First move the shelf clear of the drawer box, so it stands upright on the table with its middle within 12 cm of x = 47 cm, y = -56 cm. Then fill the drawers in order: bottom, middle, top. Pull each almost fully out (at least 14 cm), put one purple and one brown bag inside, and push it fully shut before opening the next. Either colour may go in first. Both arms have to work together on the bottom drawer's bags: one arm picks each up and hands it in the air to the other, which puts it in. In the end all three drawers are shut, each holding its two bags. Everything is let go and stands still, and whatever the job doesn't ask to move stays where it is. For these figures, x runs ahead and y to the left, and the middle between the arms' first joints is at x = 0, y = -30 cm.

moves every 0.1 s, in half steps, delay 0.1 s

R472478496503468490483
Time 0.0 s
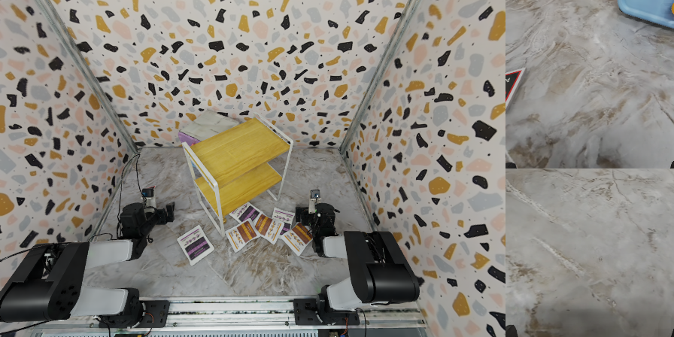C550 R558686359504549587599490502090 L404682357502546589600496500089

R441456493508434477483
R433426493520420472491
R434408497528418470500
R436404499534422469500
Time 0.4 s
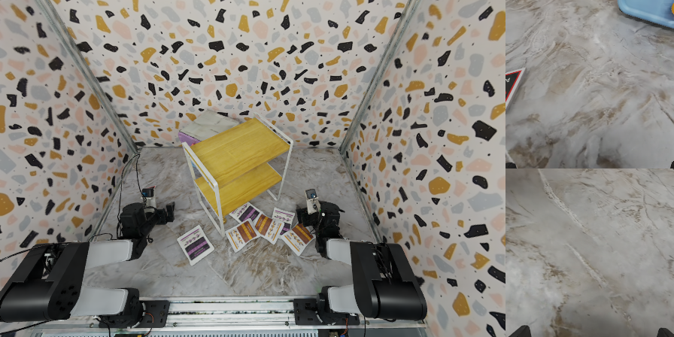C550 R552678358483544588593478529073 L404682357502546589600496500089

R436400501538424469500
R438398499544426468500
R442398497547428466500
R443396495551430466500
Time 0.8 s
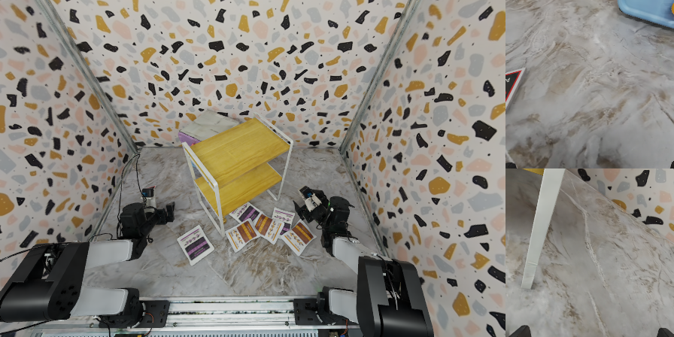C550 R545664359458532585574457552073 L404682357502546589600496500089

R443396493553432466500
R445394492558434467500
R447396490560434467500
R449400488562436467500
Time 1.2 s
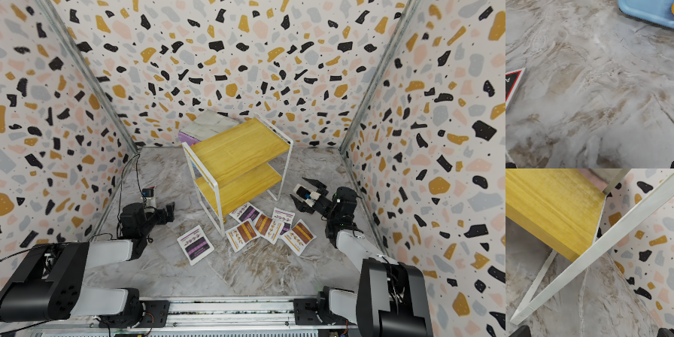C550 R537649360437518575547432556073 L404682357502546589600496500089

R449406488562438469500
R451414488564440471500
R453416488564442471500
R453414486568444472500
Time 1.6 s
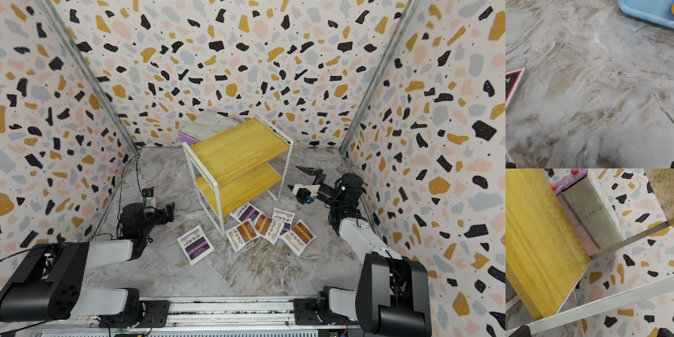C550 R531635360420508559521411541073 L404682357502546589600496500089

R453410486570444474500
R453412492564450477500
R456414502561456481500
R470442500539470489500
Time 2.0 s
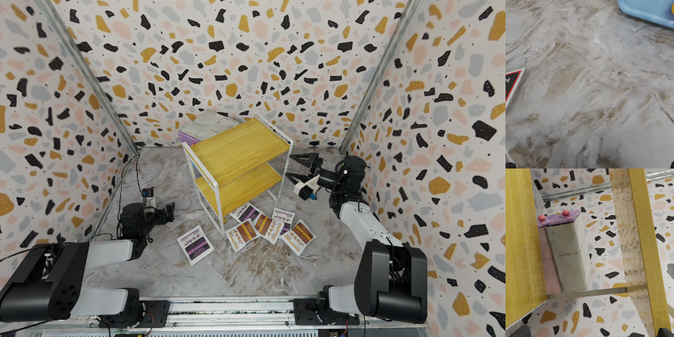C550 R525620361408501539503401510073 L404682357502546589600496500089

R484474497520482494500
R494496495506490498500
R496498496502494498500
R496498500
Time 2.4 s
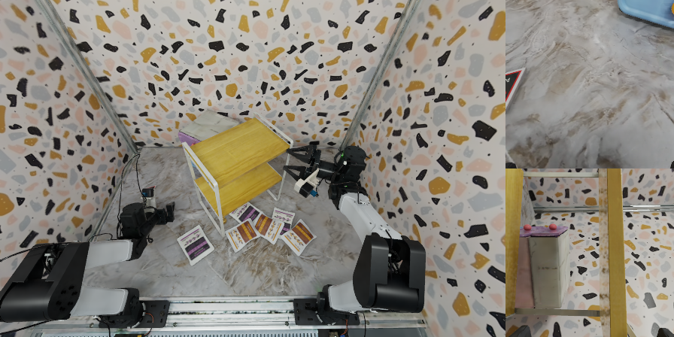C550 R523618361406501533500400502073 L404682357502546589600496500089

R498496500
R498496502
R498496502
R498494502
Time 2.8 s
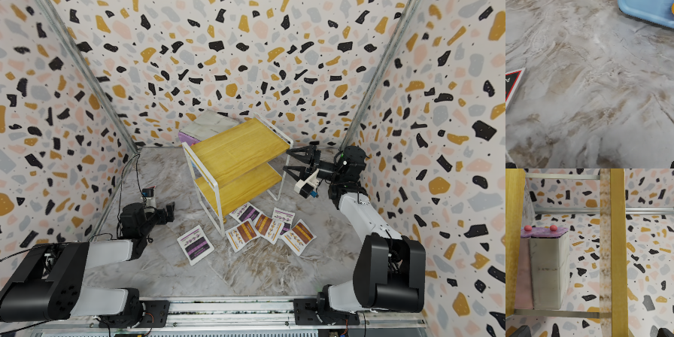C550 R523618361405501532499400501073 L404682357502546589600496500089

R498494502
R498494502
R498494502
R498494502
R498496502
hold
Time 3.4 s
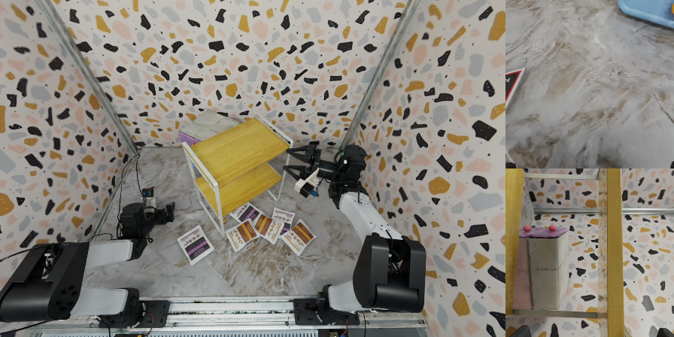C550 R523617361405501532499400501073 L404682357502546589600496500089

R498504502
R498504502
hold
hold
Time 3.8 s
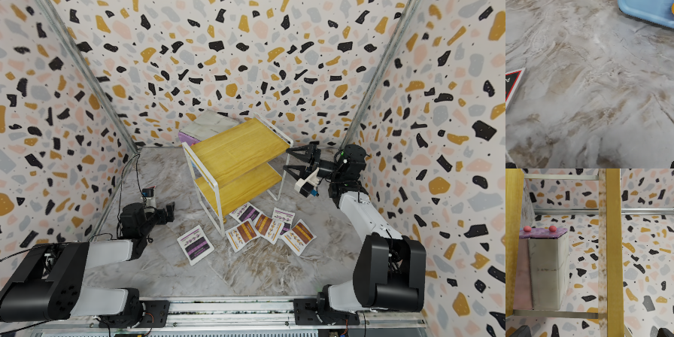C550 R523617361405501532499400502073 L404682357502546589600496500089

hold
R474486502500504500500
R450472506498508500500
R435470509500508500500
R439472515504510500500
R447480520504510500500
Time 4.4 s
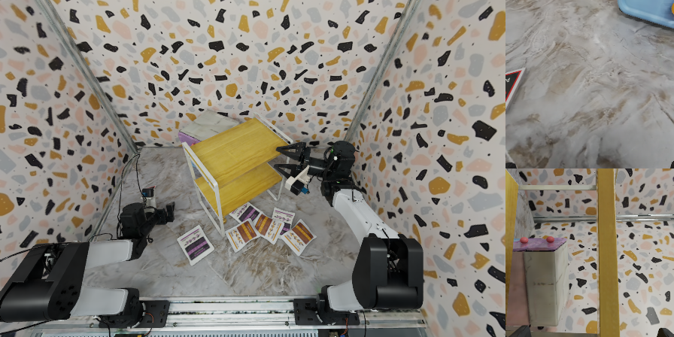C550 R512615361404502529499400503073 L404682357502546589600496500089

R448488524504510500500
R460494523502506500500
R469502519
R489502515500506500460
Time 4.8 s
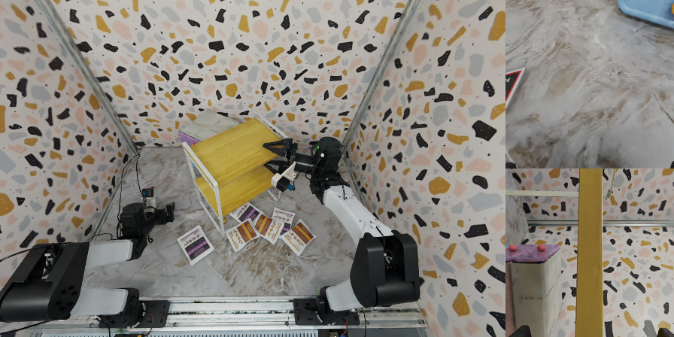C550 R503613362404502529499400502073 L404682357502546589600496500089

R499498510500506500460
R503496510502506502460
R503498508502504502467
R503498508502504500476
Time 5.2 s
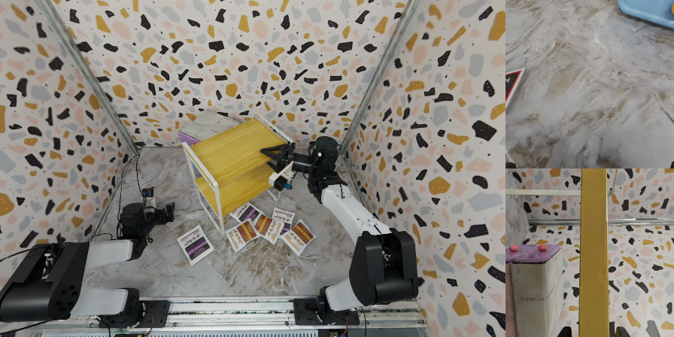C550 R503613363405502530499400501012 L404682357502546589600496500089

R502500506498504502489
R502500506498504502489
R502500504498504502489
R502498506
R502496506
R500472500504504504490
R499446492512504505490
R497422486519504507490
R496398480527504508490
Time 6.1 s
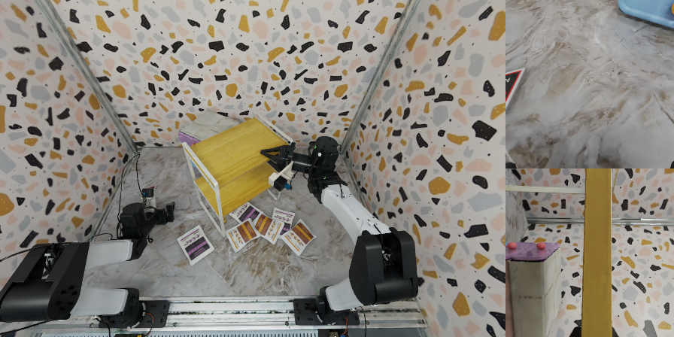C550 R503613363405502530498400500012 L404682357502546589600496500089

R496376472533504509490
R495352466541504511490
R497334458545502512490
R500316452547502512490
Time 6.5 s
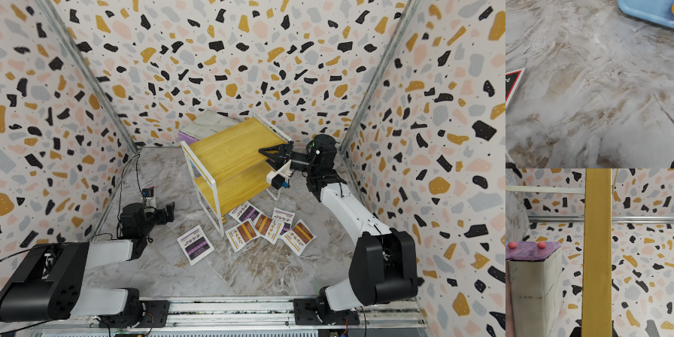C550 R501612364405504532497400503012 L404682357502546589600496500089

R506294445549500514490
R509272437553498516490
R510246427566498517490
R511220417578496518490
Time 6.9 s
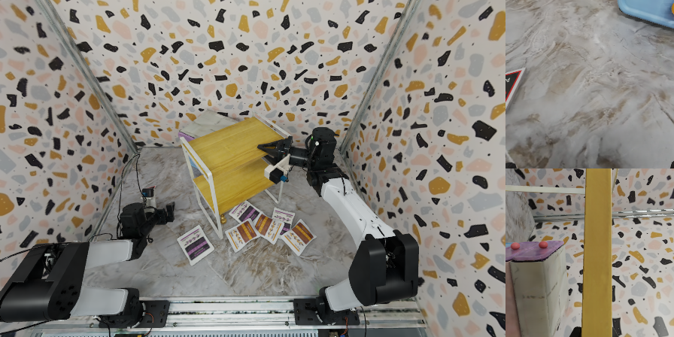C550 R501608365406508533496401513012 L404682357502546589600496500089

R509234417586496519490
R509252417592494519490
R509278417590494517490
R509294419586494517490
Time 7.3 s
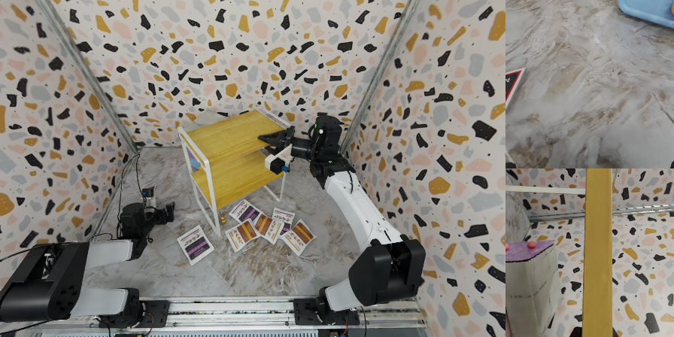C550 R501600365406508534496401513012 L404682357502546589600496500089

R509294419588494517490
R509290419590494517490
R509288419592492517490
R509288417592492517490
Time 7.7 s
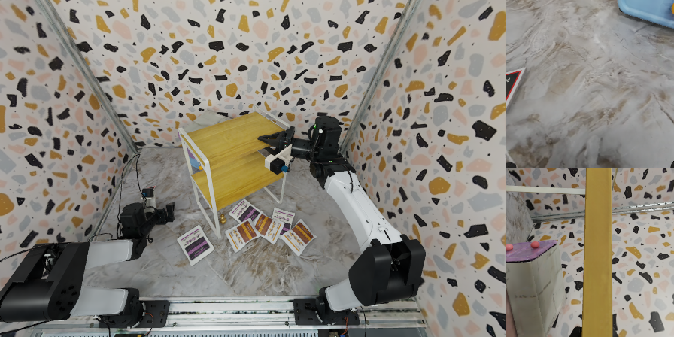C550 R501601365407509534496401515012 L404682357502546589600496500089

R509288417592492517490
R509288417592492519490
R509286417592492519490
R509286417592492519490
R511274417592492517490
R513262415592492517490
R523250418596492516490
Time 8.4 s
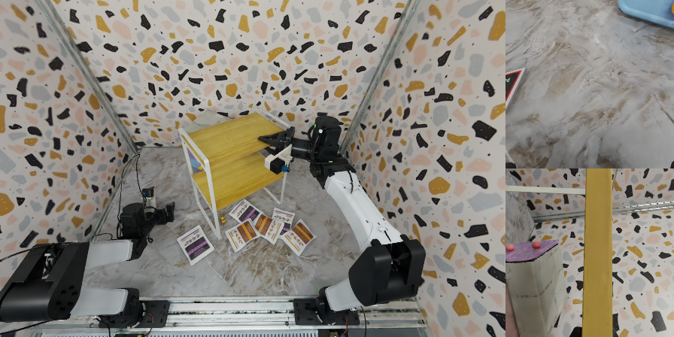C550 R501600365407510535496401517012 L404682357502546589600496500089

R530244421600490516490
R556266443599496512490
R581290463593502509490
R603316478587510505490
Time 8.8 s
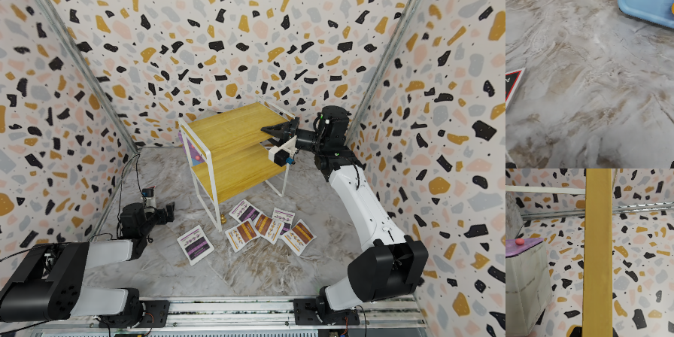C550 R506592367407506535498401511012 L404682357502546589600496500089

R609330485584514501490
R609336485584516497490
R601334480586512493490
R592330470589508489490
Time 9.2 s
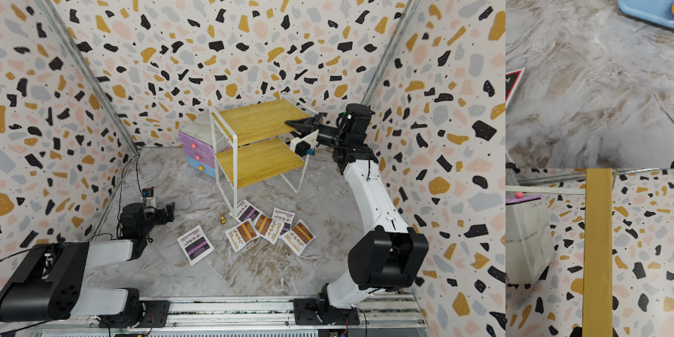C550 R527596380414507550500401515012 L404682357502546589600496500089

R583326465589506485490
R575326460591502483490
R569326458591500479490
R567328458592500476490
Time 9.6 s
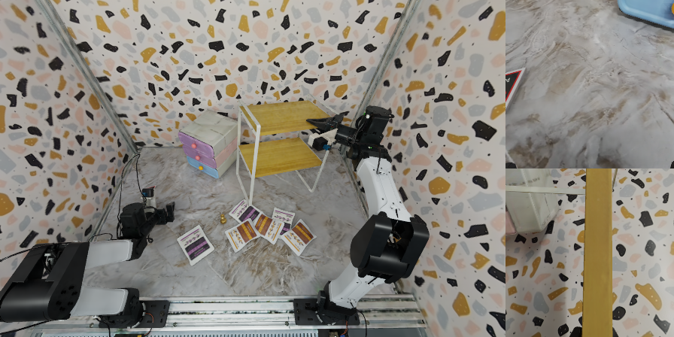C550 R545601389421508561503401517012 L404682357502546589600496500089

R569328456590500473490
R565328455592500469490
R560328451592500467490
R532342447589494465490 L540482543518528497460
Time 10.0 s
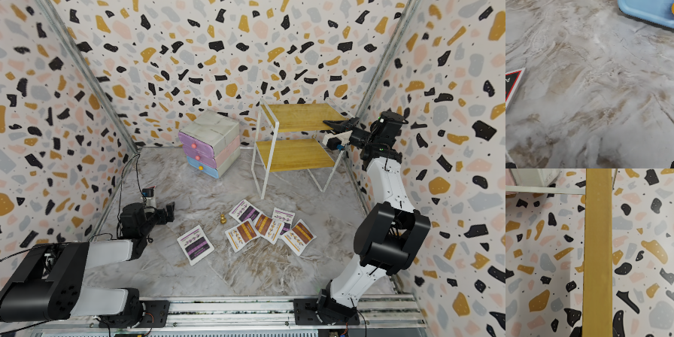C550 R562606394428507569504401515012 L404682357502546589600496500089

R508362445584490467490 L579464586534558495460
R484382447576486468490 L600470618542574495473
R472396446572484470490 L605466630546580494494
R468398450566484473490 L591470631544570496500
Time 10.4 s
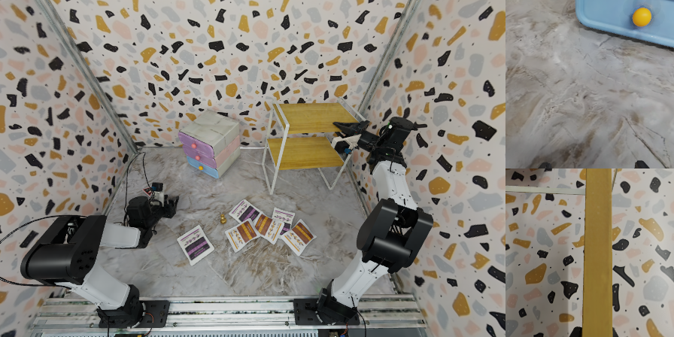C550 R568609395430505571502400509012 L415685372527538588596493473045

R472404456560486475490 L577478632542560499500
R479414466553490480490 L553482586530542500500
R486426471545492482490 L533486535520526500500
R488444477535494487490 L520488498510516501500
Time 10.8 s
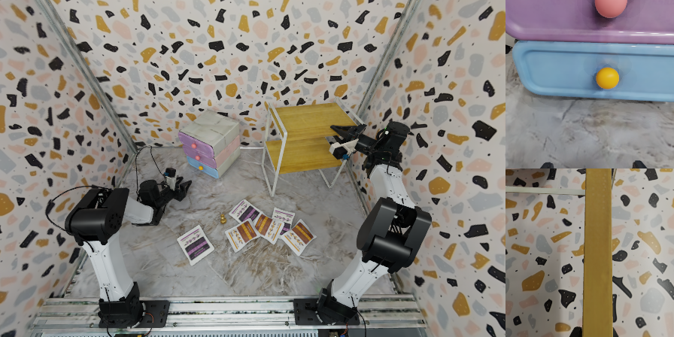C550 R566612394427503568499400503012 L422684390546525585588497453045

R493460483525496492490 L512490495508510499500
R495478488516498497490 L508494495504508500500
R497496492508498499490 L506496498504506500500
R498516498500498502490 L506498498502506500500
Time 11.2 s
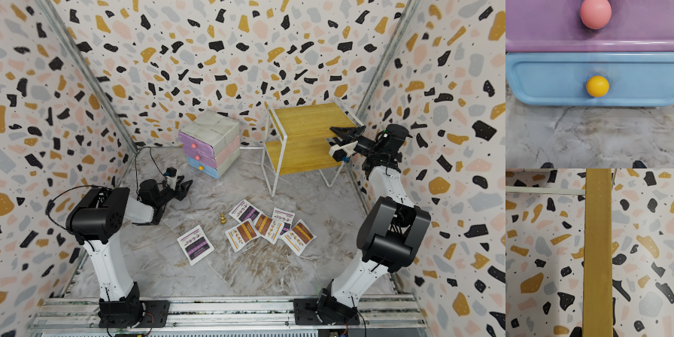C550 R566613393426501567499400501012 L423683389548523585587498451045

R498534504490500505490 L504498498
R501550510485500509490 L504498498
R501568514479500512490 L504498498
R501566512479500512490 L504498498
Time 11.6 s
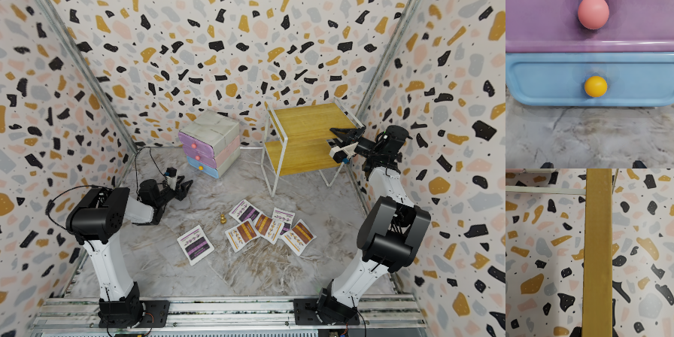C550 R567613393425501566499400500012 L423683389549523584587498450045

R501562512477502512490 L504498498
R501562512477502512490 L504498498
R501562512477502512490
R501562512477502512490
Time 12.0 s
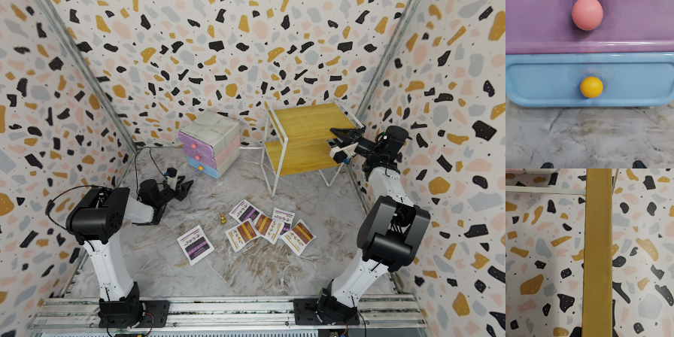C550 R567613393425501566499400500012 L424683389550522583586498449045

R501562512477502512490
R501562512477502512490
R501562512477502510490
R501562512477502510540
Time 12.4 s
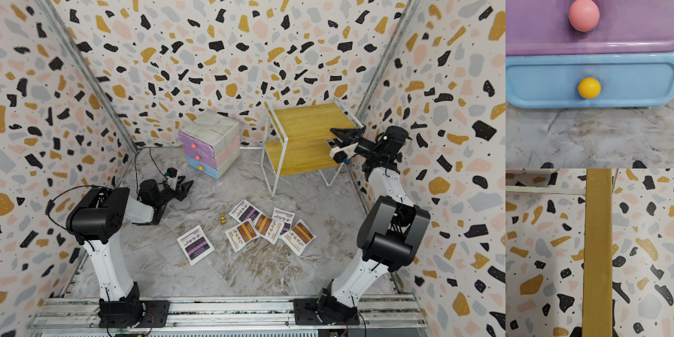C550 R567613393425501566499400500012 L424682389551522583585499448045

R501562512477502510540
R501554510481502510540
R498530506488502505540
R498524506490502505533
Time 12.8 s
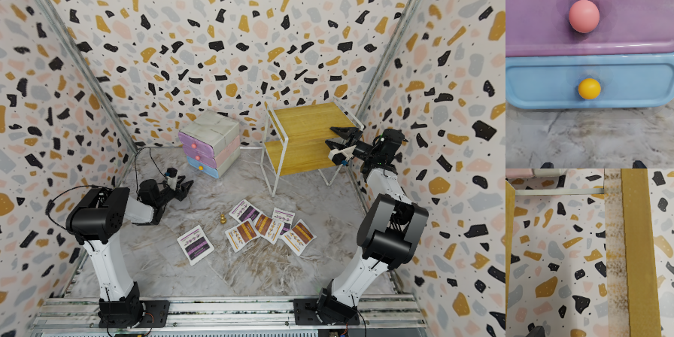C550 R567620394424503565503400508075 L424682389551522583585499448045

R500512504494502502514
R500506502
R500506502
R500506502
R515498483504518498500
R529492466508536495500
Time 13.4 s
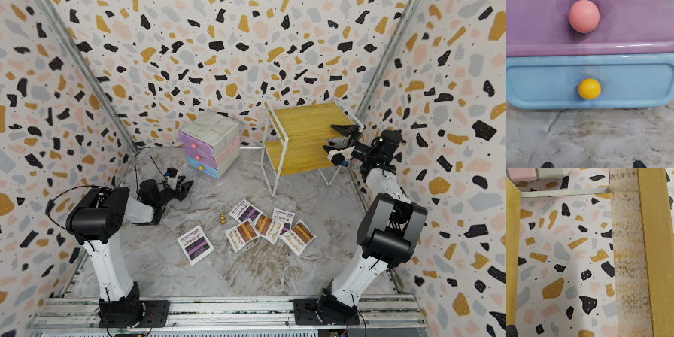C550 R567621394425504566503400509089 L424682389551522583585499448045

R537484439510546495500
R542470422513548493500
R541476414500544506500
R535482415489542519500
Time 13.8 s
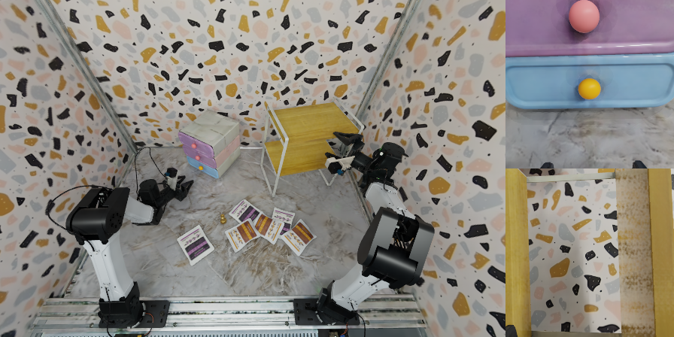C550 R569623383440505580504401509090 L424682389551522583585499448045

R504504421462532547467
R476520428442524571467
R452534434423518589482 L510512527498496500505
R437548437412516599500 L520520555494494500505
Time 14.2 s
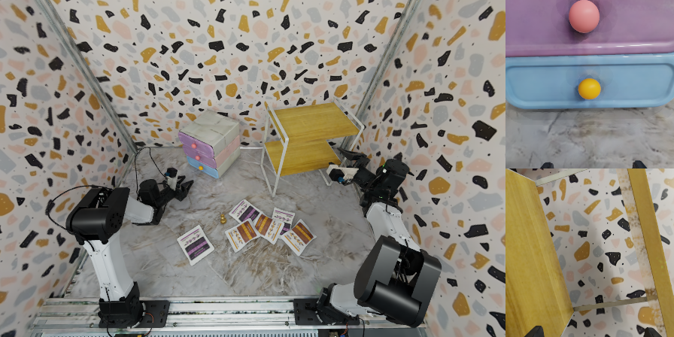C550 R567627371449511585534411532057 L424682390551522583586499448046

R427554440406518600500 L532520574494494500500
R429558438402522598500 L544518575494496500500
R431558437401528592500 L537516559494496498500
R433558435401534586500 L528520548492496499500
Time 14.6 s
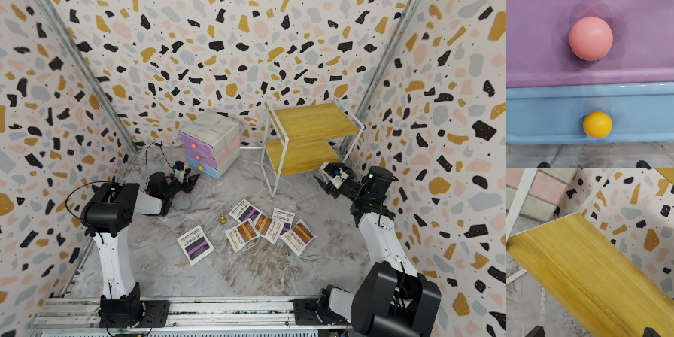C550 R554637363446527579569461561057 L431683402550520584586502448049

R435558437400540578500 L519518537492496499500
R437558439401544572500 L519512535494498498500
R441558441403550564500 L514510521494498498500
R443558440405556560500 L509512509492498499500
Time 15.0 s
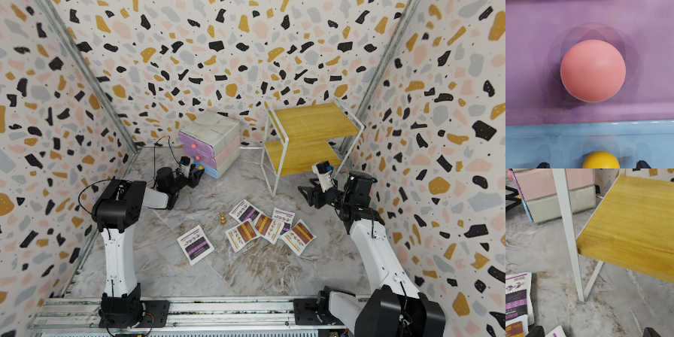C550 R540646353444546569582520553057 L434683408550519584586502448049

R443556444410562551500 L504514500492498499500
R445552446413566545500 L502512500492498499500
R448550450419570537500 L502510500492498499500
R450548454424576530500 L502510500492498499500
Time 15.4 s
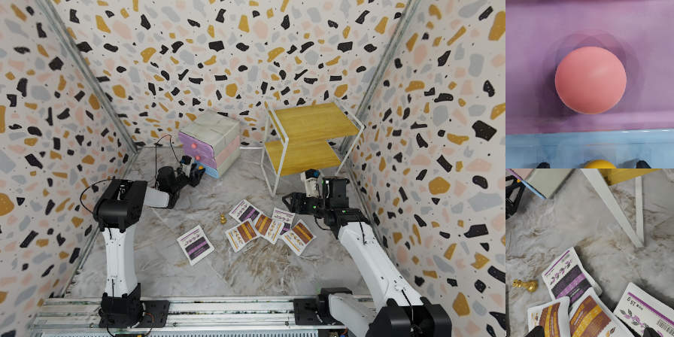C550 R527657344448566555583555513057 L434684408550520584586501448049

R448544458432580524500 L502510500494498498500
R447542462435582519500 L502508502494498498500
R447542466443586515500 L502506502
R448534472451588510500 L502506502
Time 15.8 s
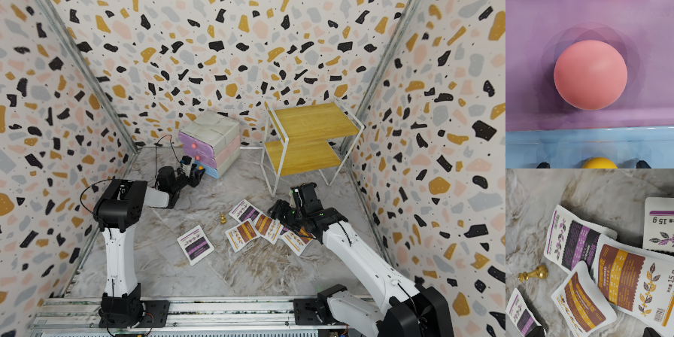C550 R515668333458582539576555465057 L434684408550520584586501448049

R444528476462590505500 L502506502
R442526481470592502500 L502506502
R430528478480574498500 L502506502
R422528472485558493500 L502506500
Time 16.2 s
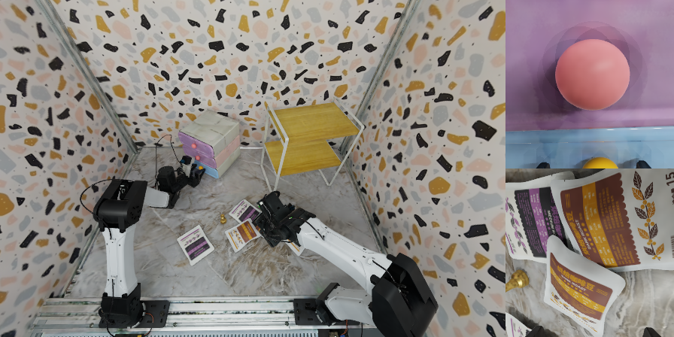C550 R502677324474592530560540430057 L434684408550521584586500449049

R447510490496540496500 L502504500
R479492508504528502500
R504478522510522503500
R508474525510514503500
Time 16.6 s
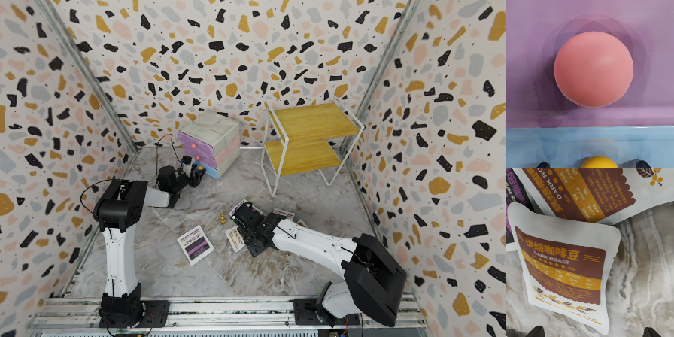C550 R495682320481594528552533421057 L434685408550522584586499449049

R506474522510508503500
R502474520510506503500
R502474522510504503500
R502474522510504505500
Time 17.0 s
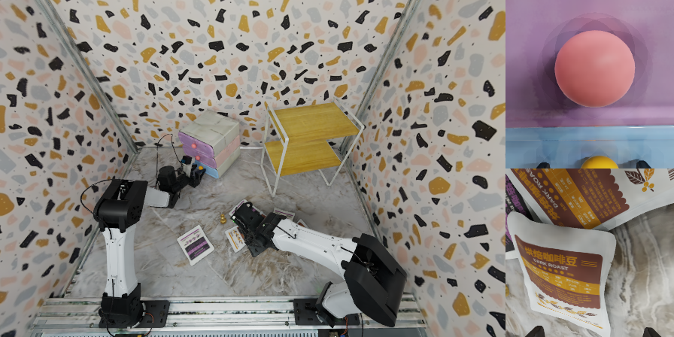C550 R496682320483594528550533420057 L434685408550522584586499449049

R500474520510504505500
R500474520510504505500
R500474520510502505500
R500474520510502503500
R500474520510502503500
R500474520510502505500
R500474520510502505500
R500474520510502505500
R500474520510502505500
R500474520510502505500
R498474520510502505500
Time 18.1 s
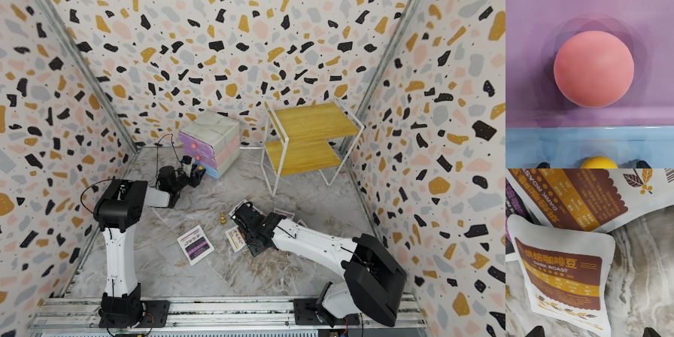C550 R496681321483594529549534419057 L434685408550522584586499449049

R497478516508500503500
R495484510506500504500
R496492506
R496494504
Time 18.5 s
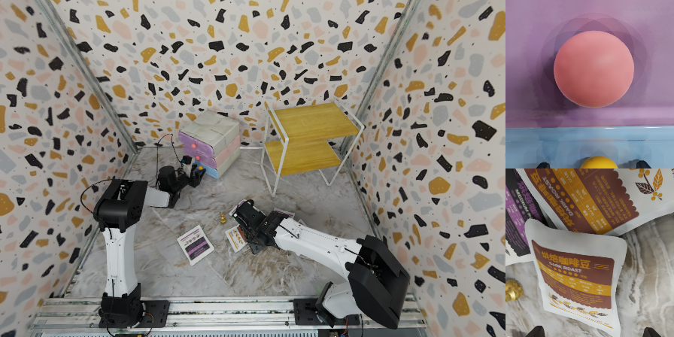C550 R496680322482593531548536420057 L434685408550522584586499449049

R496494504
R496494504
R496494504 L500500500500500500460
R496494504 L500500500500500500460
R496494504 L500500500500500500468
R498496504 L498500500502498500478
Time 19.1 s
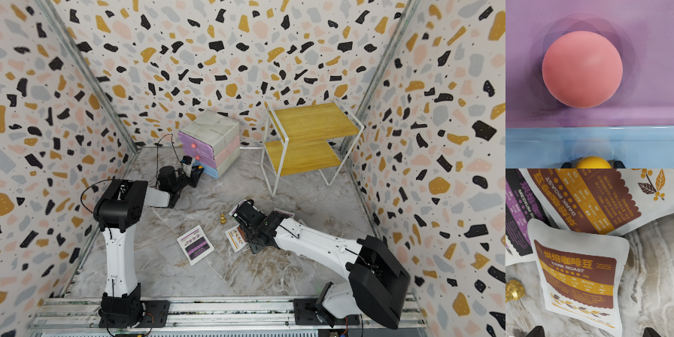C550 R496679322481593532547537420057 L435685408550522583586499448022

L498500500502498500478
L498500500502498500478
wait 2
L493490485506500500490
L487480469510504499490
L471482436510504499490
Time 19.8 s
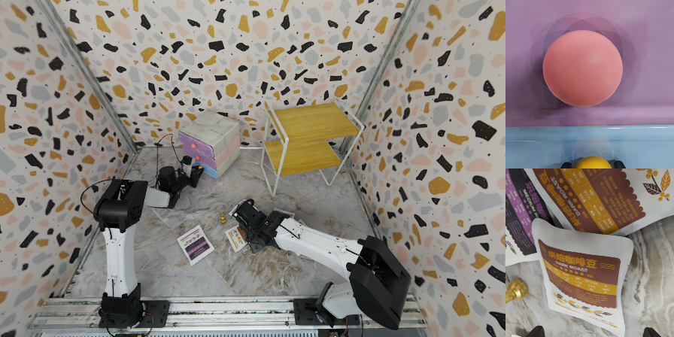C550 R496679323481593532548538421057 L434685407550521584586499449023

L459482411506506502490
L450484398504506502490
L449484396504508502490
L452488404504508502490
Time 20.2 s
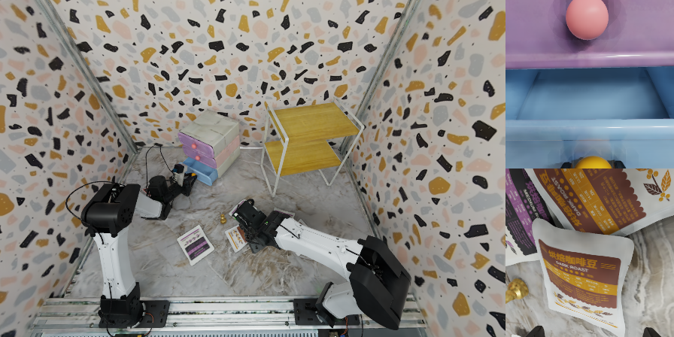C550 R496679323481593533548538421057 L426685393549521585587499450023

L455488409502508502490
L462490425502506502490
L466492432
L474492446
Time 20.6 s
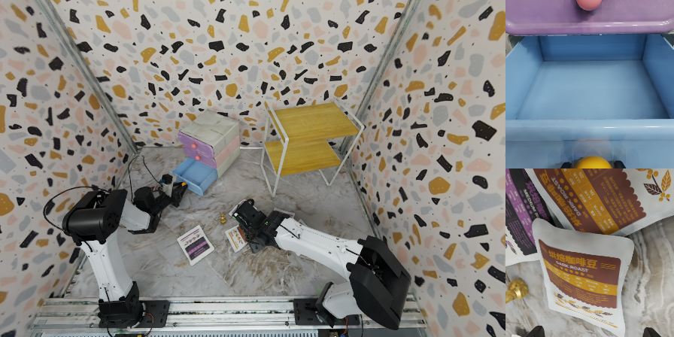C550 R496679323481593533548538421057 L419685381549521585587499450023

L476492452500504502490
L481494463
L483494469498502500490
L490494479
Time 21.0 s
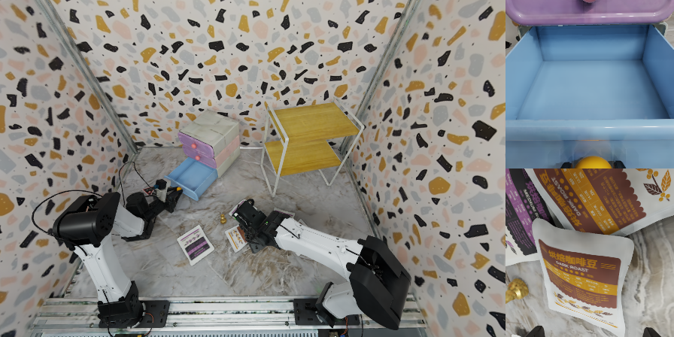C550 R496679323481593533548538421057 L416685376549521584587499450023

L493494485
L495494488500502500534
L495494488500502500534
L495494488500502500528
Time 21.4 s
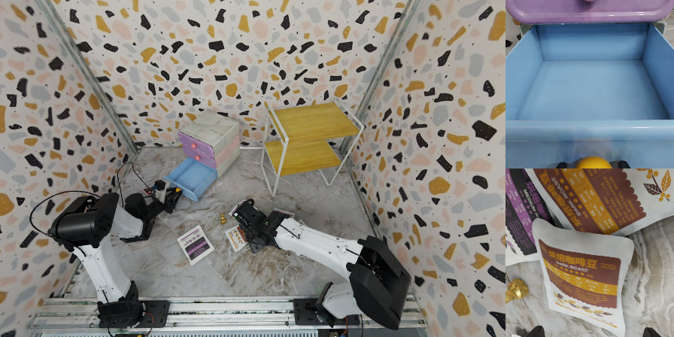C550 R496679323481593533548538421057 L415685375549521585587499450054

L497494488
L499494488
L501494490
L504496494
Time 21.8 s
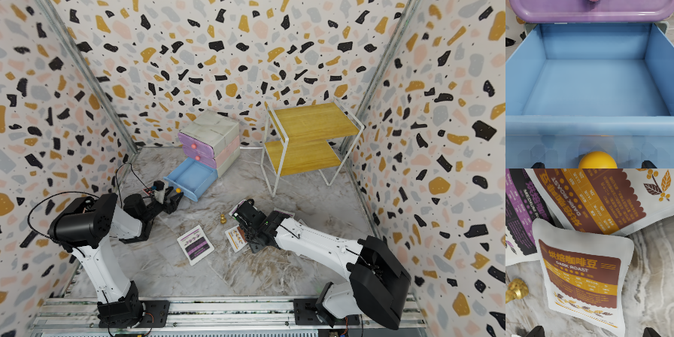C550 R496679323481593533548538421057 L415684375548521585587499451055

L507498485500508500500
L510498477498512500500
L488486457500508500500
L467476440500502502500
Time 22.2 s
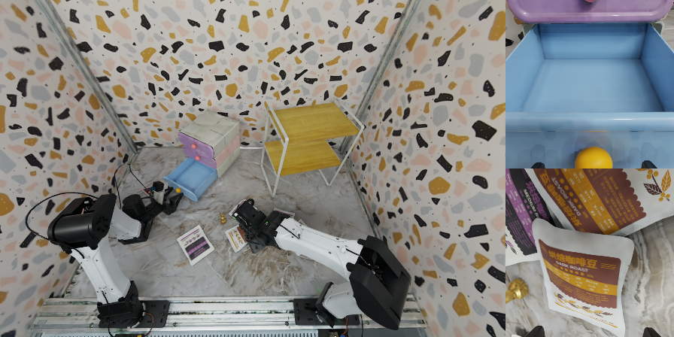C550 R496679323481593533548538421057 L414684372550522584586499449055

L470480450
L490490473
L509504489498508500500
L513512491494508498500
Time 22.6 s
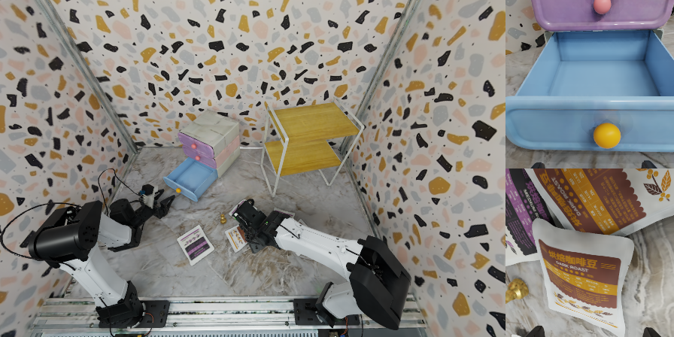C550 R496679323481593533548538421057 L408679367547520586588501452055

L513512491496506498500
L511512491496506498500
L511510491496506498500
L511510493496506498500
L511510493496506498500
L509510493496506498500
L511510493496506498500
L509510493496506498500
L509510493496506500500
L509510493496506500500
L511510493496506500500
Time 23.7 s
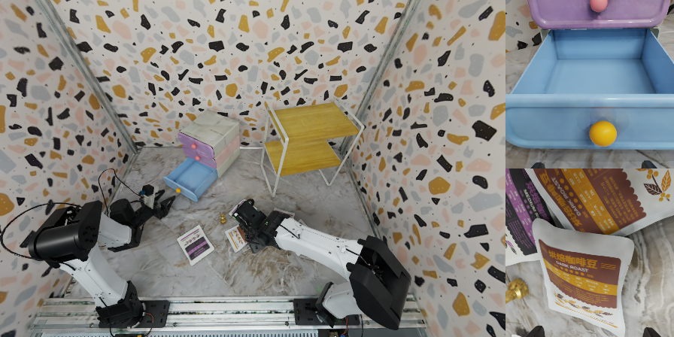C550 R496679323481593533548538421057 L409680367547521586587500451055

L509508493498506498500
L509508493
L509508493
L512508495
L510508495
L510508495
L508508495
L510508495
L510508495
L510508495
R492504503500502500500 L508508495
R485514507500506500500 L508508495
R479522512500508500500 L508508495
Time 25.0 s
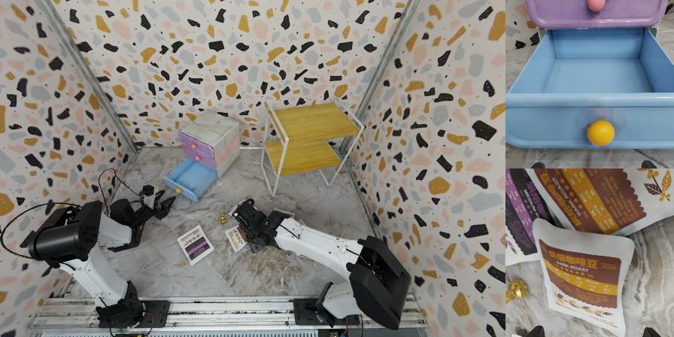C550 R495678323481592533547538420057 L409680367548521585587500451055

R475530514500510498500 L508508495
R481546510498508496500 L508508495
R486554505 L506508496
R490554503 L506508496
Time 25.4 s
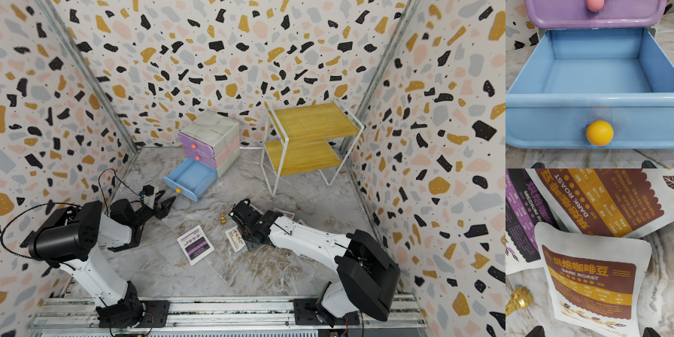C550 R492683326482592534544538419057 L409680367548520585587500451055

R496556500 L506508496
R502560496 L506508496
R504560496 L506508496
R504556496 L506508496
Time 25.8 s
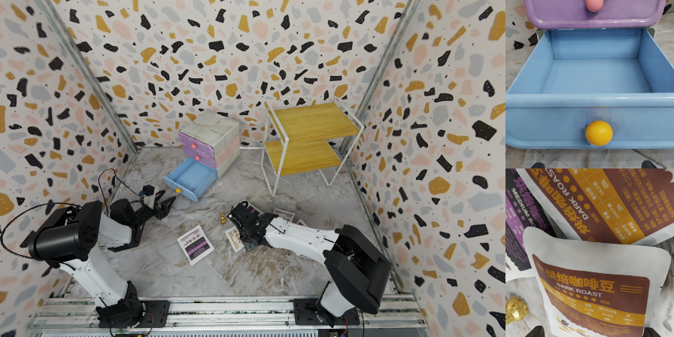C550 R491688327481592535543539419057 L409680367549520585587500450055

R504556496 L504508498
R504556494 L502504498
R507558491496500494500
R511558485493500493486
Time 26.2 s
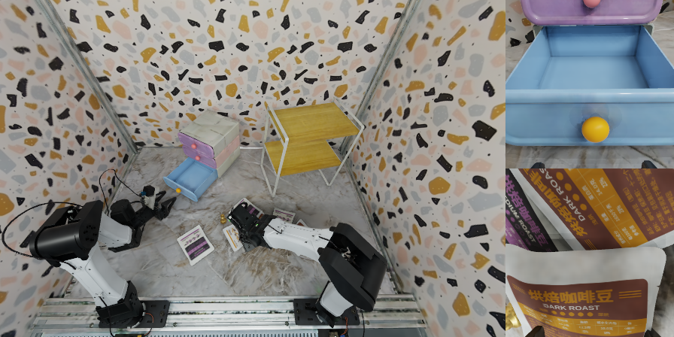C550 R490689328479591537542542420057 L410681366550521584586499449055

R514558481493500491486
R518552476491500489479
R522542474491500489485
R526530472491500489478
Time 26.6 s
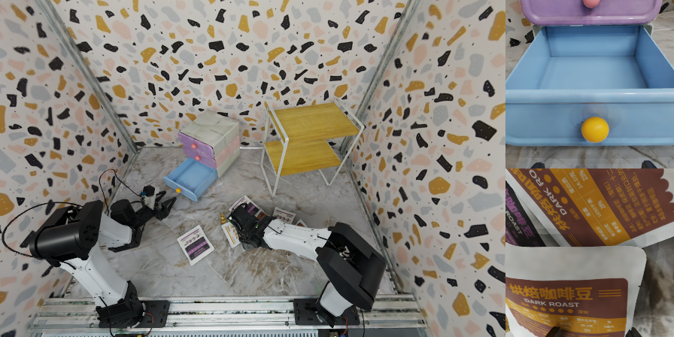C550 R490690328479590537541543420029 L410681366550521584586499449055

R526518470491500489485
R526500470491500489479
R525486468491500489485
R522472474493500491500
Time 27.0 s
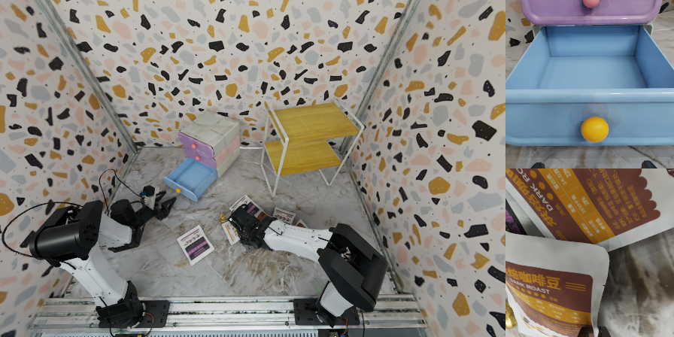C550 R491689326481591536542541419000 L410681366550521584586499449055

R514462481495500492500
R509452485496500494500
R509452487496500494500
R509448487495500492500
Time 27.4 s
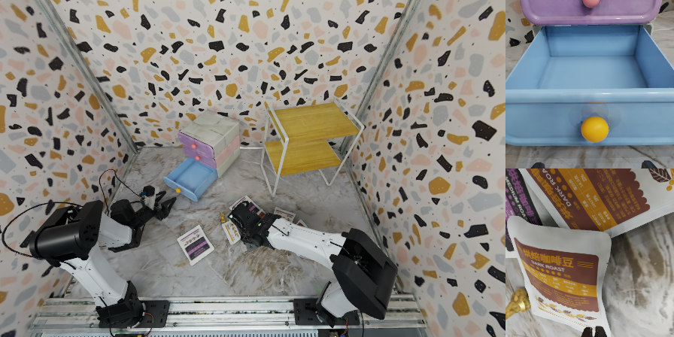C550 R491681326480591536542541419000 L410681366550521584586499449055

R511446487493500493500
R511424487493500493500
R513404487493500493500
R515432483493500493500
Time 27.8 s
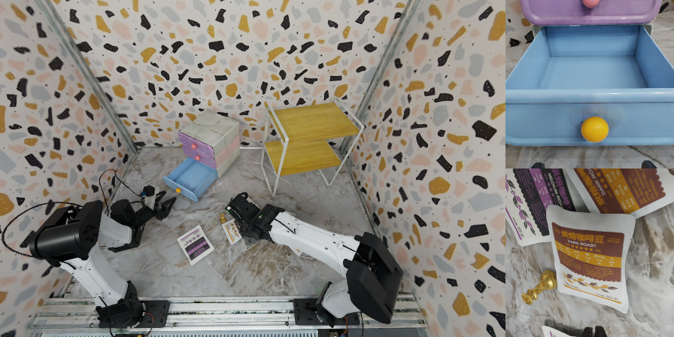C550 R490668327480591537542542419000 L410681366550521584586499449055

R518474480493500491500
R522518476489498487500
R517532483489498487500
R500500500500500500500
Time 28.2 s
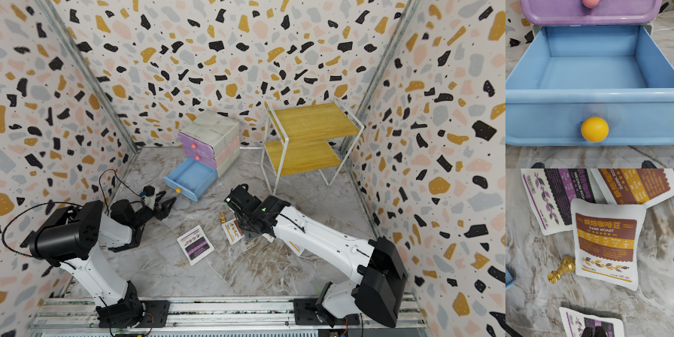C550 R491662327480591537542542419000 L410681366550521584586499449055

R500500500
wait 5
R502504498
R502504498
R502506498
R502506498
R502506498
R502506498
R502506498
R502504498
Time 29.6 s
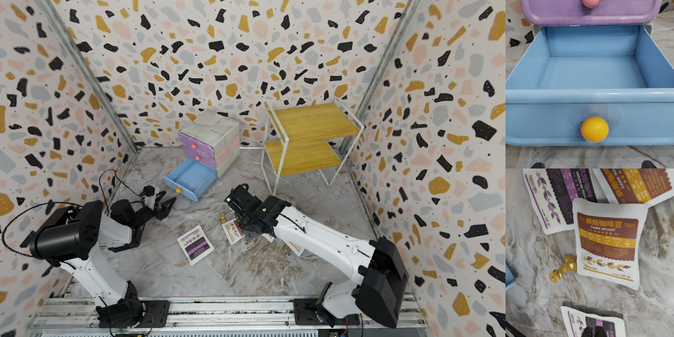C550 R490662327479590537541543420000 L410681366550521584586499449055

R502504498
R502504498
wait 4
R490536505483498489500
R479570512466494481500
R470600521456494473500
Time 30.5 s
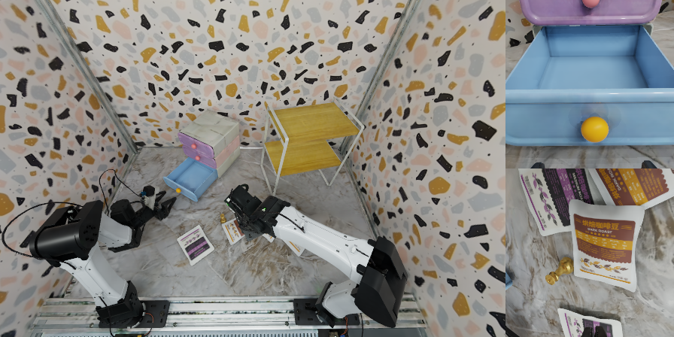C550 R490665328482593533543537418000 L410681366550521584586499449055

R468610523450494472500
R462598529458496479500
R453588540469498484500
R468572523479498492500
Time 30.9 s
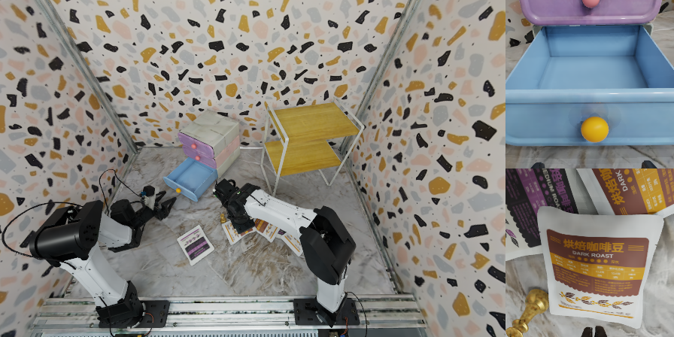C550 R483682336493599515547516413000 L410681366550521584586499449055

R484562503486498495500
R504552480488500497500
R512552475490500495500
R519546462490502495500
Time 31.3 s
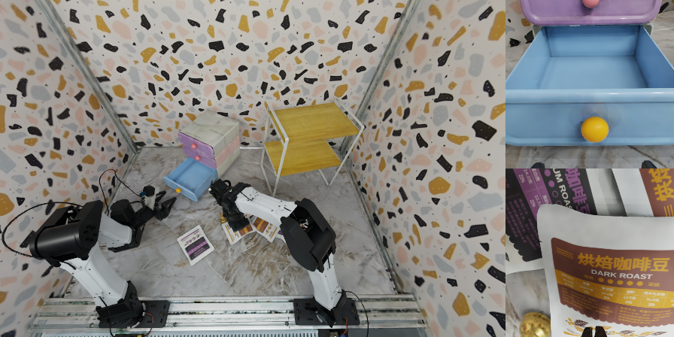C550 R482690336496599510548511413000 L410681366550521584586499449055

R519530456492502497500
R524520446492502497500
R531520437490502495500
R536520429487502491500
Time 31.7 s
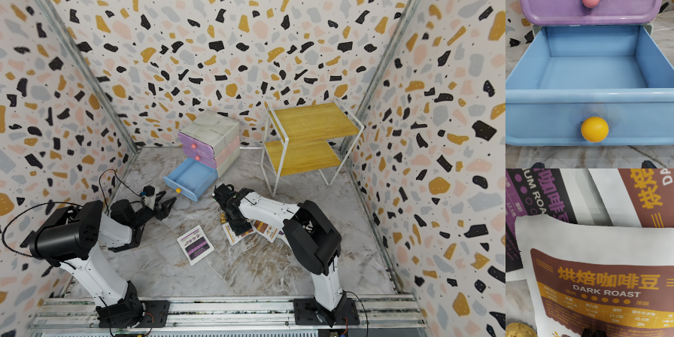C550 R484691334492599513547515413000 L410681366550521584586499449055

R538520425485502489500
R535520433485502489500
R533520441485500487500
R532506453485500485500
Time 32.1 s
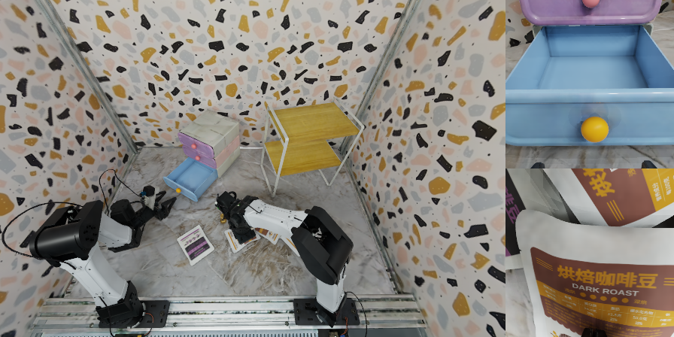C550 R487691327493599512548514413000 L410681366550521584586499449055

R533492459483500483500
R517472483496500494540
R498450506513498507540
R503440508527496516540
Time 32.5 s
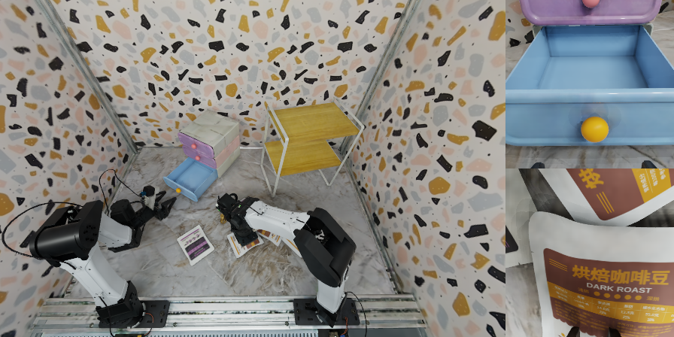C550 R488688325494599511548513413040 L410681366550521584586499449055

R518440501536494519517
R541458481533494515509
R546468470529494514500
R525482482521496508500
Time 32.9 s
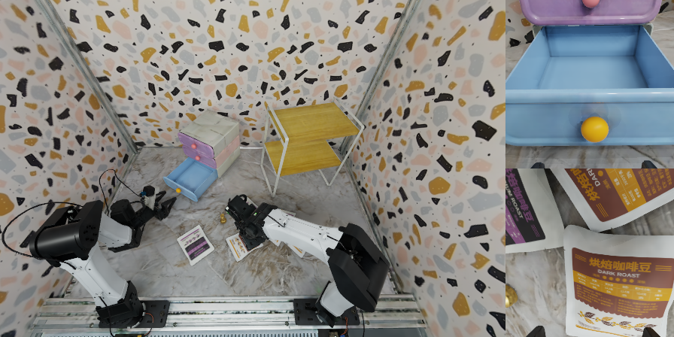C550 R495680322484595527548531418056 L410681366550521584586499449055

R506488496512496505500
R491496507508498501500
R494502504
R498504502
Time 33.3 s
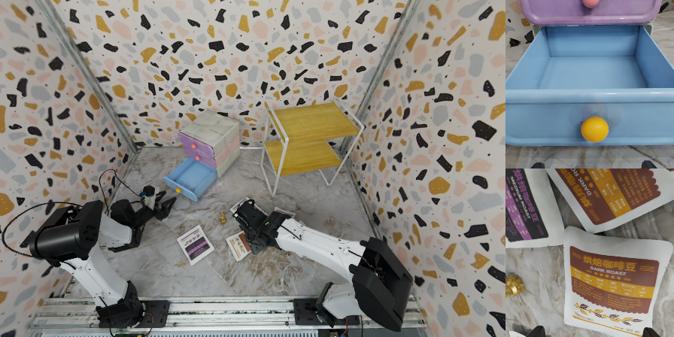C550 R496678322481593532548537420056 L410681366550521584586499449055

R498506500
R498506498
R500506498
R500506498
R500506498
R500506498
R500506498
R500506498
R500506498
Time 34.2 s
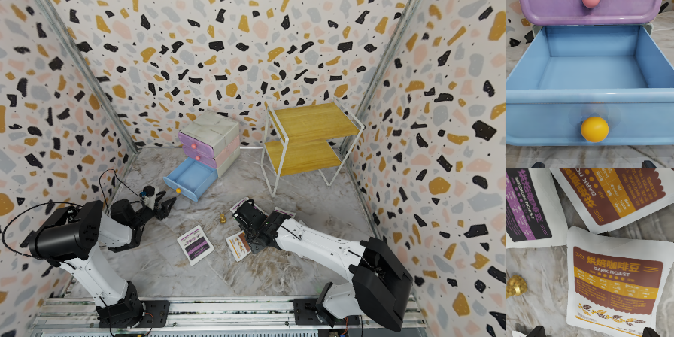C550 R496678322481593532548538421056 L410681366550521584586499449055

R500506498
R500506498
R500506498
R500504500
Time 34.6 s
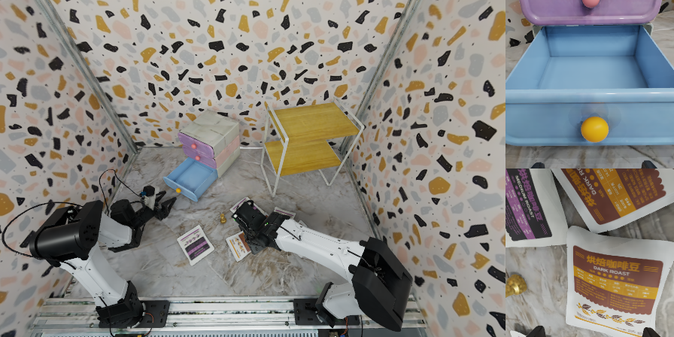C550 R495678322481593533549538421056 L410681366550521584586499449055

hold
hold
hold
hold
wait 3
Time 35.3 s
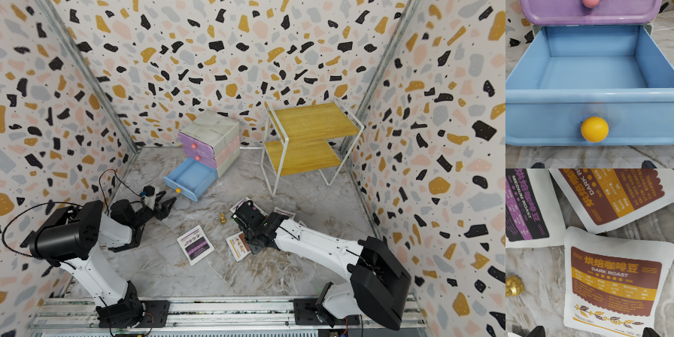C550 R495679322482593532549537421056 L410681366550521584586499449055

hold
R502504496
R503506492
R505510488
R505512484
R501506488
R501502490502504504500
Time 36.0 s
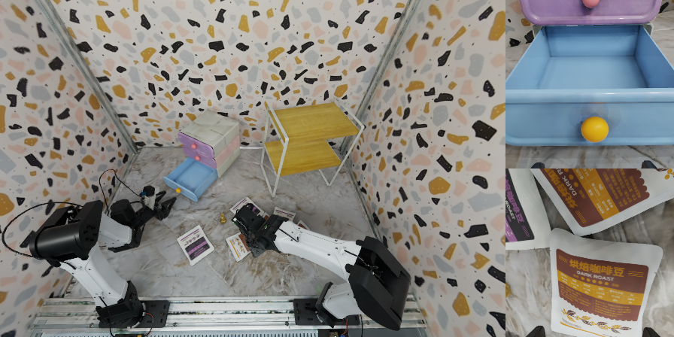C550 R497682319483594530551535421056 L410681366550521584586499449055

R499498492502506506500
R501500490502506506500
R501498488502504506500
R501496490504504506500
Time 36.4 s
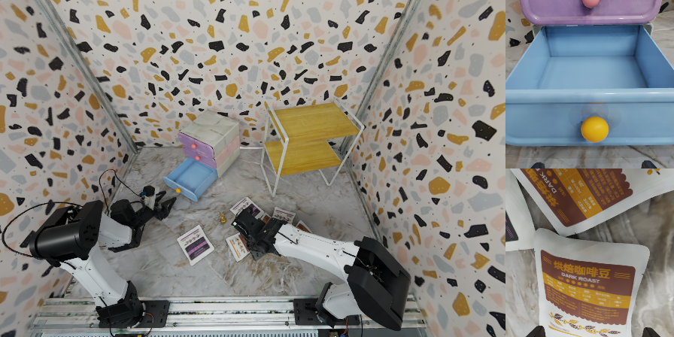C550 R497684317484594530550534420056 L410681366550521584586499449055

R498498494504504506500
R498502498504504506500
R496504502502504506500
R498508502502504506500
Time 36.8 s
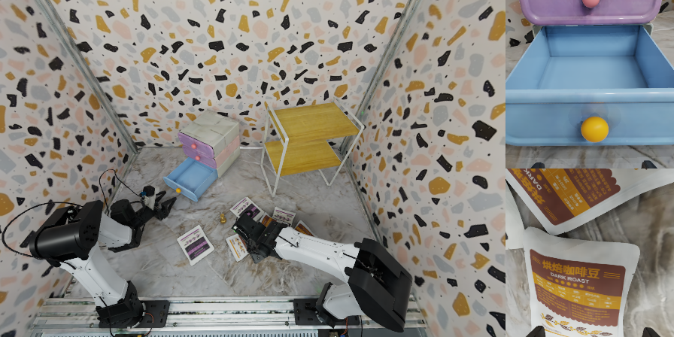C550 R498685316484594531550535420056 L410681366550521584586499449055

R496510502502502506500
R498514500
R498514502
R496516502
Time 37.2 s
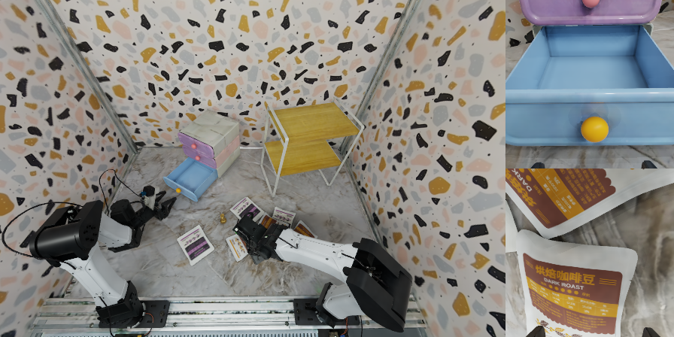C550 R498687316483593532549536421056 L410681366550521584586499449055

R496518502
R496520500
R496518500
R498516502
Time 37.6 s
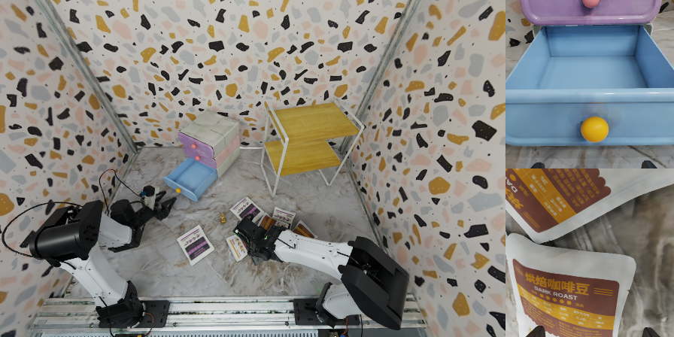C550 R498690316483593532549536421056 L410681366550521584586499449055

R498516502
R498516500
R498518500
R498518500
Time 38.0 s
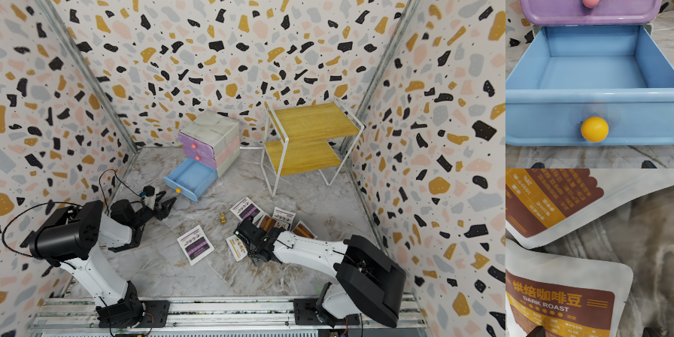C550 R497692317482593532549537421056 L410681366550521584586499449055

R500500500500500500500
R500500500
hold
hold
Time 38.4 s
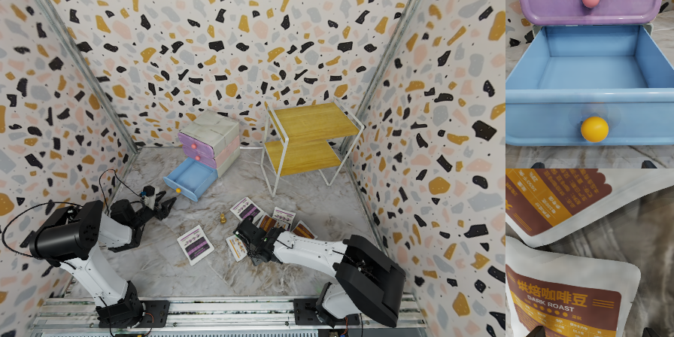C550 R497692317481593533549538421056 L410681366550521584586499449055

R502512500500502500500
R500528502
R500538502
R502544502
R507544493496502496487
R513544485494502495487
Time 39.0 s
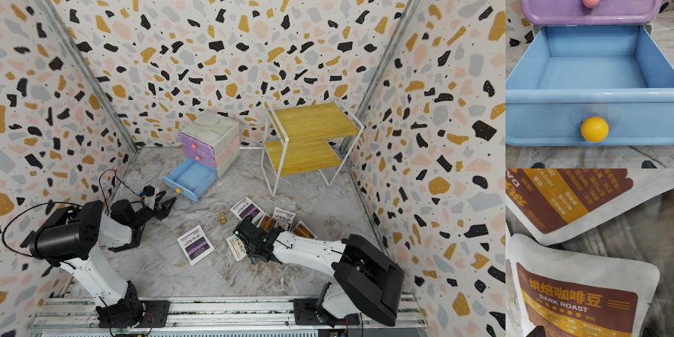C550 R495692318479591535548540422050 L410681366550521584586499449055

R515534483494502496478
R522520476494502495485
R522506474494502496478
R524494474494502495484
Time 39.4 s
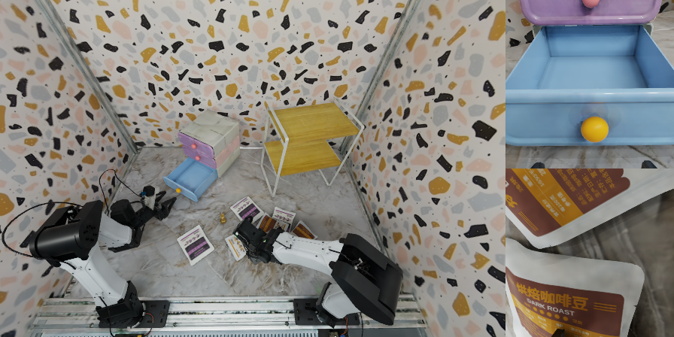C550 R495693318479591536547542422025 L410681366550521584586499449055

R526480472492502495476
R528476470491502493483
R522462474492502495486
R513450483494502496486
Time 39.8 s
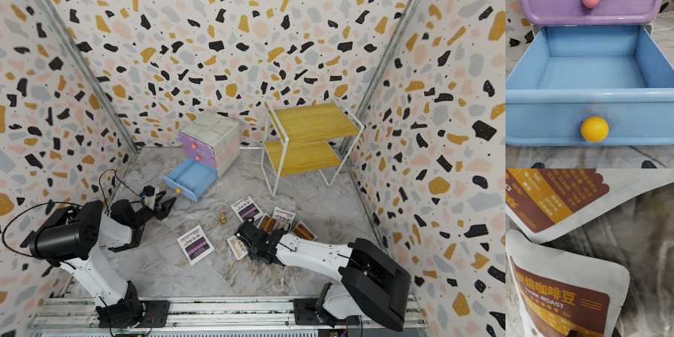C550 R499690315482592534549538421015 L410681366550521584586499449055

R502438494496502500486
R496432498
R498426498
R500422496
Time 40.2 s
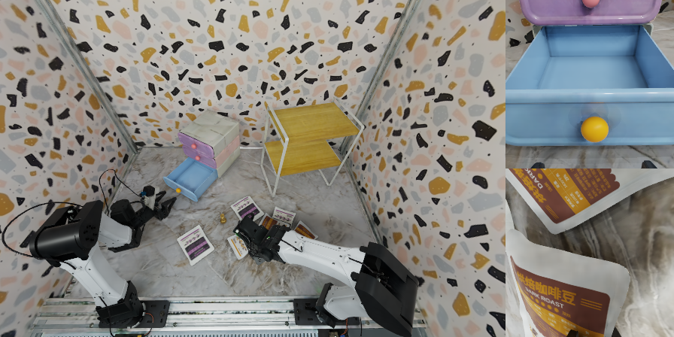C550 R498682315483593533549537421015 L410681366550521584586499449055

R502400496
R502380496
R504406494
R509448489
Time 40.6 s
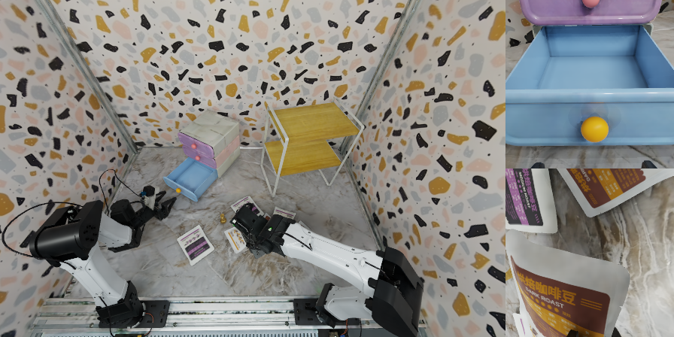C550 R495666317481592535548540422015 L410681366550521584586499449055

R517492485
R511504489
R500500500500500500490
R500500500
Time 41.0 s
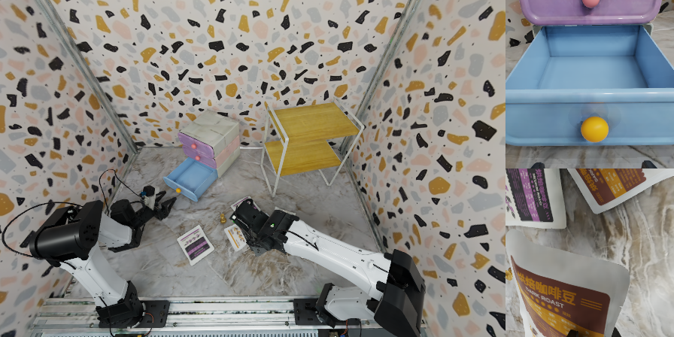C550 R497666316482593533548538421015 L410681366550521584586499449055

hold
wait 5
R475464540515498511490 L528480480521516530530
R450426582532494522490 L555460461543534559530
R433396616545496531490 L576438448560542573516
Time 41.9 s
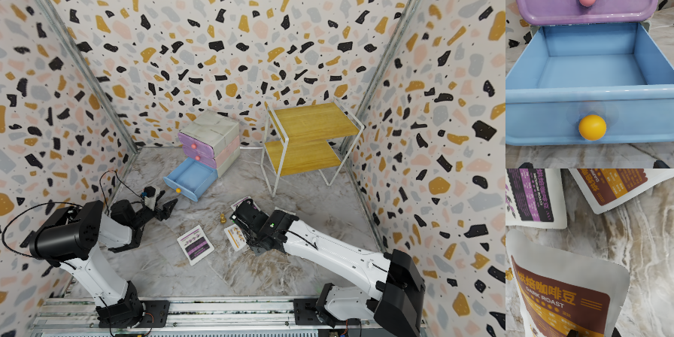C550 R496664319480591536548541422015 L412680364552522583583510445085

R426378630551498534490 L584422445568546575500
R432384622547500530490 L582426445568544573500
R439396611540502525490 L580434443566542569500
R458424578528502518490 L578438444568540567500
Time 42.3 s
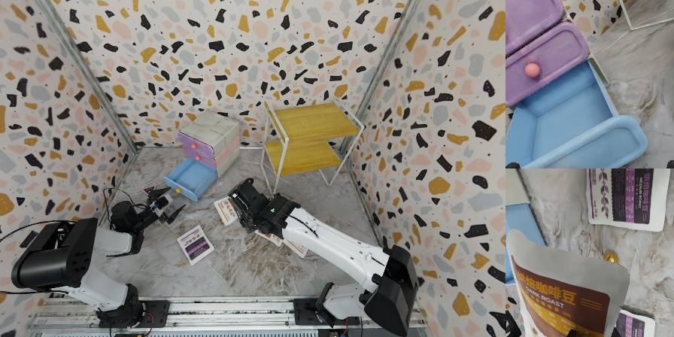C550 R486649336469578554541562433015 L426666356564513576557558442085

R474450546519500513490 L578444442567538563500
R486468523513500507490 L578446442567536561500
R489476517508500505490 L576446444569534559500
R491476515508500505490 L574444444573532556500
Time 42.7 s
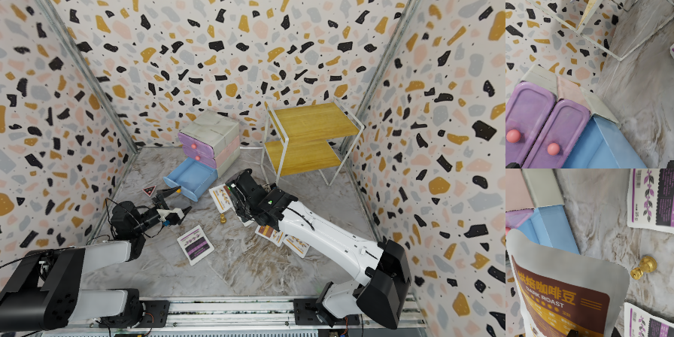C550 R484646341467575558539566436015 L439654347575507566525589462085

R489476515506500505490 L574444446574530552500
R489476515506500505490 L571440454570524543500
R489476515507502507490 L565432463563520531500
R491476515507502507490 L551444488544510519500
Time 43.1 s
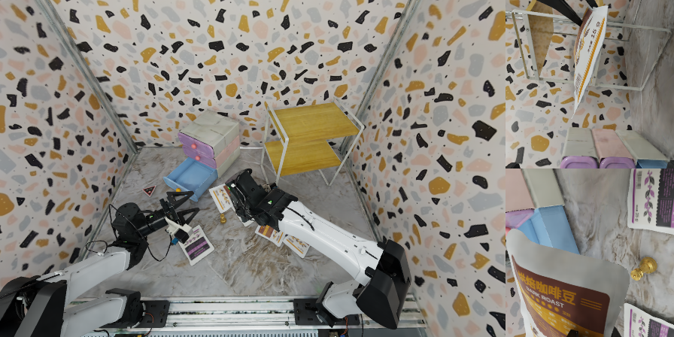C550 R484646341467575558540566437015 L452645337585502553500600496085

R491476515507502507490 L539460509527502510500
R491476515507500507490 L530478524512494505500
R491476515507500507490 L527486532506492504500
R491476515507500507490 L533482539506490502500
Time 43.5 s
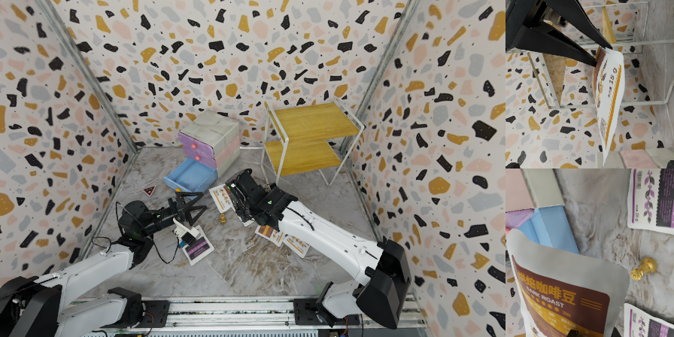C550 R484646341467575558539566437015 L458643338587501549496600505085

R489476513507500507490 L540478545506490500500
R489476513507500507490 L552478548506492498500
R491478511506500505490 L556478548506494498500
R491480511506500505490 L545478538506496498500
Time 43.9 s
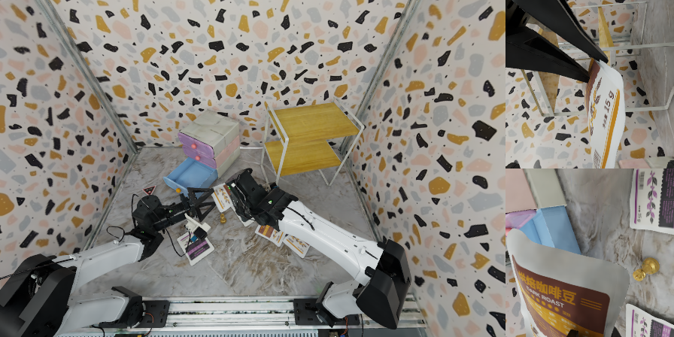C550 R484646341466574558539567437015 L467644343587503549494600504085

R491480511504500506490 L530476528506496498500
R491480511504502506490 L513474517506494498460
R493480509504500506490 L507474513506496498460
R493482509504500506490 L503476512506496498460
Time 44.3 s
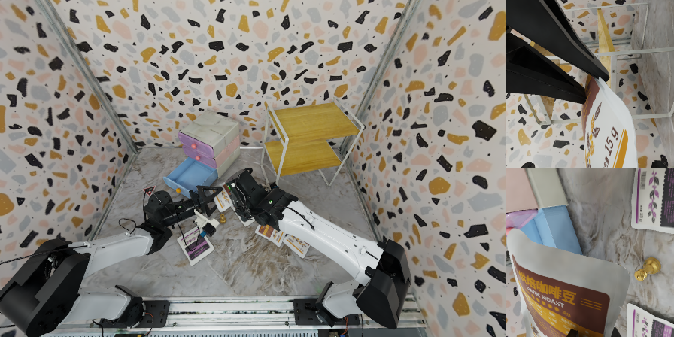C550 R484645341466574558539567437015 L471643345587503549494600505046

R493482509504500504490 L501478512506496498460
R493482509504500504490 L501480510504496498463
R495488506 L503474508506496496483
R494494502502500502490 L502472504506498496492
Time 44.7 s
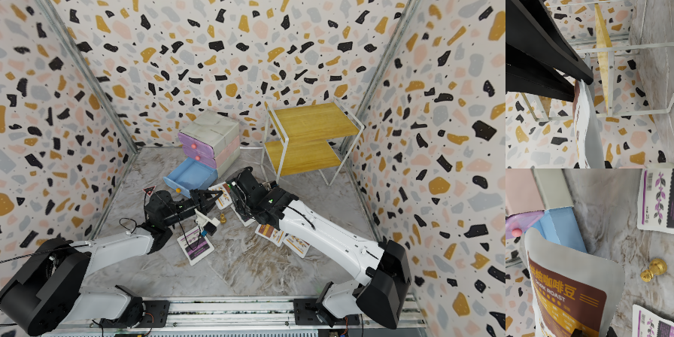C550 R484644342466573560538569438010 L471644346586504551494600503008

R494494502500500502491 L504472504508500495493
R494494500500500502491 L504472504510500497493
R494494500 L504472502510500497493
R494494500 L504472502510500497493
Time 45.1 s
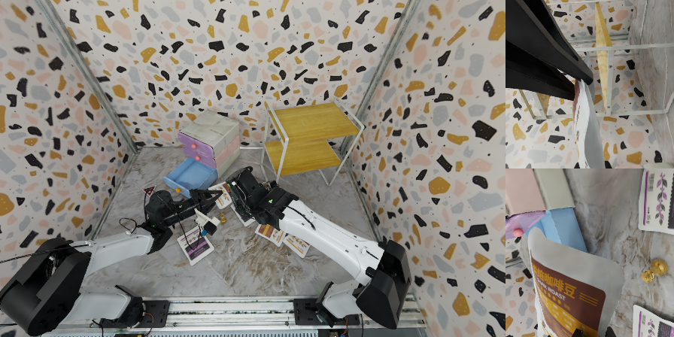C550 R484644342466572560538569438010 L470644346586504551494600501008

R494494500 L504472502512500497493
R494496500 L504470502512500499493
R494496500 L504470502512500499493
R494496500 L504470502512500499493
R496496502 L504472502512500499493
R496496502 L504472502512500499493
R496496502 L504470502512500499493
R494496500 L504470502512500499493
R494496500 L504472502512500499493
R496496500 L504470502512500499493
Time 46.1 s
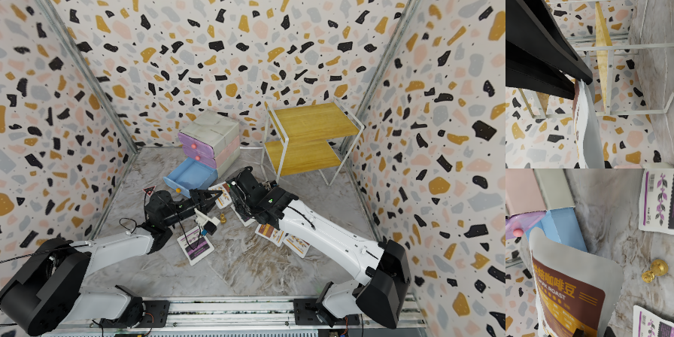C550 R483644342466572560538569438009 L470644346586504551495600501008

R496496502 L504472502512502499493
R496496502 L504472502512502499493
R496496502 L506470502512502499493
R496496500 L506470502512502499493
R496496500 L506472502512502499493
R496496500 L506472502512502499493
R496496500 L506472502512502499493
R496496500 L506472502512502499493
R496496500 L506472500512502499493
R496498500 L504472500512502499493
L504476500510502499493
R496502500 L504478500510502499493
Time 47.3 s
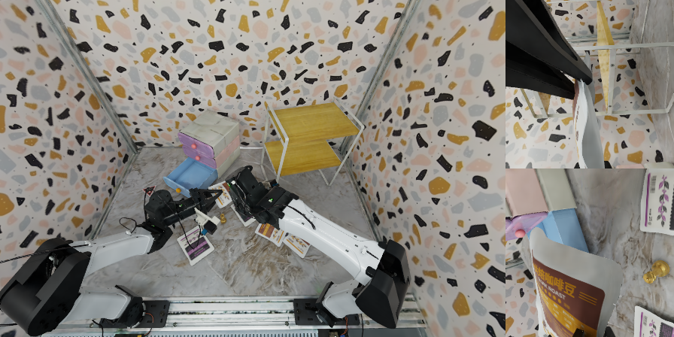C550 R484643343466572561538569439009 L470644347586504551495600502008

R496502500 L504476500510502499493
R496502500 L504478498510502499493
R496502498 L504478498510502499493
R496502498498498504540 L504478498510502499493
R496502498498498504540 L504478498510502499493
R496502498500498502540 L504478498508502497493
R498502498500498500540 L502484500
R498504498500498500536 L500490500
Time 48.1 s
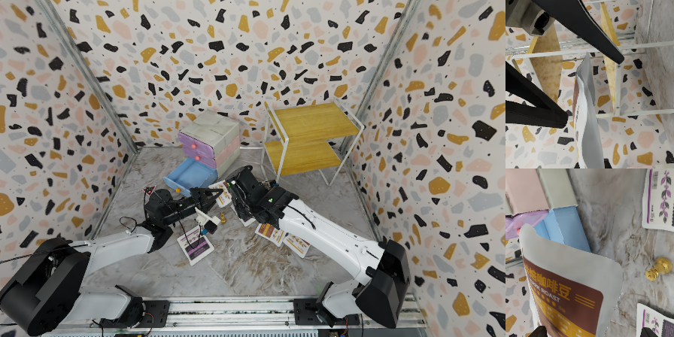C550 R483643343465572560537570438073 L471642347586502550494600507008

R500504500500500500517 L498494500
L498496500
L498496500
L498496500
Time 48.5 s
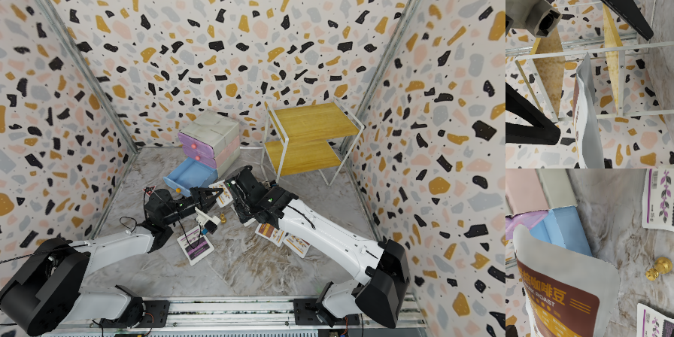C550 R483643343465572560536569438089 L471641346586501550494600508008

L498496500
R522488480499494492500 L498496500
R543472460499492486500 L498496500
R528480450502474472500 L455552514464480523493
R504486446507456461500 L414608527430464550493
R464520449508438449500 L373606542417450563493
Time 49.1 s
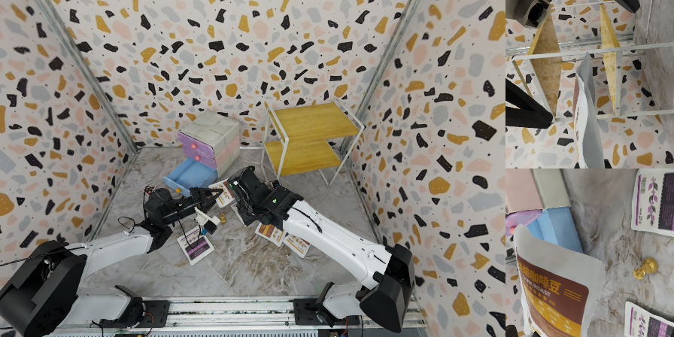C550 R485640338466574558547567442089 L468642347584510553488599500008

R442560449505426437500 L348598552413444569493
R432590453502420430500 L339596543409446572493
R434598453502418428500 L338596529405452572493
R436586453502414432500 L350588534409460564493
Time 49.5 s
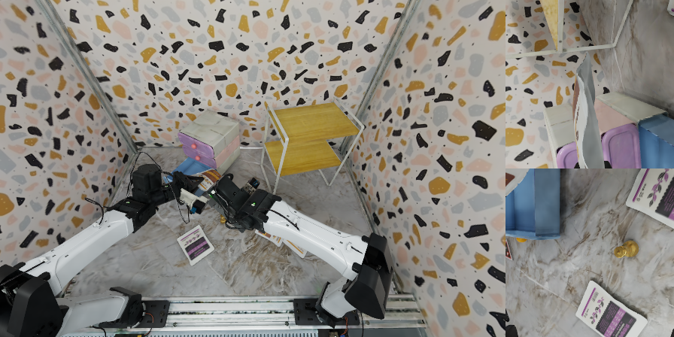C550 R472652331470583546582548467089 L447641362558547566468588465008

R434578453503412434500 L359580540412468557493
R436576453501408436500 L375566548435478541493
R440582451499406434500 L388550553456488528493
R448586448495406434500 L407560542469490519493
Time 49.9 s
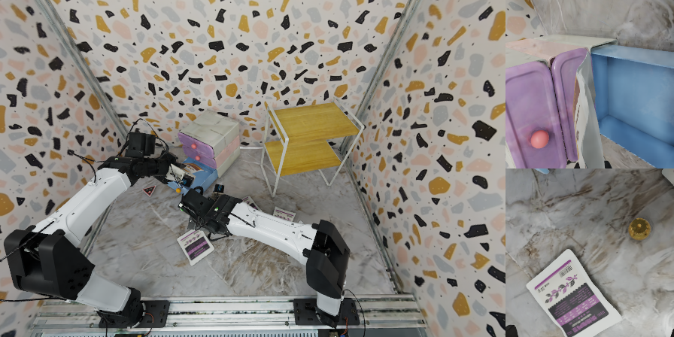C550 R457665325478591535598521508089 L428644377536573558460568439008

R451586446493404434500 L425568542477490512493
R438582453493414444500 L464594531475494510493
R422578458494424454500 L494612527475496510493
R451552470495450468500 L513612531477498508493
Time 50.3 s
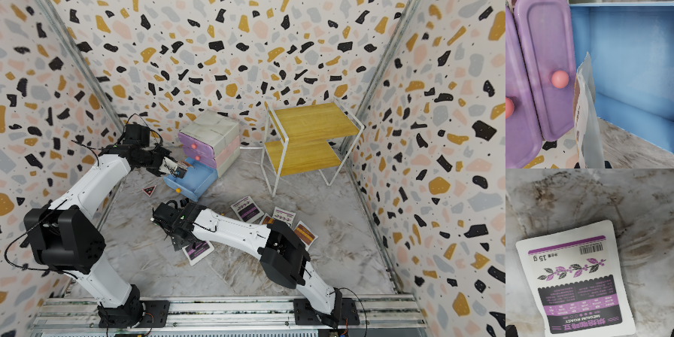C550 R442678319487595527588498548089 L420653385530579554459561432008

R494528478494470476500 L523602538480498506493
R529508486494486480500 L532582554486498503493
R528496494495492486500 L533568562492498503493
R522496498497496490500 L528564554494498500493
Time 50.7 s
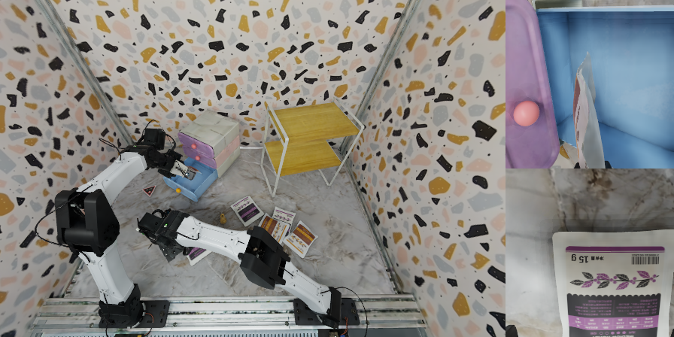C550 R438682316491596525580493559089 L426664393529582549457557430008

R520496498497498492500 L521568538492496501493
R518500499497498492500 L509562517490496501493
R518500499497498492500 L500552506488496503493
R518500499497498492500 L496538498490496503523
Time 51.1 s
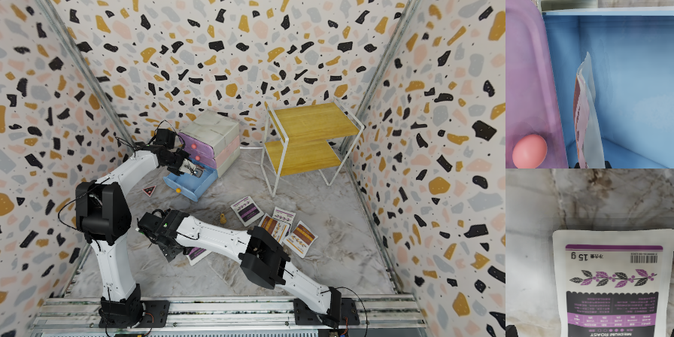C550 R438682316491596525580493560089 L429670399529582549456557430008

R520500498497500492500 L496530498490496501523
R518500499497500492500 L496532494490496501517
R516498499498500494500 L497532492490498501500
R514498501 L495536490488498501500
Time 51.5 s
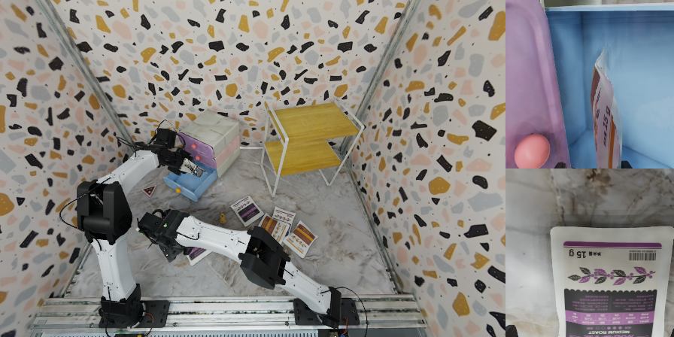C550 R439682316492597524580492560089 L429669399529582550457557431030

R512498501 L495536490488498501500
R512498501 L495534482486498501500
R512498501 L492532473484500501500
R512498501 L482510455484500501500
R512498501 L471488438486502501500
R512498501 L455466411488500501500
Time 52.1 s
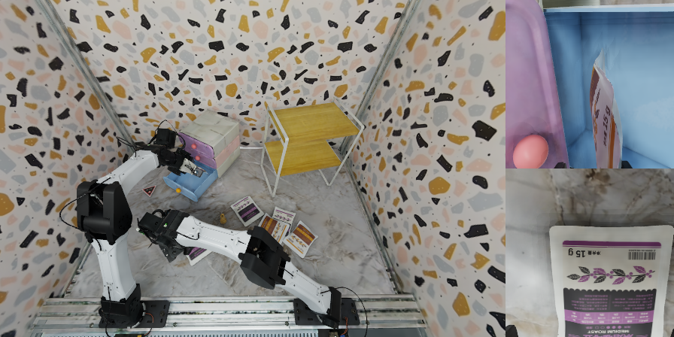C550 R439682316492597524580492560089 L429669397529583548456556430030

R512498501 L439446395492498501500
R510498499 L451462416492498499500
R508498499 L473492444488500499500
R504498498 L495526466484502499500
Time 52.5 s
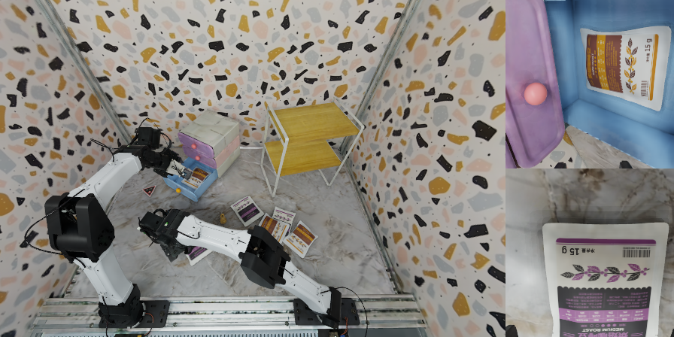C550 R440682316494597524580491560089 L420656388527580554458560432030

R502496498 L502548470480504500500
R502496498 L500546472480502498500
R502496498 L500546472482502497500
L500546474482502497500
L500546474482502497500
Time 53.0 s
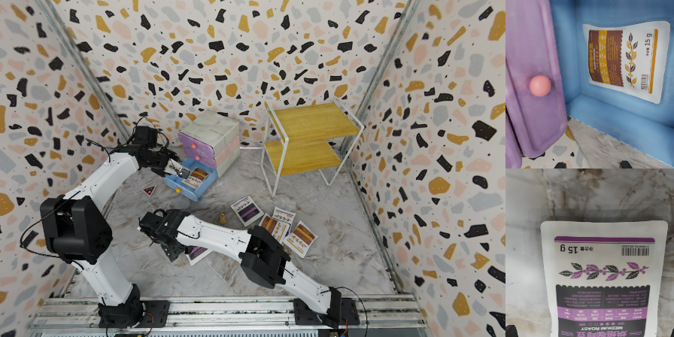C550 R441682316494597524580490560089 L420657388527581553457559431030

L500542476482502499500
L502542476482502499500
L500542476482502499500
L500542476482502499500
L500542476482502499500
L500542476484502499500
L500540476484502499500
L500538478484502499500
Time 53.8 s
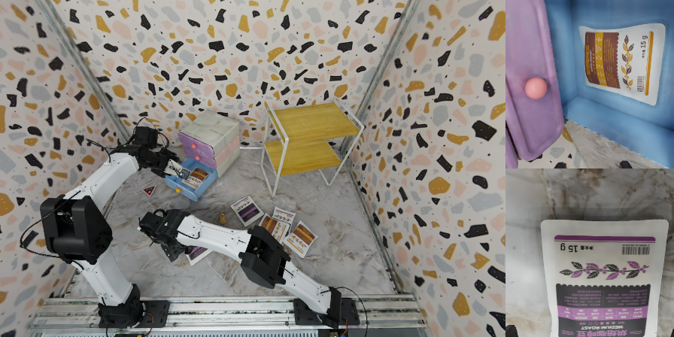C550 R441682316494597523580491560089 L420657387527582551457558430030

L501534482486502497500
L501534482486502497500
L501534484488502499500
L501532484488502499500
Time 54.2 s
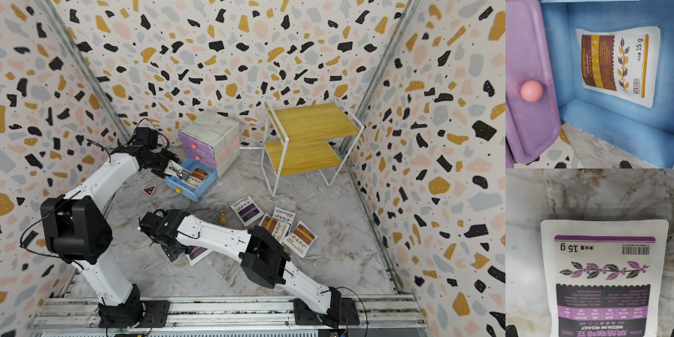C550 R441682316494597523580491560089 L420658387527582551457557430030

L499534484488502499500
L499532484488500499500
L499534484488500499500
L499534484488500499500
L499534484488500499500
L499532486488500499500
L499530486488500499500
L499528486488500499500
L499526488490500499500
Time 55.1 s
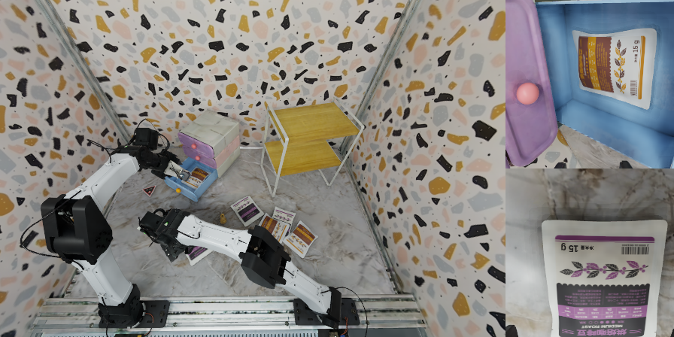C550 R441682316494597523580491560089 L420659386527582550457557430030

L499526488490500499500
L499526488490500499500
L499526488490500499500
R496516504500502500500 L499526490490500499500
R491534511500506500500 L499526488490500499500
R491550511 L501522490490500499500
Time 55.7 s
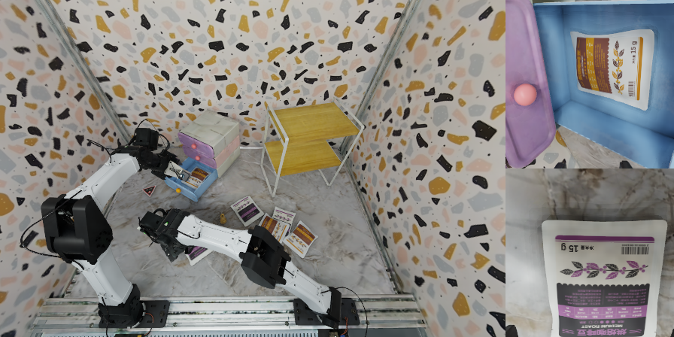C550 R440682316493597523580491560089 L420660386527583549457556429030

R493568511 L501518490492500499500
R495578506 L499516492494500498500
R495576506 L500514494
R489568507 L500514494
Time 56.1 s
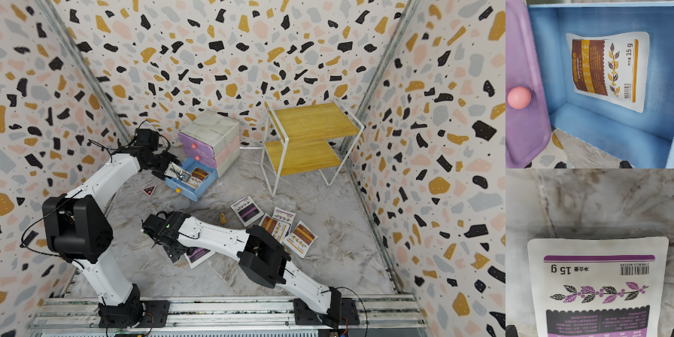C550 R441688316494597523580491559089 L420660385527584548457555429030

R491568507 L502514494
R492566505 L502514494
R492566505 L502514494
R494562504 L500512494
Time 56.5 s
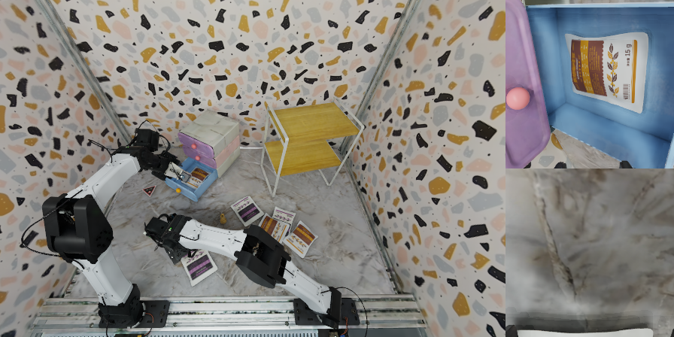C550 R440692316493597524580492559089 L420660385527584548457555428030

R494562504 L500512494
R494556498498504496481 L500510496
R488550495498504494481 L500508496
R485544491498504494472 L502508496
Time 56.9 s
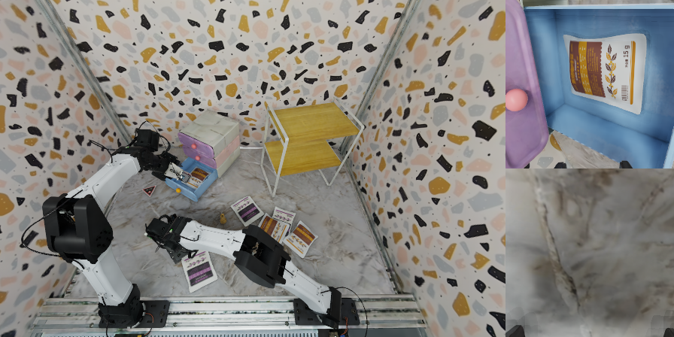C550 R439694317492597524580492559071 L421661385527584547457555428030

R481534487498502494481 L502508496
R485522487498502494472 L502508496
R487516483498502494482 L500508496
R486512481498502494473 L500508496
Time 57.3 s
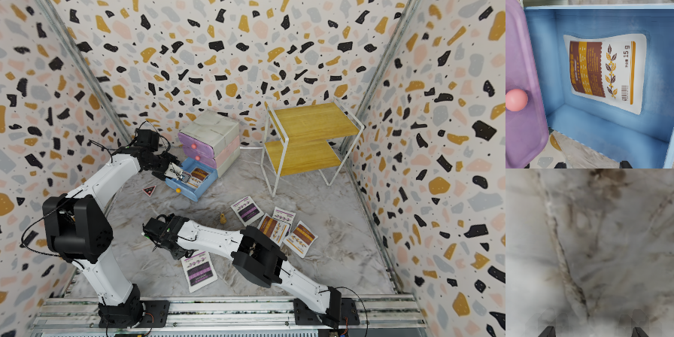C550 R436692317491597524581493558035 L421661385527584547457555428030

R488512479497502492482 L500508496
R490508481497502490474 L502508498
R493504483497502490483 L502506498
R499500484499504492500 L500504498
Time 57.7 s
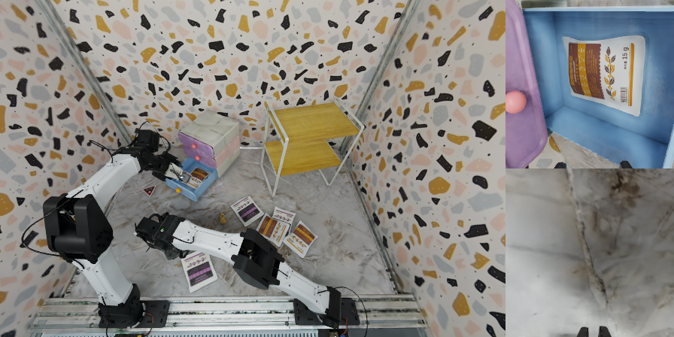C550 R433686315489596525581494559000 L421661385528584547457554428030

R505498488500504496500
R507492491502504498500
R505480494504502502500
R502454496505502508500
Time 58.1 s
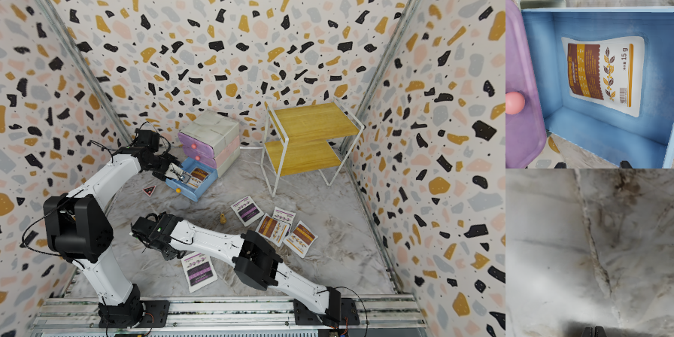C550 R434685314490597524581494558000 L421661385528584547457554428030

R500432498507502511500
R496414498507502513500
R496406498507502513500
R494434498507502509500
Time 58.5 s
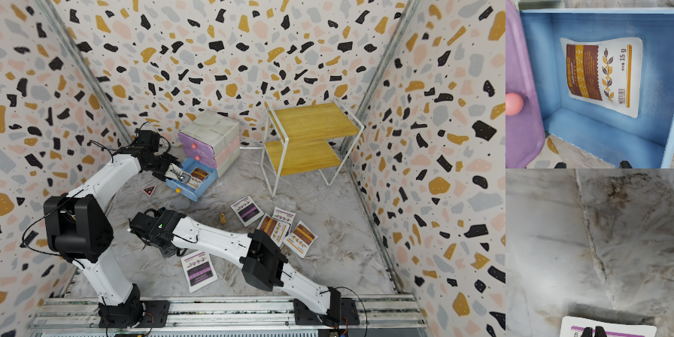C550 R433673314484595526581498558000 L421662384528584546457554428030

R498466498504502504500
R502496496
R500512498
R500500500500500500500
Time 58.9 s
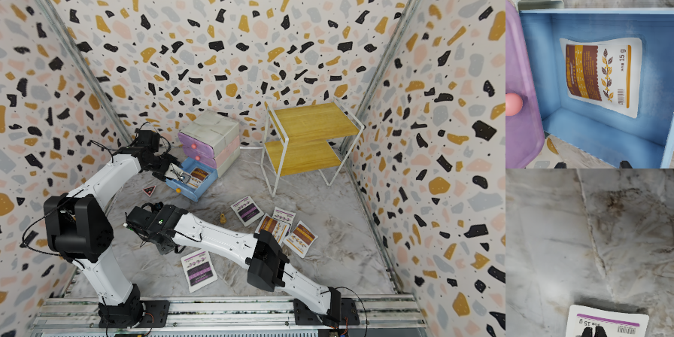C550 R434668314482595527581499558000 L421662384528584546457554427030

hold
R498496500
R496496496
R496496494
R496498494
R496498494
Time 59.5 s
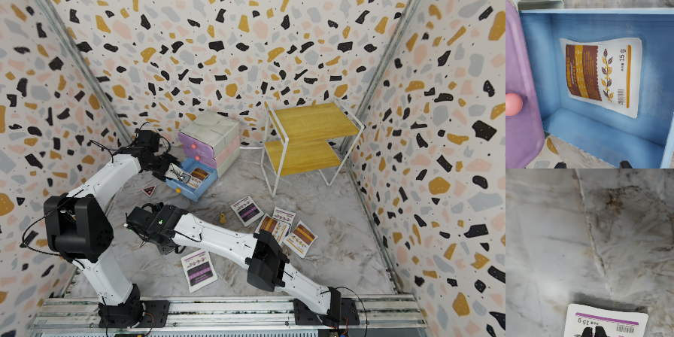C550 R434668314482595527581499558000 L421662384528584546457554427030

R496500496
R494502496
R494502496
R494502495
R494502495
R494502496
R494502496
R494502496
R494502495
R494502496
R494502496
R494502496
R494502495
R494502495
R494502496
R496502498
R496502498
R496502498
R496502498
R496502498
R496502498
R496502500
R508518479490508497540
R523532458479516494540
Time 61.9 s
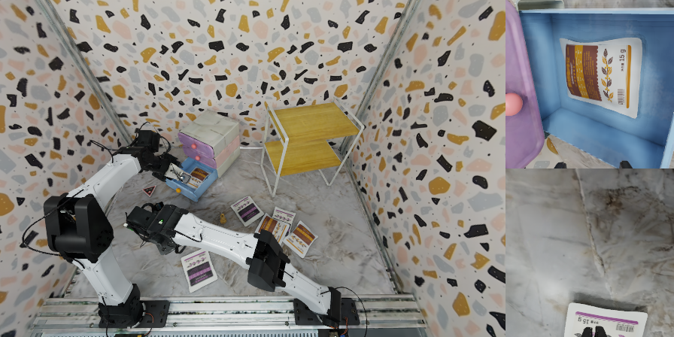C550 R434668314482595526582499558015 L421662384528584546457554427030

R534546443473520488540
R539546435473522486540
R537542435475522486540
R541542434475524484523
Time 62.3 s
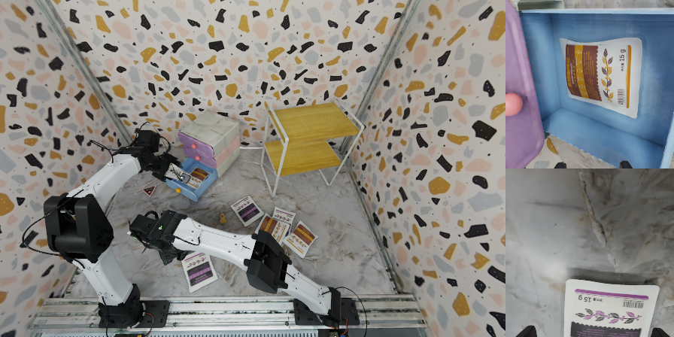C550 R440676305491598516586500551083 L421662384528584546457554427030

R541540440478522482507
R542542444480518482500
R531528461487512485500
R518514476491508493500
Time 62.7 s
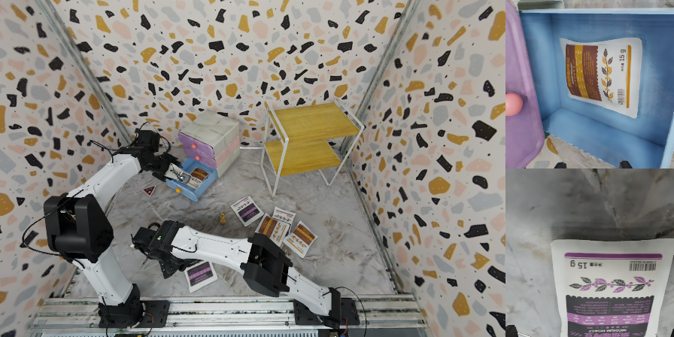C550 R445682297501600507590496544089 L421662384528584546457554427030

R507502489496506498500
R505500494
R506500496
R504500496
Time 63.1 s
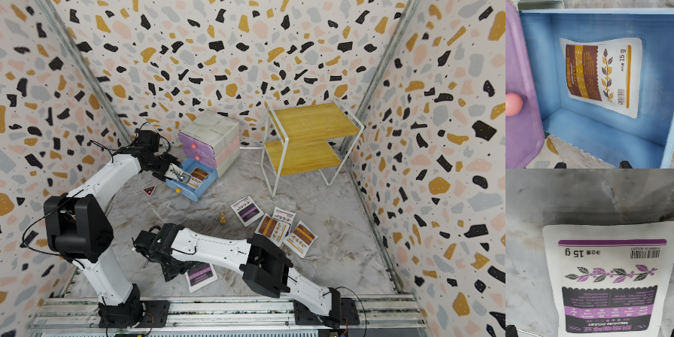C550 R446682296501600505590497543089 L421662384528584546457554427030

R504500496
R504500496
R504500498
R504500498
R504500498
R504500496
R504500496
R504500498
R504500498
R504500498
R504500498
R504500498
R504500498
R504500498
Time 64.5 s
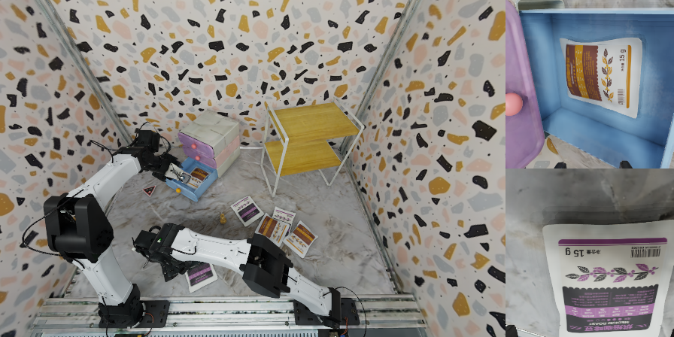C550 R446682296501600505591497542089 L421662384528584546457554427030

hold
hold
R502506498500498494500
R502512496499498492500
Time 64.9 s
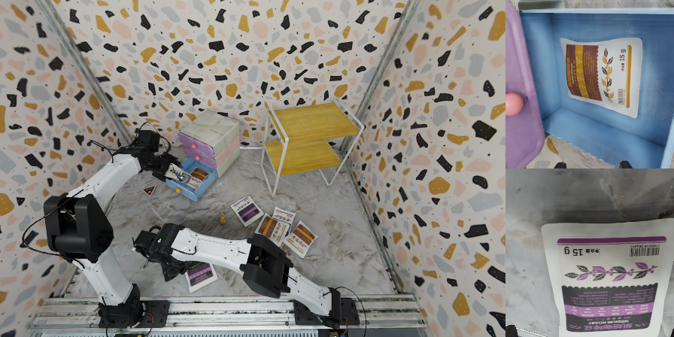C550 R446682296502600505591497541089 L421662384528584546457554427030

R498518496499496492500
R496528496499496490500
R496538496497496488500
R498546498497496484500
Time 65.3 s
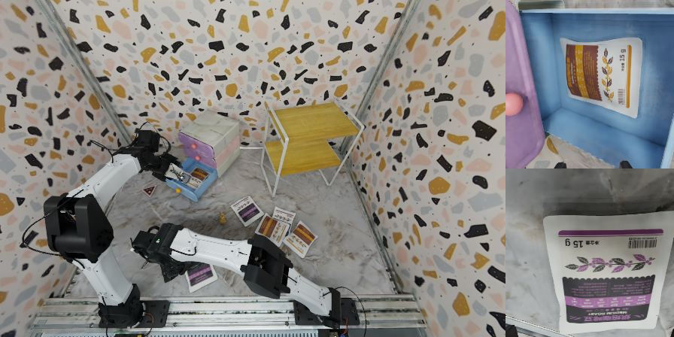C550 R446681295502600505591496542089 L421662384528584546457554427030

R500550500497496486500
R500548500497496488500
R500548500499496492500
R500550500499496492500
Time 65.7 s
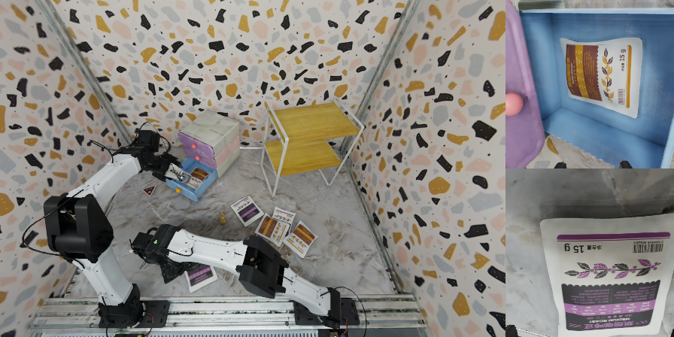C550 R446683295505600504591494542089 L421662384528584546457554427030

R500556500499496492500
R498554500500496494500
R496554500500496494500
R496554500500496494500
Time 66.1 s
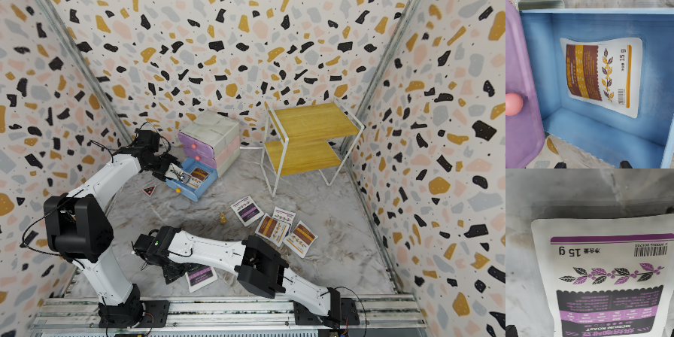C550 R447687295507600504590492542089 L421662384528584546457554427030

R494552500
R496558500500496494500
R496558502500496494500
R496556502500496494500
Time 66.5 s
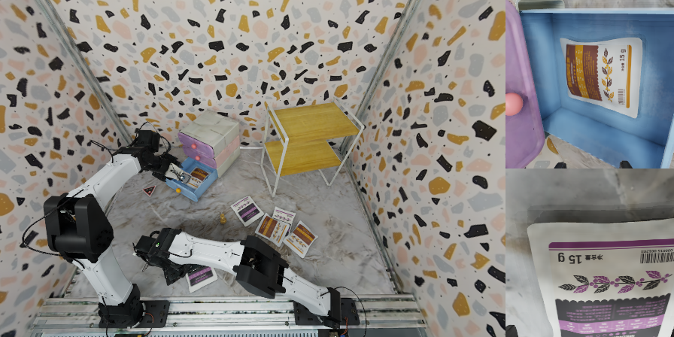C550 R446689295506600504590493542089 L421662384528584546457554427030

R496558502500496494500
R498560500500496494500
R500562500500496494500
R500562500500496494500
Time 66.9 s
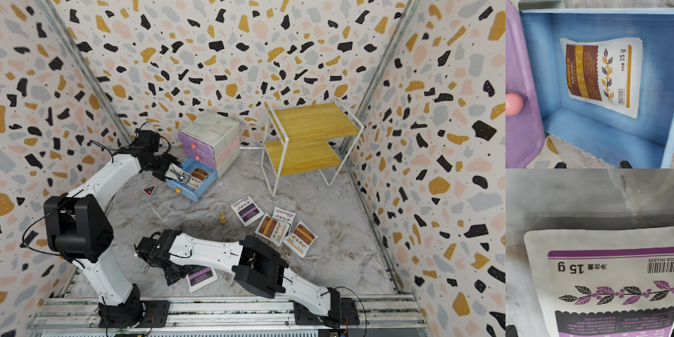C550 R446692295506600504590493542089 L421662384528584546457554427030

R496560502500496494500
R494558502500496494500
R496558502500496494500
R498560502500496494500
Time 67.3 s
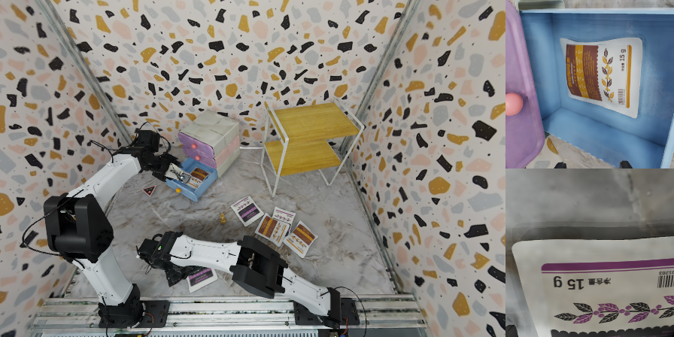C550 R446694295506600504590493542089 L421662384528584546457554427030

R502564500500496494500
R502568500499496492500
R500500500500500500500
hold
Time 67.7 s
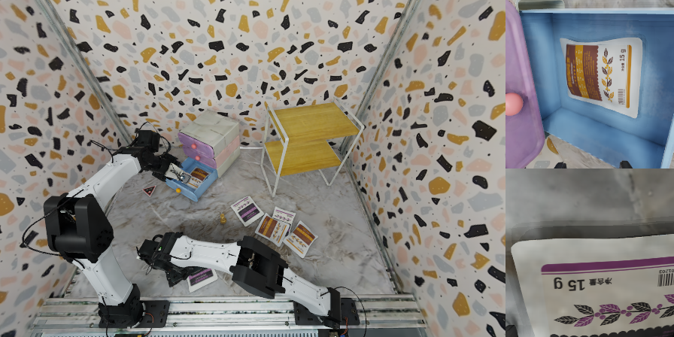C550 R446694295506600505590493543089 L421662384528584546457554427030

hold
R496504500
R496504500
R498516500500498498500
R500534502498496494500
R502542502498496494500
R502550502498496494500
R496550496498496494481
R493548493497496492481
R485548491498496494471
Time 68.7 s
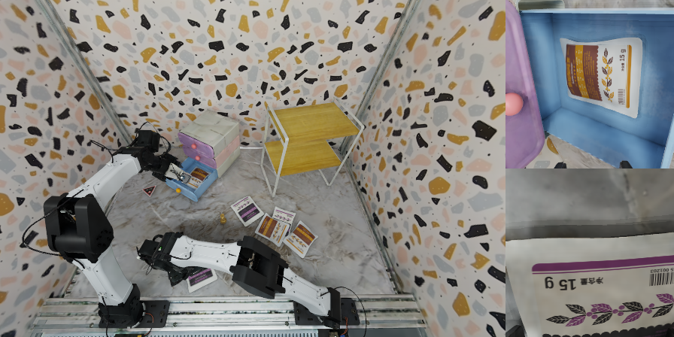C550 R446694295507600505590492543071 L421662384528584546457554427030

R481544491498498494481
R483538487497498492472
R487534489497498490481
R487522489497500490470
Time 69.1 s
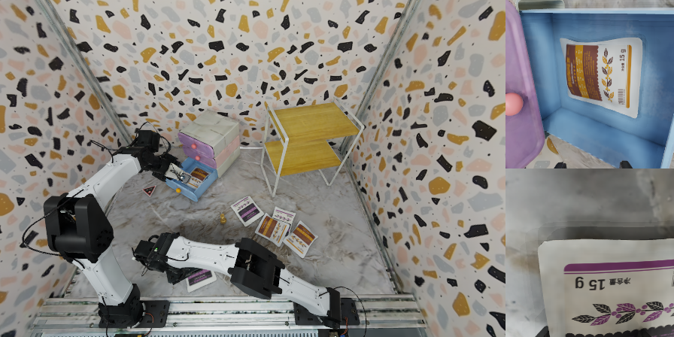C550 R442692294504600505590494544036 L421662384528584546457554427030

R493524489497500488480
R495504490497500490475
R501502490497500490484
R507512493499500490500
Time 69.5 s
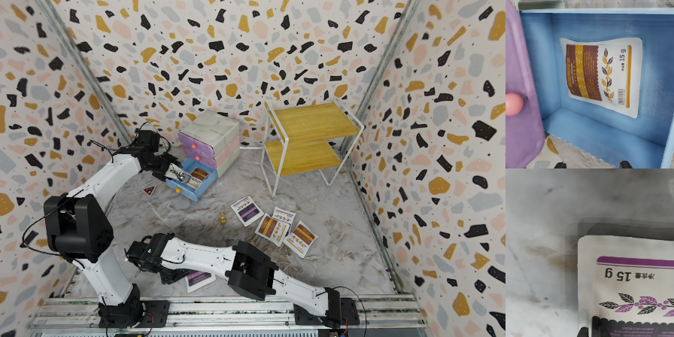C550 R438690293503600504590495544000 L421662384528584546457554427030

R514526495499500488500
R514534497499500488500
R500500500500500500500
hold
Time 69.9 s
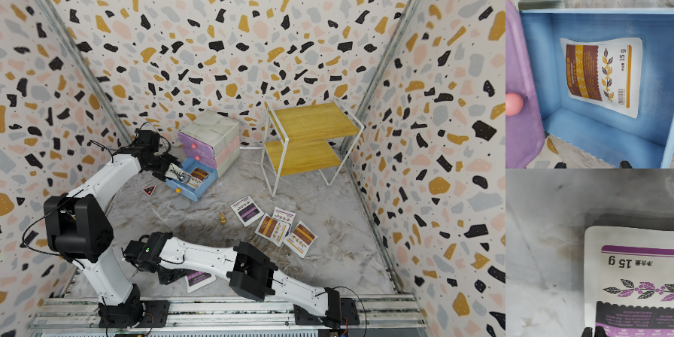C550 R439689292504600504590495544000 L421662384528584546457554427030

hold
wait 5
R506494505498502504540
R513488513497504510540
R523478516495506512540
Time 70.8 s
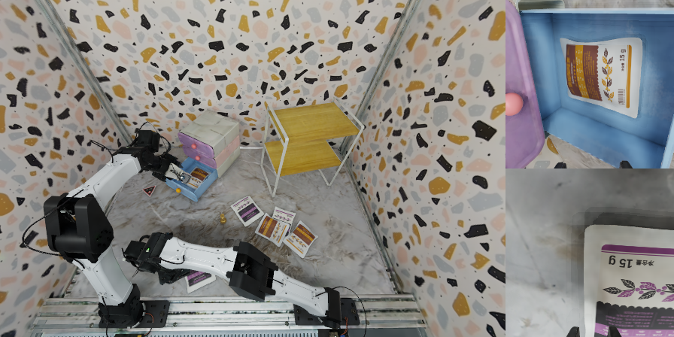C550 R441690292505600503590494544040 L421662384528584546457554427030

R522464522493506517540
R520458528493508519540
R524464528493506517523
R532472523495506512507
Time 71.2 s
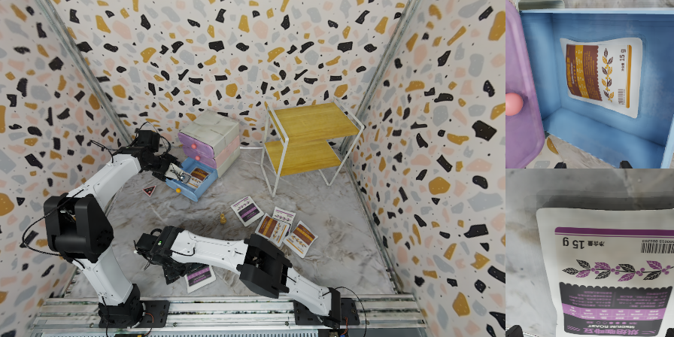C550 R447685295500600499592500539088 L421662384528584546457554427030

R536474523495506508500
R521482516496502506500
R505486512498500506500
R496494504
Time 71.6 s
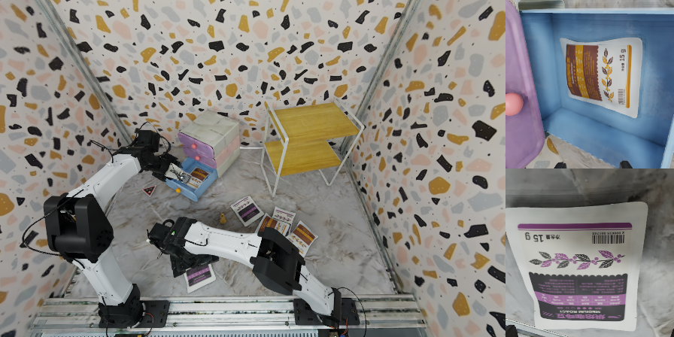C550 R452682298498600498593503536089 L421662384528584546457554427030

hold
hold
hold
hold
hold
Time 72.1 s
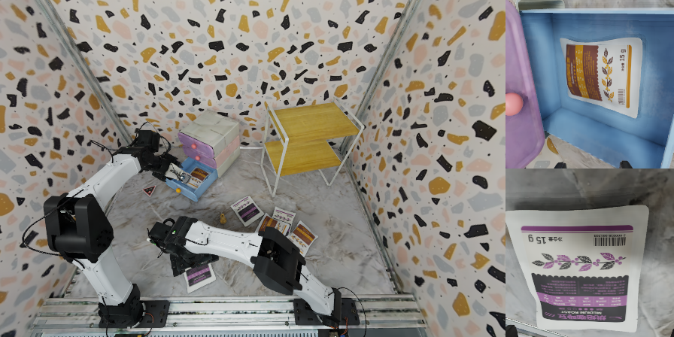C550 R452682297498600497593503537089 L421662384528584546457554427030

R498496502
R498496502
hold
hold
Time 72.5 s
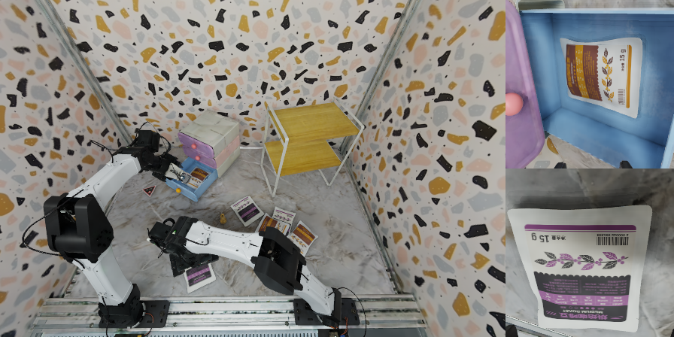C550 R451682297497600497593504538089 L421662384528584546457554427030

hold
R500506504500498502500
R500510506
R500516506498496502500
R498516506498494504500
R496518506498492504500
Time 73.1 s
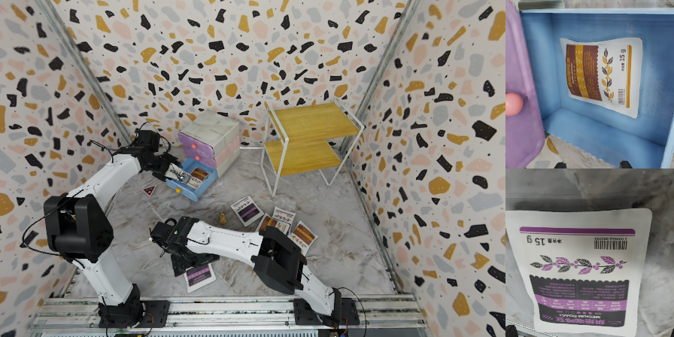C550 R452684298496600497592505539089 L421662384528584546457554427030

R496518506498492504500
R494516504500494504500
R494518502
R496518500
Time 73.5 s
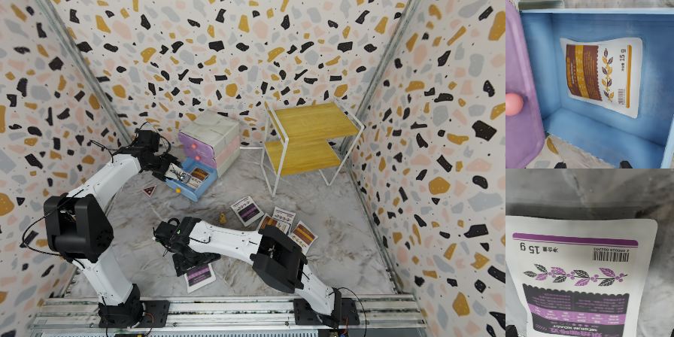C550 R452687298495600496591506542089 L421662384528584546457554427030

R496518500
R496520500
R496520500
R496522500
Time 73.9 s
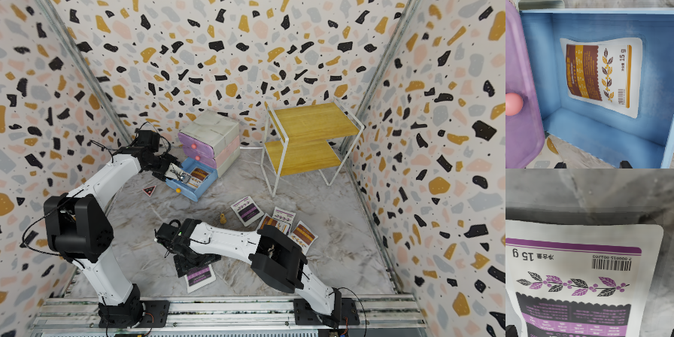C550 R452689299495600496590507542089 L421662384528584546457554427030

R496524500
R498526500
R498526500
R498530500
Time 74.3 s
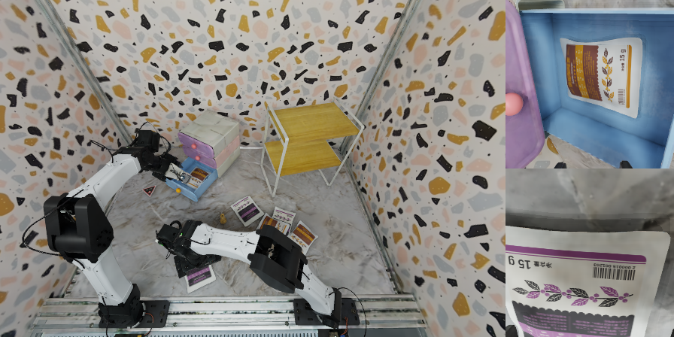C550 R452691299494600496590507542089 L421662384528584546457554427030

R498530500
R498530500
R500534500
R502538500
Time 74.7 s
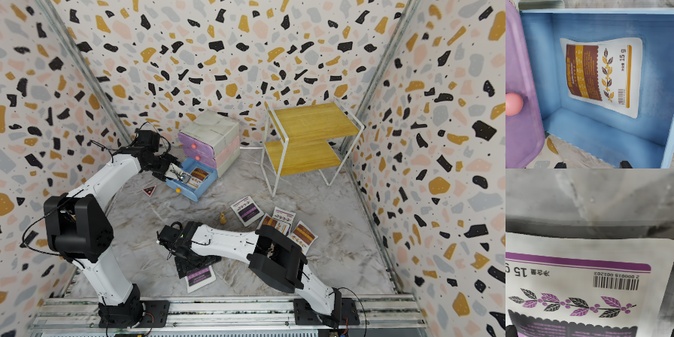C550 R451692299493600497590508542089 L421662384528584546457554427030

R502540500
R500540500
R500542500
R502544500
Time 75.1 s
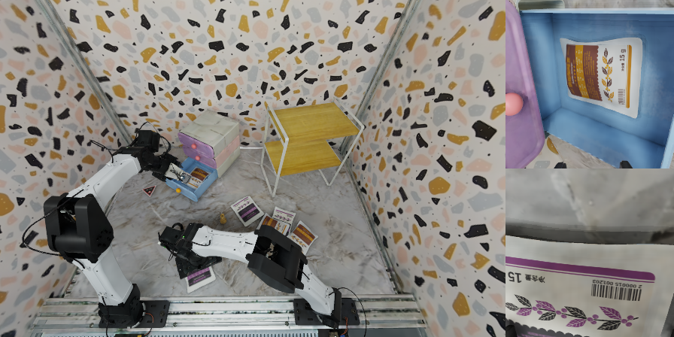C550 R451694299492600497590509542089 L421662384528584546457554427030

R504550498498500494500
R506554498498500494500
R500500500500500500500
hold
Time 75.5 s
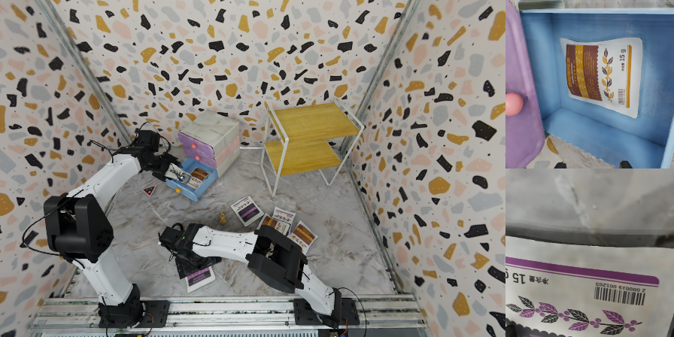C550 R451694299491600497590510542089 L421662384528584546457554427030

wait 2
R502516500501500490500
R502532500500502480500
R500540500501502482500
R504552500503502484500
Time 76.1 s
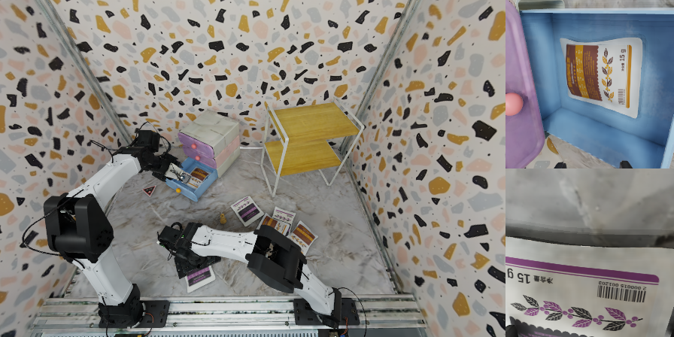C550 R449694300492600497590508542089 L421662384528584546457554427030

R520548500501502484481
R526544504501502486481
R535542505501502486471
R538544501501500484479
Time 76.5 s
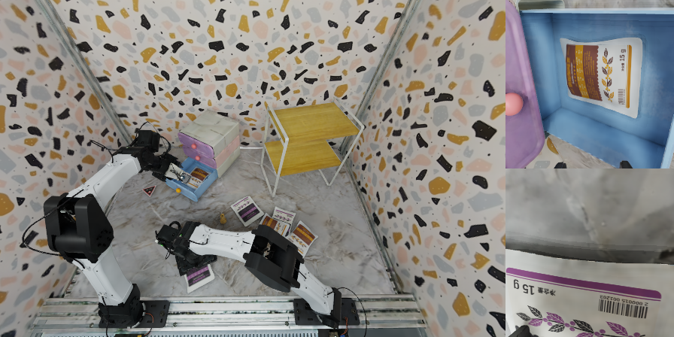C550 R449693301491600498590509542065 L421662384528584546457554427030

R542540499499500482470
R540528501501498482480
R544524500499498482469
R544524500499498482479
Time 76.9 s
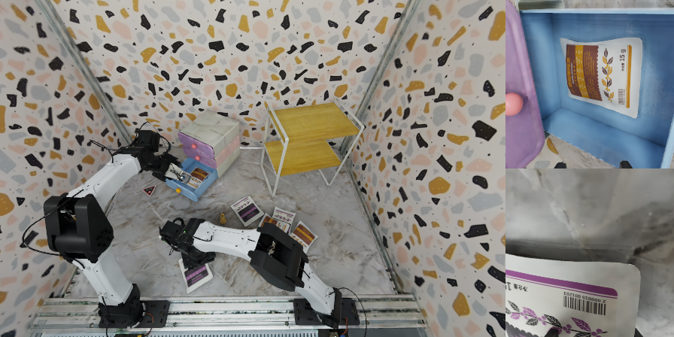C550 R451691302490600498591510541032 L421662384528584546457554427030

R544516498498498480469
R548518498498498478477
R546502498500498480478
R544486496500498480478
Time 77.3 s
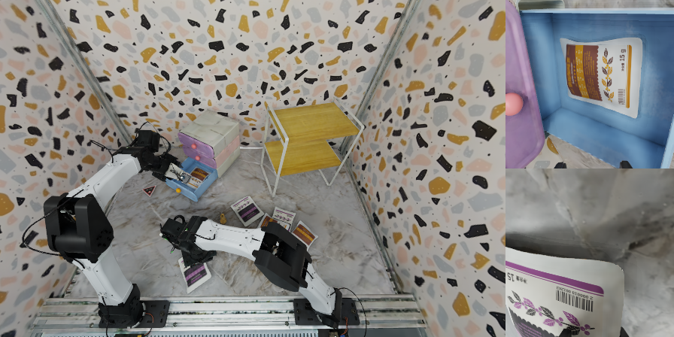C550 R452688302489599498590511541023 L421662384528584546457554427030

R542476497501498482490
R532464499501498486490
R522446502503500492490
R510426505
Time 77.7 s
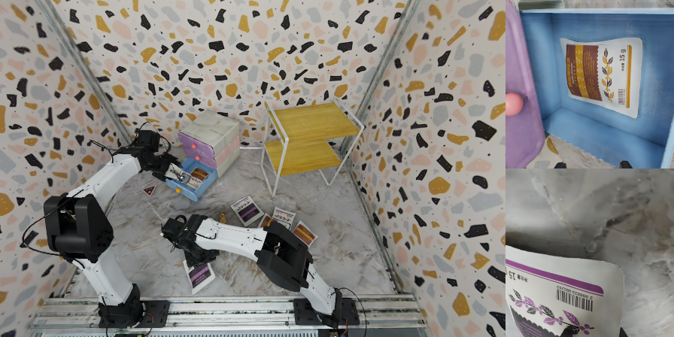C550 R456686301496600497590505542022 L421662384528584546457554427030

R507406507
R506394505506500500490
R512424503
R518462501
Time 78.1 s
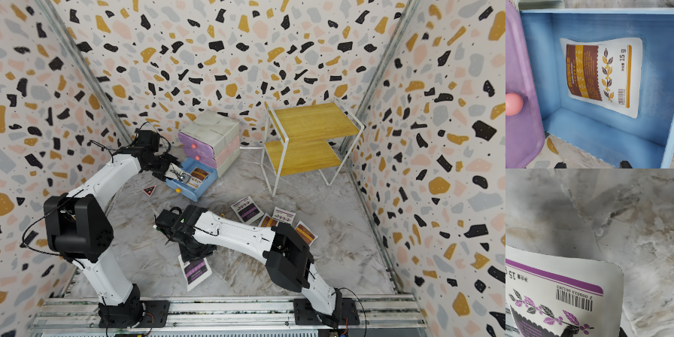C550 R454671302492600499590508542021 L421662384528584546457554427030

R520494500501500492490
R514510501502500494490
R500500500500500500490
R500500500
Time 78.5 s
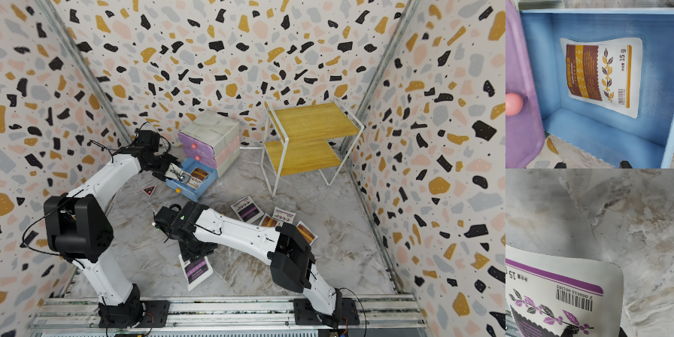C550 R456671301495600498590506542021 L421662384528584546457554427030

R496496502
R496496502
R496496502
R496496502
R496496500
R498496502
R498496500
R498496500
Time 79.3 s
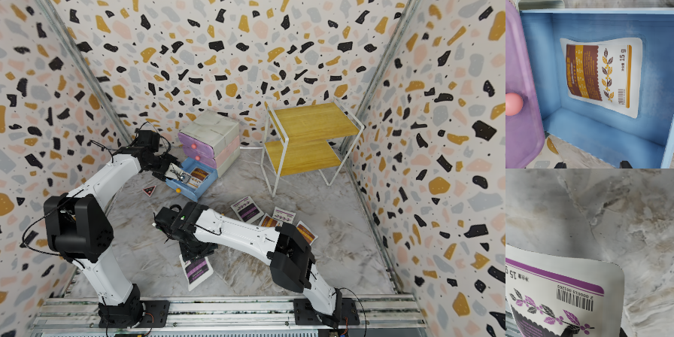C550 R456670302494600498590506542021 L421662384528584546457554427030

hold
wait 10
R506480524489540507490 L524476470505506484540
R510462545477578516490 L547450440509510467540
R518446571472602522490 L559428409513512459537
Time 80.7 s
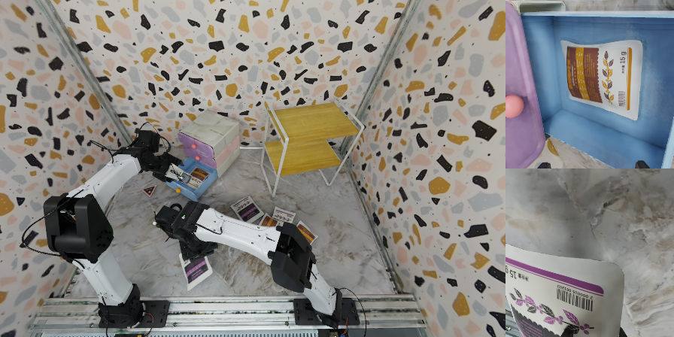C550 R457669304492600495595510530021 L423662381532584545458555428069

R521436581472606524490 L562404399519512456517
R516434575470602525490 L560398403519512456509
R510438571468598525490 L560412401515514457500
R510442569464596525490 L558424401511516457500
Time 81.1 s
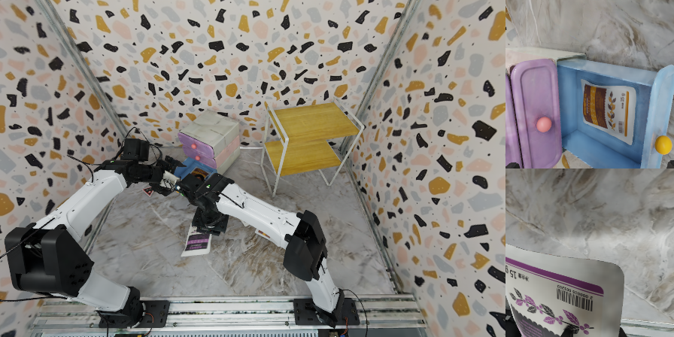C550 R461659320475597493594522476021 L430648365550571550467568435085

R512444571464596523490 L560430397507518459500
R514442573462594525490 L560426397507518459500
R514440573460594525490 L562424395507520459500
R518442577466582527490 L555432405509518465500
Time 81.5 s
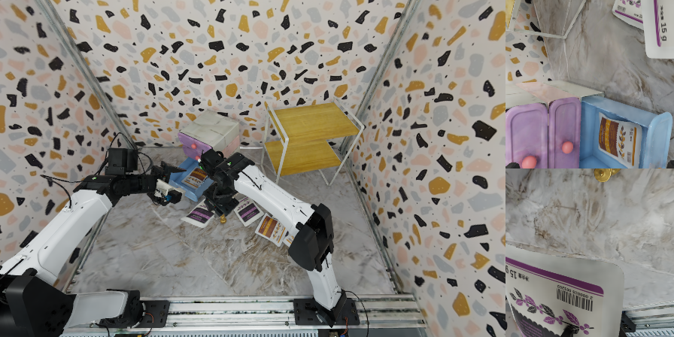C550 R465650333460592494568525431021 L437637350565558549475577441085

R519444583472572524490 L550438418512516471500
R508466554479548518490 L542462452508510479500
R498488526485526509490 L538484479505506488500
R490518501486510501490 L534504503501502492500
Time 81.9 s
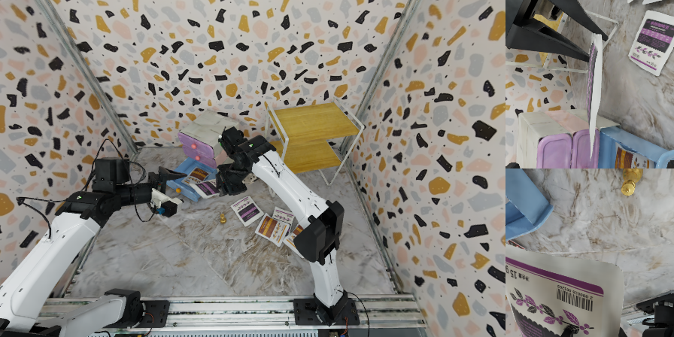C550 R470641345449586502540526412021 L444629340574548547480583447085

R488522495488504499490 L533514515
R490522497492502499490 L536520527502496496500
R490522497492500499490 L539524537504494498500
R490522497492498499490 L547532538504494500500
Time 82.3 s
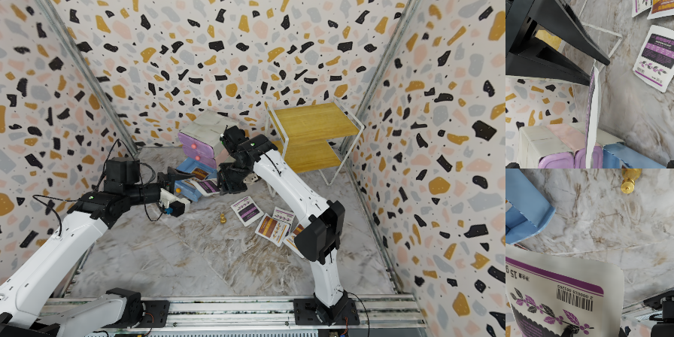C550 R470640345449586502538524411021 L451632342576547545481583447085

R490522497494498498490 L549536540504494500500
R490522497494498498490 L540534529500496500500
R490522497494498498490 L526528518500496500500
R490522497494498498490 L511514511502496500460
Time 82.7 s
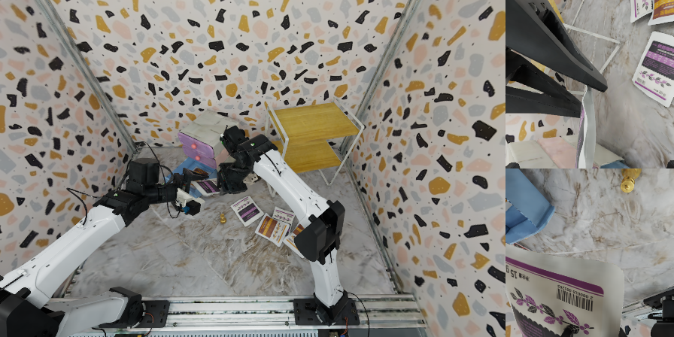C550 R469640345449586501538524411021 L458638346577548543479581446085

R490522497494498498490 L504506506502496500460
R490522497494498498490 L500504506502496500460
R490522497494498498490 L498506504500496502460
R490522499494500498490 L500506504500496502463
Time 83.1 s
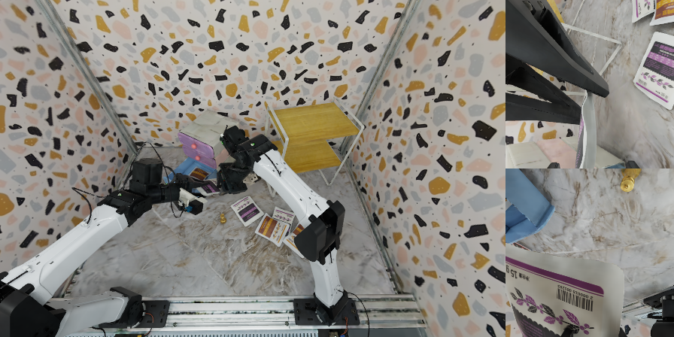C550 R469640344449586501539524411021 L459638346577547543480582447017

R492520501 L498508502500496502483
R492516503 L498506502500496500492
R492514503 L498504502500496500493
R492514503 L498504502500496500493
R492514503 L498504502
R494514502 L498504502
R492514503 L498504502
R494514502 L500504502
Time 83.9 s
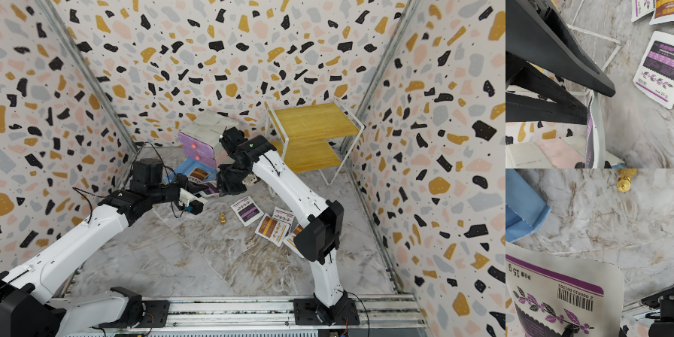C550 R469642344449586500539523411021 L459639346577548543480582446008

R494512504 L500500504
R494510504 L498498504
R492506505 L498496504
R492506505 L498496504
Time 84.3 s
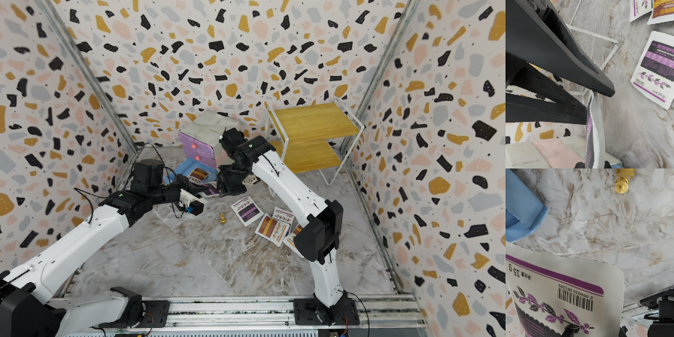C550 R469642344450586499539522411021 L459639346576548543480581445007

R492506505 L498496504
R494506504 L498496504
R494506504 L500496504
R494506504 L500494504
R494504504 L500492504
R494504502 L500492504
R494504502 L500492504
R494504502 L500492504
R494504502 L500492504
R494504502 L500492504
R494504502 L500492504
R494504502 L500492504
R496504502 L500492502
R496504502 L500492502
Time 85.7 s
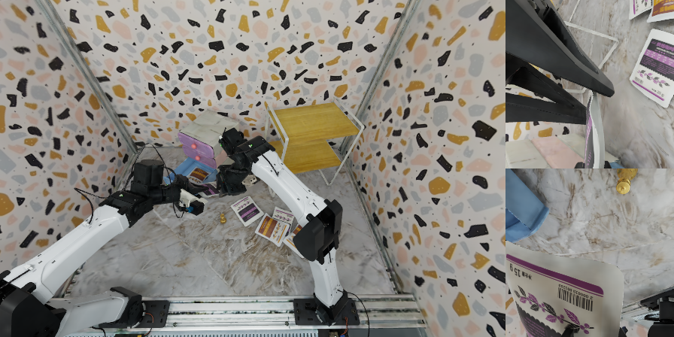C550 R469643344449586500539523411021 L459640347575549544480581445007

R496504500 L502492502
R496504500 L502492502
R496504500 L502492502
R496504500 L502492502
R496504500 L502492502
R496504500496502500540 L502492500
R496504500496502500540 L502492500
R496504500498500500540 L504494498
R500504500500498498531 L501500492
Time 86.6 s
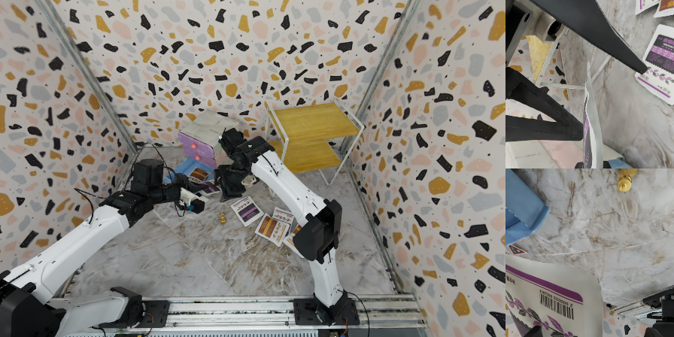C550 R468643344449586499538522410064 L459639348575548547482582446007

R502502500500498498526 L503500490500506500493
R502502500500498498511 L501504488498506502493
L501506486496506502493
R504500500 L501508486496506502493
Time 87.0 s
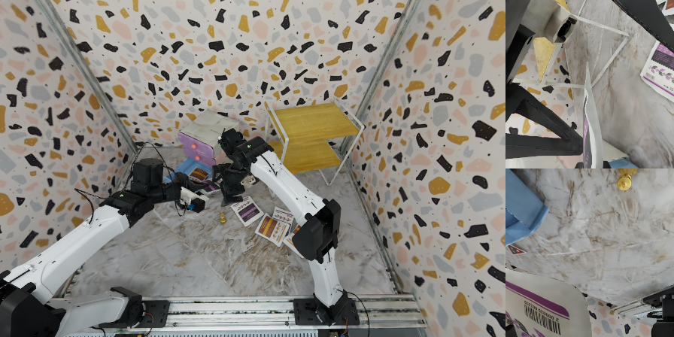C550 R468643344449586498538521410089 L459638348575546548482583447007

R504498500 L501508486496506502493
R530478500506490496500 L499508486496506502493
R556458497508480495500 L499508486496506502493
R562464501526456496500 L468526505497498516493
R565484507542438497500 L438544523497490532493
R565524491546420492500 L406556548496482545493
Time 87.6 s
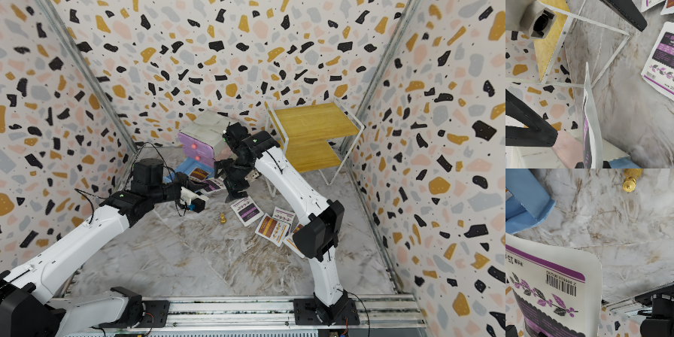C550 R473640346449586498550528418089 L457638350572548550481583448007

R564538473550406492500 L381566570492476553493
R564536471554398498500 L374574574487476557494
R562532475556394501500 L373578568483480558494
R567534485557392505467 L385568562482488550494
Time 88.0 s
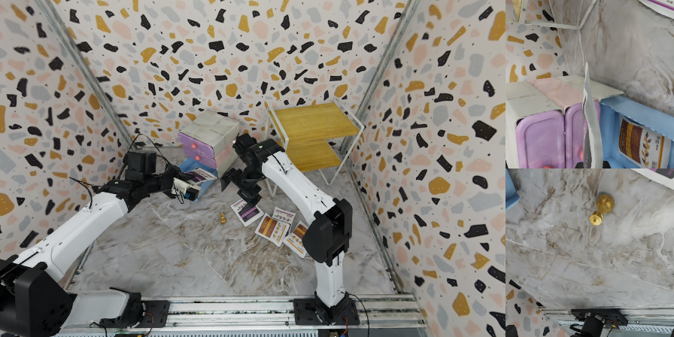C550 R482651340456589490581535453089 L439644365550562561472578444007

R570538492557390505467 L396558559481494540494
R576540498553388508483 L404546552484498527494
R578542502553386508500 L410540547485500517494
R583542507551384512500 L437556537483502513494
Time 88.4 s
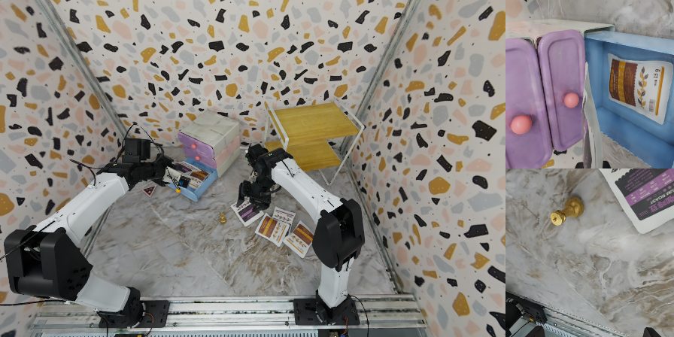C550 R493661339459590486591542505057 L423648379535569564466572440007

R587542507549384514500 L465572533481502512494
R589540511548384518500 L500592526477506508494
R589544511544384521500 L518598525477508508494
R589548509534402519500 L533582533480508506494
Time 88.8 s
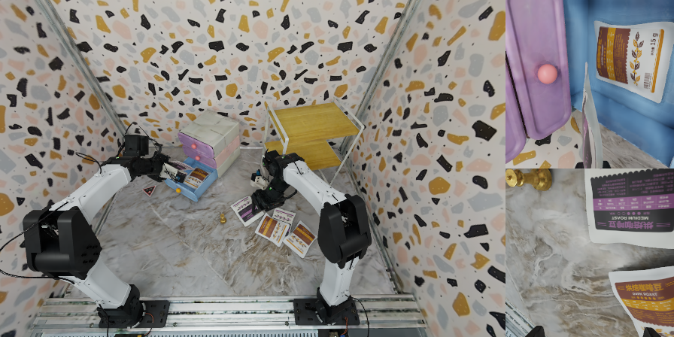C550 R507669341461590483572542556057 L419659386531574559464567435007

R591558507521420516500 L538564543484508503494
R578550502509452509500 L538546553490506501494
R556534497500472506500 L537540555494506500494
R527512490498484504500 L529548538492506501494
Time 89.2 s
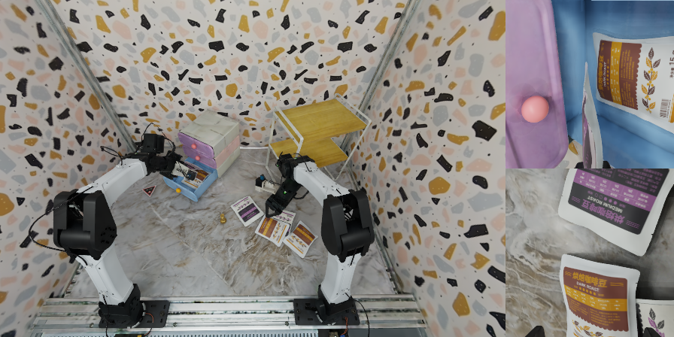C550 R517676344461590480549539578057 L426665396531575558462566435007

R513502489498488502500 L522558520488506501494
R511502487496494502500 L510550501486506501494
R511502487496496500500 L503538492486504501494
R511502487494498500500 L501526488488504501524
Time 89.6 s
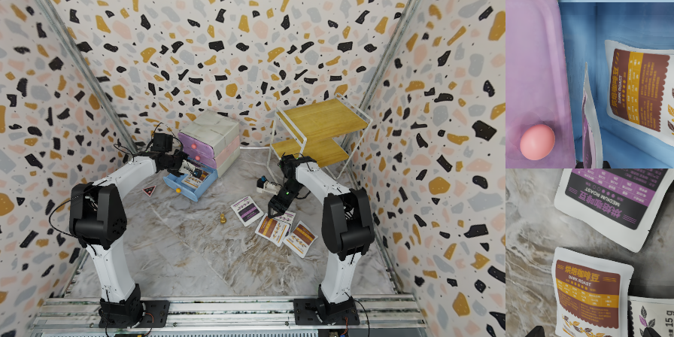C550 R517676344461590480546538581057 L428670400531576557462565434007

R511502487494498500500 L501522488490504501524
R511502487494498500500 L503522486490506501517
R511500487494498500500 L503524486488506501500
R511502487494498500500 L503524484488506501500
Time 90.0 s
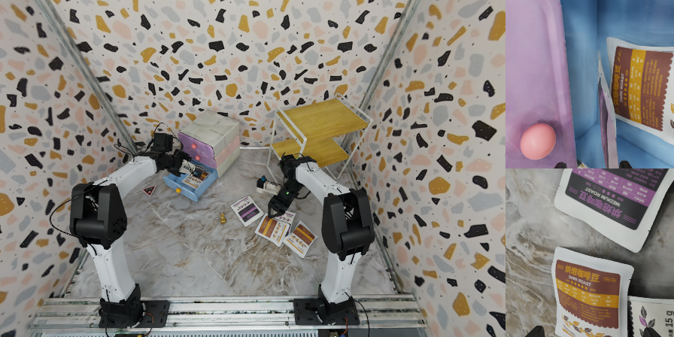C550 R517676344461590480545538581057 L428669401530575558462566435029

R511500487494498500500 L503526484488506501500
R511502487494498500500 L498520472486508501500
R511502487494498500500 L495516460484508501500
R511502487494498500500 L485498441484510501500
R511502487494498500500 L473478420484510501500
R511502487494498500500 L458460397486510499500
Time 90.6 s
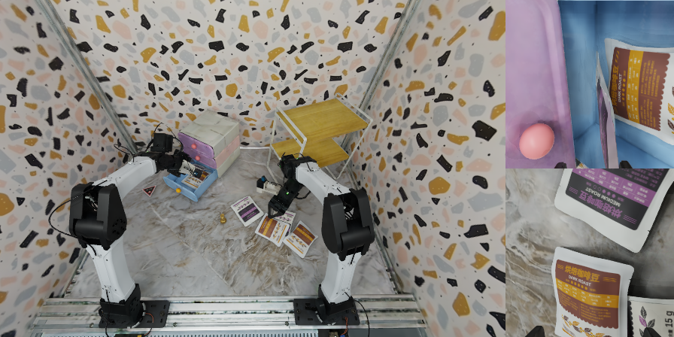C550 R517676344461590480545537581057 L428668398530576557461565434029

R511500487494500500500 L443448386490506499500
R511500487494500500500 L456472407488506499500
R511500489494502498500 L483502433486510499500
R509500491494502498500 L503528458482512497500
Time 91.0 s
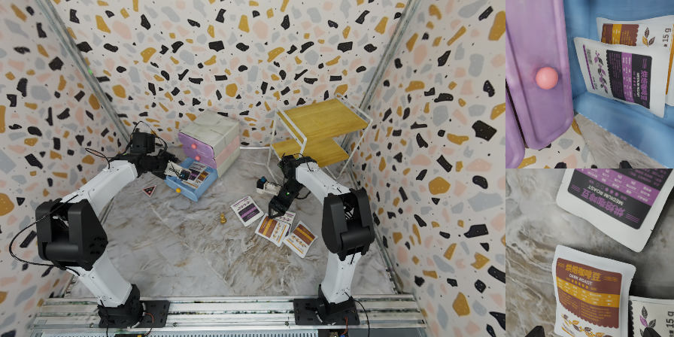C550 R517676343461590480543537582057 L419655389528573562463568436029

R509500491494502498500 L509544461478514498500
R509500491494504498500 L509542461480512498500
R509500491494504498500 L507540463480512498500
R509500491494504500500 L507540463480512498500
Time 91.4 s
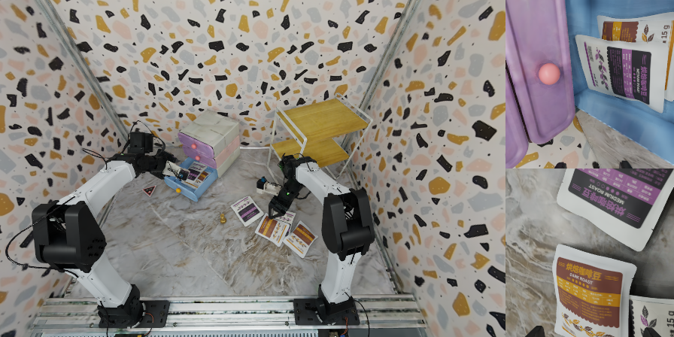C550 R517676343461590479543538582057 L419656388528574561463567436029

R509500491494502500500 L507538465480512498500
R509500491494502498500 L507538465480512498500
R509500493494502498500 L507538465480512498500
R509500493494504498500 L507536465482512497500
R507500493494504500500 L507536467482510497500
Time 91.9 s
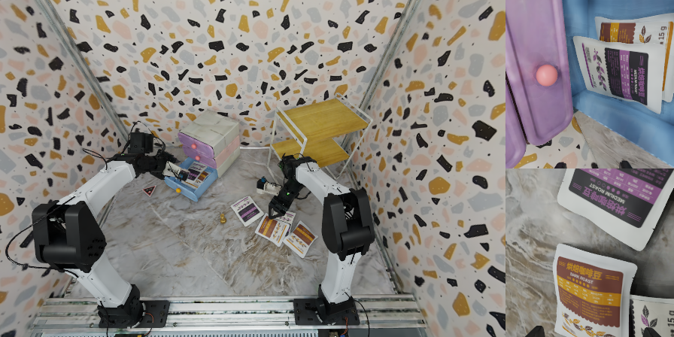C550 R517676343461590479543538582057 L419657388529574560462567436029

R507500493496504500500 L508534469482510497500
R507500493496504500500 L506534471482508497500
R507500493496504500500 L506534471484508497500
R508498495 L504532474484506497500
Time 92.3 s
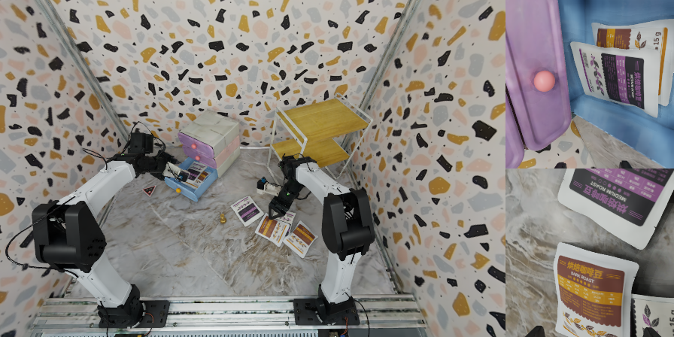C550 R517677342461590479543538582057 L419657387530575559462566436029

R508498497 L504532474484506497500
R506496498 L504532474484506499500
R506496498 L504532474484506499500
R506496498 L504532474484506499500
R506496498 L502532474484506499500
R506496498 L502532474484506497500
R506496498 L504530478486506497500
R504496498 L504528480488506499500
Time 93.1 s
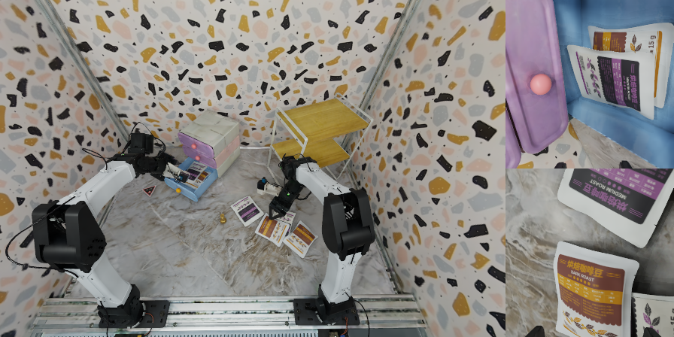C550 R518677342461589478544539581057 L420657386531576558461565435029

R502496498 L504528480488506499500
L503526482488504499500
L503526482488504499500
L503524482488504499500
R485490487500504498500 L503524482488504499500
R470484476500506496500 L503526482488504499500
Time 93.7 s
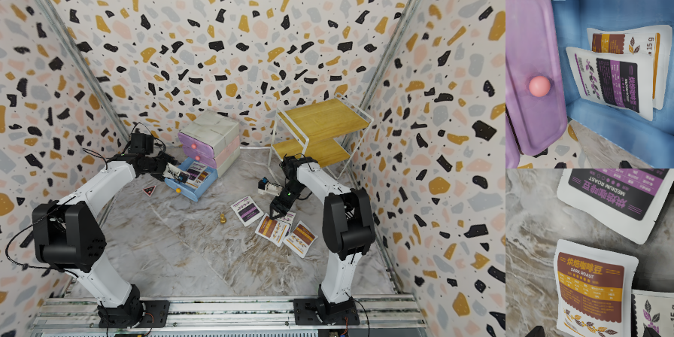C550 R518677342461589478545540580057 L420658386531576558461565435029

R471484488513510485494 L503524482488504499500
R477480508530512475494 L503524484488504499500
R489478533551518464500 L503524484488504499500
R506478554567526458500 L503524484490504499500
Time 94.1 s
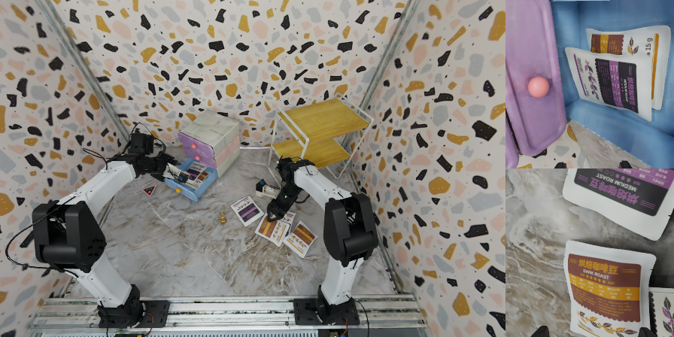C550 R516676339468593484553532579051 L420658386531576557461565435029

R515476565577534460500 L503524484490504499500
R518472575583540463500 L503524484490504499500
R517466581588546469500 L503522484490504499500
R515460585592552476500 L503522486490504499500
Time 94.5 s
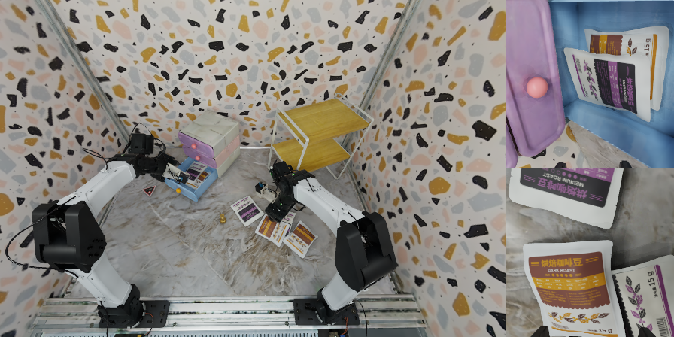C550 R520675342487598516568496574051 L420658386531576557461565435029

R515452583597556486500 L503522486490504499500
R515444583602560494500 L503522486490504499500
R513434583605562504500 L503522486490504499500
R509424582607564513500 L503522486490504499500
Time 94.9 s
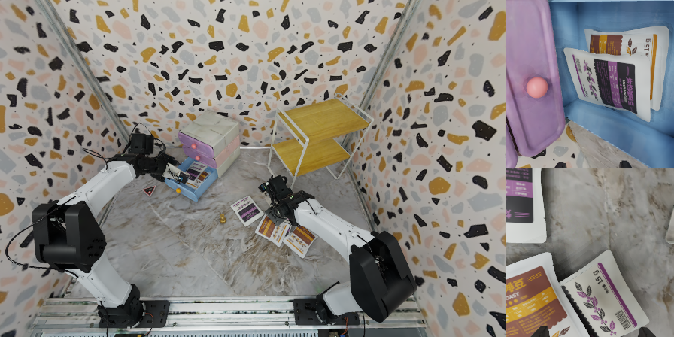C550 R524676346505586550580466550051 L420658385531576557461565435029

R508418578610566523500 L503520486490504499500
R508412572613566531500 L501516488492502499500
R509408565614568541500 L499508492
R513404557616568549500 L500504494
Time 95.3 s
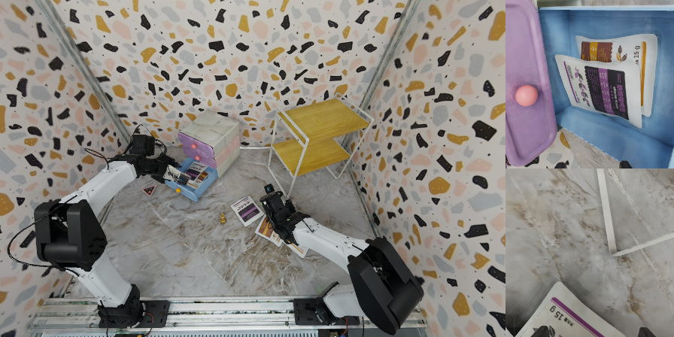C550 R528675352519561577590457511051 L420660384532578554460563433029

R514412551613568555500 L500504496
R519422539609568559500 L500504496
R517448531592558551500 L498504496
R514472525578550542500 L498504496
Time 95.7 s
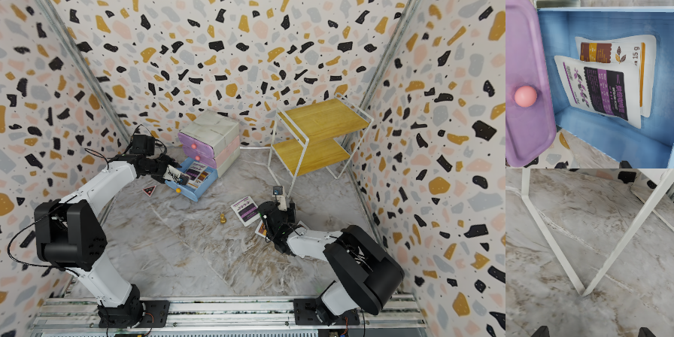C550 R532674358535531588593475472051 L420660384532578554460562433029

R505470514557536534500 L500504496
R498458506544524527500 L498504496
R496444500538516521500 L498504496
R492450499530510518500 L498504496
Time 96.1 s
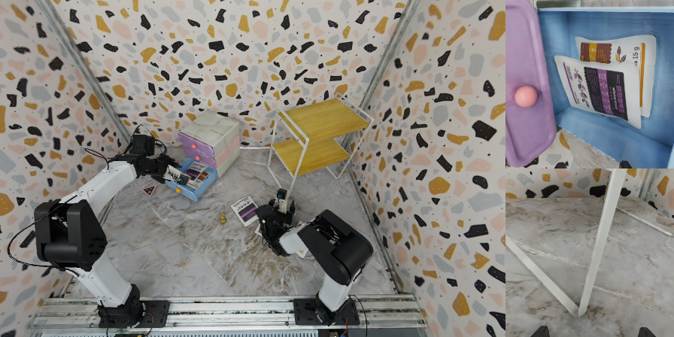C550 R533675360543521588590488458051 L420660384532578554460562433029

R492460497523508512500 L498504496
R492466497519508511500 L498504496
R492468497519506511500 L498504496
R490468497519506509500
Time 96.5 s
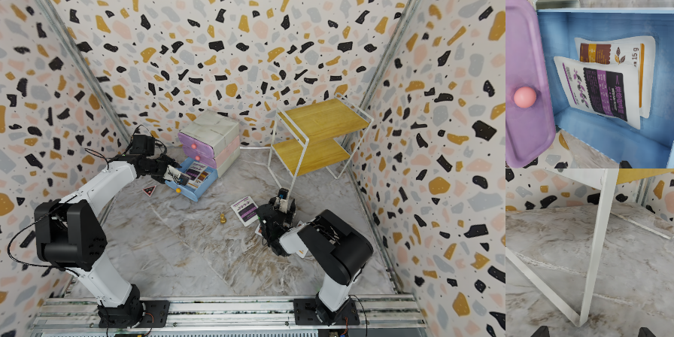C550 R533674361544520588590490457051 L420661384532578553460562433029

R490468497519506509500
R492470495517506509500
R492472495517506507500
R492472495517506507500
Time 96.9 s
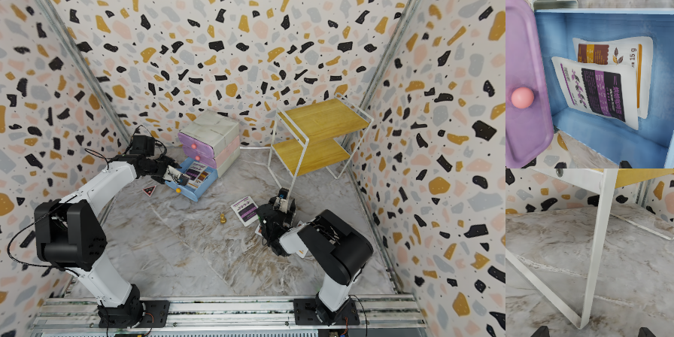C550 R533674361544519588590492457051 L420661384532578553460562432029

R492472495517506507500
R492474495515506507500
R492474495515506507500
R492474495515506507500
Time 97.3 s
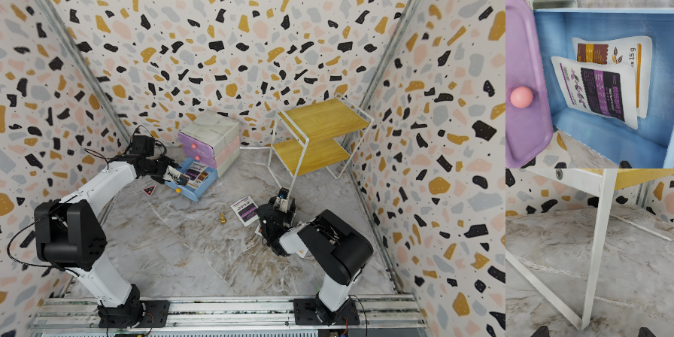C550 R533673361544519588590492457051 L420661384532579553460562432029

R492474495515506507500
R492474495515506507500
R492474495515506507500
R494476496513506507500
R496480498510504505500
R498486500508504503500
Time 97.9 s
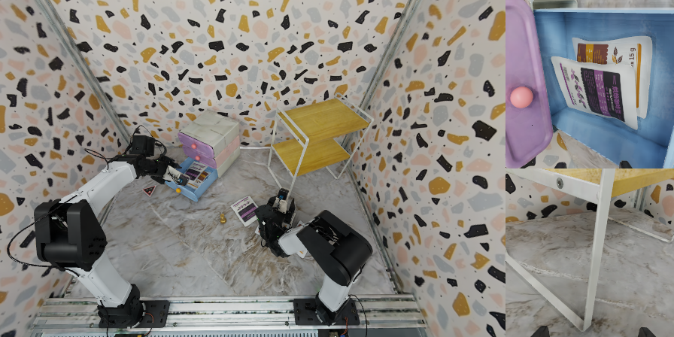C550 R533672360545516588589495455051 L420661384532579553460562432029

R496486502506502504500
R496490502
R496492502
R496492502
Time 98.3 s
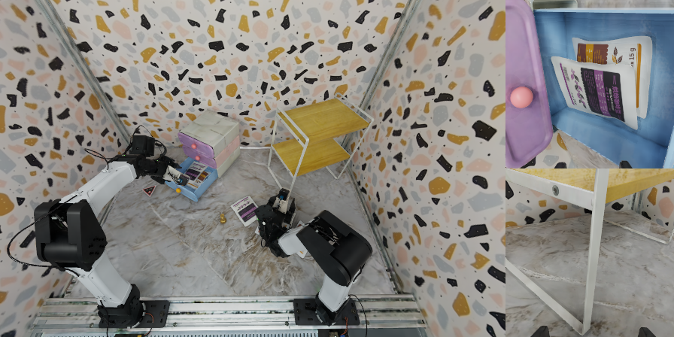C550 R533671360546515588589496454051 L420661384532579553460562432029

R502500526
R508508550506500504500
R513518563504500502500
R517520565502500502500
R511508557
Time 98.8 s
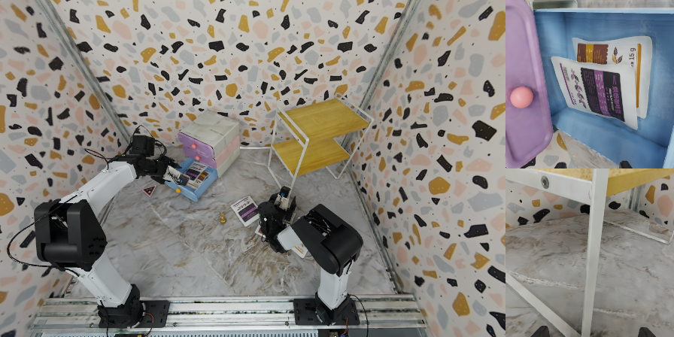C550 R536675366549515586587496451051 L420661384532579553460562432029

R506500554502494502500
R508500544502494502500
R509502537502496500500
R502502526500496500460
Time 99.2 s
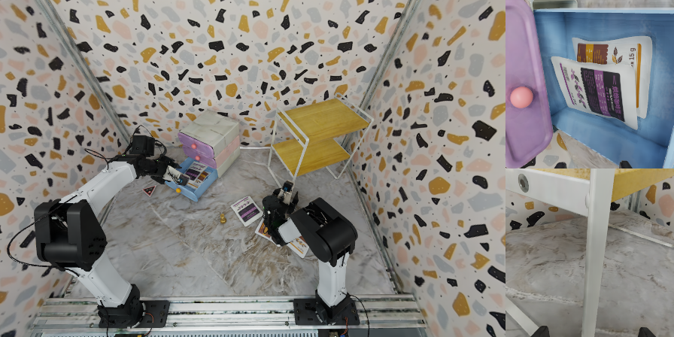C550 R540675372550515585587498450051 L420661384532579553460562432029

R495500518500496500460
R491498515500494500469
R495498510500496500489
R497500508500498498492
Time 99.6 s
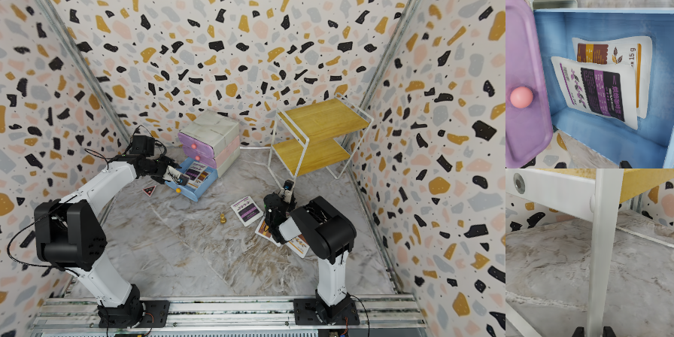C550 R539676373549515586587499451010 L420661384532579553460562432029

R497500510500496498492
R497500510500496496492
R497500510
R497500508
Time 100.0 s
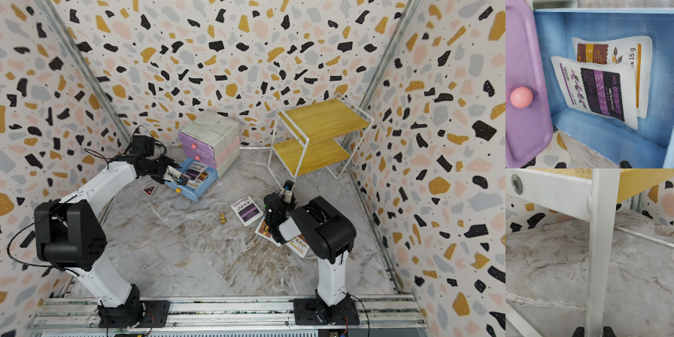C550 R539676373549515586587500450009 L420661384532579553460562432029

R497500508
R497500508
R494500498498498496492
R491500491
R484500481
R484500473498502496492
R479500464
R475502458496500494492
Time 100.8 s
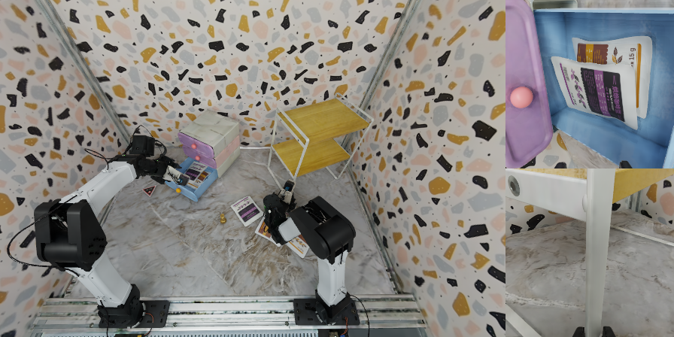C550 R539676372550514585586502449009 L420661384532579553460562432029

R475500464493496493492
R476500472493494493492
R480500482493494493492
R483500485493494493492
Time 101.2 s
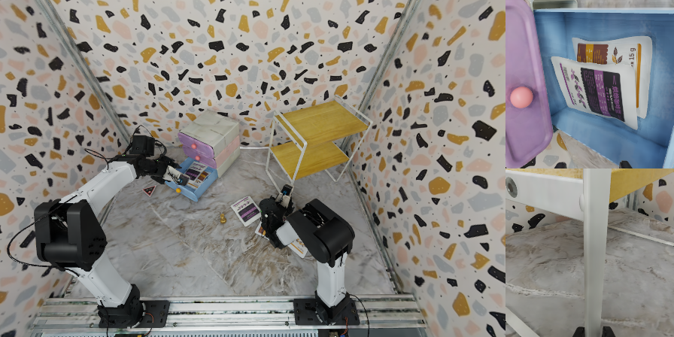C550 R537676368551514585586502449009 L420661384532579553460562432029

R485500487493494493540
R485498487493494493540
R487498489493494493530
R498494494
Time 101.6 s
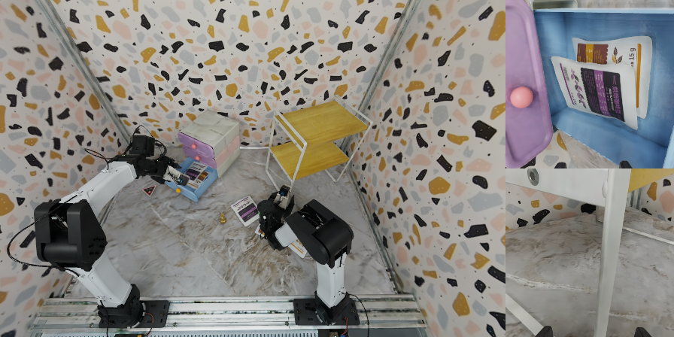C550 R534676367549514586587499451049 L420661384532579553460562432029

R500494496
R500494496
R500494496
R500494496
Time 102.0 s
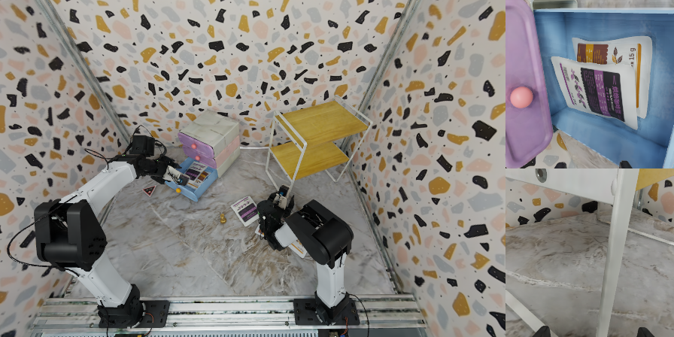C550 R534676367549514586587498451050 L420661384532579553460562432029

R507500489496504498500
R517506483494510496500
R499502460489506493500
R479496436487500489500
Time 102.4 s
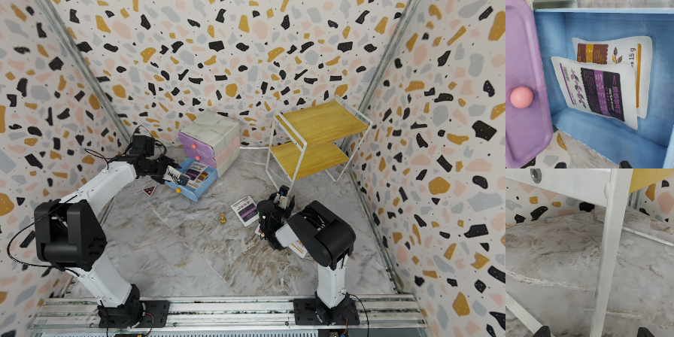C550 R535676365550516585586494450050 L420661384532579553460562432029

R462504425466482477500
R460516425445468462500
R476530432424458452500
R485542433409450447500
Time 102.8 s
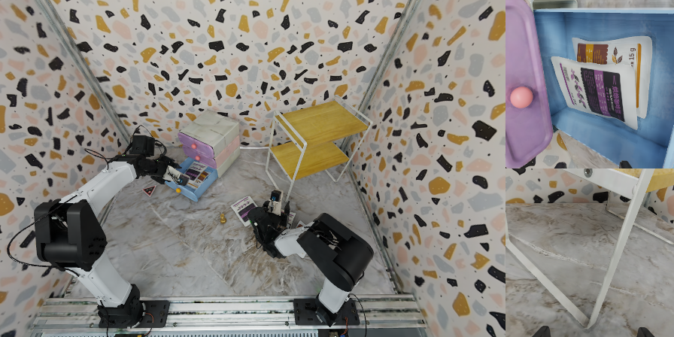C550 R527673355540525588591477466050 L420661384532579553460562432029

R487546433401444448460
R481544433400440450460
R476538432398438458470
R476534428397436462490
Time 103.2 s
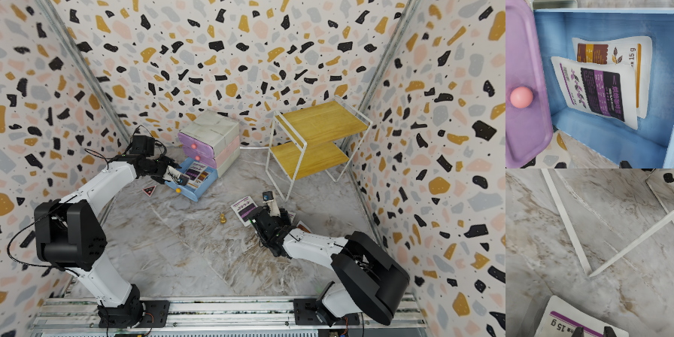C550 R524676347526555580587451506001 L420661384532579553460562432029

R476530424397436470500
R480526421398436476500
R479522419398438484500
R477520418397438490500
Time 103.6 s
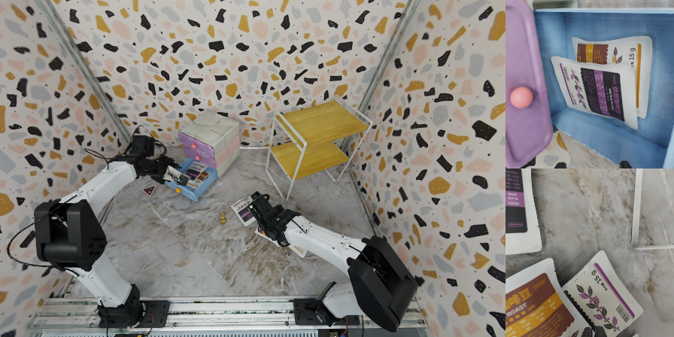C550 R519676340513583555573455551000 L420661384532579553460562432029

R475522416398442498500
R475520414398444504500
R477516436410456509500
R477512462423468512500
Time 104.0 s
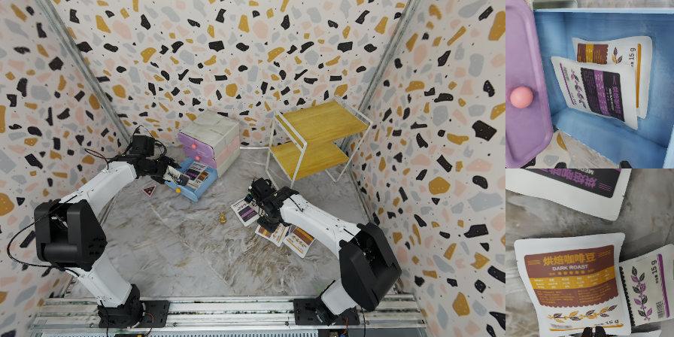C550 R515677334503598517556484581000 L420661384532579553460562432029

R486510471447480510500
R491506469464488507500
R497502464476492504500
R498500472482496503500
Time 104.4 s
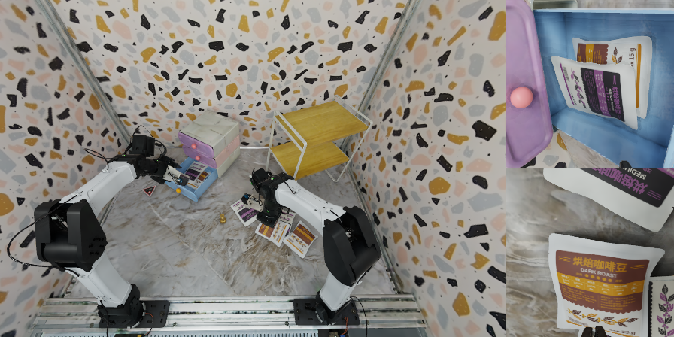C550 R513678333499600500550500586000 L420661384532579553460562432029

R496500480486498503500
R497500484488498503500
R497500486490500501500
R499500488490500501500
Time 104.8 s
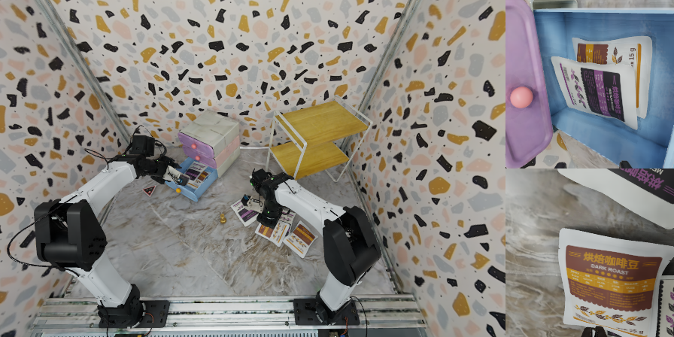C550 R513678333499600499549502587000 L420661384532579553460562432029

R499500488490500501500
R499500488490500501500
R497500488490500501500
R499500488490500501500
R499500488490500501500
R497500488490500501500
R497500488490500501500
R497500488490500501500
R497500488490500501500
R497500488490500501500
R499502490492500501500
R499504492494500500500
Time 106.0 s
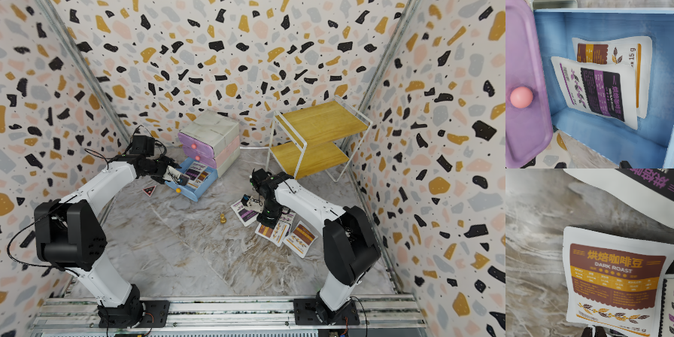C550 R513678332498600497549504587000 L420661384532579553460562432029

R500504494
R500502496
hold
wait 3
R501530510502500502500 L504492502498476456526
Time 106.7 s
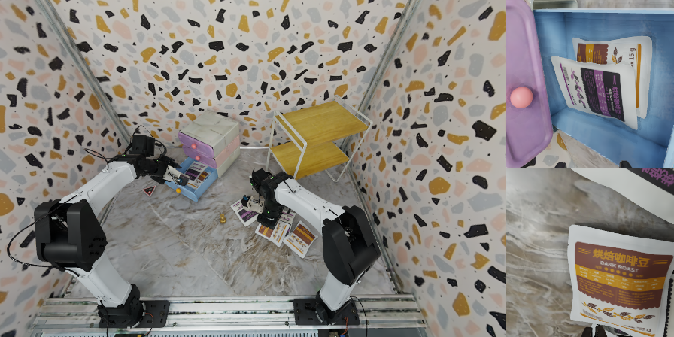C550 R513678331498600495549505587000 L420661384532579553460562432029

R502558522506500504500 L508486501495452412526
R503572516504502504500 L498490494491438390515
R505572508502502502500 L492480497493434388500
R498556498502504502500 L490470499497434390500
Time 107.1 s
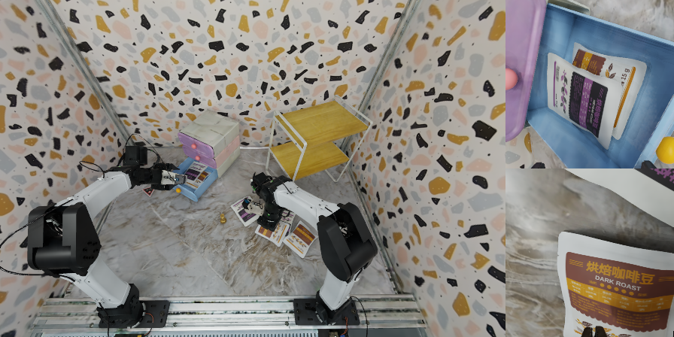C550 R514686331498600494549506587000 L417667379546568557507561421055

R495546492500504502500 L488466501499436390500
R486532479 L484466499499436390500
R479522468 L478464500501436392500
R471514458 L476460498508442399500
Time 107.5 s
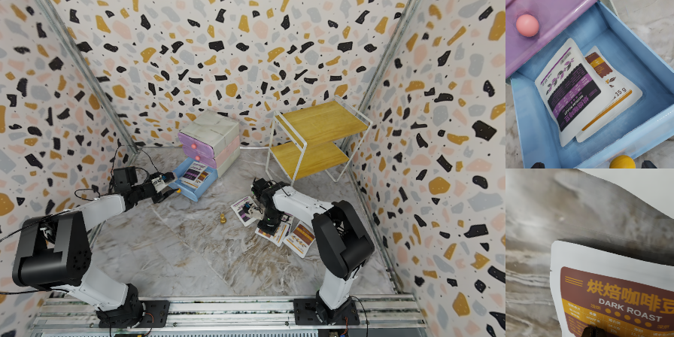C550 R513691329499600494550506586000 L414672373553548570561535429055

R470510452 L476456496515446407500
R470508448500506500500 L487472509526462428500
R472504450502506500500 L498494520532474447500
R472496456504508502500 L509538535517484466500
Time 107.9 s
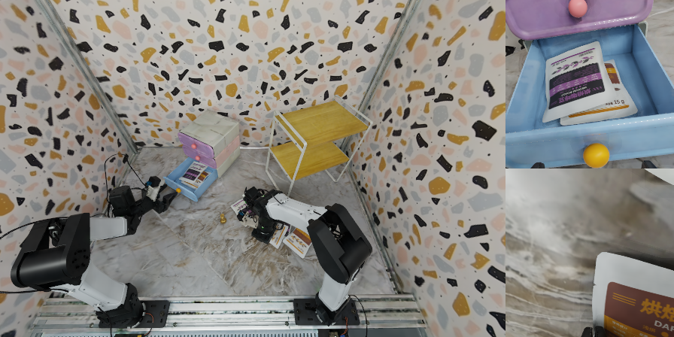C550 R508693322500600492549507587000 L412677370549529582585506447055

R473494458506506504500 L517564541504488478500
R481492465504504504500 L525532560505492490500
R488494473504502502500 L526502578508490497500
R504480480500502500500 L532476600514490501500
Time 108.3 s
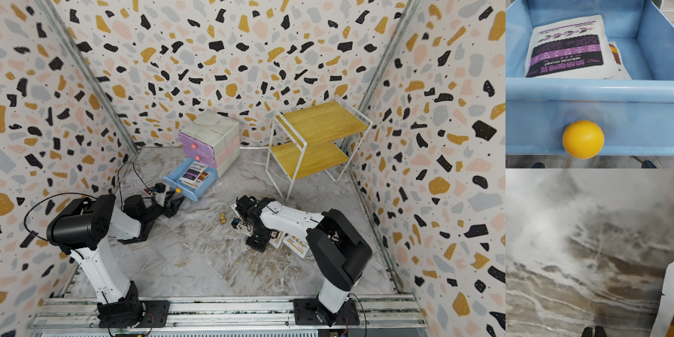C550 R504693316500600493548506587000 L417689374551528581586494449055

R516464481496500496500 L539480607510490503500
R519444482484492503540 L547494611506492502500
R511430485475484510540 L551504608502492502500
R509428507465484519540 L546506599502492502500
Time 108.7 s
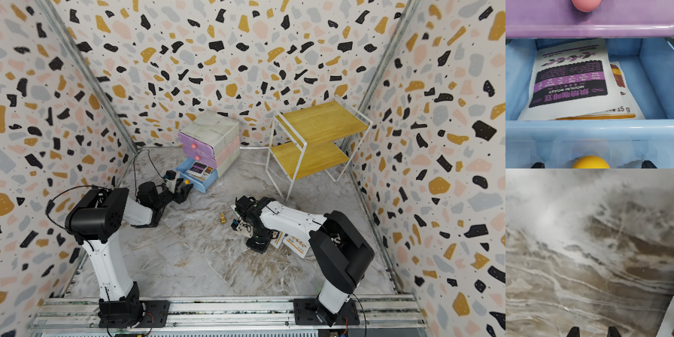C550 R505688314500599487546512588040 L425685391551524583585498448055

R514438519456484524517 L541504589502494502500
R519460541458492523509 L534504573502494500500
R522476550462498523500 L527504562502494500500
R516484525473498516500 L522506550500494500500
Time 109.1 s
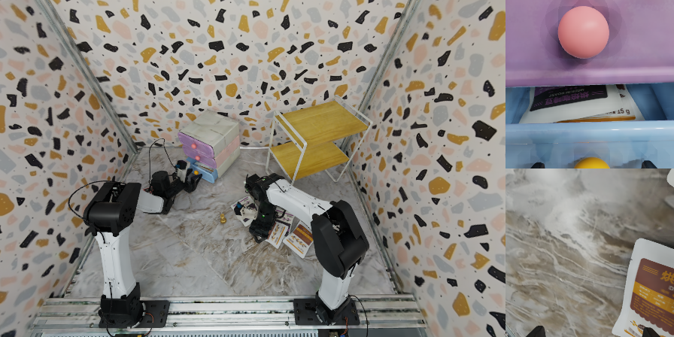C550 R507680325488595471543531585056 L432684402551523583585498448055

R506486500483496511500 L520506545500494502500
R500490480488494505500 L515506539502494502500
R496494478492494503500 L513506535502494502500
R497496484494496502500 L513506531502494500500
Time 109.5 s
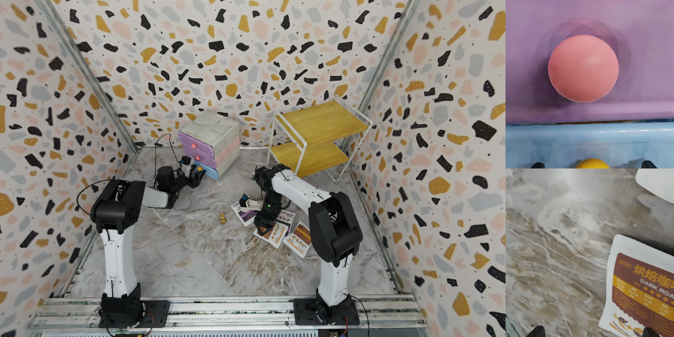C550 R508679327484593466541538583056 L435684407551523583585499447055

R497496488 L510504527502494500500
R499496488 L510504523504494500500
R499496490 L510504521504496502500
R499498490 L507494511508498501500
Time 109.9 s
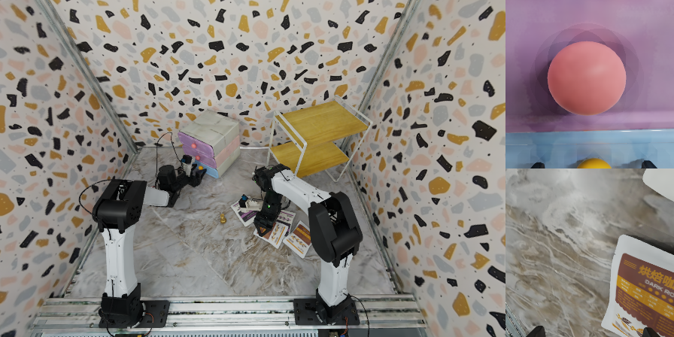C550 R508679326484592465541538583056 L435684408551523583585498448055

R499498490 L506486504512500501500
R499498490 L488494475504498502500
R499498490 L472502446496498500500
R499498490 L470464446494496500494
R499498492 L474406474502496502494
R499498492 L489366511514496501500
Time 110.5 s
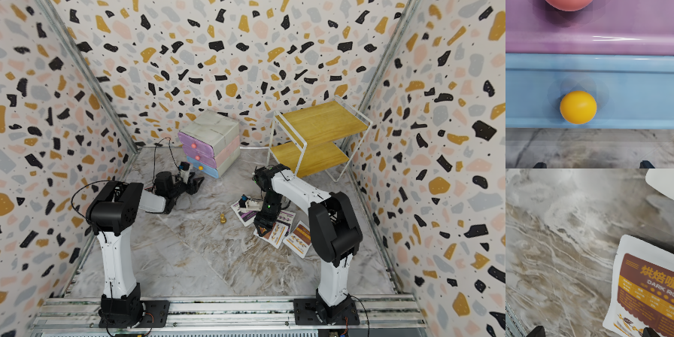C550 R508678326483592465540539583056 L431685399550530581586494449050

R500498494 L502368524520496500500
R500500496 L511422535512498501500
L518464543506498502500
L522482546
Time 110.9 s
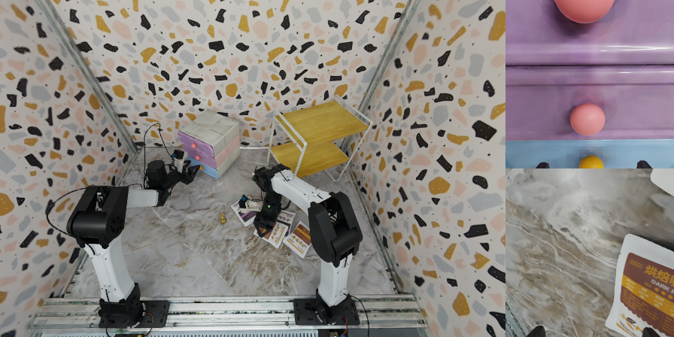C550 R508678326483592464540539583056 L431668403550523583586498449050

L528488550504498502500
L521504536
L510510525
L501510516500494502500
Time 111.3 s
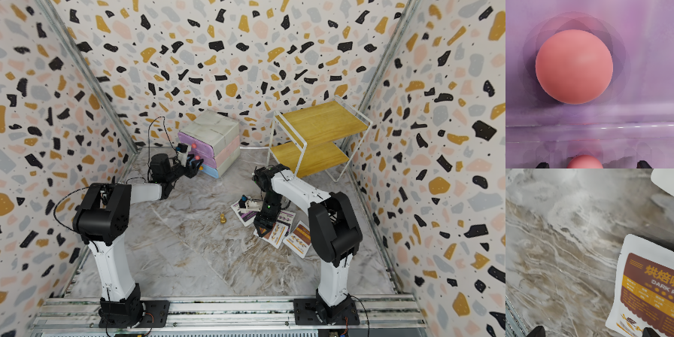C550 R508678326483592464540540583056 L435667407552523583585498447050

L499504516502494502500
L499502516504494502500
L499502516504494502500
L499502516504494502500
L499502516504494502500
L501502516504494502500
L499502516504494502500
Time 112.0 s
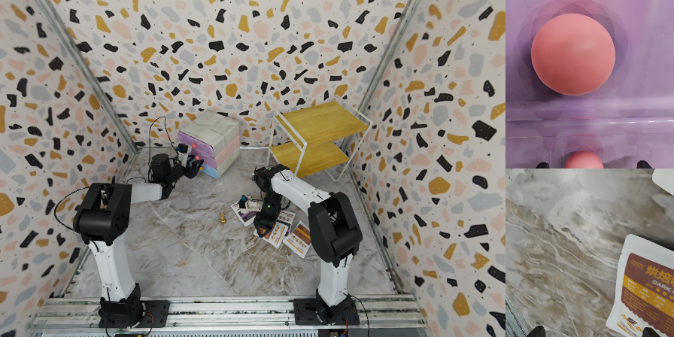C550 R508678325483592464540540583056 L435667407551523583585498448050

L501498514504496502500
L501494512506496500500
L503492512506496500500
L501492512506496500500
L503492512506498500500
L503492512506498500500
L503492512506498500500
L503492512506498500500
L503492512506498500500
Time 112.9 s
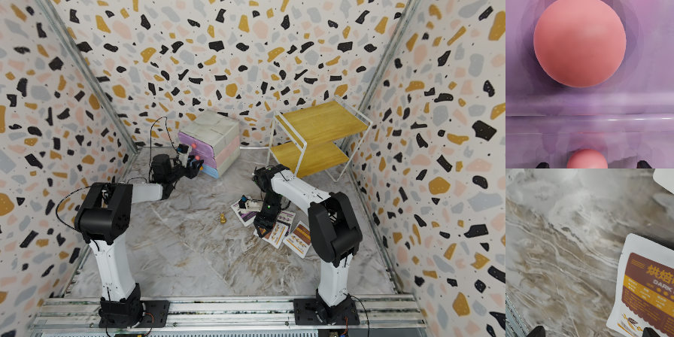C550 R508678325483592464540540583056 L435668408550524583586498449050

L503492510506498500500
L500492506
L500492506
R512510521515508493460 L500492504506498502460
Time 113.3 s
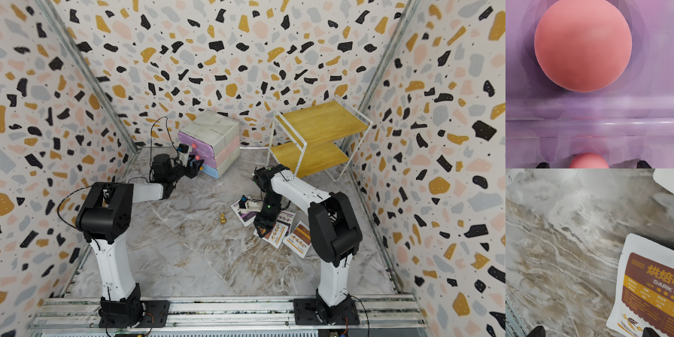C550 R508678325483592464540540583056 L435668408550524583586498449050

R521520542531514483460 L500492504506498502460
R530524554540518479463 L500490500506500502468
R533516564549520480484 L500490498506502500478
R531510564551520482500 L493486483508504499478
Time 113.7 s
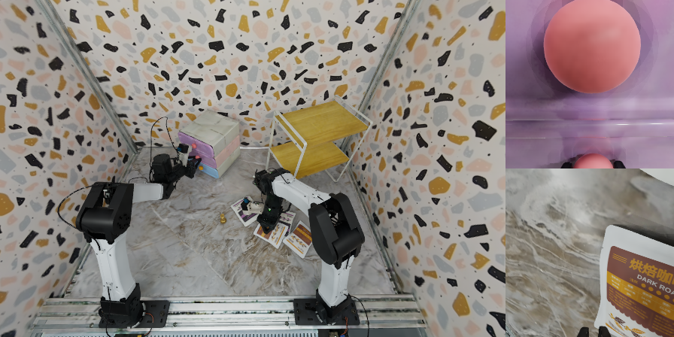C550 R512683327490596473547529583000 L435668408549523584586498450022

R529510562549520482500 L487482469510504501478
R520514555541516487500 L471482436510506501490
R512518545533512491500 L461484409506508502490
R505524536526508496500 L451484394504508502490
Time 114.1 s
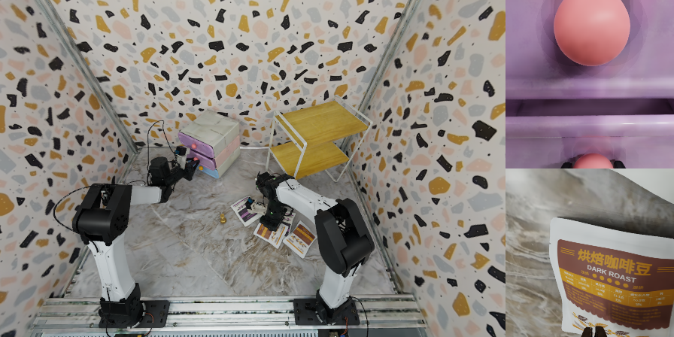C550 R516687331496599487554513583000 L431668402549522584587499450022

R501528532522506498500 L449486392504508502490
R500530526518506499500 L451488396502508502490
R500530520514504497500 L456488401502506502490
R499526512510506497500 L463490415502506502490
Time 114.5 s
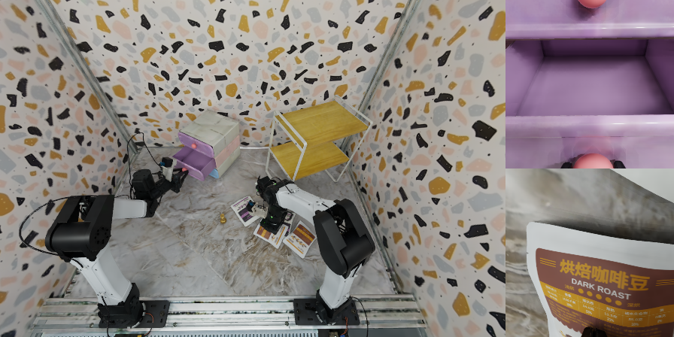C550 R516690331496599490554510583000 L421668386549522584587498450022

R497524510510508497500 L468490426
R490522497508508497500 L475490440
R483522483506508498500 L480490445
R478522472504506498500 L484490457502504500490
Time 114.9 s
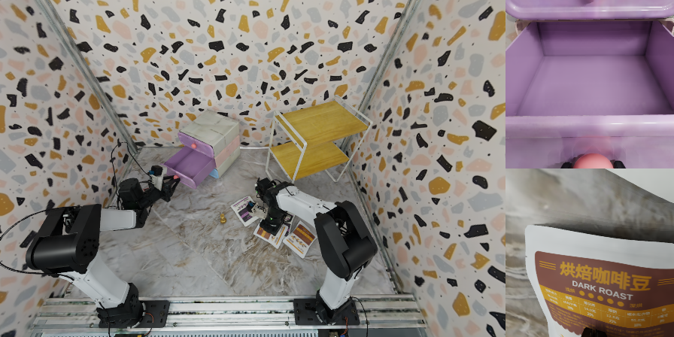C550 R515691329497600493556507583000 L416668378549522584586498450022

R475520464502506498500 L487490467502502500490
R475516466504506498500 L492490477
R475514464504506500500 L496490480
R475512462 L497490484502502500534
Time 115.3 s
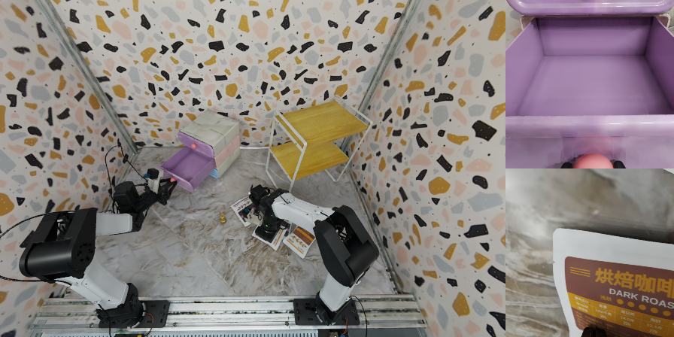C550 R511692323497600495555506583000 L415668376549522584586498450022

R477512460500502500500 L497490484502502500534
R486504479502504500500 L500492476500506500528
R494496495504504500500 L505496465498510500500
R502474504504506500500 L484484445500506500500
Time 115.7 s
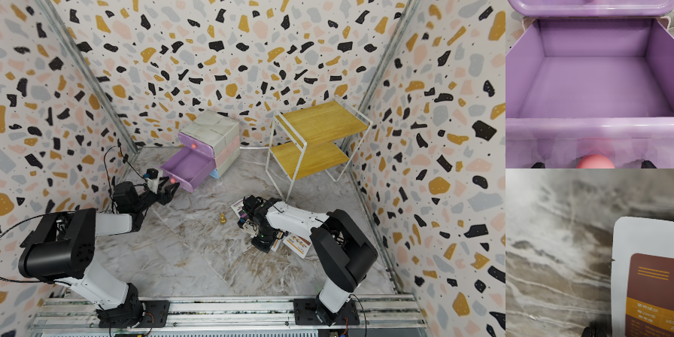C550 R509694316500600490553508584000 L415667375550522584586498449055

R508454503502504498500 L462474429502500502500
R502432506492500505540 L467476440
R491418509485494515540 L487486461
R486422525474496526540 L506506477496506500500
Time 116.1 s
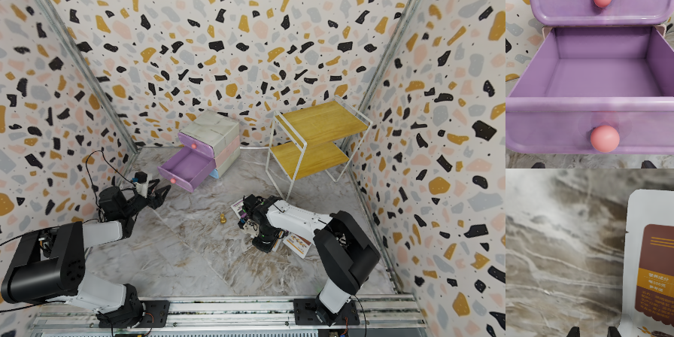C550 R509688315499599485553513584040 L408661369547519586588501452055

R493432533464498531517 L510518479492506499500
R498452552466504529509 L508516479494506498500
R501470566470508528500 L509512481494506498500
R502482544480506520500 L509512481496504500500
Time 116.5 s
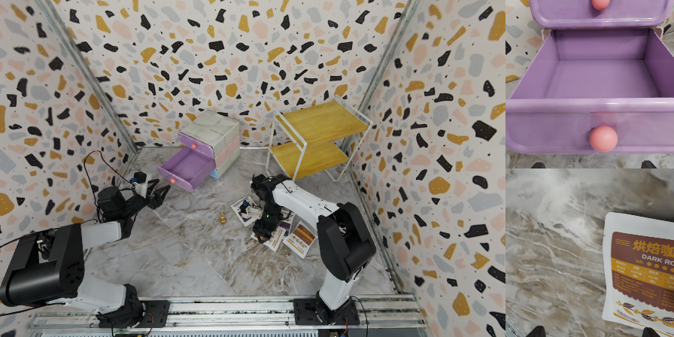C550 R509679324484594471553533578056 L408662368548520586587500451055

R498486522489502513500 L509512481496504500500
R496490502495498506500 L507512483
R494492500 L507510483
R495494506 L505508484
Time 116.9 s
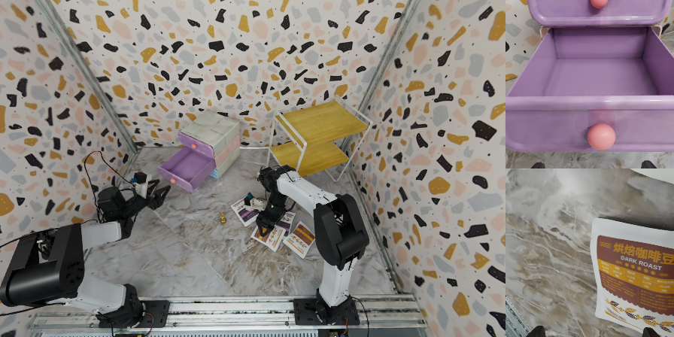C550 R510678326480592466553540575056 L409663368548520585587500451055

R495496510 L505508484
R493496511 L505508484
R493496513 L507510483
R495496512 L507508483
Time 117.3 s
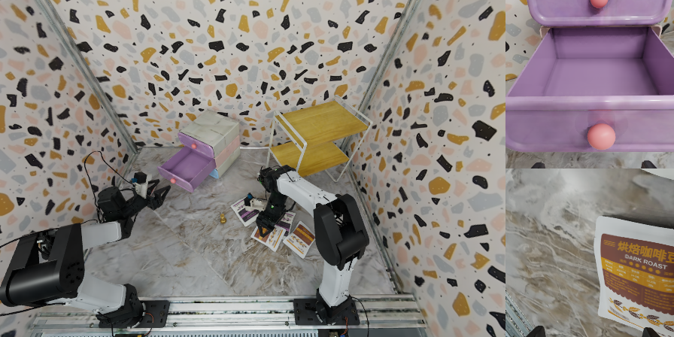C550 R510678325479592466552540575056 L409663368548520585587500451055

R495496512 L505506486
R495496512 L505502490
R495496512 L505502490
R493496513 L505502490
R493496513 L503502490
R495498512 L505502490
R495498512 L505502490
R495496512 L505502490
R495498512 L503502490
R495498512 L503502490
R495496512 L503500490
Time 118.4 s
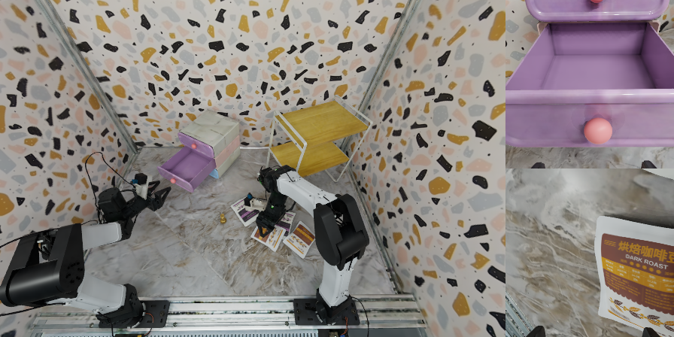C550 R510678325479592465552540575056 L409664367548521585587499451055

R495496512 L505500490
R495498512 L505500492
R495496512 L503500492
R495496512 L503500492
R493498513 L501500492
R519496557517494493500 L503500492
R542494599531488485500 L503500492
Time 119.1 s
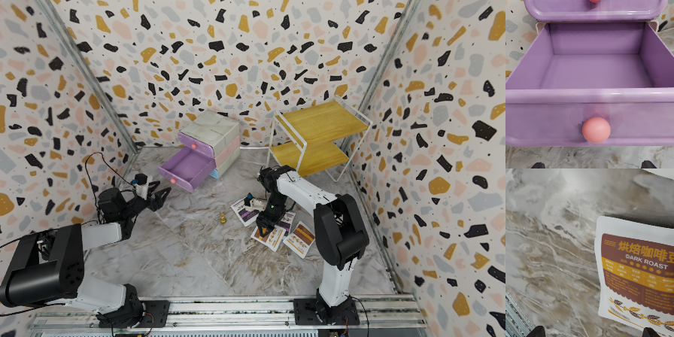C550 R510678326480592466552540576056 L409664367549521585587499450055

R540496593529488486500 L503500492
R535500563519492486500 L503500492
R523506530509496489500 L503500492
R514504519505498492500 L503500492
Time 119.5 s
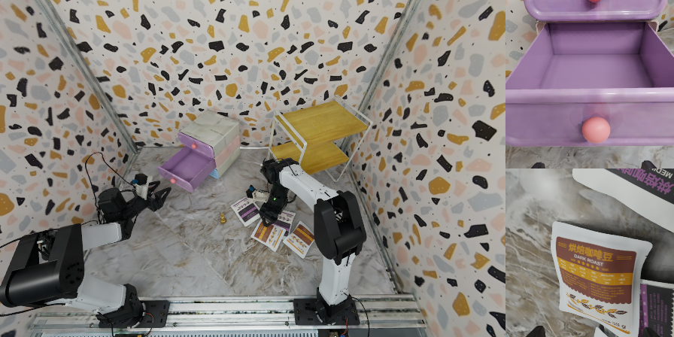C550 R514677335485595474550530582056 L409664367549521585587499450055

R509502517506498496500 L503500492
R507502517506498496500 L503500492
R505502518506500496500 L504500494
R505502518506500496500
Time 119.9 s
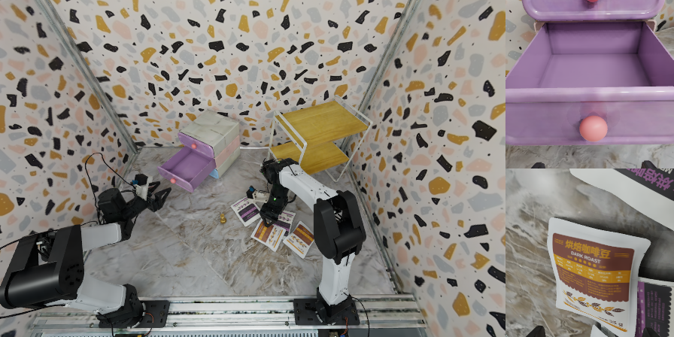C550 R514677335486596474549529582056 L410663366549521584586499450055

R505502518506500496500
R505502518506500496500
R505502518506500496500
R505502518506500496500
R503502516
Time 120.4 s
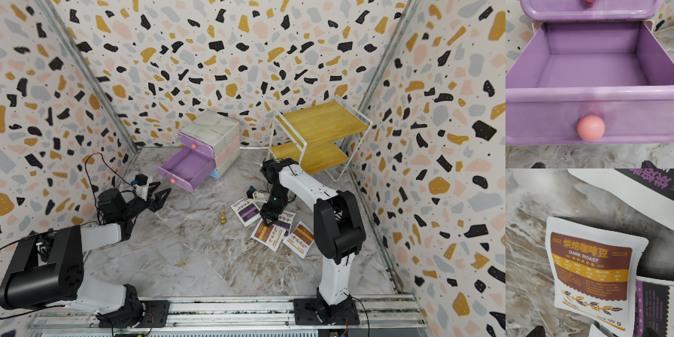C550 R515677336487596475549528582056 L410664366549521584586499450055

R503500512
R501500508
R501500508
R500500506
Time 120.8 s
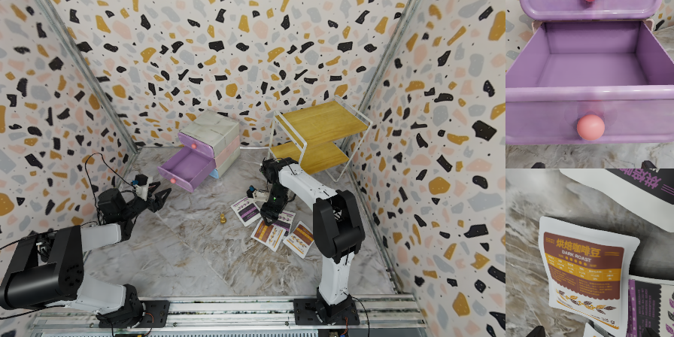C550 R515677337488596476549527583056 L410664366549521584586499449055

R498500506
R498500506
R498500506
R500500506
R500500506
R500500504
R500500504
R500500504
R498506504
R498512502
R496518502
R496524500
R498528496
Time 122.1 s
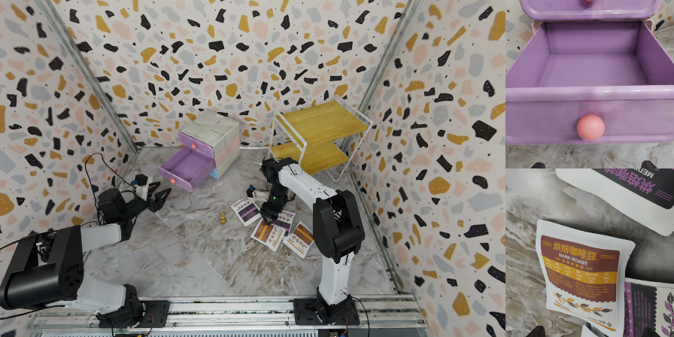C550 R515678338487597477549526583056 L410664366549521584586499449055

R498528494
R498528496
R498528498
R498530498
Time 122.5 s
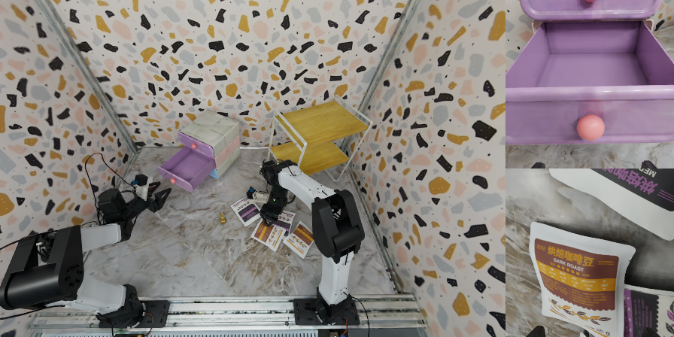C550 R515681337488597477549526583056 L410664366549521584586499449055

R500530496
R500530496
R498528498
R498528498
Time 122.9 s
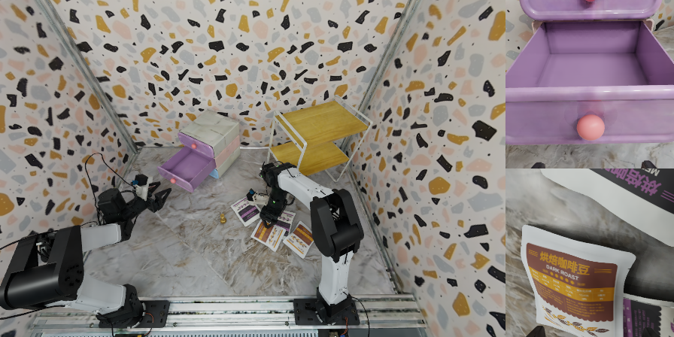C550 R515684337488597477549526583056 L410664366549521584586499449055

R498528498
R500530496
R500530496
R500530496
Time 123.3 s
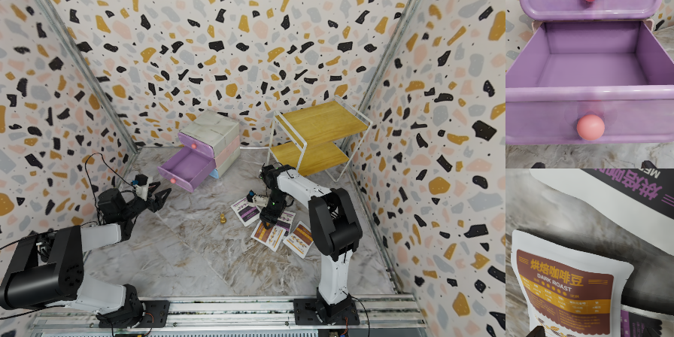C550 R515687337488597477549526583056 L410664366549521584586499449055

R498526498
R498526498
R498528498
R500530494
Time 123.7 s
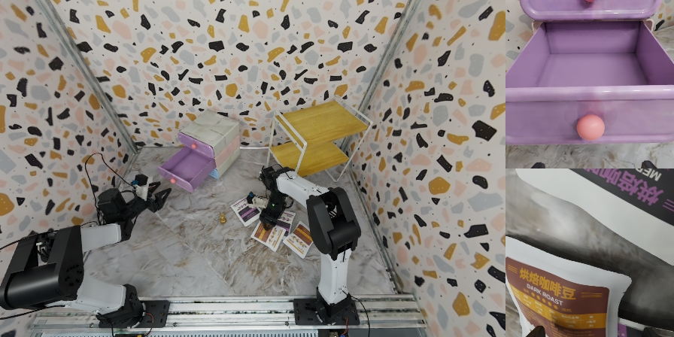C550 R515690337487597477549526583056 L410664366549521584586499449055

R500530494
R500530494
R500532494
R502538494
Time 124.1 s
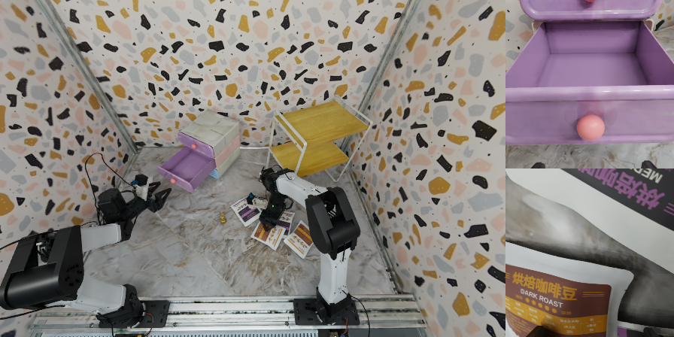C550 R515691337487597478549526583056 L410664366549521584586499449055

R500500500500500500500
R500500500
hold
R498502502
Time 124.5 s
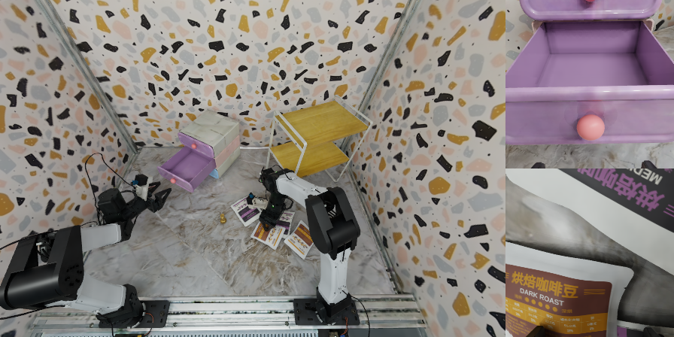C550 R515691338487597478549526584056 L410664366549521584586499449055

R498514496502502500500
R495532490504504498500
R495542490504504498500
R497546488
R499544490498502498487
R499540492496502498487
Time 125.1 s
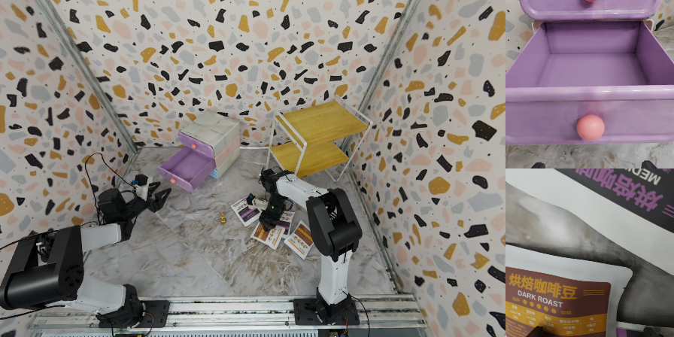C550 R515691338487597481549523584051 L410664366549521584586499449055

R501534492496502498478
R506528496496502496485
R508516501498502496478
R510506503498502496483
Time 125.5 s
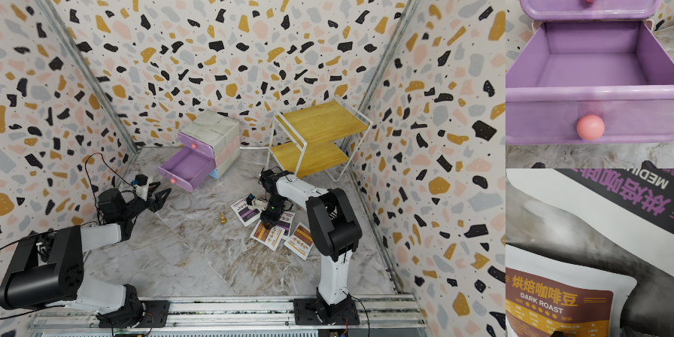C550 R514691337486597480549524584026 L410664366549521584586499449055

R508492503498502496475
R511480507498500494485
R511470509502500496500
R510462501
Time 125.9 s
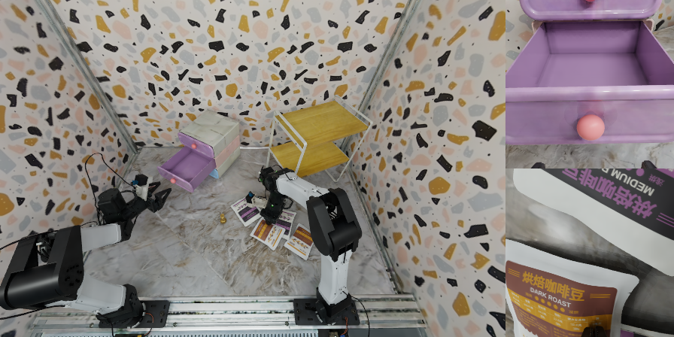C550 R514689339487597481549523584000 L410664366549521584586499449055

R510450497502502500500
R508440495504502502500
R506424498508502503500
R504412498510502505500
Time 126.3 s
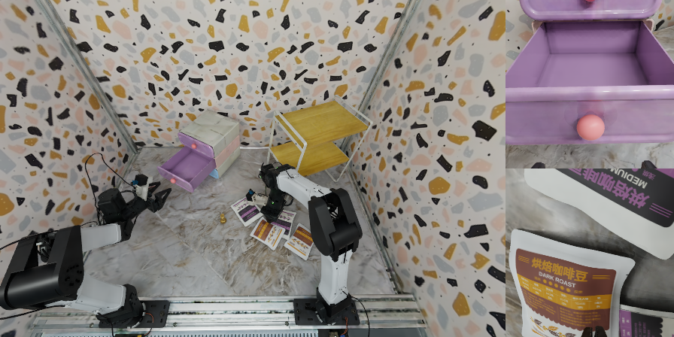C550 R514684338488597480549523584000 L410664366549521584586499449055

R504388498510502505500
R504372494508502505500
R505400492506502504500
R509442485
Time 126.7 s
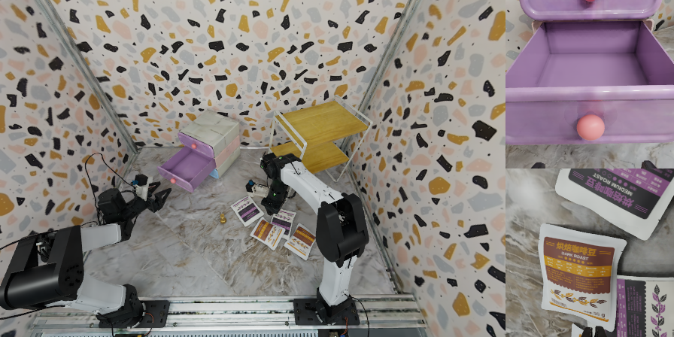C550 R513668341485598487549519585000 L410664366549521584586499449055

R510480479
R507498483
R500500500
R500500500
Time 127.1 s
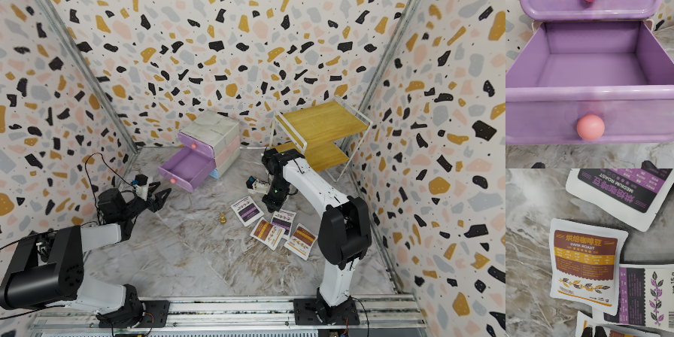C550 R514666339485598485549520585000 L410664366549521584586499449055

hold
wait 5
R496518504498498502540
R495540506498498502540
R494558504494498502540
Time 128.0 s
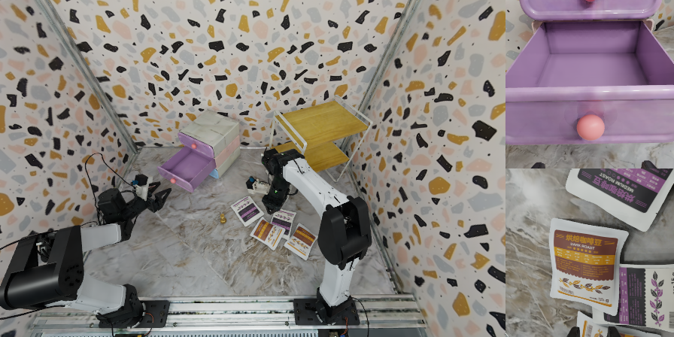C550 R514667340485598486549519585040 L410664366549521584586499449055

R498574498488496501517
R496576500486496501509
R496574500488498503500
R496568500492498503500
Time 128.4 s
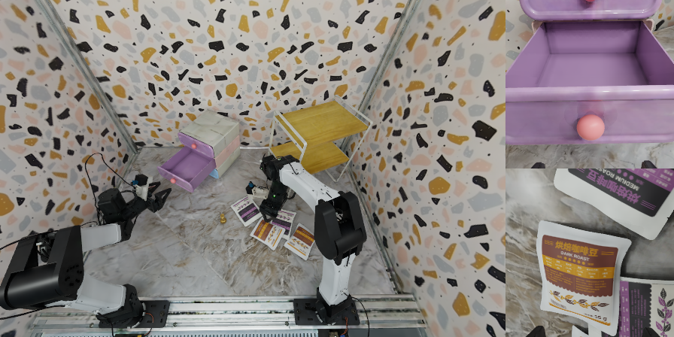C550 R514677340487597480549524584056 L410664366549521584586499449055

R496564500494498504500
R496558500
R496556498496498504500
R491544487492496503500
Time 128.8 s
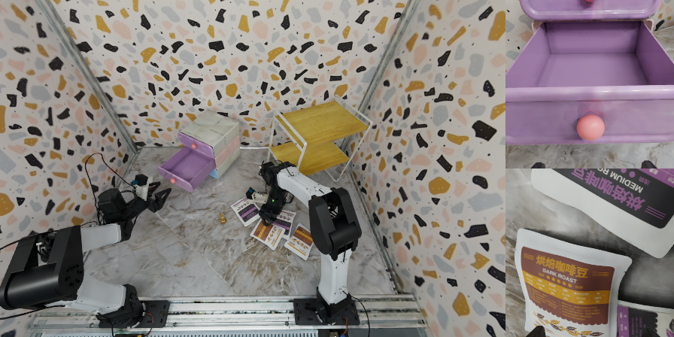C550 R514686339487597478549525584056 L410664366549521584586499449055

R486534477490494503500
R479522466490490505500
R477516458490488505500
R470512454489484507500
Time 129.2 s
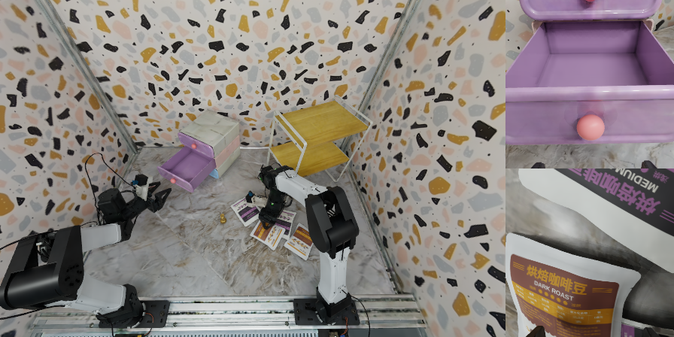C550 R513689336488596475547528584056 L410664366549521584586499449055

R470506454489482509500
R470506456489480509500
R474508452487478507500
R474508452487476507500
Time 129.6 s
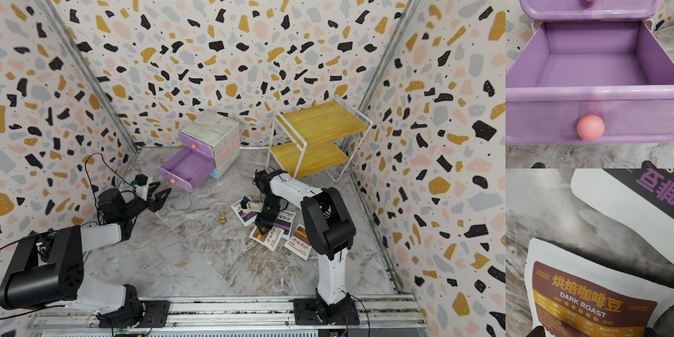C550 R509690332487595472538531587056 L410664366549521584586499449055

R476512452484478505500
R487512459484484503500
R495512466486490501500
R500510474488494499500
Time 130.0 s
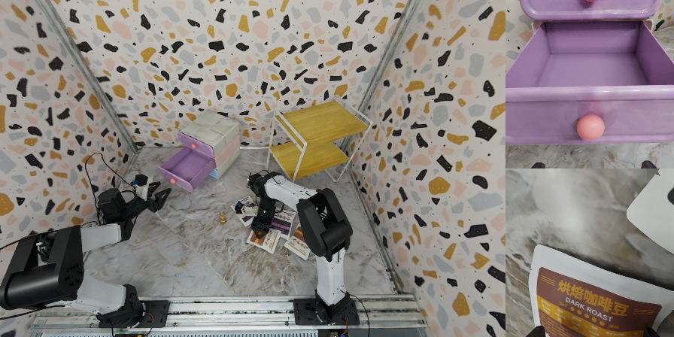C550 R506690329488594469530533589056 L410664366549521584586499449055

R502508476488496499500
R502508476488498499500
R502508476488498499500
R502508476488498499500
R502508476488498499500
R502508476488498499500
R502508478490498499500
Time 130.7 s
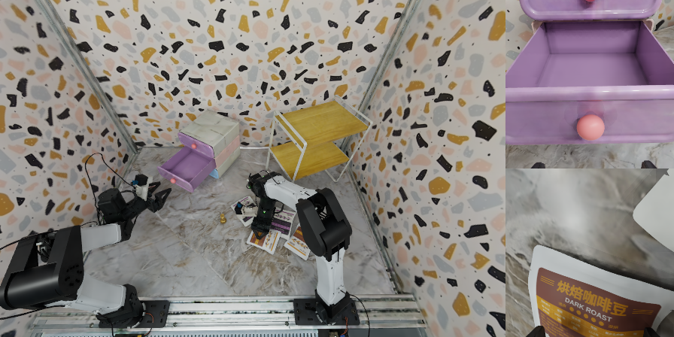C550 R506690329488594468530534589056 L410664366549521584586499449055

R503508482492498499500
R503508484492498499500
R503508486494498498500
R503508486494498498500
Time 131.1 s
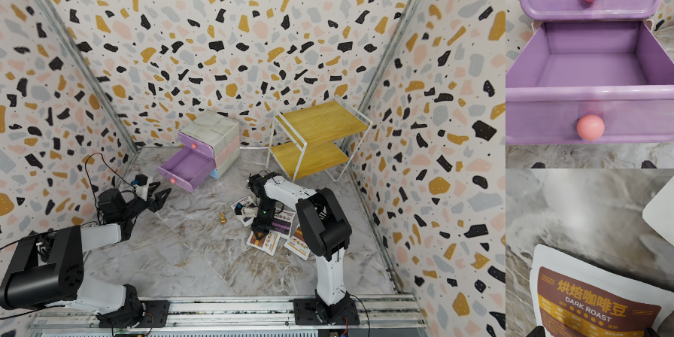C550 R506690328487593467529536589056 L410664366549521584586499449055

R503508486494498496500
R503508488494498496500
R503508488494500496500
R503508488494500498500
R503508488494500498500
R503508488494500498500
R503508488494500496500
R503508488494500496500
R503506490
R503506490
R507480485492498495500
R511454483487498493500
R510440499492498497500
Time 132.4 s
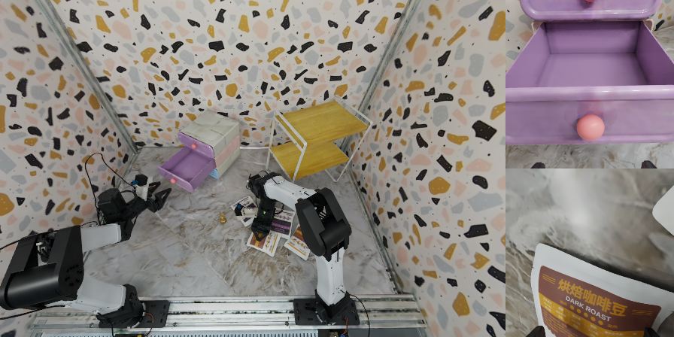C550 R506689325489592462530539587056 L410664366550521584586499449055

R506434526500498504500
R508442546509502507500
R516452555509506507500
R516468543508506505500
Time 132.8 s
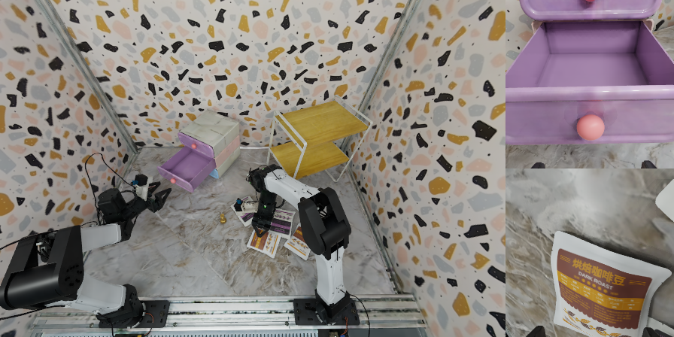C550 R507681330487592463529539587056 L410664366550521584586499449055

R510480527506502504500
R503488514
R499488512
R497488514
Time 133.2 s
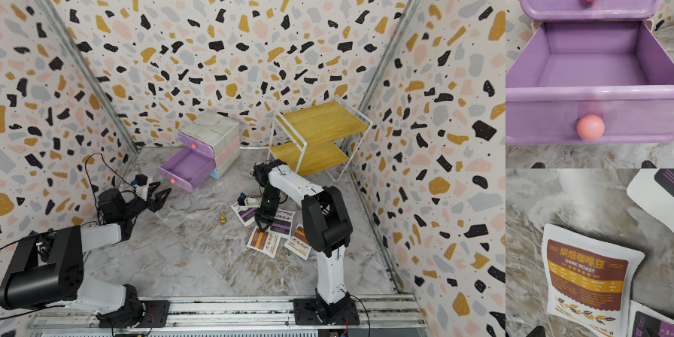C550 R508680331487592463530539587056 L410664366550521584586499449055

R497488514506500502500
R497488514506500502500
R497488514506500502500
R497488516506500504500
R497488516508500503500
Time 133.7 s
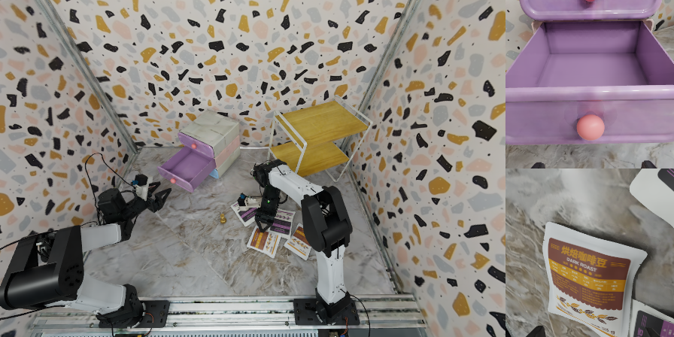C550 R508680331487592462530540587056 L410664366550521584586499449055

R495488516508500503500
R495488516508500503500
R495488516508500503500
R495488516508500503500
R495488516508500503500
R495488516508500503500
R497488516506500504500
R497490512506500502500
R501494508
R502498504
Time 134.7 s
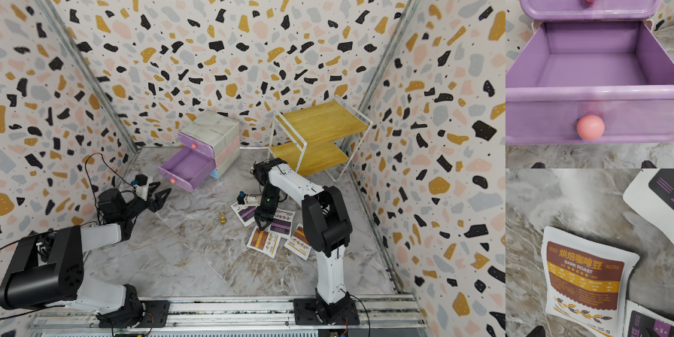C550 R508679333486592464529539588056 L410664366550521584586499449055

R502498504
R502498504
R502498504
R502498504
R502498504
R502502500
R502506496502496498500
R502512494502494498500
R503516490502492496500
R505520486502492494500
R503520486502490494500
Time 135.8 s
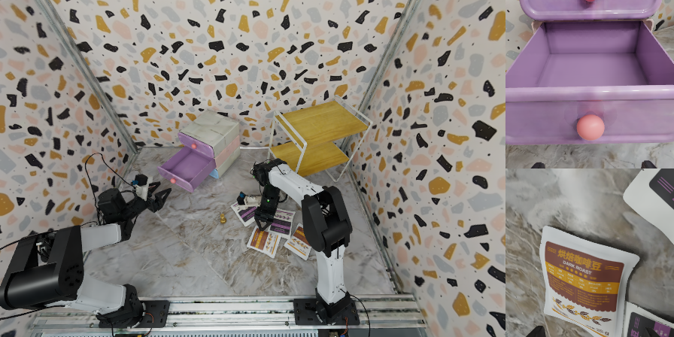C550 R508680332487592464528539588056 L410664366550521584586499449055

R503520486502490496500
R503514490502492496500
R505518494502494496500
R504518498504496498500
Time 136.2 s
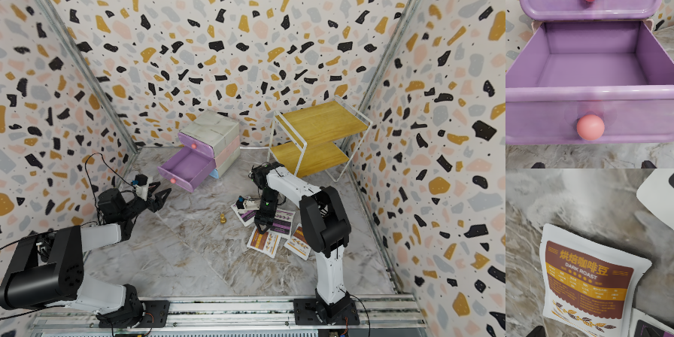C550 R508682330489592463526539589056 L410664366550521584586499449055

R504524498
R504526496
R502524498
R502526498
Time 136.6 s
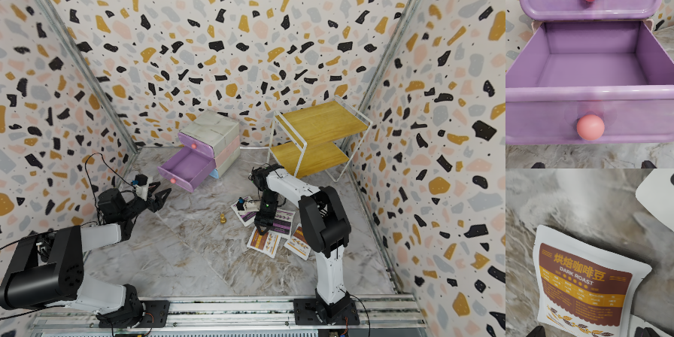C550 R508685330489592464525538589056 L410664366550521584586499449055

R502526500
R504528498
R504530498
R504534496
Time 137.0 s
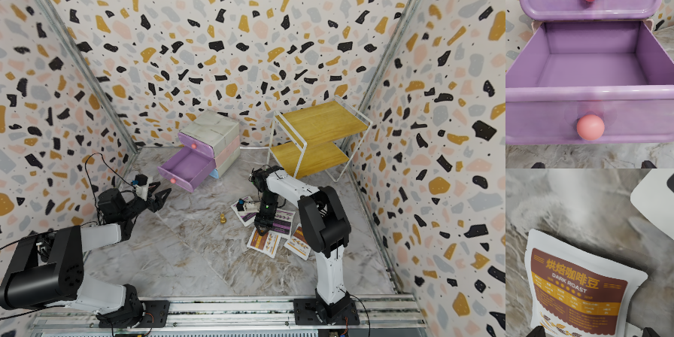C550 R508687331488593465525537589056 L410664366550521584586499449055

R504534496
R504534496498498494500
R504532496
R504534496
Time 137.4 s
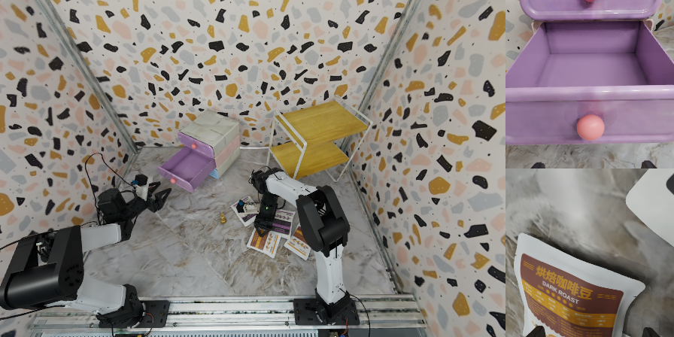C550 R508690331488593464525537589056 L410664366550521584586499449055

R505534494
R505534494
R505534494
R504534496
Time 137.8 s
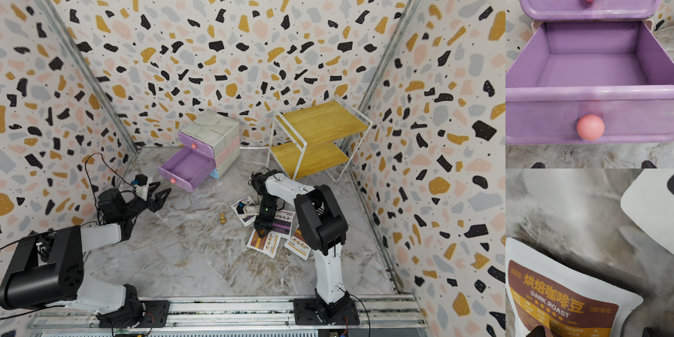C550 R508692331489593464525538589056 L410664366550521584586499449055

R504538494
R500500500500500500500
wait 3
R497498492502500500500
R495498486506500498500
R494500480508500497500
R494504476510500497500
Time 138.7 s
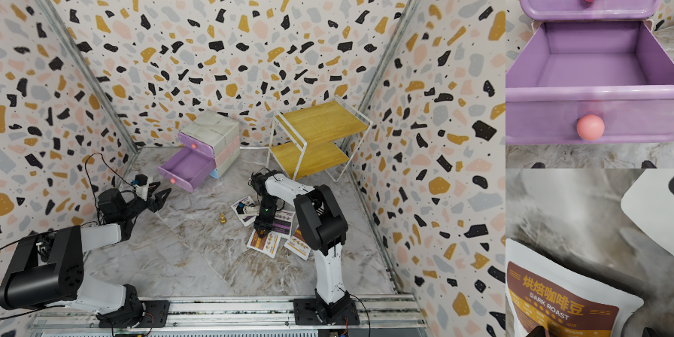C550 R507692329489593465525537590056 L410664366550521584586499449055

R497518482510500497500
R501532492508502497500
R502540496506502498500
R502548496
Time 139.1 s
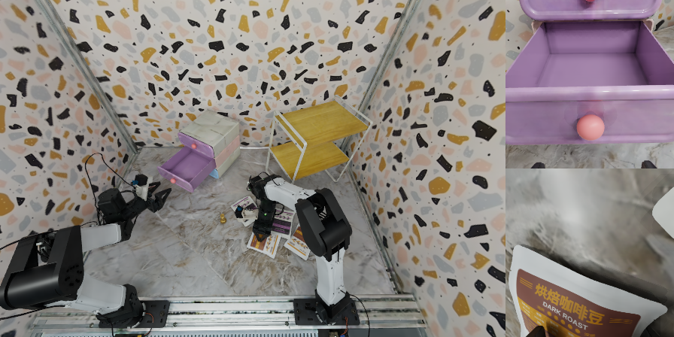C550 R507693328488594469524533591056 L410664366550521584586499449055

R504546500500502496487
R506544502498502494487
R506536502496500494479
R508528503496500494484
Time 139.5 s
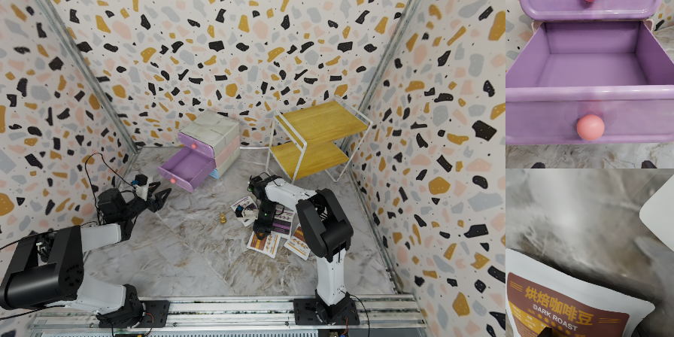C550 R506693329488595471525531592040 L410664366550521584586499449055

R509518507496500494475
R513512509497498492481
R513500511497498492472
R515490515499498492477
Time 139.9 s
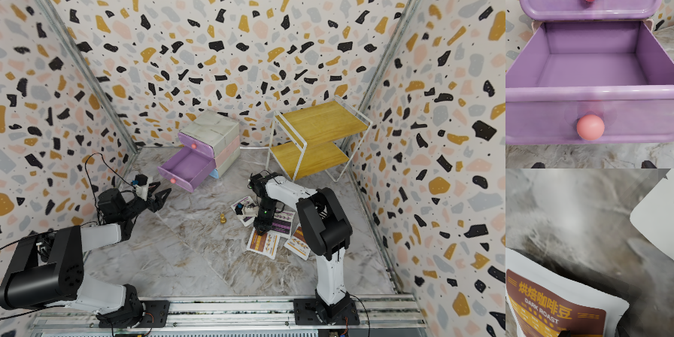C550 R506692330486594469525534591023 L410664366550521584586499449055

R513474513504498496478
R513466509508498497478
R512456501508500501490
R510442499512500503490
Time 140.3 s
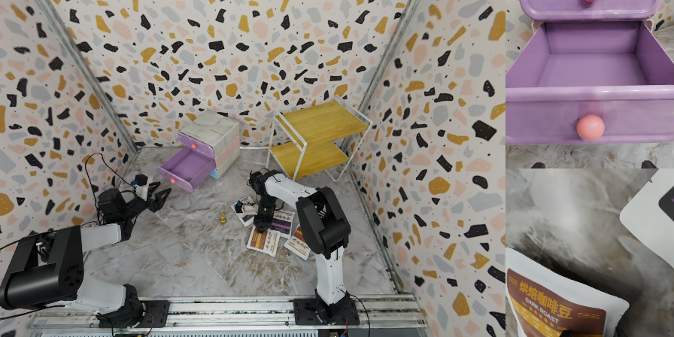C550 R506689331488594469524533591022 L410664366550521584586499449055

R508424499515500507490
R506416500515500507490
R506398500513500507490
R504380500513500507490
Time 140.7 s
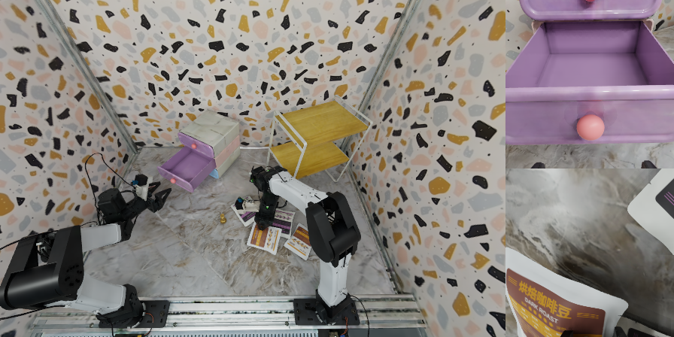C550 R506679331484596476523527593021 L410664366550521584586499449055

R506406498508500505490
R509444491
R511482485
R509500487
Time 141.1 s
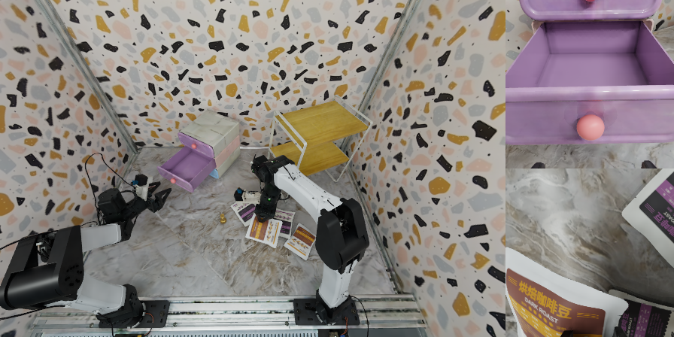C550 R506668332482596480522524595021 L410664366550521584586499449055

R500500500
hold
hold
hold
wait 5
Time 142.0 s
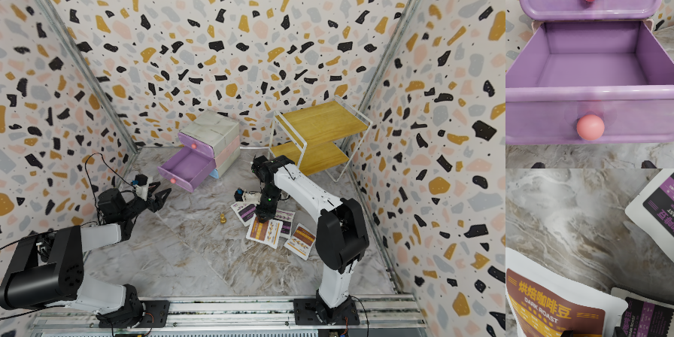C550 R506668332482596480522524595021 L410664366550521584586499449055

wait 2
R487494507494546498490 L523502482502512520530
R475484514488592495490 L543504464505526540530
R463476519482622495490 L561494455510534551517
R456472526478634498490 L568488452512538555500
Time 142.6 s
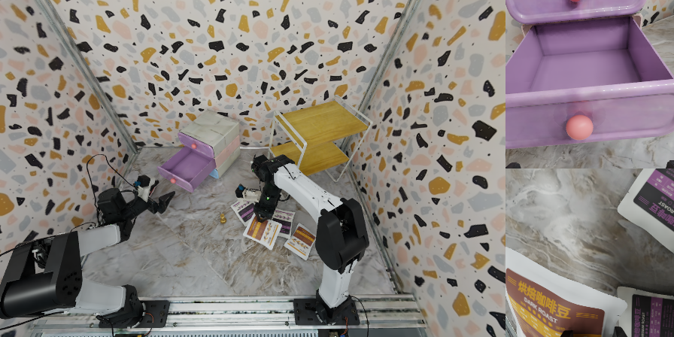C550 R504666333479596481550527582021 L414661362553525581581513443085

R454472526476634502490 L568488452514538553500
R454472526474630504490 L563484457516538553500
R454474526472626504490 L559482459518538553500
R452468528472624506490 L557482461520536553500
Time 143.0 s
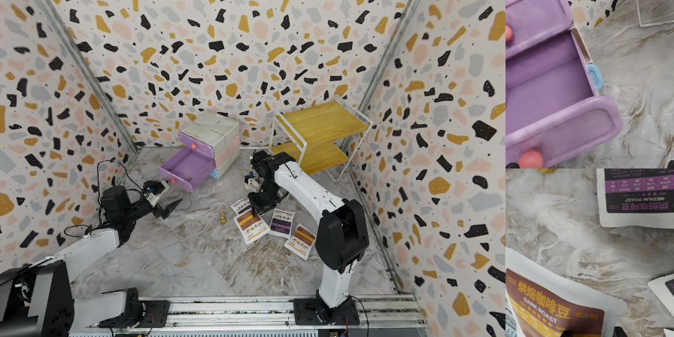C550 R499663336471594485589533532021 L425656355562531572561539431086

R450466528471620508490 L557482461522538552500
R450468528469620511490 L557482459522538550500
R452468528465618511490 L557480461524538550500
R452466530463616513490 L555478459526538550500
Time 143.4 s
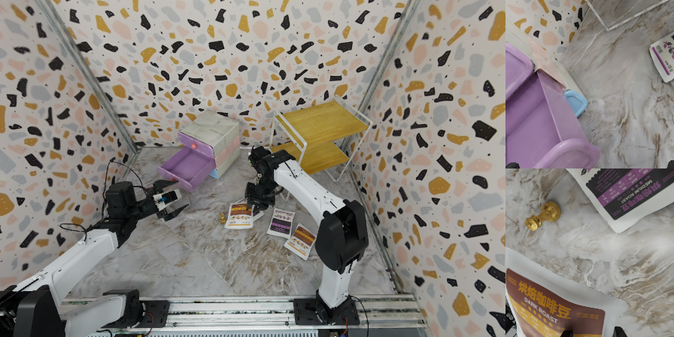C550 R494659339462592489590534472021 L436651349568536563534561428086

R452464532461614513490 L555478459528540548500
R450466532459614515490 L553478462528540548500
R454470530463598515490 L555476461528542546500
R458474527469582515490 L555476461530542546500
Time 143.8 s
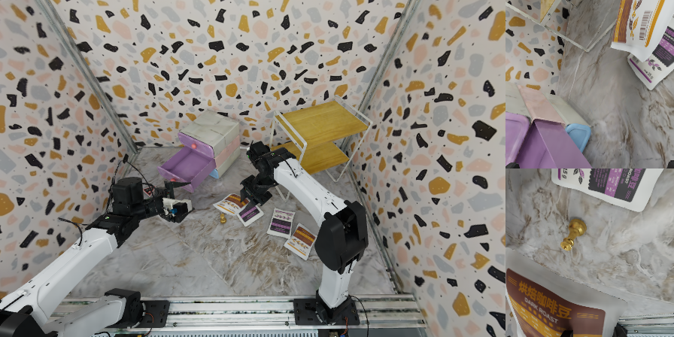C550 R488655342454589494559526424021 L447645343573542554503577436086

R468480523481554512490 L552472470529536538500
R477486518493532509490 L550470478527530530500
R483494515498516504490 L542482495520518518500
R487496513502508504490 L537494509511510511500
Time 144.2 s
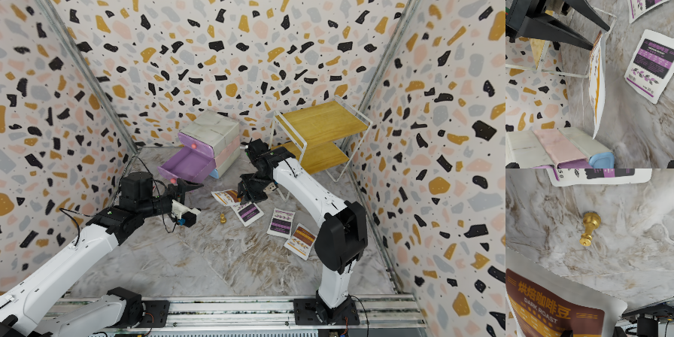C550 R486653343450587496540519410021 L456639339576544547481585451086

R489496511504502504490 L530512520505502508500
R489496511506500504490 L528510530
R491496511508500503490 L535506537506496502500
R491496511508500503490 L544508545508494497500
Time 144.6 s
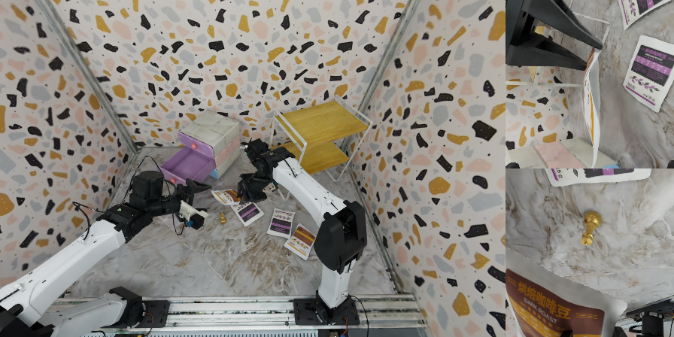C550 R486653344450586496539518410021 L461643340576547545476584452086

R491496511508500501490 L552516546504496498500
R491496511508500501490 L556522546
R491496511508500501490 L543520535500496498500
R491496511508500501490 L532510525500498498500
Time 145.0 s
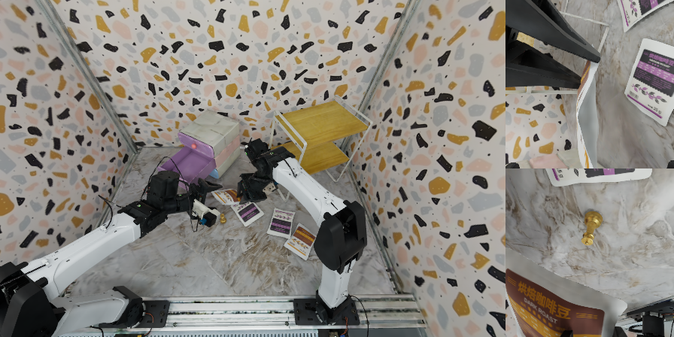C550 R486653344450586496539518410021 L469650344576549543474583451086

R491496511508500501490 L518494519502496498460
R491496511508500501490 L511488515502496498460
R493496511506500502490 L507488513502496498460
R497498510506500502490 L507490513500496498460
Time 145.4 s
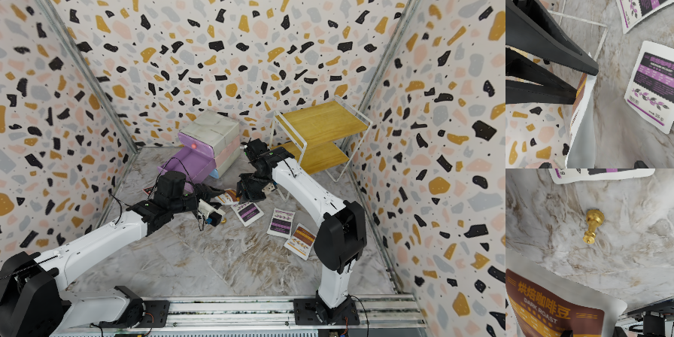C550 R485653344449586497539520410021 L471650345576549544474584452038

R501498508 L505490512500498498462
R500500506 L505494510498498498482
R500500506 L505500508496498498491
R502500506 L505500508496498498492
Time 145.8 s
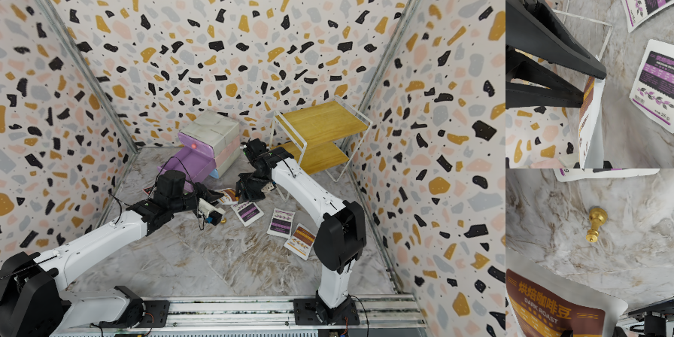C550 R484653344449586497539520410021 L471649346576547545475584453008

R502500506 L505500508496498498492
R502500506 L505500508
R502500506 L505500508
R502500506 L504498506
R500498504 L502500504
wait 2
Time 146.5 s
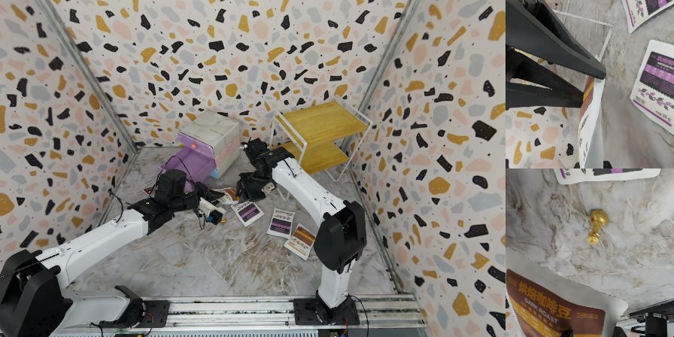C550 R485653345449586498539520410021 L471649346576548544475584453008

R498498502502500500540
R498498502502500500540
R498498504504500502540
R495496514506502504531 L511500487498506500492
R495496516506504504526 L511500487500508500492
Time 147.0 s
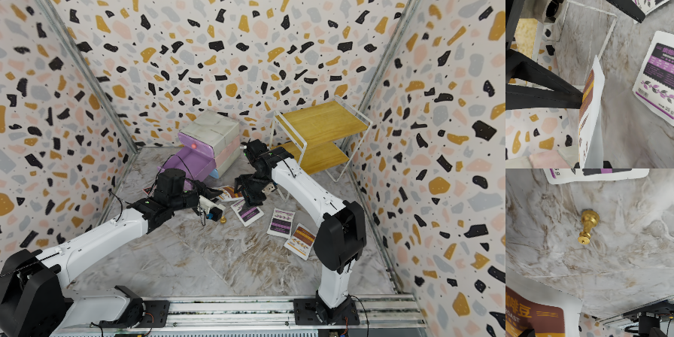C550 R486653342451587494541517411078 L469649349573548548478584450008

R492494521508506505512 L515500483500510500492
R499496512 L505496492502506500492
R502500504 L498498500
R504500500 L496498500
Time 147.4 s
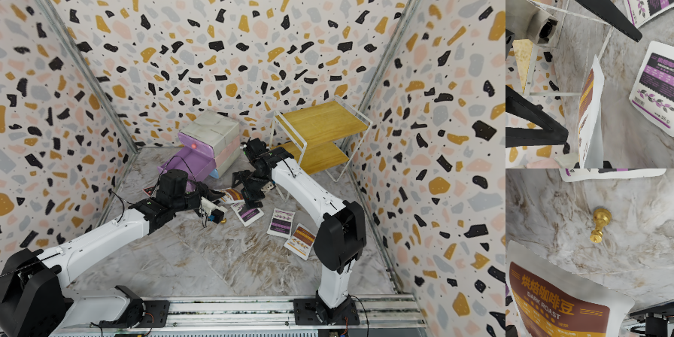C550 R484653345448586499539522411089 L472649347575548545476583450008

R532482497502494496500 L496498500
R560464493503486492500 L496498500
R563470507519464486500 L460510505493496519492
R558488521533448481500 L424520508487492535492
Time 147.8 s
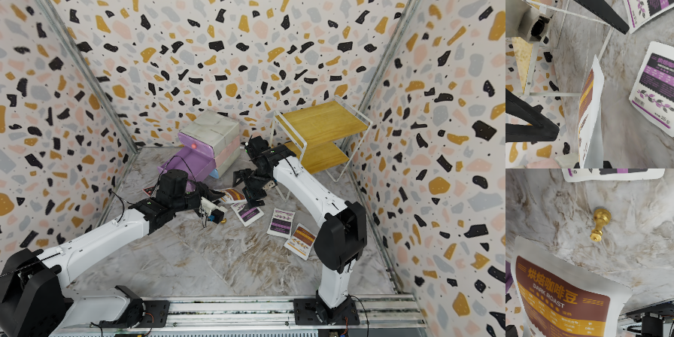C550 R488648346449586500544526414089 L472649346575549544475583449008

R542530519536428475500 L390500529485484543492
R529564514535416467500 L367484547488478549492
R525582514533410465500 L358478554484476551492
R523578516535404465500 L356482550480478554492
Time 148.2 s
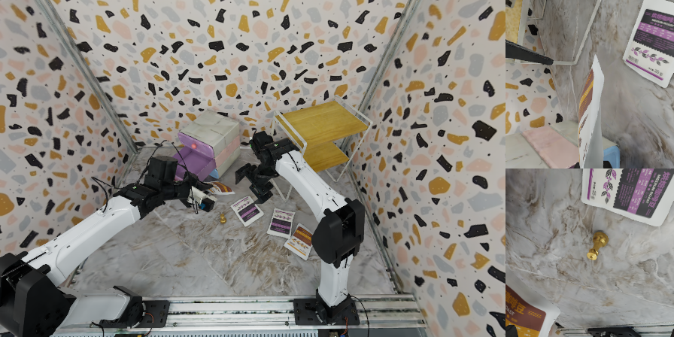C550 R491654350459591500573533440089 L456641356561562550469576444008

R521572516533400467500 L357488544474480552492
R518568519531396467500 L357488538472482552492
R518568519527394468500 L369484547477488542492
R520568518525394468500 L380478556485492533492
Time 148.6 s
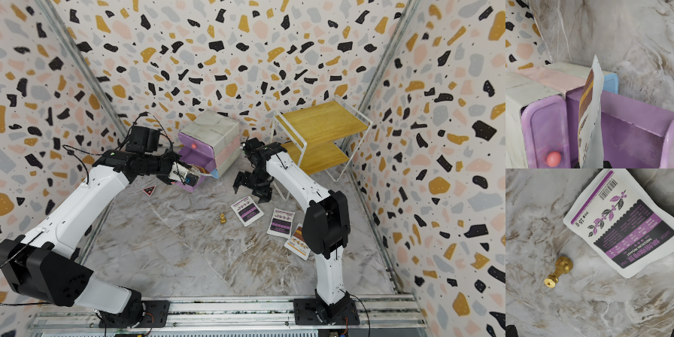C550 R492665354472596498595527486089 L437632369541575552462566435008

R521568516521392466500 L390496557490494525492
R524568518517390466500 L398510556493494519492
R516566519512402471500 L429546542491496517492
R513566515504416474500 L457566540489498515492
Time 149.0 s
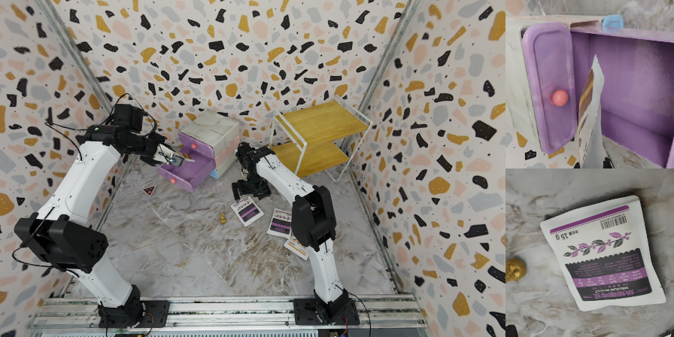C550 R493676357487599497592513536089 L422630381532578554462563432008

R512546505500444480500 L489584535487500513492
R514524499499466486500 L505590538487500511492
R513506493499482492500 L518580547491500511492
R513500493498490494500 L522572550493500509492
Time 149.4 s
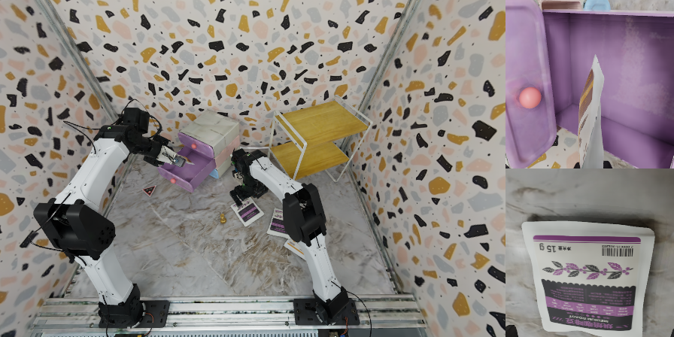C550 R493681359493600497583507556089 L423643387530583547459556428008

R511500493498494494500 L523560560498500506492
R511500491496496494500 L522544568504498506492
R511500491496496494500 L514538555504498506492
R509500491496496496500 L509540539502498506492
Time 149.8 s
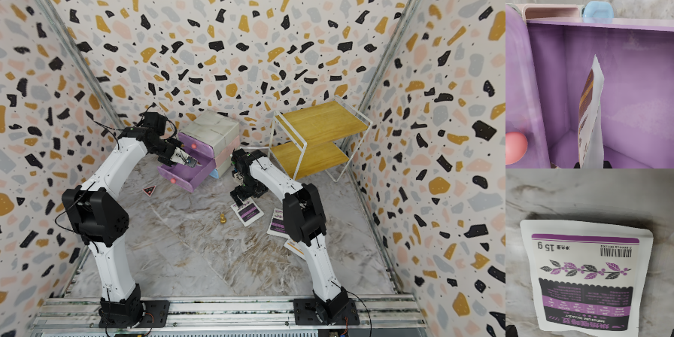C550 R493681359493600497582507557089 L429652396530584546458555427008

R509500491496498496500 L500532520
R511502491496498494500 L491520511
R511502491496498494500 L489512507500498506523
R509502491496498494500 L488512503498498506523
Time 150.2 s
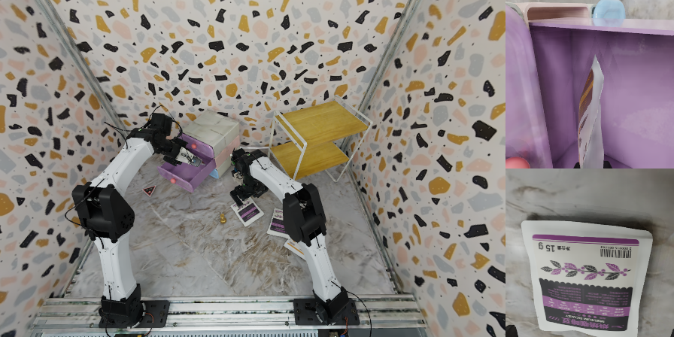C550 R493681359494600497582507557089 L430654398530583546458555428013

R509502491496498496500 L488514503498498506517
R509502491496498496500 L488514503
R509502491496498496500 L488514503
R511502489496498494500 L488514503
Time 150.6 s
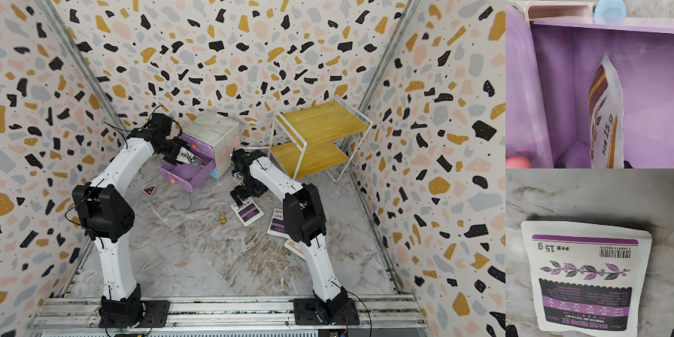C550 R493681359494600498582507557089 L430654398530583546458555428030

R511502489496498494500 L485510491496500504500
R509502491496498496500 L484504479492502505500
R509502491496498496500 L475482462494504504500
R509502491496498496500 L470460446496504504500
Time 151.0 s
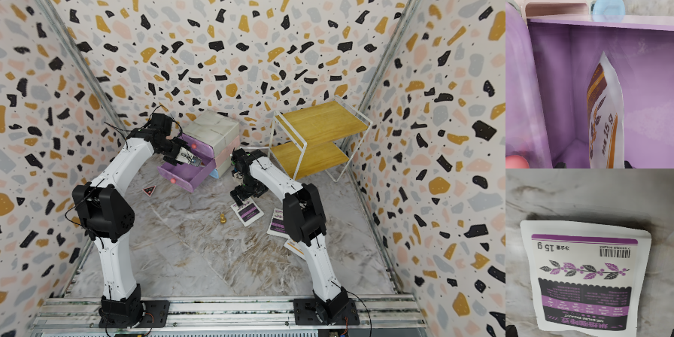C550 R493681359494600498581507558089 L430655397529584545457554427030

R509502491496498496500 L452438424
R509502491496498496500 L436416405502500502500
R509502491496500496500 L450430422
R507502493 L474456448
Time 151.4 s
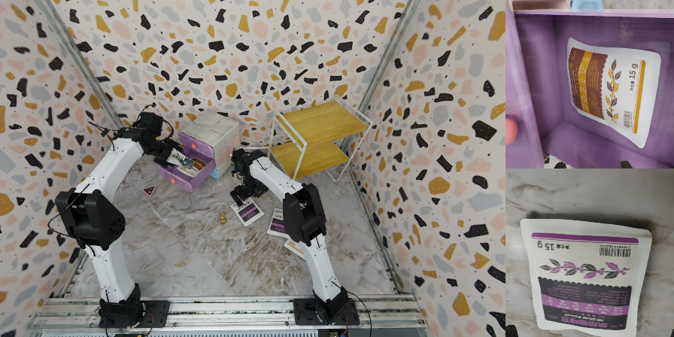C550 R493681358494600497581507558089 L421645388526584547458554427030

R505502494 L496490470
R506502496 L502512478492506499500
R504502496 L502512480492504499500
R504502498 L502512480494504498500
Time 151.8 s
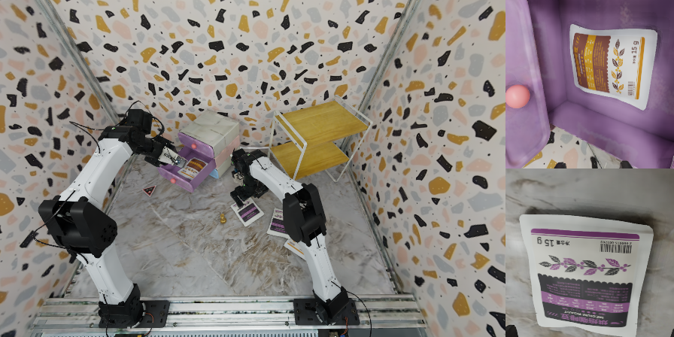C550 R493681358494600496581507558089 L420642387526583549458555428030

R504502498 L502510480494504498500
R506502498 L503510482494504498500
R504502498 L503502484496504498500
R504502498 L503502484496504498500
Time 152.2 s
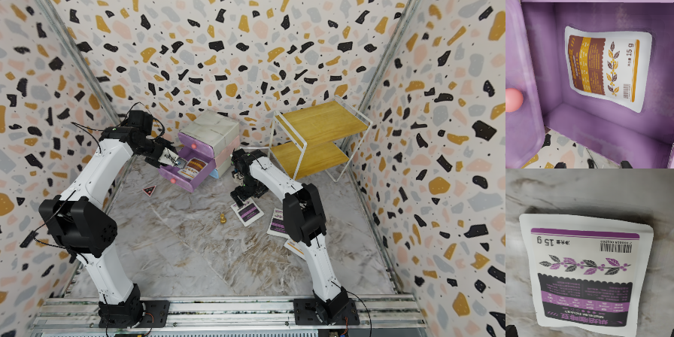C550 R494681358495600496581506558089 L420644386526584548458554427030

R504502498 L503500484496504498500
R504502498 L503500484496504498500
R504502498 L503502484496504498500
R504502498 L503500484496504498500
L503500484496504498500
L503500484496504498500
L503500484496504498500
L503500484496504498500
L503500486
L501498490
L499498492
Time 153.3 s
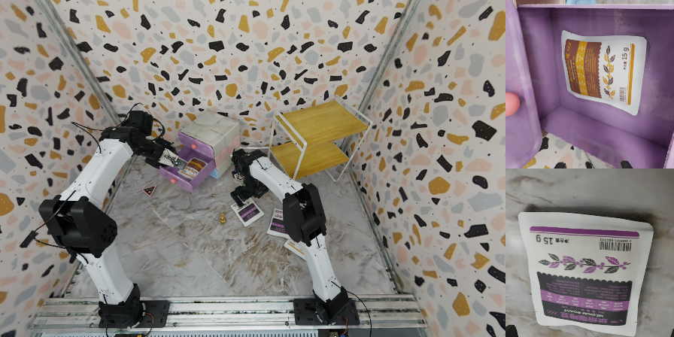C550 R494681358495600496581506558089 L420644385527585546458553427030

L500498494
L500498494
L500496494
L498496494
R500508500 L500496494
R502512500500504500500 L500496494
R502518502 L500496494
R500520504500506500500 L498496494
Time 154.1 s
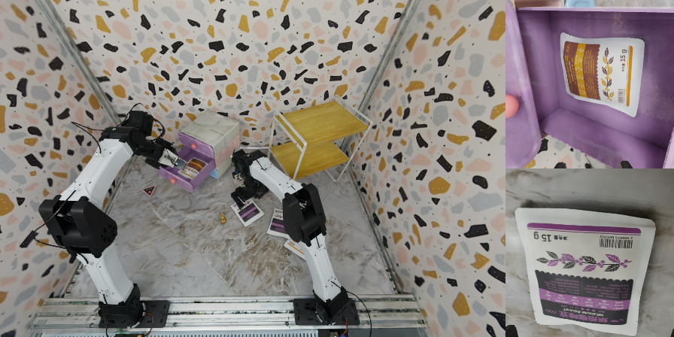C550 R495683356497600494581506558089 L421644385527585545457553427030

R497516510502508502500 L500496494
R495516512504510502500 L500496496
R497522510502508502500 L500496496
R497524508502506502500 L498496496
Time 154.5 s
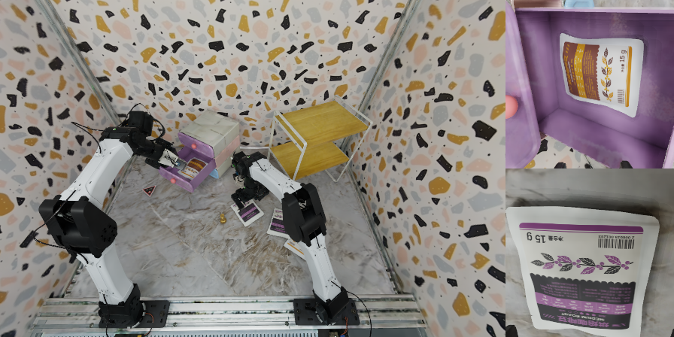C550 R495685357496600494583506556089 L421644385527585545457553427030

R497526508 L498496496
R497526508 L498496496
R497524510 L500496496
R497524510 L500496496
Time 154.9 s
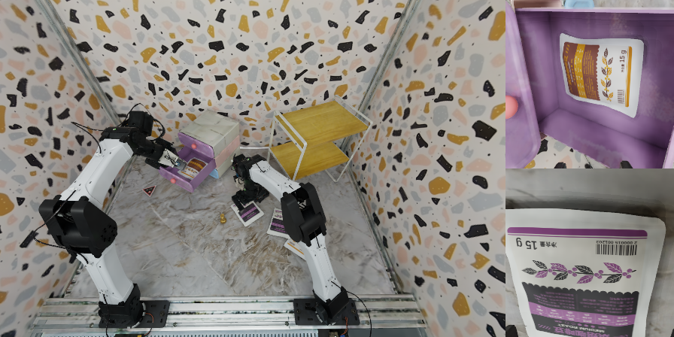C550 R495688356497600494583506555089 L421645385527585545457553427030

R497526510 L500494496
R497526508 L500494496
R497526510 L500494496
R497526510 L500494496
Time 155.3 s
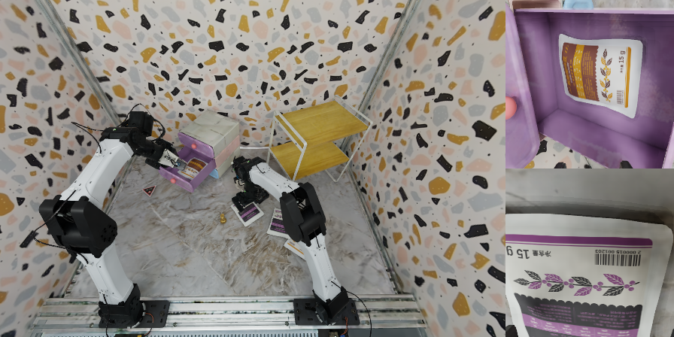C550 R495690356496600494583506555089 L421645385527585545457552426030

R497526508 L500492498
R497524508 L498492498
R497524508 L498490498
R497526510 L498492498
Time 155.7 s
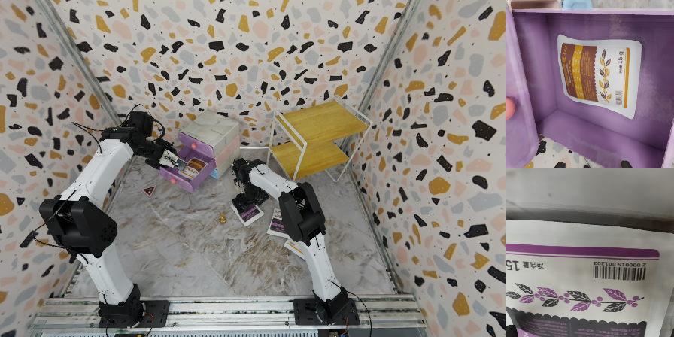C550 R495693357496600494583506555089 L421645385527585545457552426030

R497528508 L500492498
R497528508 L500492498
R497532508 L500492498
R500500500500500500500 L500490498
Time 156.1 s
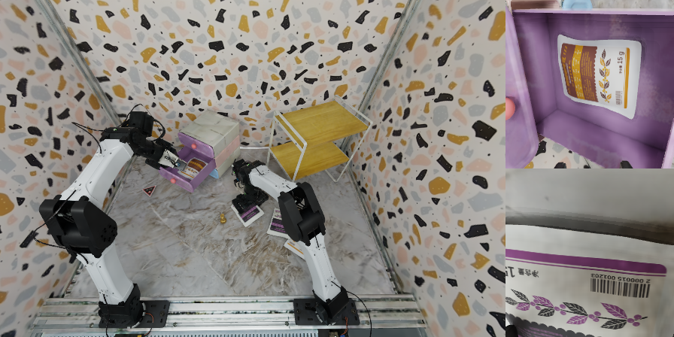C550 R495694357496600495583506555089 L421645385527585545457552426030

L500492498
L500494498
L500496498
R498502504
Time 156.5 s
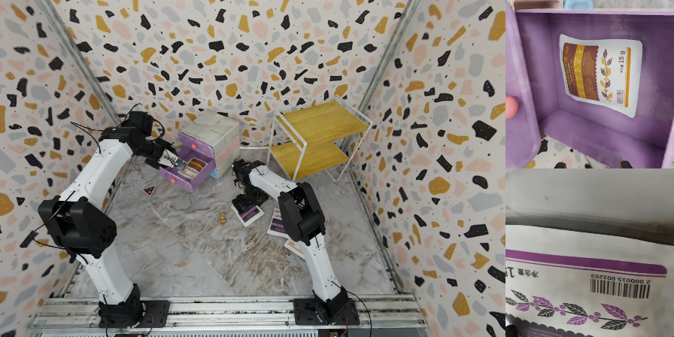C550 R495694357496600494583506555089 L421644384527585545457553427030

R498502504
R496514506504502500500
R497528510506504500500
R497536508
R501544508
R507538511502504498481
R511534517502504498481
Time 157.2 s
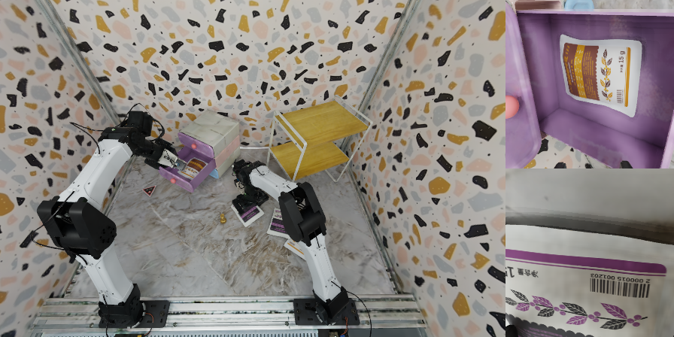C550 R494694356494600495583508555081 L421644384527585545457553427030

R520530520504502496471
R524530524504502494478
R528526526503502492468
R526518522503502492479
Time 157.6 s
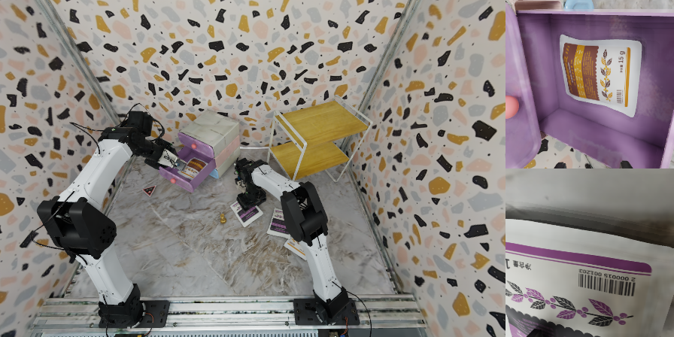C550 R495692357492600494583510555049 L421644384527585545457553427030

R528512526505502492468
R528512528505502490477
R530504530507504487467
R535508533507504483475
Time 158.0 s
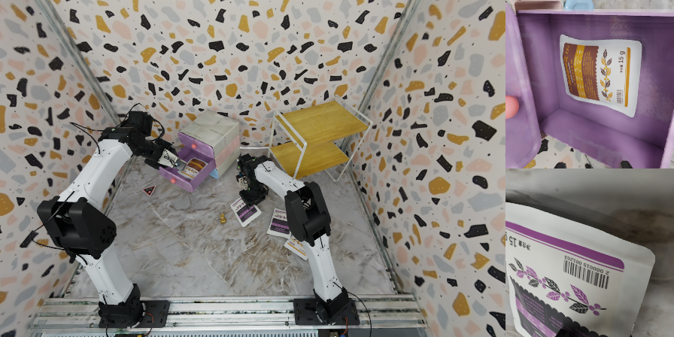C550 R496687357489599493582513556023 L421644384527585545457553427030

R537500533511506485478
R537490533513506487480
R536474529515506489481
R534460529517506489481
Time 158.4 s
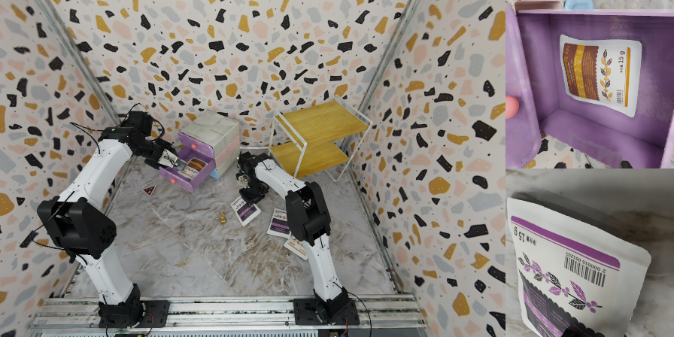C550 R496686358489599493582513556020 L421644384527585545457553427030

R534438529519506490490
R528420528522506494490
R520398524522504500490
R512376519520504504490
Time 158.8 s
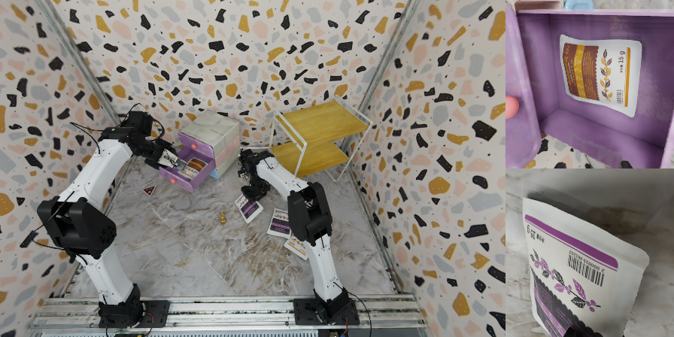C550 R499680360492600497583508555016 L421644384527585545457553427030

R509400517518504503486
R513440509510504501492
R512466501504502500492
R508476501504502502492
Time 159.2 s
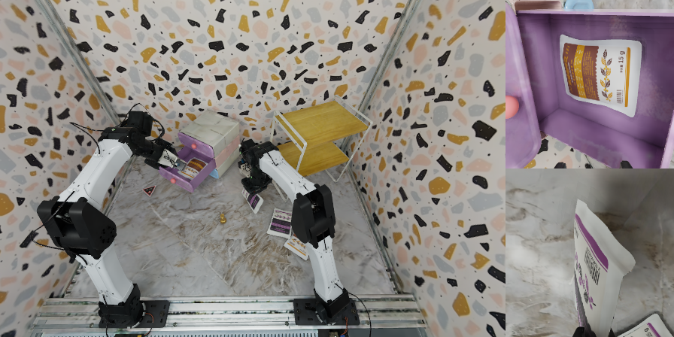C550 R500671361492600502583505555009 L421644384527585545457553427030

R500500500500500500492
R500500500
hold
hold
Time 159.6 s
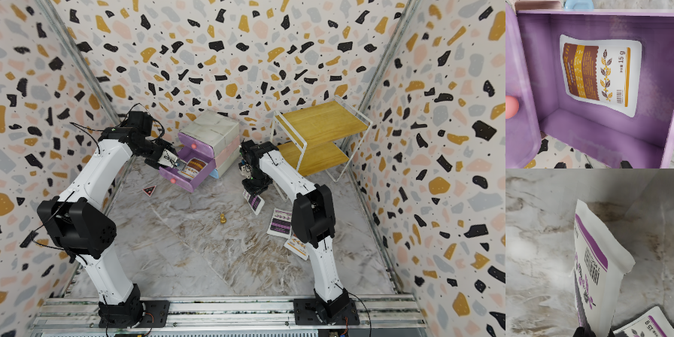C550 R500672360493600500583505555009 L421644384527585545457553427030

R498494504
R498492506
R496492506
R496492506
R496492506
R496492506
R496492506
R496492506
R498492506
R498492504
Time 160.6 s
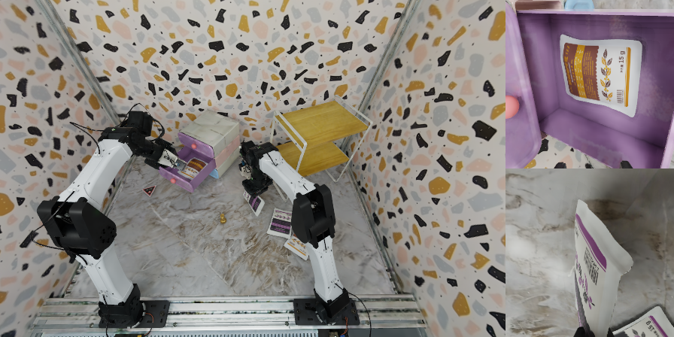C550 R500672360493600500583505555008 L421644384527585545457553427030

R498492502
R500492502
R500492502
R500492502
R500492502
R500492502
R500492502
R500492502
R500492500
R500494500
R500492500
R500494500
R500492500
R500492500
R500492500
R471470490495544518494 L520482478509488481540
R440446483493590537494 L540464455517474464540
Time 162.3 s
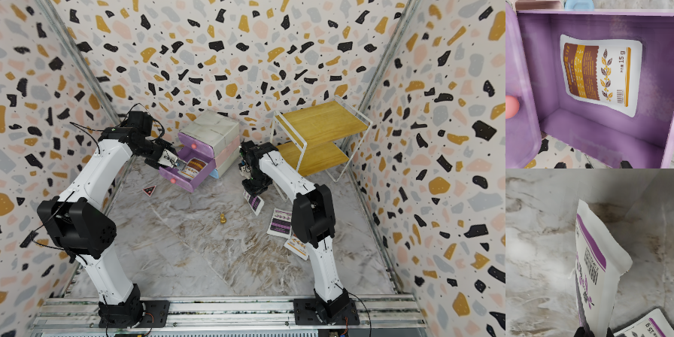C550 R500672360493600501585506552008 L421645384528584546458554427048

R422424474488610547494 L554450423518468454537
R415410469484612551494 L564430419522468450517
R411410465478606554494 L566432420520472448509
R413420463470602553494 L562450419512474447500
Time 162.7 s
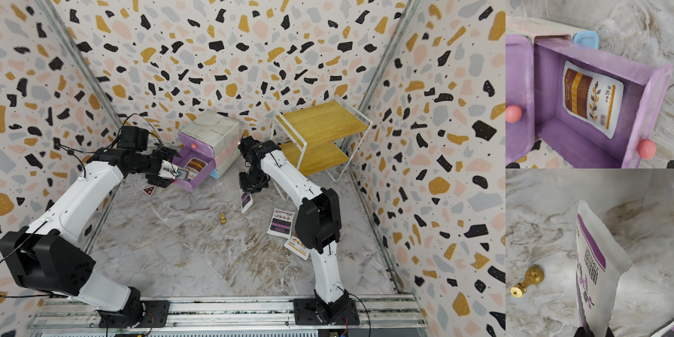C550 R490661357474596506596526503008 L429639366537574556480565427085

R417426465460598553494 L560462419504476446500
R417424467456594554494 L559462417501476444500
R417420467450588554494 L558458417499478442500
R417416465446586553494 L557458415499480442500
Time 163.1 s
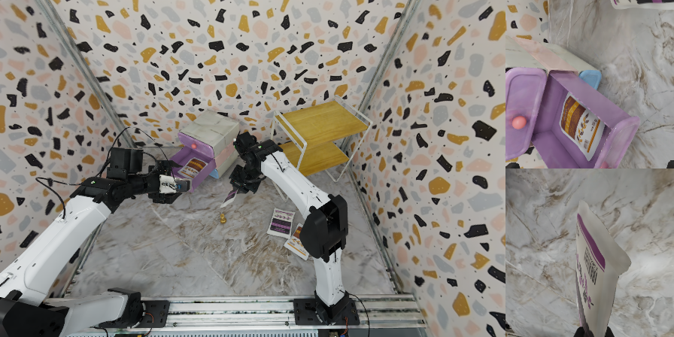C550 R479651352455589507578543455008 L438635349549563561503568427085

R421418466452570548494 L554458421500484446500
R427420468459556543494 L552462426502490452500
R448438480475534532494 L543476462501494466500
R467454491486520521494 L536488493502494478500
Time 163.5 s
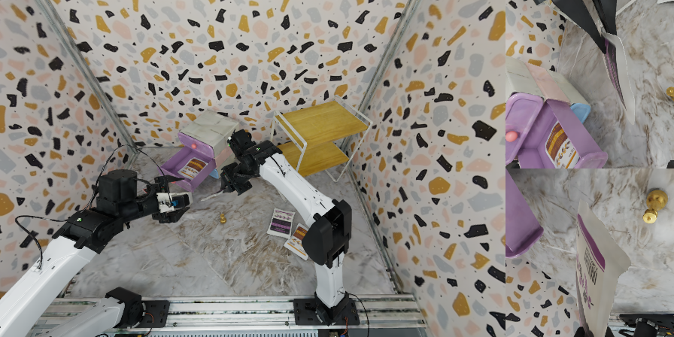C550 R469642347442581505552542425008 L446630334561549563520566428085

R482470497493510515494 L530500526501492488500
R486476499499504510494 L527508538501492492500
R486476501501502510494 L528512552504490496500
R488478501503500508494 L529512560508490495500
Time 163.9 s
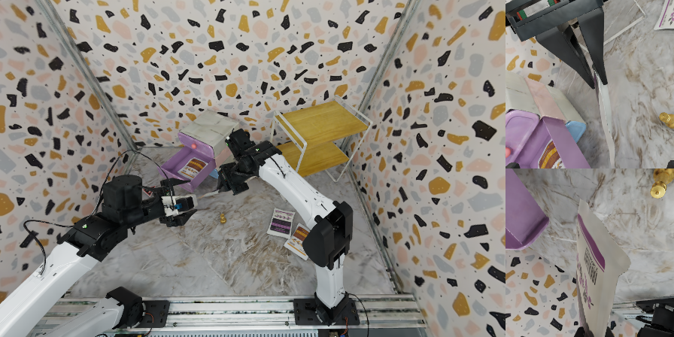C550 R468642347440580504547540421008 L451632336563548561523564427085

R488476501505498508494 L537516561508490495500
R488478501505498508494 L541520563508492495500
R488478501505498508494 L534524551504492498500
R488478501505498508494 L523524540500494500500
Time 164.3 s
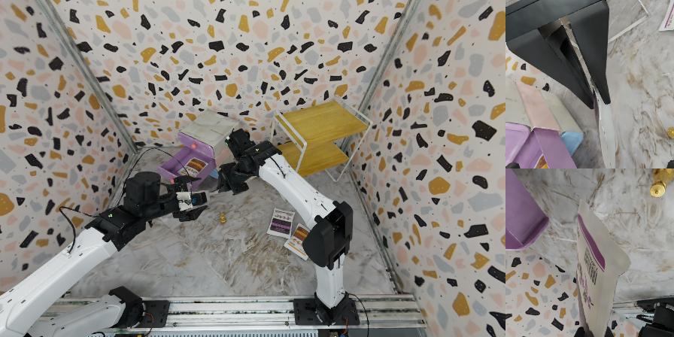C550 R468642347440580504547539421008 L458638343563548561522564426085

R488478501505498508494 L510508527502494500460
R488476503505498508494 L504498520504494500460
R490478503505500508494 L501492516504492500460
R492484503502500506494 L501492516504492500460
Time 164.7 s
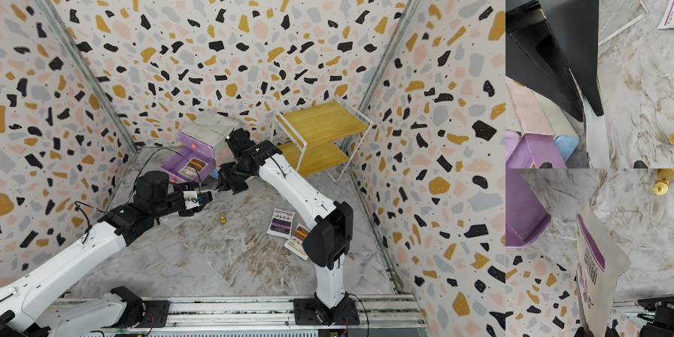C550 R468640347439579505547541422008 L459640344563549560522563426037

R496490500 L501492516504494498462
R498492500 L499492516504494498483
R496492500 L501494514504496500493
R496492500 L501494514504496502493
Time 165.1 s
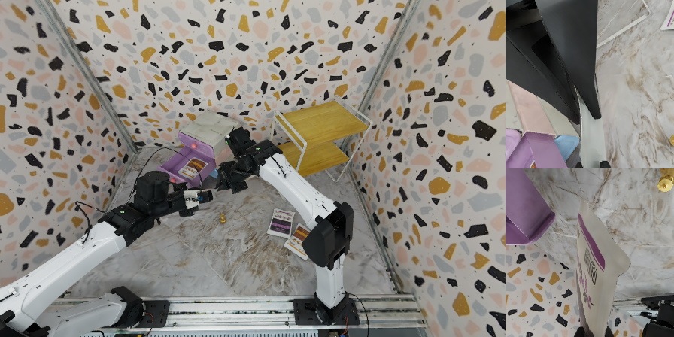C550 R468640347438579505546541421007 L459639344562549561524562426007

R496492500 L501494514504496502494
R496492500 L501494514506496502494
R496492498 L501494514506496502494
R496492498 L501494514506498502494
R496492498 L501494514506498502494
R496492500 L501494514506498502494
R496492500 L501494514506498502494
R498492500 L501494514506498502494
R498494500 L501496512
R498494498 L501496510
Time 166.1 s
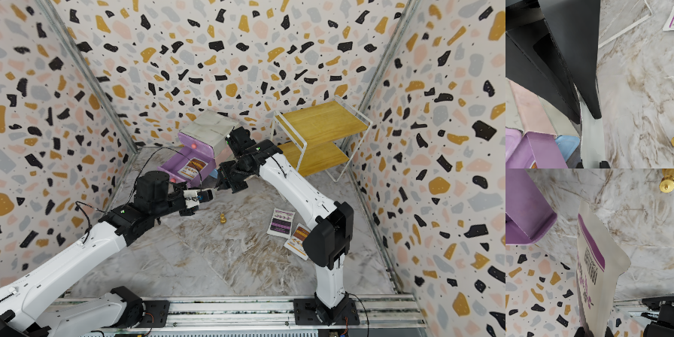C550 R468639348438579506545542421007 L459639345562548562525563426006

R496494496 L501496508
R496494494 L498496506
R496494494 L500496506
R496494494 L500496506
R496496494 L500498506
R496496494 L500498506
R496496494 L500498506
R496496494 L500498506
R498496494 L500498506
R497496492 L500498504
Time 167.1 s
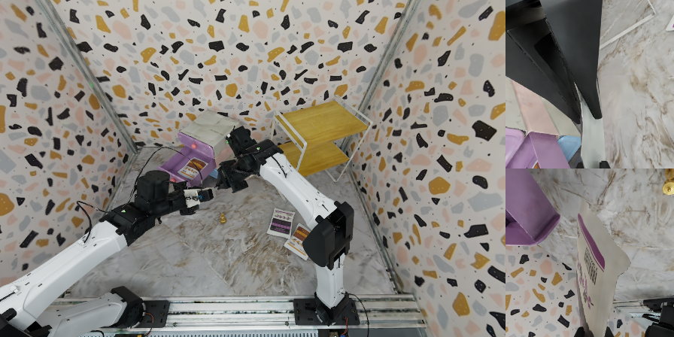C550 R468639348438578507545542421007 L459639345562548562525563427006

R495496492 L500498504
R495496490
R495496490
R495496490
R495496490
R495496488
R495496488
R495498488
R495498488498496502540
R495498488498496502540
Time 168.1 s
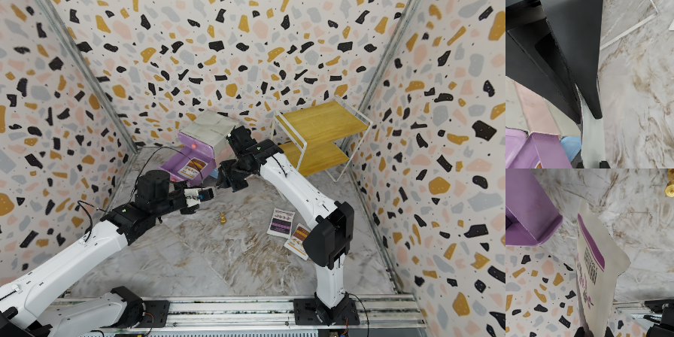C550 R468639349438578507545543422019 L459639346561547563524565428006

R497498490498498500540
R502500494500500500540 L498494496
R504500498500500498537 L496494496496498494495
R504500498500500498518 L498494496496498496495
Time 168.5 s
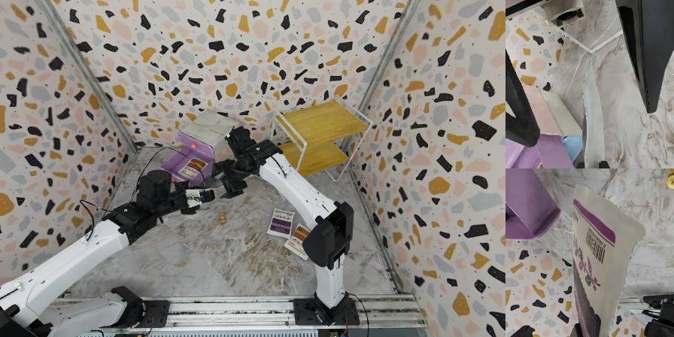C550 R467639348437577505546543422087 L460640346561548563522566428006

R504502498 L498494496496498496495
R504502498 L498494496498498494495
R504502498 L498496498498498494495
R504504498 L498496496496498494495
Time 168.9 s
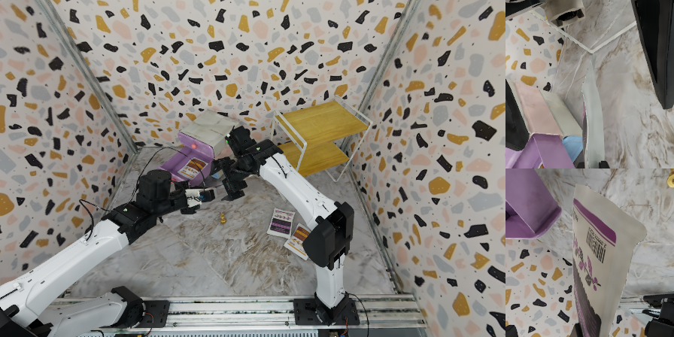C550 R467638348437577506546543422089 L460639346561548563522566428006

R530484500502498496500 L498496496496498496495
R554466502502496496500 L498496496498498494495
R581472506516496495467 L468510503498510524495
R601488512525500492467 L438524507500522554495
R623532488525502482483 L406512532502528572495
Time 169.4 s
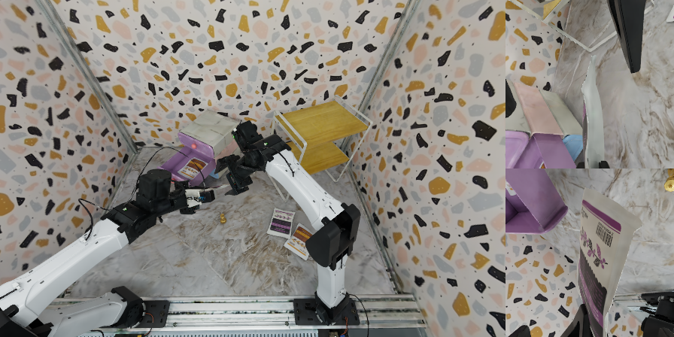C550 R476633348436577508546547425057 L457639348558552562514569429006

R628564476526500476500 L389506547500530578495
R632588469524498472500 L384502552494534575495
R632592473524498470500 L384502550488538571495
R631588479524496470500 L392498553487536557495
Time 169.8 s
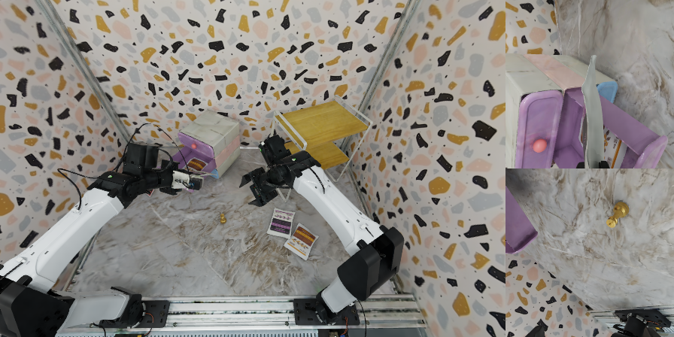C550 R496643339444582514551548428057 L439633363541568561480572433006

R633586479524494470500 L401492560487532543495
R634588475522492468500 L408500556490520527495
R634590471520492468500 L416508551491510513495
R632590469517488466500 L447538536486504505495
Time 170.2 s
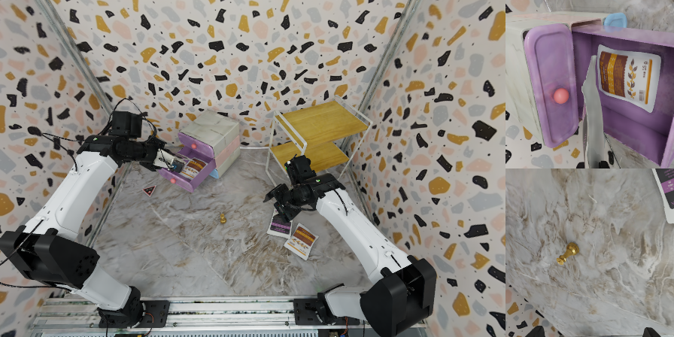C550 R517654333454586521557547433057 L421629378530575559460566437006

R632590469513486467500 L475558534486500501495
R634590467511484467500 L506578530480500500495
R636590465509482467500 L523586530480500498495
R633592459502492470500 L535574539484500497495
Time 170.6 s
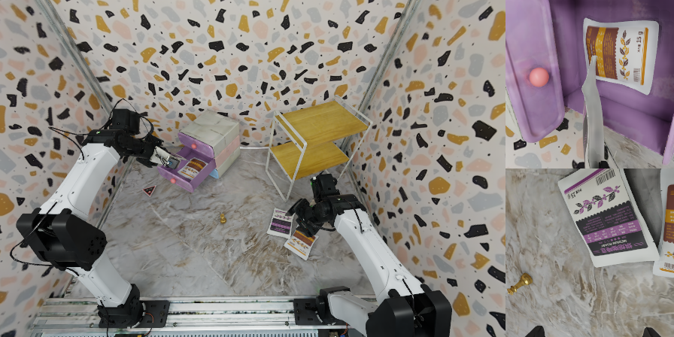C550 R538666328464590526563544436057 L418639384529580553458561432005

R631590455494500474500 L540556549488498497495
R588568467492500481500 L539534561496496496495
R546542478495494486500 L538524569500494494495
R513524489497490490500 L528532550498494494495
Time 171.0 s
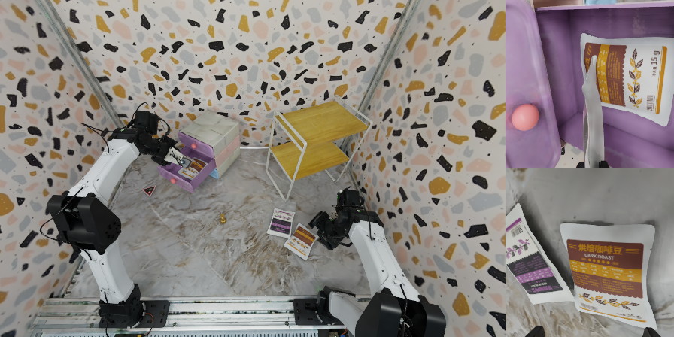C550 R553675323472592526564538434057 L426646394529581551455559433005

R507522489496494494500 L521544530494494495495
R507522487494498495500 L511538509492494495495
R507522485492498495500 L504524502492494495495
R507522483492498495500 L502518498492494495523
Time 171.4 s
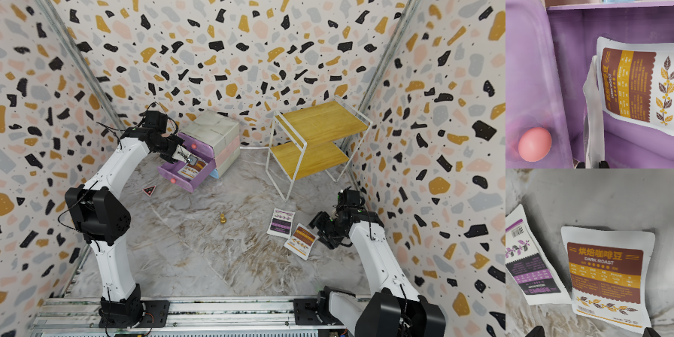C550 R553675324473592527566539436057 L428649399529581552455559433006

R507522483492498495500 L502518496492494495523
R507522483492500497500 L502516496492494495517
R507522483492500497500 L502516496492494495500
R507522483492500497500 L502516496492494495500
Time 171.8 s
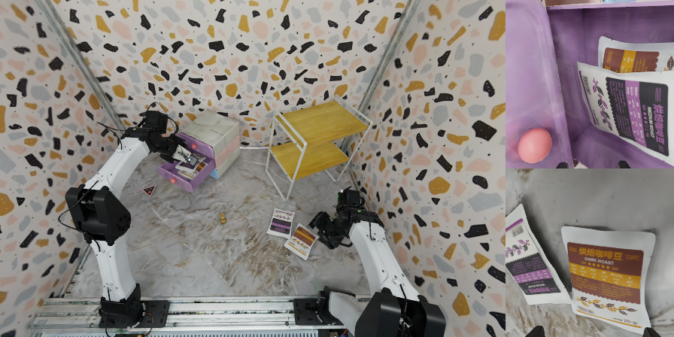C550 R553675324473592527566539436057 L428650399529581551456559433028

R505522484492500497500 L502516496492494495500
R505522484492500497500 L497512484490496495500
R505522484492500497500 L494506472488498495500
R505522484492500497500 L484482453490500497500
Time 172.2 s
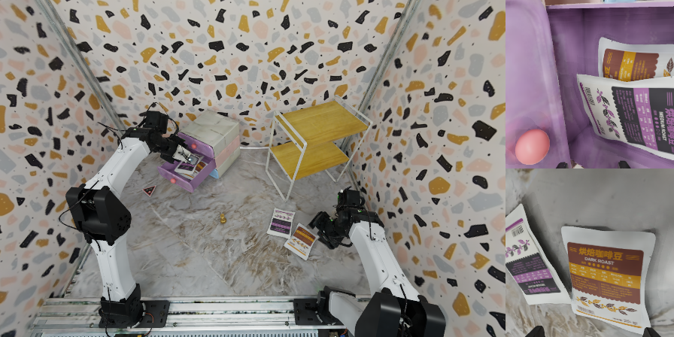C550 R553675324473592527567539436057 L428650398529581551457559431028

R505522484492500497500 L475462438492502497500
R505518488492500497500 L459438415498500496500
R505514490494500496500 L444420398502498496500
R505514490494500496500 L457436417
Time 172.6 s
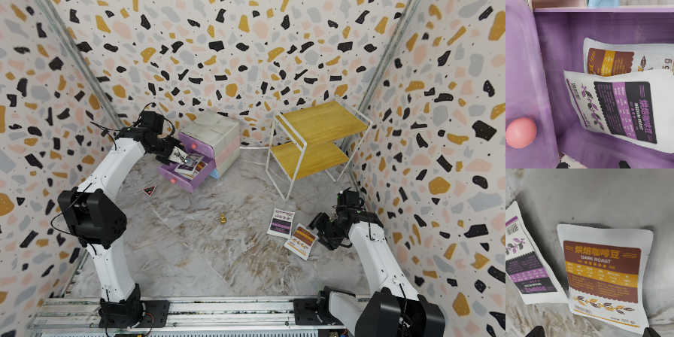C550 R553676323472592526567538436057 L423645390528582550458557429028

R505514490494500496500 L480460447
R505514490494500496500 L500494470496504494500
R505514490494500496500 L506518477490506495500
R505514492494500496500 L504516478490504495500
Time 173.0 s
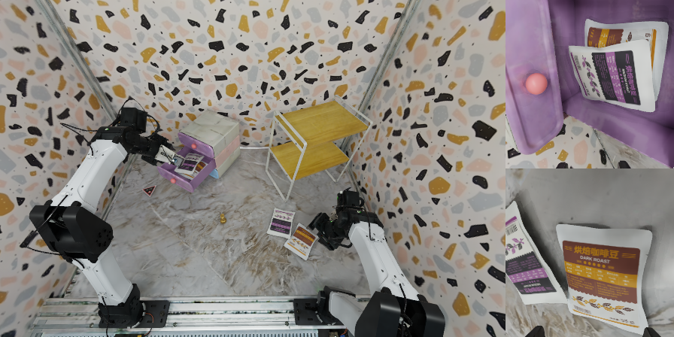C550 R554676323473593526567537436057 L419638386527580553459560431028

R504510494 L504514480492504497500
R502508496 L504514480492504497500
R500506496 L505514482492504497500
R500506496 L503512482492504497500
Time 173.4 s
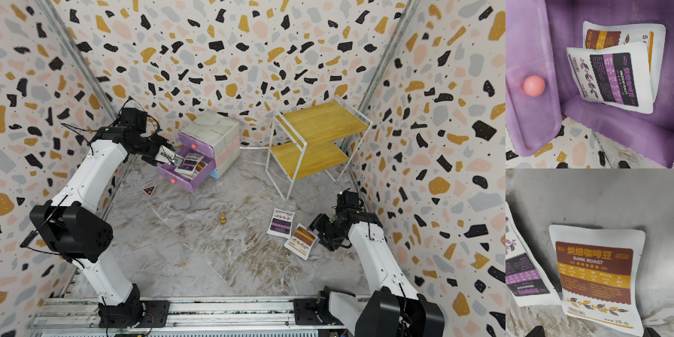C550 R554677322474593525567536435057 L419638386528580553459560431028

R500504496 L503512482492504497500
R500504496 L503512482492504497500
R500504496 L503512482492504497500
R500504496 L503512484494504496500
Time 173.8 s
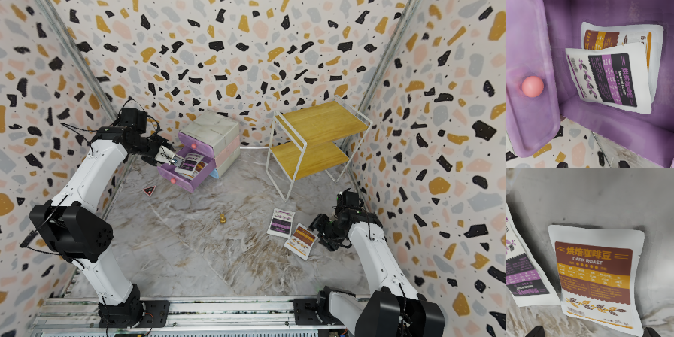C550 R554677322474593525567536435057 L419639386528581552459559431028

R500504496 L505510486494504496500
R500504496 L505510488494502496500
R500504496 L505508488496502496500
R500504498 L503508488496502496500
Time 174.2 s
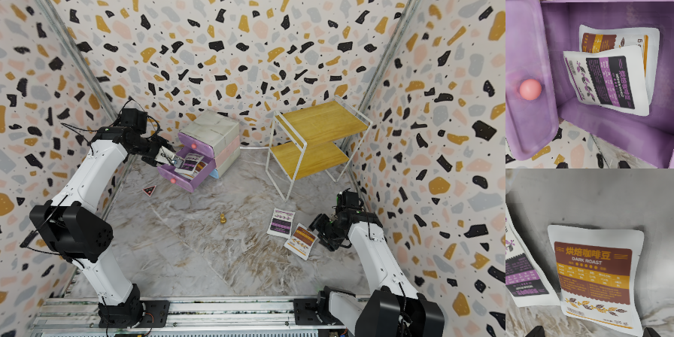C550 R554677322474593525567536435057 L419639385528581552458559431028

L503508488496502496500
L503506488496502496500
L503506488496502496500
L503506488496502496500
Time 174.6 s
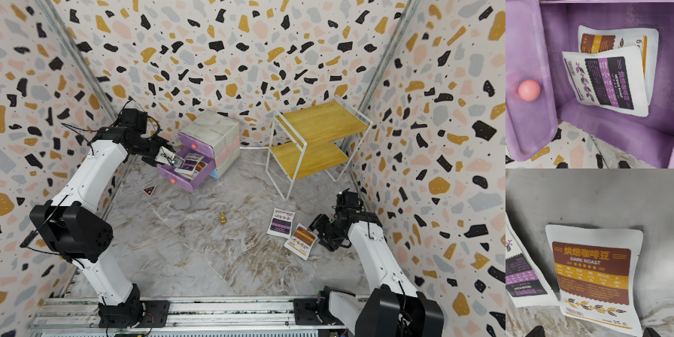C550 R554677322474594524567535435057 L420639385528581551458559430028

L503506488
L503506488
L503504490
L501500492
L502496494
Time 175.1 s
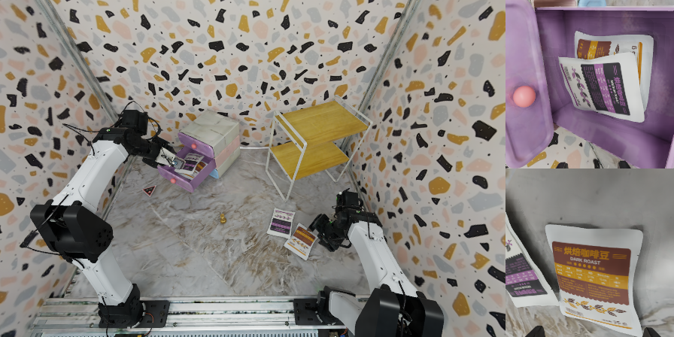C550 R554677322474594524567535435057 L420640384530582549459558430028

L500496496
L500496496
L502492500500476456528
L506488502501450414528
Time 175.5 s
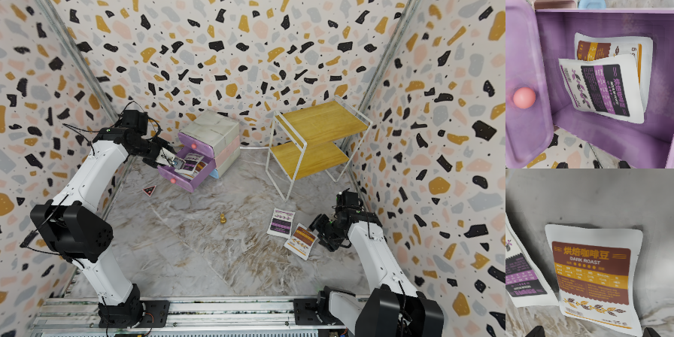C550 R554677322474594524567535435057 L421642384532581549461558429040

L494490495497434392515
L486472497501428388500
L484460501505430389500
L482464499503430389500
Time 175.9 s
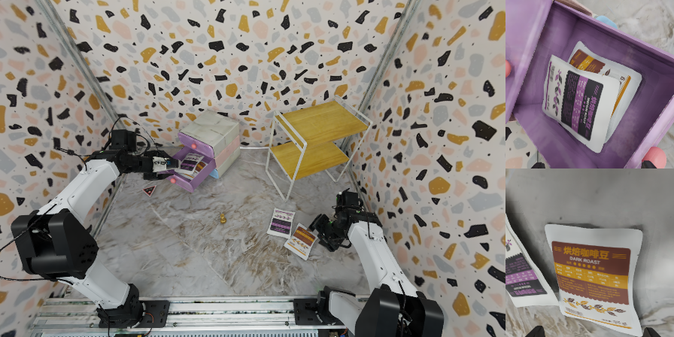C550 R554677322474594524567535435057 L417649377549566557520555419055

L478468498503432391500
L472468496503432391500
L470464496512436399500
L469458494518440406500
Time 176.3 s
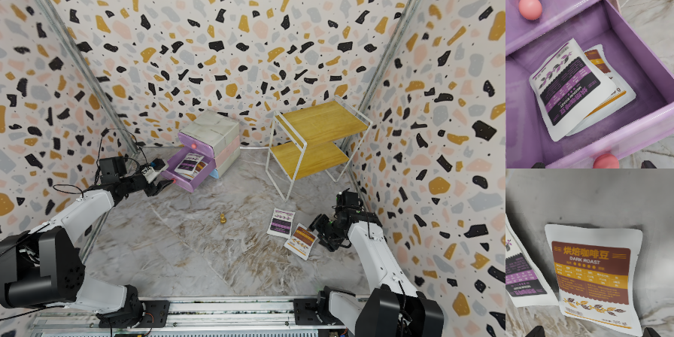C550 R554677322474594524567535435057 L413656371553545572570524433055

L483470507530458429500
L492480521540472449500
L503512540527482468500
L512548547510488479500
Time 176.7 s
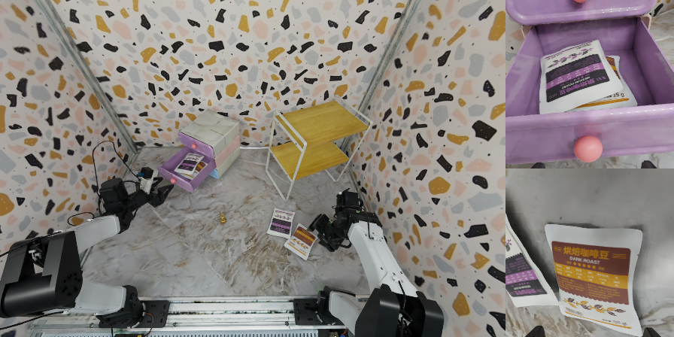C550 R554677322474594524567535435057 L412664370550527582585501448055

L521524563507490489500
L524498574510488495500
L528470596514488501500
L531460614516488503500
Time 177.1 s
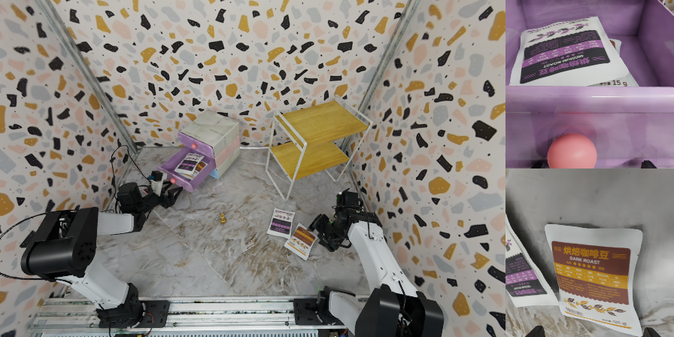C550 R554677322474594524567535435057 L419672377551528581585494448055

L540464621514490503500
L544474617512490503500
L541482605508490501500
L536486593508490501500
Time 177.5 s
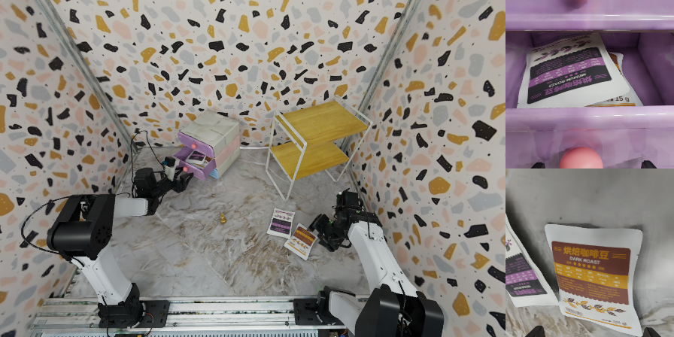C550 R554677322474594524567535435057 L428670394552525582585497447055

L526486578506492502500
L519486567506492502500
L514486555506492500500
L512486549506492500500
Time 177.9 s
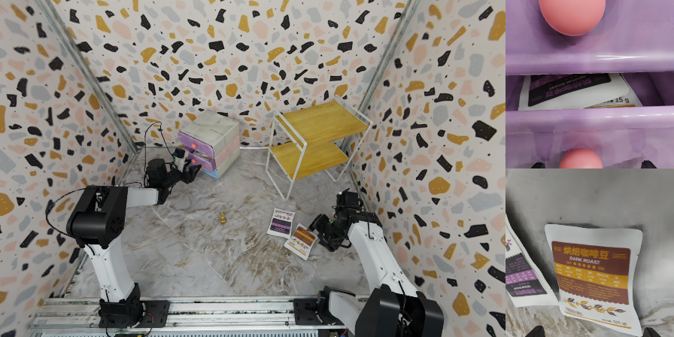C550 R554677322474594524567535435057 L433669403552524582585498447055

L510490543506492500500
L507490540504492500500
L505488536506492502500
L505488532506492502500
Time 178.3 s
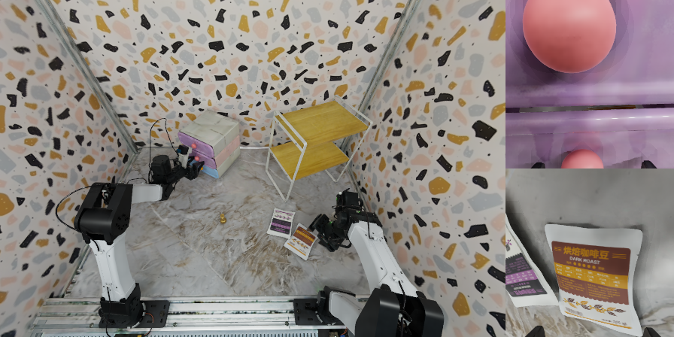C550 R554677322474594524567535435057 L435669407552524582585498447055

L500488526506494502500
L500488522506494500500
L495482510510496499500
L492476499512498499500
L475484470502496500495
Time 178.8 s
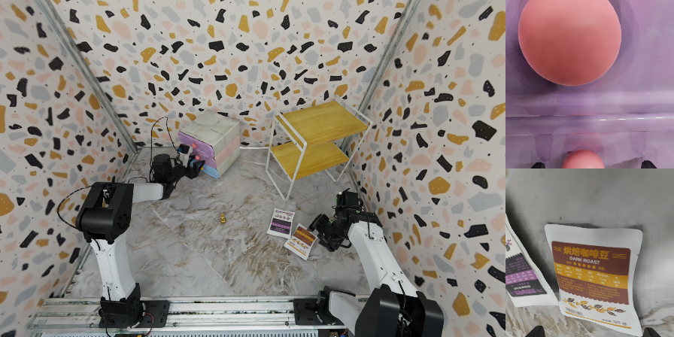C550 R554677322474594524567535435057 L436669407552524582585498447055

L459492441494494500495
L462440451496494500500
L466382479504494502500
L485352511516494501500
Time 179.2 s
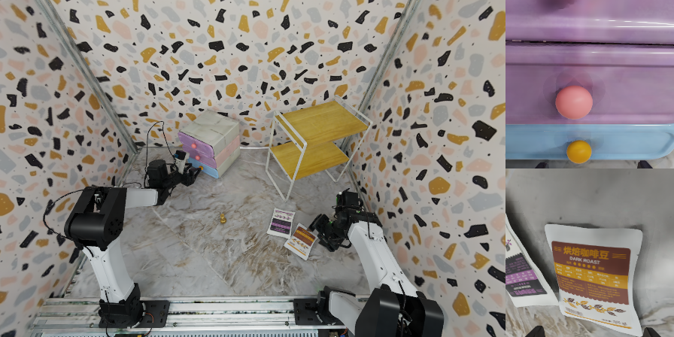C550 R554677322474594524567535435057 L431668399551531581586493449051

L498354526522496500500
L505402538518496501500
L509448541510496501500
L518470545506496502500
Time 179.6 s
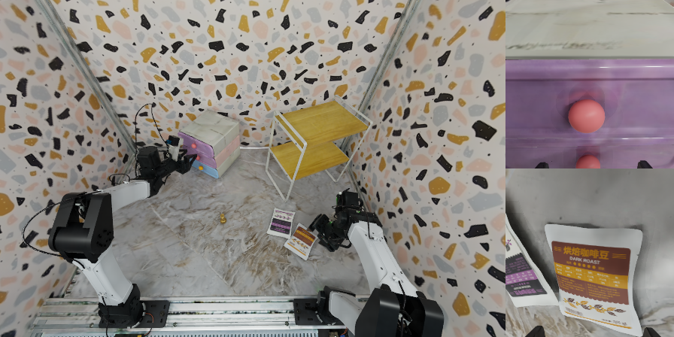C550 R554677322474594524567535435057 L432651402551524583585498448051

L522480548506496502500
L513492539504494502500
L502494526504492502500
L493490519504492502500
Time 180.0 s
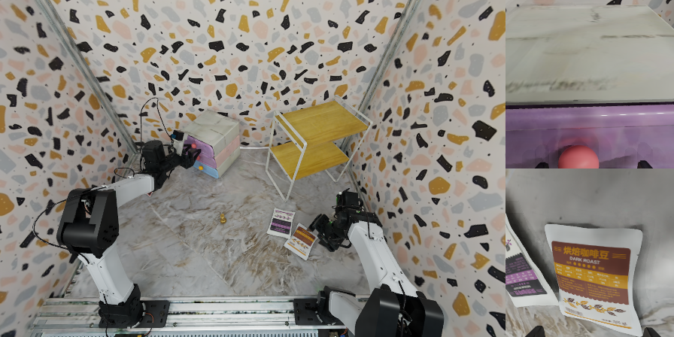C550 R554677322474594524567535435057 L435650406552524582585498447051

L493484519506492502500
L493484519506492502500
L493482519506492502500
L493482519506494500500
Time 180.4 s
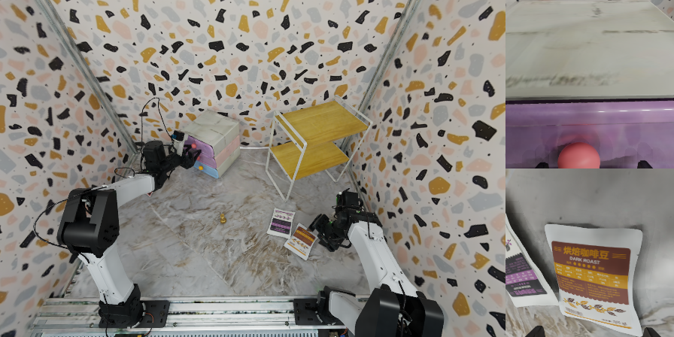C550 R554677322474594524567535435057 L435651406552525582585498447051

L493482519508494499500
L495482518508494501500
L495484516508494501500
L495484516508494499500
L493484517508494501500
L493482517508494499500
L495484516508494499500
L495484516508494501500
L495484516508494501500
L493484517508494501500
L493484517508494501500
L495484516508494499500
L495484516508494499500
L493484517508494501500
L495484516508494501500
L495484516508494501500
L495484516508494499500
L493484517508494499500
L493484517508494501500
L493482517508494501500
L493482517508494501500
L493484515508494499500
L493484515508494499500
L493484515508494501500
L493484517508494501500
L493484515508494501500
L493484515508494499500
L493484515508494499500
L493484515508494501500
L493484515508494501500
L493484515508494501500
L493484515508494501500
L493484515508494499500
L493484515508494499500
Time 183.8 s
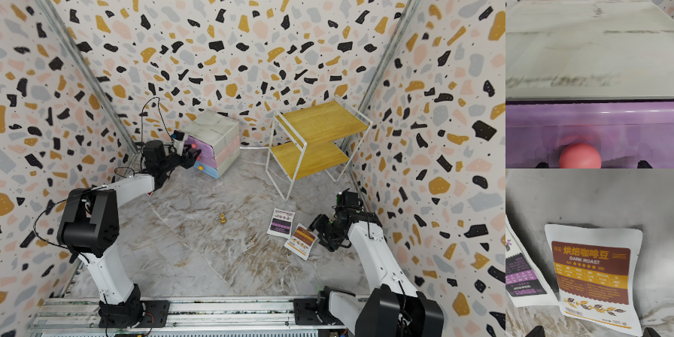C550 R554677322474594524567535435057 L435650407551525582585498448051

L495484514508494499500
L497484512506496500500
L497484512506496500500
L497486512506496500500
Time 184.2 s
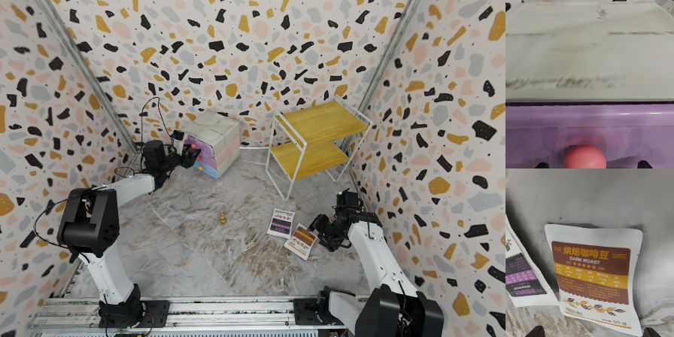C550 R554677322474594524567535435057 L435650407551524583586498448051

L499488510506496500500
L499490510
L499488510
L499488508
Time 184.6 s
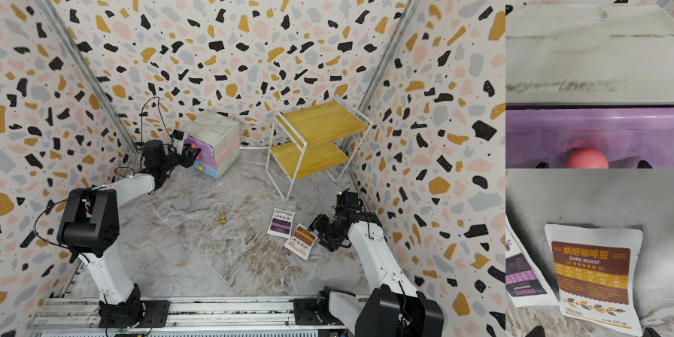C550 R554677322474594524567535435057 L434650407550524583586499449051

L499488508
L499488508
L499488508
L499488508
L501490508
L500492506
L502494504502500500460
L502496502500500500460
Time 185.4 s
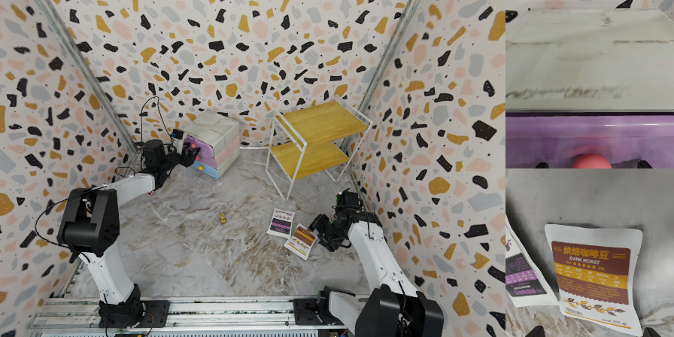C550 R554677322474594524567535435057 L434649408549522584586499450033

L502496502500500500467
L502496502500500500478
L502498502500500500478
L502496502500500500478
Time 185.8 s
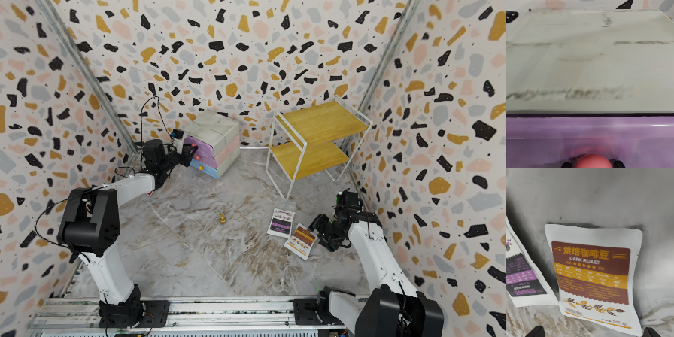C550 R554677322474594524567535435057 L434649408549522584587499450022

L502496502
L502496502
L497492486502504500490
L490490471504506500490
L473492438504506500490
L460492407502508500490
L449494388500508500490
L449494386500508500490
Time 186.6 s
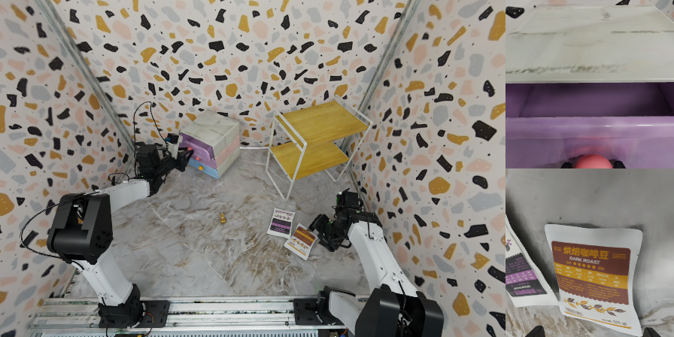C550 R554677322474594524567535435057 L428649398549522584587500450022

L453496391500508500490
L456496399500506500490
L463496413
L468496422
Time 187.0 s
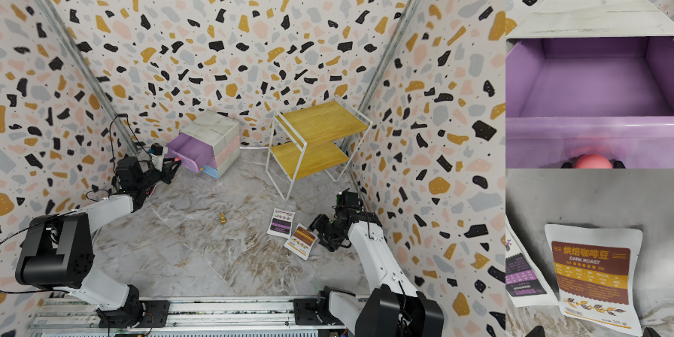C550 R554677322474594524567535435057 L420649384549522584587499450022

L475496436
L479496441
L484494455500504500490
L487494463500502498490
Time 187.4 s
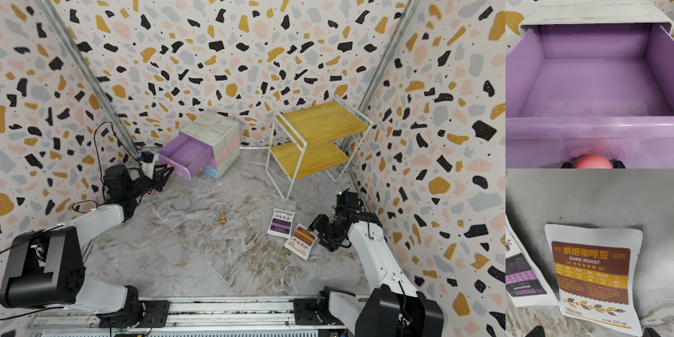C550 R554678322474594524567535435057 L415649377549522584586499450022

L492494473
L496494476
L498494480500502500534
L498494480500502500534
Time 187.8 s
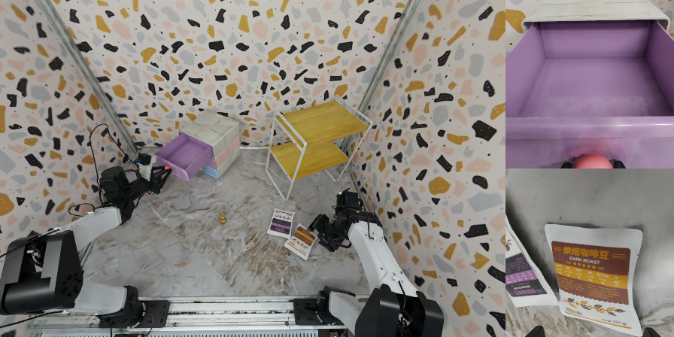C550 R554678322474594524567535435057 L415649376549522584586499450028

L499494482500502500528
L499498482
L499502482
L499502482
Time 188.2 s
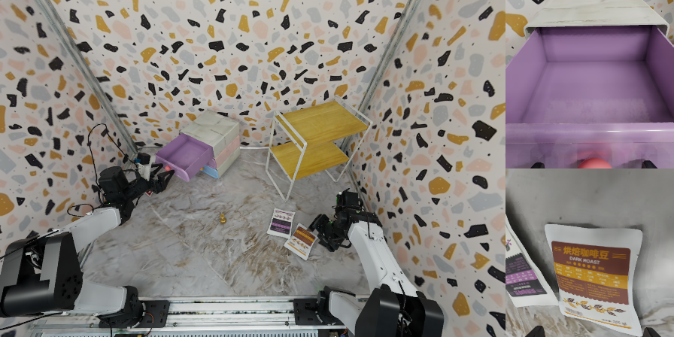C550 R554678322474594524567535435057 L414648376549521585587500450056

L499502482
L502508474494506498500
L505512463492510497500
L486498445496506498500
L466484432500500500500
L469484444
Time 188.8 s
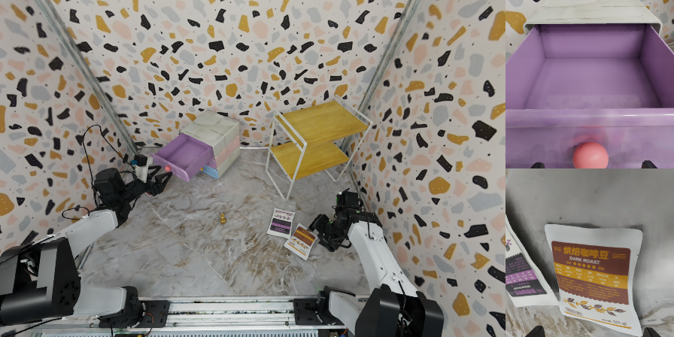C550 R554678322474594524567535435057 L411646370549521585587499450056

L489492465
L507512481494506500500
L511526485492506499500
L509522487492506499500
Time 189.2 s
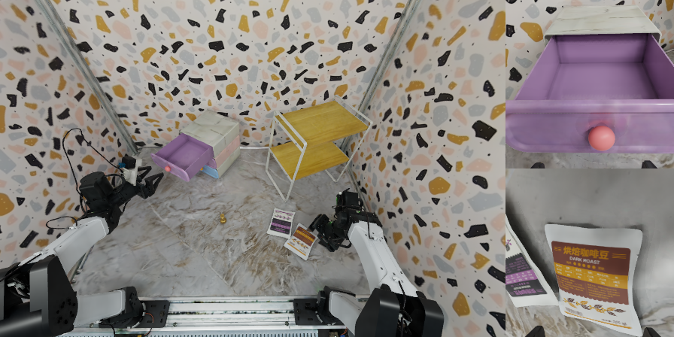C550 R554678322474594524567535435057 L408642367547520586587501452056

L509518489494506498500
L507518489494506498500
L509516489496504500500
L507516489496504500500
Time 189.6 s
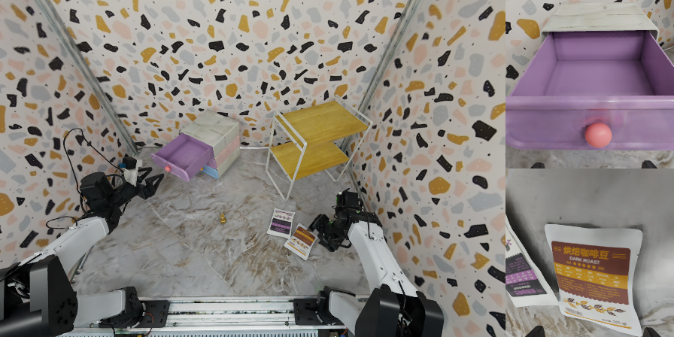C550 R554678322474594524567535435057 L409643367548520585587500451056

L507516491
L505516492
L507516491
L505516492
L505516492
L505516492
L505516492
L505516492
L505516492
L505514492
L505514492
L505514492
L507514491
L505514492
L505512492
L505512492
R498506500 L507512491
R498510502500498500500 L505512492
R498516502 L505512492
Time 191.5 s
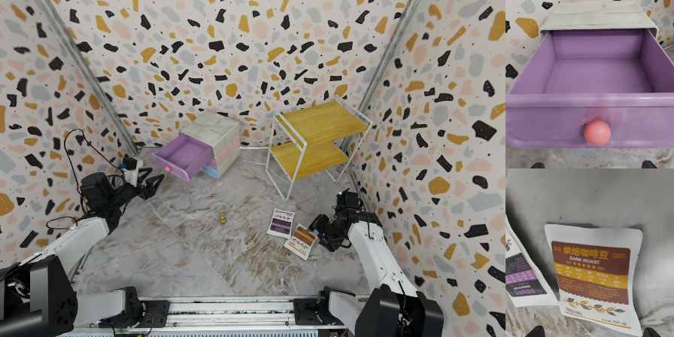C550 R554678322474594523567535435057 L409643367548520585587500451056

R496520506502496500500 L505512492
R497520508 L505512492
R497518510504494500500 L505512492
R497516510 L505512492
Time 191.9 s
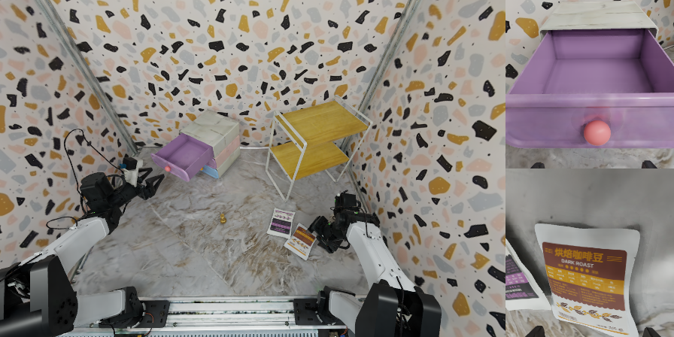C550 R554681322474594522568534435057 L409643367548520585587500451056

R499516510 L507512491
R499518508 L505512492
R498518506 L505512492
R498520506 L505512492
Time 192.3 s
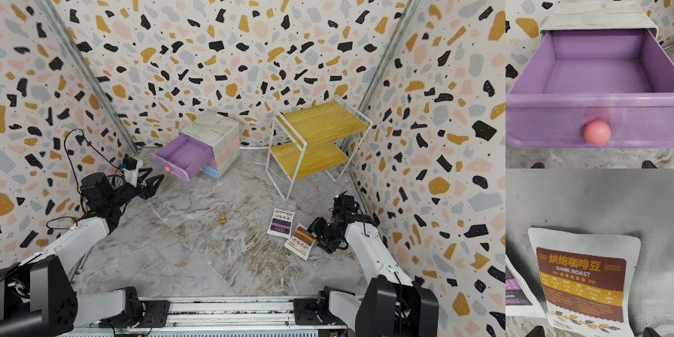C550 R554684322474594522568534435057 L409643367548520585587500451056

R499518508 L505512492
R499518508 L505512492
R499518508 L505510494
R499518508 L504506496
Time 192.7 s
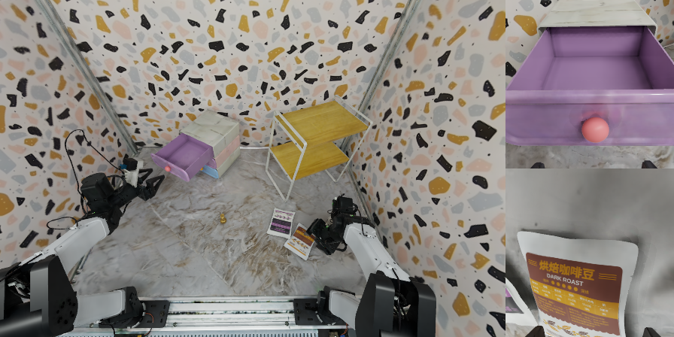C550 R554687322474594522568534436057 L409644367549521585587500450056

R499518508 L504506496
R499518508 L504506496
R499516508 L504506496
R499518508 L504506496
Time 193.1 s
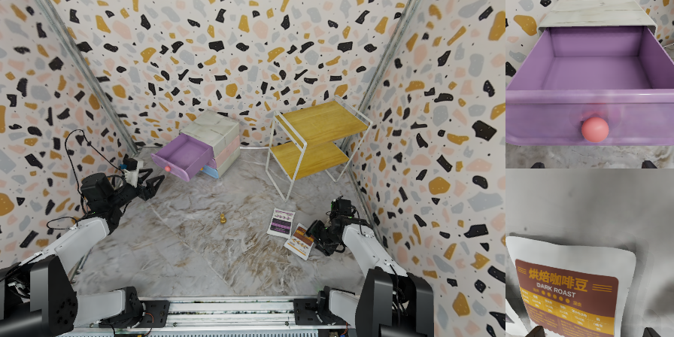C550 R554690322474594522568534436057 L409644367549521585587500450056

R499518508 L504506496
R498518506 L504506496
R498518506 L502506496
R501518508 L502504496
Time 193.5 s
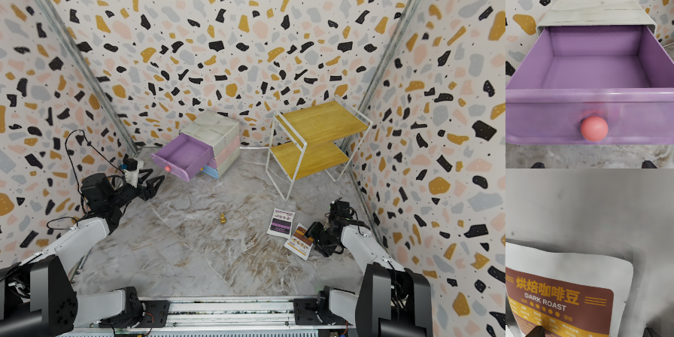C550 R554692322474594522568534436057 L409645366549521585587499450056

R501520508
R500500500500500500500
hold
R500498500
hold
R494494504498500498500
R489494509496500494500
R485496513493500493500
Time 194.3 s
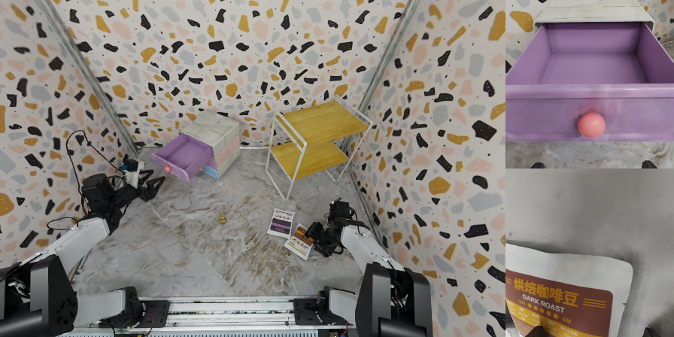C550 R553692322474594521570533436057 L409645366549522584586499450056

R487496519493502493500
R495512516496506494500
R499526514498506496500
R501532510
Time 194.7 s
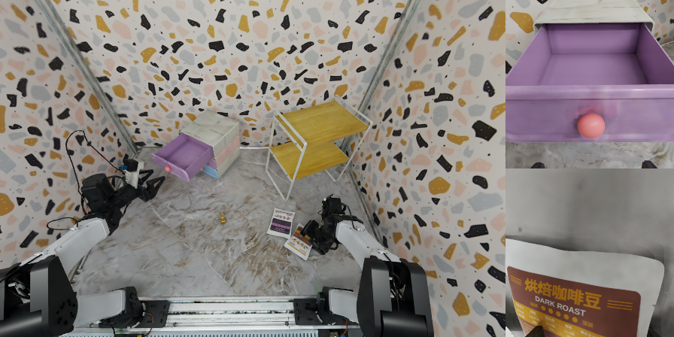C550 R551693323476596517570529435057 L409645366549521584586499450056

R501538510
R505530508504500498486
R508524503504500498486
R512514497502500498478
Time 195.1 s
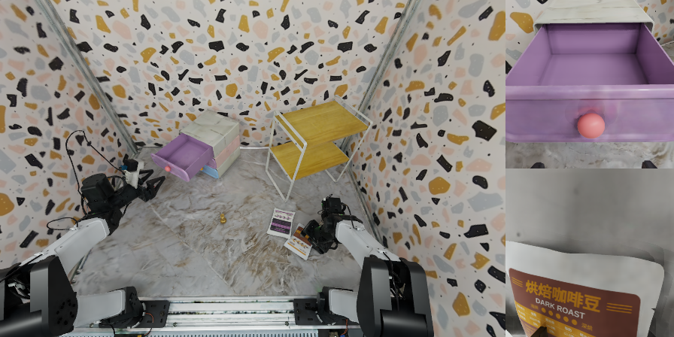C550 R551693323476595518570530435046 L409645366549521584586499450056

R515510491500500496483
R521500482496502494474
R528498474491504491480
R532488469489504489471
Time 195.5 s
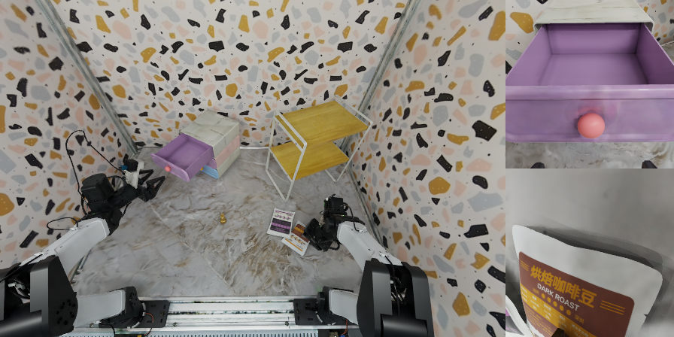C550 R550689325471593524570538440024 L409645366549521584586499450056

R535486463483506487477
R535478463483508485481
R535478459479508484485
R531474455477508484488
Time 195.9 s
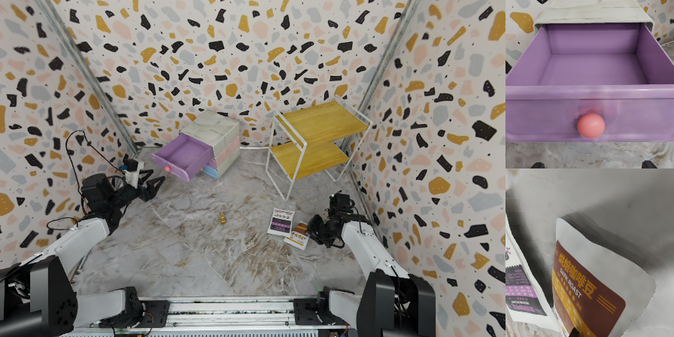C550 R551683326471592527570540441011 L409645366549521584586499450056

R525466458477506486491
R517444466483504491491
R510430479492504495491
R505402490
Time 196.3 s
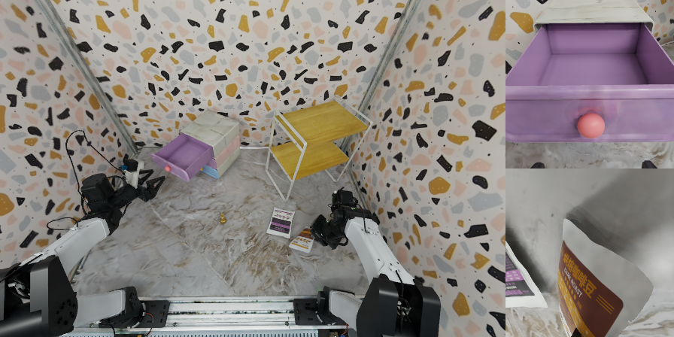C550 R554677322476595518571530436010 L409645366549521584586499450056

R501384492
R499412490
R499454486
R496494478492502501491
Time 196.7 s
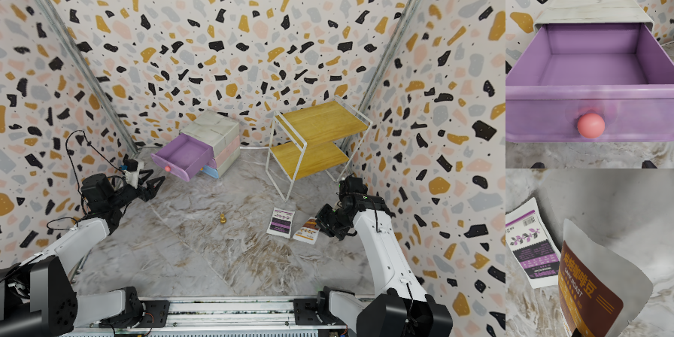C550 R554663323477595521571531436010 L409645366549521584586499450056

R497506486492502501491
R500500500500500500491
R500500500
hold
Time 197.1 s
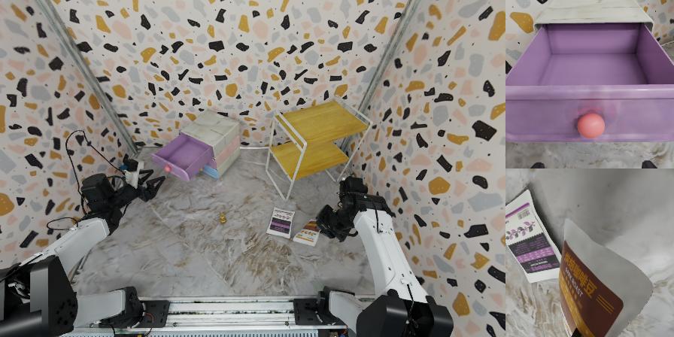C550 R554664322477596518571529436010 L409645366549521584586499450056

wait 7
R458482525507516511491 L526506478502508522530
R414466549514532523491 L551512458502516546530
R379452562519532531492 L572502442507524560516
R369442567521530536493 L576498442511526565500
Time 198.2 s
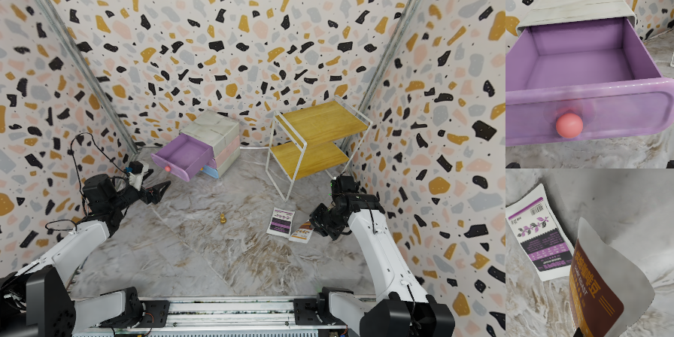C550 R544662325474594522566534433008 L417643361553526581581514442085

R369436569519526541494 L568498446513524565500
R367430571518524545494 L566494451515524565500
R363432571514520547494 L565484455519524565500
R361434567508516548494 L563476457523524566500
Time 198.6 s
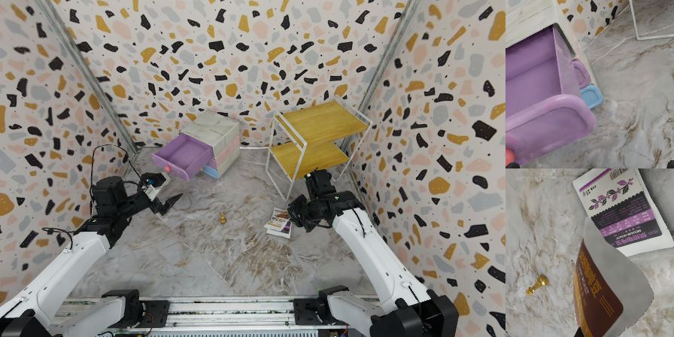C550 R524656332460586531553549431007 L432641350558535574561542432085

R359434566504512550494 L561474457525526566500
R359430564500508552494 L559476459525526566500
R359428562496504552494 L559476459527526566500
R358428558494502553494 L561476459529528566500
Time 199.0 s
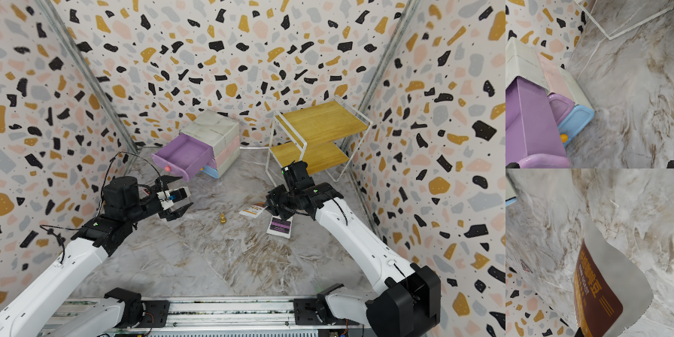C550 R503650339445578530540557428007 L446636342561543567530566431085

R362436555492498547494 L565468463533528556500
R368444553491494541494 L570458466534526545500
R409456541496496530494 L555468490524516528500
R448464526502498522494 L541482511515506517500
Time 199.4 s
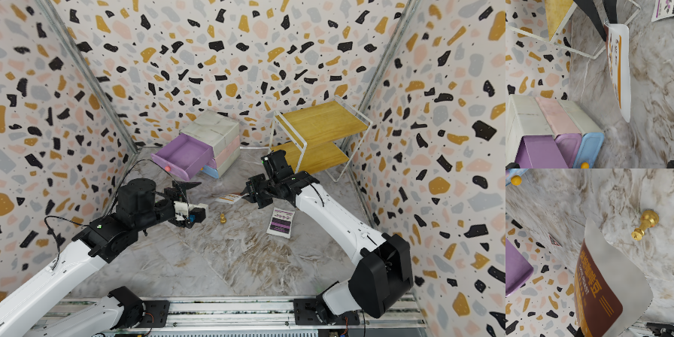C550 R484645347432569525531558425007 L460630332565546561499580441085

R477470512503498514494 L523498532509496507500
R483474511505498510494 L519502541506494504500
R485476511505498510494 L530494548510494497500
R487476511507498507494 L539494555512496495500
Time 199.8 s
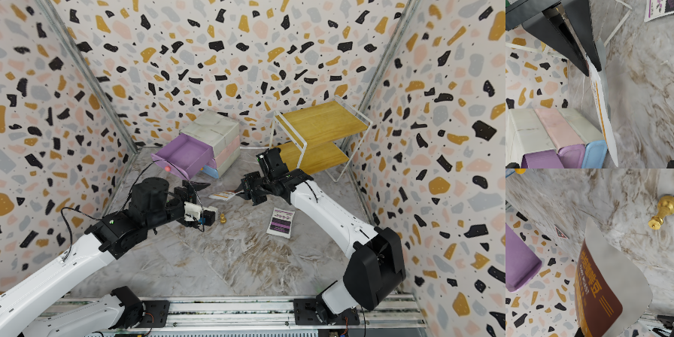C550 R483645347430567524529558424007 L463634336562549561495580440085

R487476511507498507494 L547500560512496495500
R487476511507496507494 L549506562510496495500
R487476511507498507494 L540504551508496495500
R487476511507498507494 L529498540506496498500
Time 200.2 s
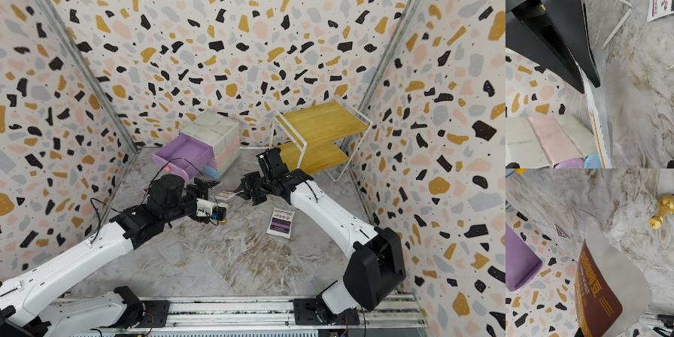C550 R483645347430567524529558424007 L470641342562551560493579440085

R487476511507498507494 L518482529508494495460
R487476513507498507494 L514474523508494495460
R487476513507498507494 L510472519507496493460
R489478511507498507494 L508474519507496493460
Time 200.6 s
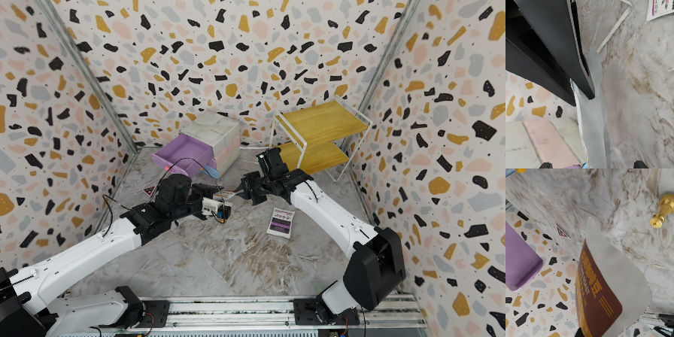C550 R483644347429566525528559424007 L471642344561551560493580440037

R489482509506498505494 L507476517506496496462
R491486507504496504494 L509476517506496496483
R492490505506494502495 L509484511506500500491
R494494502506494500495 L511490507506502502493
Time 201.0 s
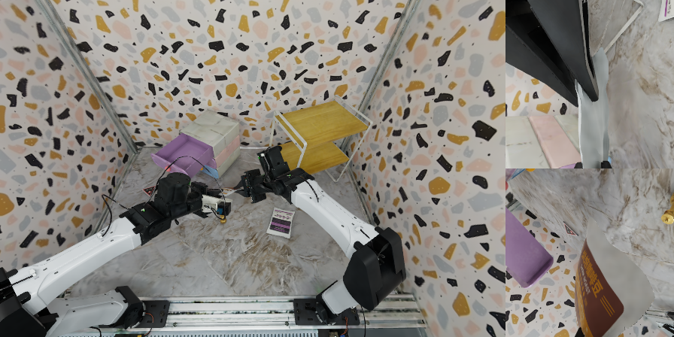C550 R482642348428564526525559423007 L471640345561548563498580440007

R494498500506492498495 L510492505504504504493
R494498498506492498495 L510494505504504504493
R494498498506492498495 L510494503504504504493
R494498498506492498495 L510494503504506504493
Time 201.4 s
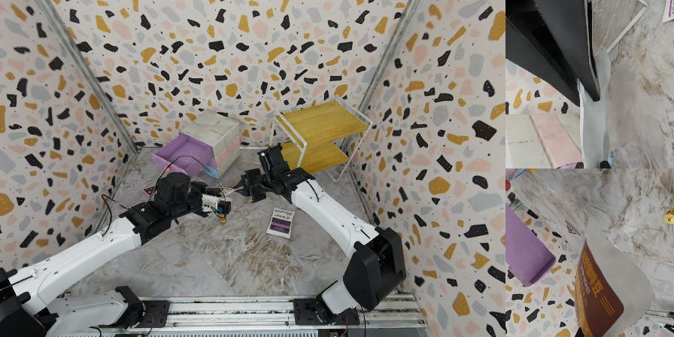C550 R482642349428564527524560423007 L471640345561548563499580440007

R494498498506492498495 L510494503504506506493
R494498498506492498495 L510494503506506505493
R494498498506492498495 L510494503506506505493
R494500498504494498495 L510496503504506506493
R496502496504494498495 L510498501504506506493
R496504496502494498495 L510498501504506506494
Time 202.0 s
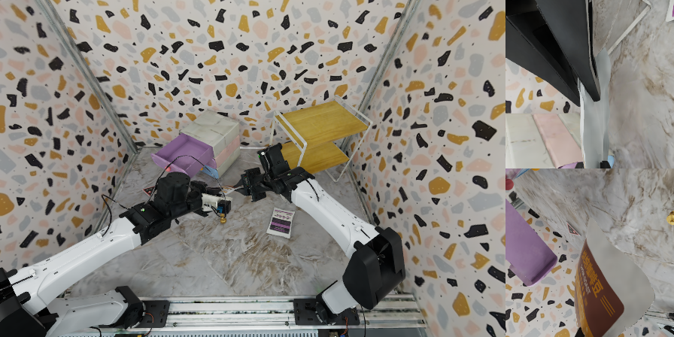C550 R482641349428564527525561424007 L471639346561547564500581441007

R496504496502494498495 L510498501502506506494
R496504496 L510498501502506506494
R496504494 L510500501502506506494
R496504494 L510500499502508506494
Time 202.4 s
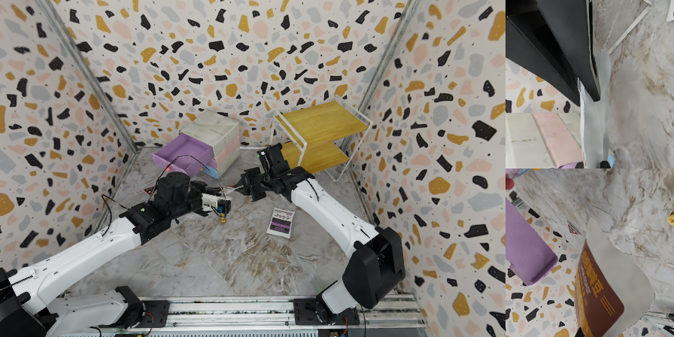C550 R482641349428564527526561425007 L470639346560547564501581441007

R496504494 L512500499502508506494
R496504494 L512500499502508506494
R496504494 L510500499502508506494
R496504494 L512500499502508506494
R496504494 L512500499504508506494
R496504494 L512500499504508506494
R496504494 L512500499504508506494
R498504494 L512500499502508506494
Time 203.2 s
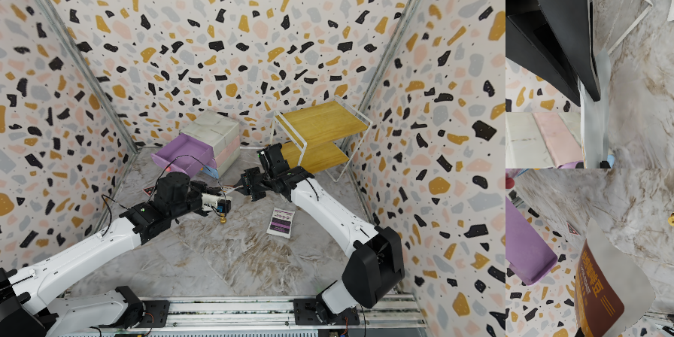C550 R482641349428564527526561425007 L470639346560547565501581441007

R498504494 L512500499502508506494
R498504494 L512500499502508506494
R498504494 L512500499502508506494
R498504494 L512500499502508506494
R498504494 L512500499504508506494
R498506494 L510502497504508506494
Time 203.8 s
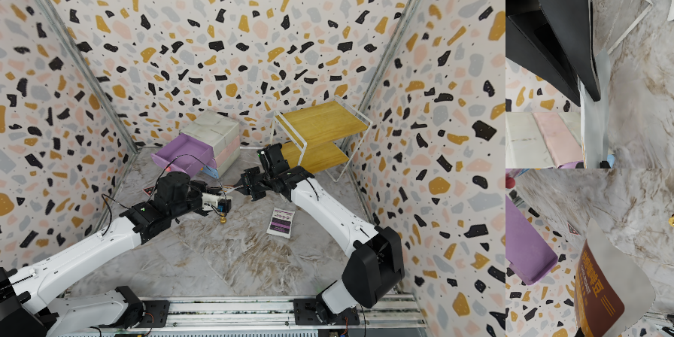C550 R482641350428564527526562426007 L471639346560547564501580441007

R497506492 L510502497504508506494
R497506492 L510502497504508506494
R497506492498498500540 L510502497504508506494
R497506492498498500540 L510500497504508506494
R496500498498502504540 L510504497500506502495
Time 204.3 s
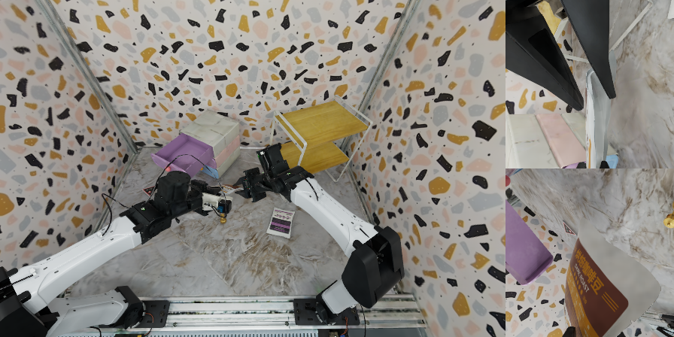C550 R480642347427565524532562428045 L472640345561548562494582443005

R509498511496510504540 L498494504498496496495
R513500517494514504538 L493486509499492492500
R516500519492516505518 L493484511497490490496
R516500519492518505500 L493484511497490490496
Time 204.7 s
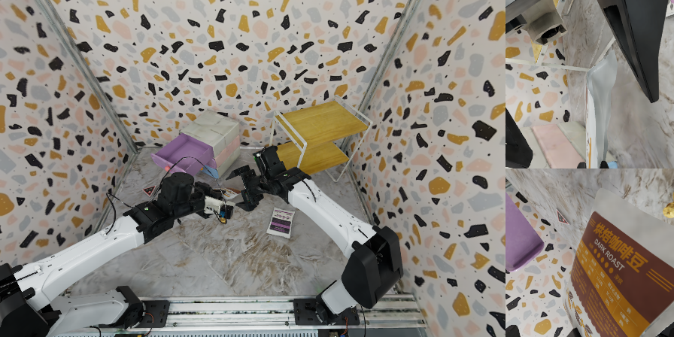C550 R479642345426564522534563430089 L473641345562550560489582443005

R516500519492518505500 L493484511497488490496
R516500521492518503500 L491484511497488490496
R516500521492518503500 L491484511497488490496
R551492514494516496500 L491482513497488490496
R587484507497514490500 L491482513497488488496
R617504505512514469500 L472476498485488509496
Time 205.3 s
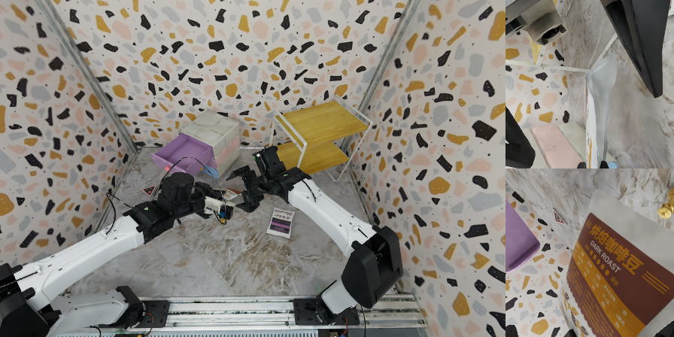C550 R482644345429567520537561430089 L473641344562550560489582443005

R628520500528514452500 L451470484474488530496
R621552480537504433500 L447418492479492534496
R622590470536498419500 L442392503487494533496
R627612478531490411500 L426408524491496533496
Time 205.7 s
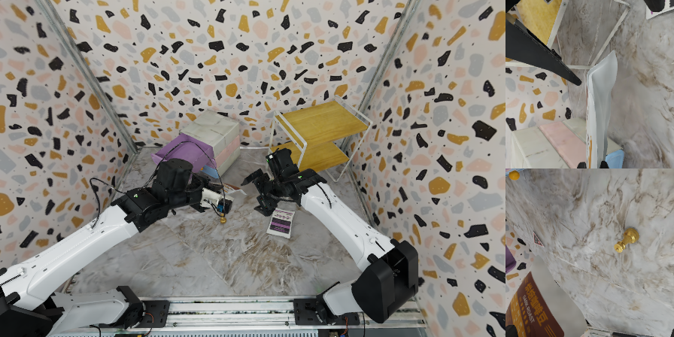C550 R497648341446579529556560443089 L471626343558560555476577441005

R634618489529484409500 L405424546496494530496
R645612506523480410500 L376460560494492529496
R652598524523478410500 L362496557488494529496
R647592528512484421500 L354518556482494528496
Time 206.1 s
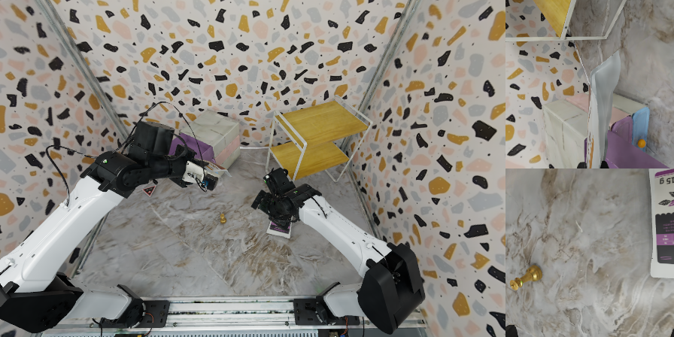C550 R512667337477593529587533464089 L456613355548565559466575444005

R646602524500492428500 L356518556482496524496
R608574521500502450500 L362506559485496515496
R572536518506510471500 L368500561489494509496
R542502523513516487500 L381500562492492505496
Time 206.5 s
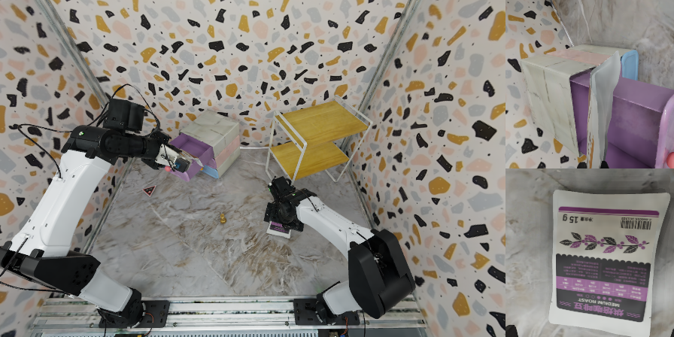C550 R527681337501597524597505476089 L432613368538572557458569441005

R532494522513520493500 L393502563494490500496
R532496518512522495500 L423520560494488498496
R531496516510524497500 L445536561496484498496
R529496516510524497500 L480566546488486499496
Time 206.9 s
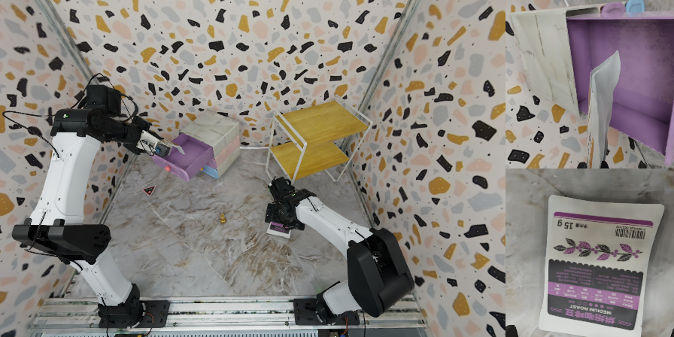C550 R527680338502597525598504479089 L418614380534573559457568440005

R529496514510526497500 L499580542486486499496
R529496516510526497500 L512582551486486499496
R529496516510526497500 L519578561488484499496
R529496514510526499500 L520564573492482499496
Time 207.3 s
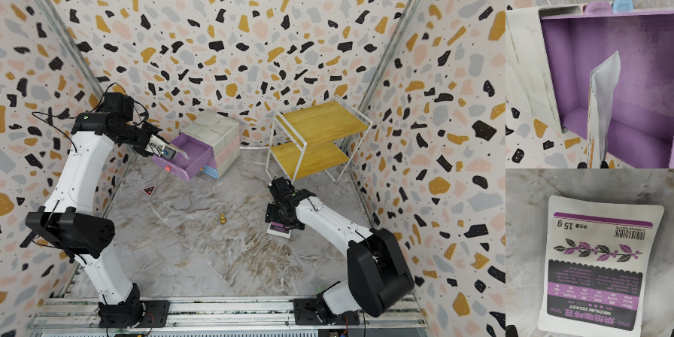C550 R527680338502597526598503479089 L422626386535577553455564438005

R529496514510526499500 L520552577496480496496
R529496514510526499500 L513540567500480496496
R529496514510526499500 L506536554500480496496
R529496514510526499500 L495522535500480496496
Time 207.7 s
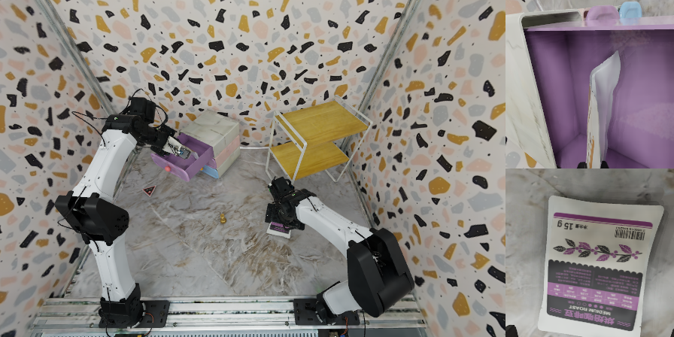C550 R528681338503597526598503478089 L428635395536578552454563437005

R525496512508524499500 L488520523496480496496
R517494509506520500500 L483518515494480496525
R508494505506514502500 L483518511492480497525
R504494504504512502500 L483516509492480497518
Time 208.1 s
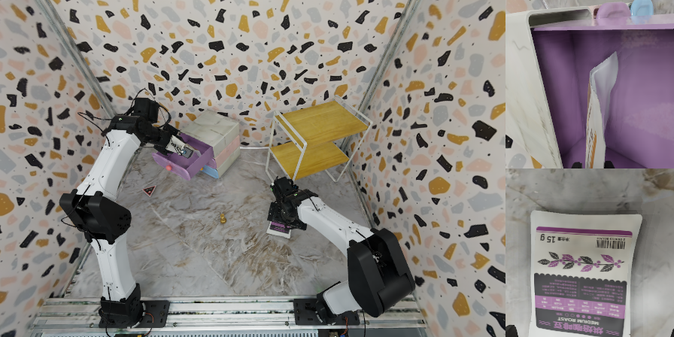C550 R530681339506596528596502472089 L429636396536577552454563438028

R502494502504510502500 L483512509494480496500
R502496502504508502500 L483508507494480496500
R502496502502508502500 L483506507494480496500
R502496502502508502500 L480504496492482497500
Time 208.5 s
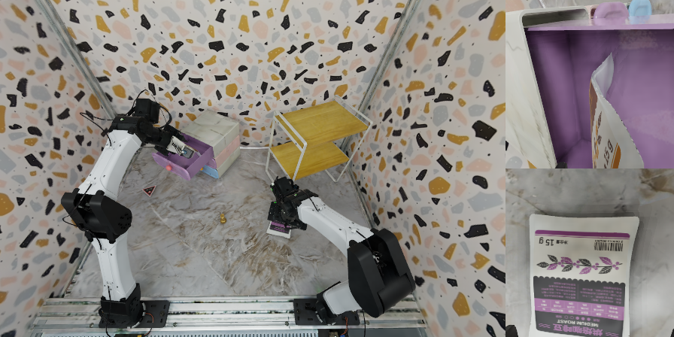C550 R530681339506596528596502472089 L429636397536578552454563438029

R502496500502508502500 L477502484490482497500
R502496500502508502500 L465482465490484497500
R502496500502508502500 L456462447492486497500
R502496500502508502500 L438440423496484496500
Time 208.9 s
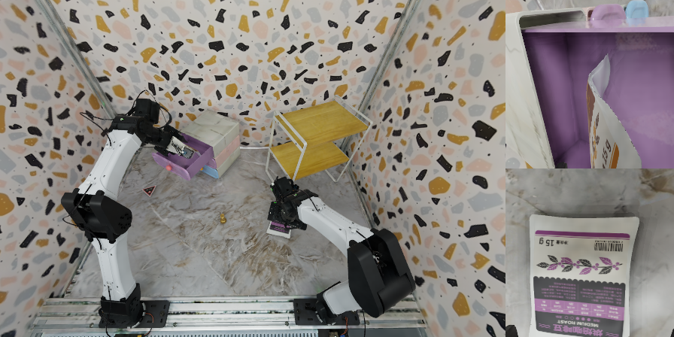C550 R531681339506596528596502472089 L429636395535579550453561436029

R502496500502508502500 L422422402500480496500
R502496500502506502500 L435436421500480496500
L462460451498484494500
L482494479494486495500
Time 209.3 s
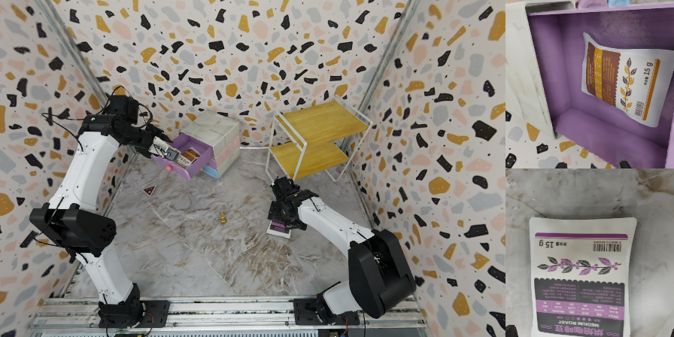C550 R531680339506595529595503469089 L419624384533576556455564438029

L489516491487488493500
L487516493490486495500
L487516493490486495500
L488516495490486495500
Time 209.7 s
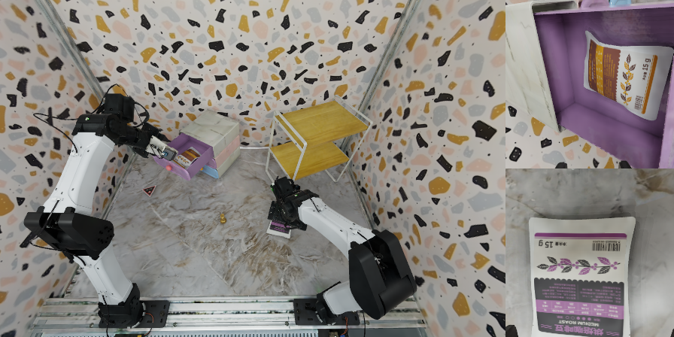C550 R531680339506595529595503469089 L420624383533577555455564437029

L488514495490486495500
L488514495490486495500
L488514495490486495500
L488514495490486495500
L488514495490486495500
L488512497492486495500
L488512497492486495500
L488512497492486495500
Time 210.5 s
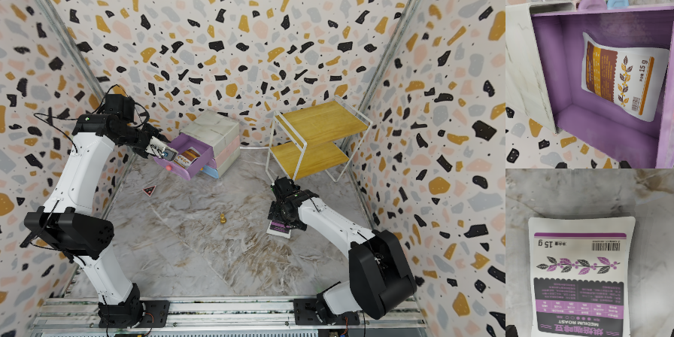C550 R531680339506595529595503469089 L420624383533577554455563437029

L488512497492488495500
L488512497492488495500
L490512497492488495500
L490512497492488495500
L490512497492488495500
L490512497492488495500
L490512497492488495500
L490512497492488495500
L492510499494490495500
L492508499496492496500
L494504500498494498500
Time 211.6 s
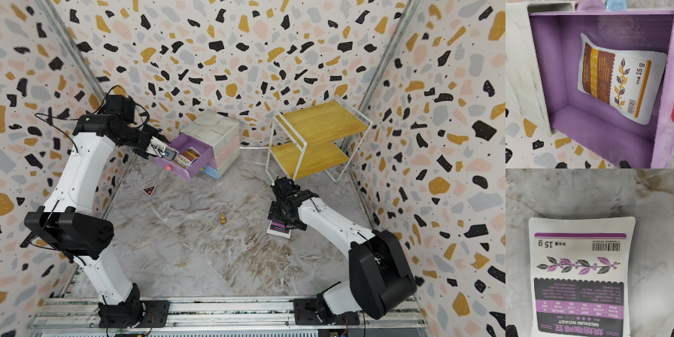C550 R531680339506595529595503469089 L419626383533578553458562434029

L494502500
L494498500
L494498500
L494494502
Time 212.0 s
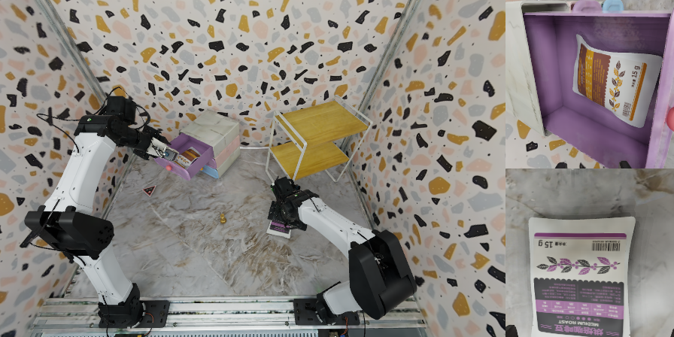C550 R531680339506595529595503469089 L419627382533579552459562433029

L494492502
L494492502
R498506502500502500500 L494492502
R498510504500504500500 L494492502
R498516506500508500500 L494492502
R496522506498508500500 L494492502
R496526506498508500500 L494492502
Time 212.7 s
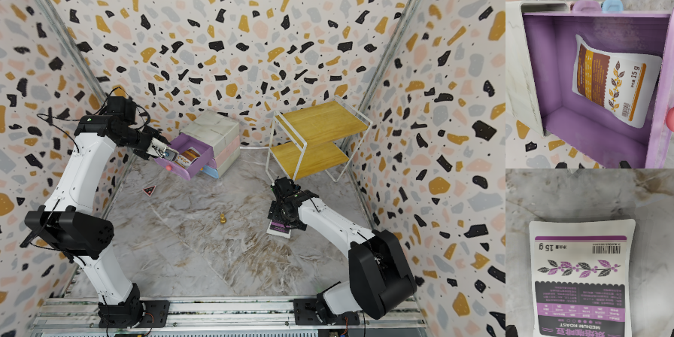C550 R531680340506595531594505466089 L419627382533579552460561432029

R496530504496508498500 L494492502
R496526502496506498500 L496494502
R496524502 L498492502
R496526500 L498492502
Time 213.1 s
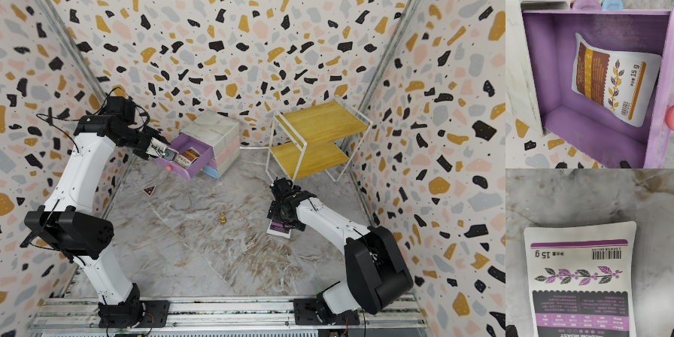C550 R531683341507595530593505463089 L419627382533579552460561432029

R496530498 L498492502
R498534498 L498492502
R496532498 L498492502
R496532500 L498492502
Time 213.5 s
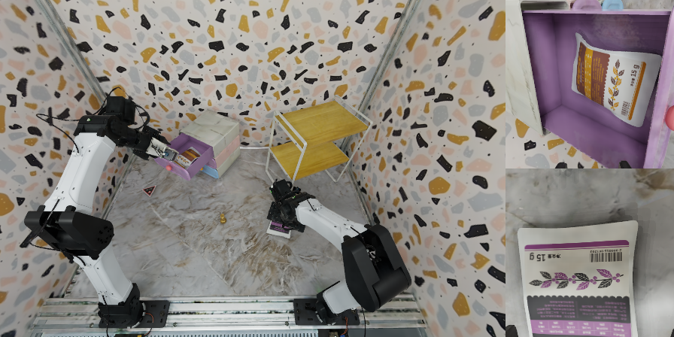C550 R531686341507595530593504463089 L419627382533579552460561432029

R496530500 L498492502
R496532500 L498494502
R496532500 L498494500
R496532500 L498494500
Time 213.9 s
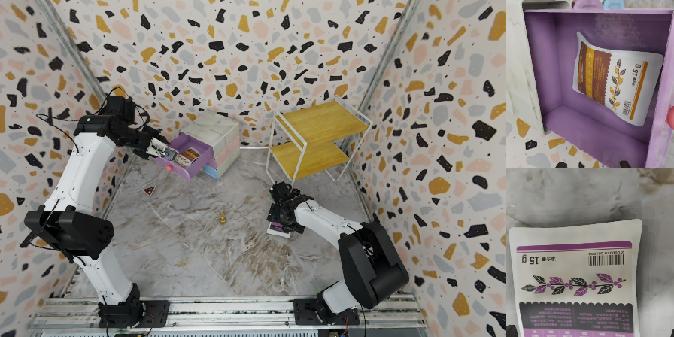C550 R531689341507595530593504463089 L419627383533578553460562432029

R496532500 L498496498
R496528500 L498496498
R496528500 L498496498
R496530498 L498496498
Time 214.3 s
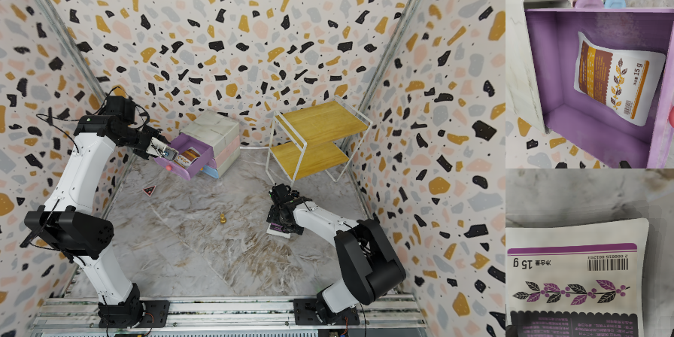C550 R531691341507595530593505463089 L419626383533578553460562433029

R496532498 L498496498
R498534496 L498496498
R496532498 L498496498
R498536494 L498496498
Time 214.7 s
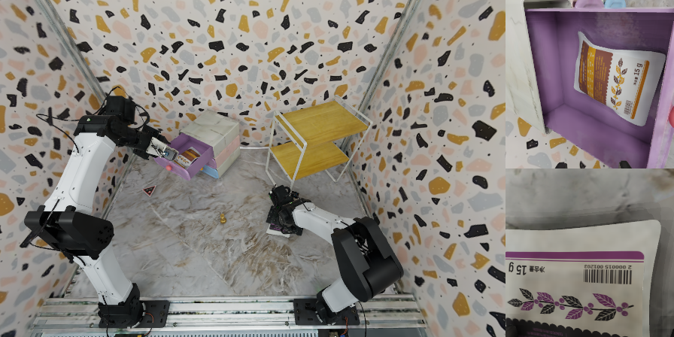C550 R530693342507595531593506463089 L419626383533578553460562433029

R499540492494500496500 L498496498
R501544488492500497500 L498496498
R500500500500500500500 L500496498
R500500500500500500500 L500496498
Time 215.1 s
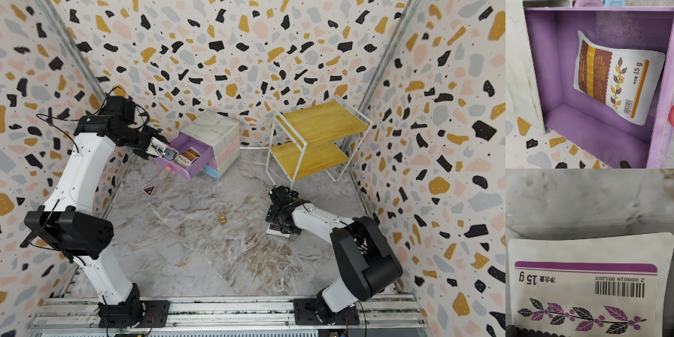C550 R530694343505594534592508463089 L419627383533578553460562432029

L500496498
L500496498
R501498492494500496500 L500496498
R503496484489500493500 L500496498
R503500482487500491500 L500496498
R502504478485500491500 L500496498
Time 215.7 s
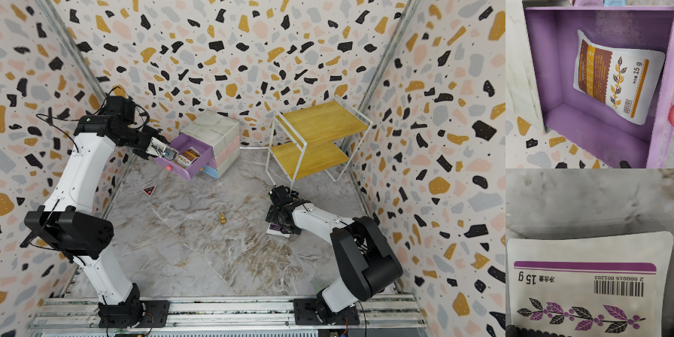C550 R530693342507594533592507462089 L419627383532578553460562432029

R503522484487500493500 L500496498
R499540488489500493500 L500496498
R499550490492498495500 L500496498
R499556490492498495500 L500496498
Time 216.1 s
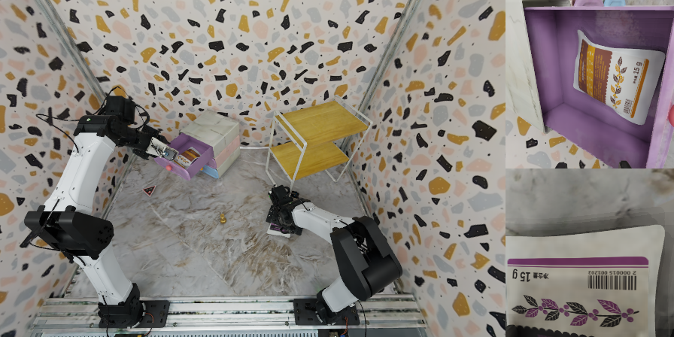C550 R530693342508594532592505461089 L419627383532578553460562432029

R505552486490498495481 L500496498
R514546479487498493481 L500496498
R526540470485500491472 L500496498
R533536461481500491481 L500496498
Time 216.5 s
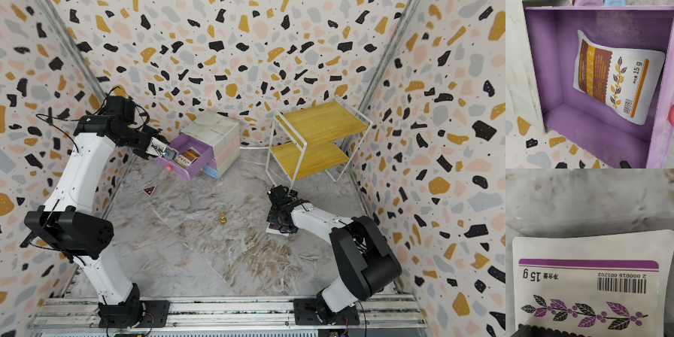C550 R529693344506593535592509462064 L419626383532578553460562433029

R535530461481498491471 L500496498
R535518459481498489479
R537514457479498490469
R538516453477498488479
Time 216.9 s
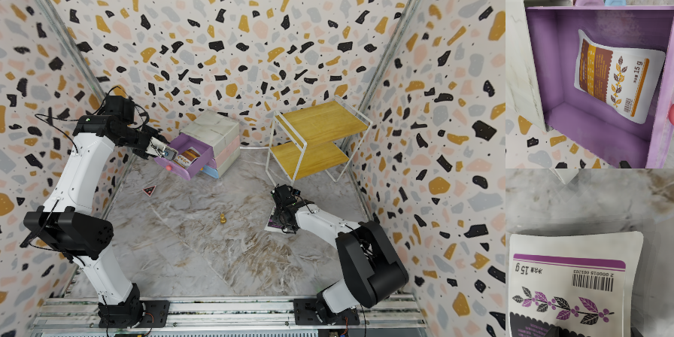C550 R531690344504592538592511463032 L419626383532578553460562433029

R540508449477500488469
R545512440473500484478
R545504432468500480482
R546504426466500477486
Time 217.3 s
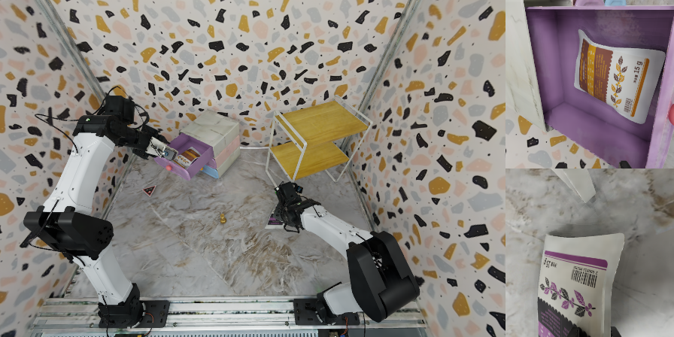C550 R531684345500591542592517464014 L419626383532578553460562433029

R538490425466500479487
R530480425468500482488
R522464428473498484490
R514450431475498486492
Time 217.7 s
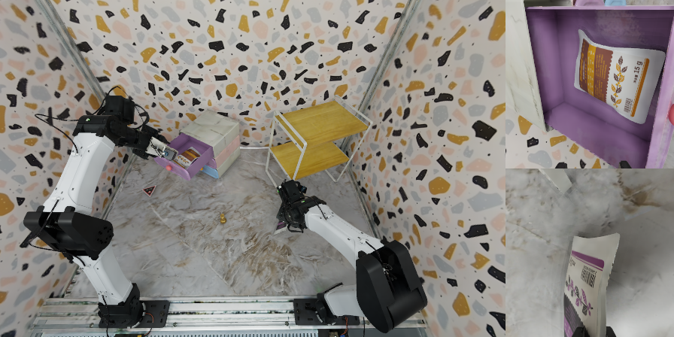C550 R535679338506594534592508462009 L419626383532578553460562433029

R503422442483498491492
R494400454492500495492
R497426466494500496493
R504466472492502495493
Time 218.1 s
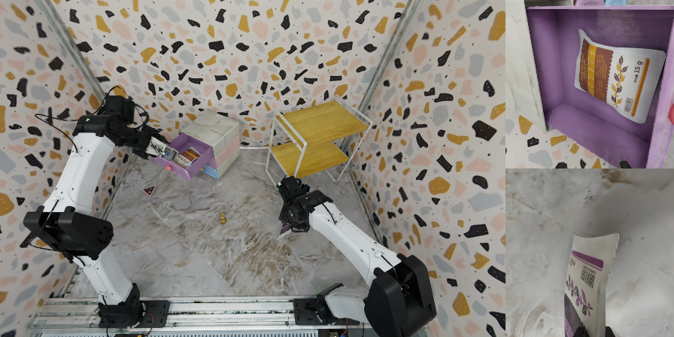C550 R534666333507594532593506463009 L419626383532578553460562433029

R506502477490502495493
R503512486492500495493
R500500500500500500493
hold
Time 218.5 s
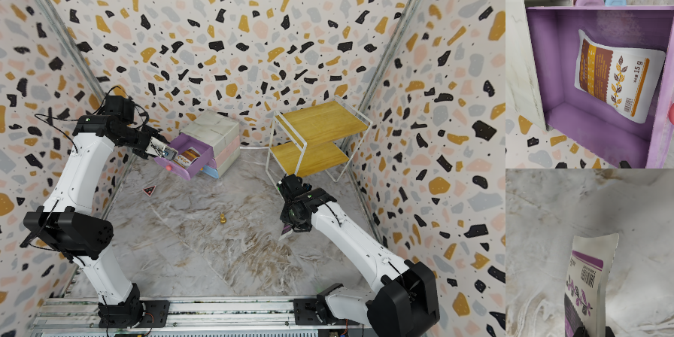C550 R535666331509595530592503462009 L419626383532578553460562433029

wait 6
R453478516507526536493 L541492481509500485540
R406456532514554573493 L581482461518498470540
R375432542514564595493 L613482431517500461539
R362414549515562605493 L634474425520504454518
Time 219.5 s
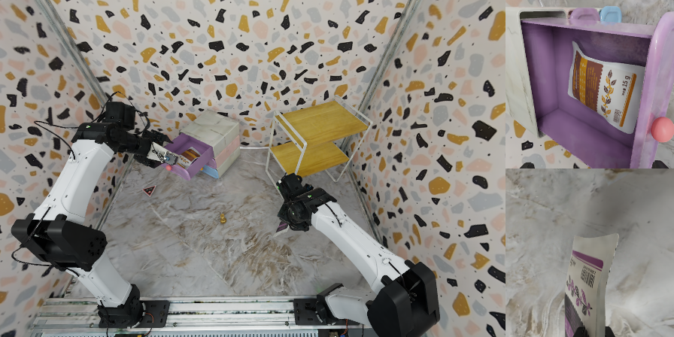C550 R528663333495594533581523446008 L425627374537575555465566433076

R364406551509556606493 L633482429516506453509
R365406547502550604493 L625496432508506453500
R365404545494542605493 L625500432502508452500
R365398545490534605493 L625500430500508450500
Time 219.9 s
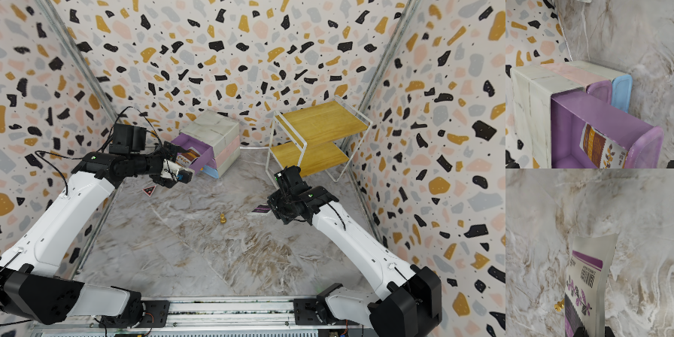C550 R510653340464583543544555429008 L445625358553563556476575439085

R379412542487524591493 L626498424498510450500
R391430539484516576493 L626496422496512450500
R420452527488506551493 L613502431495514460500
R447464516493502535493 L599514440494516470500
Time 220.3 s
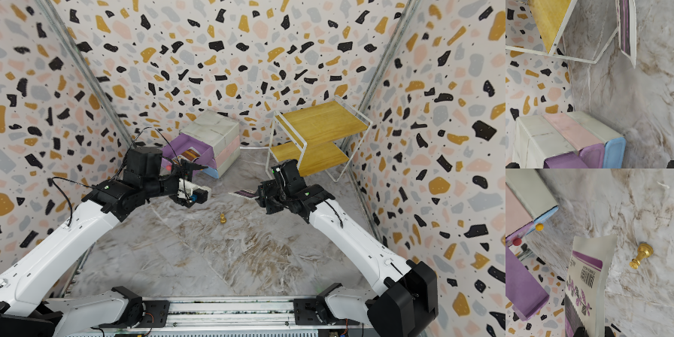C550 R497645345443570544513560421008 L463626342569552550486578439085

R467468511500498522493 L574518476496510480500
R475472508501498516493 L556522501497504486500
R479476508503496512493 L544518525499498490500
R481478508503496510493 L541524533499496492500
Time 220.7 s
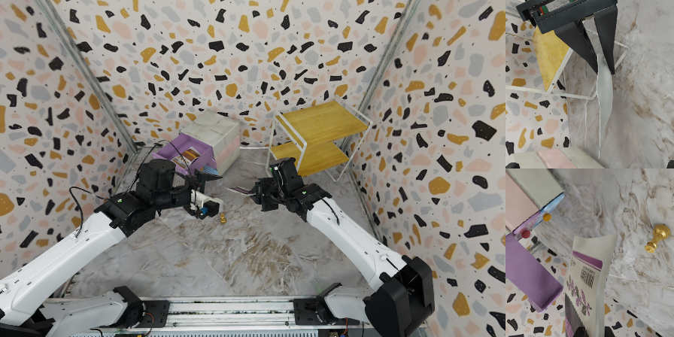C550 R495644345440567544508560420008 L472627338576547546489578439085

R483480507505494508493 L549536538
R482480505505494508493 L555540540
R482480505505494508493 L561550539
R482480505505494508493 L563554539498498500500
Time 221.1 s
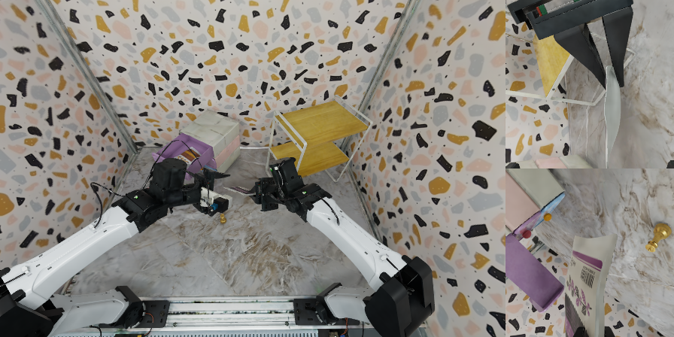C550 R495644345440567544508560420008 L479632342576547545489577438085

R482480505505494508493 L551542532
R482480505505494508493 L536530523498498500500
R484480505505494508493 L524512518502498498460
R486486505502496506493 L517500515504498496460
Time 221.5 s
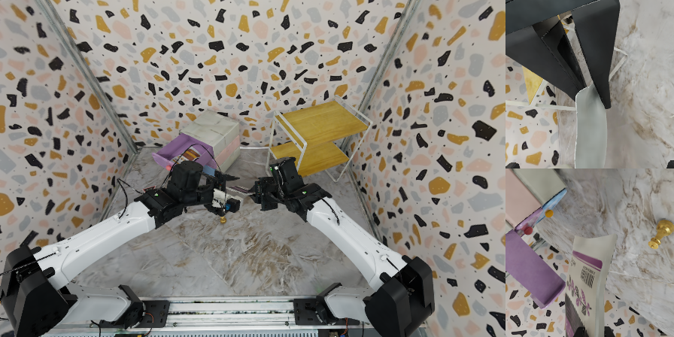C550 R494642346438565544508561421008 L483638345575550544487576436068

R492494505 L517500513504498496460
R494500502 L517502511502500496460
R496502502 L515502511502500496462
R498500504 L515506509500500498483
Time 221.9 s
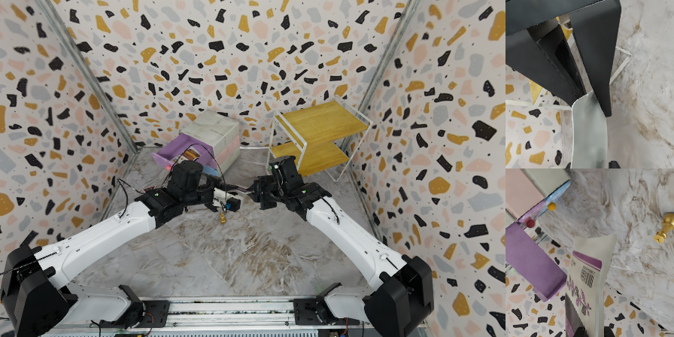C550 R493641346437564544509562422008 L484637345575549545489576436008

R498498502 L515508507502502498492
L515506507502502498493
L517506507502502498493
L517506509
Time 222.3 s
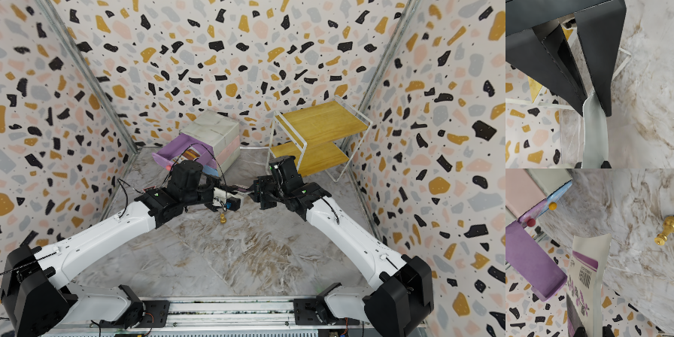C550 R493641346437564544510563423008 L483637345575549545489576436007

L517506507
L517506509
L517506509
L517506509
L517506509
L517506507
L515506507
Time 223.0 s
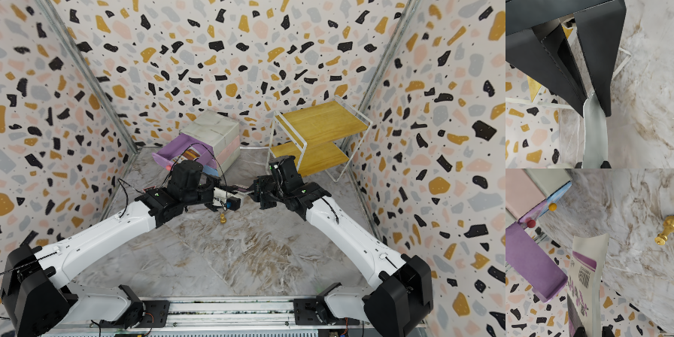C550 R493642346437564544509562422008 L484638346575549545489575435007

R496496498 L514502505
R496494498 L512502505
R496496498 L512502505
R496496498500500502540 L512502505
R496494498500500502540 L512502505
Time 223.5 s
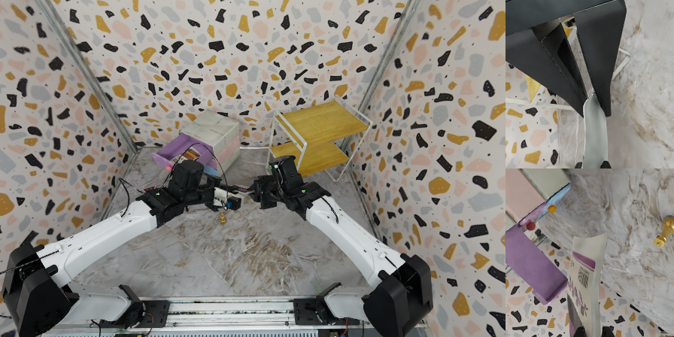C550 R493641347437564544506561421020 L484638346575550544489575435006

R496500496502496498540 L512498505506502498494
R502508498504496494540 L504496502
R506512500505494492536
R506514500507494489517
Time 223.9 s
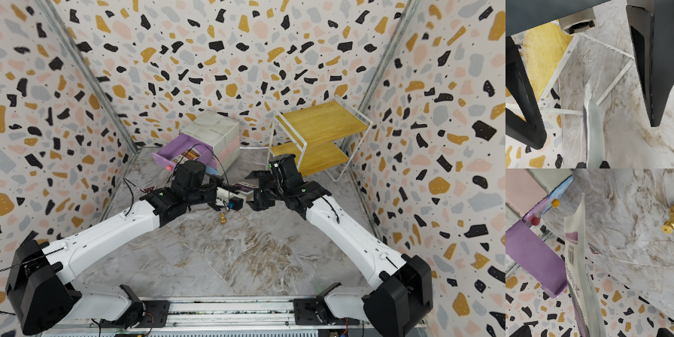C550 R492640346435562543503559419087 L486638346576547545489577437006

R508514499507494489500 L498504498
R508514501507496489500 L498504496
R508514501507496489500 L496504496
R508514501509496487500 L496504496
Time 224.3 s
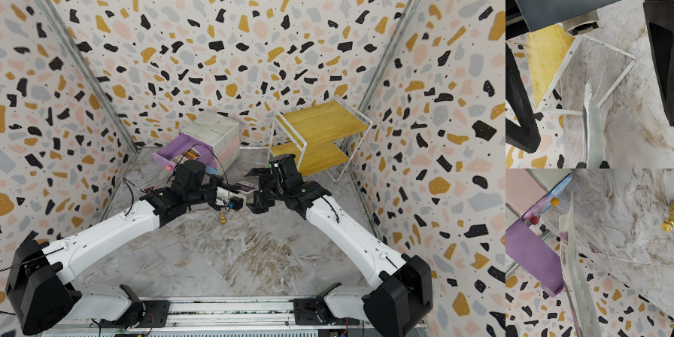C550 R492640346434562543503559419089 L486637346576547545489577438006

R533506483505492486500 L496504496
R555498465501488484500 L496504496
R576488448503490484500 L462510497495498518494
R587476437505492486500 L426516498495498535494
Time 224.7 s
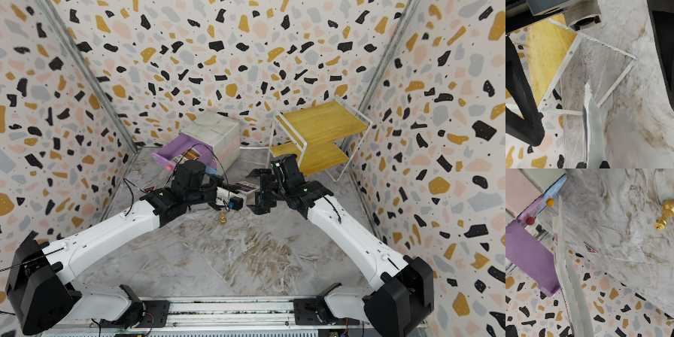C550 R496638344435564541504557418089 L486638346576548544488577438006

R582480419507490487500 L389492511497494542494
R577498408503490486500 L364460525503490542494
R573508408503492486500 L354442528505488542495
R571514414503494486500 L355442522503492542495
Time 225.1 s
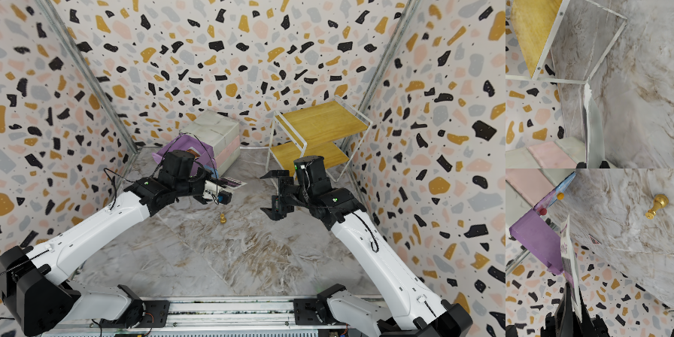C550 R506629333433560544502561421089 L469632353564558550478576439006

R551524442503494484500 L357454516495494543495
R531534463501492484500 L357466514489494543495
R516544481497492482500 L361478515483494543495
R515546487497492482500 L364488511477496542495
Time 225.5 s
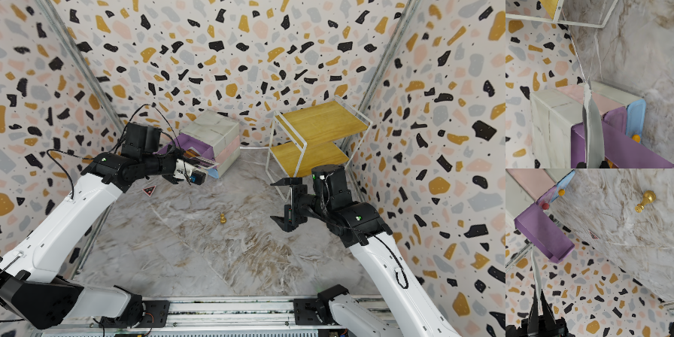C550 R511626327433559546501562422089 L447617361550564558470576442006

R515542491499494484500 L373482520479498536495
R513540491501494484500 L380474528484498527495
R513538491501494484500 L393488537489498519495
R515538493501494484500 L403506542491498511495
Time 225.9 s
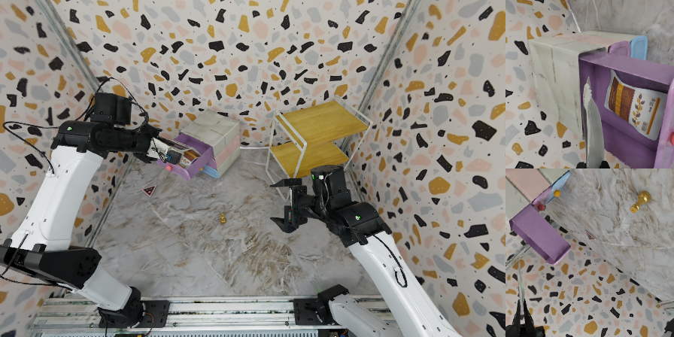C550 R511627327433559545502561421089 L427608371537569562463572441006

R515538493501494484500 L437540541487498507495
R513538491501494484500 L467558543486498505495
R513538491501494484500 L503582534480500504495
R513538493501494484500 L519588531478500504495
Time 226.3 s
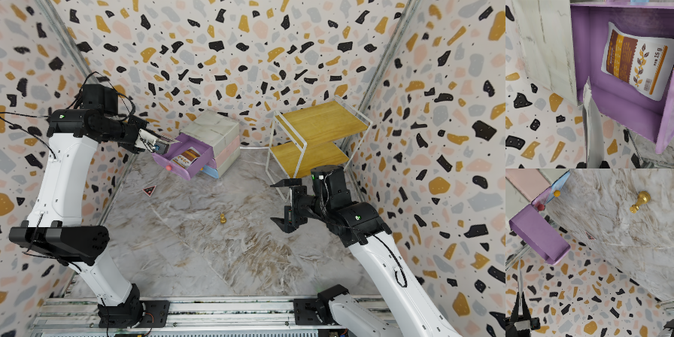C550 R511627327433559545502561421089 L418613379532573561462569438006

R513538493501494484500 L531584540478500504495
R515538493501494484500 L536576547480498502495
R515538493501494484500 L535556563490498501495
R513538493501494484500 L534534570500496500495
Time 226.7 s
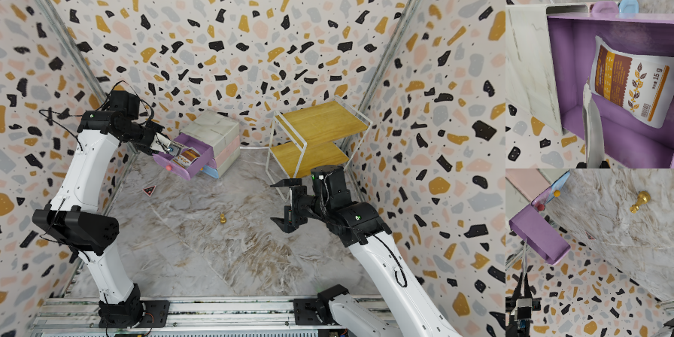C550 R511627327433560545502561421089 L424625387532578554459563434006

R513536493501494486500 L526528552500496498495
R513536493501494486500 L521536532494496498495
R513538493501494484500 L509532511492496499495
R515538493501494484500 L500522504492496501495
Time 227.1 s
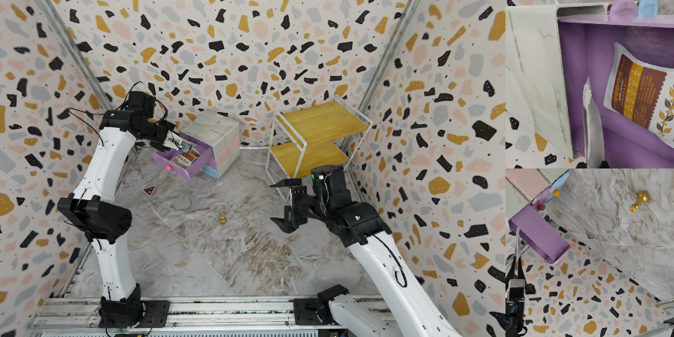C550 R511627327433559545502561421089 L429629395533577555459564435006

R515538493501494484500 L498514500494496500524
R515538493501494484500 L498514498494496498524
R515538493501494484500 L498516498494496498518
R515536493501496486500 L498516496492496499500
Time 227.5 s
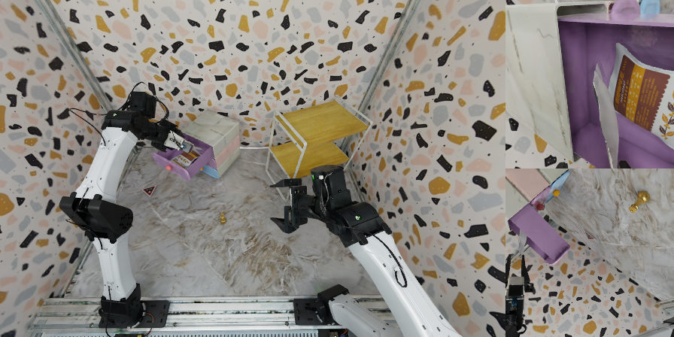C550 R511627327433560544503561421089 L429629395533576556459565435029

R513532493501496486500 L498518494490496499500
R510520495503496490500 L497518492490496499500
R508510499505496492500 L497518492490496499500
R508510499505498492500 L494516478488498501500
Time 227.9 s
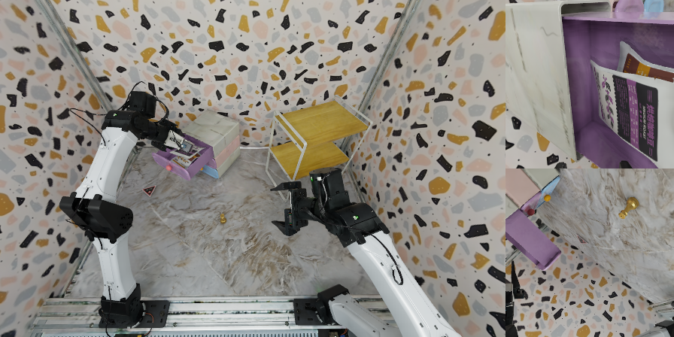C550 R512630326434562542505560420089 L429628396533576556460565436029

R508510499505498492500 L491512465484500501500
R508510499505498492500 L480492449486500501500
R508508499505498492500 L471470434490502501500
R508508499505498492500 L455446411494500498500
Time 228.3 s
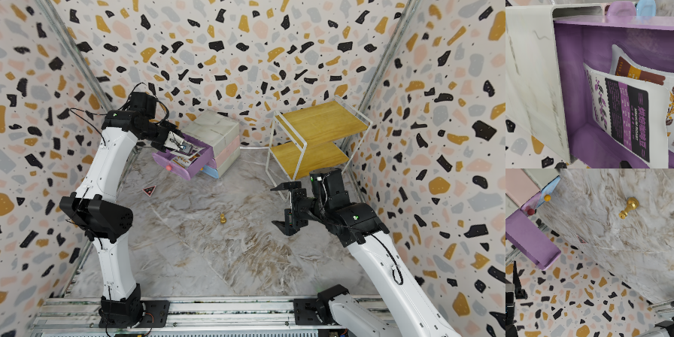C550 R512630326434562542505560420089 L428629393532578553458562434029

R506508500505498492500 L439428393498496498500
R506508500505498494500 L453446410
R506508500505498494500 L477474438494500496500
R506508500505496494500 L499508466488504497500
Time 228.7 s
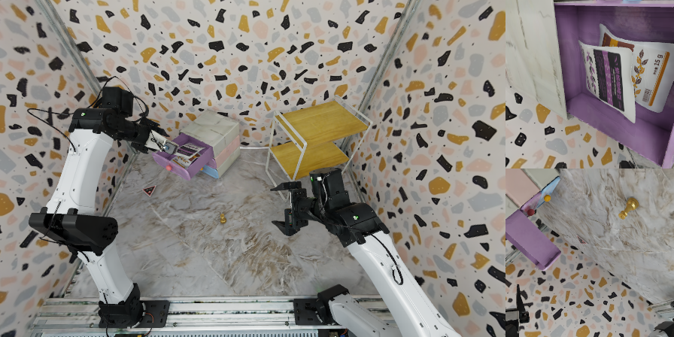C550 R512630326434562542505560420089 L419616382530575559461566436029

R506508500505498494500 L504530480484504497500
R508508499505498492500 L505530482484504497500
R508508499505498492500 L503528482486502497500
R508508499505498492500 L503528482486502495500
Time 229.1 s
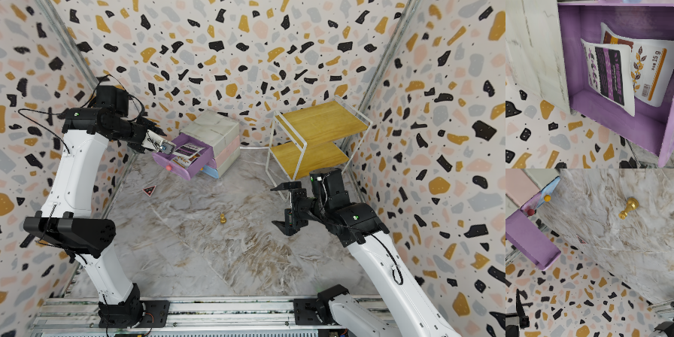C550 R512630326434563542505560420089 L419616382530575558460566436029

R506508500505498494500 L503526484486502495500
R506508500505498494500 L503516484488502497500
R506508500505498494500 L505512484490502497500
R506508500505498494500 L503514486490502497500
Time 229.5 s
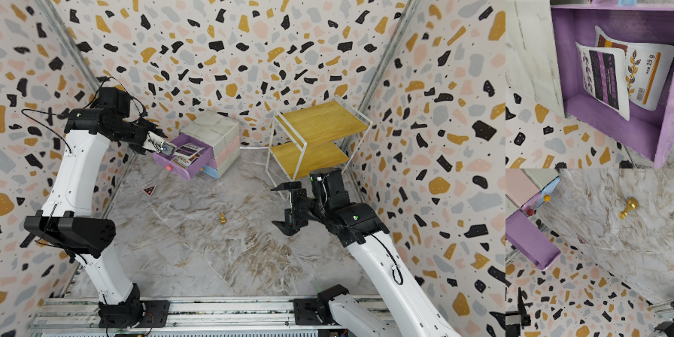C550 R512630326434563542505560420089 L419618382530576557460565435029

R506508500505498494500 L501516486490502497500
R506506500505498494500 L501516486490502497500
R506502500505498494500 L503516486490502497500
R506502500505498494500 L503516486490502497500
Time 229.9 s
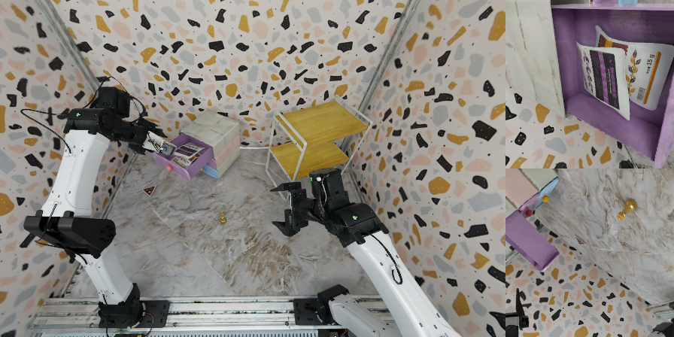C550 R512631326435563542506560420089 L419618382530576557460565435029

R506502500506498496500 L503516486490502497500
R506502500506498496500 L503516486490502497500
R504502500506498496500 L503516486490502497500
R506502500504498496500 L503514486490500497500
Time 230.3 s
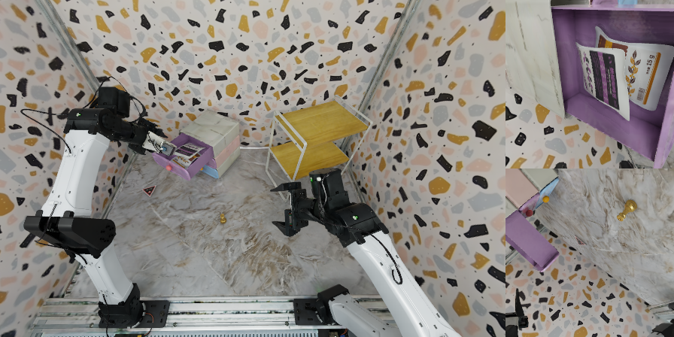C550 R512631326435563542506560420089 L420618381531577556460564435029

R506502500504498496500 L501514488492500497500
R506502500504498496500 L501510492494500498500
R504504500504498496500 L502508494
R504504500504498496500 L502502496
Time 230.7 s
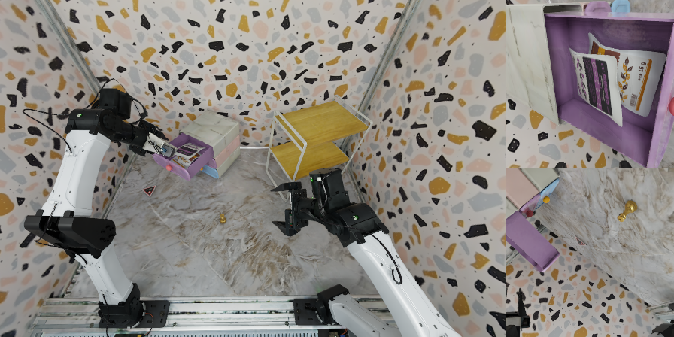C550 R512631326435563542506560420089 L420619380532578554460563433029

R504502500504500496500 L500502496
R504502500 L498502496
R504502498 L502498504496476454526
R504502498 L505492510497452410526
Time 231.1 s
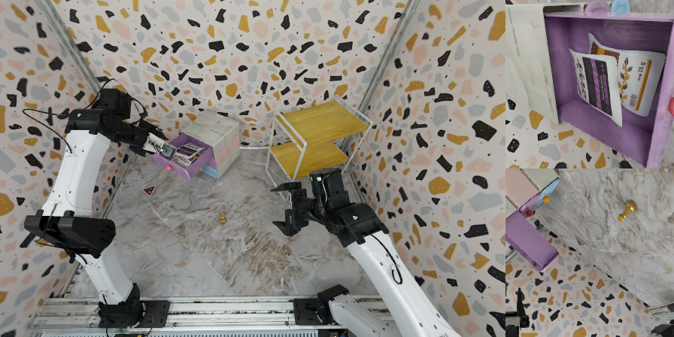C550 R512631326435563542507560421089 L420621380534578553463563432041

R504502498 L494496500493436388514
R502502498 L486474499499428386500
R502502498 L484460501503430387500
R502502498 L482464501501432388500
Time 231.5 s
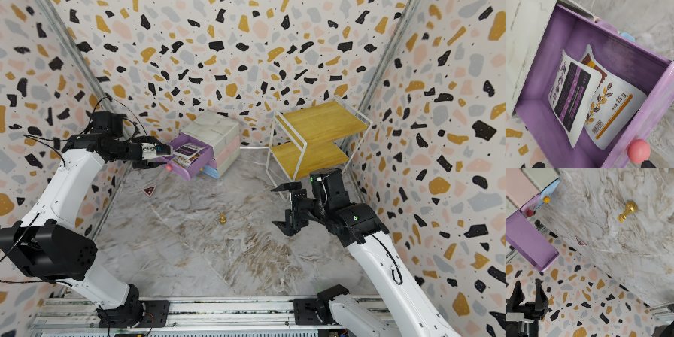C550 R513631326435563543507560421089 L417630375549563560522557421055

R502502498 L478474500497432388500
R502502498 L474478498497432390500
R502502498 L474478496504438397500
R502504498 L472472496511444407500
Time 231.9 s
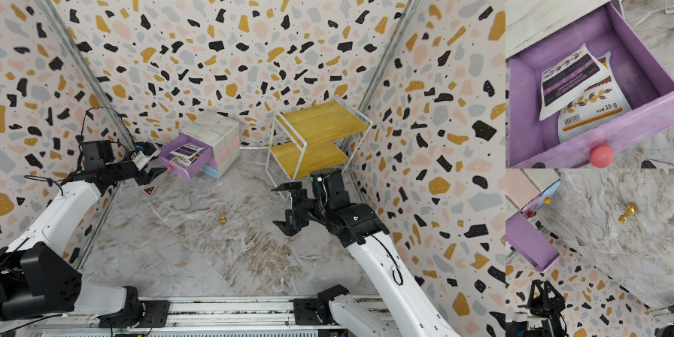C550 R513631326436563543507561421089 L413638371552544573572524434055

R502504500 L485478515524460430500
L499484532534474451500
L514512549526484470500
L523542556513488481500
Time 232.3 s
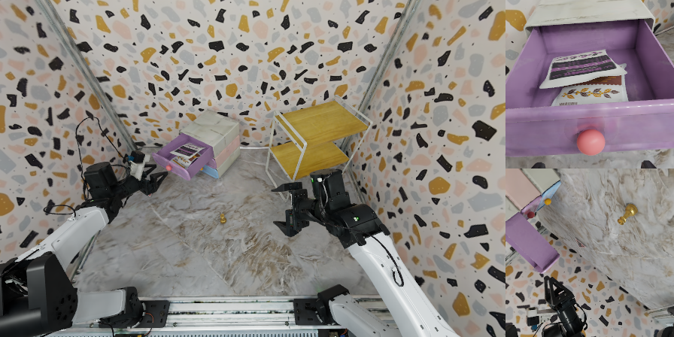C550 R513631326436563544507561421089 L413644371550527582585501448055

L526528568507490489500
L522504572510488495500
L525476588512488499500
L533458606516488501500
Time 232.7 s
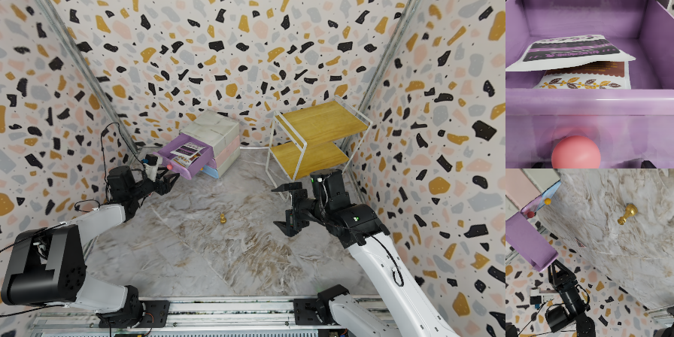C550 R513631326436563544507561421089 L420654380551528581585494448055

L541456613516490501500
L545464611514490501500
L538468599512492501500
L533468590512492501500
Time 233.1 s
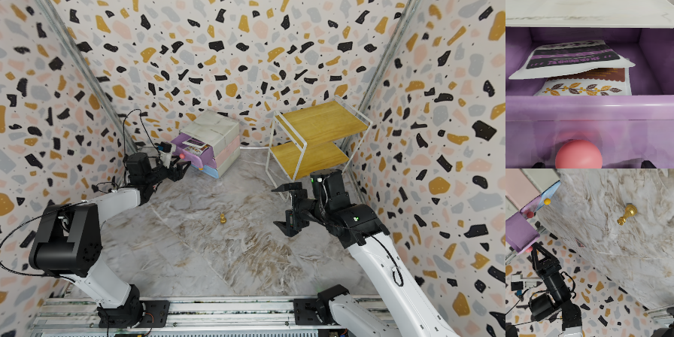C550 R513631326436563543507561421089 L429652395552526581585496447055

L524472572510492501500
L519476561508492499500
L514482549506492500500
L510484543506492500500
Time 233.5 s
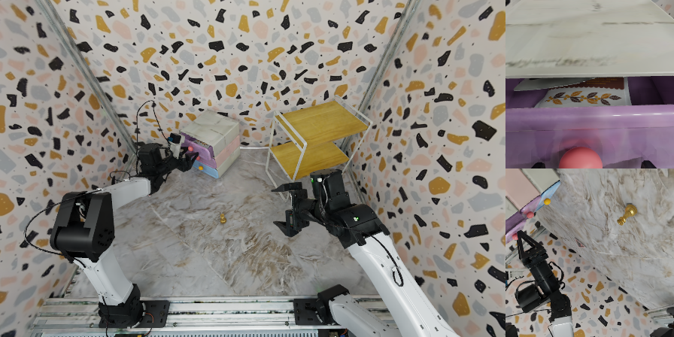C550 R513631326436563543507561421089 L434651404552524582585498447055

L507484540506492500500
L507484536506492500500
L504484530506492500500
L502484526506494500500
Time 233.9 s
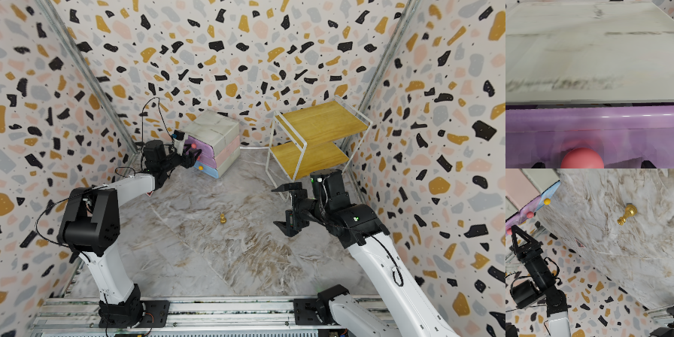C550 R513631326436563543507561421089 L435650407552524582585498447055

L502484524506494500500
L502484522506494500500
L494480500510496499500
L484476481512498499500
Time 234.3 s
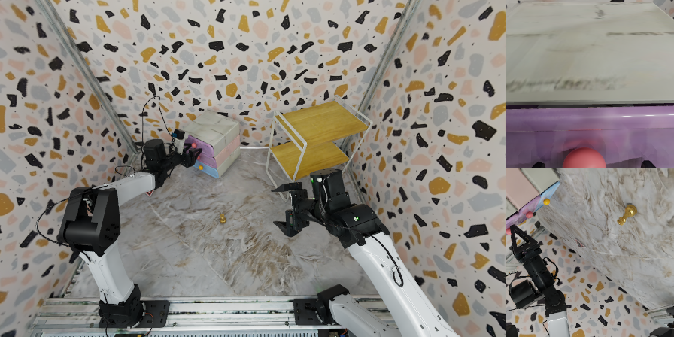C550 R513631326436563543507561421089 L435650408552525582585498447055

L468478450514498501534
L454468425516500501534
L441458410520500500518
L434454407524500500500
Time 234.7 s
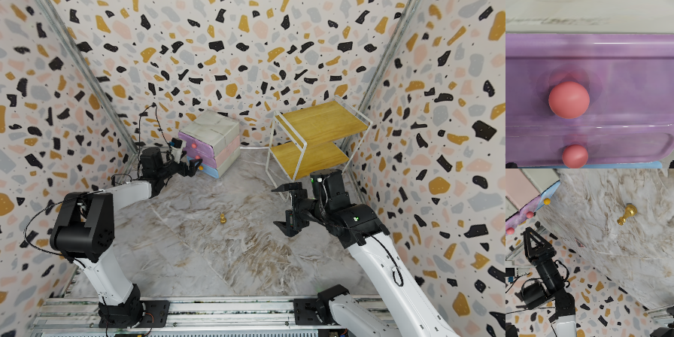C550 R513631326436563543507561421089 L430655396552527581585495447088

L430478403520498500500
L428502403512494501500
L451496438512496503500
L476478474514498503500
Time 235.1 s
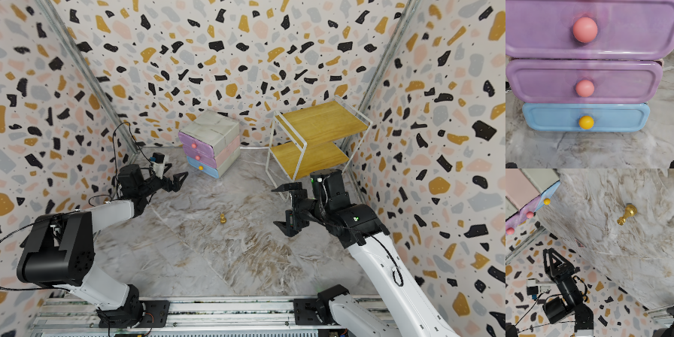C550 R513631326436563543507561421089 L418659380550527582586493450088

L496462500518500505500
L500464504516500505500
L498468504514500505500
L498468502514500503500
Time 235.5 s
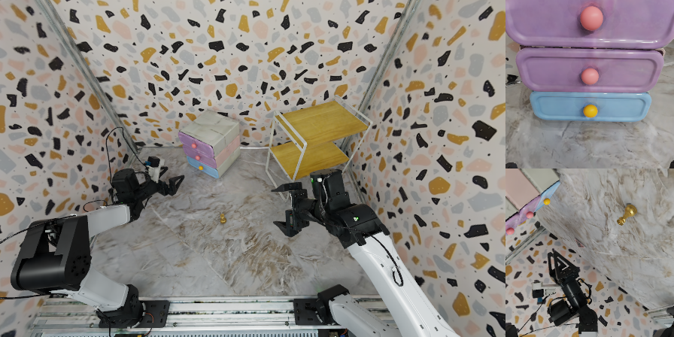C550 R513631326436563543507561421089 L418658380550526583586495450088

L498468504514500503500
L496468504514498503500
L496470504512498503500
L496470504512498503500
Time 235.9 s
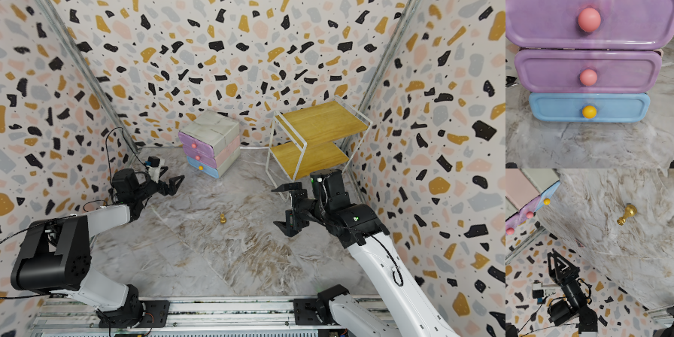C550 R513631326436563543507561421089 L418658379550525582586495449088

L496470504512498503500
L496470504512498503500
L496470504512498503500
L496470504512498503500
L496472504512498503500
L496478504510498503500
L496488502506498502500
L496496502
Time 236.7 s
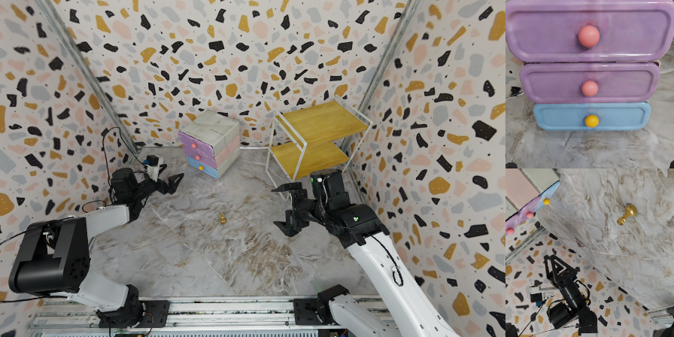C550 R513631326436563543507561421089 L418655380550522584586498449088

hold
hold
hold
hold
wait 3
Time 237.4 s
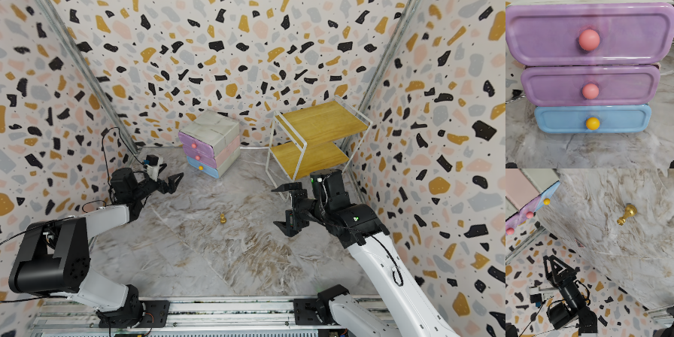C550 R513631326436563543507561421089 L418654380550521584586499449088

hold
hold
hold
hold
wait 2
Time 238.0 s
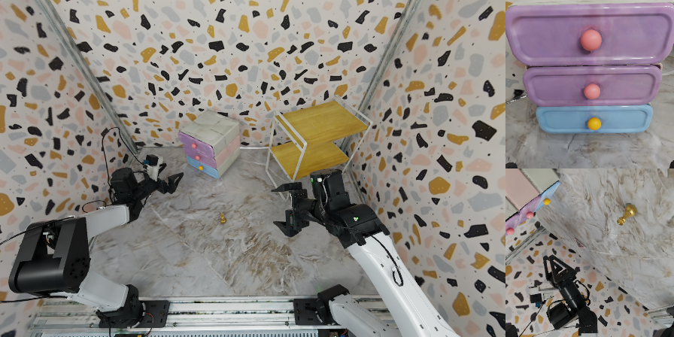C550 R513631326436563543507561421089 L418654380550521584586499449088

hold
hold
hold
hold
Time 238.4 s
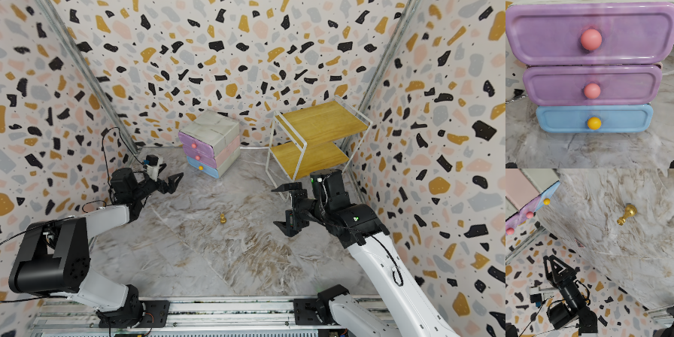C550 R513631326436563543507561421089 L418654380550521584586499449088

done
